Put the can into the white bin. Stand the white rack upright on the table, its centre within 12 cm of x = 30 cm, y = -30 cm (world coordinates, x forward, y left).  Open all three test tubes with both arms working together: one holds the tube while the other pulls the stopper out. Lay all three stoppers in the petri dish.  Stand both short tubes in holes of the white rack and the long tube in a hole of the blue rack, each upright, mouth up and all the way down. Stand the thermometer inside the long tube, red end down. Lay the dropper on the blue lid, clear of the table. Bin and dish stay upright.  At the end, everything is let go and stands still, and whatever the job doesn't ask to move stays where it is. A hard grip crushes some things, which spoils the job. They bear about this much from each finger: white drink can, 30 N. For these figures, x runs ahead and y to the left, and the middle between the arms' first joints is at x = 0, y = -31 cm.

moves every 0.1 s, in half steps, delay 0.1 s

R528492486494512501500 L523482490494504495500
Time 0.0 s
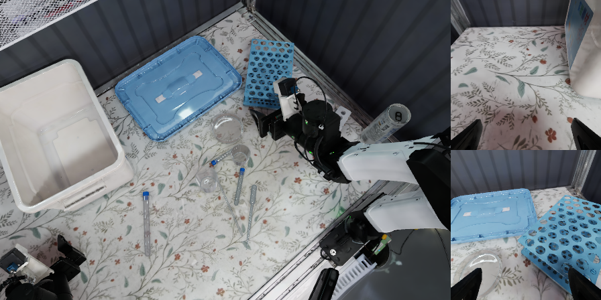C569 R525664347447537577584509554093 L392674256440546565575504566094

R558484473488522499500 L545462476487510490500
R600470460480544500500 L578430459479516484500
R626466455474560501500 L603410450473522480500
R649488451464576495500 L621422438463526472495
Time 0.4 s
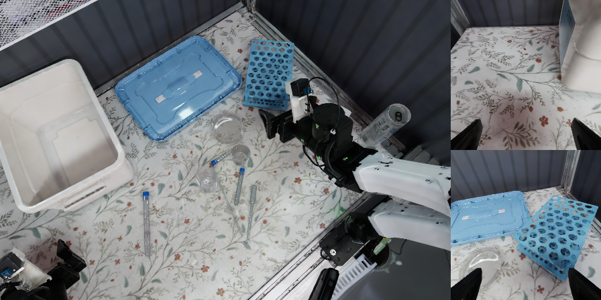C569 R534654342456536583590513542093 L400662252444550567578504562094

R661514448454586491500 L627440430452528467495
R662516451454592488500 L630454423445528464500
R660500450460596487500 L635458416442528461500
R661486448471600486495 L622470417445524466500
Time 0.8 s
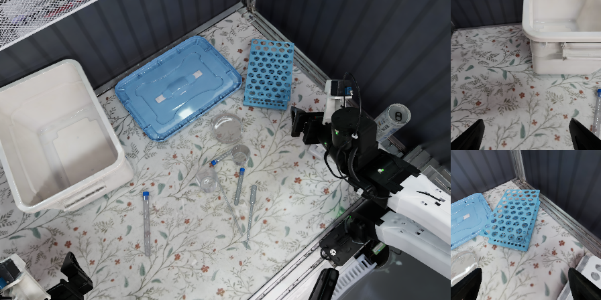C569 R555652336491551586599516500093 L417645246461565565587503550090

R662474444478600483495 L607476418452520471500
R664466448487600478500 L578492429461512476500
R666460455494600475500 L556496442469506482500
R653464469498588473500 L533498460481502488500
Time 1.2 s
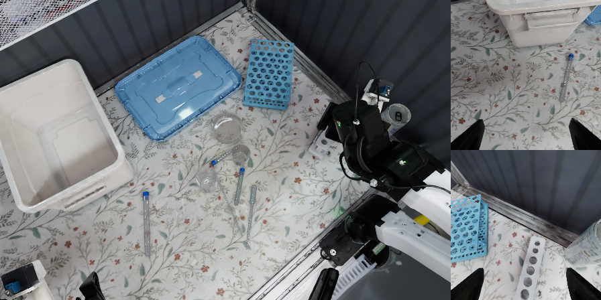C569 R576647330532558575589509455089 L430640238475580555592501540090

R633466482502574474500 L519498474489500492500
R596470492504550478500 L510498483495498496500
R567470500506534482500 L507492490
R539470502507520488500 L504488495
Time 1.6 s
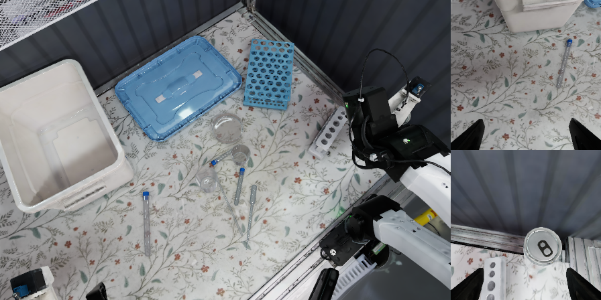C569 R592646328558556560572501430089 L432641236478583551592500540090

R524470505507512490500 L504488495
R514472505509508492500 L502488497
R512472504509506492500 L502488497
R512474504506506492500 L502488497
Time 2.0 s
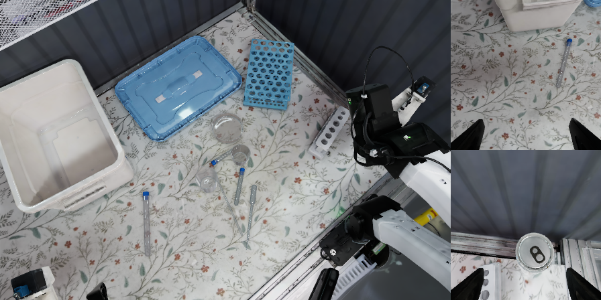C569 R594646329560554559570501428089 L432641236478583551592500540090

R512476501506506492500 L502488497
R512476501504506491500 L502488497
R512476501504506491500 L502488497
R512476501503506492500 L500488497
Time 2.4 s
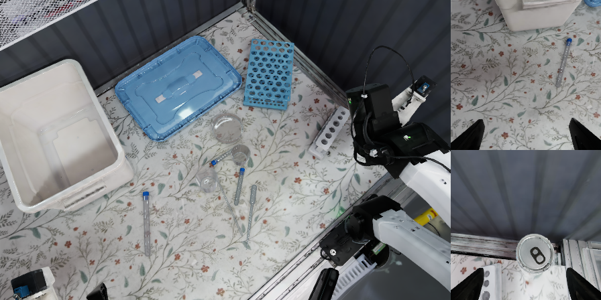C569 R594646329560554559569501428089 L433641235478583551592500540090

R512476501505506494500 L498492499
R512476501505506494500
R512476501505506494500
R512476501505506494500
R512476501505506494500
R510476500505506494500
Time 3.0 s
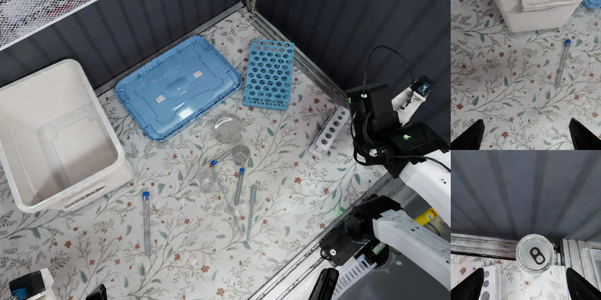C569 R594645329561554559569501428089 L433640235478583551592500540090

R510480500503504492500
R507488498502502494500
R505494496
R505496496
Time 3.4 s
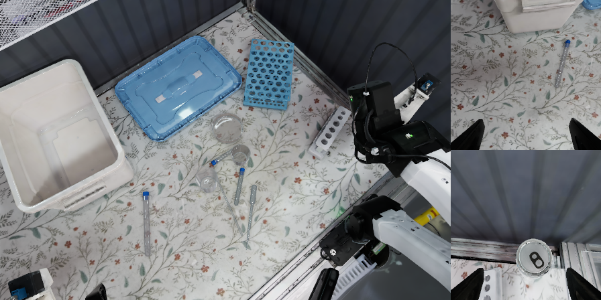C569 R595643329562552559568501427089 L433640235478583551592500540090

R505496496
R504498498
R504498498
R504498498
R504496498
R504496498
R504498498
R504498498
R510510500500502497500
R516524502
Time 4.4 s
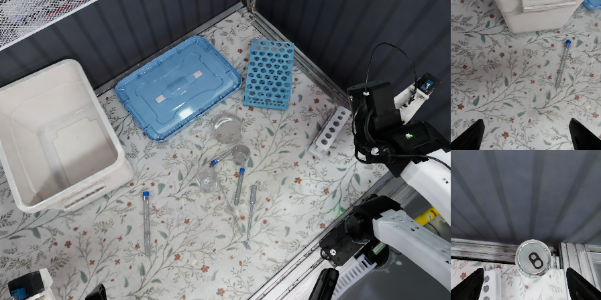C569 R595643329563551559568501427089 L433640235477583551592500540090

R526544505498504496500
R531562506495504496500
R524562511498500499495
R516556519500496503495
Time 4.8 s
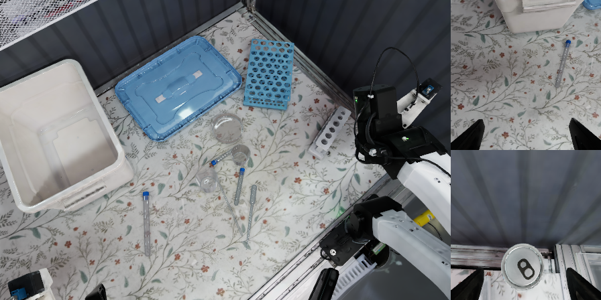C569 R601650329568550554563498423087 L433640235477583551592500540090

R506544522502492504493
R500536523502492504493
R496528519502492504493
R494524515501492506493
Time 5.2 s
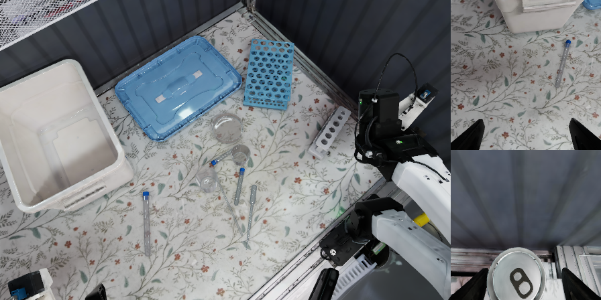C569 R603655331568549554563498423077 L433640235477583551592500540090

R493518510501492506493
R494518505499494504493
R493516502499494504493
R493518500498494503493
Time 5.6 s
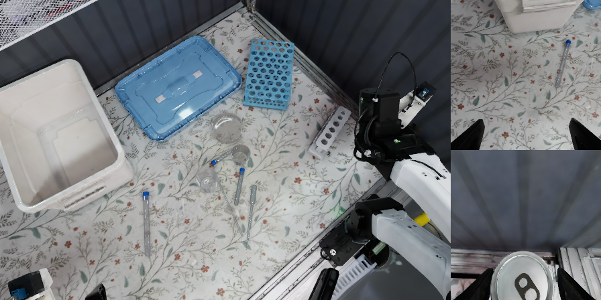C569 R603655333567549555564499423067 L433640235477583551592500540090

R493520500496494505493
R494520498496496505493
R494518498496496505493
R494518498498496503493
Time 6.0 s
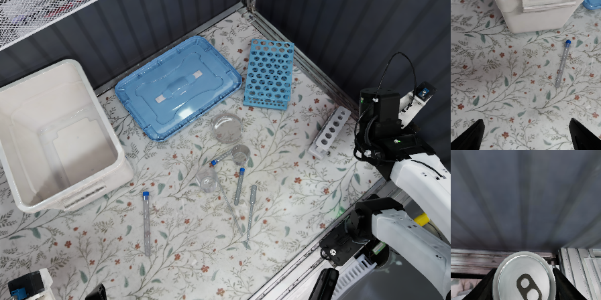C569 R604655333567549556564499423057 L433640235477583551592500540090

R494518498498496503493
R494518498498496503495
R494518498498496503495
R494518498498496503506
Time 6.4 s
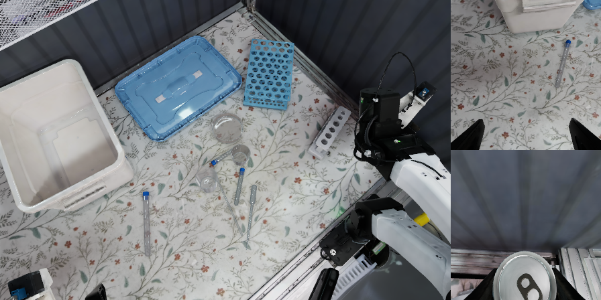C569 R603655333567549556564499424056 L433640235477583551592500540090

R492518497496496505500
R494518495495496504500
R494518495495496504500
R494518495495496504500
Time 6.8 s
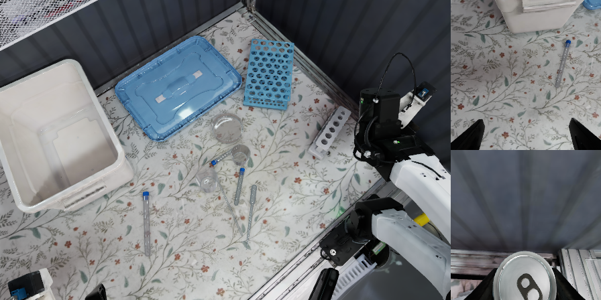C569 R603655333567548556565499424056 L433640235477583551592500540090

R494518495495496504500
R494518495494496505500
R495518494494498505500
R494518495494498505500
R494518495494496505500
R494518495494496505500
R494516495494496505500
R494518495494496505500
R494518495494496505500
R494518495494496505500
R494518495494496505500
R494518495494496505500
R494518495494496505500
R494516495495498504500
R494516495495498504500
R494516495495498504500
R496514495495498504500
R496514495495498504500
R496514495495498504500
R495514496495498504500
R489484492495496504500
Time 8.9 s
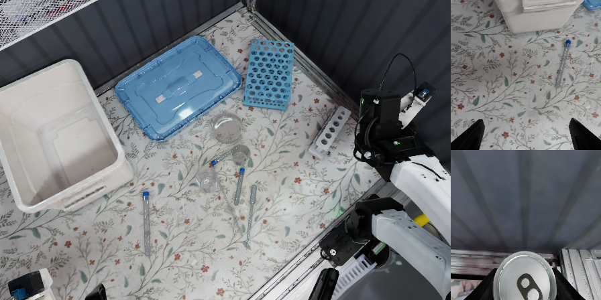C569 R604655333567548557565499424056 L433640235477583551592500540089

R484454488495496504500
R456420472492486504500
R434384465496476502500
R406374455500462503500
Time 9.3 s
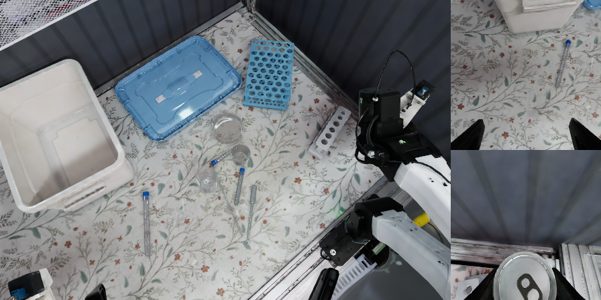C569 R596648331558554561573499432056 L433640235477583551592500540089

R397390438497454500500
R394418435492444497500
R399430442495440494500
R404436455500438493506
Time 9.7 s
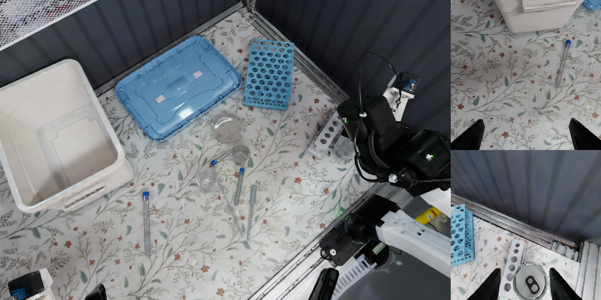C569 R572636323527559576594502465052 L433640235477583551592500540089

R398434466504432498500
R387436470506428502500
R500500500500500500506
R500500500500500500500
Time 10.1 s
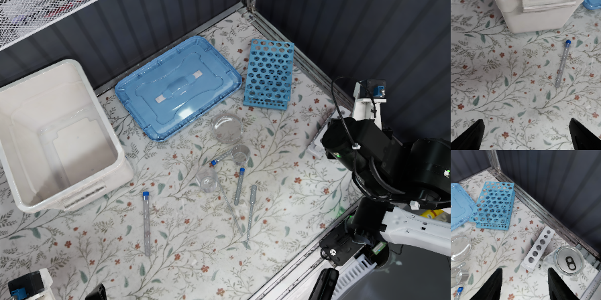C569 R557632317500562578600501499047 L433640235477583551592500540089

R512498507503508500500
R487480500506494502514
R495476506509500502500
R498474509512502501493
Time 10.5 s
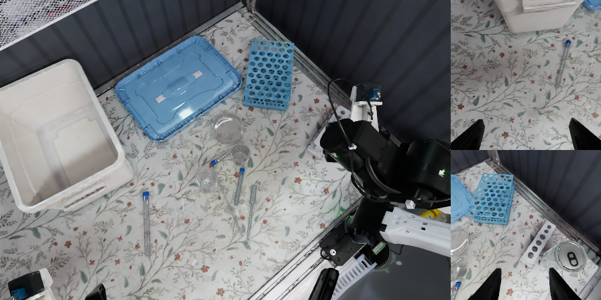C569 R559636317504565576600500495059 L433640235477583551592500540089

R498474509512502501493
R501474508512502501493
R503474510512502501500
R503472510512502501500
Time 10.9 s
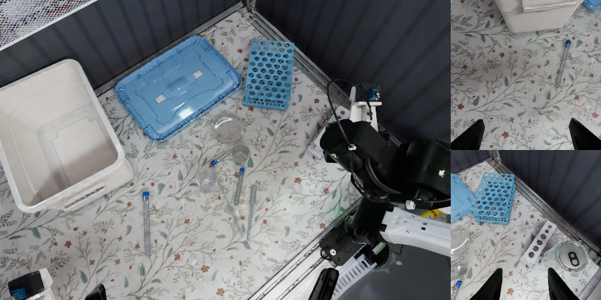C569 R558636316503565576600500495046 L433640235477583551592500540089

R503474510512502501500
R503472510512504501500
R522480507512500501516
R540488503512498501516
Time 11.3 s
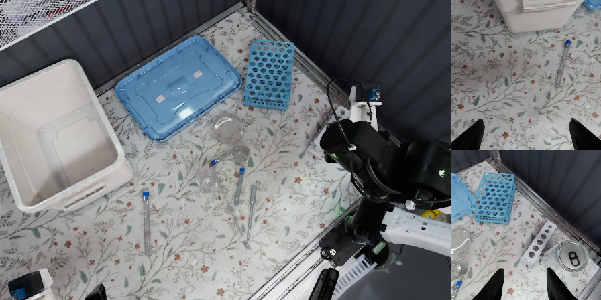C569 R558636316503565576600500496053 L433640235477583551592500540089

R570502497510494500535
R584506495512488501527
R572504497511484498514
R547500500511474496500
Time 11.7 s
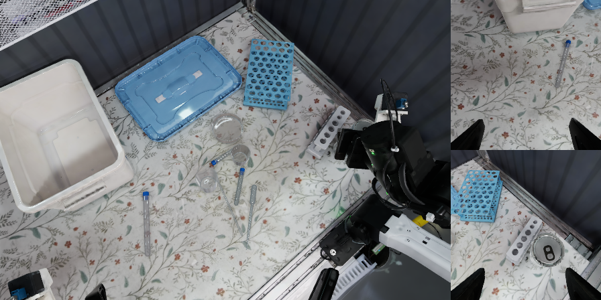C569 R576642313507566575599504487088 L433640235477583551592500540089

R510488507510464493500
R490478513515462494500
R471468518518460493500
R476462519519470494500
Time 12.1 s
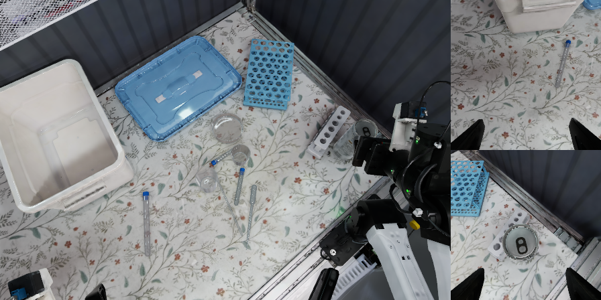C569 R580645312501568573600505494088 L433640235477583551592500540089

R484460518520482493500
R494460518519490492500
R502462517519496492500
R507462518519500492500
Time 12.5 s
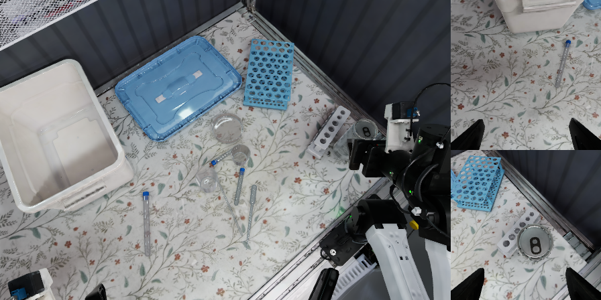C569 R577645312495568573600505502088 L433640235477583551592500540089

R508462519518500493500
R508462519518500493500
R508462519518500493500
R507462518518500493500
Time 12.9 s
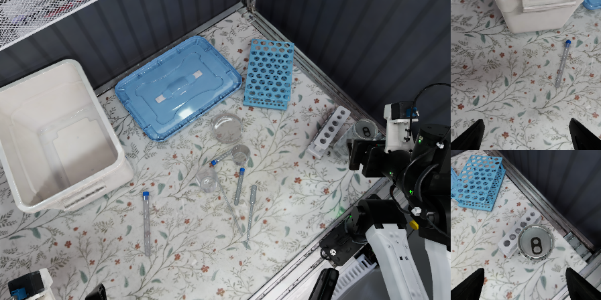C569 R577645312494568573600505503088 L433640235477583551592500540089

R507462518518502493500
R508462519518502493500
R511462518518502493500
R511462518518504493500
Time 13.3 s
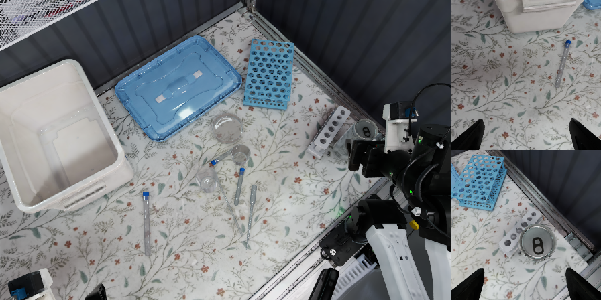C569 R576645312494568573600505504088 L433640235477583551592500540089

R511462518518504493500
R510462517518502493500
R511462518518504493500
R511462518518504493500
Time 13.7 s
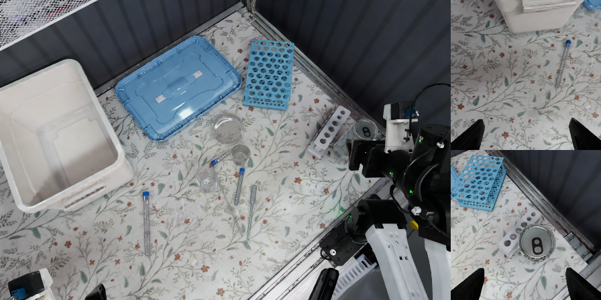C569 R576645312494568573600505504088 L433640235477583551592500540089

R510462517518504493500
R511462518518504493500
R511462518518504493500
R511462518518504493500
R511462518518504493500
R513462520518504493500
R511462518518504493500
R516468519519506492500
R520472523519510492500
R526486532519512492500
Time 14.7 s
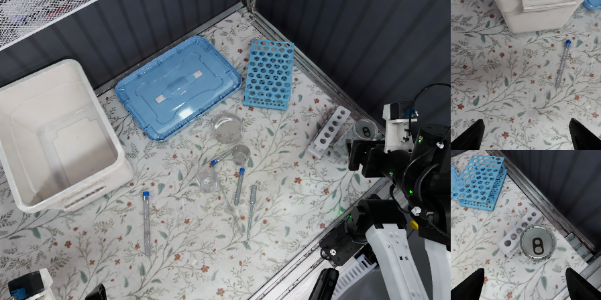C569 R576646312494568573600505504088 L433640235477583551592500540089

R528494543522512491500
R528502553524512488500
R524500561527508488500
R523494562528508486495
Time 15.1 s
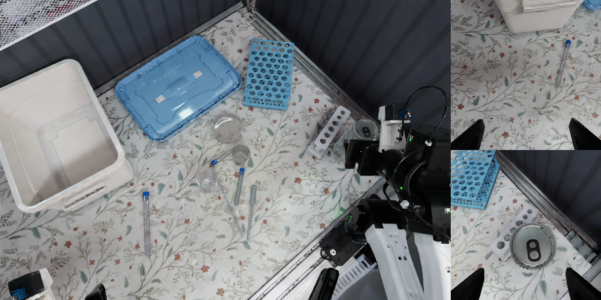C569 R578654315497569572600504500088 L433640235477583551592500540089

R520488563527506488495
R518482556526506489493
R514478548522504491493
R513468540522504491493
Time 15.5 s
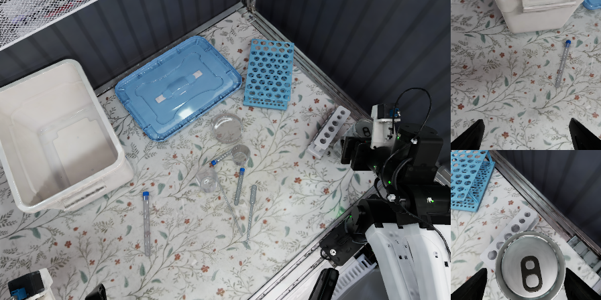C569 R579660320498567574600503500079 L433640235477583551592500540089

R514464535522504491494
R513464530519504492493
R512464527517504490493
R512464524517504490493
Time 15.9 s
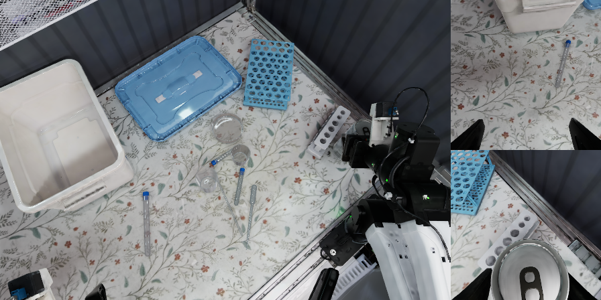C569 R579660321498566575600503500069 L433640235477583551592500540089

R513464522516504492493
R513464522516504492493
R514464521516504492493
R512464521516504492493
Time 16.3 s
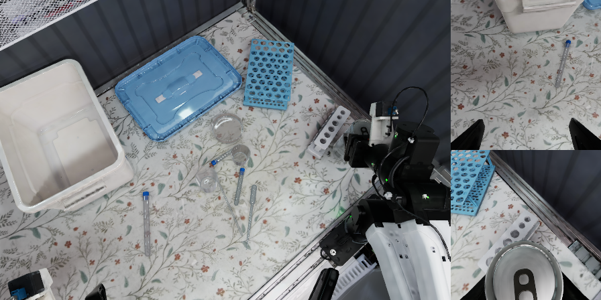C569 R579660322498566575600503500059 L433640235477583551592500540089

R513464520516504492493
R513464520516504492493
R514466521516504492495
R513466520516504492506
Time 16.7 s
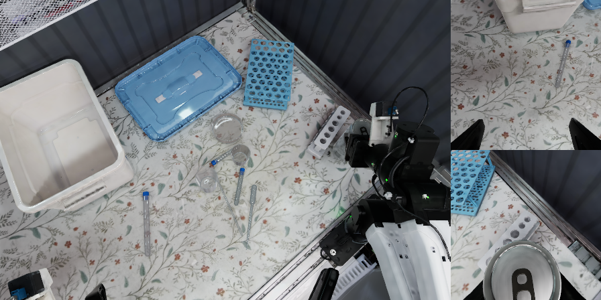C569 R579660322498566575600503500057 L433640235477583551592500540089

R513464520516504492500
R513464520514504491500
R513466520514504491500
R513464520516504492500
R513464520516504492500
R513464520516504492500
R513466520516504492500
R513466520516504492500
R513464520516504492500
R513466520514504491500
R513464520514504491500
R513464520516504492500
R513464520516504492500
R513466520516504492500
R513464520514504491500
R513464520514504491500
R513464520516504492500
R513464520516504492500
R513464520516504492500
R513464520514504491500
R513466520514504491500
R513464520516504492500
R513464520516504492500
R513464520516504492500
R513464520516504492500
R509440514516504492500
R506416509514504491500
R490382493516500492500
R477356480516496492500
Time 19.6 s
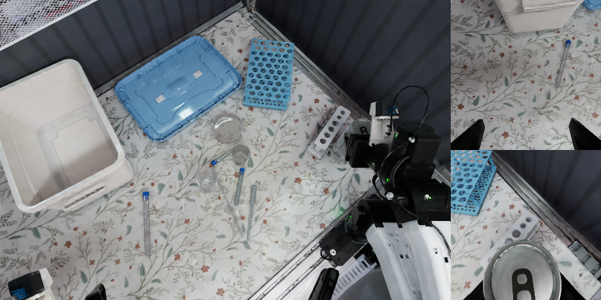C569 R577655321496565576600502503057 L433640235477583551592500540089

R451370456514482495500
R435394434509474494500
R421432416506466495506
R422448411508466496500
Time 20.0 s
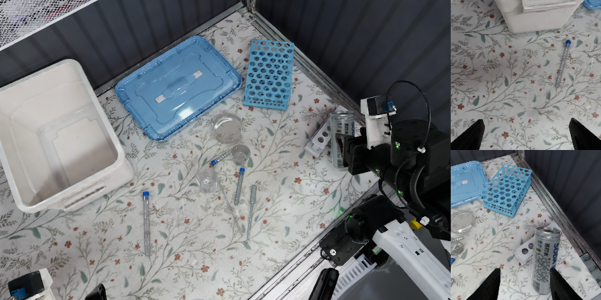C569 R558640309471564571593502536052 L433640235477583551592500540089

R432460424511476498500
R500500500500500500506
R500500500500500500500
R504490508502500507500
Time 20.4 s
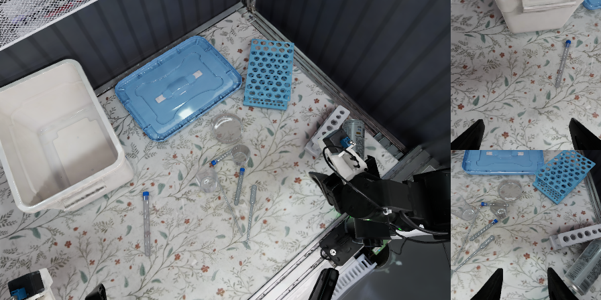C569 R553643300468571563589499547046 L433640235477583551592500540089

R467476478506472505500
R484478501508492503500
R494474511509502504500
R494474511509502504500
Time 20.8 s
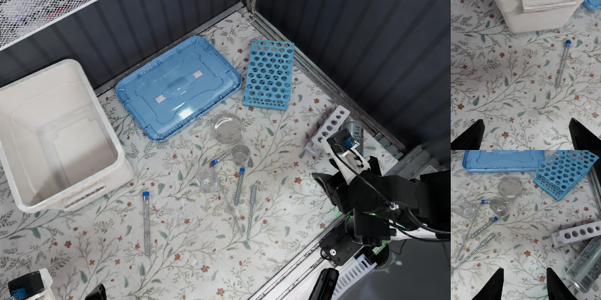C569 R549643295459572556581500559046 L433640235477583551592500540089

R494474511509502504500
R515486524499514502514
R534500535488526499507
R562518551472544497516
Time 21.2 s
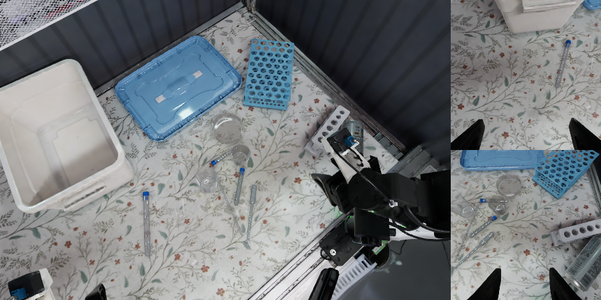C569 R552645298467575557587501550057 L433640235477583551592500540089

R569532552462544497512
R569544552455540496522
R559550552452530497514
R557550558452526497507
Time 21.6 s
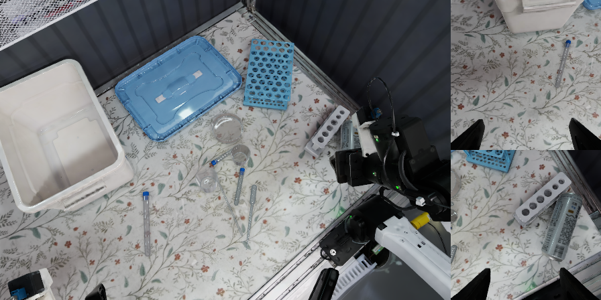C569 R569654305491591541599506508081 L433640235477583551592500540089

R564546565458530496500
R556536565469526494500
R550522563483522492500
R532508554499510492500
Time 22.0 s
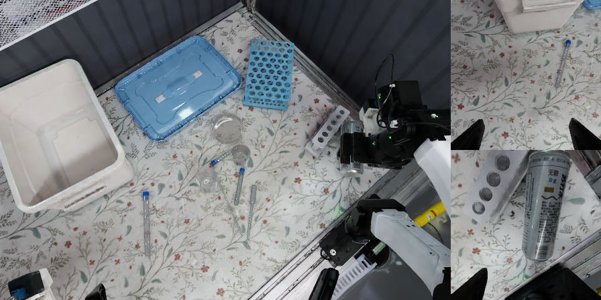C569 R578666309497599510599505487081 L433640235477583551592500540089

R522502544509504492500
R516498535510500493500
R515502526509500492500
R513504520504498491500
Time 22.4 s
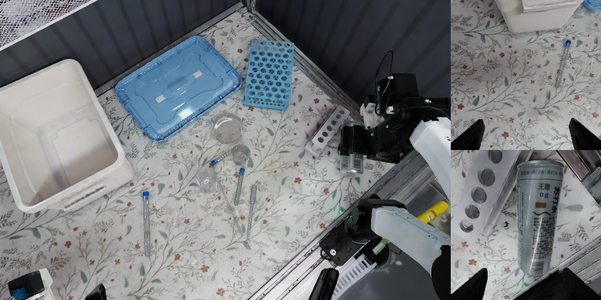C569 R579668313497599511599505484081 L433640235477583551592500540089

R512504514503498492500
R512498514503498492500
R513496512504498491500
R512494511503498492500
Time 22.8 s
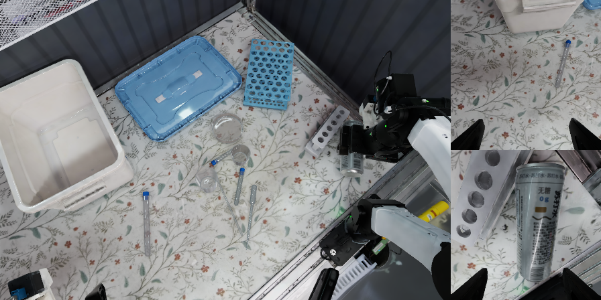C569 R579669314497599511599505484081 L433640235477583551592500540089

R512494511503498492500
R513494510503498492500
R512494511503498492500
R510494510503498492500
R512494511503498492500
R513494510504498491500
R510494510503498492500
R511494508503498492500
R513492510503498492500
R513492510504498491500
R513492510504498491500
R510492510503498492500
R512492511503498492500
R513492510503498492500
R513492510504498491500
R510492510504498491500
R511492508504498491500
R513492510503498492500
R513492510503498492500
R513492510503498492500
R513492510504498491500
R513492510504498491500
R516500512503498490500
R520506513503498490500
R525516516502500487500
R530524517501500486500
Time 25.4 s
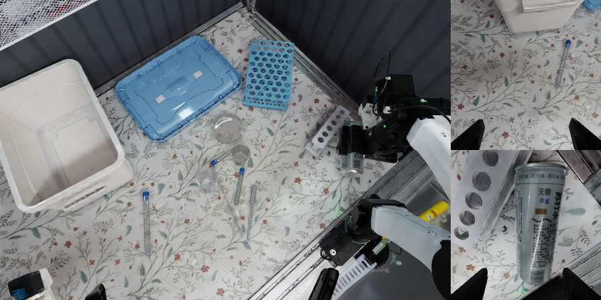C569 R580671314497599510599505484081 L433640235477583551592500540089

R528528519502500484500
R528532519504498485500
R523532520507498488500
R520534520508496489500
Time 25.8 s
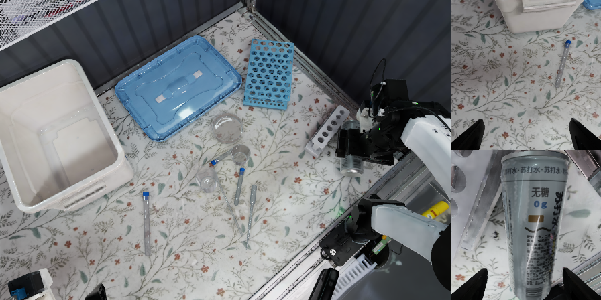C569 R581678313499600507598503482081 L433640235477583551592500540089

R517530520508496489500
R514526521508496489500
R514516521508496489500
R514512521508496489500
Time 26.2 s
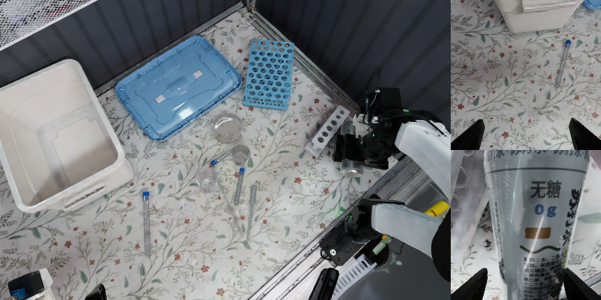C569 R581684313499600508598503483081 L433640235477583551592500540089

R516506519507498490500
R515502516506498489500
R515498516506498489500
R514496515504498491500
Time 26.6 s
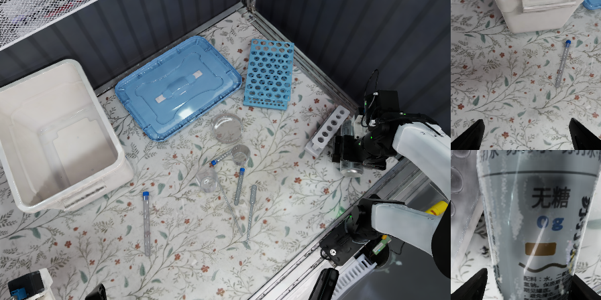C569 R581685314499600510598503483081 L433640235477583551592500540089

R515496514503498490500
R514496511503498490500
R514494511503498490500
R514494511503498490500
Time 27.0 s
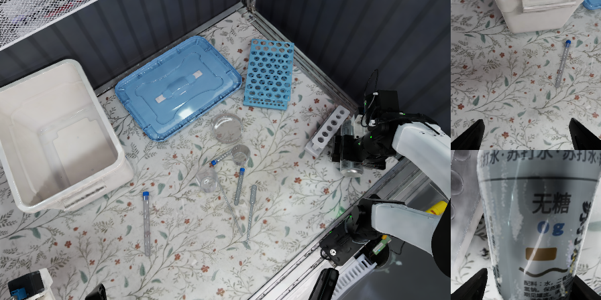C569 R581685314499600510598503483081 L433640235477583551592500540089

R514494511503498490500
R514494511503498490500
R514494511503498490500
R514494511503496490500
R513494510503498492500
R510494510502498494500
R507494510504498495500
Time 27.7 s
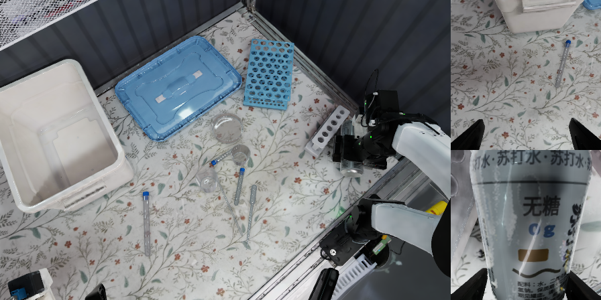C569 R582685314501600510598501483081 L433640235477583551592500540089

R507494510504498495500
R507494510504498495500
R506494509
R506494509
R506494509
R506494509
R506494509
R504494508
R502494507
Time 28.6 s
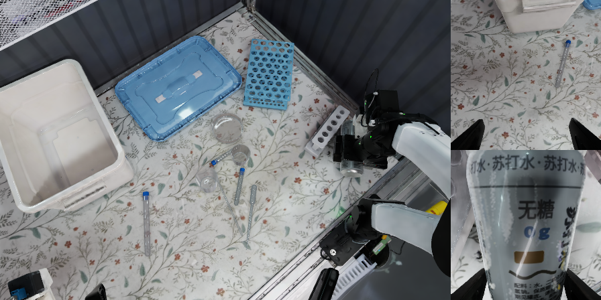C569 R583685315502599510598499483081 L433640235477583551592500540089

R502494507
R501494508
R500494507
R498492506503498500495
R495490506504496501495
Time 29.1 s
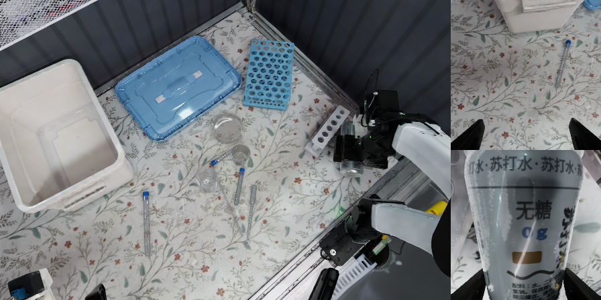C569 R583685315503599510599499483080 L433640235477583551592500540089

R496490505504496501490
R496490505504498501490
R496490505503498500490
R498492503502498501490
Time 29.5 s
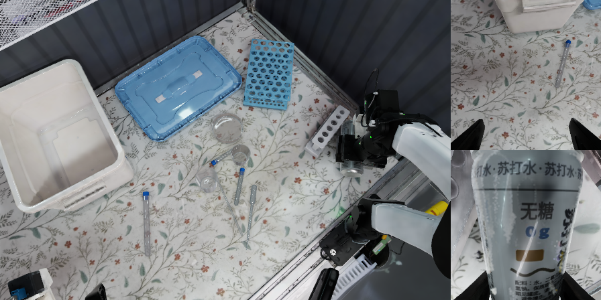C569 R583685315503599511599499484066 L433640235477583551592500540089

R498492503502500501490
R498492503502500501490
R498492503502500501494
R498492503502500501495
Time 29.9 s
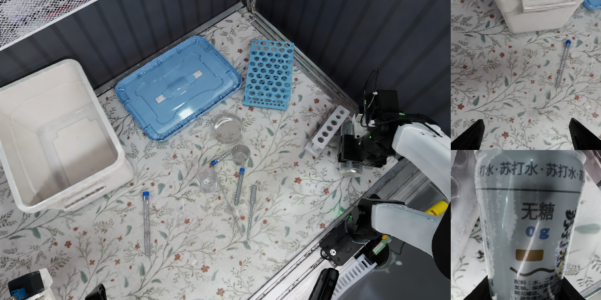C569 R583685315503599511599499484057 L433640235477583551592500540089

R498492503
R498492503
R498492503502500501506
R498494503
R498496503
hold
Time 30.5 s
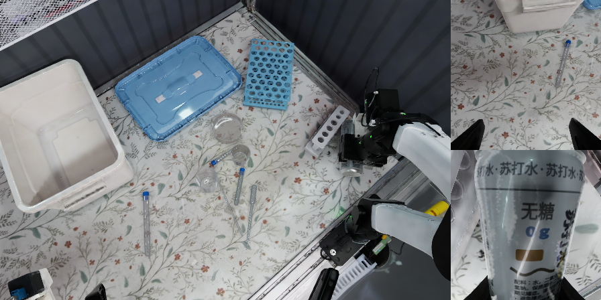C569 R583684315503599512599499484057 L433640235477583551592500540089

hold
R497494500
R498488499
R498478499502498501500
R498474496503498502500
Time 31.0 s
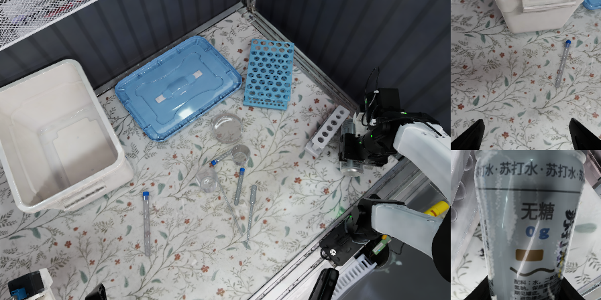C569 R583683316503599512599499484057 L433640235477583551592500540089

R496472495
R497472490502496501500
R497472490
R497472490
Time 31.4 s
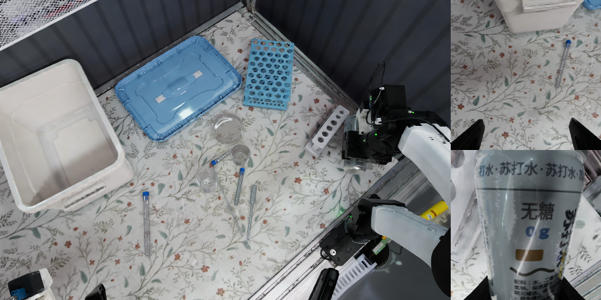C569 R583678315503599515599499485057 L433640235477583551592500540089

R497476490499496502500
R496482492
R496488492
R496492495
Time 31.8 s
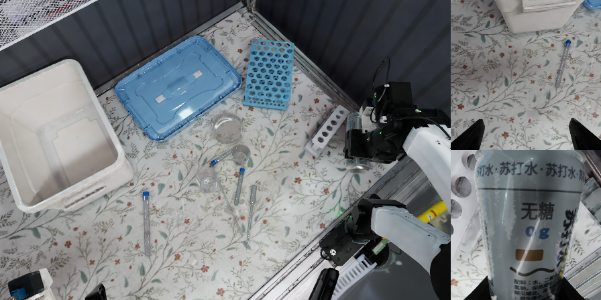C569 R583674315503599515599499486057 L433640235477583551592500540089

R497496498
R497498498
hold
hold
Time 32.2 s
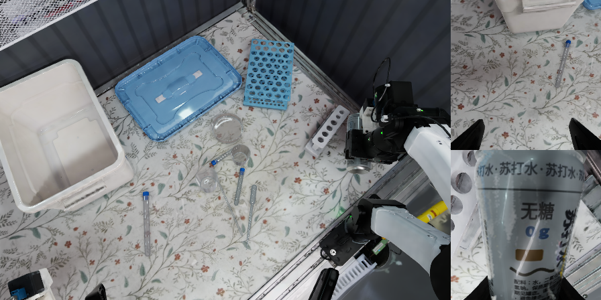C569 R583674314503599514599499486057 L433640235477583551592500540089

hold
hold
hold
hold
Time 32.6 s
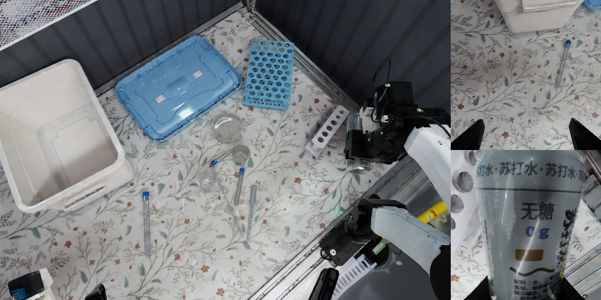C569 R582674314502599514599499487057 L433640235477583551592500540089

hold
hold
R494484498 L508488503500514500500
R488468493 L514476505500528500500
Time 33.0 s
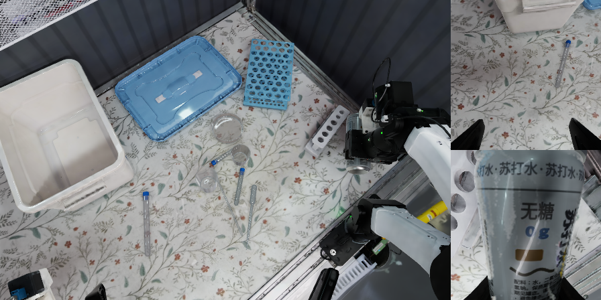C569 R582673314502599514599500487057 L433640235477583551592500540089

R476448485503498502500 L527456510500550500500
R468438476 L535442514500566500500
R447448458503492512500 L545438514498578499500
R428462446504484521500 L553440510497586498500
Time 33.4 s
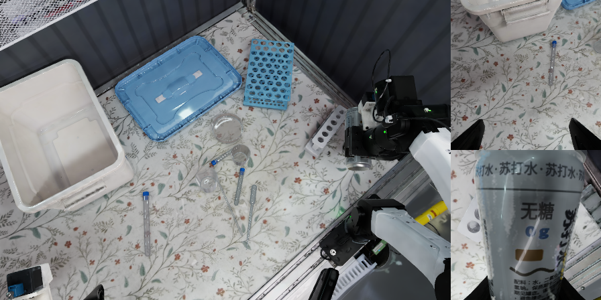C569 R576663313499598521600502494057 L435631238490582556599501516089

R409478434509474532500 L558444506495590496500
R396486432511468538500 L562446501495592496500
R387496430512464541500 L564446498496592495500
R386502432510464543500 L565446496498592493500
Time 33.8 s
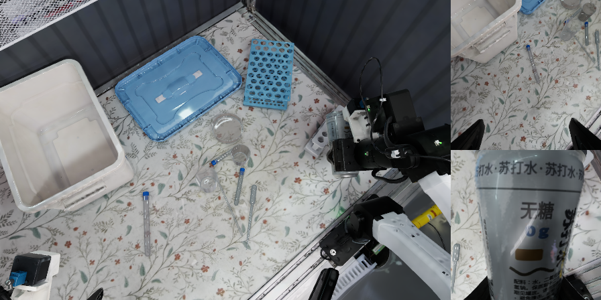C569 R560657304477592531597518518057 L440620242512583555597503475089

R384500438512466544500 L562452491498580493500
R383494450515470546500 L557462488496570492500
R378486459520472550500 L549476482494552491500
R378480469523476550500 L542484481496540489500
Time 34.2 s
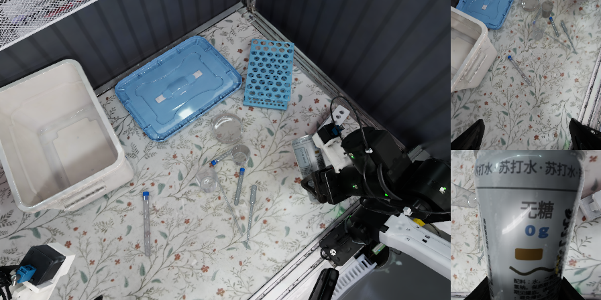C569 R542657290450583524581535547057 L444613244528583548583504445089

R374474475526478552500 L534494481496526489500
R368466479528478556500 L528498483496516489500
R364458481528478559500 L524498488497510490500
R360452477529476562500 L520498490498506489500
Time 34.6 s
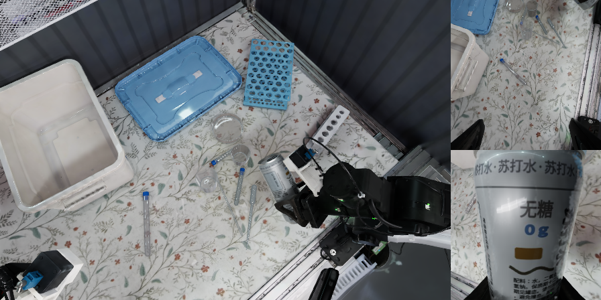C569 R526657281429569517559544568057 L446612242532584544578503438089

R355448474528474563500 L519496492498506489500
R354442468530468567500 L518496493498506489500
R352432464530464570500 L519496494498506489500
R352420457531460576500 L519498494498504489500
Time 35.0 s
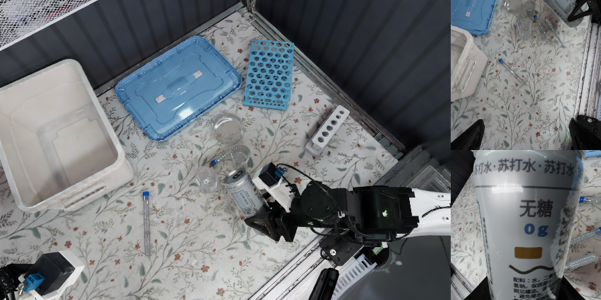C569 R507658274416554509537544582057 L446612242533584544578503437089

R354408445530454580500 L518498496497504490500
R358400439530452583500 L516498495497504490500
R362394434528448586500 L516498495497502490500
R363382433528448589500 L516498495497502490500
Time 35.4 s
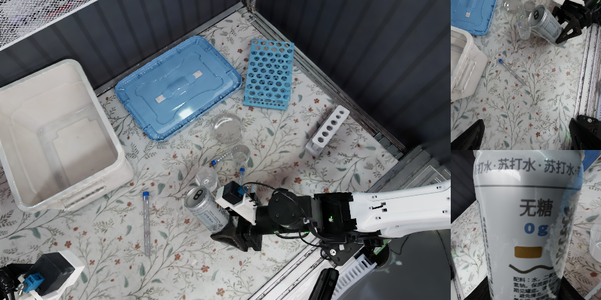C569 R488660266408539493509539592057 L446612242533584544578503437089

R362366431528446593500 L516498495497504490500
R370360430529446594500 L516498495497504490500
R382374427528446589500 L516498495497504490500
R394394428529446582500 L516498495497502490500
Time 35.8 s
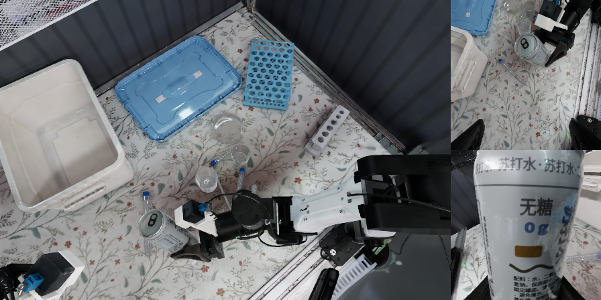C569 R464652257405512470474527593057 L446612242533584544578503437089

R416414435526452569500 L516498495497502490500
R436430442523458560500 L516498495497504490500
R465446456516470545500 L516498495497504490500
R481462468512478534500 L516498495497504490500
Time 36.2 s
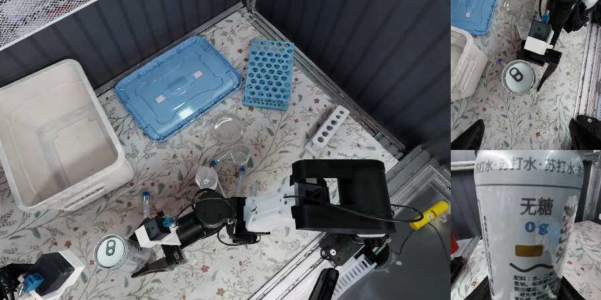C569 R449644249414492450450507586057 L446612242533584544578502437089

R497474480508488523500 L516498495497502490500
R501482488504492518500 L516500495497502490500
R505486494502496514500 L516500495497504490500
R502488497502498511500 L516500495497504490500
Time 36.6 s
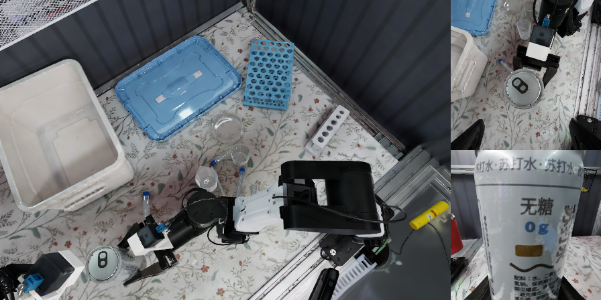C569 R448642247417490445444502583056 L446612242533584544578502437089

R503488500502500511500 L516498495497504490500
R503488500500502510500 L516498495497502490500
R502488501500502510500 L516500495497502490500
R502488501500502510500 L516500495497502490500
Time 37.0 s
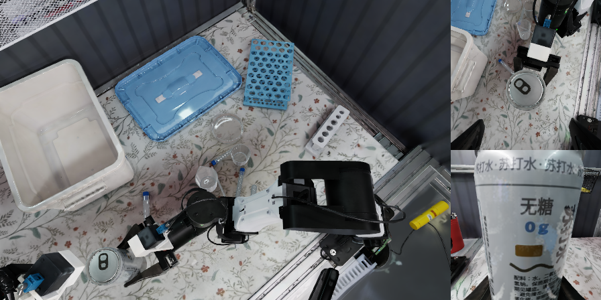C569 R449642246418490444444501583056 L446612242533584544578502437089

R503488500500502510500 L516500495497504490500
R502488501500502510500 L516500495497504490500
R503488500498502509500 L516498495497504490500
R503488500498500509500 L516500495497502490500
R503488500498500509500 L516500495497502490500
R503488500498500509500 L516500495497502490500
R502488501498502509500 L516500495497504490500
R502488501498502509500 L516500495497504490500
R502490501498502509500 L514500495499504492500
R502490501498502509500 L514500495499502492500
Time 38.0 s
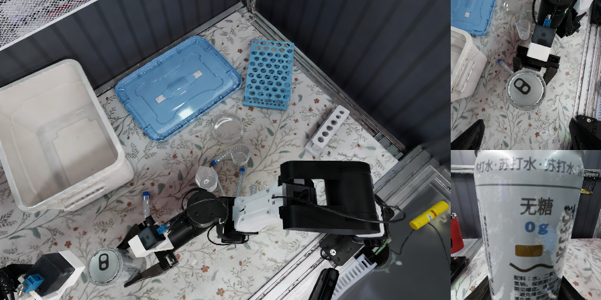C569 R449641246418489444444500583056 L446612242534583544578502437089

R502492501498502509500 L512500497499502492500
R502494501498502506500 L512500497499502492500
R500494500498500506500 L512500497499502492500
R500496500 L512500497499502492500
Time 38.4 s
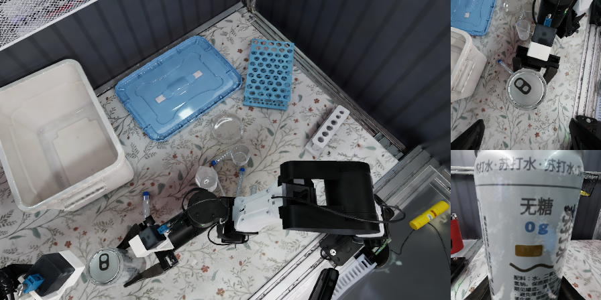C569 R449641246418488444444499583056 L447612242534583544577502437089

R500496500 L512500497499502492500
R500494500498502506500 L511500496498502493500
R500492500498502506500 L508502496
R502492501498502506500 L505502496
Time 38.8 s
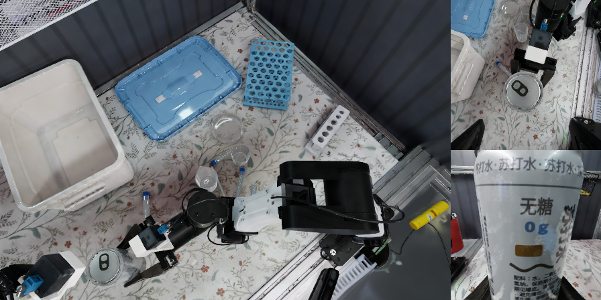C569 R449641246418488444444500583056 L448612242536582544577500436089

R502492501498502506500 L502502497
R502492501498502506500
R502492501498502506500
R502492501498500506500
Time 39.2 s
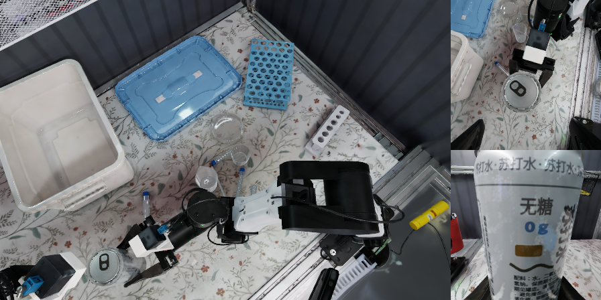C569 R449641246418488444444499583056 L448612242537582543577499436089

R500494500
hold
hold
hold
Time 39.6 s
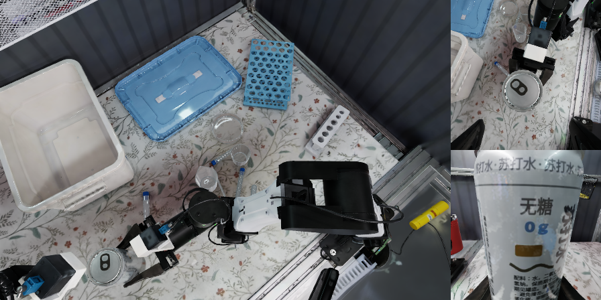C569 R449640246418486444444498583056 L448612241537582543577499436089

hold
hold
hold
hold
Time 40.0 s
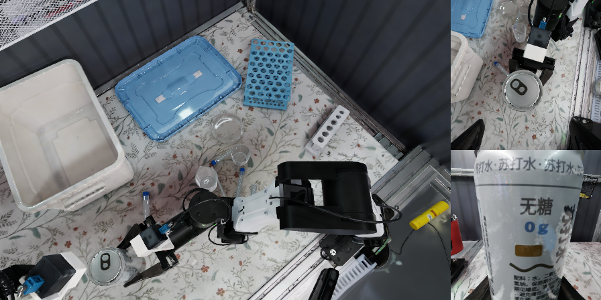C569 R449640246418486444444499583056 L448612242537582543577499436089

hold
hold
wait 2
L507514508
L512528517499500502500
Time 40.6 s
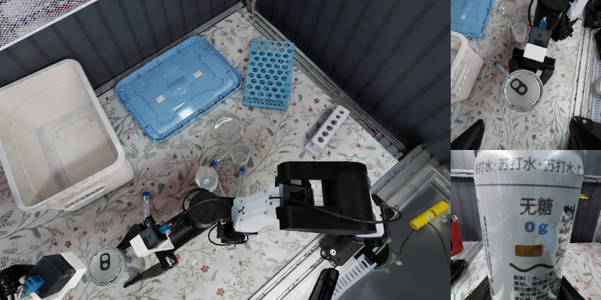C569 R449640246418486444444499583056 L448612241537582543577499436089

L517546530499500504500
L516550545504498511500
L508544549509494514495
L501534548511492516495
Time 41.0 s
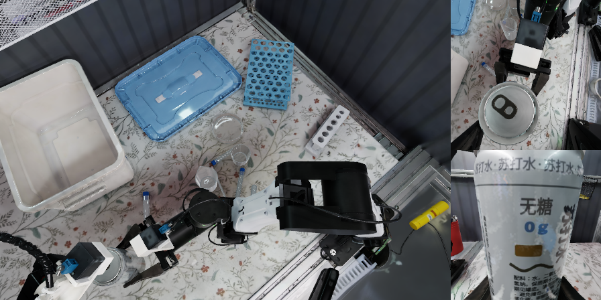C569 R449640246418486444444499583057 L454622245541584536574493433087

L494520541512490514491
L494512535513492512493
L490504527512492511495
L490498523512494511500
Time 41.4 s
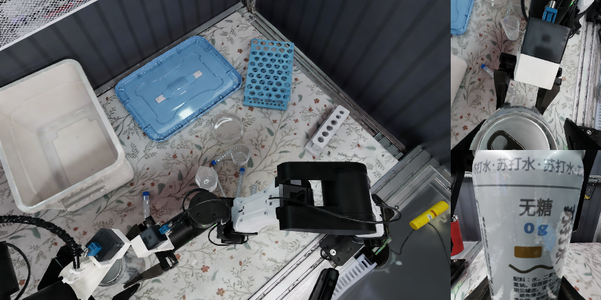C569 R449640246418486444444499583057 L455627248539585536575494434078

L488492519512494511495
L489492514510494510495
L489492512510494510490
L487492510508494509490
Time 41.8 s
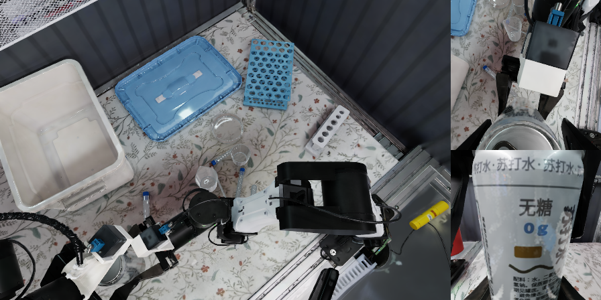C569 R449640246418486444444499583057 L455627249538585538575495434069

L488492509508496509490
L492492507508496506490
L495492504508496506491
L496492502506496505500
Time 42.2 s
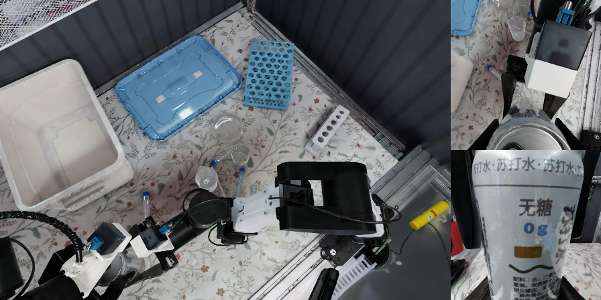C569 R449640246418485444444499583057 L454627250536585539576498435057

L496492502506496505500
L496492502505496504500
L496492502505496504507
L496492502506496505500
L497492500506496505500
L496492502505496504500
L496492502505496504500
L496492502505496504500
L496490502505496504500
L496490502505496504500
L496492502505496504500
L496492502505496504500
L496492502505496504500
L496492502505496504500
L496492502505496504500
L496492502505498504500
L498492503505498504500
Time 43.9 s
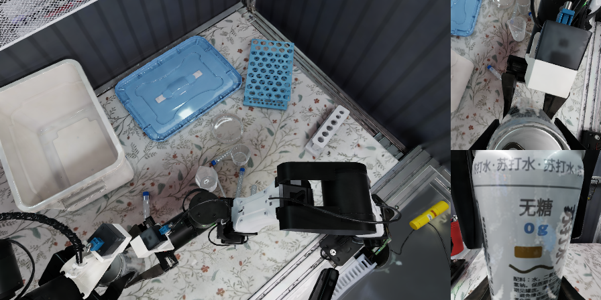C569 R449640246419485444443498582056 L454627250535585540576498435056

L498494503
R502504501 L496494505
R502504501 L496494505
R502504501 L496494505
R502504501 L496494505
R502504501 L496494505
R502504501 L496494505
R502504501 L496494505
R502504501 L496496505
R502506501 L496496505
R502506501 L496496505
R502506501500502497528 L496496505
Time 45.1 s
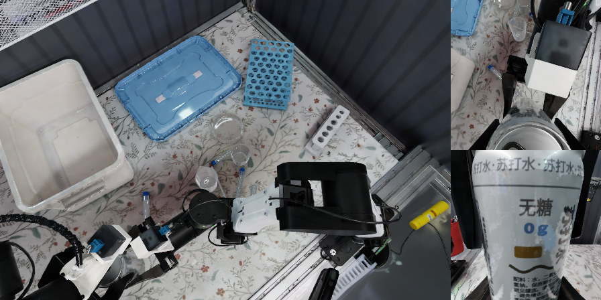C569 R449639246419485444443498582056 L454627250535585540576499435056

R502506501500502497528 L496496505
R503504500501500498516
R505498496
R505496494502496504500 L500506500
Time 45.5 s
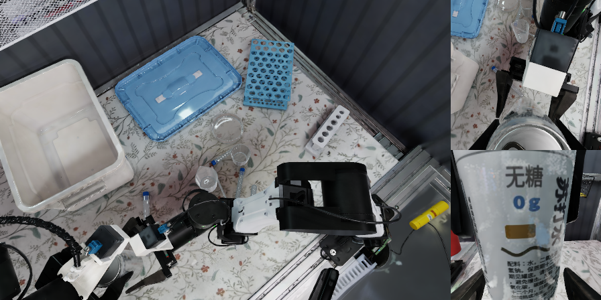C569 R448641247417487446446500584083 L454626250534584543577502436056

R506494492502494504500 L500506500
R509494492504494505500 L500506500
R509494492504494505500 L500504500
R528490503504494505500 L500506500
R545488516504494505500 L500506500
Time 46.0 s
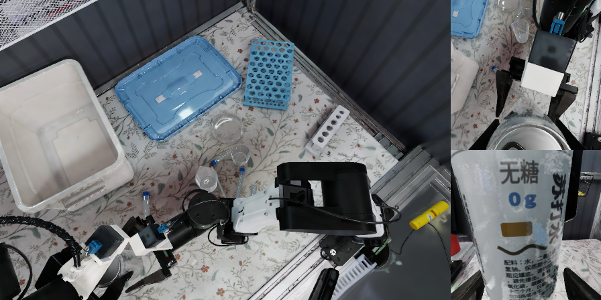C569 R448642247416487447446501584083 L454626250534584543577502436056

R570484530500500503500 L500506500
R584462538498506506500 L500504500
R584458531490522500495 L489490514497494500500
R575466526486538492495 L477474530499486502500
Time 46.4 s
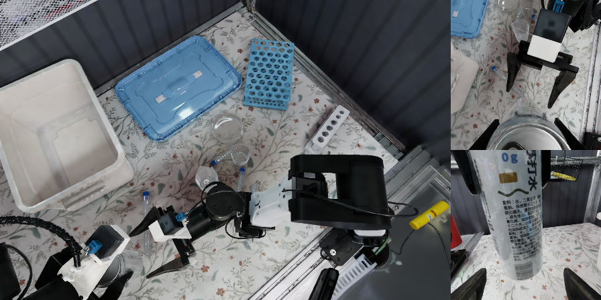C569 R459646255412495454453509588082 L454625251533584543577502436056

R566484529479554482490 L459454554499474502500
R557502530474564471490 L447446568496464502500
R554518538472570464490 L437448578494454501500
R554530548470576460490 L430454580496448499500
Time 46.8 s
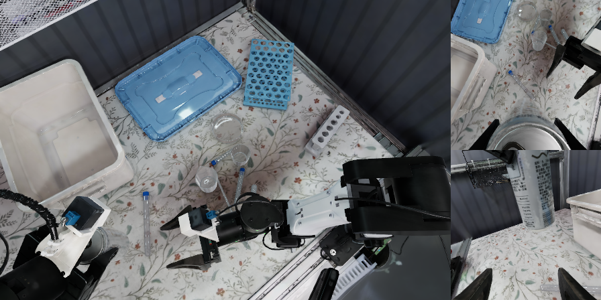C569 R471646257402505481483524596068 L447615263524583551585507447056

R556540555469580454490 L424464578497442498500
R561550556467582450490 L421470578498440496500
R567558558467582448490 L414476581501436496500
R568560556468584446490 L409480584504434495500
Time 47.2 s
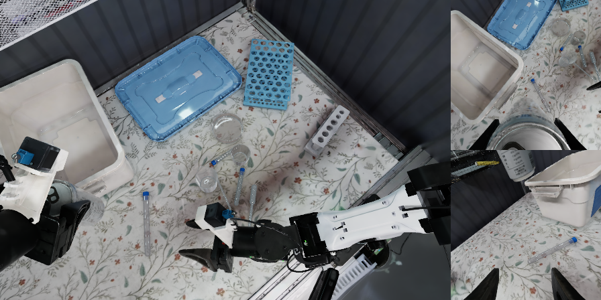C569 R480651263405527516526538589052 L436607278510581558595509471056

R568552553468584449490 L405488584508432493500
R573548550468582449490 L402494584512428491500
R583550550467582448490 L402508581514426488500
R591556548468580446490 L400518583520426487500
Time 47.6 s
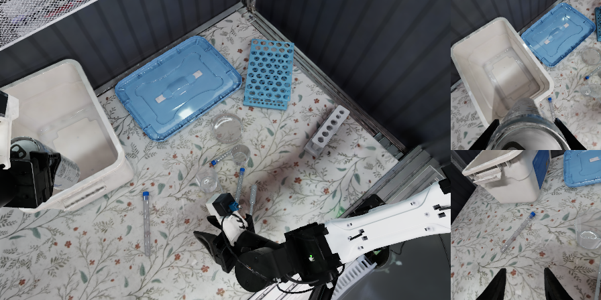C569 R487656270427552544567541562037 L423604293492576564600507504056

R596564542469580442490 L410546570514436488500
R604568541468578439494 L420564563510446490500
R608562539468578439500 L438590553497462490500
R608556536464578441500 L452606547489474492500
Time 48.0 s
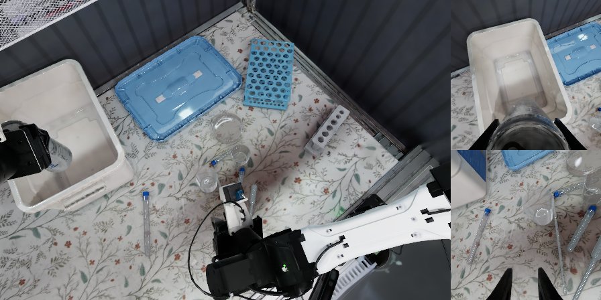C569 R497664276463574556593528524028 L415613301481577561596500529056

R599554522467564448500 L458622549485484494500
R590550510470552453500 L464628548484490495500
R574546498479532462500 L462626554488492499500
R556542492484518471500 L459624562494494501500
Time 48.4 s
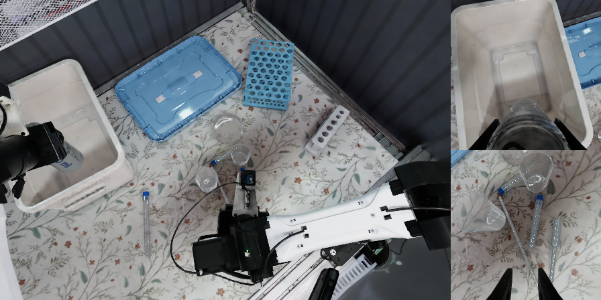C569 R507671281495585553599511492028 L411632307482583553594499533056

R540536490490508477500 L458622566
R534534491492504481500 L457620570
R535530494493502482500 L460608563502496504500
R532526494493500482500 L462600554502496504500
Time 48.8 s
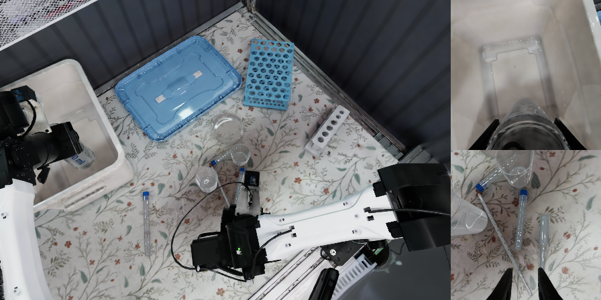C569 R509674280500586552599507489028 L408651316483585550594499534056

R526520495494500485500 L468568536505496504500
R522518494494500485500 L474538525508496506500
R523516492494500485500 L478516516508496506500
R523516492494500485500 L480508510506496505500
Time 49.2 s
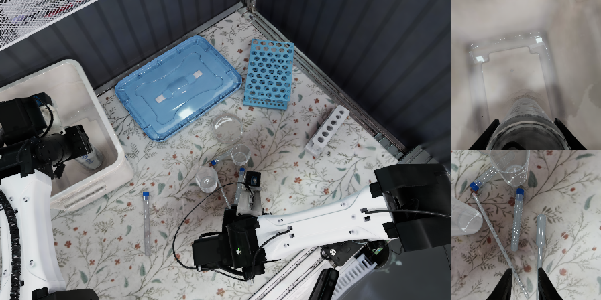C569 R509675280501586552599506488028 L406662320483585550594499534056

R522514494492500487500 L483504502503496502500
R522512494492500487500 L486504499
R522512494492500487500 L487504498
R523512492495498486500 L487504498
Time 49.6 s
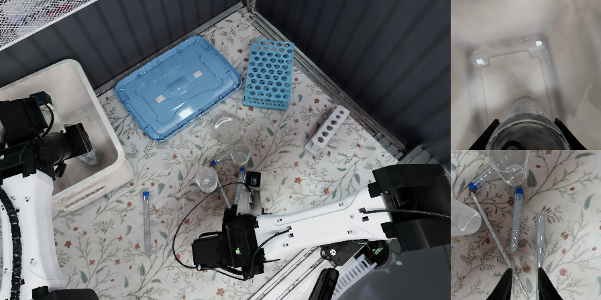C569 R509675280501586551599506488028 L406662321483584551594499534056

R523512492495498486500 L487504498
R523512492495498486500 L485504496
R522512494495498486500 L485506496
R522512494495498486500 L487504498
R524512495495498486500 L490504497
R521510496495498486500 L491506496
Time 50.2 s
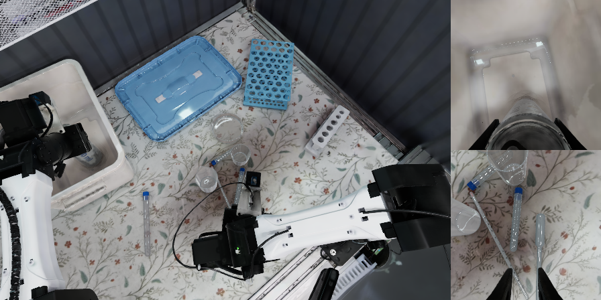C569 R510676280502586551599506488028 L405662321482584552594499534056

R521510496495498486500 L491504496
R521510496494498488500 L491504496
R521508496496498489500 L491504496
R521508496496498489500 L491504496
R518508496496498489500 L491504496
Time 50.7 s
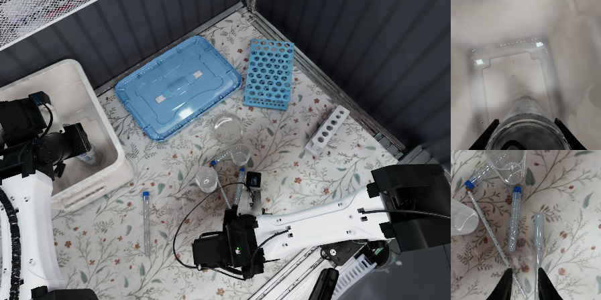C569 R510676280502586551599505487028 L405662321482584552594499534056

R516506495496498489500 L491504496
R516506495496498489500 L491504496
R516506495496498489500 L491504496
R516506495496498489500 L494504495
R516506495496498489500 L495504496
R515506496497498490500 L498504499
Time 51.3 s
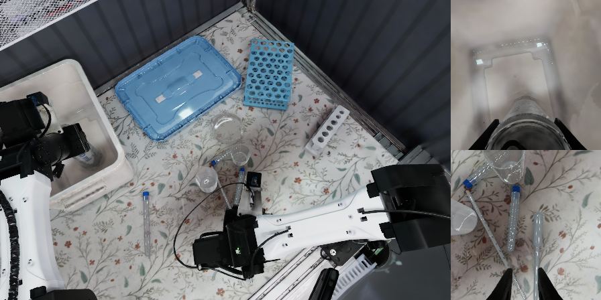C569 R511676280503587550599504487028 L404662321482584552594499535056

R512504497499498492500 L498504499
R508502499499498494500 L497504498
R507502500 L497504498
R504500501 L498504499
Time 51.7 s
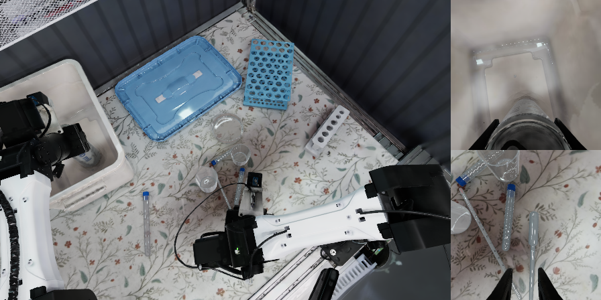C569 R512677280505587550599502487028 L404662321482584552594499535056

R504500501 L498504499
R507506500 L498504499
R508512499498500496500 L498504499
R511518498 L498504499
R511520498495502496500 L497504498
R510522497 L498504499
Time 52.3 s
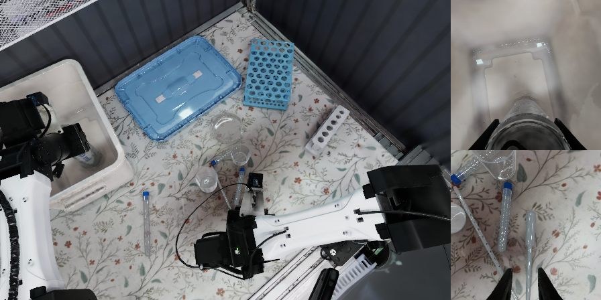C569 R513678279507587549599499487028 L404662321482584552594499535056

R507520498494504501500 L498504499
R504522498 L500504497
R504518498494502501500 L498504499
R500520500 L498504499
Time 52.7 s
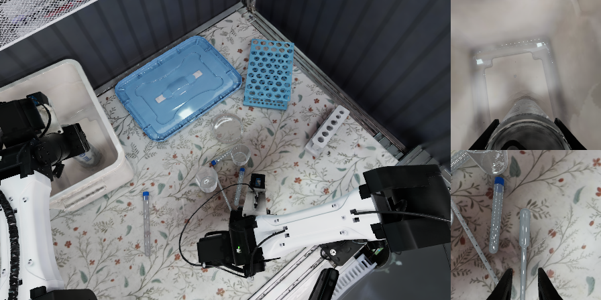C569 R515681279508588547599498486028 L404662321482584552594499535056

R498520499 L500504497
R498522499 L500504497
R498524499 L500504497
R496516499 L500504497
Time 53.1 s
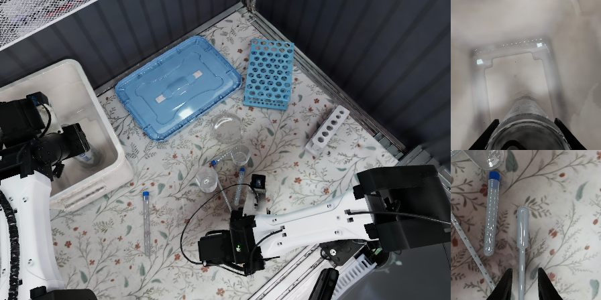C569 R515684279509588546599498485028 L404662321482583552594499535056

R496516499 L500504497
R496518499 L500504497
R497522500 L500504497
R499520502 L500504497
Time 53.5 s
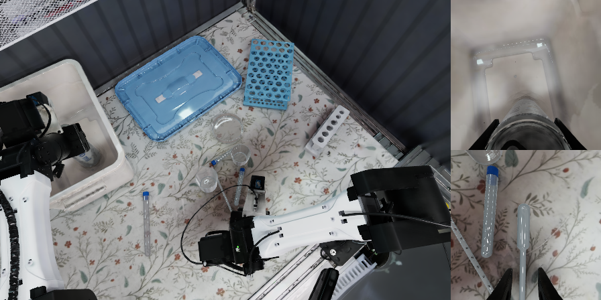C569 R515686279509588546599498485028 L404662321482583552594499535056

R497518498 L500504497
R498516496497500500500 L500504497
R498520493494500501500 L500504497
R499524492493502500500 L500504497
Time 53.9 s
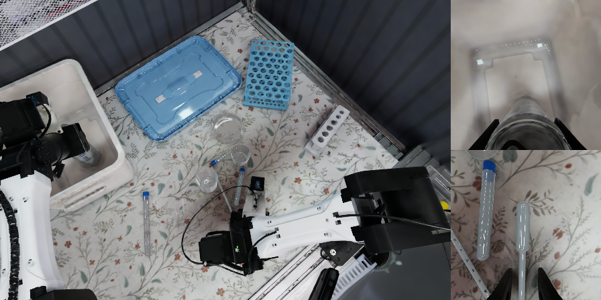C569 R515687279509588546599498485028 L404662321481583552594499535056

R500500500500500500500 L500504497
L500504497
R500498500 L500504497
R500498500 L500504497
R500496497 L501504496
R500494497 L500504497
R500492497 L501504496
R500492500 L501504496
R500492500500500500472 L501504496
R498492499500500500472 L501504496
R497492498499500502491 L501504496
R496492499499500502495 L501504496
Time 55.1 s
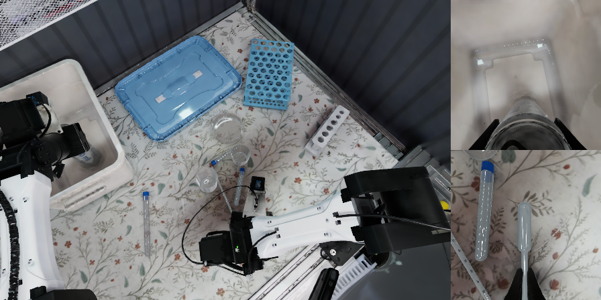C569 R516687279510588546599497485006 L404662321481583552594499535056

R496492499499500502495 L501504496
R496492499499500502495 L501504496
R496492499 L501504496
R494492498 L501504496
R494492498 L501504496
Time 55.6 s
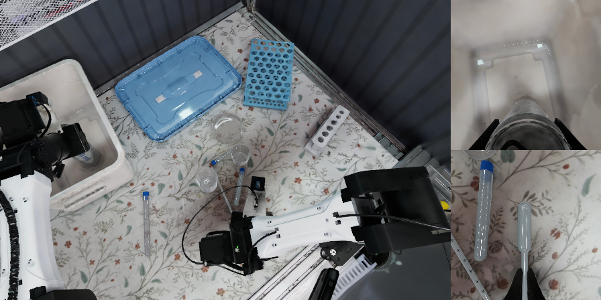C569 R516687279510588546599497485006 L404662321481583552594499535056

R494492498 L501504496
R494492498 L501504496
R494492498 L501504496
R494492498 L501504496
R494492498 L500504497
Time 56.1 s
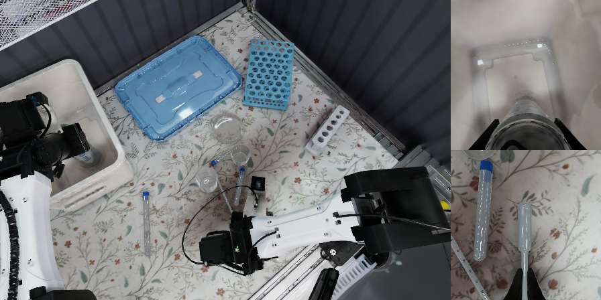C569 R516687279510588546599497485006 L404662321481583552594499535056

R494492498 L500504497
R496494499 L501504496
R496494499 L501504496
R496496499 L501504496
R496494499 L500504497
R496496499 L500504497
R496496499 L500504497
R494496501 L501504496
R494496501 L501504496
R496496499 L501504496
R496496499 L501504496
R496496499 L500504497
R496496499 L502504497
R496496499 L500504497
R496496499 L501504496
R494496501 L500504497
R496496499 L500504497
R496474499 L500504497497500500523
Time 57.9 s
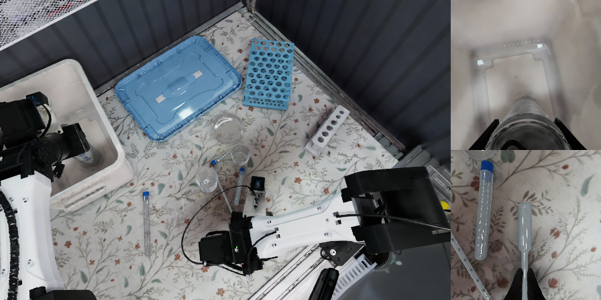C569 R516687279510588546599496485006 L404662321481583552594499535056

R497452500501502506495 L500504497497500500523
R497422508501502506495 L502500501500500500513
R501404518501502506495 L502494507
R500404550502502504495 L506464499
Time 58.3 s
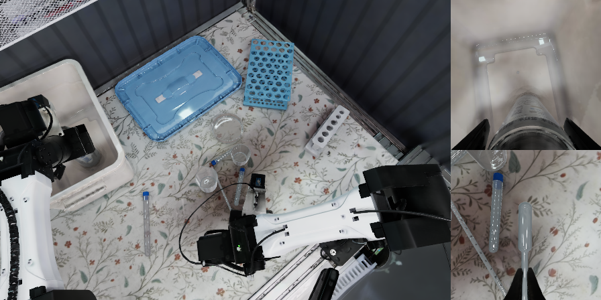C569 R513677279506589545599501485006 L404664319480585549593501536078

R499412582 L510428490507502500500
R492430614504498498495 L518378473510502500500
R482442631506492499495 L523328460513502502500
R472454644506488502495 L528290449519502504500
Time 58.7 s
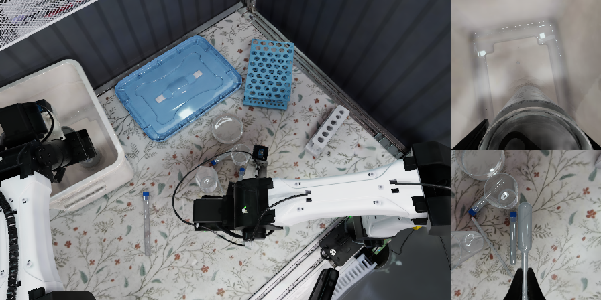C569 R512665295506590544598503478006 L406660313482588544593501536078

R460458650507484508495 L532278441524502505500
R446468652507484510495 L546318422516504505495
R438482653507482510495 L558366409507508500495
R430502650504482511495 L576442395492512497490
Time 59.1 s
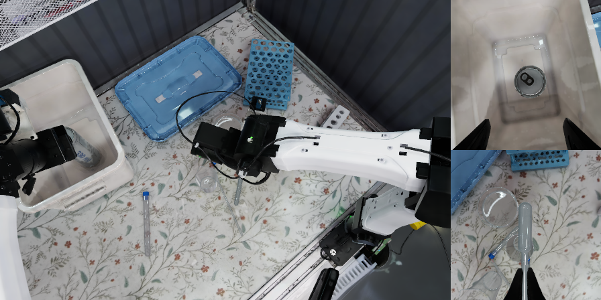C569 R509658320504589545597506478006 L410633301480585549593501537074

R429510652503482512495 L586490392485514494490
R422512651505484514495 L597530398480518493490
R416514652505484516495 L600540410480520493490
R414520648507486518495 L594548421482520494490
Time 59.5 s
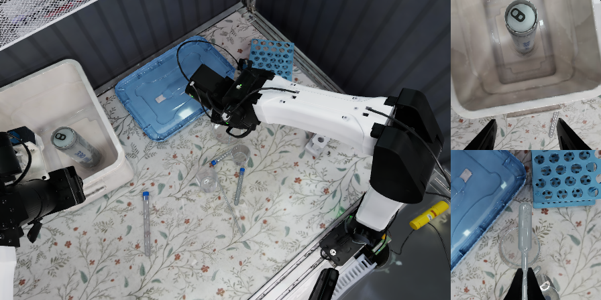C569 R502661343501589545598509481006 L424640280487593534595502531059

R417526648507486518495 L589554432485520494490
R415532646506488515495 L584568441483520492490
R414536645506490515495 L583578450483520492490
R416546632508490513495 L578590469483520492490
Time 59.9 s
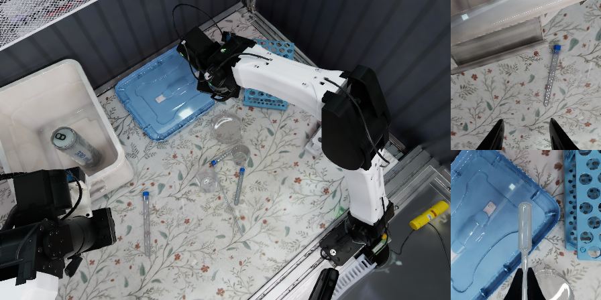C569 R491666367494589546597515483006 L437655264494598517597502522043

R426554615504492511495 L573600482484518491493
R448564579502492507495 L559590502490514493500
R464570551501494506495 L545586514493510492500
R482564521500494503495 L531572518495504494500
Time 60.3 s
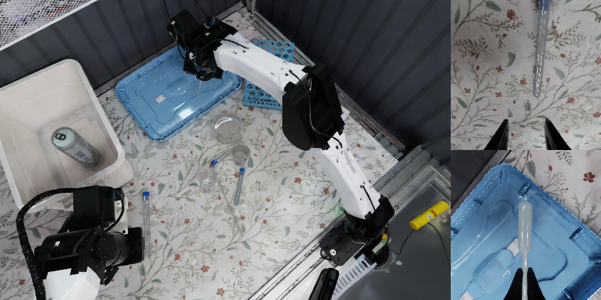C569 R484676381492589546597517485006 L446670258497600505599502514037

R478550519504496505495 L522556517498502493500
R477534520507496508495 L516538515499500494500
R480532517507496508495 L515530514
R484532515505498506495 L516524512
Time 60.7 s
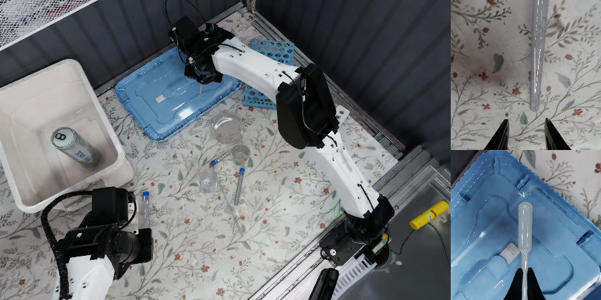C569 R483679382491589545598517486006 L447678257498600502599502513037

R485528514504498505495 L516520512499500494500
R484522515505498506495 L516512512
R485520514505498506495 L516508512
R485518514505498506495 L516504512
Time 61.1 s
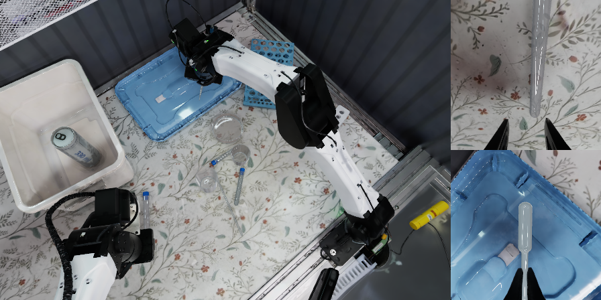C569 R483680382491589545598517486006 L447680257498600501599502513037

R485520514504498505495 L515504514
R486518512504498505495 L516504512
R485518514504498505495 L516504512
R485518514505498506495 L516504512
R485518514505498506495 L516504512
R485518514504498505495 L516504512
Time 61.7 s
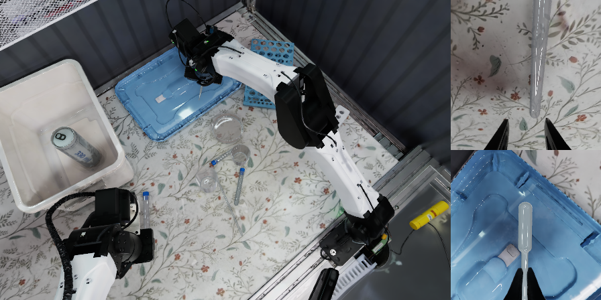C569 R483681382491589545598517486006 L448680257498600501599502513037

R486518512504498505495 L513502512
R486516512504498505495 L509498512
R486516512504498505495 L504494511
R486516512504498505495 L503494510
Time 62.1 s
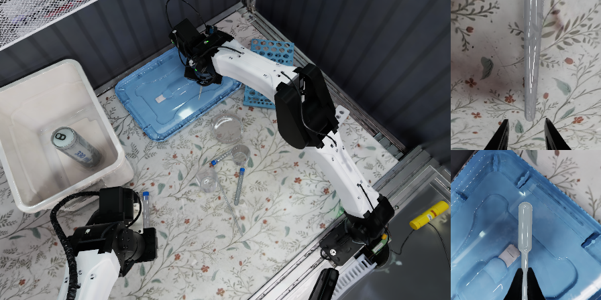C569 R483681382491589545598517486006 L449681258499600500599501513037

R486516512504498505495 L503494510
R486516512504498505495 L501494508
R489514512505498504495 L502494507
R490510510 L502494507
R494504508 L502494507
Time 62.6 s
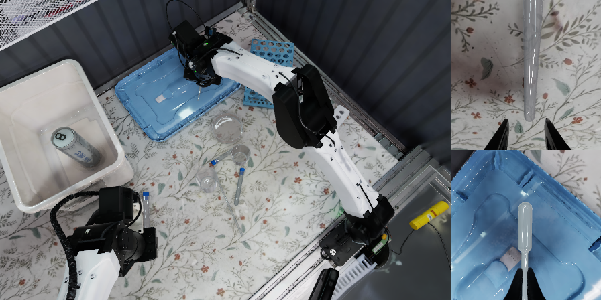C569 R481683383489588546597519487006 L449681258499600501599501513037

R496502505 L502494507
R498504503 L502494507
R500504503 L502494507
R500504503 L502494507
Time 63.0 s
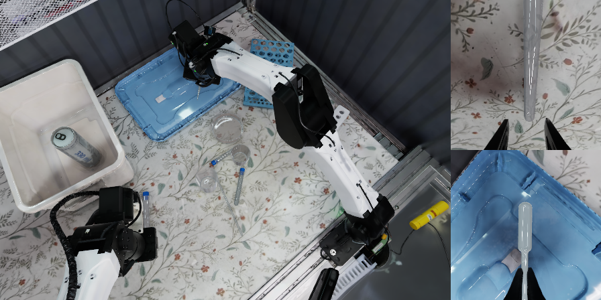C569 R481683383489588547597519487006 L449681258499600501599501513037

R499504502 L502496504
R499504502
R502504501
R502504501
R502504501 L501504496
R500504500 L503510492
R502504501 L504514491498502499500
R502504501 L506516489
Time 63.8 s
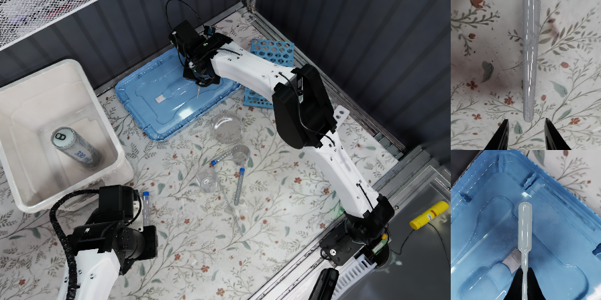C569 R481682383489588547597519487006 L449681259499600502599500513037

R502504501 L504520488
R502504501 L503524490
R502504501 L501526488
R502504501 L500528490
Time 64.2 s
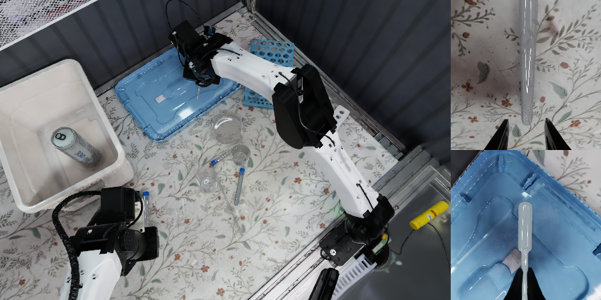C569 R481683383489588547597519487006 L450682259500600502599500513037

L502530491
L502530491
L502530491
L502526491
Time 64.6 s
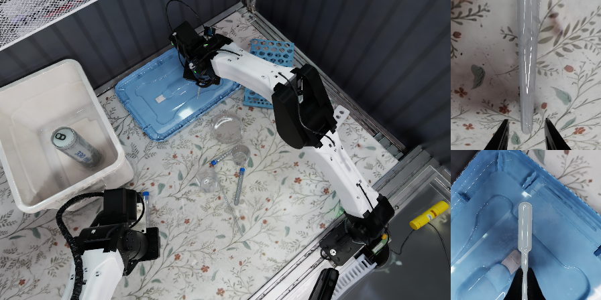C569 R481683383488588547597519488006 L450685259500600502599500513037

L500526490
L500526487
L502526484496502499500
L500528483493502500500
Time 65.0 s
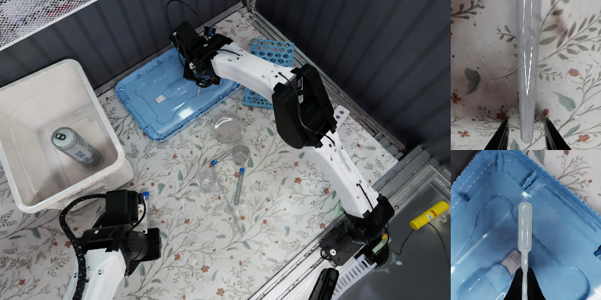C569 R481683383489588547597519487006 L450688258500600502599500513037

L501524486493502500500
L500500500500500500500
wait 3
L500502500500500500464
L500502500500500500464
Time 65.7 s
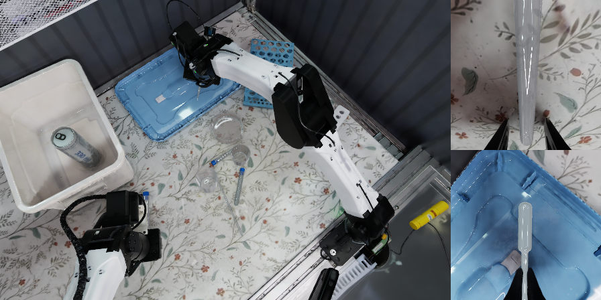C569 R481683383489588547597519487006 L450688258500600502599500513014

L500502500500500500487
L500502500500500500488
L500502500500500500488
L500502500500500500488
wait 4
R500498500500500500519 L500478500
R500500500500500500519 L498454499
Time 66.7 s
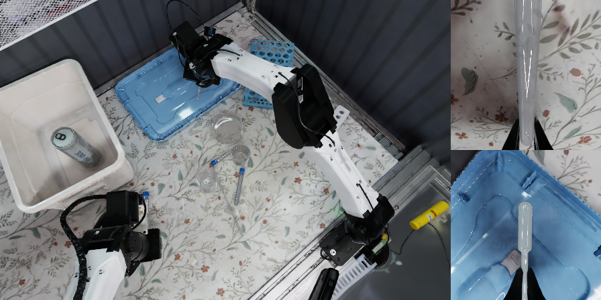C569 R481683383489588547597519487009 L450688258500600502599500513014

R500500500500500500515 L506422499506504499490
L514394498514508498490
R500470500 L532382494538518493490
R500438497 L549380494557526488490
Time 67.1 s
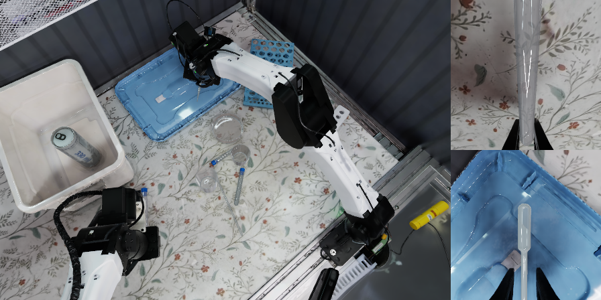C569 R481683383489588547597519487024 L451677259501600508599498511014

R502404474505490506500 L563392492572532484490
R503378450510478513500 L570404503579538482490
R509376404517462520506 L575406516586540482490
R496356389528448536506 L575400526593542482490
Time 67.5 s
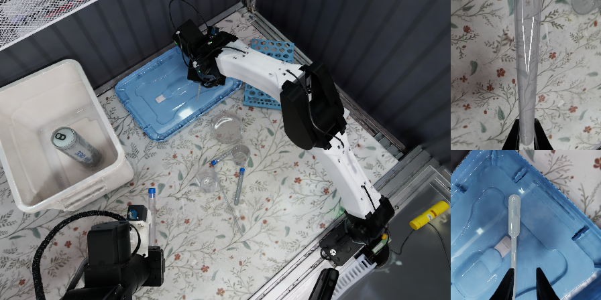C569 R488677375489589544598516493027 L461664254513591539599488494014

R475356376537436548507 L579392532599542482490
R458362376539430554500 L578384533604542481490
R455372376541428556506 L579376534606542482490
R458378373539426554505 L580368533607542480490
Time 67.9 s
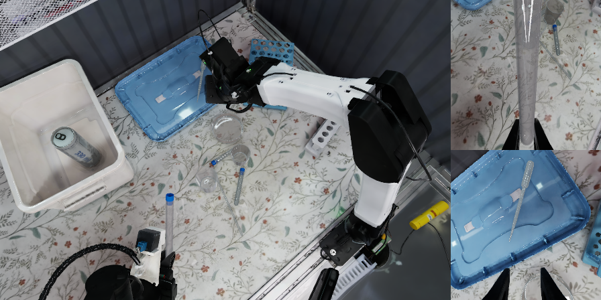C569 R492663352462580546592531524035 L472655254531566568595485471014

R461376368539426552506 L572368531599538484490
R465372364539424552500 L562372527592534487490
R469372357539424552506 L546384522577524490490
R477378350537424550505 L534398515564518491490
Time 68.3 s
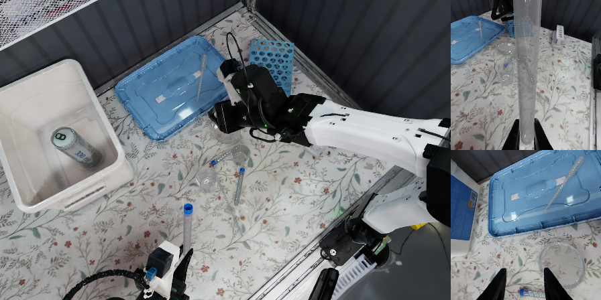C569 R493652330434564538572540557043 L482646257547538580588491453014

R481384346536424549505 L520414510549512494490
R487388340534424548500 L511430506537508498490
R492390337532424547500 L508446503528506499490
R496392335531424546500 L504456501523504500490
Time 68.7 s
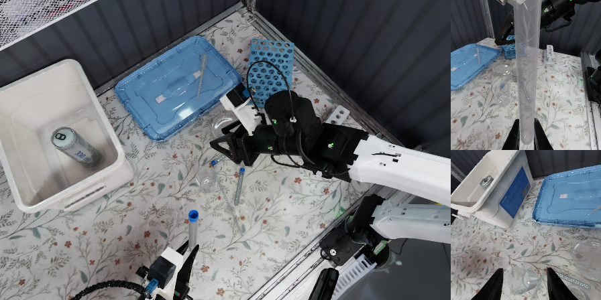C569 R494640307413546520540541582047 L484641258551527582586495449014

R501394331532422544500 L504460501520502500490
R507398330532424544500 L503464500518502499490
R513404332530426543500 L503464500518502499490
R515408336529428542500 L500464500518502499490
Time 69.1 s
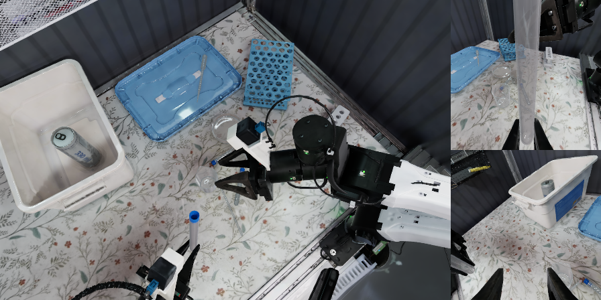C569 R495628283404528492501532595047 L484640258551526582585495448014

R509416367525440536500 L500464500517502500490
R504424395520454533500 L500464500517502500490
R494430438515472526500 L500466500517502500490
R486426462511482526500 L500466500517502500490
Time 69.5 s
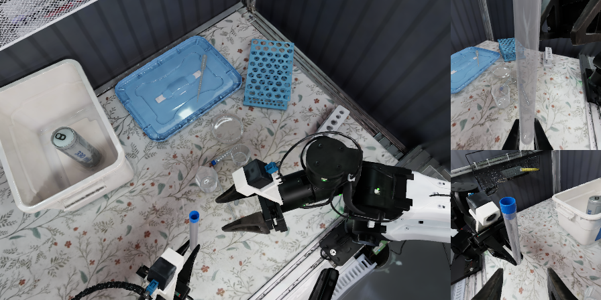C569 R496622266407520471475522594047 L484640258551526582585495448014

R483424480508490526500 L500464500519502502490
R484420485508492526500 L500466500517502500490
R487428488505494524500 L500464500517502500490
R491430488506496522500 L500466500517502500490
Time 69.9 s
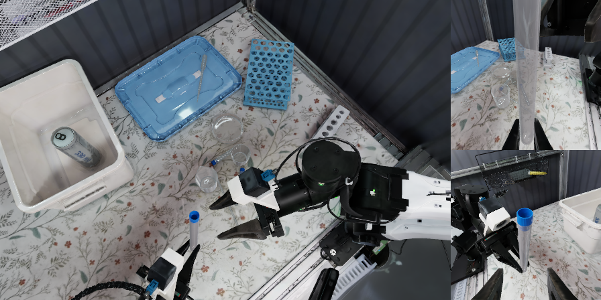C569 R494619265407518469473520594047 L484640258551526582585495448014

R494436488504496521500 L500464500519502502490
R496442489503496520500 L500466500519500502490
R497444490504496518500 L500466500517500500490
R497446490502496517500 L499464502517500500490
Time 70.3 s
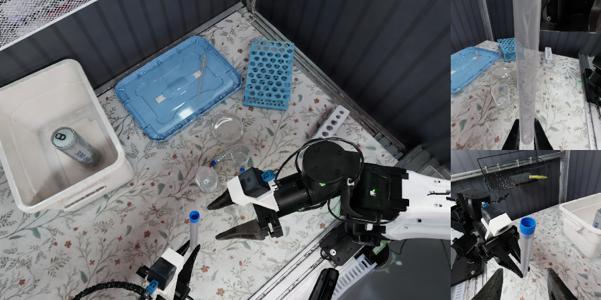C569 R493618265406517469472519594047 L484640258552526582585495448014

R497448490502494517500 L499466502519500502490
R497448490502494517500 L499466502517500500490
R497448490502494517500 L499466502519500502490
R499446492502496517500 L499466502519500502490
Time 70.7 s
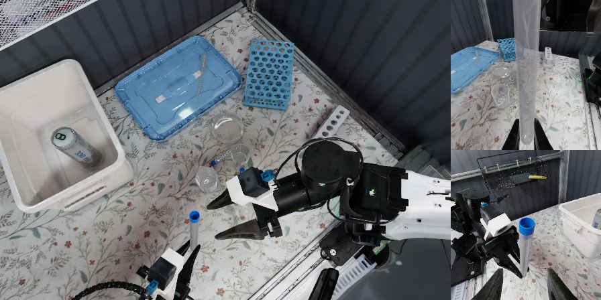C569 R493618265406517469472519594047 L484640258552526582585495448014

R499446492502496517500 L499466502517500500490
R499446492502496517500 L499466502517500500490
R500446490502496517500 L499466502519500502490
R500446490502496517500 L499464502519500502490
R500446490502494517500 L499466502517500500490
R500446490502494517500 L499464502517500500490
R500446490502494517500 L499466502519500502490
R500446490502496517500 L499466502519500502490
R500446490502496517500 L499466502519500502490
R500446490502496517500 L499464502517500500490
R500446490502494517500 L499466502517500500490
R500446490502494517500 L500468500517500500490
R500452490502496517500 L500468500517500500490
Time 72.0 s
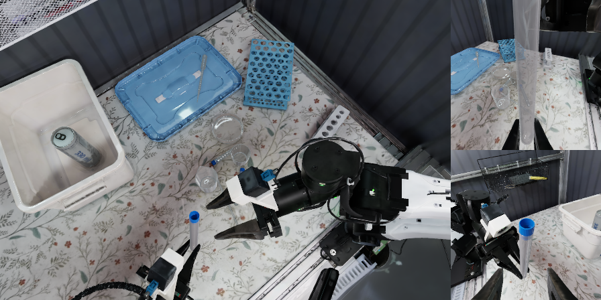C569 R493616265406515469472518594047 L484639258552525582585495448014

R502460491502496514500 L500470500514500501490
R502464491502496511500 L500470500514500501490
R502466491502496511500 L500470500514500501490
R502466491502496511500 L500470500514500501490
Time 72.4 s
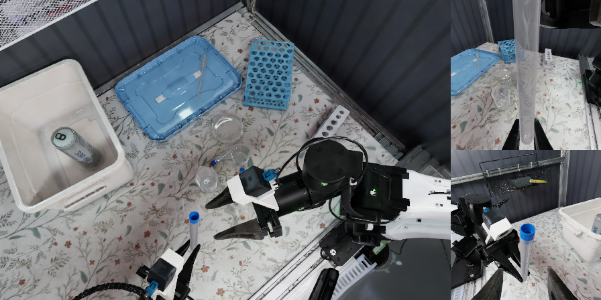C569 R492616265406514469472517594047 L484639258552525582585495448014

R493468490498496513500 L500476500513500500490
R484470488494496515500 L498480499510500500490
R472476484491496516500 L498488499507500500490
R465482484489496514500 L500496500503500500490
R466484485490496513500
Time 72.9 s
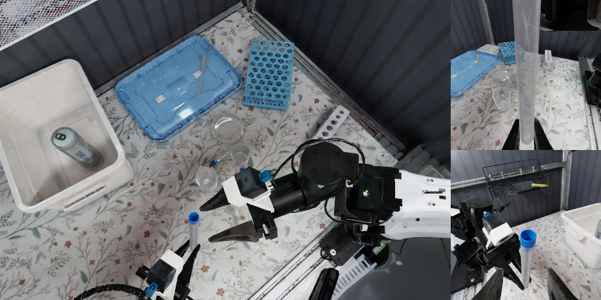C569 R489615263406510467469518593047 L484639258552524582585496448014

R471484488493498510500 L500498500
R479484492494500508495
R485482494495500506495
R491480496497500508500 L500496500
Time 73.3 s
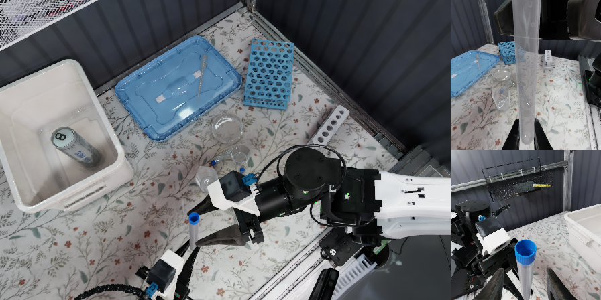C569 R485616262406510467469521593043 L484639258552524582585496448014

R495480496498500506500 L500496500
R496478495498500506500 L500496500
R498478493498498506500 L499494502
R498478493498498506500 L499492502
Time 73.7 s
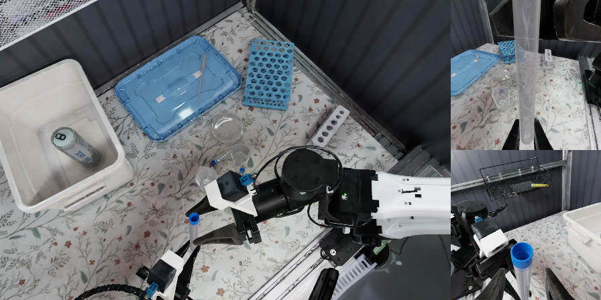C569 R484617262406510468470521593043 L484639258552524582585496448014

R498478493498498506500 L499492502
R498478493498498506500 L499492502
R499478494498498506500 L499492502
R499478494498498506500 L499492502
R499478494498498506500 L499494502
R499478494498498506500 L500494500
R499478494498498506500
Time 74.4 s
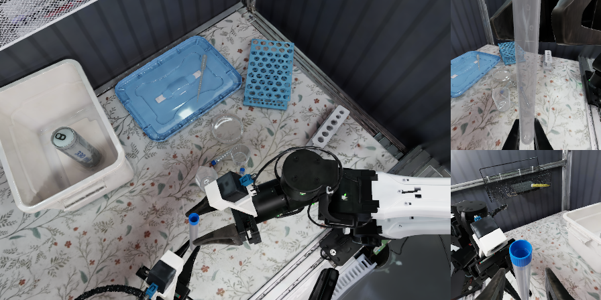C569 R484617262406510468470521593043 L484639258552523583585497448014

R499478494498498506500
R498478496498498506500
R498478496498498506500
R500482497498498506500
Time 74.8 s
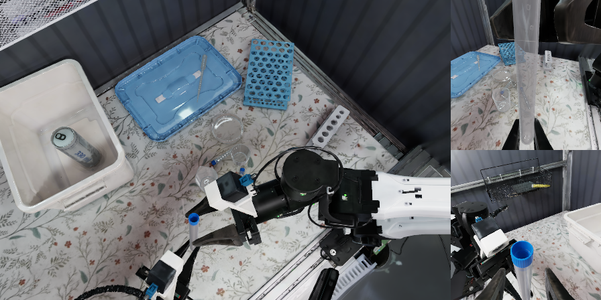C569 R484615262406509468470521593043 L484639258552523583585497448014

R500488497
R500490497
R500490497
R500492497
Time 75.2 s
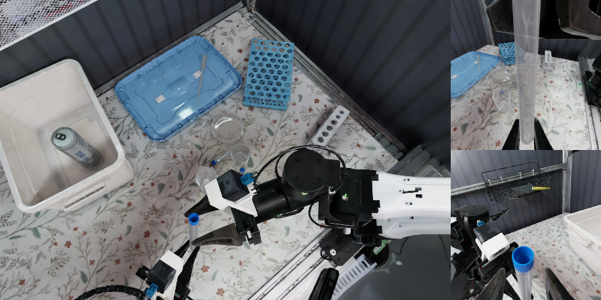C569 R484615262406508468470521593043 L484638258552523583585497448014

R500492497
R500492497
R500492497
R500492497
R500492497
R500492497
R500492497
R498494499500500503460
R498496499502500501460
R500498500502500501480
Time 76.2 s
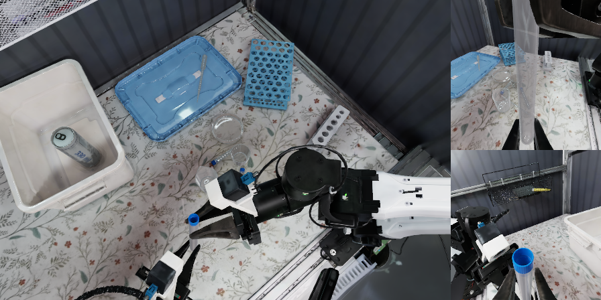C569 R484614262406507468470521593015 L484638258552522582585496448014

R501498498500498500486
R500498497500498500486
R500498497500498500486
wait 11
L500502500499500502518
L500502500499500502518
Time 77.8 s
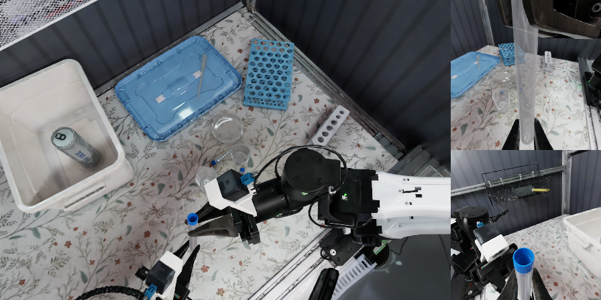C569 R484614262406507468470520593015 L484638258552522583585496448016

L499502502499500502515
R500506503
R501508506
R501508506
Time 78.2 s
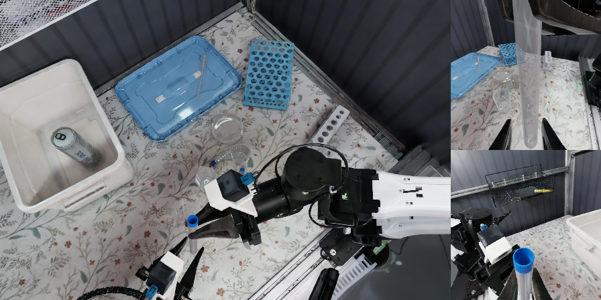C569 R484613261406506466468521592015 L484638258552522583585498447031

R501508506
R501508506
R513522512508504496490 L490496483
R528538519515504494490 L481492466
R551562528524502488490 L491476466493510500506
R566588535533502482490 L504468471488520503506
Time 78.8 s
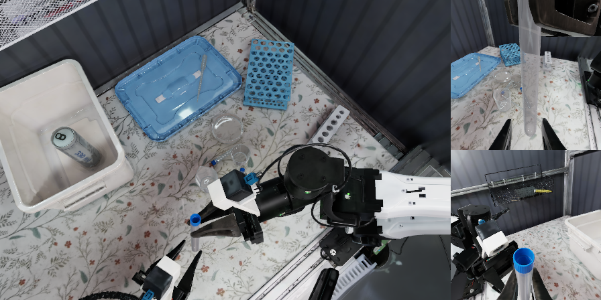C569 R487614263406507468469516594015 L482635255552521583585498447033

R564594531533500480490 L539464502477536508511
R557594520530496477490 L562452524474548511509
R543580510523494480490 L564460531477544510500
R534568505516494482490 L559480524478536509500
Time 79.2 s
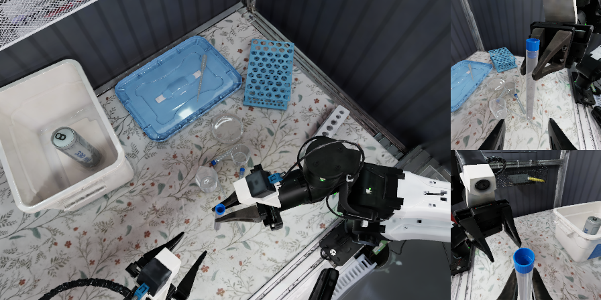C569 R495622269406517471471504596015 L488624261564528571575498434045

R523554500508496486490 L542494507487522508500
R517544498504496488490 L528490506495512504500
R511536498503498490490 L517492508499506504500
R508532499502498491490 L512492511
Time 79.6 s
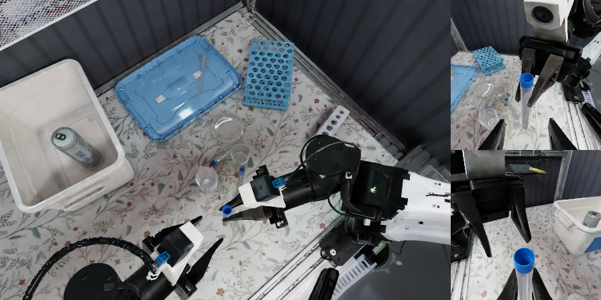C569 R497625269407520470470501595015 L493622263569532565569497428045

R508530499500500493490 L510490510502502501500
R508528499500500493490 L507492508
R508530499500500493490 L504496505
R507528500500500493490 L504496505
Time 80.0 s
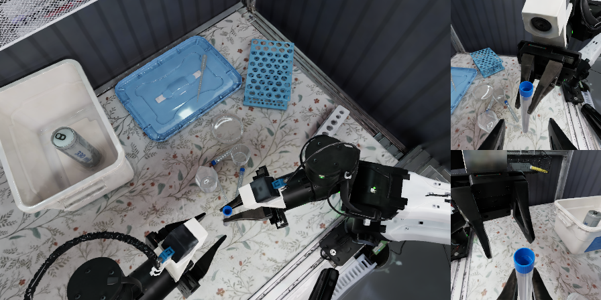C569 R497625269407521470470501595015 L494621264570533564568498427045

R507528500500500493490 L502496504
R507528500500500493490 L502496504
R507528500500500493490 L502494504
R507528500500500493490 L502494504
R507524500499500494490 L502494504
R504514501 L502494504
R503506500 L502496504
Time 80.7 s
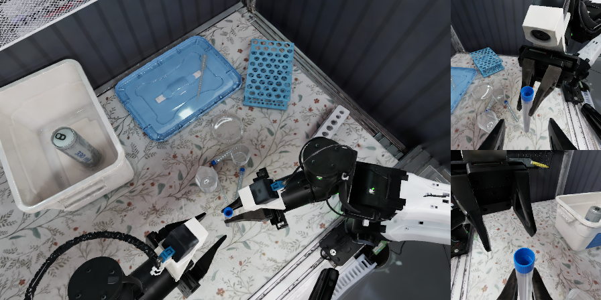C569 R498628269407523470470501595015 L494621264570532564568498427045

L502496504
L500498503
L500498503
hold
L500498503
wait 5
R500498500 L507496508
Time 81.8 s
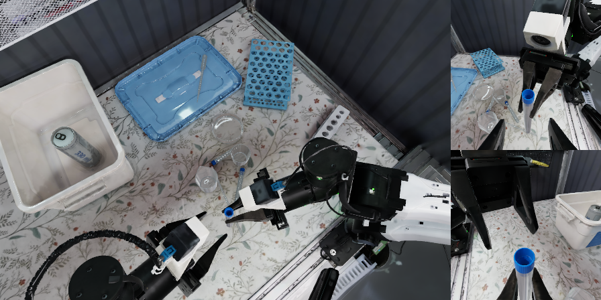C569 R498629269407523470470502595015 L494621265570532564568498427045

L514492511
R500496500 L521492518500498500500
R500494500 L525490524
R500494500 L522492524500496500496
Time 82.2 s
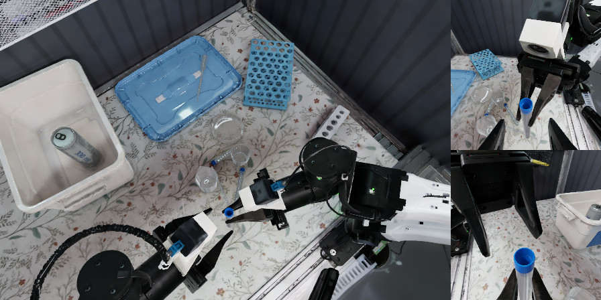C569 R498629268408524470470502595015 L498620267570533563567499426045

R499492502 L518494523
R499492502 L511496518
R497492500 L506496515
R497492500 L503496510
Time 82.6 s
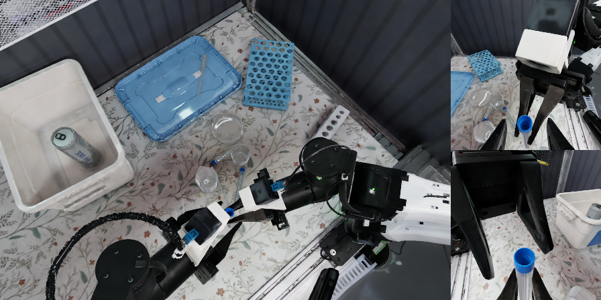C569 R498629268408524470470502595015 L501620269569534564568499427041

R497490500 L500494507
R497490500 L499494504
R497490500 L498494503
R497490500 L499496502
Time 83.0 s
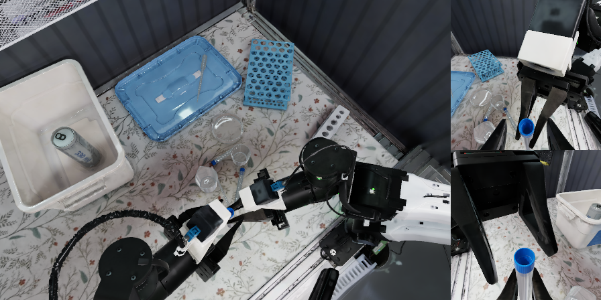C569 R498629268408524470470502595015 L501620270569534564568499427041

R497490500 L499496502
R497490500 L499496502
R499490502 L499496502
R499490502 L499496502
R499490502
R497490500
R497490500
R497490500
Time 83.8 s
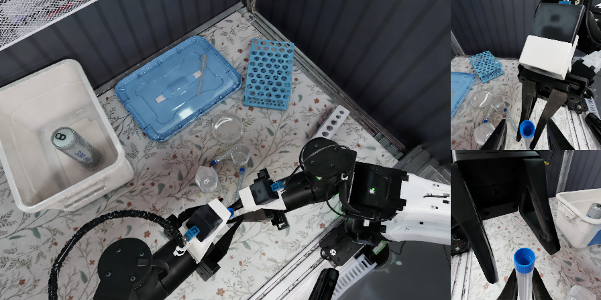C569 R498629268408524470470502595015 L501619270569533564569499427041

R498490503
R498490503
R499490502
R497490500
R497490500
R497490500
R499490502
R498490503
R498490503
R497490500
R497490500
R497490500
R498490503
R498490503
R498490503 L500502500500500500460
R497490500 L500502500500500500460
R497490500 L500502500500500500484
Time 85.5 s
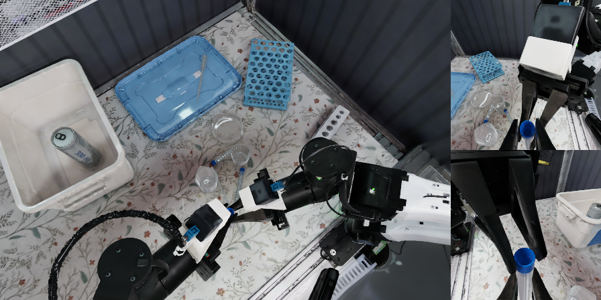C569 R498629268408524470470502595015 L501619270569533564568499427015

R497490500 L500502500500500500487
R499490502 L500502500500500500487
R499490502 L500502500500500500487
R497490500
R497490500
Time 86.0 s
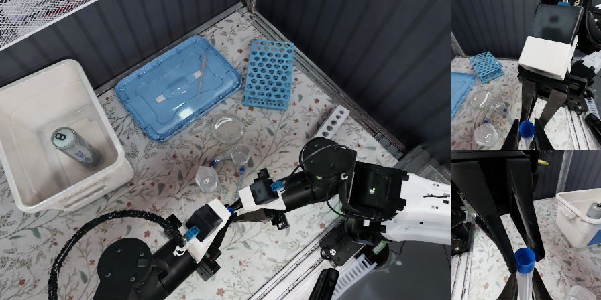C569 R498629269408524470470502595015 L501619270569533565569499427015

R497496500503500502490 L500496500497500500490
R499502502506500505490 L498492499494500498490
R499510502510500507490 L498484499491500496490
R499518502513500510490 L500476497488500493490
R500528503514502511490 L502468497486502492490
R502540504514502508490 L502466497484502491490
R505550504515502504490 L504458495484502488490
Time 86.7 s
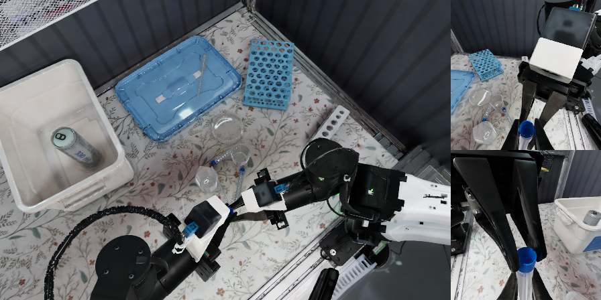C569 R498628269406519471469495595015 L501618270569536563569494428015

R506558502516502502490 L501450496487502488490
R506566502511502496490 L501444496493502490490
R506574502506504489490 L501440496500502490490
R508578503497504480490 L500434497509502494490
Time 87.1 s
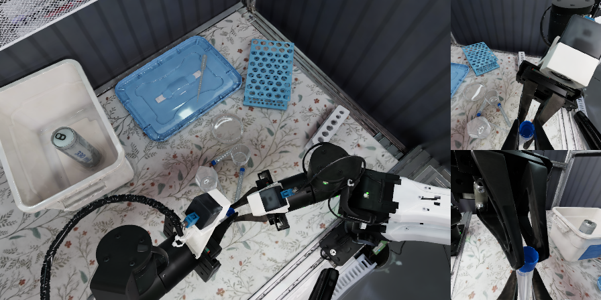C569 R498627268405512471469488594015 L501618270570540560568489428015

R508582503491504476490 L498432499517500498490
R509588504483504470490 L497426500524500501490
R509596502476502465490 L497422500532500504490
R510598503476502465490 L499416502534502505490
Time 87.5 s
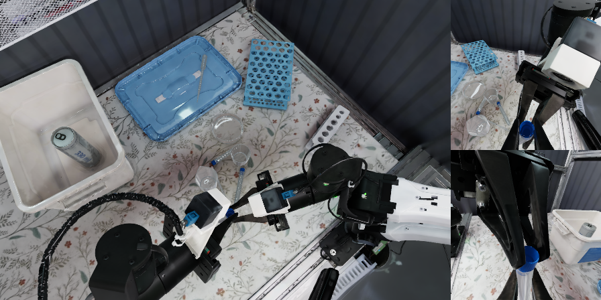C569 R497628268405512470469490594015 L501618270569541560569489429015

R513602502478504466490 L500410500535502504490
R514604501486504469490 L500404500528502499490
R514606501492506471490 L501398498524502495490
R513608502498506473490 L500390500520502490490
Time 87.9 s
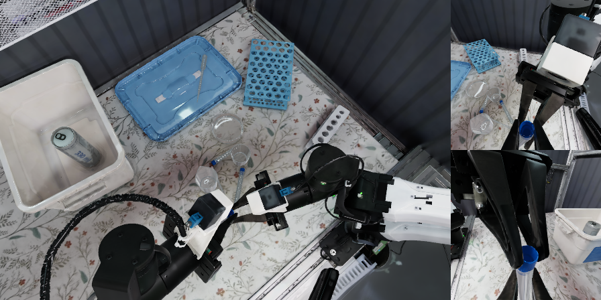C569 R497628268406509468467491594015 L501618269567543560569492428015

R514618505502508471490 L499390502515502486490
R514626508501508468490 L500394503514502485490
R514632508502510467490 L499394504515502484490
R514634508500510463490 L498392503518500483490
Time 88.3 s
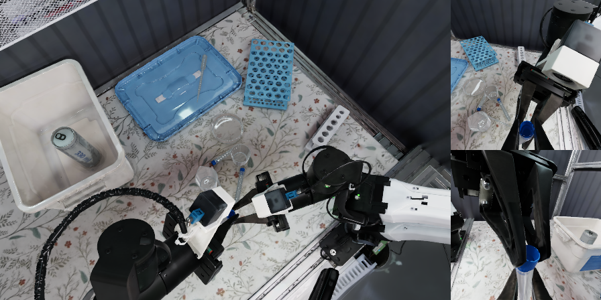C569 R497627267405504468468485593015 L502617269568546557569488429015

R514634508500510460490 L498390503520500483490
R513630510497510458490 L496392505524500485490
R511582508498508473490 L500426497517502490490
R508540506501506488490 L502464491508504493490
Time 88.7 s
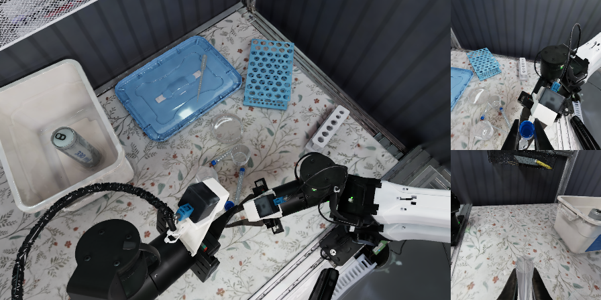C569 R498641268406518470468491594015 L501606270569538562569490429015

R508530503500504493490 L502476494504504495490
R508528503500504493490 L502478494504504495490
R508528503500504493490 L499478494504504495490
R508528503500504493490 L499478494
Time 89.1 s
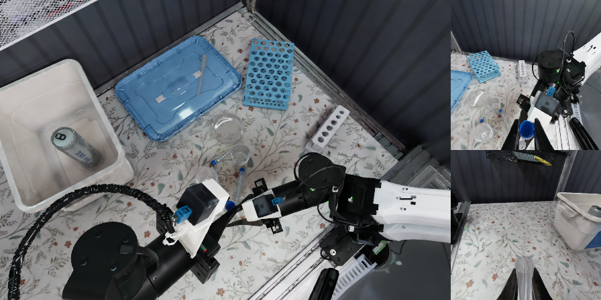C569 R498641268406519471469490595015 L501605270570537561569489428015

R508528503499504494490 L499478494
R508526503499504494490 L501480496
R509526502499504494490 L501480496
R508526503499504494490 L501480496
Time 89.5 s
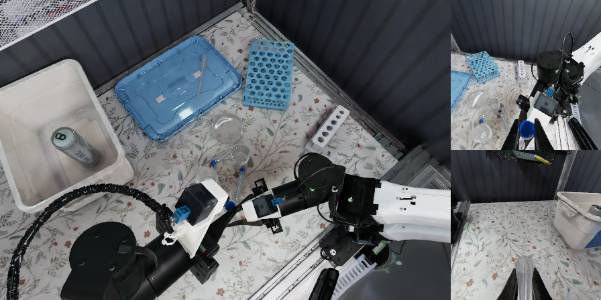C569 R498641268406519471469490595015 L501605270570537561568488428015

R508526503499504494490 L500480497
R508526503499502494490 L500482497
R508526503499502494490 L500482497
R507526500499502494490 L500482497
R507526500499502494490 L500482497
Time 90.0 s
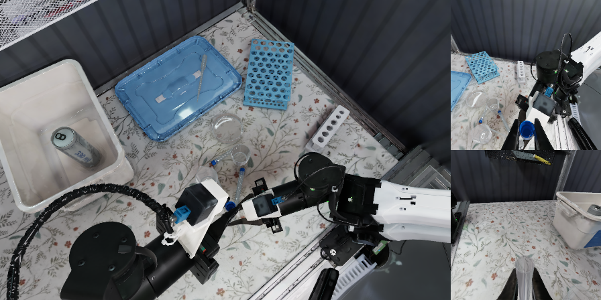C569 R498641269406519471469490595015 L501605270571536561568488428015

R507526500499502494490 L500482497
R507526500499502494490 L500482497
R508526499499502494490 L500484497
R508526499499502494490 L500490497
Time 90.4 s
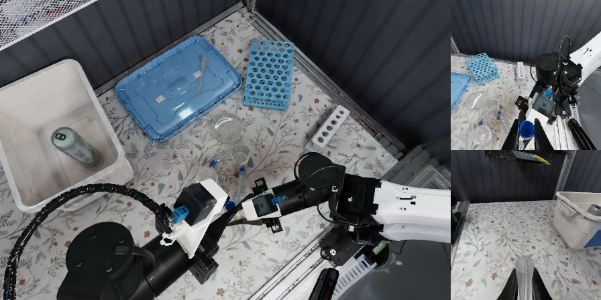C569 R498642269406519471469491595015 L501603270571535561568489427015

R506520499 L500496497
R503514502
R503514502
R503514502
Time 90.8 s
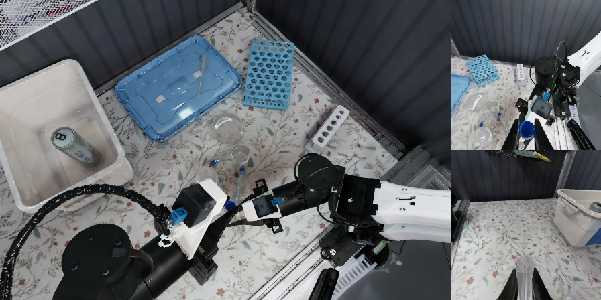C569 R498643269406520471469491595015 L501603270571535561568489427015

R503514502
R523504520500508497490 L486510499499498502490
R541496536500512497490 L474520498
R557488578497530498490 L476552532498498506490
R561496606494544495490 L486588565494500511490
R555508631487556490490 L502622604492502514490
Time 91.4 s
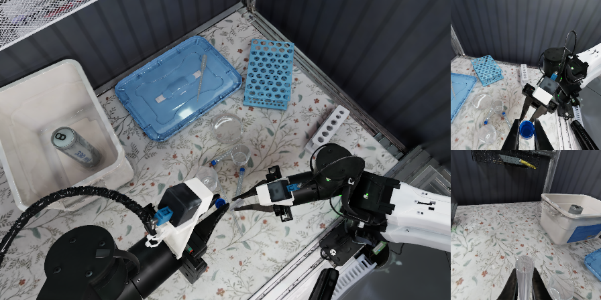C569 R505636281402515489487487598015 L498604273570534563569490429015

R550510640484562491490 L506644629489502514490
R545506646482564491490 L505638636494500515490
R544488655486568499490 L504614638502498514490
R542476664489572502490 L503598637508498516490
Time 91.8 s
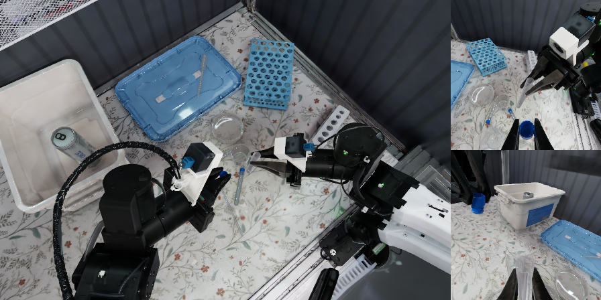C569 R513637305404519522521493597015 L499627292568544558569486429015

R543470670492576504490 L503600637508498516490
R545458674495578506490 L503610637505496516490
R549450679501582508490 L502622634502496517490
R552446681503582510490 L502628631500496517490
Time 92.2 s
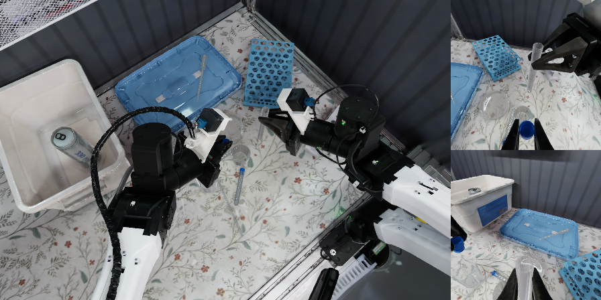C569 R519637331420525554555499583015 L500642314566546560570492429015

R557448680504584508490 L503632630497496518490
R552450654507574510490 L502634624494496518490
R546458625508562509490 L502640614491496518490
R535480576508542509490 L502642581487498518490
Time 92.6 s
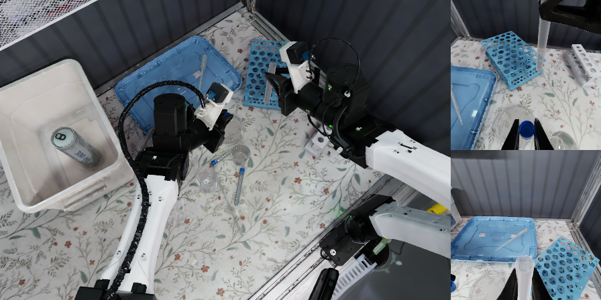C569 R525635354443528577580500559015 L501656338562547563572499430015

R525494546507528508490 L500646550484498515490
R516496525508518509490 L499640514482498511490
R511500518507512508490 L500626497483498510490
R509502512506508505490 L500604490487500508490
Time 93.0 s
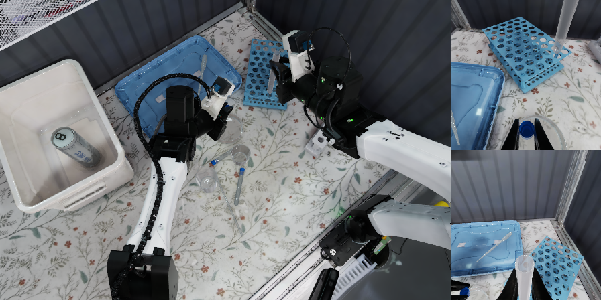C569 R527636359450526583586500552015 L501670345560551562572499431015

R508506506504506505490 L500592490490500507490
R509504504504506505490 L502586491490500507490
R509504504502506504490 L500584490490500507490
R509502504503506502490 L500580490490500507490
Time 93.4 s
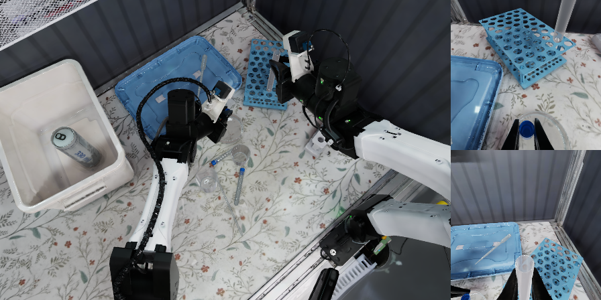C569 R527637360450525583586500551015 L501673345560551562572499431015

R509504504503506502490 L502572491492500507490
R509502504503506502490 L502570491492500507490
R509504504502506504490 L500572490491500506490
R509504504500506503490 L500570490491500506490
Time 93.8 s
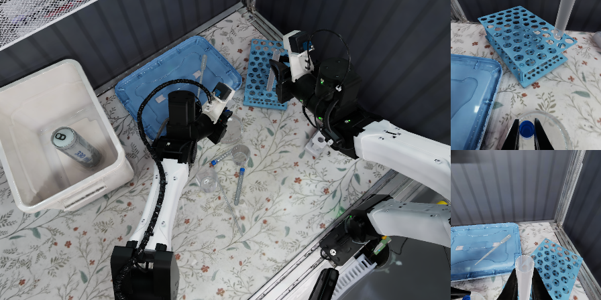C569 R527636360450524583586500551015 L501673345560551562572499431015

R509504504500506503490 L500568490490500507490
R509504504500506503490 L500570490490500507490
R508504503 L500570490490500507490
R509504504500506503490 L500570490488500506490
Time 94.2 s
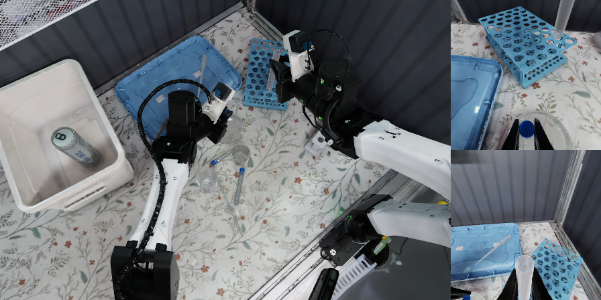C569 R527636360451524584586500551015 L501673345560551562572500431015

R508504503 L500570490488500506490
R506504502 L500568490488500506490
R506504502 L500564490491500506490
R506504502 L500560490491500506490
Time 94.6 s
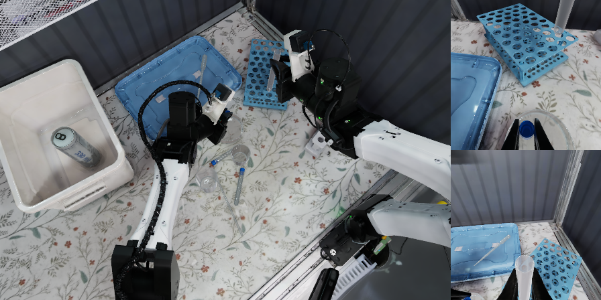C569 R527636360451524584586500550015 L501674345560551562572499431015

R506504502 L500558490491500506490
R504504501 L500560490491500506490
R503500502 L500558490491500506490
L500560490491500506490
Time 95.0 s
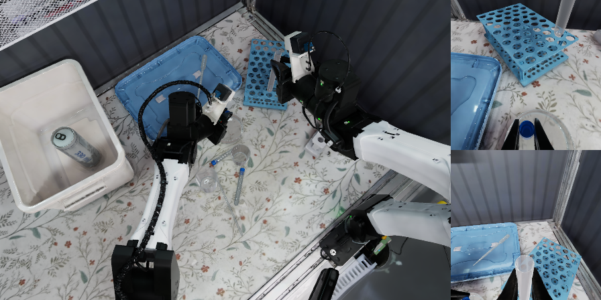C569 R528637360452524584587501549015 L501674345560551562572499431015

L500560490491500506490
L500558490491500506490
L500558490491500506490
L500558490491500506490
L500558490491500506490
L500560490491500506490
L500558490491500506490
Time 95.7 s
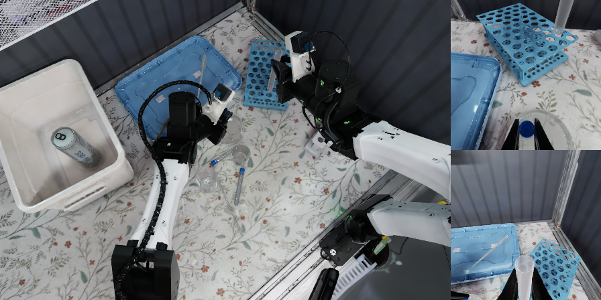C569 R528637360452524585587501549015 L501675345560552561572500430015

L502550491492500504490
L502538491493500502490
L502530494495500504490
L502528494
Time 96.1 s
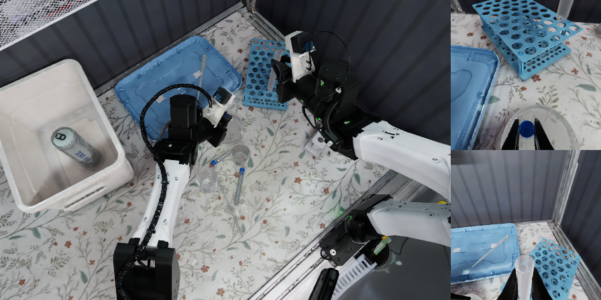C569 R528637360452524585587501549015 L501679344559553560572499431015

L502524494
L502524494
R502506501502500497490 L502524494
R502514501504498495490 L502526494
R502520501504498495490 L502526494
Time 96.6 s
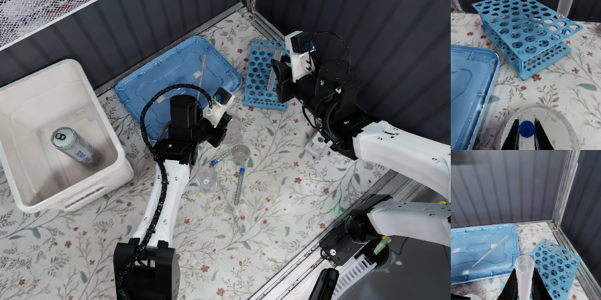C569 R528638360452523585587501549015 L501679344559553561572499431015

R500522500 L502524494
R498514499 L502524494
R497506498 L502524494
R496500499 L501522496
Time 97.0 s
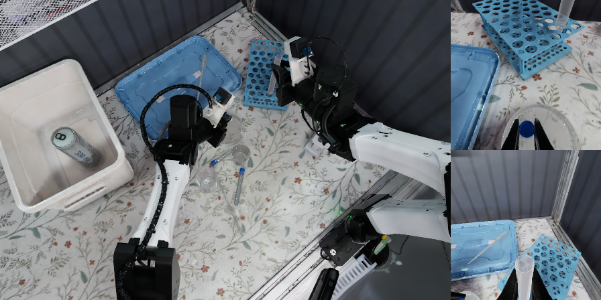C569 R528642361453524585588500548015 L500679344559554561572499431015

R496498499 L500518497
R496500499 L500510497
R495500496
R495500496 L501496498
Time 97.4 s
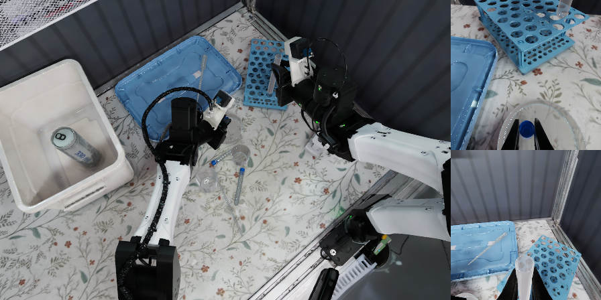C569 R528641361453523585588500548015 L500682344558555560572499431015

R495502496 L501496498
R495502496 L498496499
R495502496 L498496499
R496502495 L498496499
R496502495 L501496498
R497502498 L501496498
R497500498 L501496498
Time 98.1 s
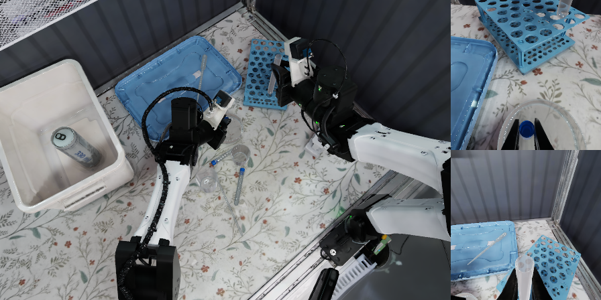C569 R528641361453523585587500548015 L500682344558555560572499431015

R495500496 L500496500
R495500496
R497500498 L500496500
R497500498 L500494500
R495500496 L500494500
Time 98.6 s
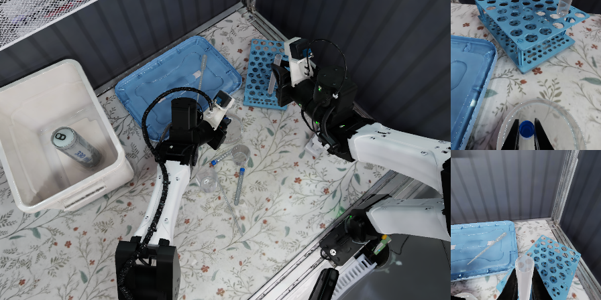C569 R528641361453523585587499548015 L500683344558556559572498431015

R495500496 L500494500
R497500498 L500494500
R497500498 L500494500
R495500496 L500492500
R497500498 L502494501
R497500498 L502492501
R497500498 L502490501
R497500498 L500490503
R497500498 L500490503
R497500498 L500490503
R495498496 L502490501
R495498496 L500490503
R495504496 L500490503
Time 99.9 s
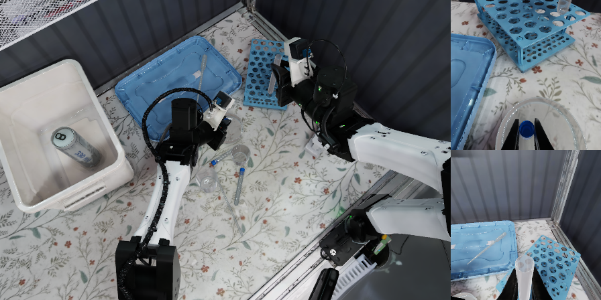C569 R528641361453523585587499549015 L500683344558556559572498431015

R497508498 L500490503
R497512498 L500490503
R497514498 L500490503
R497512498 L500490503
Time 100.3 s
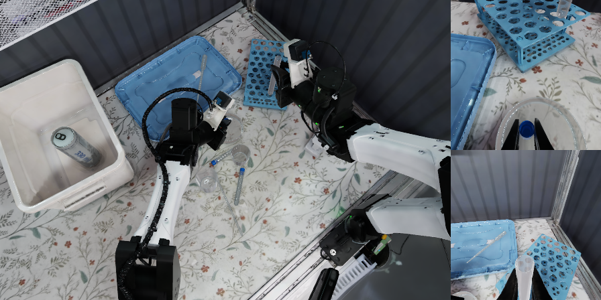C569 R528643361453524585587499549015 L500683344558556559572498431015

R496512499 L500490503
R496512499 L500490503
R497514500 L502490501
R497516498 L502490501
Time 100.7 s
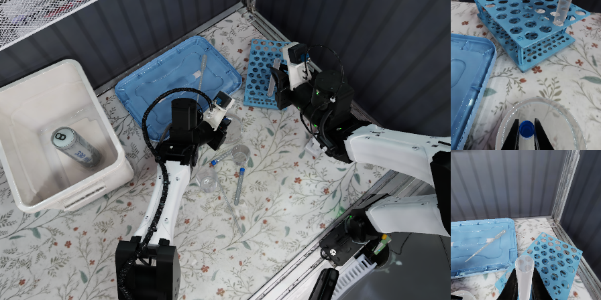C569 R528645361453523585587499549015 L500683344558556559572498431015

R497518498 L500490503
R497516498 L500490503
R498516499 L500490503
R498514499 L500490503
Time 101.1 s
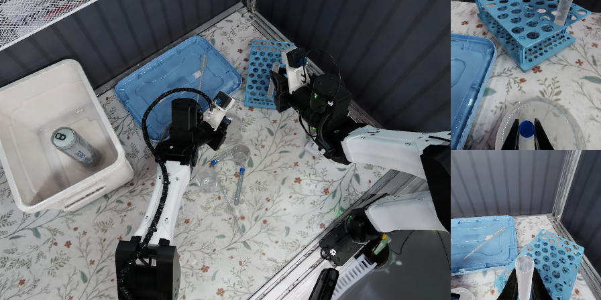C569 R528649361453524585587499549015 L500683343558556559572498431015

R496514499 L500490503
R496514499 L500490503
R496514499 L500490503
R498510499 L500490503
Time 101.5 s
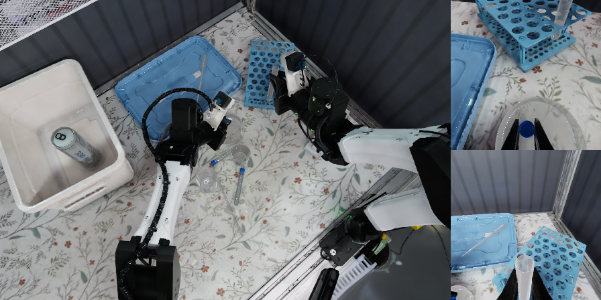C569 R529652361453524585587499549015 L500683343558556559572498431015

R496510499 L502490501
R496510499 L502490501
R496514499 L500490503
R498512499 L500490503
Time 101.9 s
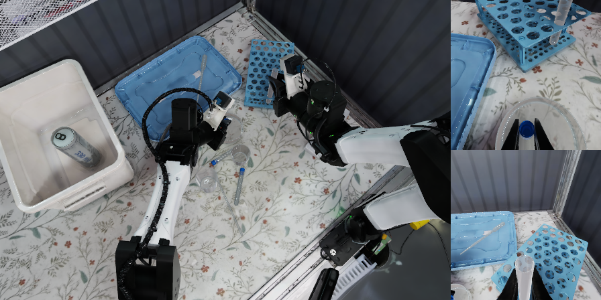C569 R529655361453524585587499549015 L500683343558556559572498431015

R498512499498500499490 L500490503
R498514496 L500490503
R499518494495500496490 L500490503
R500524493492500497490 L502490501
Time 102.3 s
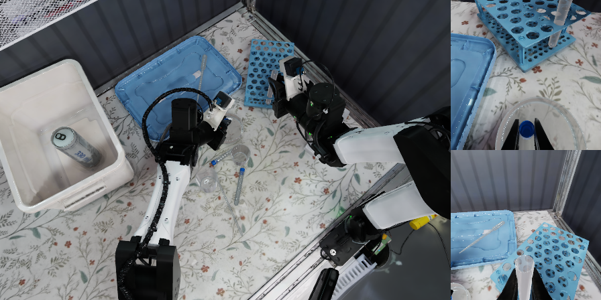C569 R529656361453524585587499549015 L500683343558556559572498431015

R500528493491500496490 L500490503
R502534491488500493490 L500490503
R502540491486500492490 L500490503
R503544490486500492490 L502490501
R504548488484500491490 L502490501
R505554486483500490490 L500490503
R506558485478500489490 L500490503
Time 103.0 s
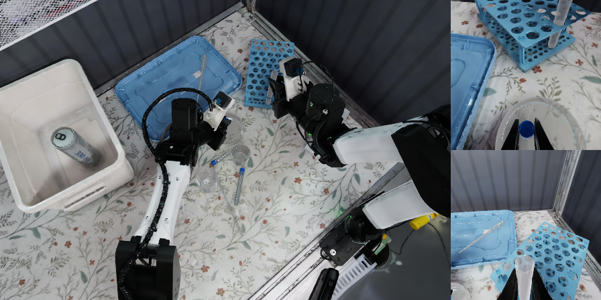C569 R529656361453523585587499549015 L500683343558556559572498431015

R508564483477500488490 L500490503
R507570480475500486490 L500490503
R508574479474500485490 L500490503
R510580477472500484490 L500490503
R511584476470500483490 L500490503
R500500500500500500490 L500490503
L500490503
L500490503
L500490503
R498502499500500500522 L500490503501500498514
R498502499500500500522 L502490501501500498511
R500502500500500500518 L502490501501500498509
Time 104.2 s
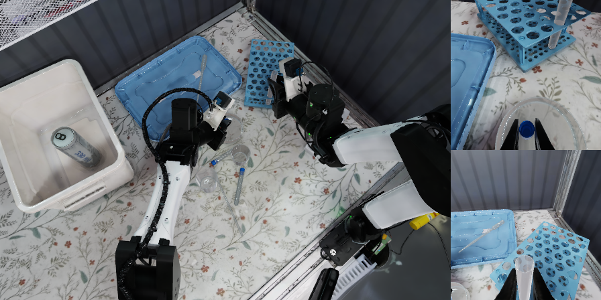C569 R529656361453524585587499549035 L500683343558556559572498431026

L502490501
L502490501
L502490501
L502490501
L500490503
R511492476500498497500 L502470501
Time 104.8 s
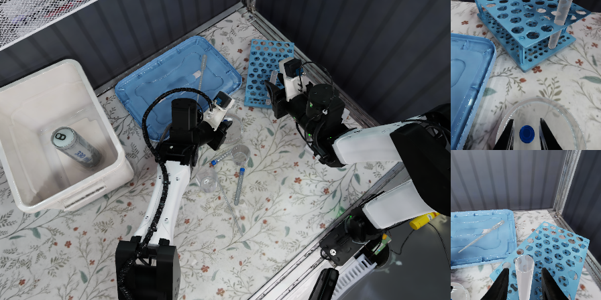C569 R529656361453524585587499549035 L500683343558556559572498431025

R522482454 L502448501
R517478428508482486500 L495420486503498500500
R505478416514468475500 L489394472
R485504414518450459500 L473386432507494498500
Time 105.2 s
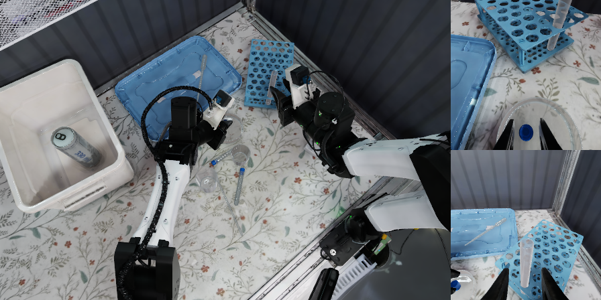C569 R532653351450521584585493553035 L500680341558558557572496431025

R470524413518438446500 L462380407512490497500
R462536411520430440500 L450390387518486496500
R458540406522424437500 L438394393526484495500
R457544400524422435495 L427408398528480493500
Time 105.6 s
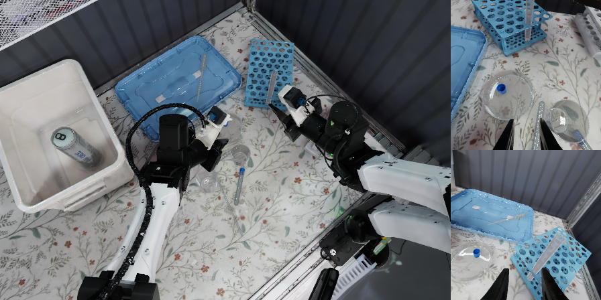C569 R527653340433526569561466572035 L495668319556559558574495433025

R460548397522422434495 L425418396528478493500
R461546396522422434500 L426422395528476493505
R460538397521420436500 L429424392526476495505
R460530400522420437500 L428426389526476495500
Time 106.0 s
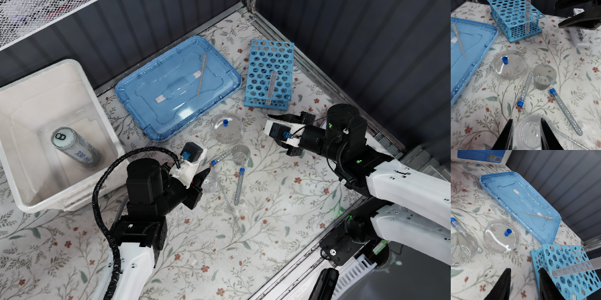C569 R522659327422541548518442580031 L483661297551553567581496441030

R466532399522422437500 L424430388525476494500
R472536397522424437500 L422438384523476492500
R480536397522426437500 L424446381520476493500
R486536402524428435495 L428452379519478492500
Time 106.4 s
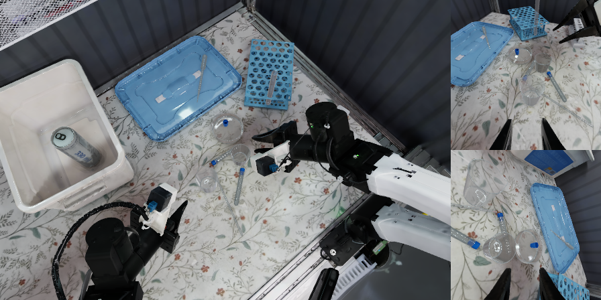C569 R514661313422558524470433567031 L470652277542546579588500453030

R491538408525432434495 L432458377516480492500
R494540411524432431500 L433466372513482492500
R500540413527434430500 L438478366507484490500
R502536417527434430500 L452492381503490490500
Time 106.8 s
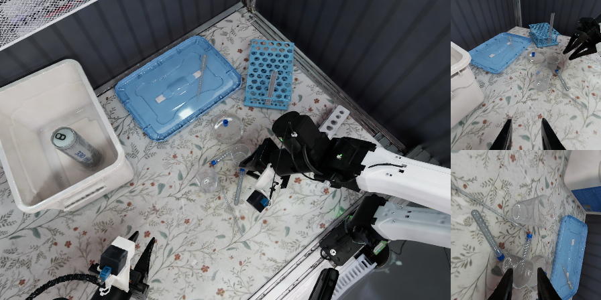C569 R508665299436577507430439538027 L456642257529533590595503468030

R508534419530436430500 L468506396497496490500
R510532423530436430500 L490520427491504488500
R514530425533436430500 L504528445490508487500
R517528430533436430500 L514530468490510490500
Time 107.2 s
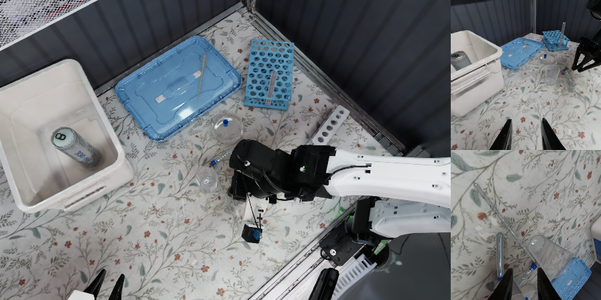C569 R502669285459591501409459500027 L448638244523530593597503475030

R520526433533438430500 L516524482493510492500
R530528450527448438500 L516522489495508494500
R541528466522458444500 L510518493496506495500
R554532488516476455500 L509516494496504495500
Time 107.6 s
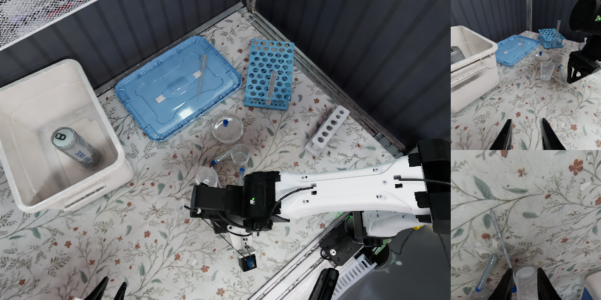C569 R498674274481598505407484468027 L450639242526531591596501472030

R555532496510486463500 L506516495496504495500
R553526502507492470500 L506516495495502496500
R550524503505494474500 L506516495495502496500
R550520500504496475500 L506516495
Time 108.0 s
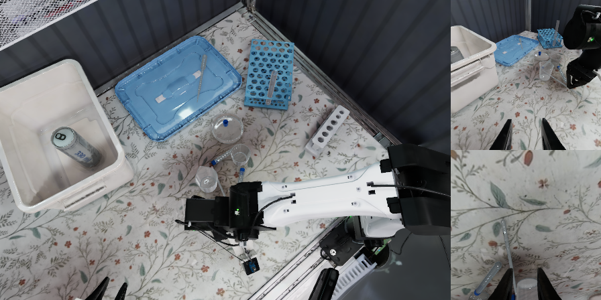C569 R499678274489599508407492463027 L450640242527531591596501472030

R550520500502496477500 L505516496
R548516499501496478500 L505516496
R546512499503496480500 L505516496
R544508498503498480500 L505516496
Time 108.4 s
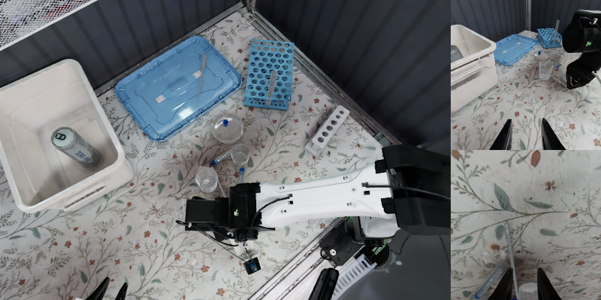C569 R500679274490599508407493463027 L450640242527531591596500472030

R544508498503498480500 L505516496
R544508498501498478500 L504516495
R544508498501498478500 L502514497
R544508498501498478500 L502510497
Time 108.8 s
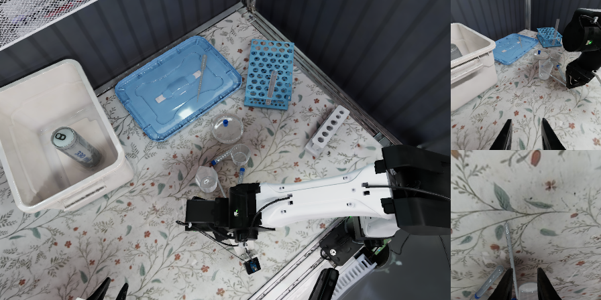C569 R500680274490599508407494463027 L450641242527532591596500472030

R544506498501498478500 L504506498
R544506498502498481500 L504506498
R544506498502498481500 L503506500
R544506498502498481500 L501506498
R544504498501498478500 L501506498
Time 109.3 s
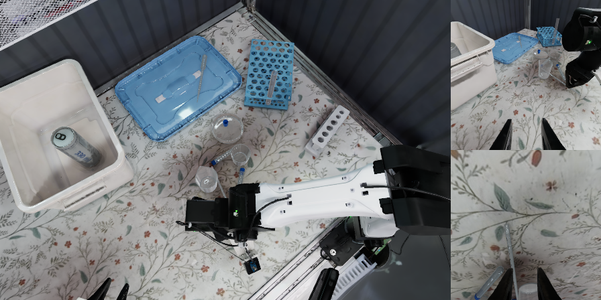C569 R500680274490599508407494463027 L450641242527532591596500472030

R544504498501498478500 L501504498
R541504498502498481500 L503504500
R538504499502498481500 L503504500
R538504499500498483500 L503504500
R537504498500498483500 L501504498
R537504498500498483500 L501504498
R538504499502498481500 L501504498
R538504499502498481500 L503504500
R538504499502498481500 L503504500
R537504498500498483500 L501504498
R537504498500498483500 L501504498
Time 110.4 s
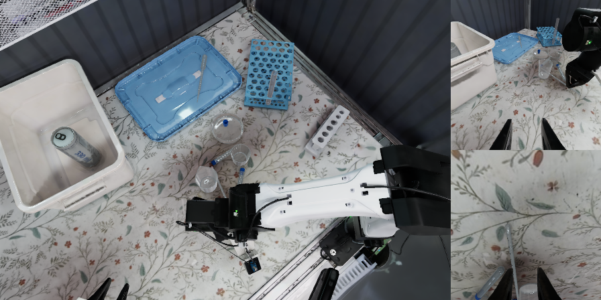C569 R501680274491599509407495463027 L450641242527532591596499472030

R534504498500498483500 L501504498
R533504500501498486500 L504504498
R531502498501498486500 L503502500
R531502498501498486500
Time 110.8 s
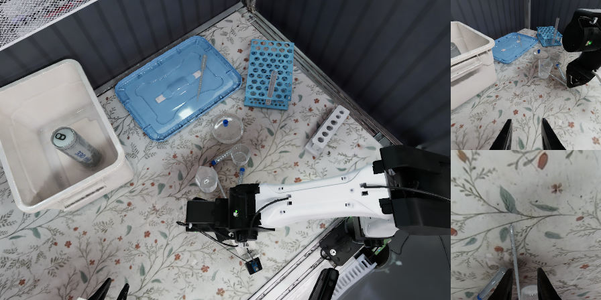C569 R501680274492599509407496463027 L450641242527532591596499472030

R531502498501498486500
R530502500501498486500
R529510494501498486500
R530518490501498486500
R530516490501498486500
R529514494501498486500
R526506499501500488500
R524506501501500488500
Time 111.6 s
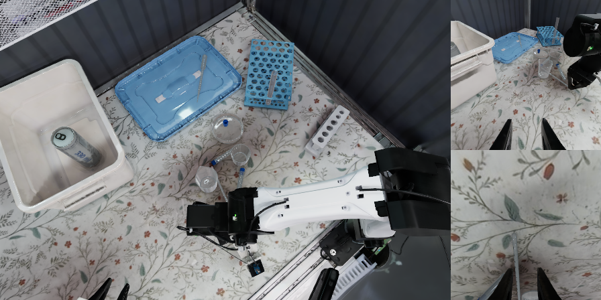C569 R502682272494599509408498461027 L450641242527532591596499472030

R524504501501500488500
R526504499501500488500
R526504499501500488500
R526504499501500488500
R526504499501500488500
R526504499501500488500
R523504500500502490500
R520504500499502492500
R516504502499502494500
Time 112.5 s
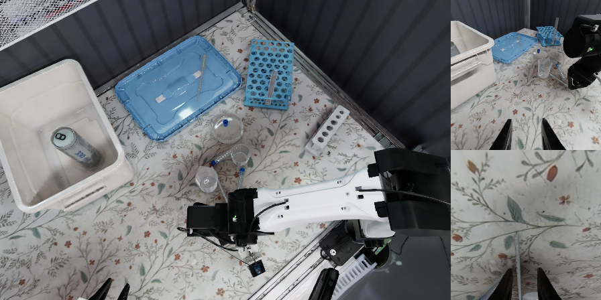C569 R503682272495599509408499461027 L450641242527532591596499471030

R512504501
R510502500
R507500500
R507500500
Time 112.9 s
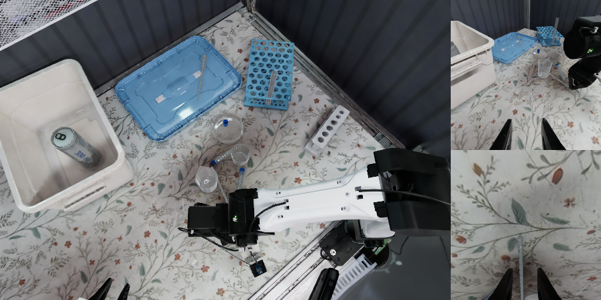C569 R504682272496600509408500461027 L450641242527532591596499471030

R507500500
R507500500
R507500500
R507500500
R504500501
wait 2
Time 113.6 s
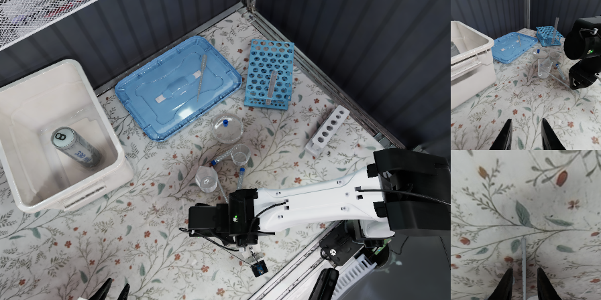C569 R505682272498600509408501461027 L450641242527532591596499471030

R499504502
R499510502
R500516503
R496520502
R493516502
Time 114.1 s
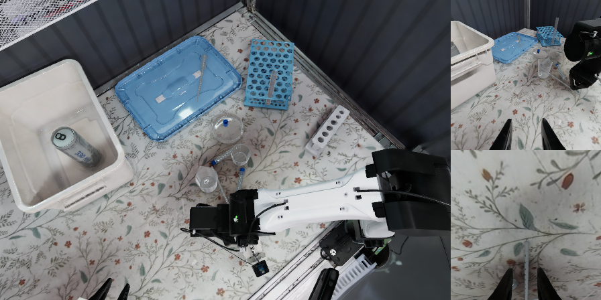C569 R506684272499600509408503461027 L450641242527532591596499471030

R489514502
R489516502
R490518503
R492518501
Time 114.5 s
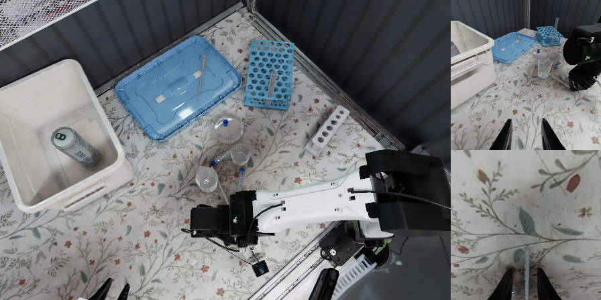C569 R506686272499600509408503461027 L450641242527532591596499471030

R492516501
R493514500499500502500
R496516499
R500500500
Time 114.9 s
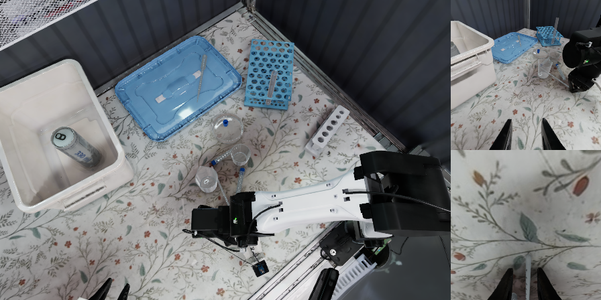C569 R507688272499600509408503462026 L450641242527532591596499471030

R500500500
R500498500
R499496502
R499494502
R499492502
R500490500
R500488500
R499488502
R500490500500500500474
R500490500500500500474
R496488499500500503491
R493490500
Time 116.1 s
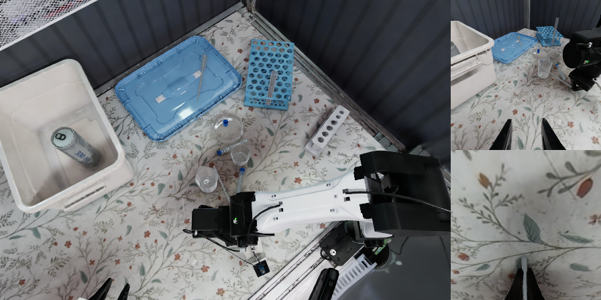C569 R507688272500600509408504462005 L450641242527532591596499471030

R493490500
R493490500
R493490500
R493490500
R493490500
R493490500
R493490500
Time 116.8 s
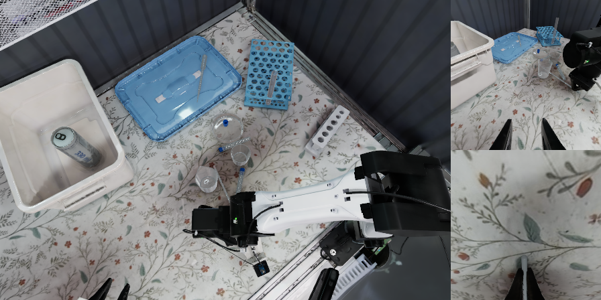C569 R507687272500600509408503462005 L450641242527532591596499471030

R493492500
R496496499
R494496501
R493496500
R493496500
R493496500
R493496500
R493496500
R493496500
R493496500
R496498499
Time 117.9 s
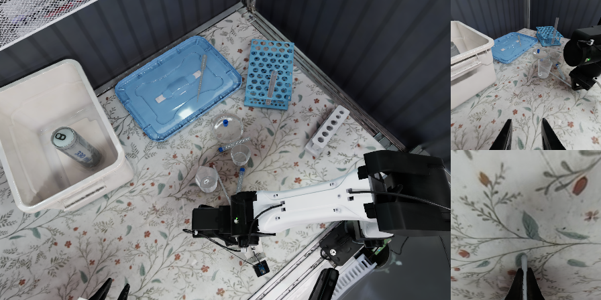C569 R507686272499600509408502462005 L450641242527532591596499471030

hold
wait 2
R503478502
R508456506
R514424515498502506496
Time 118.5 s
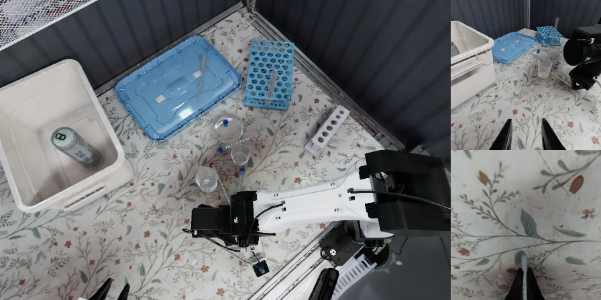C569 R507684272498600509408502462005 L450641242528532591596499471030

R520404523497506508496
R527404540490520517496
R530412553484532525496
R530424563475544536496
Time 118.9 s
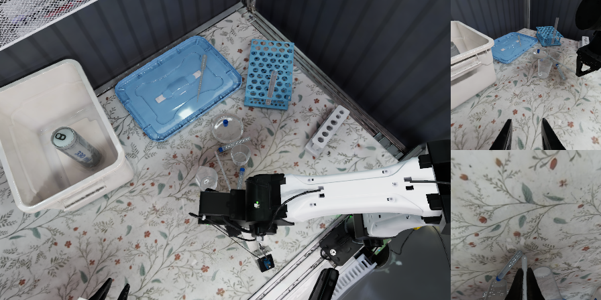C569 R508667279486599508405489471005 L450641242528532591596499471030

R530434563470550543496
R527442560465554546496
R516442559463556552496
R504436561464556558496
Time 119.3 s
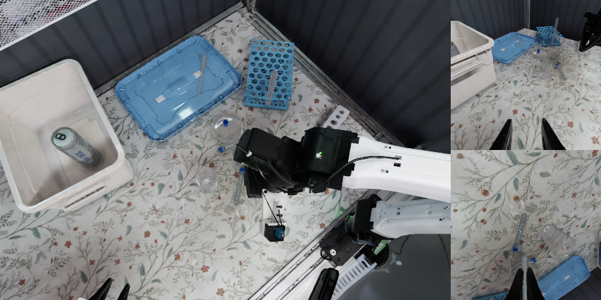C569 R515654292464593504407464504005 L450641242528532591596499471030

R498432563463556562496
R494426565464556565496
R492422567464556568496
R488418569464554571496
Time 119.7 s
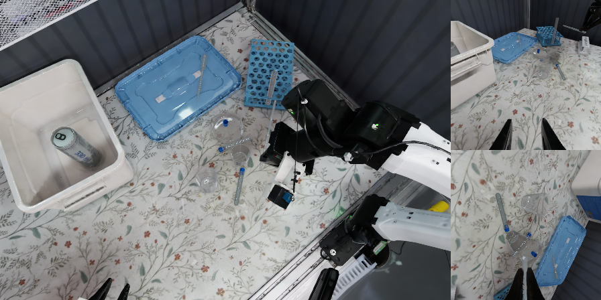C569 R519642304441580509429443541005 L450641242528532591596499471030

R489414572466554572496
R488410576468554573496
R488406579469556574496
R492402584471558576496
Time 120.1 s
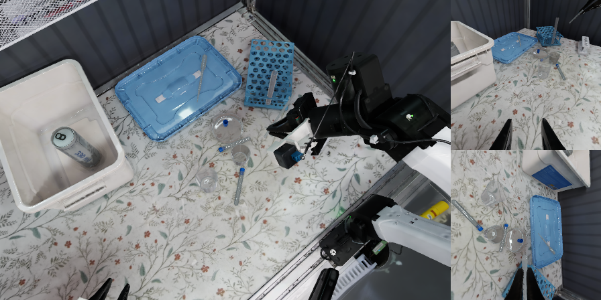C569 R522631316424561522468435568005 L450641242528532591596499471030

R494396588472558577496
R499392592474560578496
R501388596475562576496
R507386598475564576496
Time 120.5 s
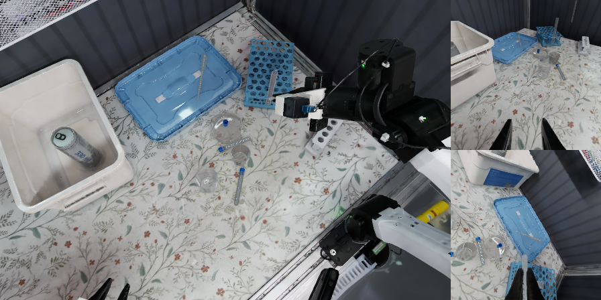C569 R523619328418540541513443581005 L450641242528532591596499471030

R514384605478568576496
R522384611479572574496
R525380614479574574496
R528370613484574575496
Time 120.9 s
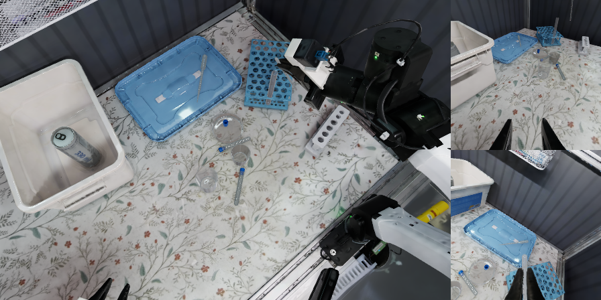C569 R525610342428528563555467577005 L450641242528532591596499471030

R527360608489574574496
R526380592494564565496
R525404576498554556496
R522440554504536541496
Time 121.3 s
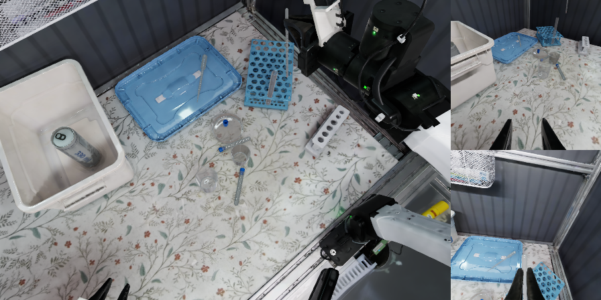C569 R528598354445520581581492558005 L450641242528532591596499471030

R514462535510524530496
R506466525513514522496
R501474518515508516496
R498480516515504514496
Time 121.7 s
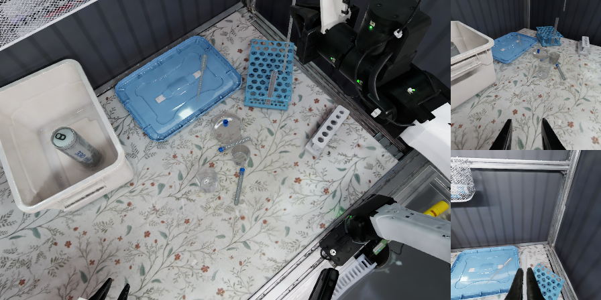C569 R530597357451517585587499550005 L450641242528532591596499471030

R496482515514502511496
R496478515514502511496
R498472513516502512496
R498474513514502511496
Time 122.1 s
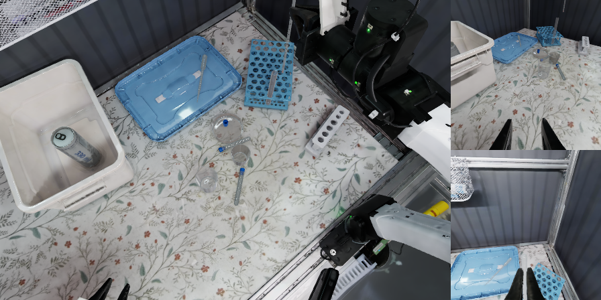C569 R530598357451517586587500550005 L450641242528532591596499471030

R498474513514502511496
R498474513514502511496
R498474513514502511496
R498474513514502511496
R498474513514502511496
R496474512514502511496
R497474510513502510496
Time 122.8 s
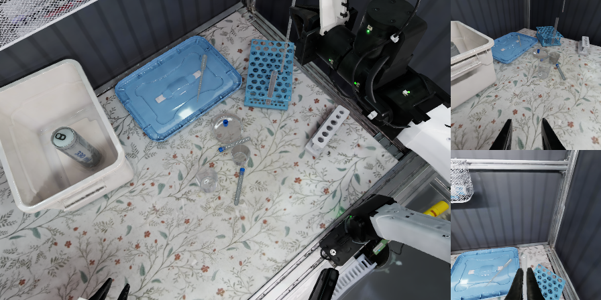C569 R529598357451516586587500550005 L450641242528532591596499471030

R497472510514502508496
R497472510514502508496
R497472510514502508496
R497474510514502508496
R497474510512502507496
R497476510512502507496
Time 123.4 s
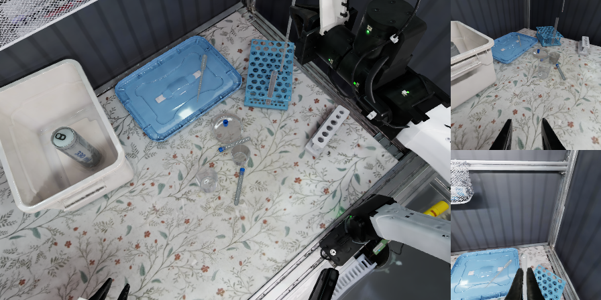C569 R530598358451516586587500549005 L450641242528532591596499471030

R497474510512502507496
R498474509512502507496
R498474509512502507496
R498474509512502507496
R498474509512502507496
R498474509512502507496
R497476508512500507496
R498480506511500506496
R498484503508500506496
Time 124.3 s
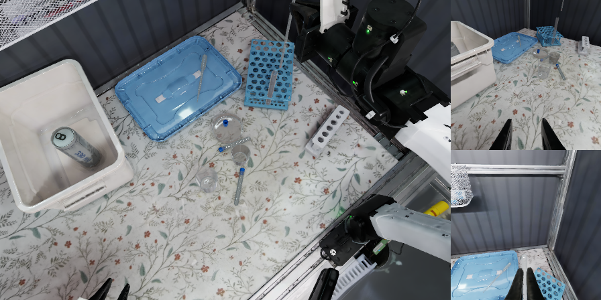C569 R529596358452513587587500549005 L450641242528532591596499471030

R498486503506500505496
R499488502505500504496
R499490502
R499490502
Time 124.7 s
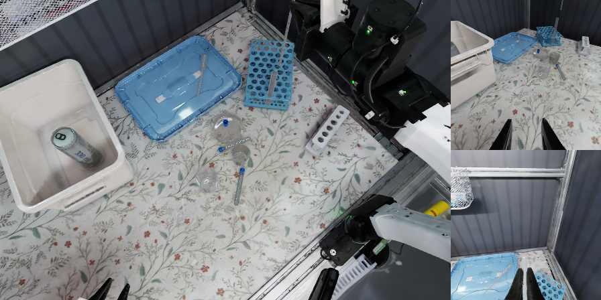C569 R529596359452512587587500549005 L450641242528532591596499471030

R498498503505500504496
R496504505506500505496
R497516508506500505496
R497522508506498505496
R498514506506498505496
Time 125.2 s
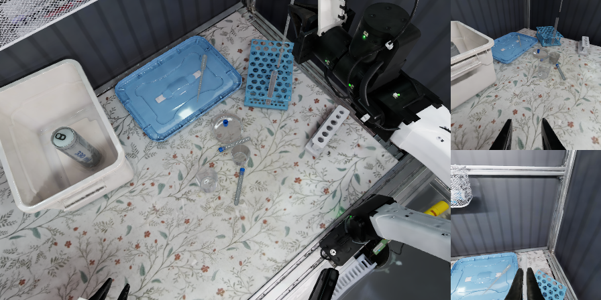C569 R529600359452511587587500549005 L450641242528532591596499471030

R498504503506498505496
R497492500506498505496
R498490499505500504496
R500492500
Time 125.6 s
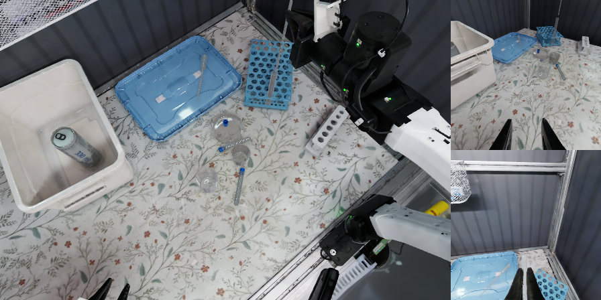C569 R529602360452510587587500549005 L450641242528532591596499471030

R500494500
R500494500
R500492500
R500494500
R500494500
R500496500
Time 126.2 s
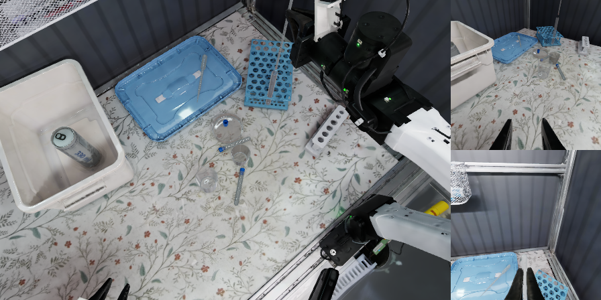C569 R529601360452510587587500549005 L450641242528532591596499471030

R500496500
R500496500
R500496500
hold
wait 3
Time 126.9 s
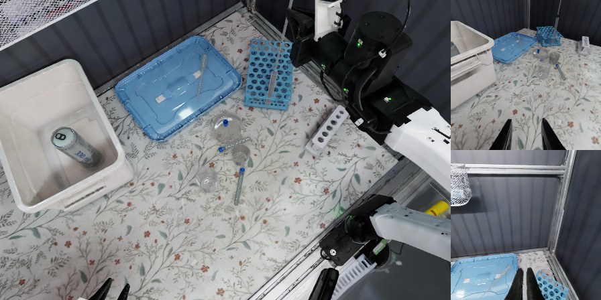C569 R529601360452509587587501549005 L450641242528532591596499471030

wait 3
R501500498498498499496
R501506498
R501510498
R500516497
R500518497
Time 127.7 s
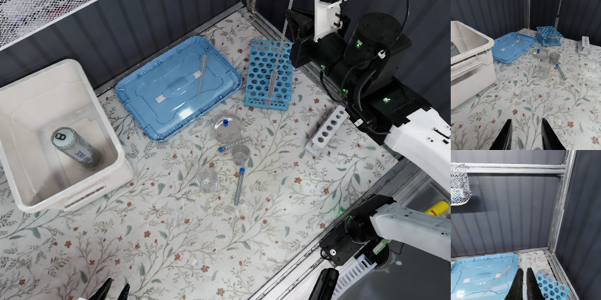C569 R529603360452510587587501549005 L450641242528532591596499471030

R500510497
R501506498
R500504500
R500508500
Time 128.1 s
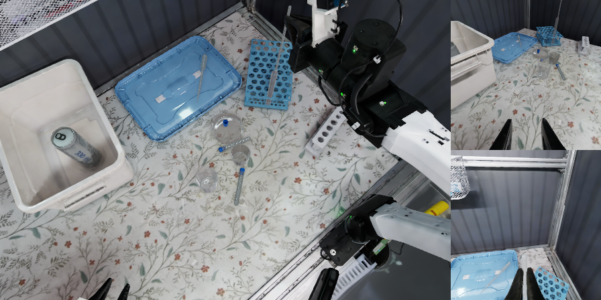C569 R529605359452510587587501549005 L450641242528532591596499471030

R500506500
R500506500
R498508499
R498512499
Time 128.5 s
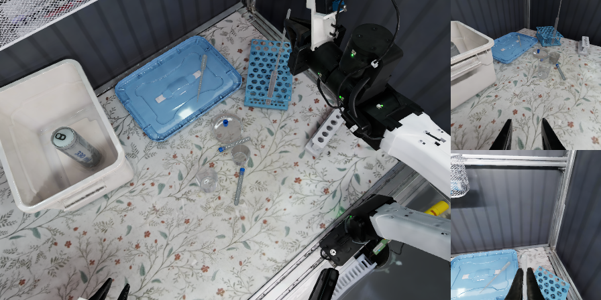C569 R529607359452510587587501549005 L450641242528532591596499471030

R498514499
R499514502
R499514502
R499514502
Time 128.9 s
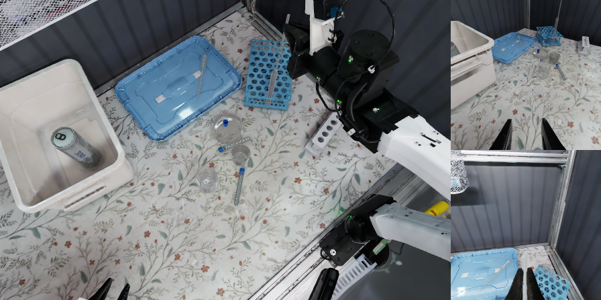C569 R529610359452510587587501549005 L450641242528532591596499471030

R499514502
R499510502
R499512502
R499514502
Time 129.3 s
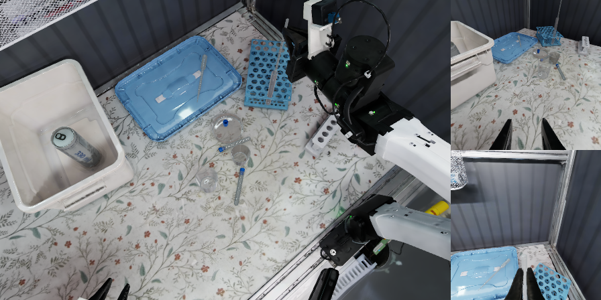C569 R529613359452510587587501548005 L450641242528532591596499471030

R499516502
R499516502
R497514500
R497514500
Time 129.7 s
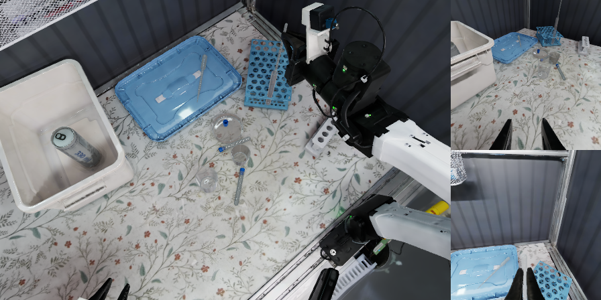C569 R529616359452510587587501548005 L450641242528532591596499471030

R497514500
R499514502
R499514502
R499512502
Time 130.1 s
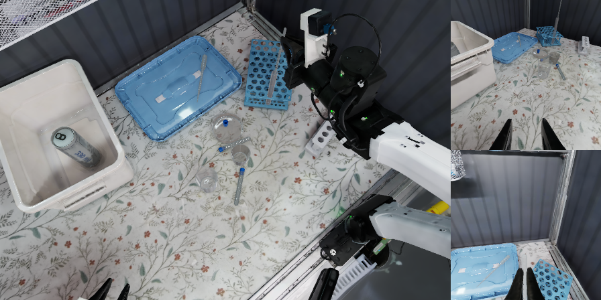C569 R529619359452510587587501548005 L450641242528532591596499471030

R499514502
R499514502
R499516502
R497514500
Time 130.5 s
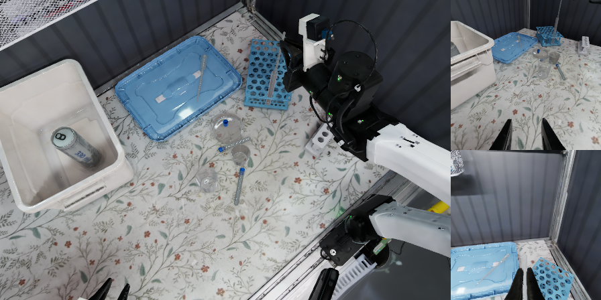C569 R529622359452510587587501548005 L450641242528532591596499471030

R499514502
R499514502
R499514502
R497514500
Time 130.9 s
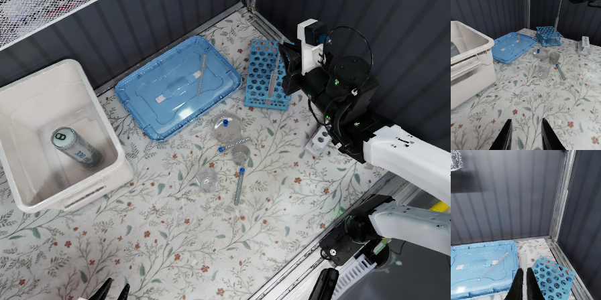C569 R529625359452510587588501548005 L450641242528532591596499471030

R497514500
R497514500
R497514500
R499514502
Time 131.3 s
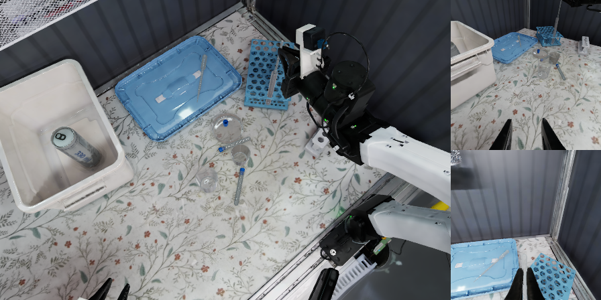C569 R529628359452510587588501548005 L450641242528532591596499471030

R499514502
R499514502
R497514500
R497514500
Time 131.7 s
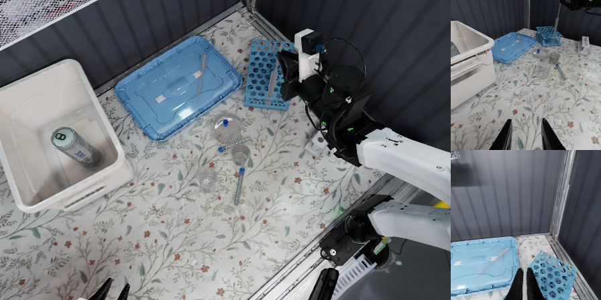C569 R529631359452510587588501548005 L450641242528532591596499471030

R497514500
R499514502
R499514502
R497512500
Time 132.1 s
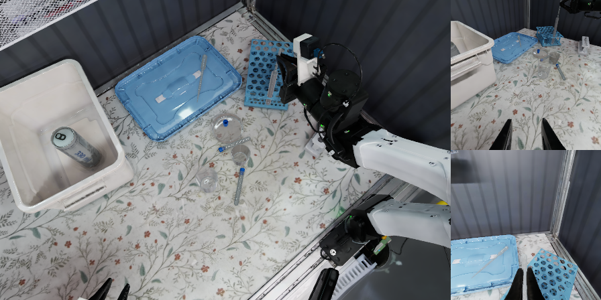C569 R529633359452510587588501548005 L450641242528532591596499471030

R497514500
R497512500
R497514500
R497514500
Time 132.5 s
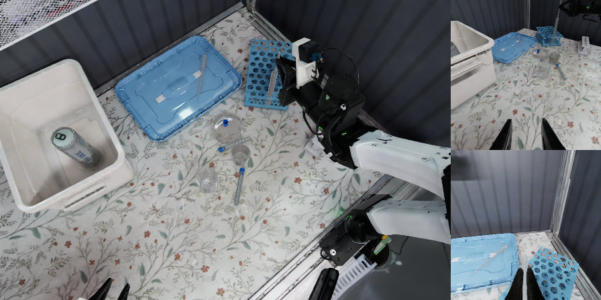C569 R529636359452510587588501548005 L450641242528532591596499471030

R497514500
R499514502
R497512500
R497512500501500498496
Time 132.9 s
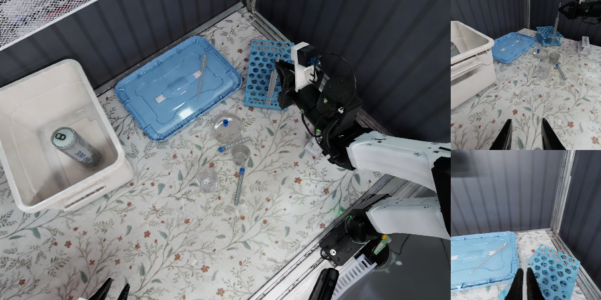C569 R529639359452510587588501548005 L450641242528532591596499471030

R498512499498498499496
R500514500497498498496
R498518499495498496496
R498524499494498495496
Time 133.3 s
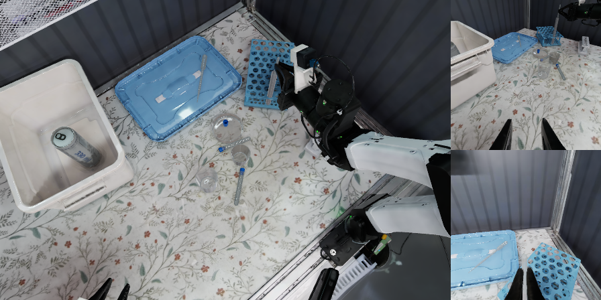C569 R529640359452511587588501548005 L450641242528532591596499471030

R500528497492500494496
R501532498490500493496
R501536496489498492496
R501542496487498490496
R502548494484498491496
R502554494483498490496
R503560492481498488496
R503564492480498487496
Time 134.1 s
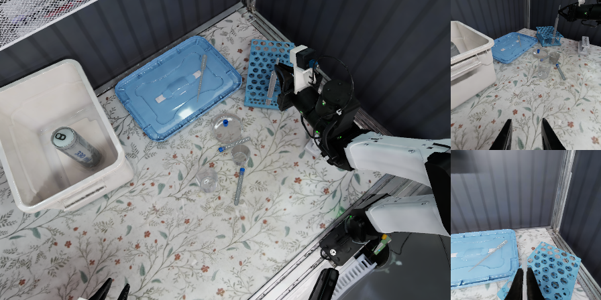C569 R529641359452511587588501548005 L450641242528532591596499471030

R500500500500500500496
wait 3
R500502500500500500524
R500502500500500500524
R500502500500500500517
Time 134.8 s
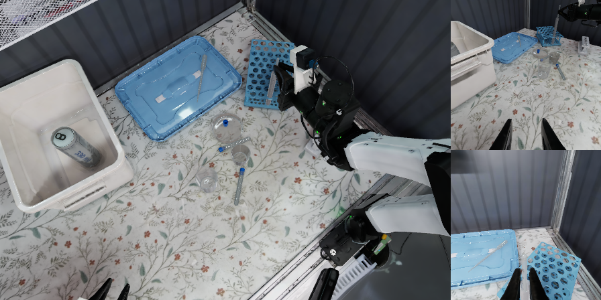C569 R529641359452511587588501548027 L450641242528532591596499471030

hold
hold
hold
hold
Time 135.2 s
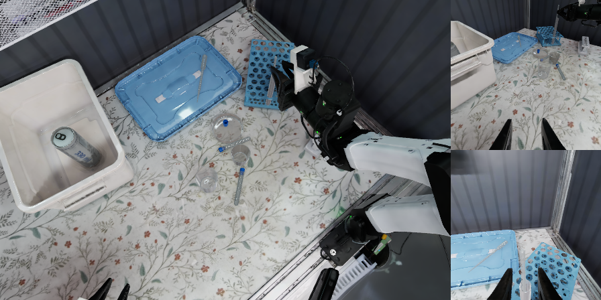C569 R529641359452511587588501548027 L450641242528532591596499471030

hold
R515496474
R530490447497500500500
R549490432486510502507
R559492434475520504507
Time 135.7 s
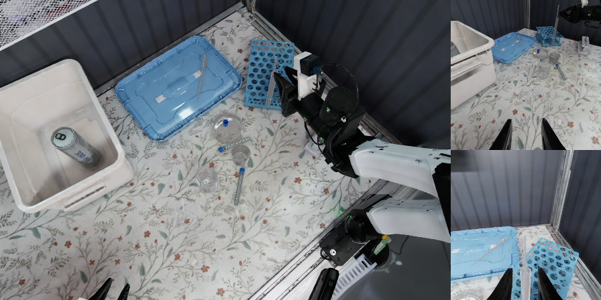C569 R533639352452510587588502548030 L450641242528532591596499471030

R563528452453536502515
R567570468430546500511
R571596478414554498517
R579584482414560501511
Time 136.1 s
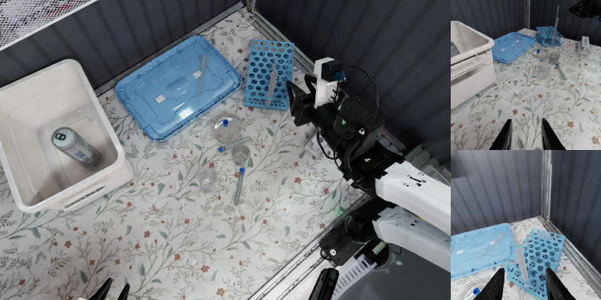C569 R541641347467528590594515530050 L450641242528532591596499471030

R582572474419562502516
R584570465419562502511
R586572462417562500514
R587568458419562502508
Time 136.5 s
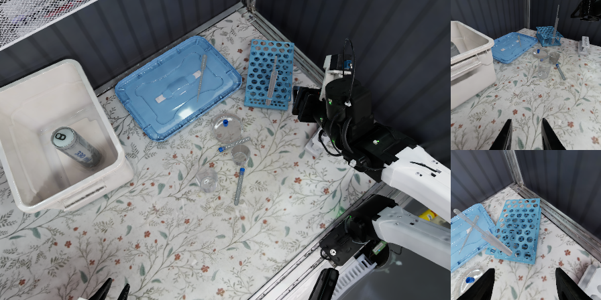C569 R550648345489559580597524496070 L450641242528532591596499471030

R590564453419564502500
R585558446419562504500
R579554444421558506500
R571550438422554507500
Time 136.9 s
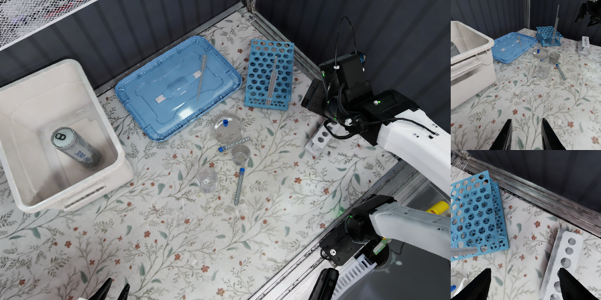C569 R562656344509584554588518457073 L450641242528532591596499471030

R554548438434542505500
R539542442442532504500
R522538447458518503500
R514532458470510500500
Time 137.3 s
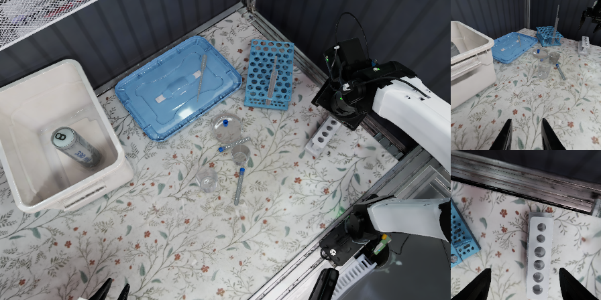C569 R569664339515595528577507437073 L450641242528532591596499471030

R509524464478504499500
R508524466480502497500
R510524467481502498500
R510522467482500497500
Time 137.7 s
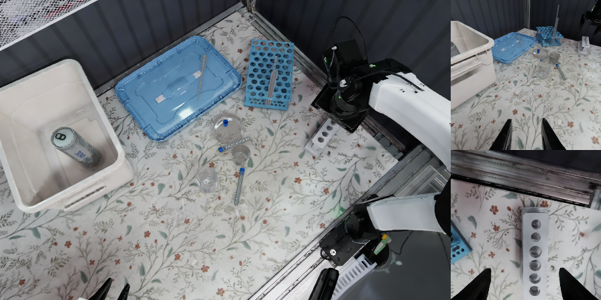C569 R569667339515596524576505436073 L450641242528532591596499471030

R508514469484500498500
R509510472487500498500
R508510473487500498500
R509508472487500498500
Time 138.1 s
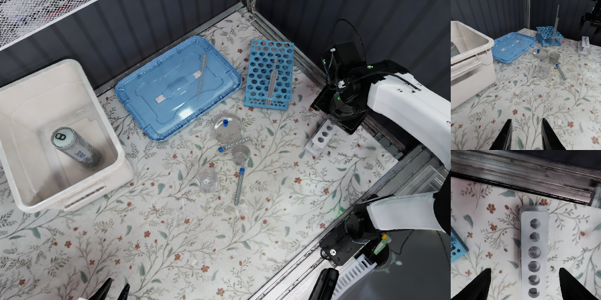C569 R569668338515596524576504436073 L450641242528532591596499471030

R509508472485500496500
R509508472485500496500
R509508472485500496500
R509508472485500496500
R509506472485500496500
R509506472485500496500
R509506472487500498500
R509506472487500498500
R509506472487500498500
R509506472487500498500
R509506472487500498500
R509506472487500498500
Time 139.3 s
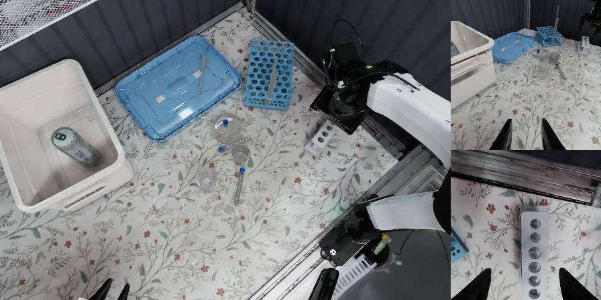C569 R569668338515596523576504435073 L450641242528532591596499471030

R509504474487500498500
R507504480491500498500
R504502488
R502500494
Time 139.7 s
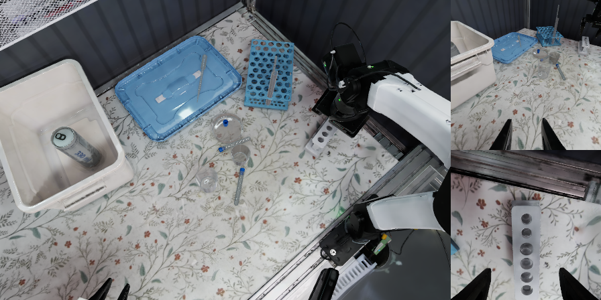C569 R570669335516597519576500435073 L450641242528532591596499471030

R501500496
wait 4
R501506498
R502516501498498499500
R503526502500496497500
R503536510
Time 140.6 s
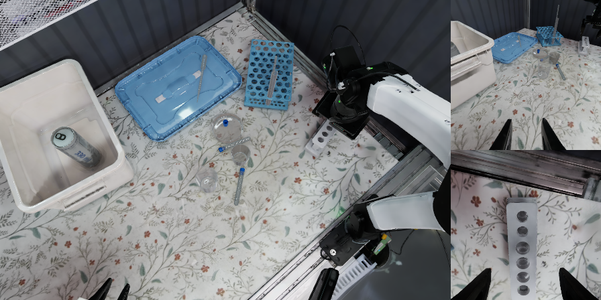C569 R570671334516597517576499435073 L450641242528532591596499471030

R502540514501496498492
R500538517503498500492
R498532519506498499491
R497526518507498500495
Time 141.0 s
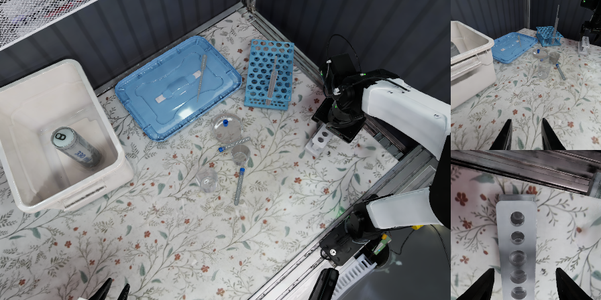C569 R571677334517597515576497435064 L450641242528532591596499471030

R498518516507498500500
R498512516506498499500
R498506516506498499467
R499504514503498500467
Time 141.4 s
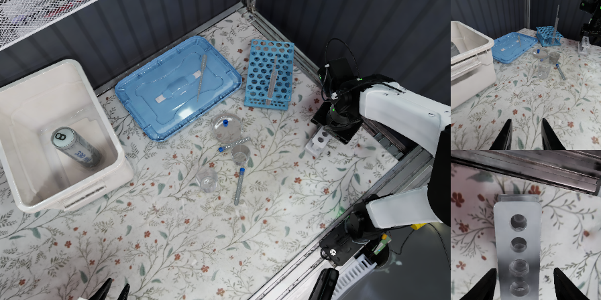C569 R570679334516597516576498435046 L450641242528532591596499471030

R500504510503498500482
R501504508503498500492
R501504508503498500492
R501504508503498500492
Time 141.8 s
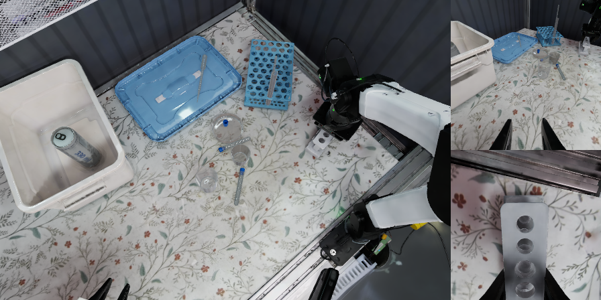C569 R570679335516597517576499435037 L450641242528532591596499471030

R501504508
R501504508
R500504507
R500504507
R500504507
R500504507
R500504507
R500504507
R500502507
R498482503
R494460501
R484428488501494498490
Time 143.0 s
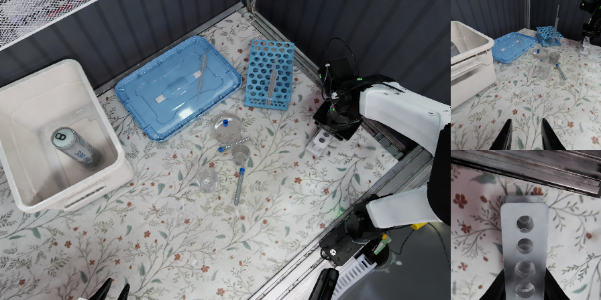C569 R571679335516597517577498436037 L450641242528532591596499471030

R476398479501490498490
R448388453506472499490
R431398426503458500490
R418416393498442496490
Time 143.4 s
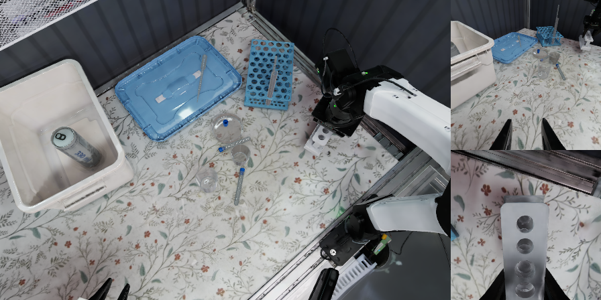C569 R562666330512597522585501447037 L450641242528532591596499471030

R415422384496434495490
R410422383496428495490
R412420384498426496490
R412420387500424497490
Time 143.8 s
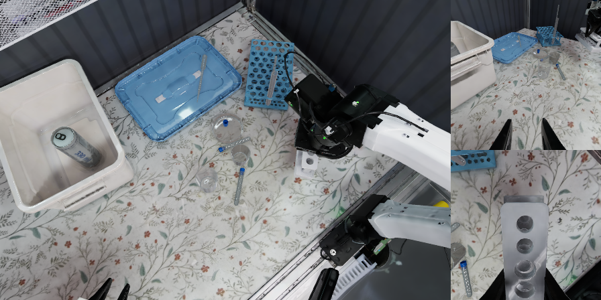C569 R545656311503597523599500488037 L450641242528532591596499471030

R414420388500424497490
R410424393501422498490
R408428396501420496490
R400454400501418496490
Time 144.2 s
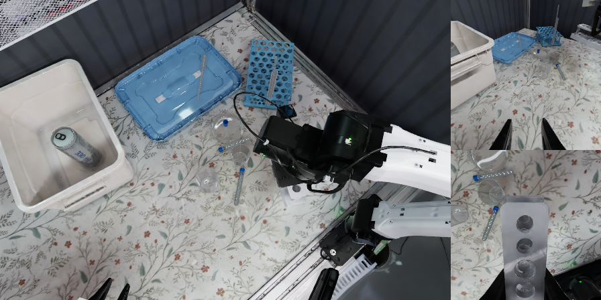C569 R527646293492597522594501534037 L450641242528532591596499471030

R395472404501418496490
R388496409501420498490
R378508413499420502490
R374536425498430506490
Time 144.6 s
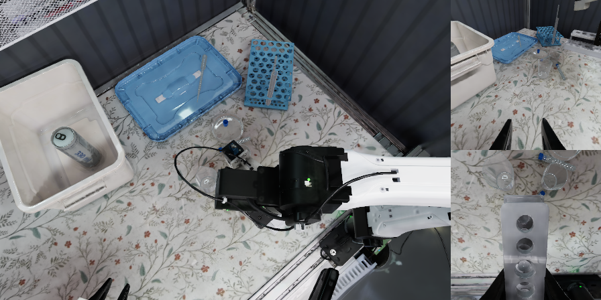C569 R511647278489598517571496570037 L450641242528532591596499471030

R375558434497438510490
R380578443497448510490
R384590445498454513490
R406590455496464512490
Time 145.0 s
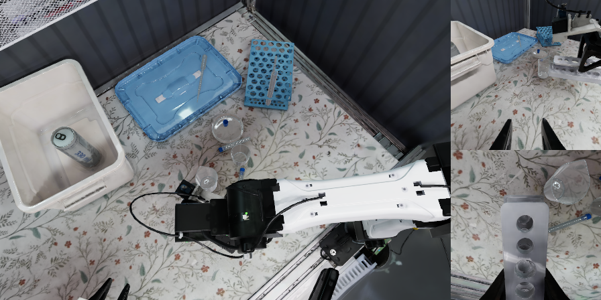C569 R494661270486598513550496587037 L450641242528532591596499471030

R426582462496472512490
R448558476498482513490
R462542481498488513490
R475530484497492510490
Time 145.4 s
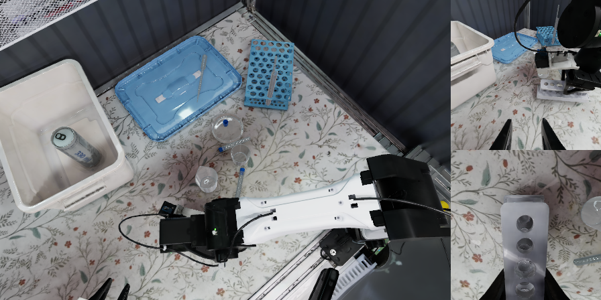C569 R487675267483598511541497591037 L450641242528532591596499471030

R481524486498494509490
R484516485498494506490
R485512486498496506490
R487506488498496503490
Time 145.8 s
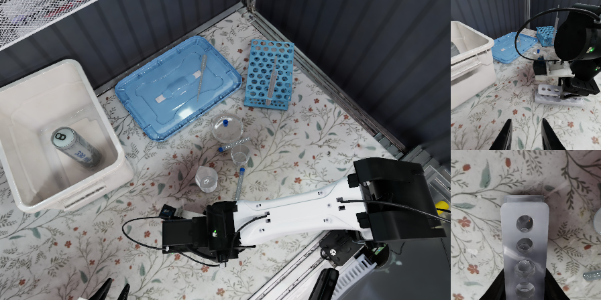C569 R486679267481598510540498592037 L450641242528532591596499471030

R490502487
R492500487
R495500486
R497500488
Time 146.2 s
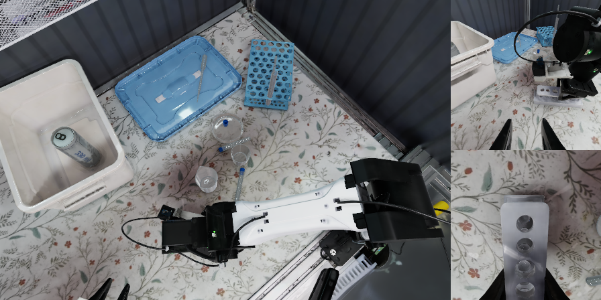C569 R485679267480597510540498592037 L450641242528532591596499471030

R497500488
R497500488
R497500488
R497500488
R497500488
R497500490
R499498494
R499498494
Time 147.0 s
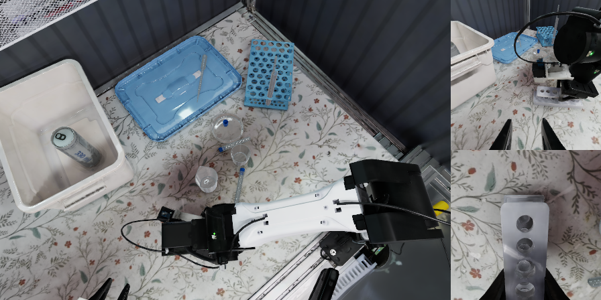C569 R485679266480597510539499592037 L450641242528532591596499471030

R499498494
R499498494
R499498494
R498498496
R498498496
R498498496
R498498496
R500498497
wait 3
R501498498500500500526
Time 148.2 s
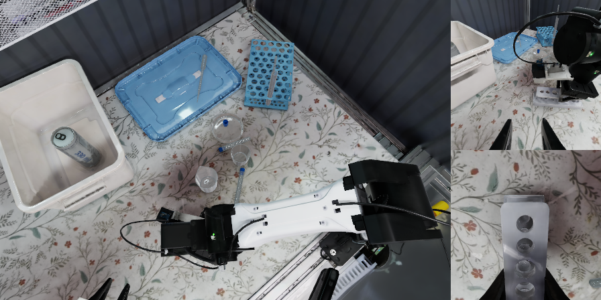C569 R485679266480597510538499592037 L450641242528532591596499471030

R501498498500500500526
R502498501500500500518
R499496504
R498496506
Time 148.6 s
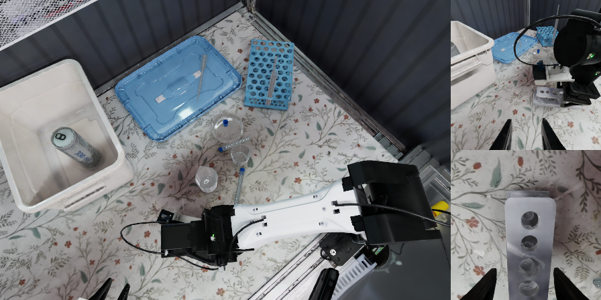C569 R485680264481598508537500593062 L450641242528532591596499471030

R497494508
R497496508
R497494508
R496494509
R496464509
R496432509505504504500
R503412520502518507500
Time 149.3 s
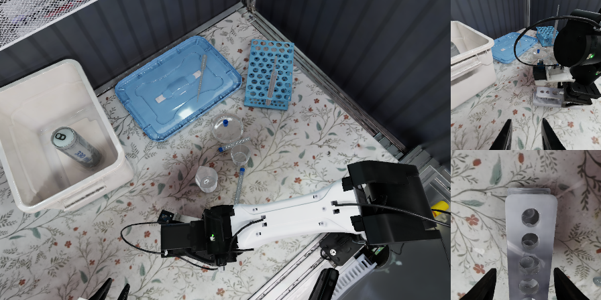C569 R485678264482598507537500593062 L450641242528532591596499471030

R513404530501532508500
R531422548498556509488
R538444563497574510488
R542466577496590512486
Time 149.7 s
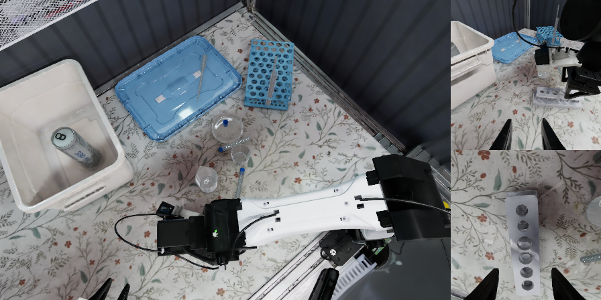C569 R487668267481598508552503585051 L450641242528532591596499471030

R549480582496598512492
R556488582497602510487
R552488581498602513491
R552490581498602513494
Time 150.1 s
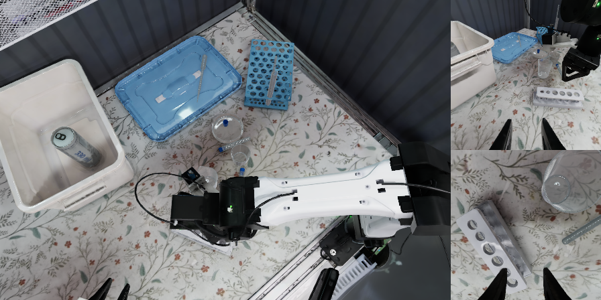C569 R494668276484598511584508553035 L450641242528532591596499471030

R549494582498602513500
R547504580499600512500
R545514576500598513500
R540524563503582510500
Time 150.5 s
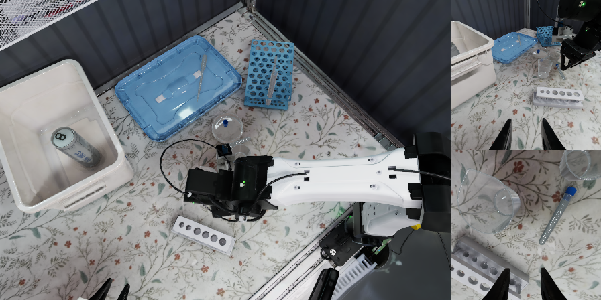C569 R501670286488598513599510509033 L450641242528532591596499471030

R532528551506568509500
R521528538507544508500
R514528531509530504500
R511526526509518502500
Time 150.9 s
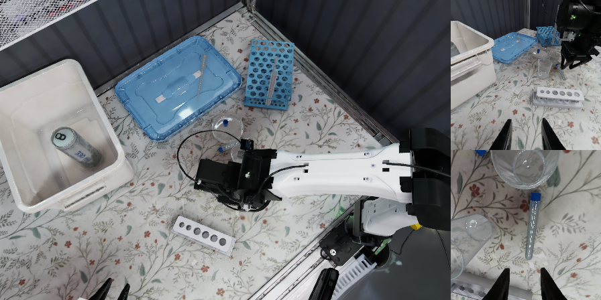C569 R506676289491599514598511485033 L450641242528532591596499471030

R510524523510514500500
R513520522510510500500
R513516522511510498500
R510508523510510500500
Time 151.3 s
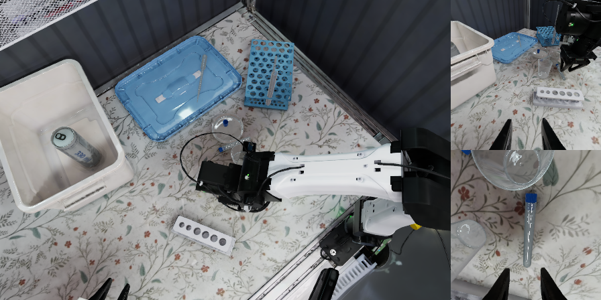C569 R506679289491599513598511484033 L450641242528532591596499471030

R510506523510510500500
R510504523511508498500
R513504522510508497500
R513504522510508497500
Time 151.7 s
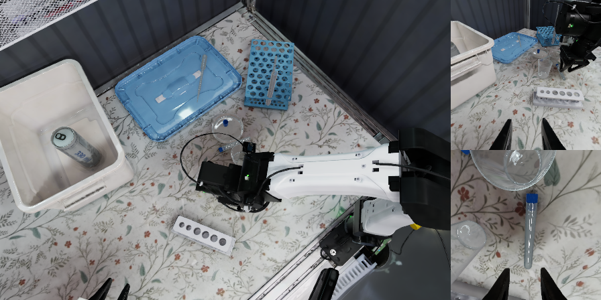C569 R505679290491599514598511483033 L450641242528532591596499471030

R513502522510508497500
R513502522510508497500
R513502522510508497500
R513500522511508498500
R513500522510508500500
R513500522510508500500
R513500522510508500500
R513500522508508499500
R513500522510508497500
R510498520508508499500
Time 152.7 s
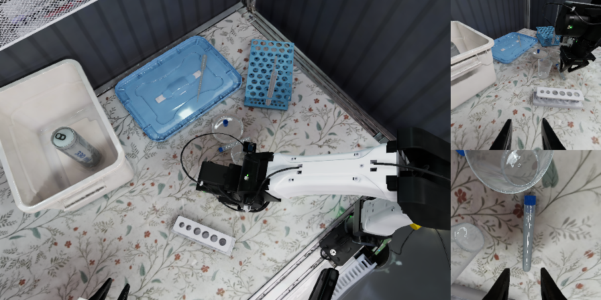C569 R506680290492599514598511482033 L450641242528532591596499471030

R508498516508506499500
R508498513507506500500
R508498513507506500500
R508498513507506500500
R508498513507504500500
R508498513507504500500
R508498513507504500500
R508498513507504500500
R508496513507504500500
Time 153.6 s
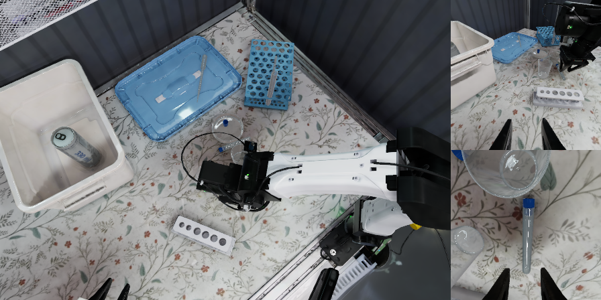C569 R506680291492598515598511482033 L450641242528532591596499471030

R506496512506504499500
R504494511506504499500
R504494511504504501500
R502498514507506500500
R500504517509508502500
R500506517509508502500
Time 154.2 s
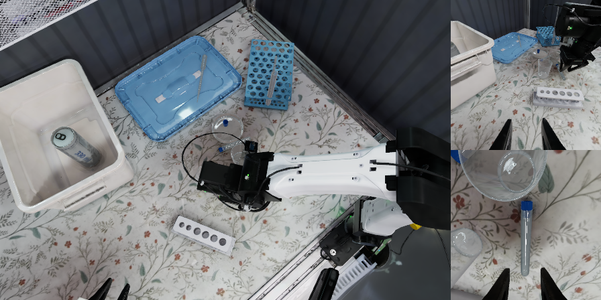C569 R506680291492598517598511481033 L450641242528532591596499471030

R501512516507506500500
R503518512507504498500
R504522511505504496500
R506524509504504498500
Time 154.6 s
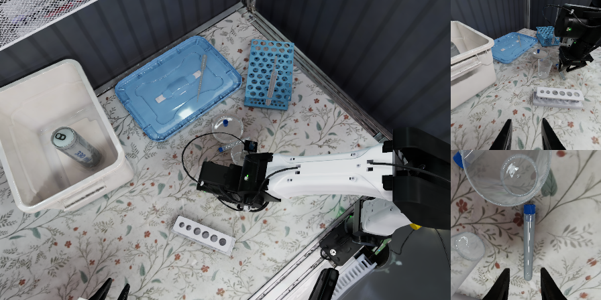C569 R506682292492598518597512480033 L450641242528532591596499471030

R506522509
R504522508
R503522510
R503520510
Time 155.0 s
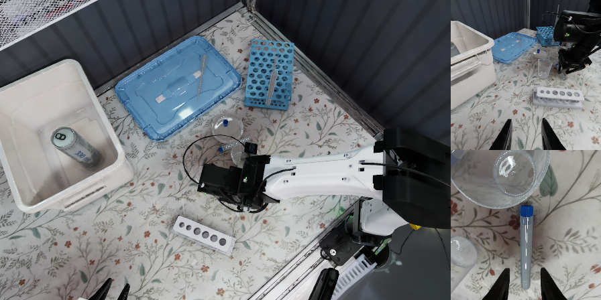C569 R506685292492598518597511480033 L450641242528532591596499471030

R505518506
R508518506502504497500
R508514506
R509516504501504496500
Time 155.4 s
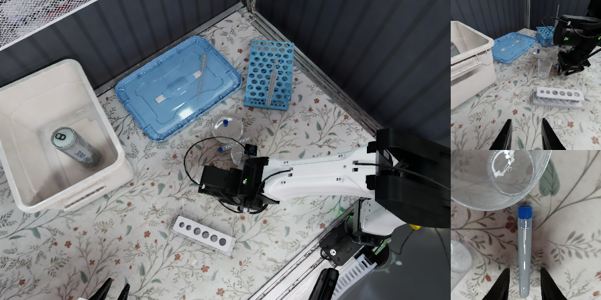C569 R506687292493598518597511480033 L450641242528532591596499471030

R500500500500500500500
hold
R500498500
R502496501
R502494501
R502492501
R502490501
R502488501
R502488501
R502490501500502500467
R502490501500502500467
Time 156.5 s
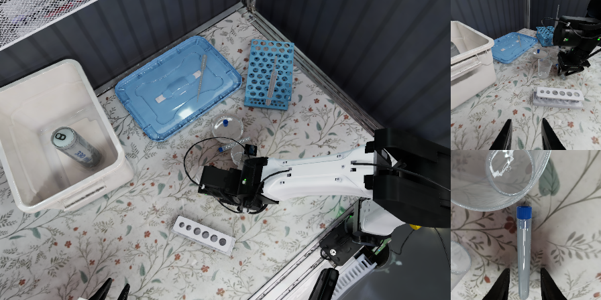C569 R507687292493598518597511480013 L450641242528532591596499471030

R500488503500502500488
R499488502500502500490
R499488502502502501490
R499488502502502501490
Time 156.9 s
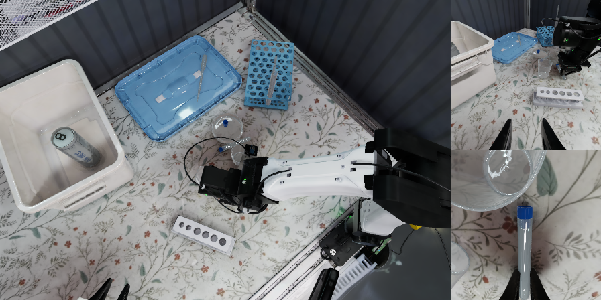C569 R507687292493598518597510480012 L450641242528532591596499471030

R498488503
R499488502
R498488503
R499488502
R499488502
R498488503
R499488502
R498488503
R498488503
R498488503
R498488503
R499488502
R498488503
R496488502
R495488504
R495490504
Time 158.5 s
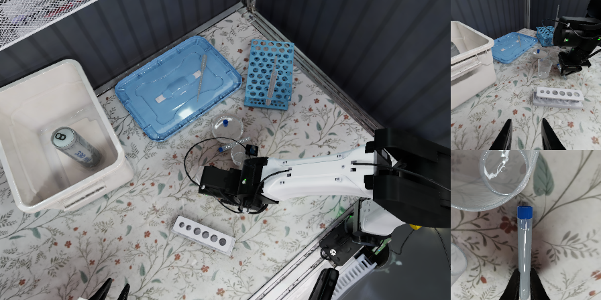C569 R507687292494598518597509480012 L450641242528532591596499471030

R493488502
R493488502
R493488502
R493488502
R492488504
R493490502
R495492504
R498496503
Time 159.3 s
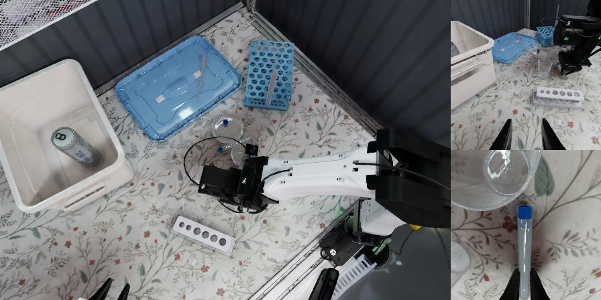C569 R507686292494598518597510479012 L450641242528532591596499471030

R498496503
R498496503
R498472496 L521486506502506497507
R497450490 L540470513503510492507
R496418482504496505490 L572446524505516486510
R497400478508492506490 L588422533509518484507
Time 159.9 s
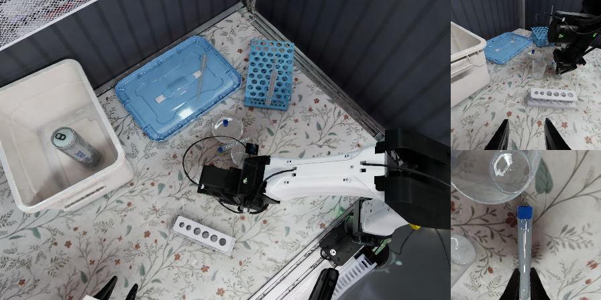C569 R506680291491598518597512480012 L457640243536532588593495464040

R499404474521476516490 L592402541512516481509
R498416473532462521490 L588398543513514480506
R495428474543448530490 L579400544510510480500
R491440478549440534490 L572408547510508480500
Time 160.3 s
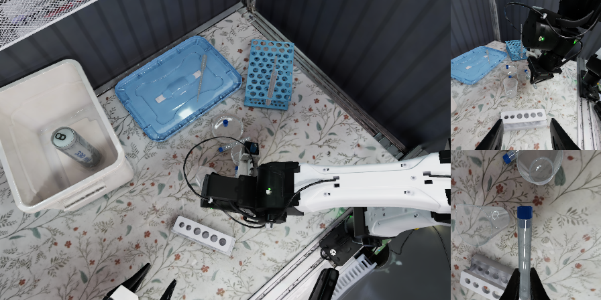C569 R504663284474593526596527498012 L476627247552524582585490448048

R478440483554436541490 L549420544510502483500
R464432485556434545490 L532428541512496487500
R453422482557432550490 L511436536513492492500
R448416479558430553490 L503436532518490496500
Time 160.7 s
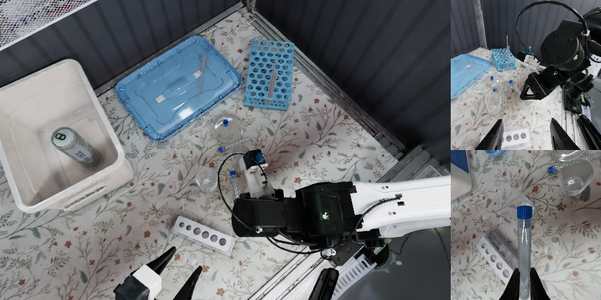C569 R504655280447578532583542537012 L484620253557521579582484445048

R448412476559430554490 L498444529517490498500
R444406471560430557490 L498452526516492499500
R444402465560428560490 L497460520513494500500
R445398456557424560490 L495462516513494500500
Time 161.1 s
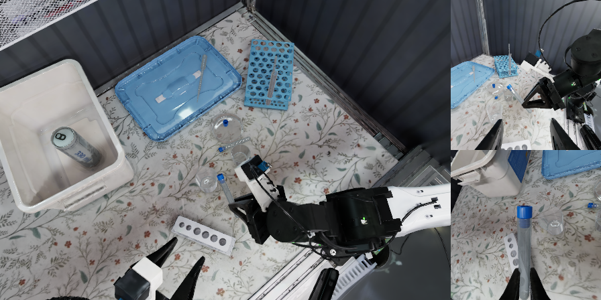C569 R500646277421555527555543572012 L484616256556517581583486446048

R446392452558422563490 L496466512511496498500
R450384450556420565490 L498470509510496500500
R453380442557418568490 L498470509508496499500
R460378437558414569490 L498472509508496499500
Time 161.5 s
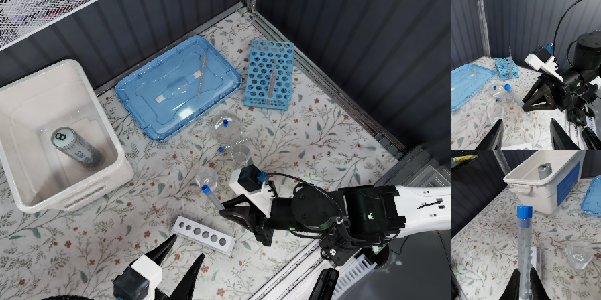C569 R494635273406532507518532593012 L485615256556516581583486446048

R468388436552422564490 L497474508508496499500
R477402438547430558490 L497476508508496499500
R488420446537444548490 L497476508508496499500
R494424458530456543490 L497476508508496499500
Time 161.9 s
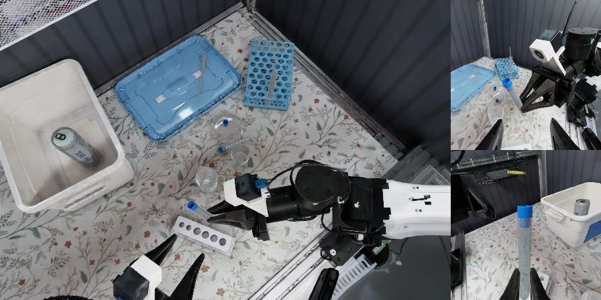C569 R490627267403515481483514598012 L485615256555516582583487446048

R497434470521470536490 L498476506507496500500
R498442479514480531490 L498476506507498500500
R498446486511488526490 L498478506506498499500
R496452492508492523490 L498482506506498499500
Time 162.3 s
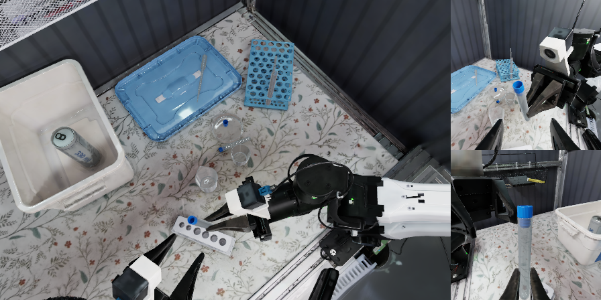C569 R490624264404510472473508596012 L484614256555515582583487446048

R496456495507494520490 L498484506
R496456495507494520490 L498484506
R496458495507494520490 L499484504
R496458495506494519490 L499484504
R496458495506494519490 L499486504
R496458495506494519490 L499484504
R496458495506494519490 L499484504
R495458496506494519490 L499486504
R495458496506494519490 L499486504
R495458496506494519490 L499484504
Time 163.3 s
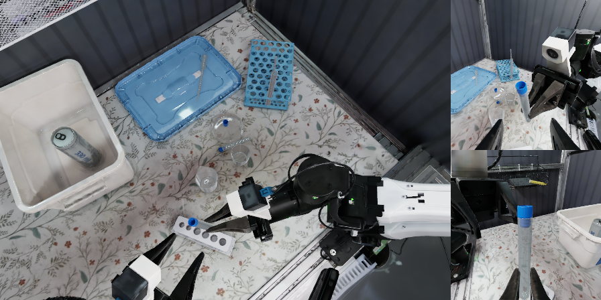C569 R490624264405509471472507596012 L484614257555515582584487446048

R495458496506496519490 L499486504
R497458498506496519490 L499486504
R497460498507496518490 L499486504
R497464498505496516490 L499486504
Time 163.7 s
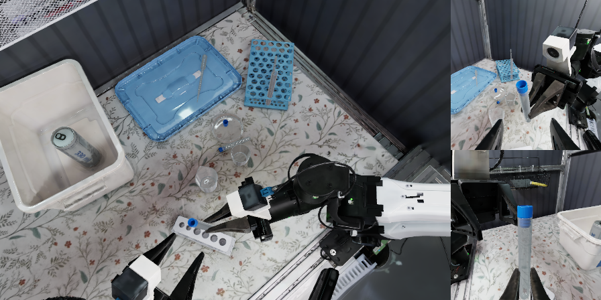C569 R490623264405508470471506595012 L484614257555515582584487446048

R498464499505498516490 L499486504
R497468500505498516490 L498486503
R497468500504498515490 L498488503
R497468500504498515490 L499492502
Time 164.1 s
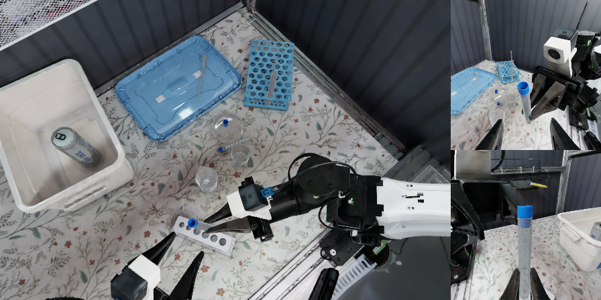C569 R490622264405507470471506595012 L484612257555514583584488447048

R498470499505498514490 L499496502
R498470499505498514490
R498472499505498514490
R498474499503498512490 L502502507500500497500
R498476499503498510490 L506508512
R500480500502498507490 L513514520498498493500
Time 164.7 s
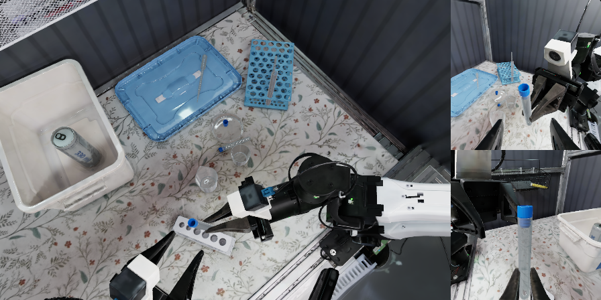C569 R490622264405507470471506595012 L485612258555513583584487447048

R500482500501500506490 L516520525497498490500
R500482500 L515520526497498490500
R502482501 L512522527496496492500
R502478501502500507490 L510520523496496495493
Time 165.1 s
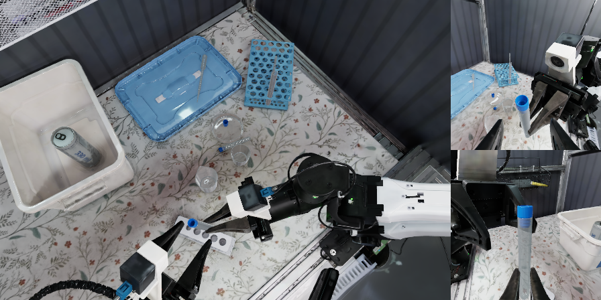C569 R490623264405509470471506595012 L488613262555512583583483447048

R500478500501500508490 L510516520497498498493
R500476500501500508490 L506512515498498499495
R499476502503500510490 L503506510
R499476502503500510490 L502500504
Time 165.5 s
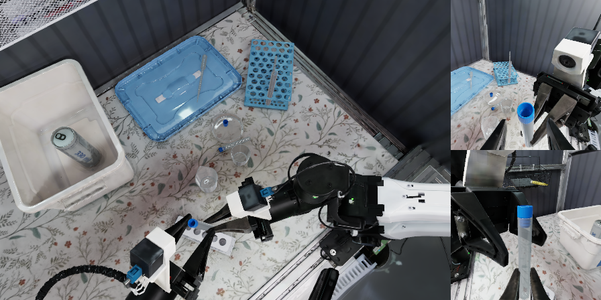C569 R490623264405509470471507595012 L489616265555513583583482448041

R499476502503500510490
R499476502503500510490
R499476502501500508490
R499476502501500508490
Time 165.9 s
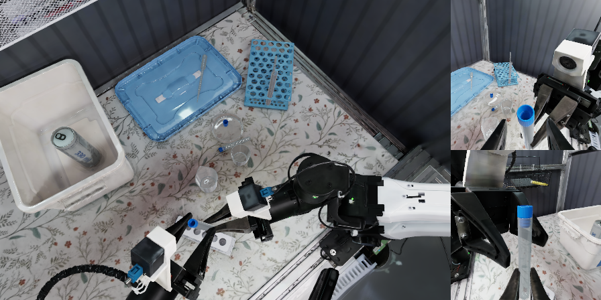C569 R490623264405509470471506595012 L489615265554512583583482448041

R500480500501500508490
R500484500502500507490
R500484500502500507490
R500484500502500507490
R500484500501500506490
R500486500501500506490
R500486500501500506490
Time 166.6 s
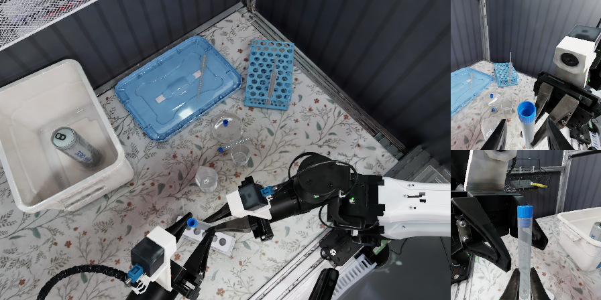C569 R490621264405508470471506595012 L489615265554512583583482448041

R500490500
R500490500
R500490500
R500490500
R500490500
R500490500
R500490500
R500494500
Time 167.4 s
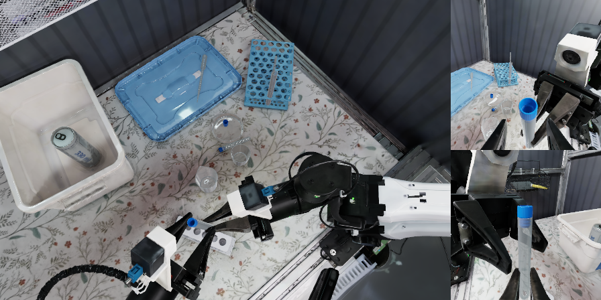C569 R490621264405507470471505595012 L489615265554512583583482448041

R500496500
hold
L500494500
L502486501
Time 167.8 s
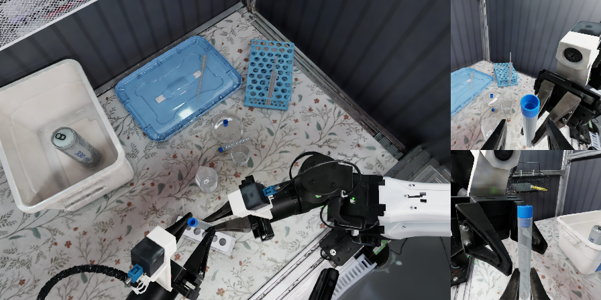C569 R490620264405506470471505595012 L490615265554512583583482448041

L502484501
L500486500
L499494502499500502500
L497500500
hold
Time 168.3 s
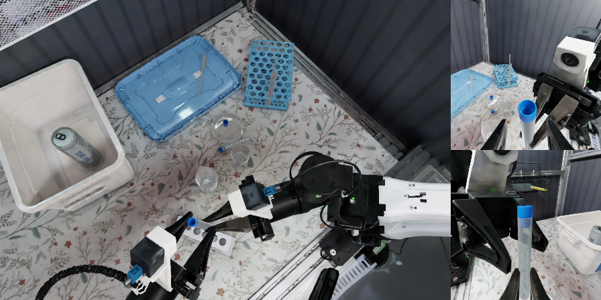C569 R490620264405506470471505595012 L490614265555511583583482448041

hold
hold
hold
hold
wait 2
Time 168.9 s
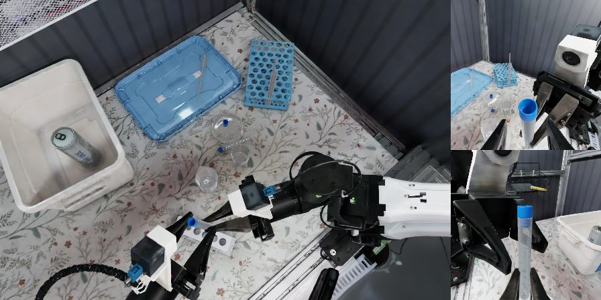C569 R490620264405506470471505595012 L490614265555512583583482448041

L500498500499500502460
L500500500500500503460
L500498500502500501484
L500500500502500501490
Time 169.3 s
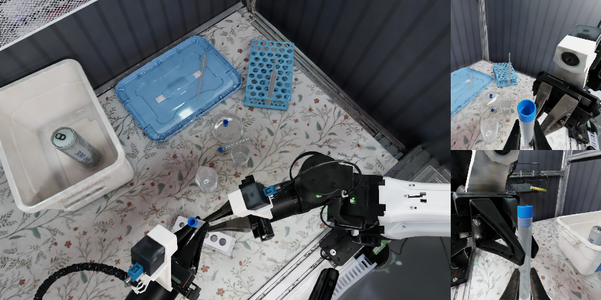C569 R490620264405506470471505596012 L490614265555513583583482448012

L500500500502500501490
L500500500502500501490
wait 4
R500502500500500500520
R500502500500500500520
R500502500500500500515
hold
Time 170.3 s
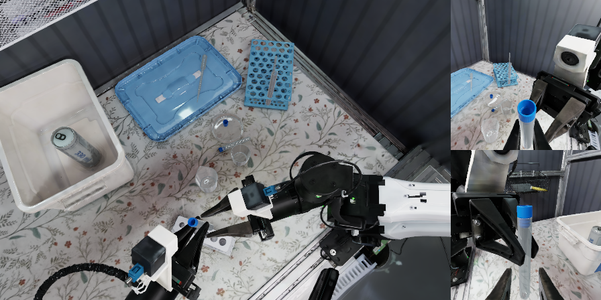C569 R490620264405506470471505596030 L490614265555513583583483447012

hold
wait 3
R518494506
R536488512
R558496516503496490505
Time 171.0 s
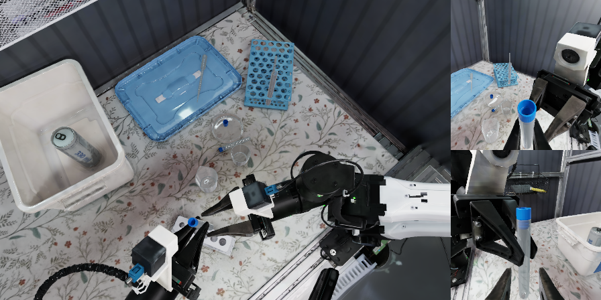C569 R491617265404503472472503596030 L490614265555513583583483447012

R566514512504490475505
R558548503508482453512 L504518501499504504490
R549570494510474440510 L510536500499510512490
R534572485509474442505 L517566500497518520490
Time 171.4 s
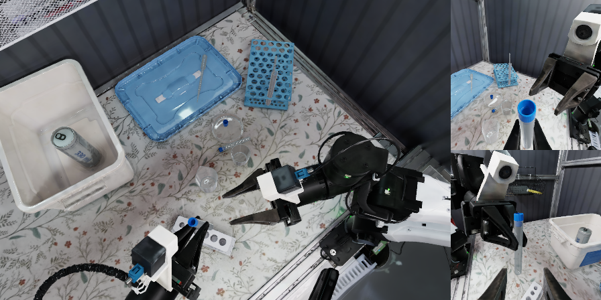C569 R500613270405512471471499596044 L490614266555513582583484447012

R526576482505476446500 L524590498496526529490
R514558478502482461500 L525590496497528530490
R503530480501488476500 L522576494501526528490
R498510483500492487500 L516550492504522521490
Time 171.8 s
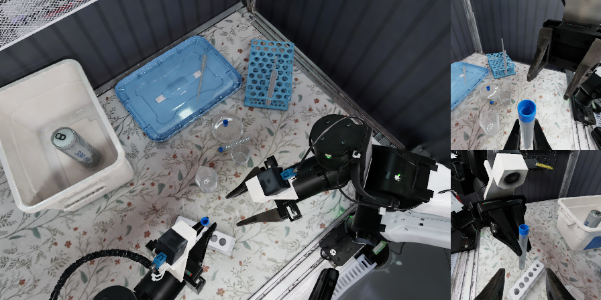C569 R501620270411530465464501593044 L493628266561524576579492439012

R494500485500494493500 L510534493505516516490
R494502491499498494500 L508518493503512510490
R496506492500498493500 L505512494502508507490
R498508496499500494500 L502510494500506503490
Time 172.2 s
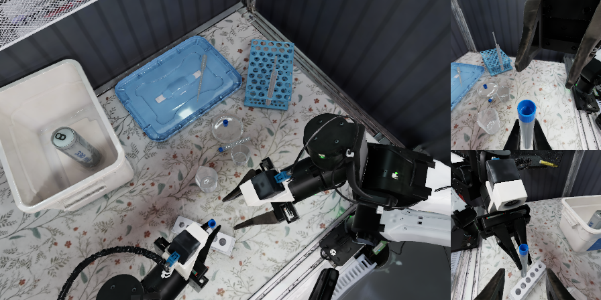C569 R500618268412530464462501593044 L494630266564525573576498435012

R500508497499500494500 L502510494
R501508496499498494500 L502510494
R501508496499498494500 L502512494
R501508496499498494500 L501512496
R501508496498498493500 L501512496
R501508496498498493500 L501512496
R501508496498498493500 L502512494
R502508494498498493500 L501512496
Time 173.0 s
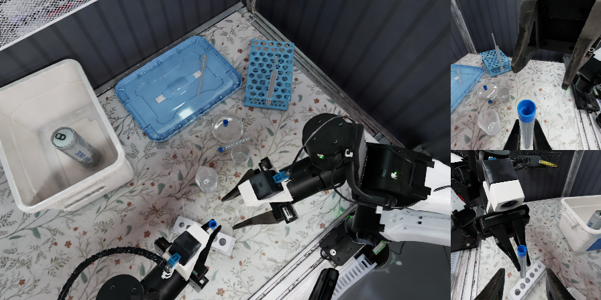C569 R499618268412530464463500593044 L495630266564525573575499434012

R502508494498498493500 L501512496
R504510495499498494500 L501510496
R504510495499498494500 L501510496
R504510495499498494500 L501510496
R504510495498498493500 L501510496
R502510494498498493500 L500510497
R502510494498498493500 L500508497
R504510495 L500508497
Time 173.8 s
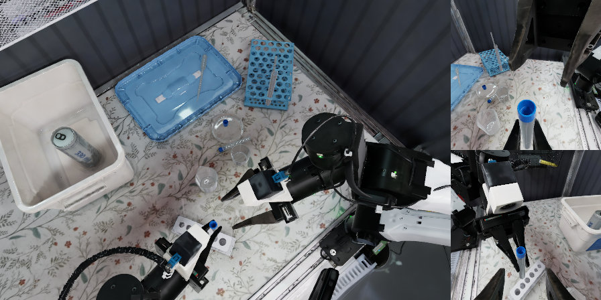C569 R499618268412531464462501593044 L495631266564525572575499434012

R504510495 L500506497
R504510495 L500506497
R502508494 L500506497
R502508494 L500506497
R504508495 L500506497
R504510495 L500506497
R504510495 L500506497
R504510495 L500506497
R504510495
R505510494
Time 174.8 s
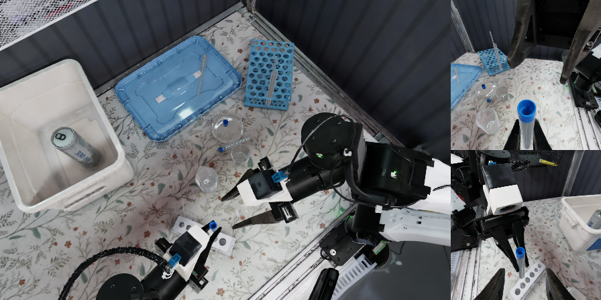C569 R499618268412531464462501593044 L495632265565526572574499433012

R502508494
R502506494
R501504496
R501502496
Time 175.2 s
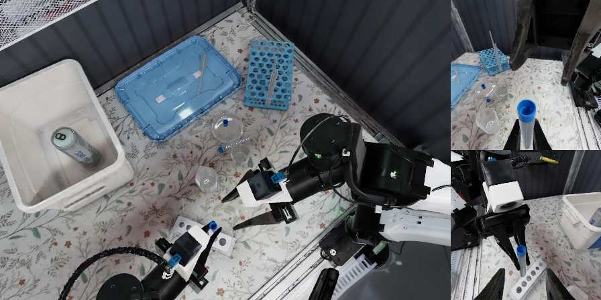C569 R500619268413532464462502593044 L495632265565526571574499433012

hold
R493504492
R485508486
R474510481
R464508481
R462502487500504503494
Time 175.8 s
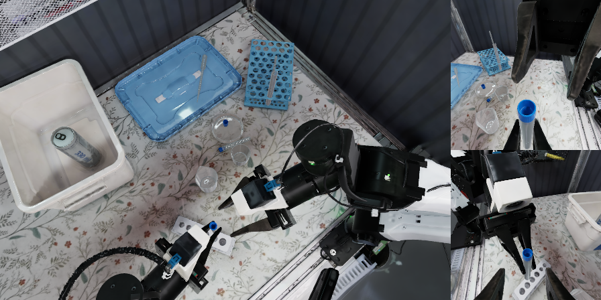C569 R497621264415534461459502591044 L495632265565526571574499433012

R464498495500506503494
R472492501501508506495
R476486502501506506500
R485482504500506507500
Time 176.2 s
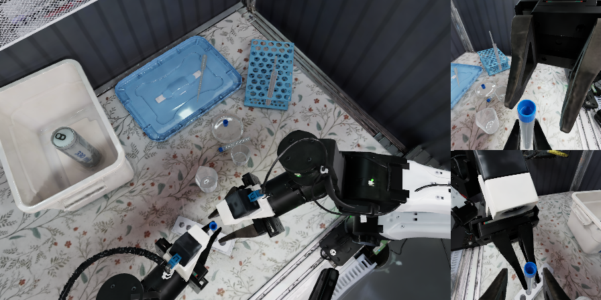C569 R493623263415535462460502592037 L495632265565526571574499433012

R489482504498504506500
R492484504499504504500
R493486502
R493488502
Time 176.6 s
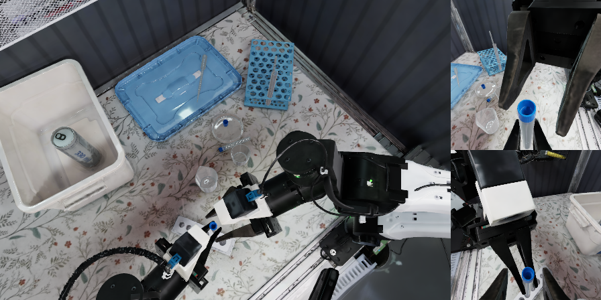C569 R493621263414534463461502592037 L495632265565526571574499433012

R494492501
R494492501
R494492501
R494492501
R494492501
R494492501
R494492501
R497494500
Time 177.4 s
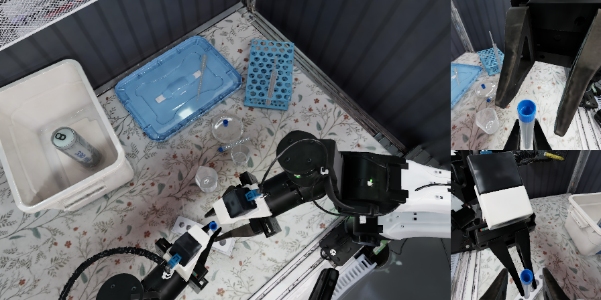C569 R492621263414534463461502592037 L495632265565526571574499433012

R497494500
hold
hold
hold
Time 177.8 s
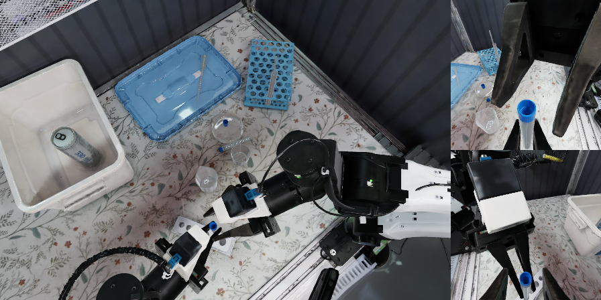C569 R492620263413533463462502592037 L495632265565526571574499433012

R500502500
R499506502
R499506502
R499508502
R502506501
R503502500
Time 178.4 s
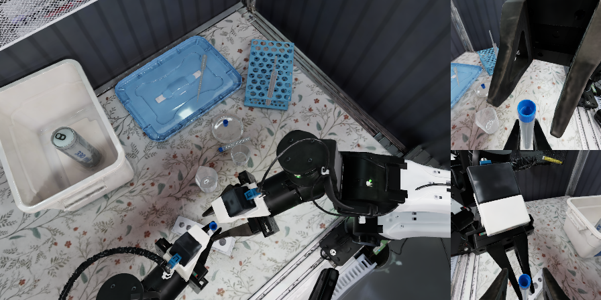C569 R492620263413532464462501592037 L495632265565526571574499433012

R503504500
R504502501
R504504501
R503504500
R503504500
R503502500
R504504501
R504502501
R503504500
R503504500
R504504501
R504504501
R503504500
R503504500
R503504500
R504504501
R503504500
R503504500
R504502501
R504504501
R503504500
R503504500
R503504500
R504504501
R504504501
R504508501
R507512500
R507512500
R507512500
R506510499
R504506501
R504506501
R504508501
R504508501
R504508501
R504506501
R506508499
R504506498
R504508498
R506508499
R506506499
R504508498
R504508498
R504508498
R506508499
R506508499
R504508498
R504508498
R504510498
R503510500
R504510498
R503510500
R503510500
R503508500
R504510498
R504510498
R504514498
R502518497
R502518497
R504516498
R503506500
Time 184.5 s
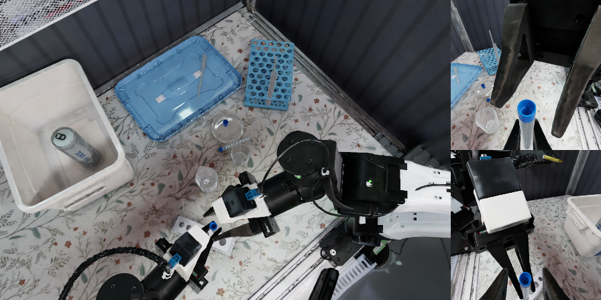C569 R492621263413533463462502592037 L495632265565526571574499433012

R500502500
hold
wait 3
R500502500497500500463
R500502500497500500463
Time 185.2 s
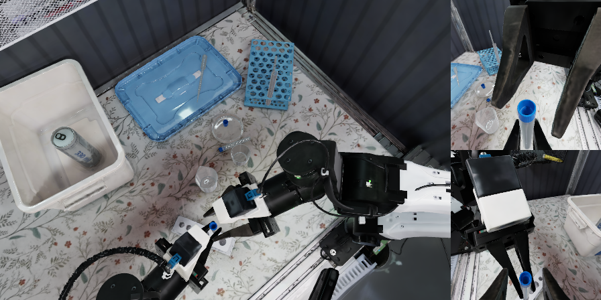C569 R492621263413533464462502592015 L495632265565526571574499433012

R501502498498500499486
R501502498500498500489
R501502498498498499489
R501502498500498500489
R502502497
R502502497
R502496497497498498490 L499504502503500502490
R502492497494498498490 L499510502
R504484495491498496490 L497518500508500506490
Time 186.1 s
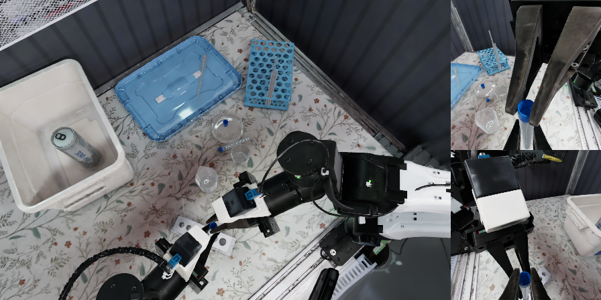C569 R492621263413533464462502592012 L495632265565526571574499433012

R502476497488498493490 L497526500510500507490
R502466497486498492490 L497532500510498510490
R502458501486500492490 L497538500510498510490
R502450501486500495490 L496546499506496512490
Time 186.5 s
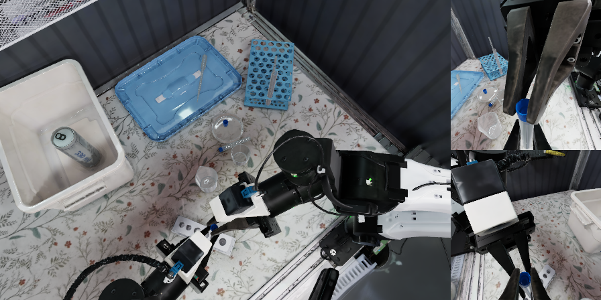C569 R492621263416537461462509592012 L495632265566520572573507432012

R503444502485500496490 L494558498503496512490
R502438504489500502490 L494566498496496512490
R501432506492502507490 L491576498488494509490
R499426504501502516490 L491584496478494506490
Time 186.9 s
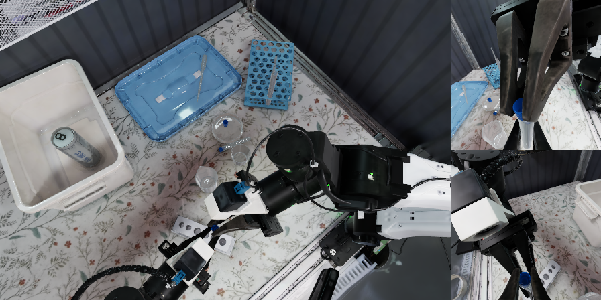C569 R493620262419541459462515591012 L496631265567513573572514432012

R499422504506502522490 L489592494467494500490
R496416505513502530490 L488600493457494498490
R496410505519500534490 L488606493449494494490
R495402504522500537490 L487608490448494493490
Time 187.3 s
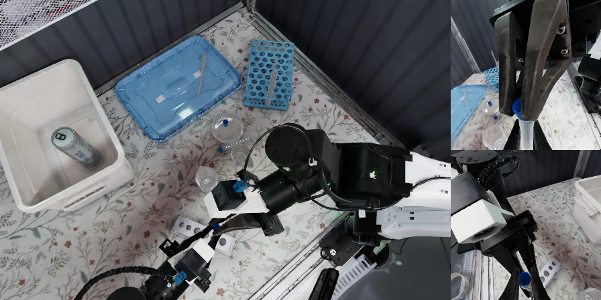C569 R493621263419543461463514592012 L496631266567511573572513432012

R496396505523500540490 L486608489448494493490
R498412503519500534490 L490580490459496494490
R496460502514500518490 L498530496480498493490
R494486501508500506490 L501508498489498494490
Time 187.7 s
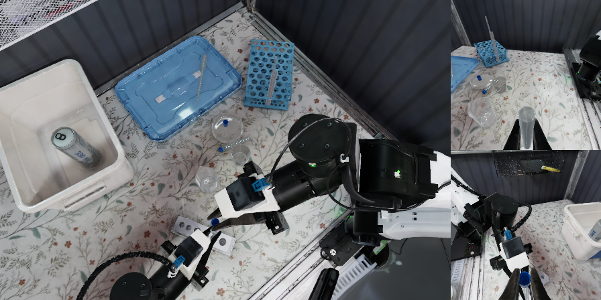C569 R493608263413533464462501592012 L494645265565526571574498433012

R494490501506500505490 L500504500494500495490
R494490501505500504490 L500504500495500496490
R494490501
R494490501
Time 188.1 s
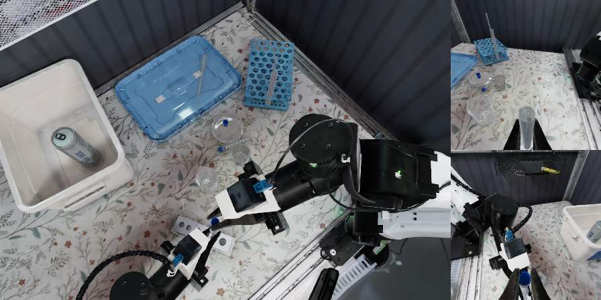C569 R493608264413533464462499592012 L494645265565527571574496433012

R494490501
R494490501
R496490499
R496492499
R497496500
hold
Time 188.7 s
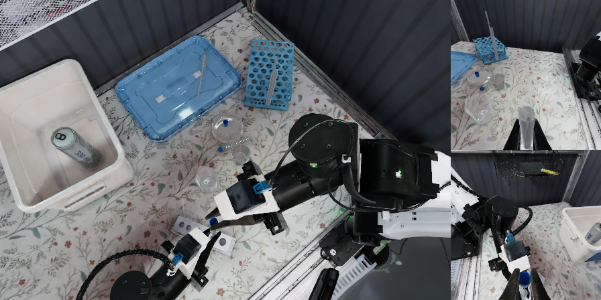C569 R492608263412533465462498592012 L494646264566527570574494433012

hold
R500496500
R500496500
R500496500
R500496500
R500496500
R500496500
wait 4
R515508516 L487492490500494500490
R530516533501502496490 L472486481502490501490
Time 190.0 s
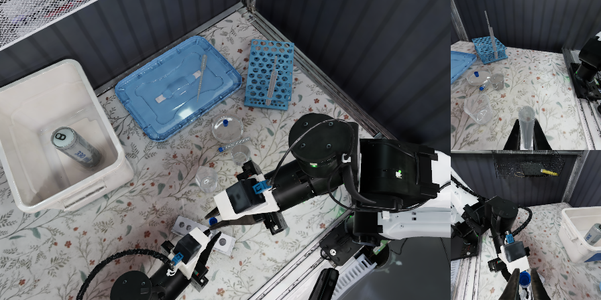C569 R492607264412532465462497592012 L494646264566527570574494433012

R532548564502504487490 L458488489504470501490
R532584581501504476490 L452494501506452502490
R520618590499502464490 L450512520506436502490
R514638588497500460490 L449512534509426504490
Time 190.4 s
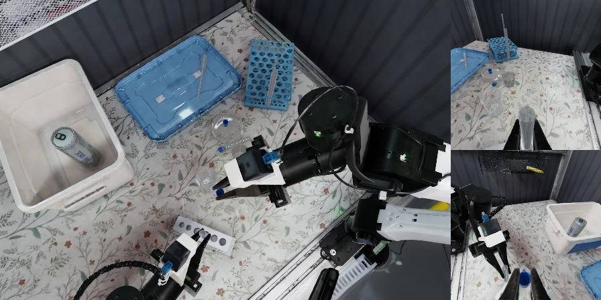C569 R495611280410536475471494595012 L488646264552528581585495447012

R512642587497500458490 L451510536512432504490
R514636588497500460490 L450512533513440502490
R516628589498500463490 L456518522510456500490
R513618592498502466490 L470520510508472499490
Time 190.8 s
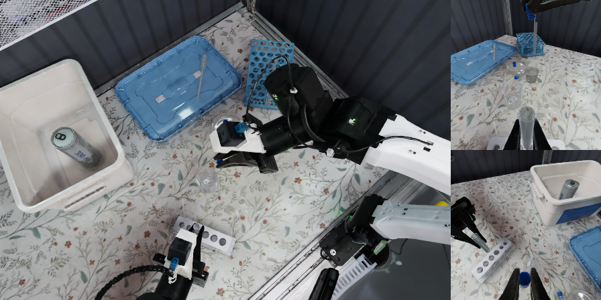C569 R495633298419555480476499597012 L484652268529529591595499470012

R510610593500502467490 L482514504508484499490
R512610594500504467490 L492508501508490499490
R514612598501508466490 L496502499508494499490
R516616599500510463490 L498496499508496499490
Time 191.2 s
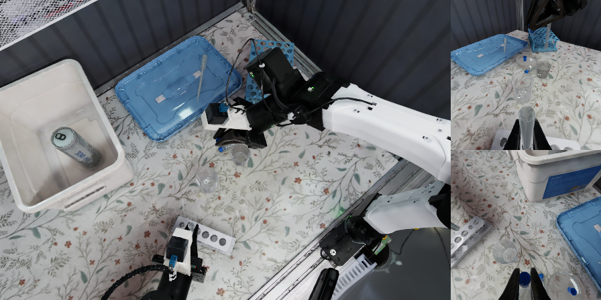C569 R493649316427566485480500598012 L481656268524529593597500476012

R518616593500510463490 L500492497508496499490
R518614589499510464490 L500492497507496498490
R522608564497508470490 L500494497506496499490
R522600544495506476490 L500494497
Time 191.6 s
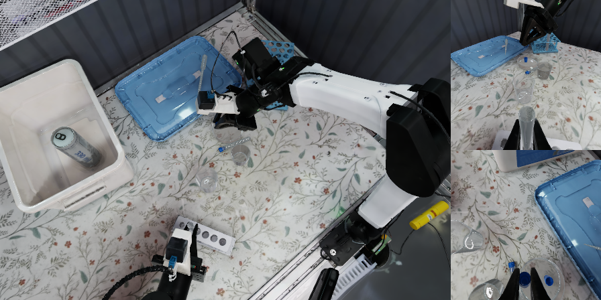C569 R493665333437577491485499599012 L481656268523528593597500476012

R522586517495502484490 L501496496
R519576504496502489490 L502496497
R518560496495502494490 L502496497
R521556488490502493490 L501496496
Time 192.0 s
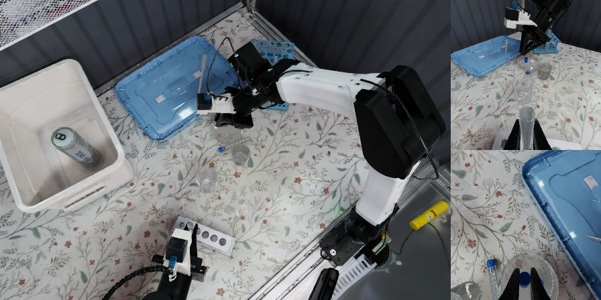C569 R492673337439579494486496599012 L481656268523528593597500476012

R524554481487502490490 L500496497
R527550478487500490490 L500496497
R528544476486500489490 L500496497
R529542474484500491490 L500494497
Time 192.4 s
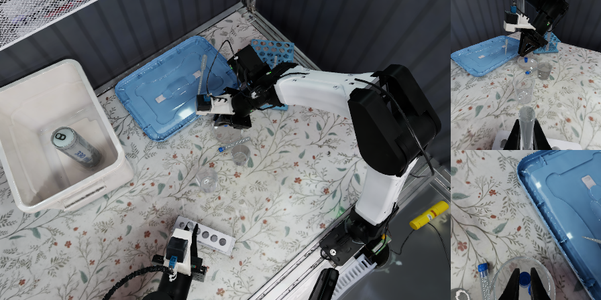C569 R492675338438579495486495599012 L481656268523528593597500476012

R529540474484502491490 L501494496
R529540474484502491490 L501496496
R530538473483502490490 L502496497
R530538473483502490490 L500496497
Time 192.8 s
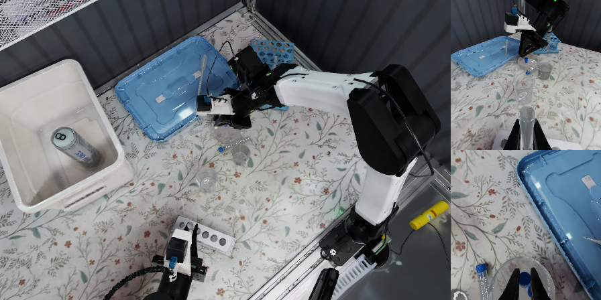C569 R492676338438579496486494599012 L481656268523527594597500477012

R530538473483502490490 L501496498
R530538473483502490490 L500496497
R530538473483502490490 L500496497
R530538473483502490490 L501496498
R525532476484502491490 L501496498
R517522480488500493490 L500496497
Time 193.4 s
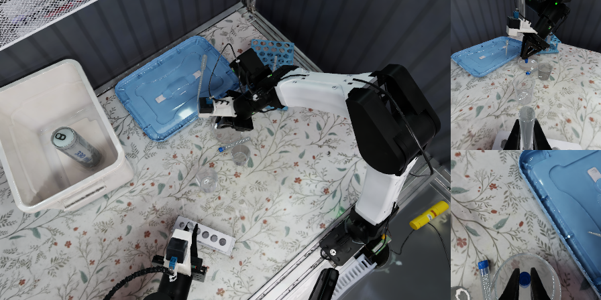C569 R494679337440580494487498599012 L481655268523527594597500477012

R509510484491500496490 L500496497
R507504488494498498490 L501496498
R506504489494500498490 L500498497
R506504489494500498490 L500496497
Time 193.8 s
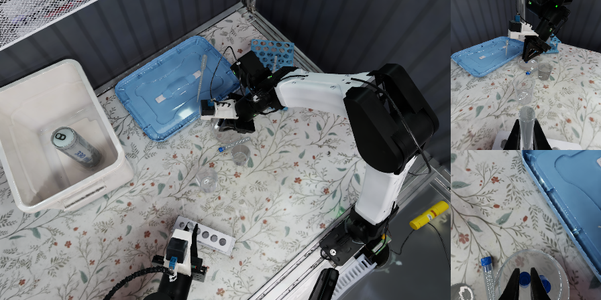C569 R495680336441581493487499599012 L481655268523527594597500477012

R506504489494500498490 L501496498
R504504488494498498490 L500498497
R504504488494498498490 L500498497
R506504489494500498490 L500498497
R504504491 L500498497
R504502491
R504502491
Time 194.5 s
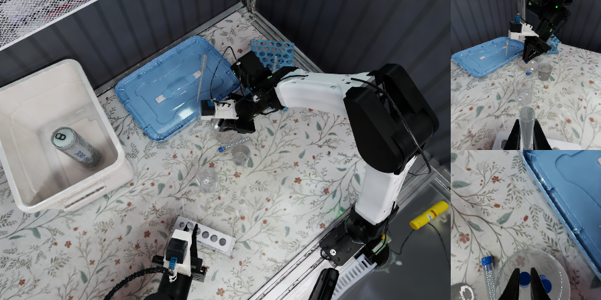C569 R495680336441581492487500599012 L481655268522527594597500477012

R503502490
R504502491
R504502491
R504502491
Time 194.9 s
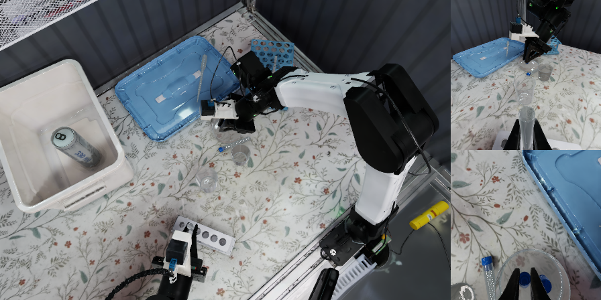C569 R495680336441581492487500599012 L481655268522526594597500477012

R503502490
R504502491 L504506498
R503502492 L507512498
R502502491 L506518499
R502502491 L502520501
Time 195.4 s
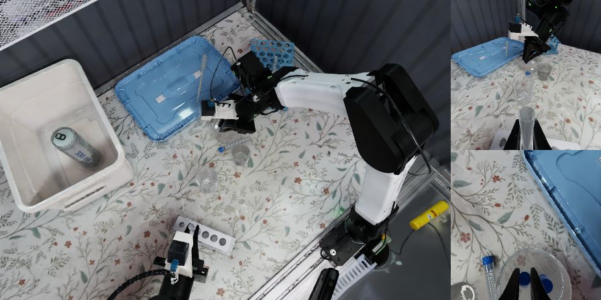C569 R495680336442581492487500599012 L482657268522527594597500477012

R503502492 L499514502
R503502492 L499508502
R503502492 L499502502
R502502491 L498500503
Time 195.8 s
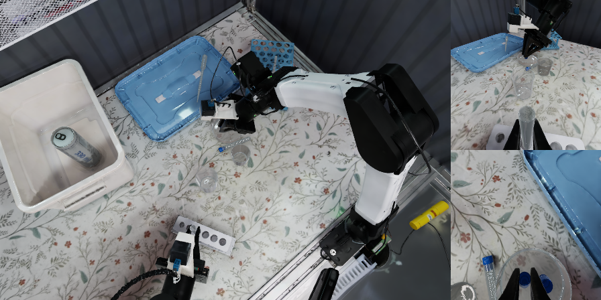C569 R495680336442581492487500599012 L482660267522527594597500477012

R502502491
R502502494
R502500494
R500500493
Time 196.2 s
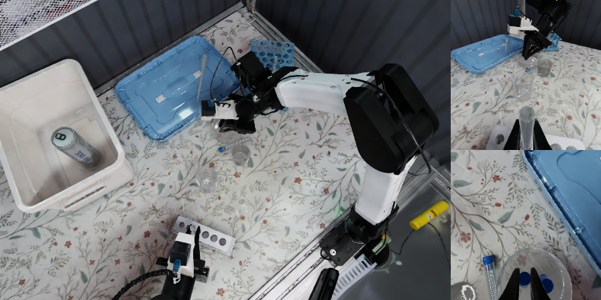C569 R495680336442581492487500599012 L482660268522526594597500477012

R500502493
R501500496
R502500494
R499500494
R499500494
R499500494
R501500496
R499500494
R499500494
R501500496
R501500496
R499500494
R499500494
R499500494
R501500496
R501500496
R499500494
R501500496
R501500496
R501500496
R501500496
R501500496 L502504501
L502506501
L502508501
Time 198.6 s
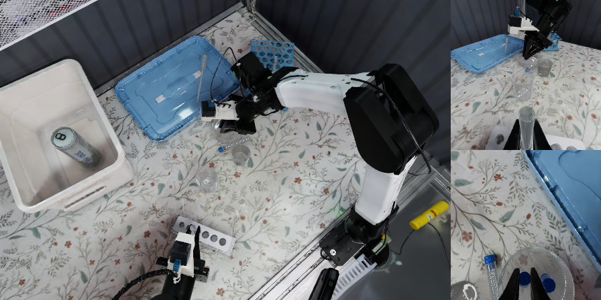C569 R496680335442581491486501599012 L482661268522527594597500477012

L502506501
L502506501
L501510498
L501508498
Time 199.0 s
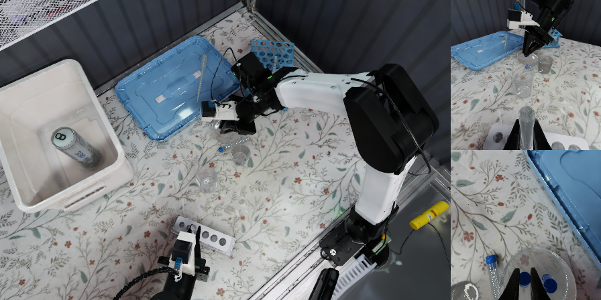C569 R496680335442581490486502599012 L482664268522528594597500477012

L501506498
L502504501506502499490
L502506501506502499490
L501508498
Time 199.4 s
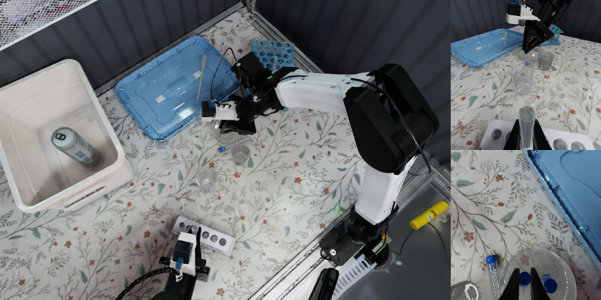C569 R496680335442581490486502599012 L482667268522528593597500477012

L500506500
L500504500507500498490
L499504502507500498490
L500500500
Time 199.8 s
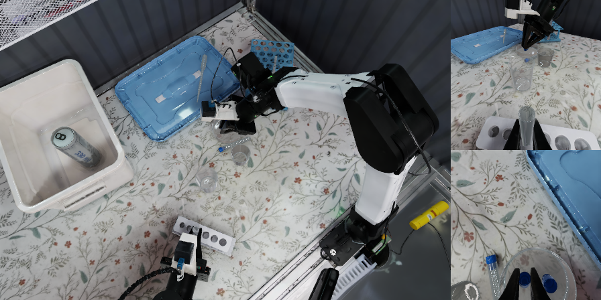C569 R496680335442581490486502599012 L482670268522528593597500477012

L499500502
L499500502
L500508500
L498510499
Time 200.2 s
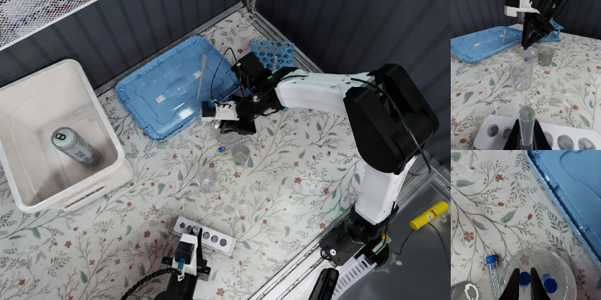C569 R496680335442581490486502599012 L482672268522527594597500477012

hold
L498508496500500500490
L498514493494500501490
L498520493493500502490
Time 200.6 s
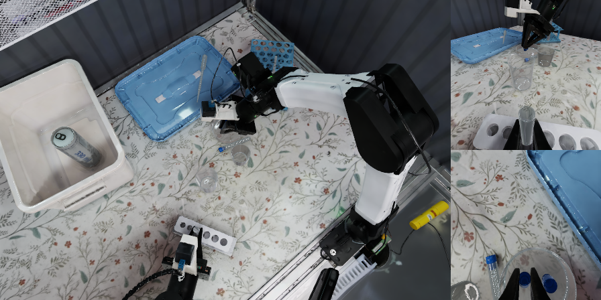C569 R496680335442581490486502599012 L482672268523525594597500477012

L496526492490500503490
L497532490488500503490
L496534489488500503490
L495540486485500504490
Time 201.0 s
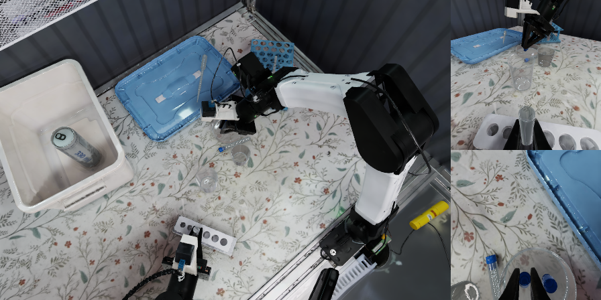C569 R496680335442581490486502599012 L482672268523525594597500477012

L500500500500500500490
hold
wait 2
R499502502 L500502500500500500523
R499504502 L500502500500500500523
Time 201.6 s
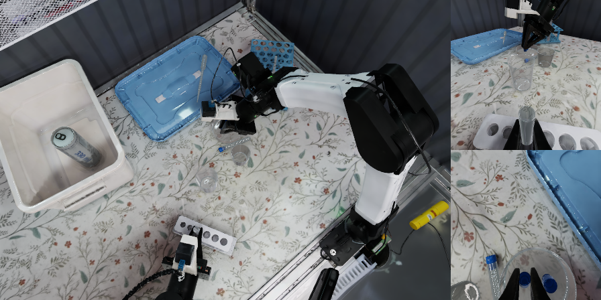C569 R496680335442581490486502599012 L482672268523524594597500477016

R497506500 L500502500500500500517
R499510502
R499510502 L494490475
R497510500 L486480452
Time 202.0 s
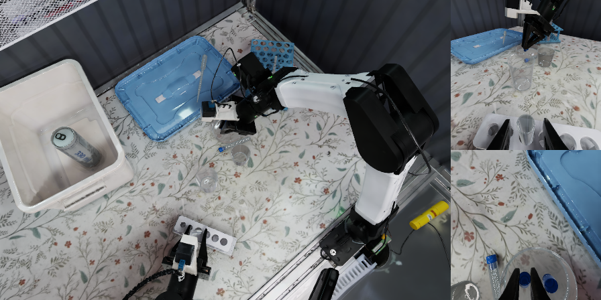C569 R496681334442581490487503599012 L482672267523525594597500477033

R498508503502500501514 L460452430499502502500
R498508503502500501510 L441422426500502500500
R496506505502498501507 L420412430496504502500
R494504505 L417436428484512505500
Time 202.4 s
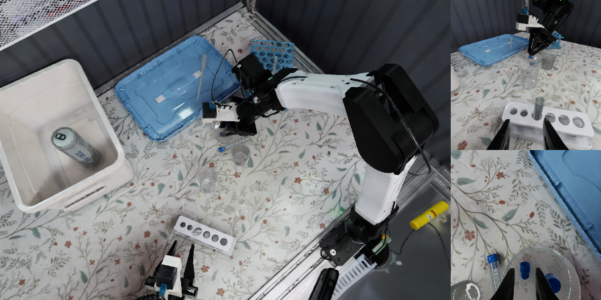C569 R496681334442581490487503599022 L471655257519515597598500480033

R494482505 L420478423465518506500
R494460505 L430502423452524504500
R493432502505496494500 L452508427451528498500
R489406502508494489500 L476504432459530494500
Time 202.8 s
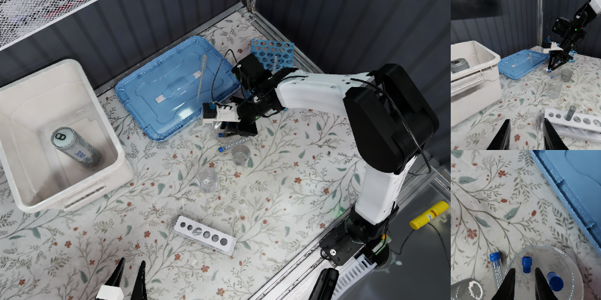C569 R497680333444582488487506599022 L450641249513520597599507485033

R489410492517488470500 L508512446467532490500
R494428475522482451500 L521512458477528490500
R502460457523476430505 L525510474486522492500
R515484454524474415505 L523506482492516494500
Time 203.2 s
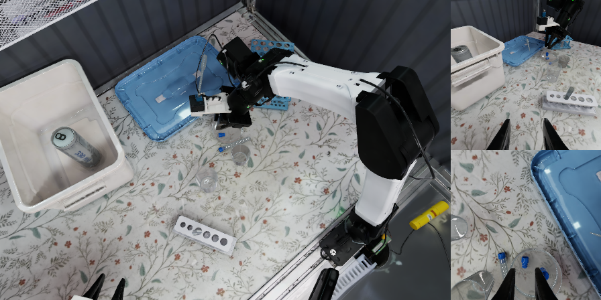C569 R491666332457590491480499598023 L448642243522531592597501476033

R528508456524476408500 L518500489496512495500
R538518459523476402500 L513494492500508497500
R548522469520480413500 L509492494501506498500
R548518479519484424500 L508490496
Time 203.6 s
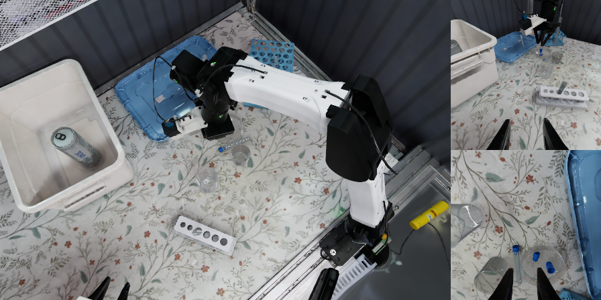C569 R488667324495600498465500594026 L450643242526532591596499473033

R552526491512492444500 L508492496
R546532499508496459500 L508492496
R535532504506498472500 L508492496
R522530504506496479500 L508492496
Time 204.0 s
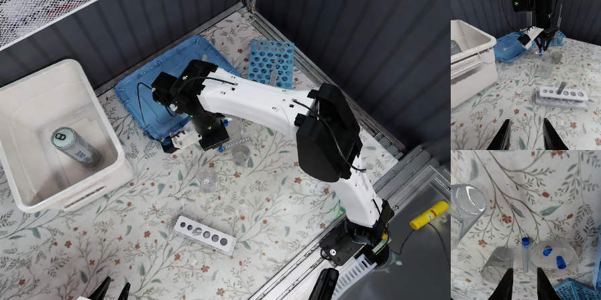C569 R492671323514599500463505593026 L450643242526532591596499473033

R519524502505496484500 L508492496
R517524500504496485500 L508492496
R516518499504496488500 L505492496
R512514501504496488500 L504494498
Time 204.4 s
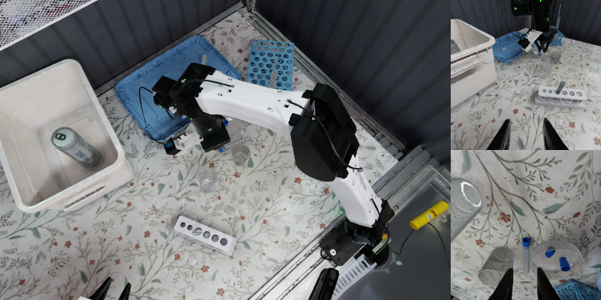C569 R494673322516599500464506593026 L450643242527532591596498472033

R509512502506496489500 L501494498
R509510502504496491500 L501494498
R509508502504496491500 L500496500
R509508502504496491500 L500496500
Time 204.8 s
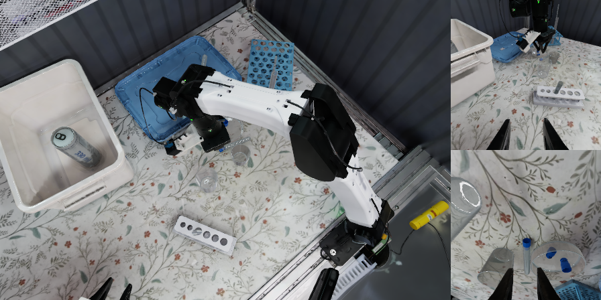C569 R494674323516599500464506593026 L451643242528532590596498471033

R509508502504496491500 L500494500
R509508502504496491500 L500494500
R509508502504496491500 L500494500
R510508500503496490500 L500494500
R508506499502496491500 L500494500
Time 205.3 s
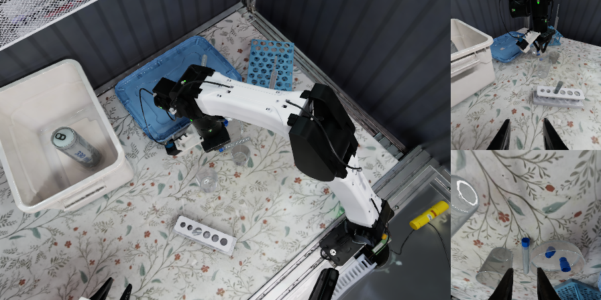C569 R494675323518598502463505593026 L451643242528532590596498471033

R507502498501496496500 L500494500
R504496498 L500494500
R504496498 L500496500
R504496498
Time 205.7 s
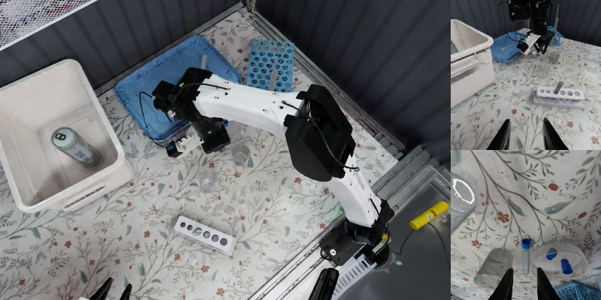C569 R494675323520598502463506593026 L451642242528532591596498471033

R504496498
R503494500
R501494498
R501494498
R501494498
R501494498
R501494498
R501494498
R501494498
R503494500
R503494500
R503494500
R503500500
R504506498
R504512498500498497500
R500514500
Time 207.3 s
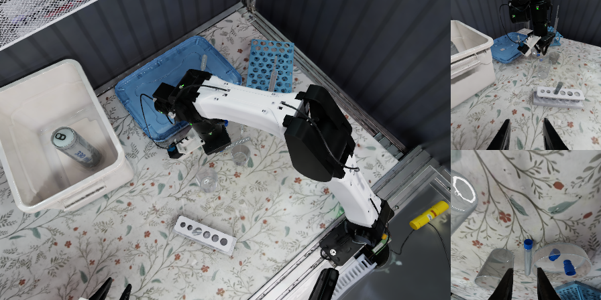C569 R496677322522598501463507593026 L451642242528532591596499471033

R496510502
R497514500
R497518500
R496522502
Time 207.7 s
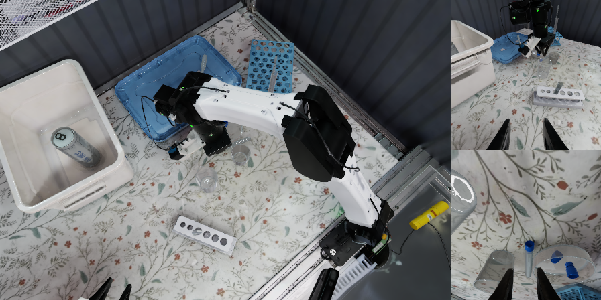C569 R496678322522598502462507592026 L451642242528532591596498471033

R496524502
R495524504
R496526502
R495528504
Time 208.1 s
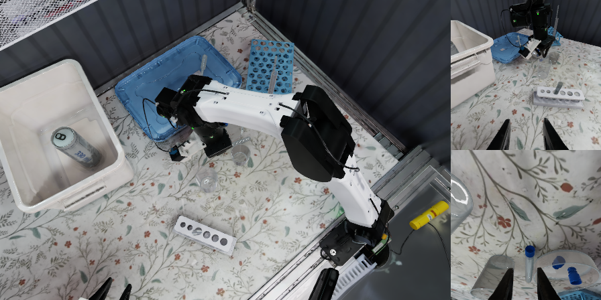C569 R496680322521598502462506592026 L451642242528532591596499471033

R496530502
R496532502
R496532502
R496532502
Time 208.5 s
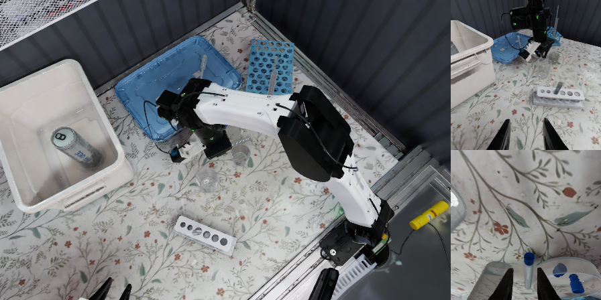C569 R496683322521598502462506592026 L451642242528532591596499471033

R498526503
R497526500
R496526502
R496528499499498502500
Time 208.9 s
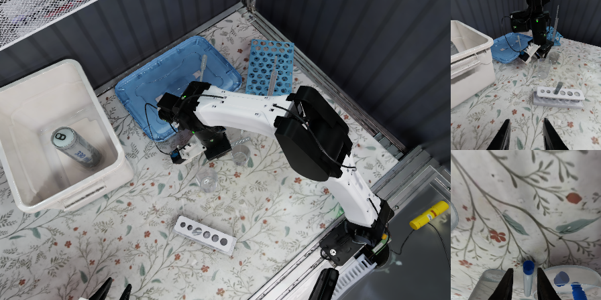C569 R495685322521598502462506592026 L451642242528532591596499471033

R496530499
R496528499
R493526500
R500500500500500500500
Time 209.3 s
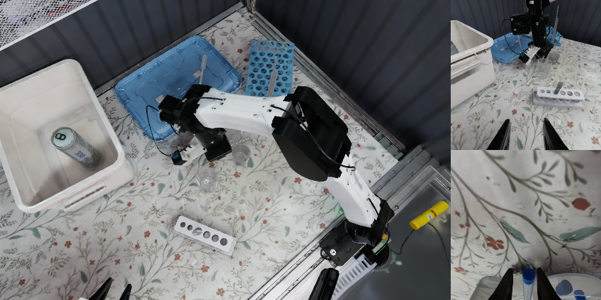C569 R496687322521598502462506592026 L451642242528532591596499471033

hold
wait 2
R500500500500500500474
R500500500500500500474
R500500500500500500489
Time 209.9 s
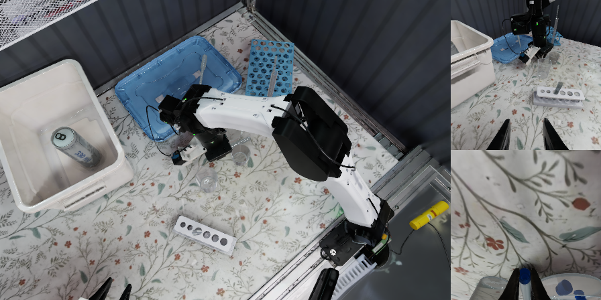C569 R496687322521598502462506592013 L451642242528532591596499471033

R500500500500500500489
R500500500500500500489
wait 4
R500492500
R500484500
R501470498
R500456500
R496436502
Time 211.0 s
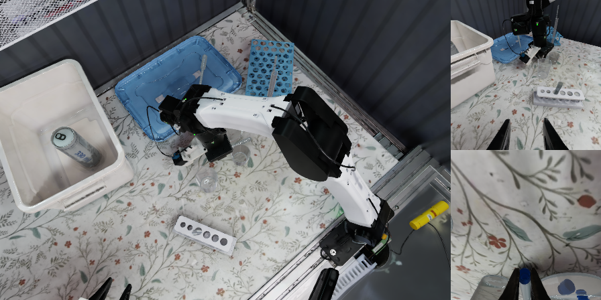C569 R497686321523597501462508592013 L451642242528532591596499471033

R491418506
R491414506
R495416504
R500430503
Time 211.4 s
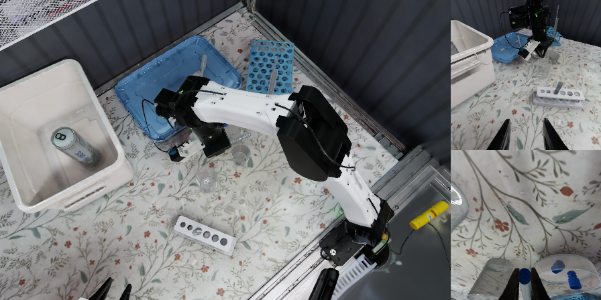C569 R495679322523597502462507592013 L451642242528532591596499471034

R502440501
R502452501
R499458502501500506490
R498462503502500507490
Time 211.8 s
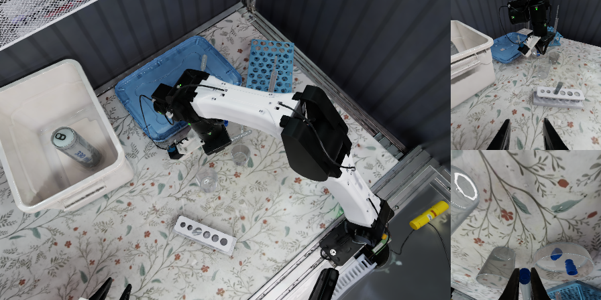C569 R496676322524597501462509592013 L451642242528532591596499471034

R495464504504500508490
R494464505503500510490
R494464505503500510490
R494466505504500508490
R494466505504500508490
R494466505504500508490
R494466505504500508490
R494466505504500508490
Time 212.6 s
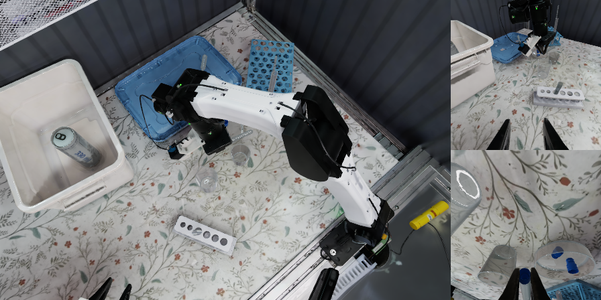C569 R496675322524597501462509592013 L451642242528532591596499471034

R494470505502500507490
R495478504
R499492502
hold
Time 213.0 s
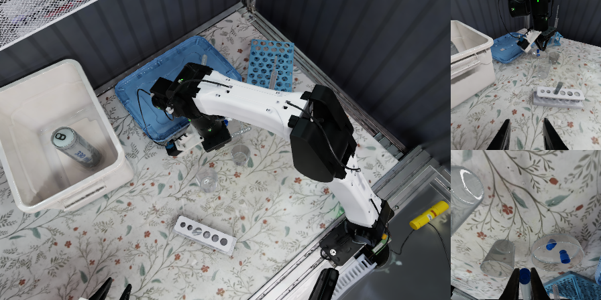C569 R495671323521598502462506592013 L451642242528532591596499471034

hold
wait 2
R499482492496500505490 L518486493503510500508
R498462483496500509490 L537474488507520500508
R491430446487498528490 L563456480513534500511
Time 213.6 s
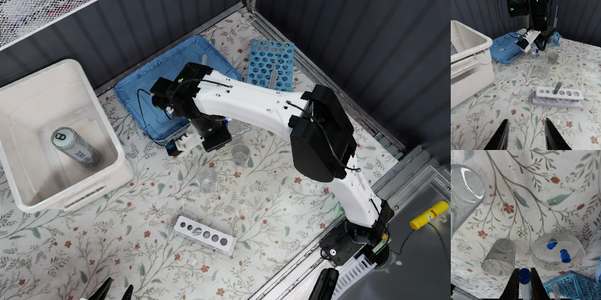C569 R495670322521598502462506592013 L452641241530531590595499468041

R483406412476498545490 L581442476518542499508
R479398372466496562490 L577456480514540498500
R467408350458496573490 L567476488508534496500
R457424340453496580490 L543500500499520494500
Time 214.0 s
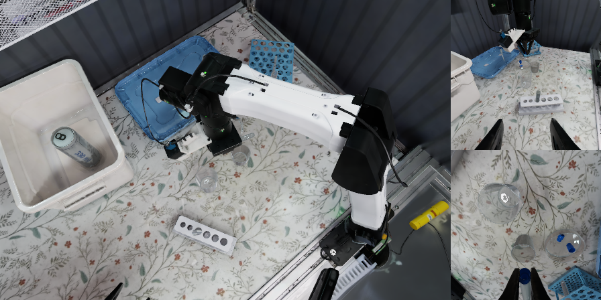C569 R497652307496600492459506591013 L462634238546523586588504452049

R445432339449496584490 L525516506494510495500
R433436342446498589490 L513522512494504495500
R427432348445498594490 L505526514492500497500
R414428351445498596490 L500526513492498497500
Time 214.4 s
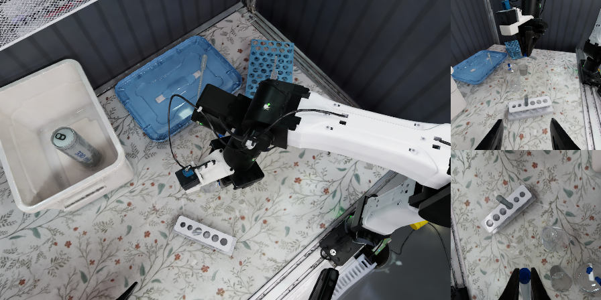C569 R496643282460587470454509588013 L466635239552523582584502446049

R405422356444498598490 L497522510494496498500
R386424362447498598490 L497516508495496496500
R375422369447498598490 L498514506495496496500
R372426391454498588490 L498512506496496499500
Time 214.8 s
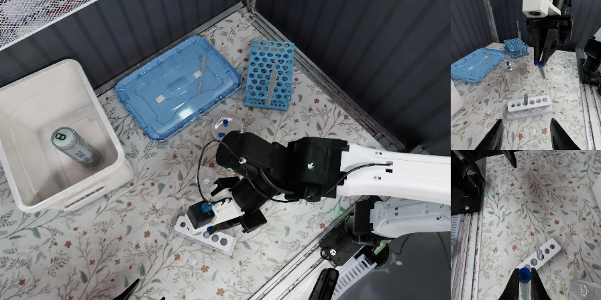C569 R487640260434559454449510586013 L466636239552524582584501446049

R378428403459500582490 L499514504
R395434424467500568490 L499514504
R416442445474500555490 L498514503
R441442476482504544490 L498512503
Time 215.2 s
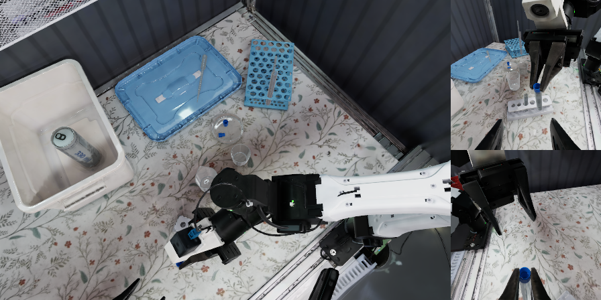C569 R474638247424535446445510583013 L466636239552524582584501446049

R461448496488506533490 L498512503
R477462500492504524490 L498512503
R484478498495502516490 L498512503
R487486498495502514490 L498512503
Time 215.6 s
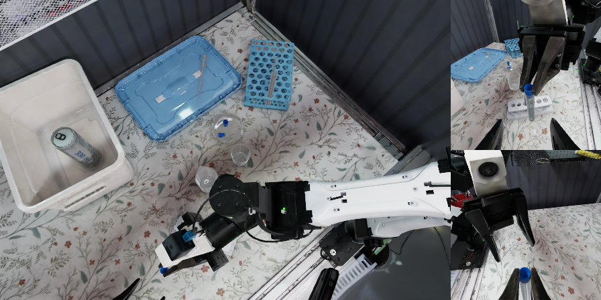C569 R471633247420526446446507584013 L466636240551524582585501447049

R487490498496502512490 L498512503
R488490499496502512490 L500510503
R490492497496502509490 L500504503
R490492497496500509490
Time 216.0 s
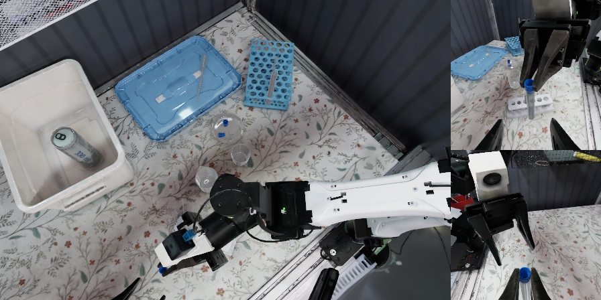C569 R471633247419525446446507584013 L466638240551525582585500447049

R490492497496500509490
R490492497497500510490
R491492496497500510490
R490492497497500510490
R491492496497500510490
R490492497497500510490
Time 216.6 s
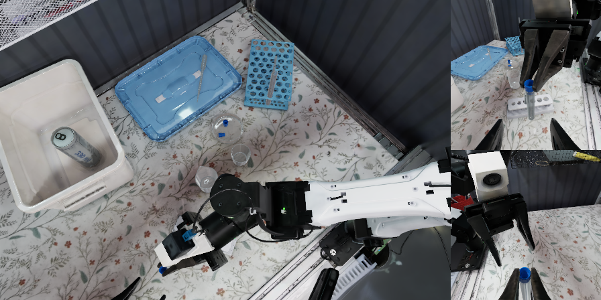C569 R471633247419525446446507584013 L466638240551525582585500448049

R490492497497500510490
R491492496497500510490
R490492497497500510490
R490492497497500510490
R491492496497500510490
R491492496497500510490
R490492497497500510490
R490492497497500510490
R490492497497500510490
R490492497497500510490
R491494496496500509490 L504504505500500497500
R494496498497500508490 L509508512501500496500
R497494498499500504490 L516512519502500494500
R498490499 L517510528503498492500
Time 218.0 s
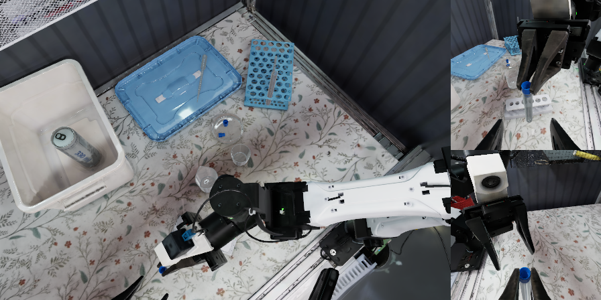C569 R470634247419525446446508584013 L468640241553525581584497446049

R498490499 L512502531506496495500
R498490499499500504490 L508494533507494498500
R498490499 L504486531508494499493
R498490499 L503482530509494502493
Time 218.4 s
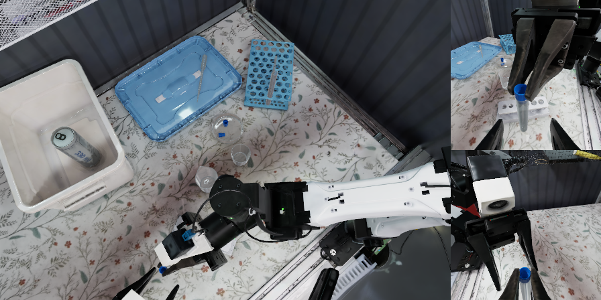C569 R470634247419525446447508584013 L472643245554524580584494446046

R498488499 L500484523509494502495
R498488499 L497486518506494502500
R497488500 L496486512506494502500
R497488500 L494488508506496502500
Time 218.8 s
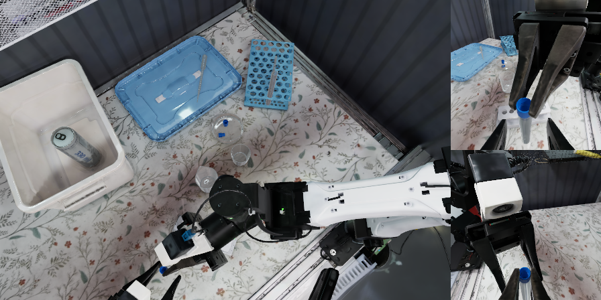C569 R471634247420525446447508584013 L472643247553524581585494447041

R498488499 L495488506506496502500
R498488499 L496488505
R497488500 L496490502
R497488500 L496490502
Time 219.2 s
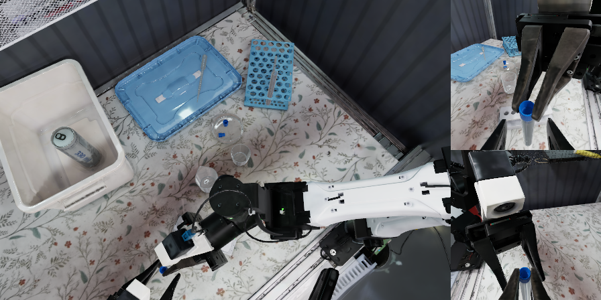C569 R471634247420525446447508584013 L472642248552524582585494448041

R497488500 L496490502
R498488499 L496490502
R498488499 L496490502
R497488500 L496490502
R497488500 L496490502
R497488500 L499490502
R498488499 L499492502
R498488499 L499494502
R497488500 L499496502
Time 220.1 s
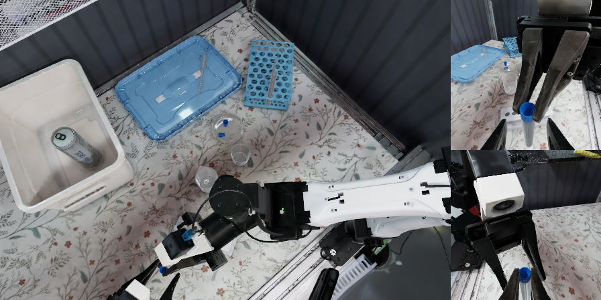C569 R471634247420525446447508584013 L472642248552523583585495448041

R498488499
R497488500
R498488499
R498488499
R498488499
R498488499
R497488500
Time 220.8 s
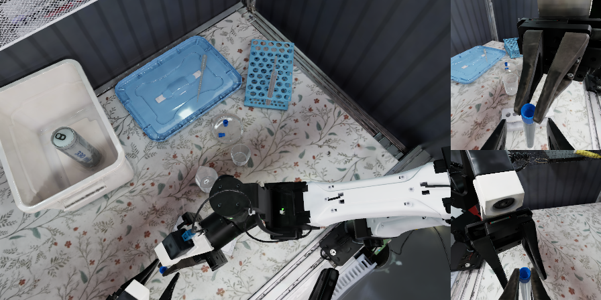C569 R470634247419525446447508584012 L472642248551523583585496448041

R498490499
R498492499
R500494500
R500496500
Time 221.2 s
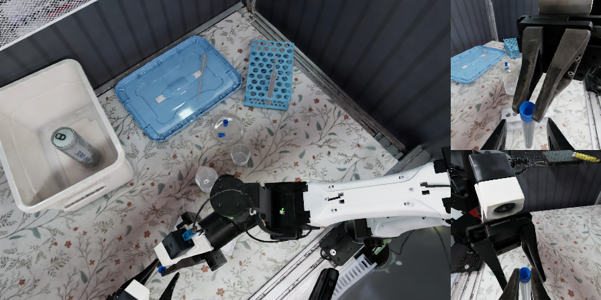C569 R470633247419524446446507584012 L472642248551523583585496448041

R500496500
R500496500 L500498500500500500460
R500496500 L500498500500502500460
R500496500 L500500500500502500484
R501496498 L500500500500500500490
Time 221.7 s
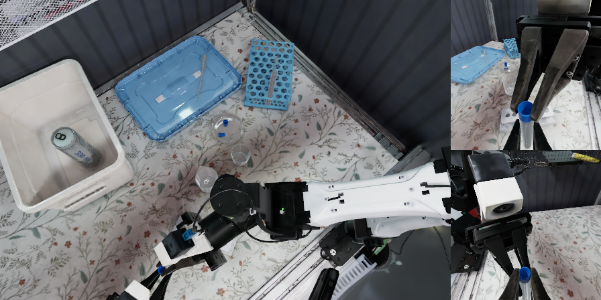C569 R470633247419524447447507584012 L472641248552523583585496448012

R501496498 L500500500500500500490
L500500500500500500490
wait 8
R501498498500500500515
R501498498500500500515
R500498500500500500512
hold
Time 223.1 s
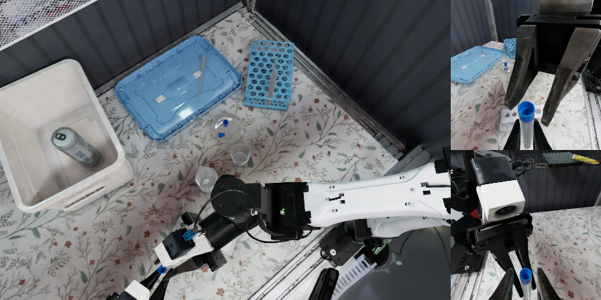C569 R470632246419523446446507584026 L472641248552523583585496448012

R499504502
R499504502
R496504499
R492504497
R488502493
R480502493
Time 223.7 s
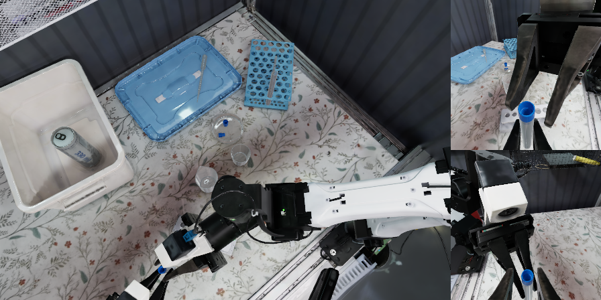C569 R470632245419523446446507584026 L472641248552523583585496448012

R481502498
R480502500
R486502502
R486502505
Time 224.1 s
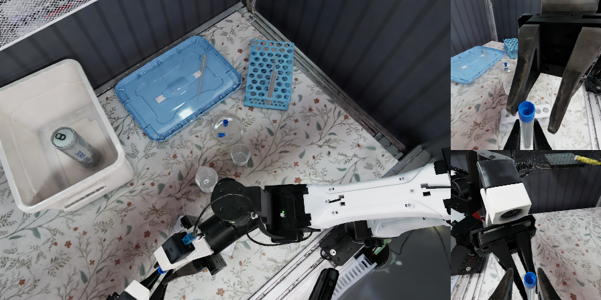C569 R470632245419523446446507584026 L472641248552523583585496448012

R486502505
R488502503
R488502503
R486502505
R488502503
R488502503
R488502503
R486502505
R488502503
R488502503
R489502504
R489502504
R489502504
R489502504
R489502504
R489502504
R495506504
R498506503
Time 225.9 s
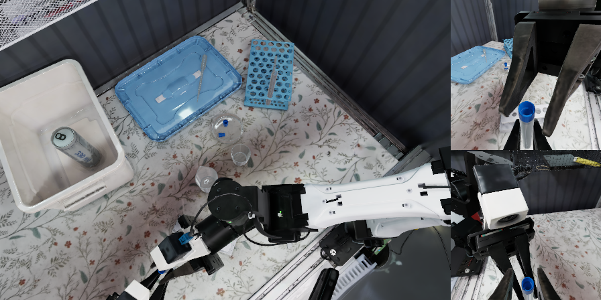C569 R469631245419522446446507584026 L472641248552523583585496448012

R499508504
R499506504
R499508504
R499508504
R499506504
R499506504
R499506504
R498506503501500498474
R499506504502500497474
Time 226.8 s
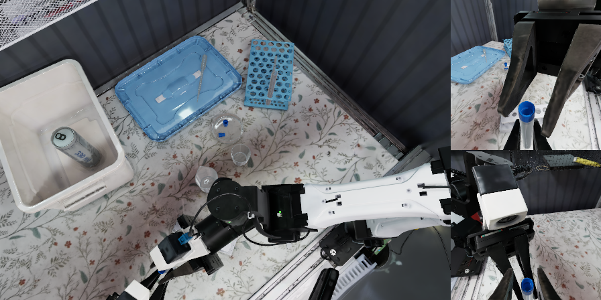C569 R469631246419522446447507584012 L472641248552522582585495447012

R500506500501500498489
R501506498501500498489
R503506500501498498489
R503506500
R501506498
R501506498
R501506498
R503506500
R501506498
R503506500
R503506500
R503506500
R503506500
R503506500
R501506498
R501506498
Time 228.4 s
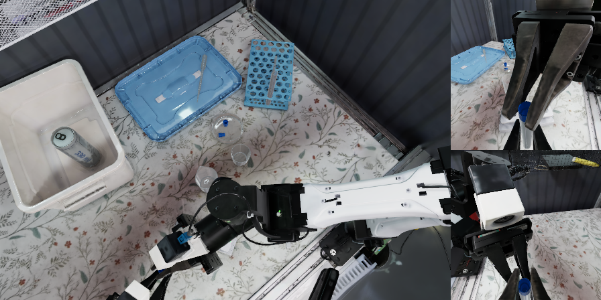C569 R468631246419523447446506584013 L472641248551523583585496448012

R503506500
R503506500
R501506498
R501506498
R501506498
R503506500
R504506498
R502506497
R502506497
R503506500
R503506500
R503506500
R502500497496500495490 L500504500500500503490
R502496497495498494490 L501510498504500505490
R504488498493500490490 L500518500507500508490
R503478500490500490490 L498524499510500510490
R503468500487500490490 L498528499509500512490
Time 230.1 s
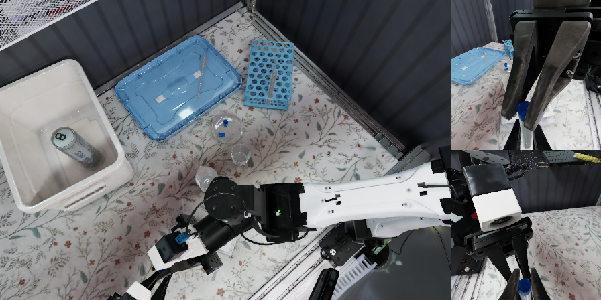C569 R469632245420526446446510584013 L472642248552521583585499447012

R502458501488502493490 L498532499509500512490
R502450501486502495490 L500538497508500513490
R502440501485502496490 L498546496505498514490
R502430501488502503490 L496550495500498510490
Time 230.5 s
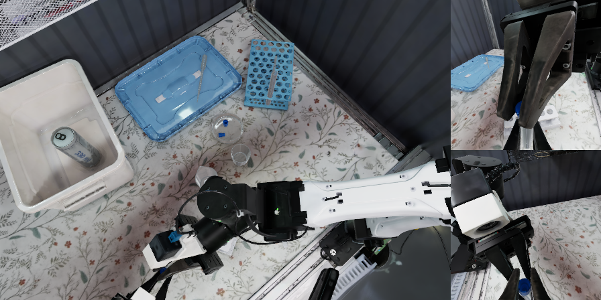C569 R469633245423532445448517583013 L473643248552516584584507447012

R499420502488502509490 L495554496495496506490
R498414503496502519490 L496562495484498501490
R498404503502500527490 L495566494476498495490
R496396502506500535490 L496572492470496490490
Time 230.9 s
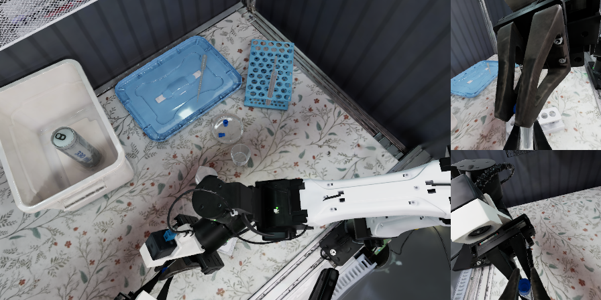C569 R469634245424536445449521584012 L473644248553513584583511446012

R494388501510498543490 L496576489465496484490
R494384501511498546490 L495578486462496481490
R494378501511498548490 L495580486460496480490
R494376501510498547490 L495580484460496483490
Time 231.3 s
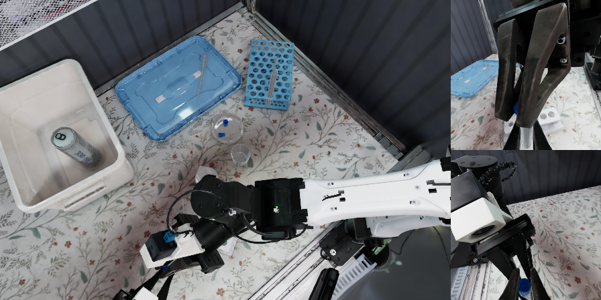C569 R469633246424536446448516584012 L473646249554514583583505445012

R496382502509500544490 L495570486466496485490
R500426500506500529490 L499530492482498491490
R500462500502500517490 L498510496492498494490
R501470498502500514490 L498508496494498495490
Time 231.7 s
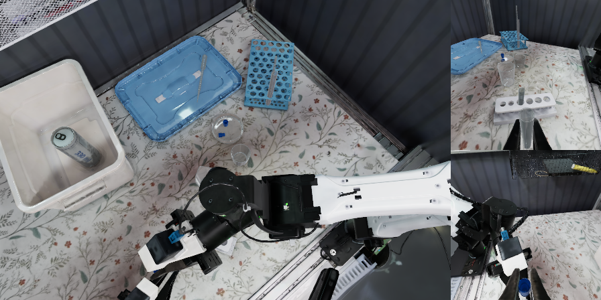C569 R468622246420527447446506584012 L473655247553523582585493447012

R501470498502502514490 L500506497
R501470498502502511490 L500506497
R501472498502502511490 L500506497
R501472498502502511490 L501506496
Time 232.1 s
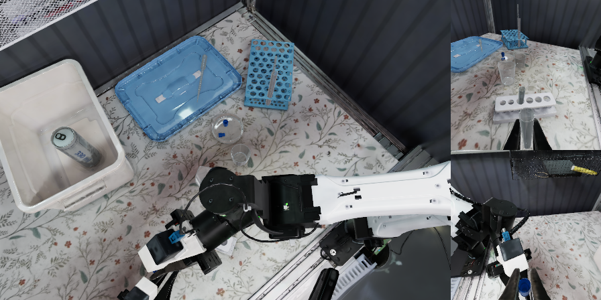C569 R468622246420526447446505584012 L473655248552523582585492448012

R501472498502502511490 L501504496
R501472498502502511490 L501504496
R501472498502502511490 L501504496
R502474501500502510490 L501506496
R500478503501502508490 L501506496
R500486503 L501504496
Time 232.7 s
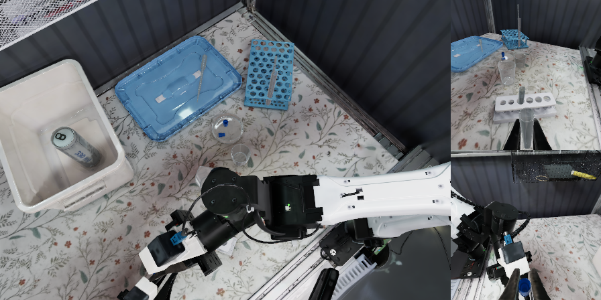C569 R468619246419523446445503584012 L473655248552523582585492448012

R500494503 L501506496
R500494503 L501506496
R500494503 L501504496
R500494503 L501504496
R500494503 L501504496
R500494503 L500506497
R499496502 L500506497
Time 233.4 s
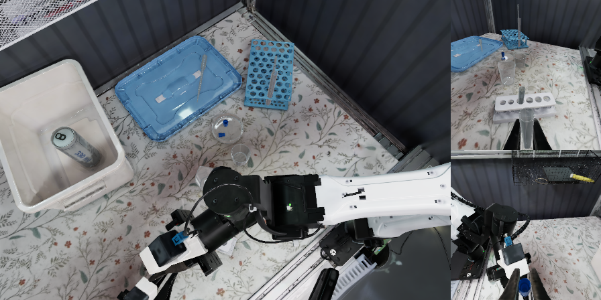C569 R469619246419523447446502584012 L473655247552523582585492448012

L500504497
L501504496
L501506496
L500504497
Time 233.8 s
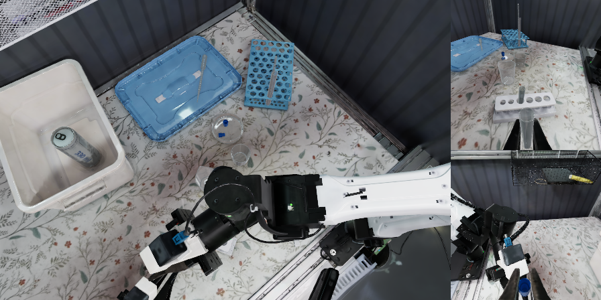C569 R468618246418523447446502584012 L473655247552523582585492448012

L500504497
L501504498
L501504498
R517506520500502497490 L497494488498498499490
R536514542499506494490 L494486478500494500490
R549540582502516484490 L521478496502478501490
R557576610503522470490 L550482520497462500490
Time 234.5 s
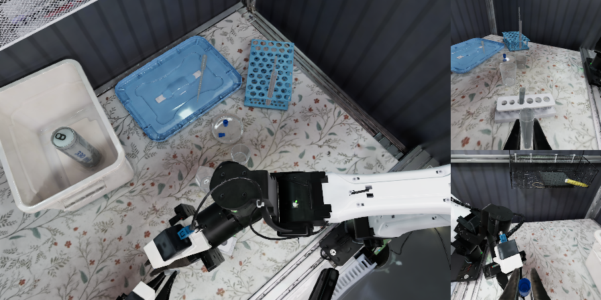C569 R471616252415521451450500587012 L472650246548520585587496451012

R555608624502526457490 L577494550493444500490
R553628622500528450490 L565494576494420501490
R556634619498528446490 L541474598503404502490
R557632618497528448490 L533438610519396502490
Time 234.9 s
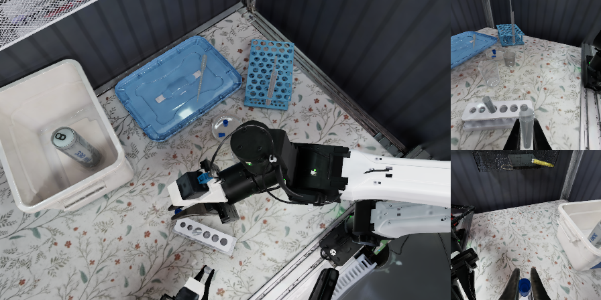C569 R477626274412535469468503595012 L493657250537534586592496462012

R558628616497528448490 L518430593530408497490
R558632616497528448490 L500436567530426493490
R556634619495530446490 L468468536523446492490
R556624622496532449490 L468494516515464494490
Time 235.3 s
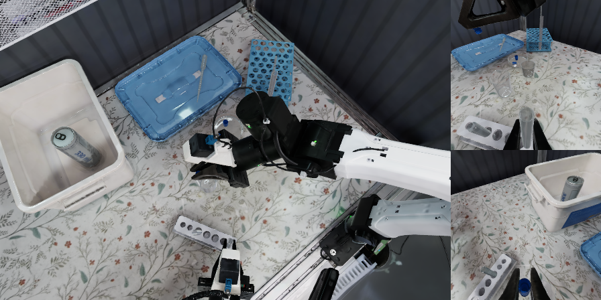C569 R484640295416553486487507599012 L498653261505528596600503494012

R553612622499532452490 L482504507511480496490
R554606625499532454490 L490508503508490496490
R555608624498532453490 L494508501505494496490
R558610626496534452490 L497506500504496498490
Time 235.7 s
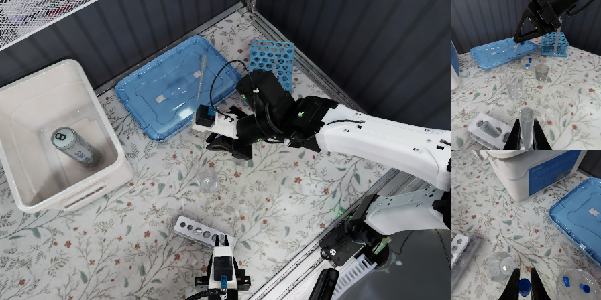C569 R490654318426568502508505600012 L496655262498525597600502501012

R556610615496532455490
R556608605497530458490
R550604570494522465490
R540602543493516472490
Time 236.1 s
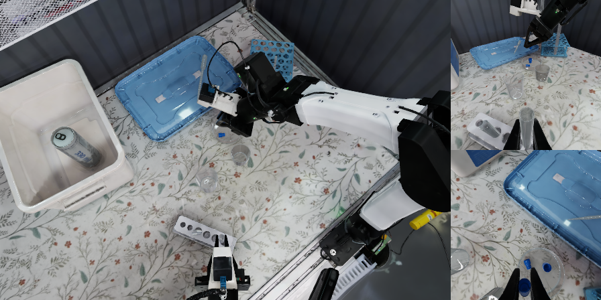C569 R495667336441579515524500597012 L496655262498524597600502502012

R531592516493508482490
R522586504494504488490
R521578496492502491490
R523574490490502490490
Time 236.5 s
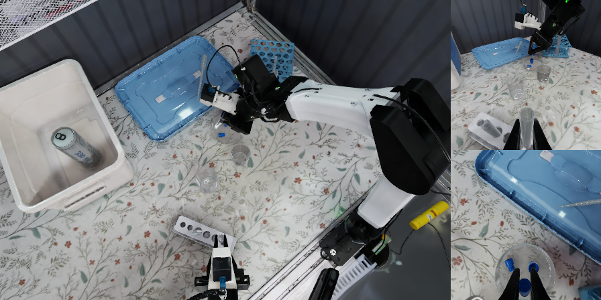C569 R496675340444581517527498596012 L496655262497523597600502503012

R524562488490502490490
R525554486489502492490
R526548485489502492490
R526548482487502490490
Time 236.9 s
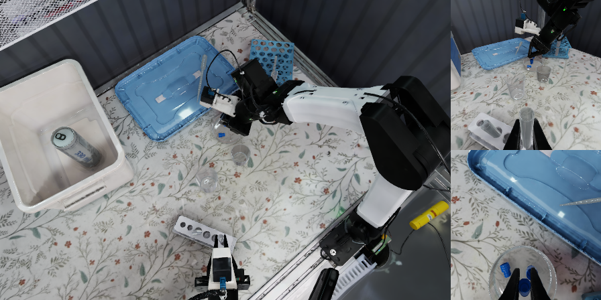C569 R496677341444580519527497596012 L496655262497523597600501503012

R527550480486502489490
R528550479486502489490
R528550479486502489490
R528550479486502489490
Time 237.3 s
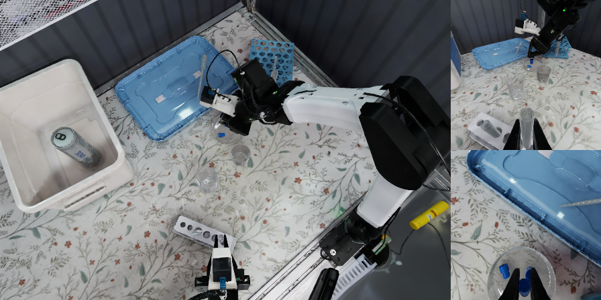C569 R496677341443580519527497596012 L496655262497523597600501503012

R528548479486502489490
R528548479486502489490
R528548479484502488490
R528548479484502488490
R528548479484502488490
R528548479484502488490
R528548479484502488490
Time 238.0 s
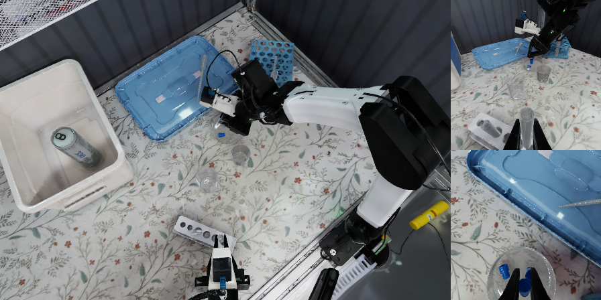C569 R496677341444580519528497596012 L496655262497523597600501503012

R528544479486502489490
R522532481489500492490
R512516487494500495490
R511512488494500495490
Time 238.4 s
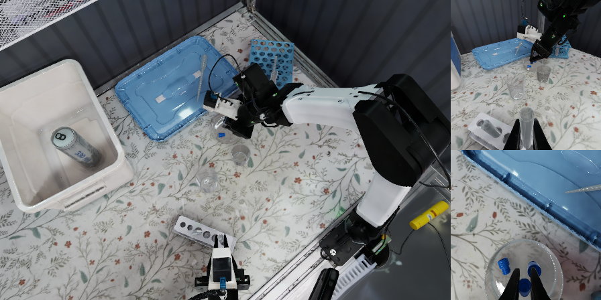C569 R498681340446583516528499596012 L496655262497523597600501503012

R511512488494500495490
R510512487494500495490
R510512487494500495490
R510512487494500495490
R511512488495500496490
R511512488494500495490
R510512490495500496490
R508512489495500496490
R508512489495500496490 L508508496
R508512489495500496490 L515514494
R510512490495500496490 L511518496
R510512490495500496490 L501514498
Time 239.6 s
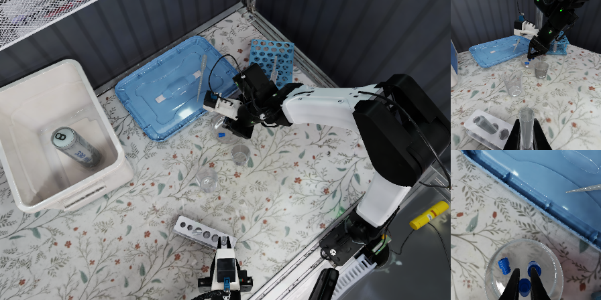C569 R498681340446583516528499596012 L498659261498526597600504501012

R508512489495500496490 L495504504504494495490
R510512490495500496490 L495498504506494495490
R510512490495500496490 L496492505506496495490
R508512489495500496490 L496492505506496495490
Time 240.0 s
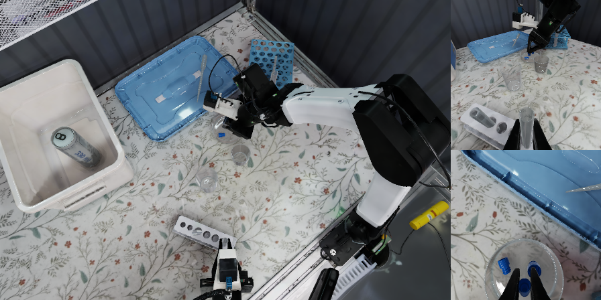C569 R498681340446583516528499596012 L498662261498527596600504501012

R508510489495500496490 L498490503506496495490
R510510490495500496490 L498490503506496495490
R510512490495500496490 L498490503505496496490
R508510489495500496490 L498488503505496496490
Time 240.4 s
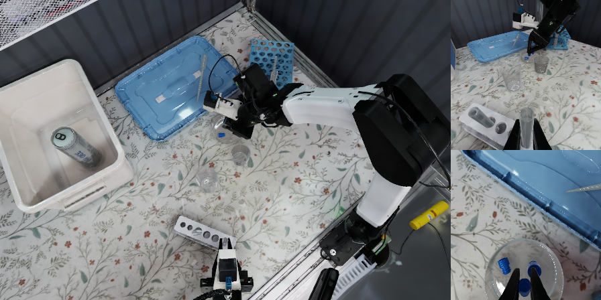C569 R498681340446583516528499596012 L498662261498526596600503502012

R508512489495500496490 L498488503505496496490
R510510490495500496490 L498488503505496496490
R510512490495500496490 L498488503505498496490
R510510490495500496490 L498488503505498496490
R508510489495500496490 L498488503505498496490
R508510489495500496490 L498490503
R510510490495500496490 L498490503
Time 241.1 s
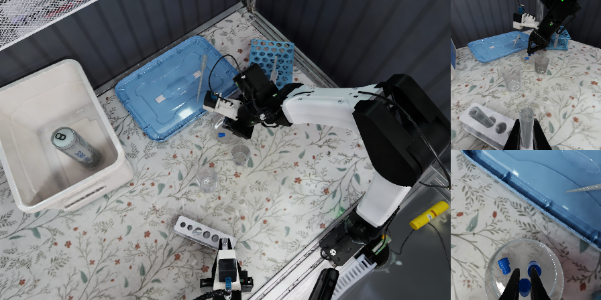C569 R498681340446583516528499596012 L498662261497526597600503502012

R508510489495500496490 L498490503
R508510489495500496490 L498492503
R510510490495500496490 L498494503
R510510490495500496490 L498494503
R508510489495500496490 L498494503
R510510490495500496490 L498494503
R508510489495500496490 L498494503
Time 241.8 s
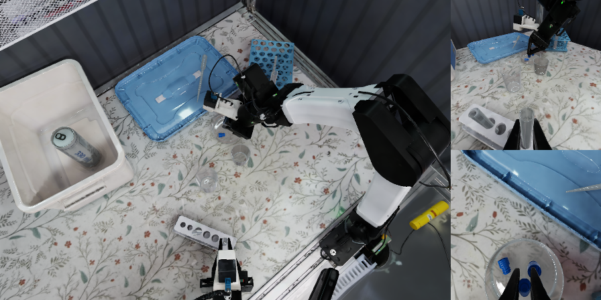C569 R498681340446583516528499596012 L498661261498525597600502502012

R510512490495500496490 L498494503
R510510490495500496490 L496494502
R510510490495500496490 L496494502
R508510489495500496490 L498496503
R508512489495500496490 L498496503
R508512489495500496490 L499496502
R510510490495500496490 L499496502
R508512489495500496490 L496498502
R508510489495500496490 L495500504
R510512490495500496490 L496504502
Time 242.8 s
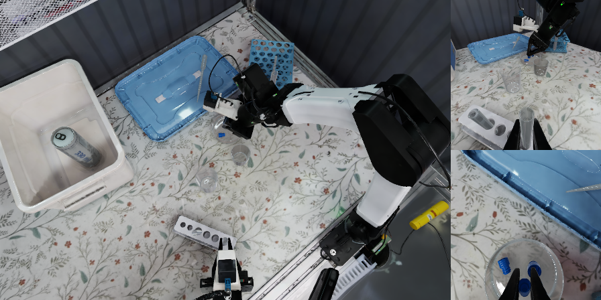C569 R498681340446583516528499596012 L498661261498524597600501502012

R510512490495500496490 L499508502
R508510489495500496490 L499512502
R508510489495500496490 L499512502
R508510489495500496490 L497512500
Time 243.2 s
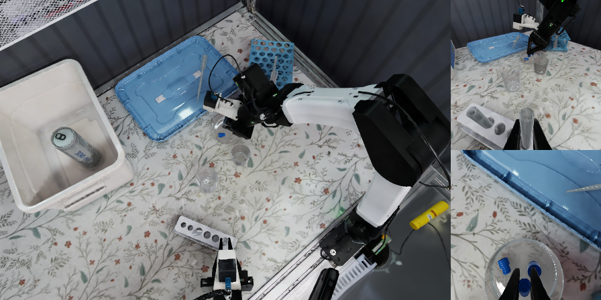C569 R498681340446583516528499596012 L498663261498525597600502502012

R510510490495500496490 L497510500
R510510490495500496490 L498510503
R508510489495500496490 L500510503
R507510490495500496490 L500510503
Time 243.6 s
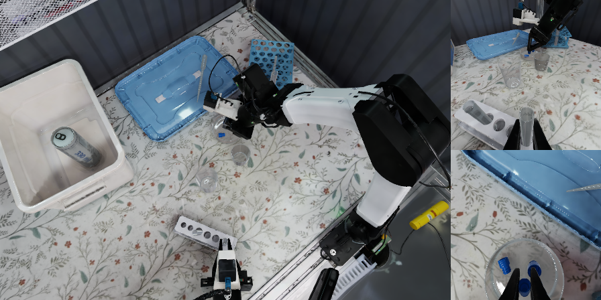C569 R498682340446583516528500596012 L498666261497525597600502502012

R509510492495500496490 L499510502
R507510490495498496490 L499510502
R507510490495500496490 L499510502
R509510492495500496490 L500506503
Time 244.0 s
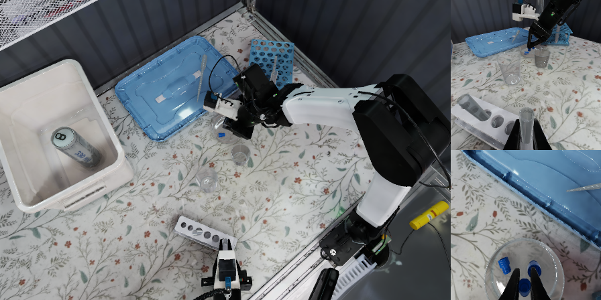C569 R498682340446583516528500596012 L498669261497526597600502502012

R507510490495500496490 L498506503
R507510490495500496490 L498506503
R509510492495500496490 L499510502
R507510490 L499512502
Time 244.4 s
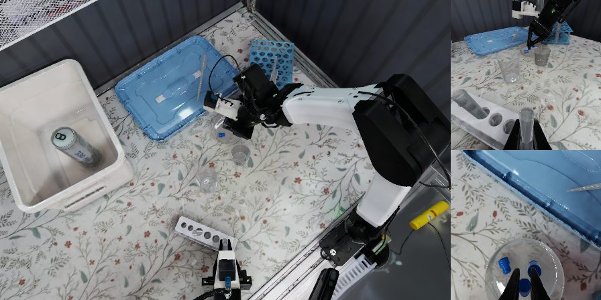C569 R498682340446583516528500596012 L498671261498525597600502502012

R507510490495500496490 L499508502
R507510490 L498510499499498502490
R507510490 L497516498496500505490
R509510492 L495522496492500507490
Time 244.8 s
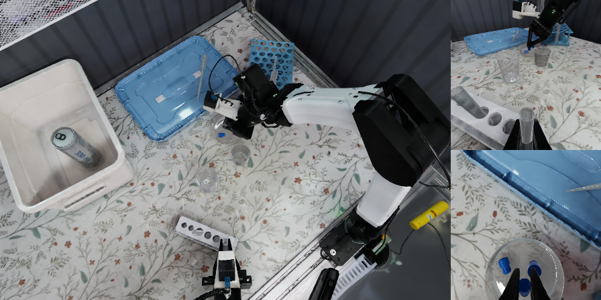C569 R498682340446583516528500596012 L498672261498523597600501502012

R507510490 L494528495491500508490
R507510490 L495528494491500508490
R507508490 L493534492489500512490
R507508490 L500500500500500500490
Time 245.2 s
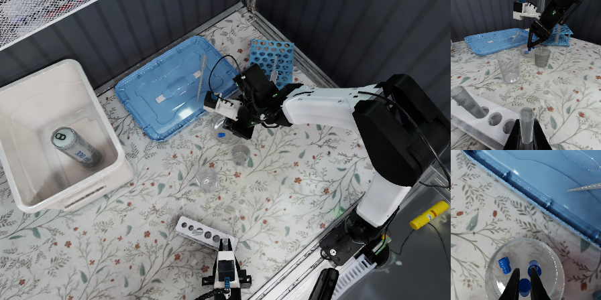C569 R498682339446583516528500596012 L498672261497523597600500503012

R507508490
R507508490
R509508492
R506504492 L500502500499500502523
R504500495 L500502500500500500523
R504494498498500499490 L500502500500500500517
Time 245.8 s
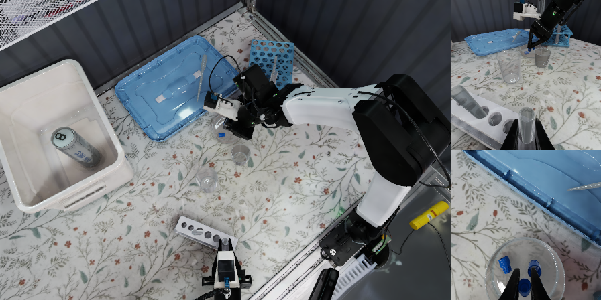C569 R498682339447583516528500596012 L498672261497523597600500503033

R502488501
R506486502502500501490 L501492478
R508484506 L501484458
R505480514508500506490 L497458438
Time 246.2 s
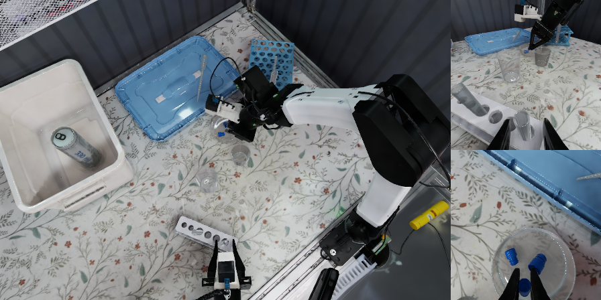C569 R501684336450586511528504596012 L498672258498524597600501502034

R500474517511500508490 L489430432
R493470520514500511490 L480424443501494498500
R488470519514498511490 L474440455498492503500
R486470522514498511490 L473476470492492511500
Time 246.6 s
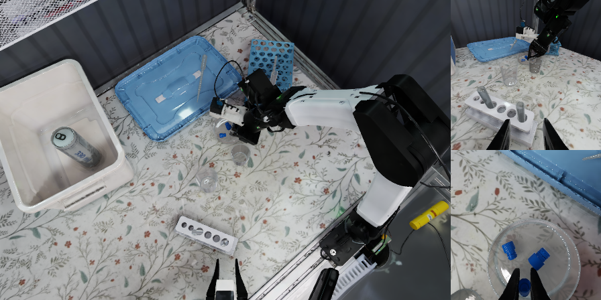C569 R503686336450586511529504596012 L499657249501517598600493500034

R486472522513498510490 L475500476488494516500
R486472522513498510514 L481516486488496516500
R486472522513498510510 L489514492492498511500
R486472522513498510507 L494510495494498508500
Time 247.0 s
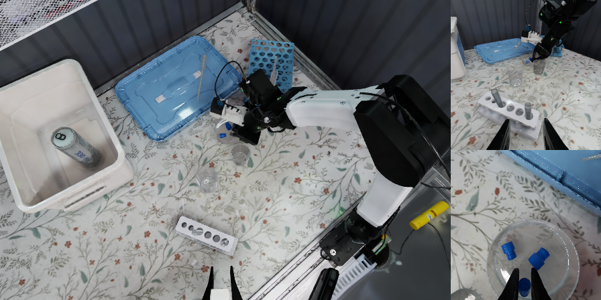C569 R504686336451586511529504596023 L496656247498521598600498502034

R482468524513498512500 L495506496496498505500
R482468524513498512500 L495502496
R479468524513498512500 L497500498
R479466524513498512500 L497498498
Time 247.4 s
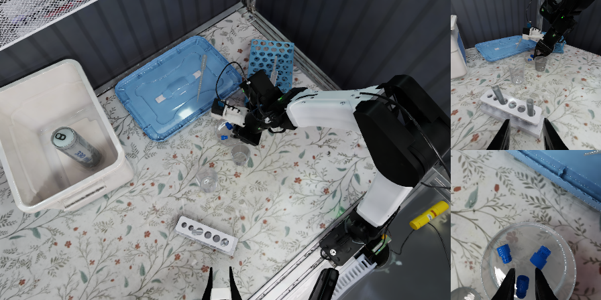C569 R504686335451586511529504596022 L496657247498522597600500502034

R479466524514498511500 L497498498
R480466523514498511500 L497498498
R479444524514498511500 L497498498
R479422524513498512500 L497498498
R486382519513498512500 L497498498
R486344519515498514500 L498496499
R491334516516498515500 L498496499
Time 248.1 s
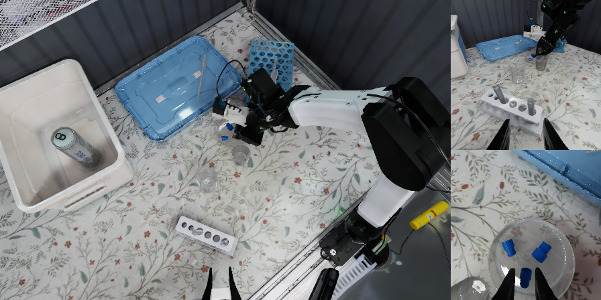C569 R505679334452587510529505596022 L496657247497523597600501503034

R501348506515498514500
R507390498511498508500
R505418496510498507500
R494436508511498508500
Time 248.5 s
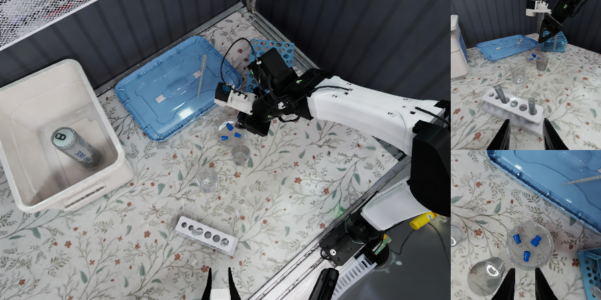C569 R508665332451586512529504595022 L495657246497523597600501503034

R487442518512498511500
R480442523515498514500
R477440528516498515500
R476440529518498516500
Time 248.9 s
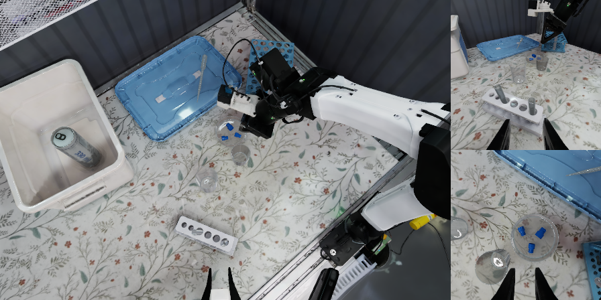C569 R509665331453587510530506595022 L495657246497523597600501503034

R476440529518498516500
R476440529518498516500
R474440531518498516500
R474440531518498516500
R474440531518498516500
R474440531518498516500
R474440531518498516500
R478446526516498515500
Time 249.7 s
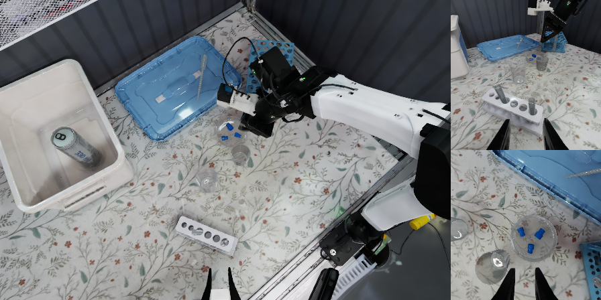C569 R508662332451586512529504595022 L495657246497523597600501503034

R482462517513498512500
R488482509507498508500
R491492506504498505500
R492494504
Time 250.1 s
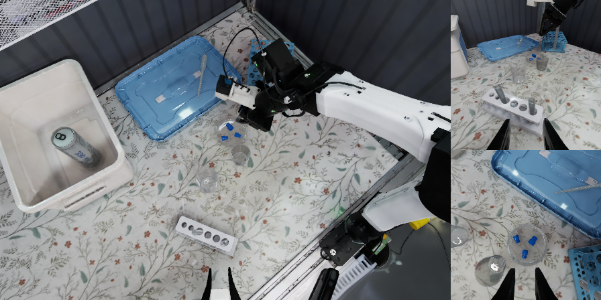C569 R507658334448584515529501596022 L495657247497523597600501503034

R492494504
R492494504
R492494504
R492494504
R492494504
R495496504
R496498502
hold
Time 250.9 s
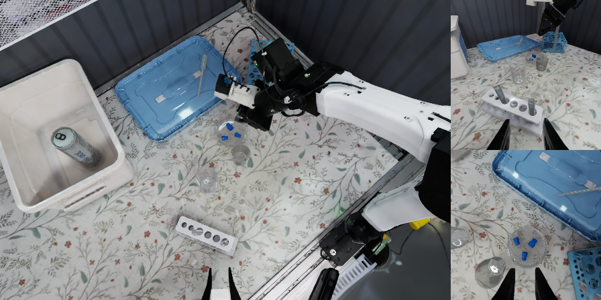C569 R506658334447583515528500596022 L495657247497522597600501503034

hold
hold
hold
hold
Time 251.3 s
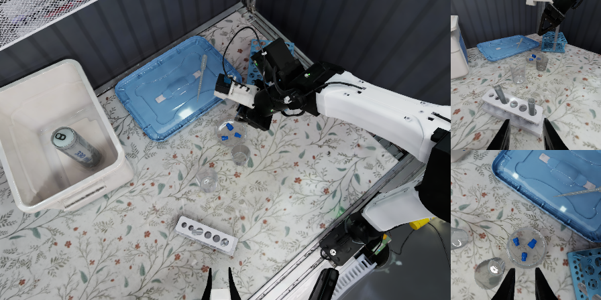C569 R506658334446583516528500596022 L495657247497522597600501503034

hold
hold
hold
hold
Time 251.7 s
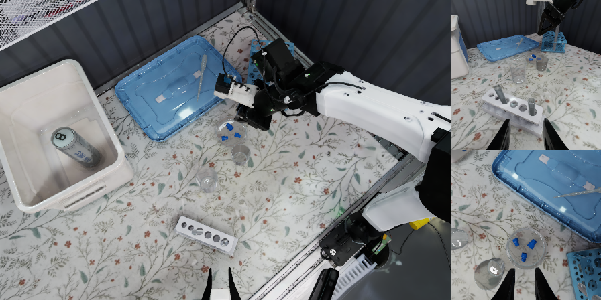C569 R506658335446583516528500596022 L495657247497522597600501503034

hold
hold
hold
hold
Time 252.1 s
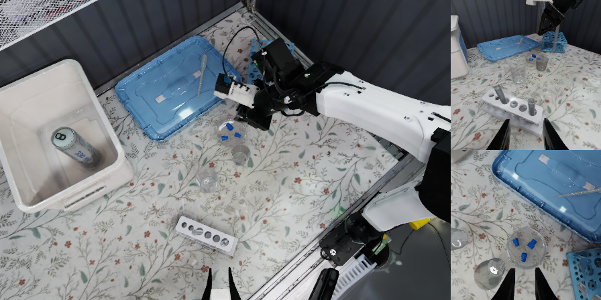C569 R506658335446583516528500596022 L495657247497522597600500503034

done
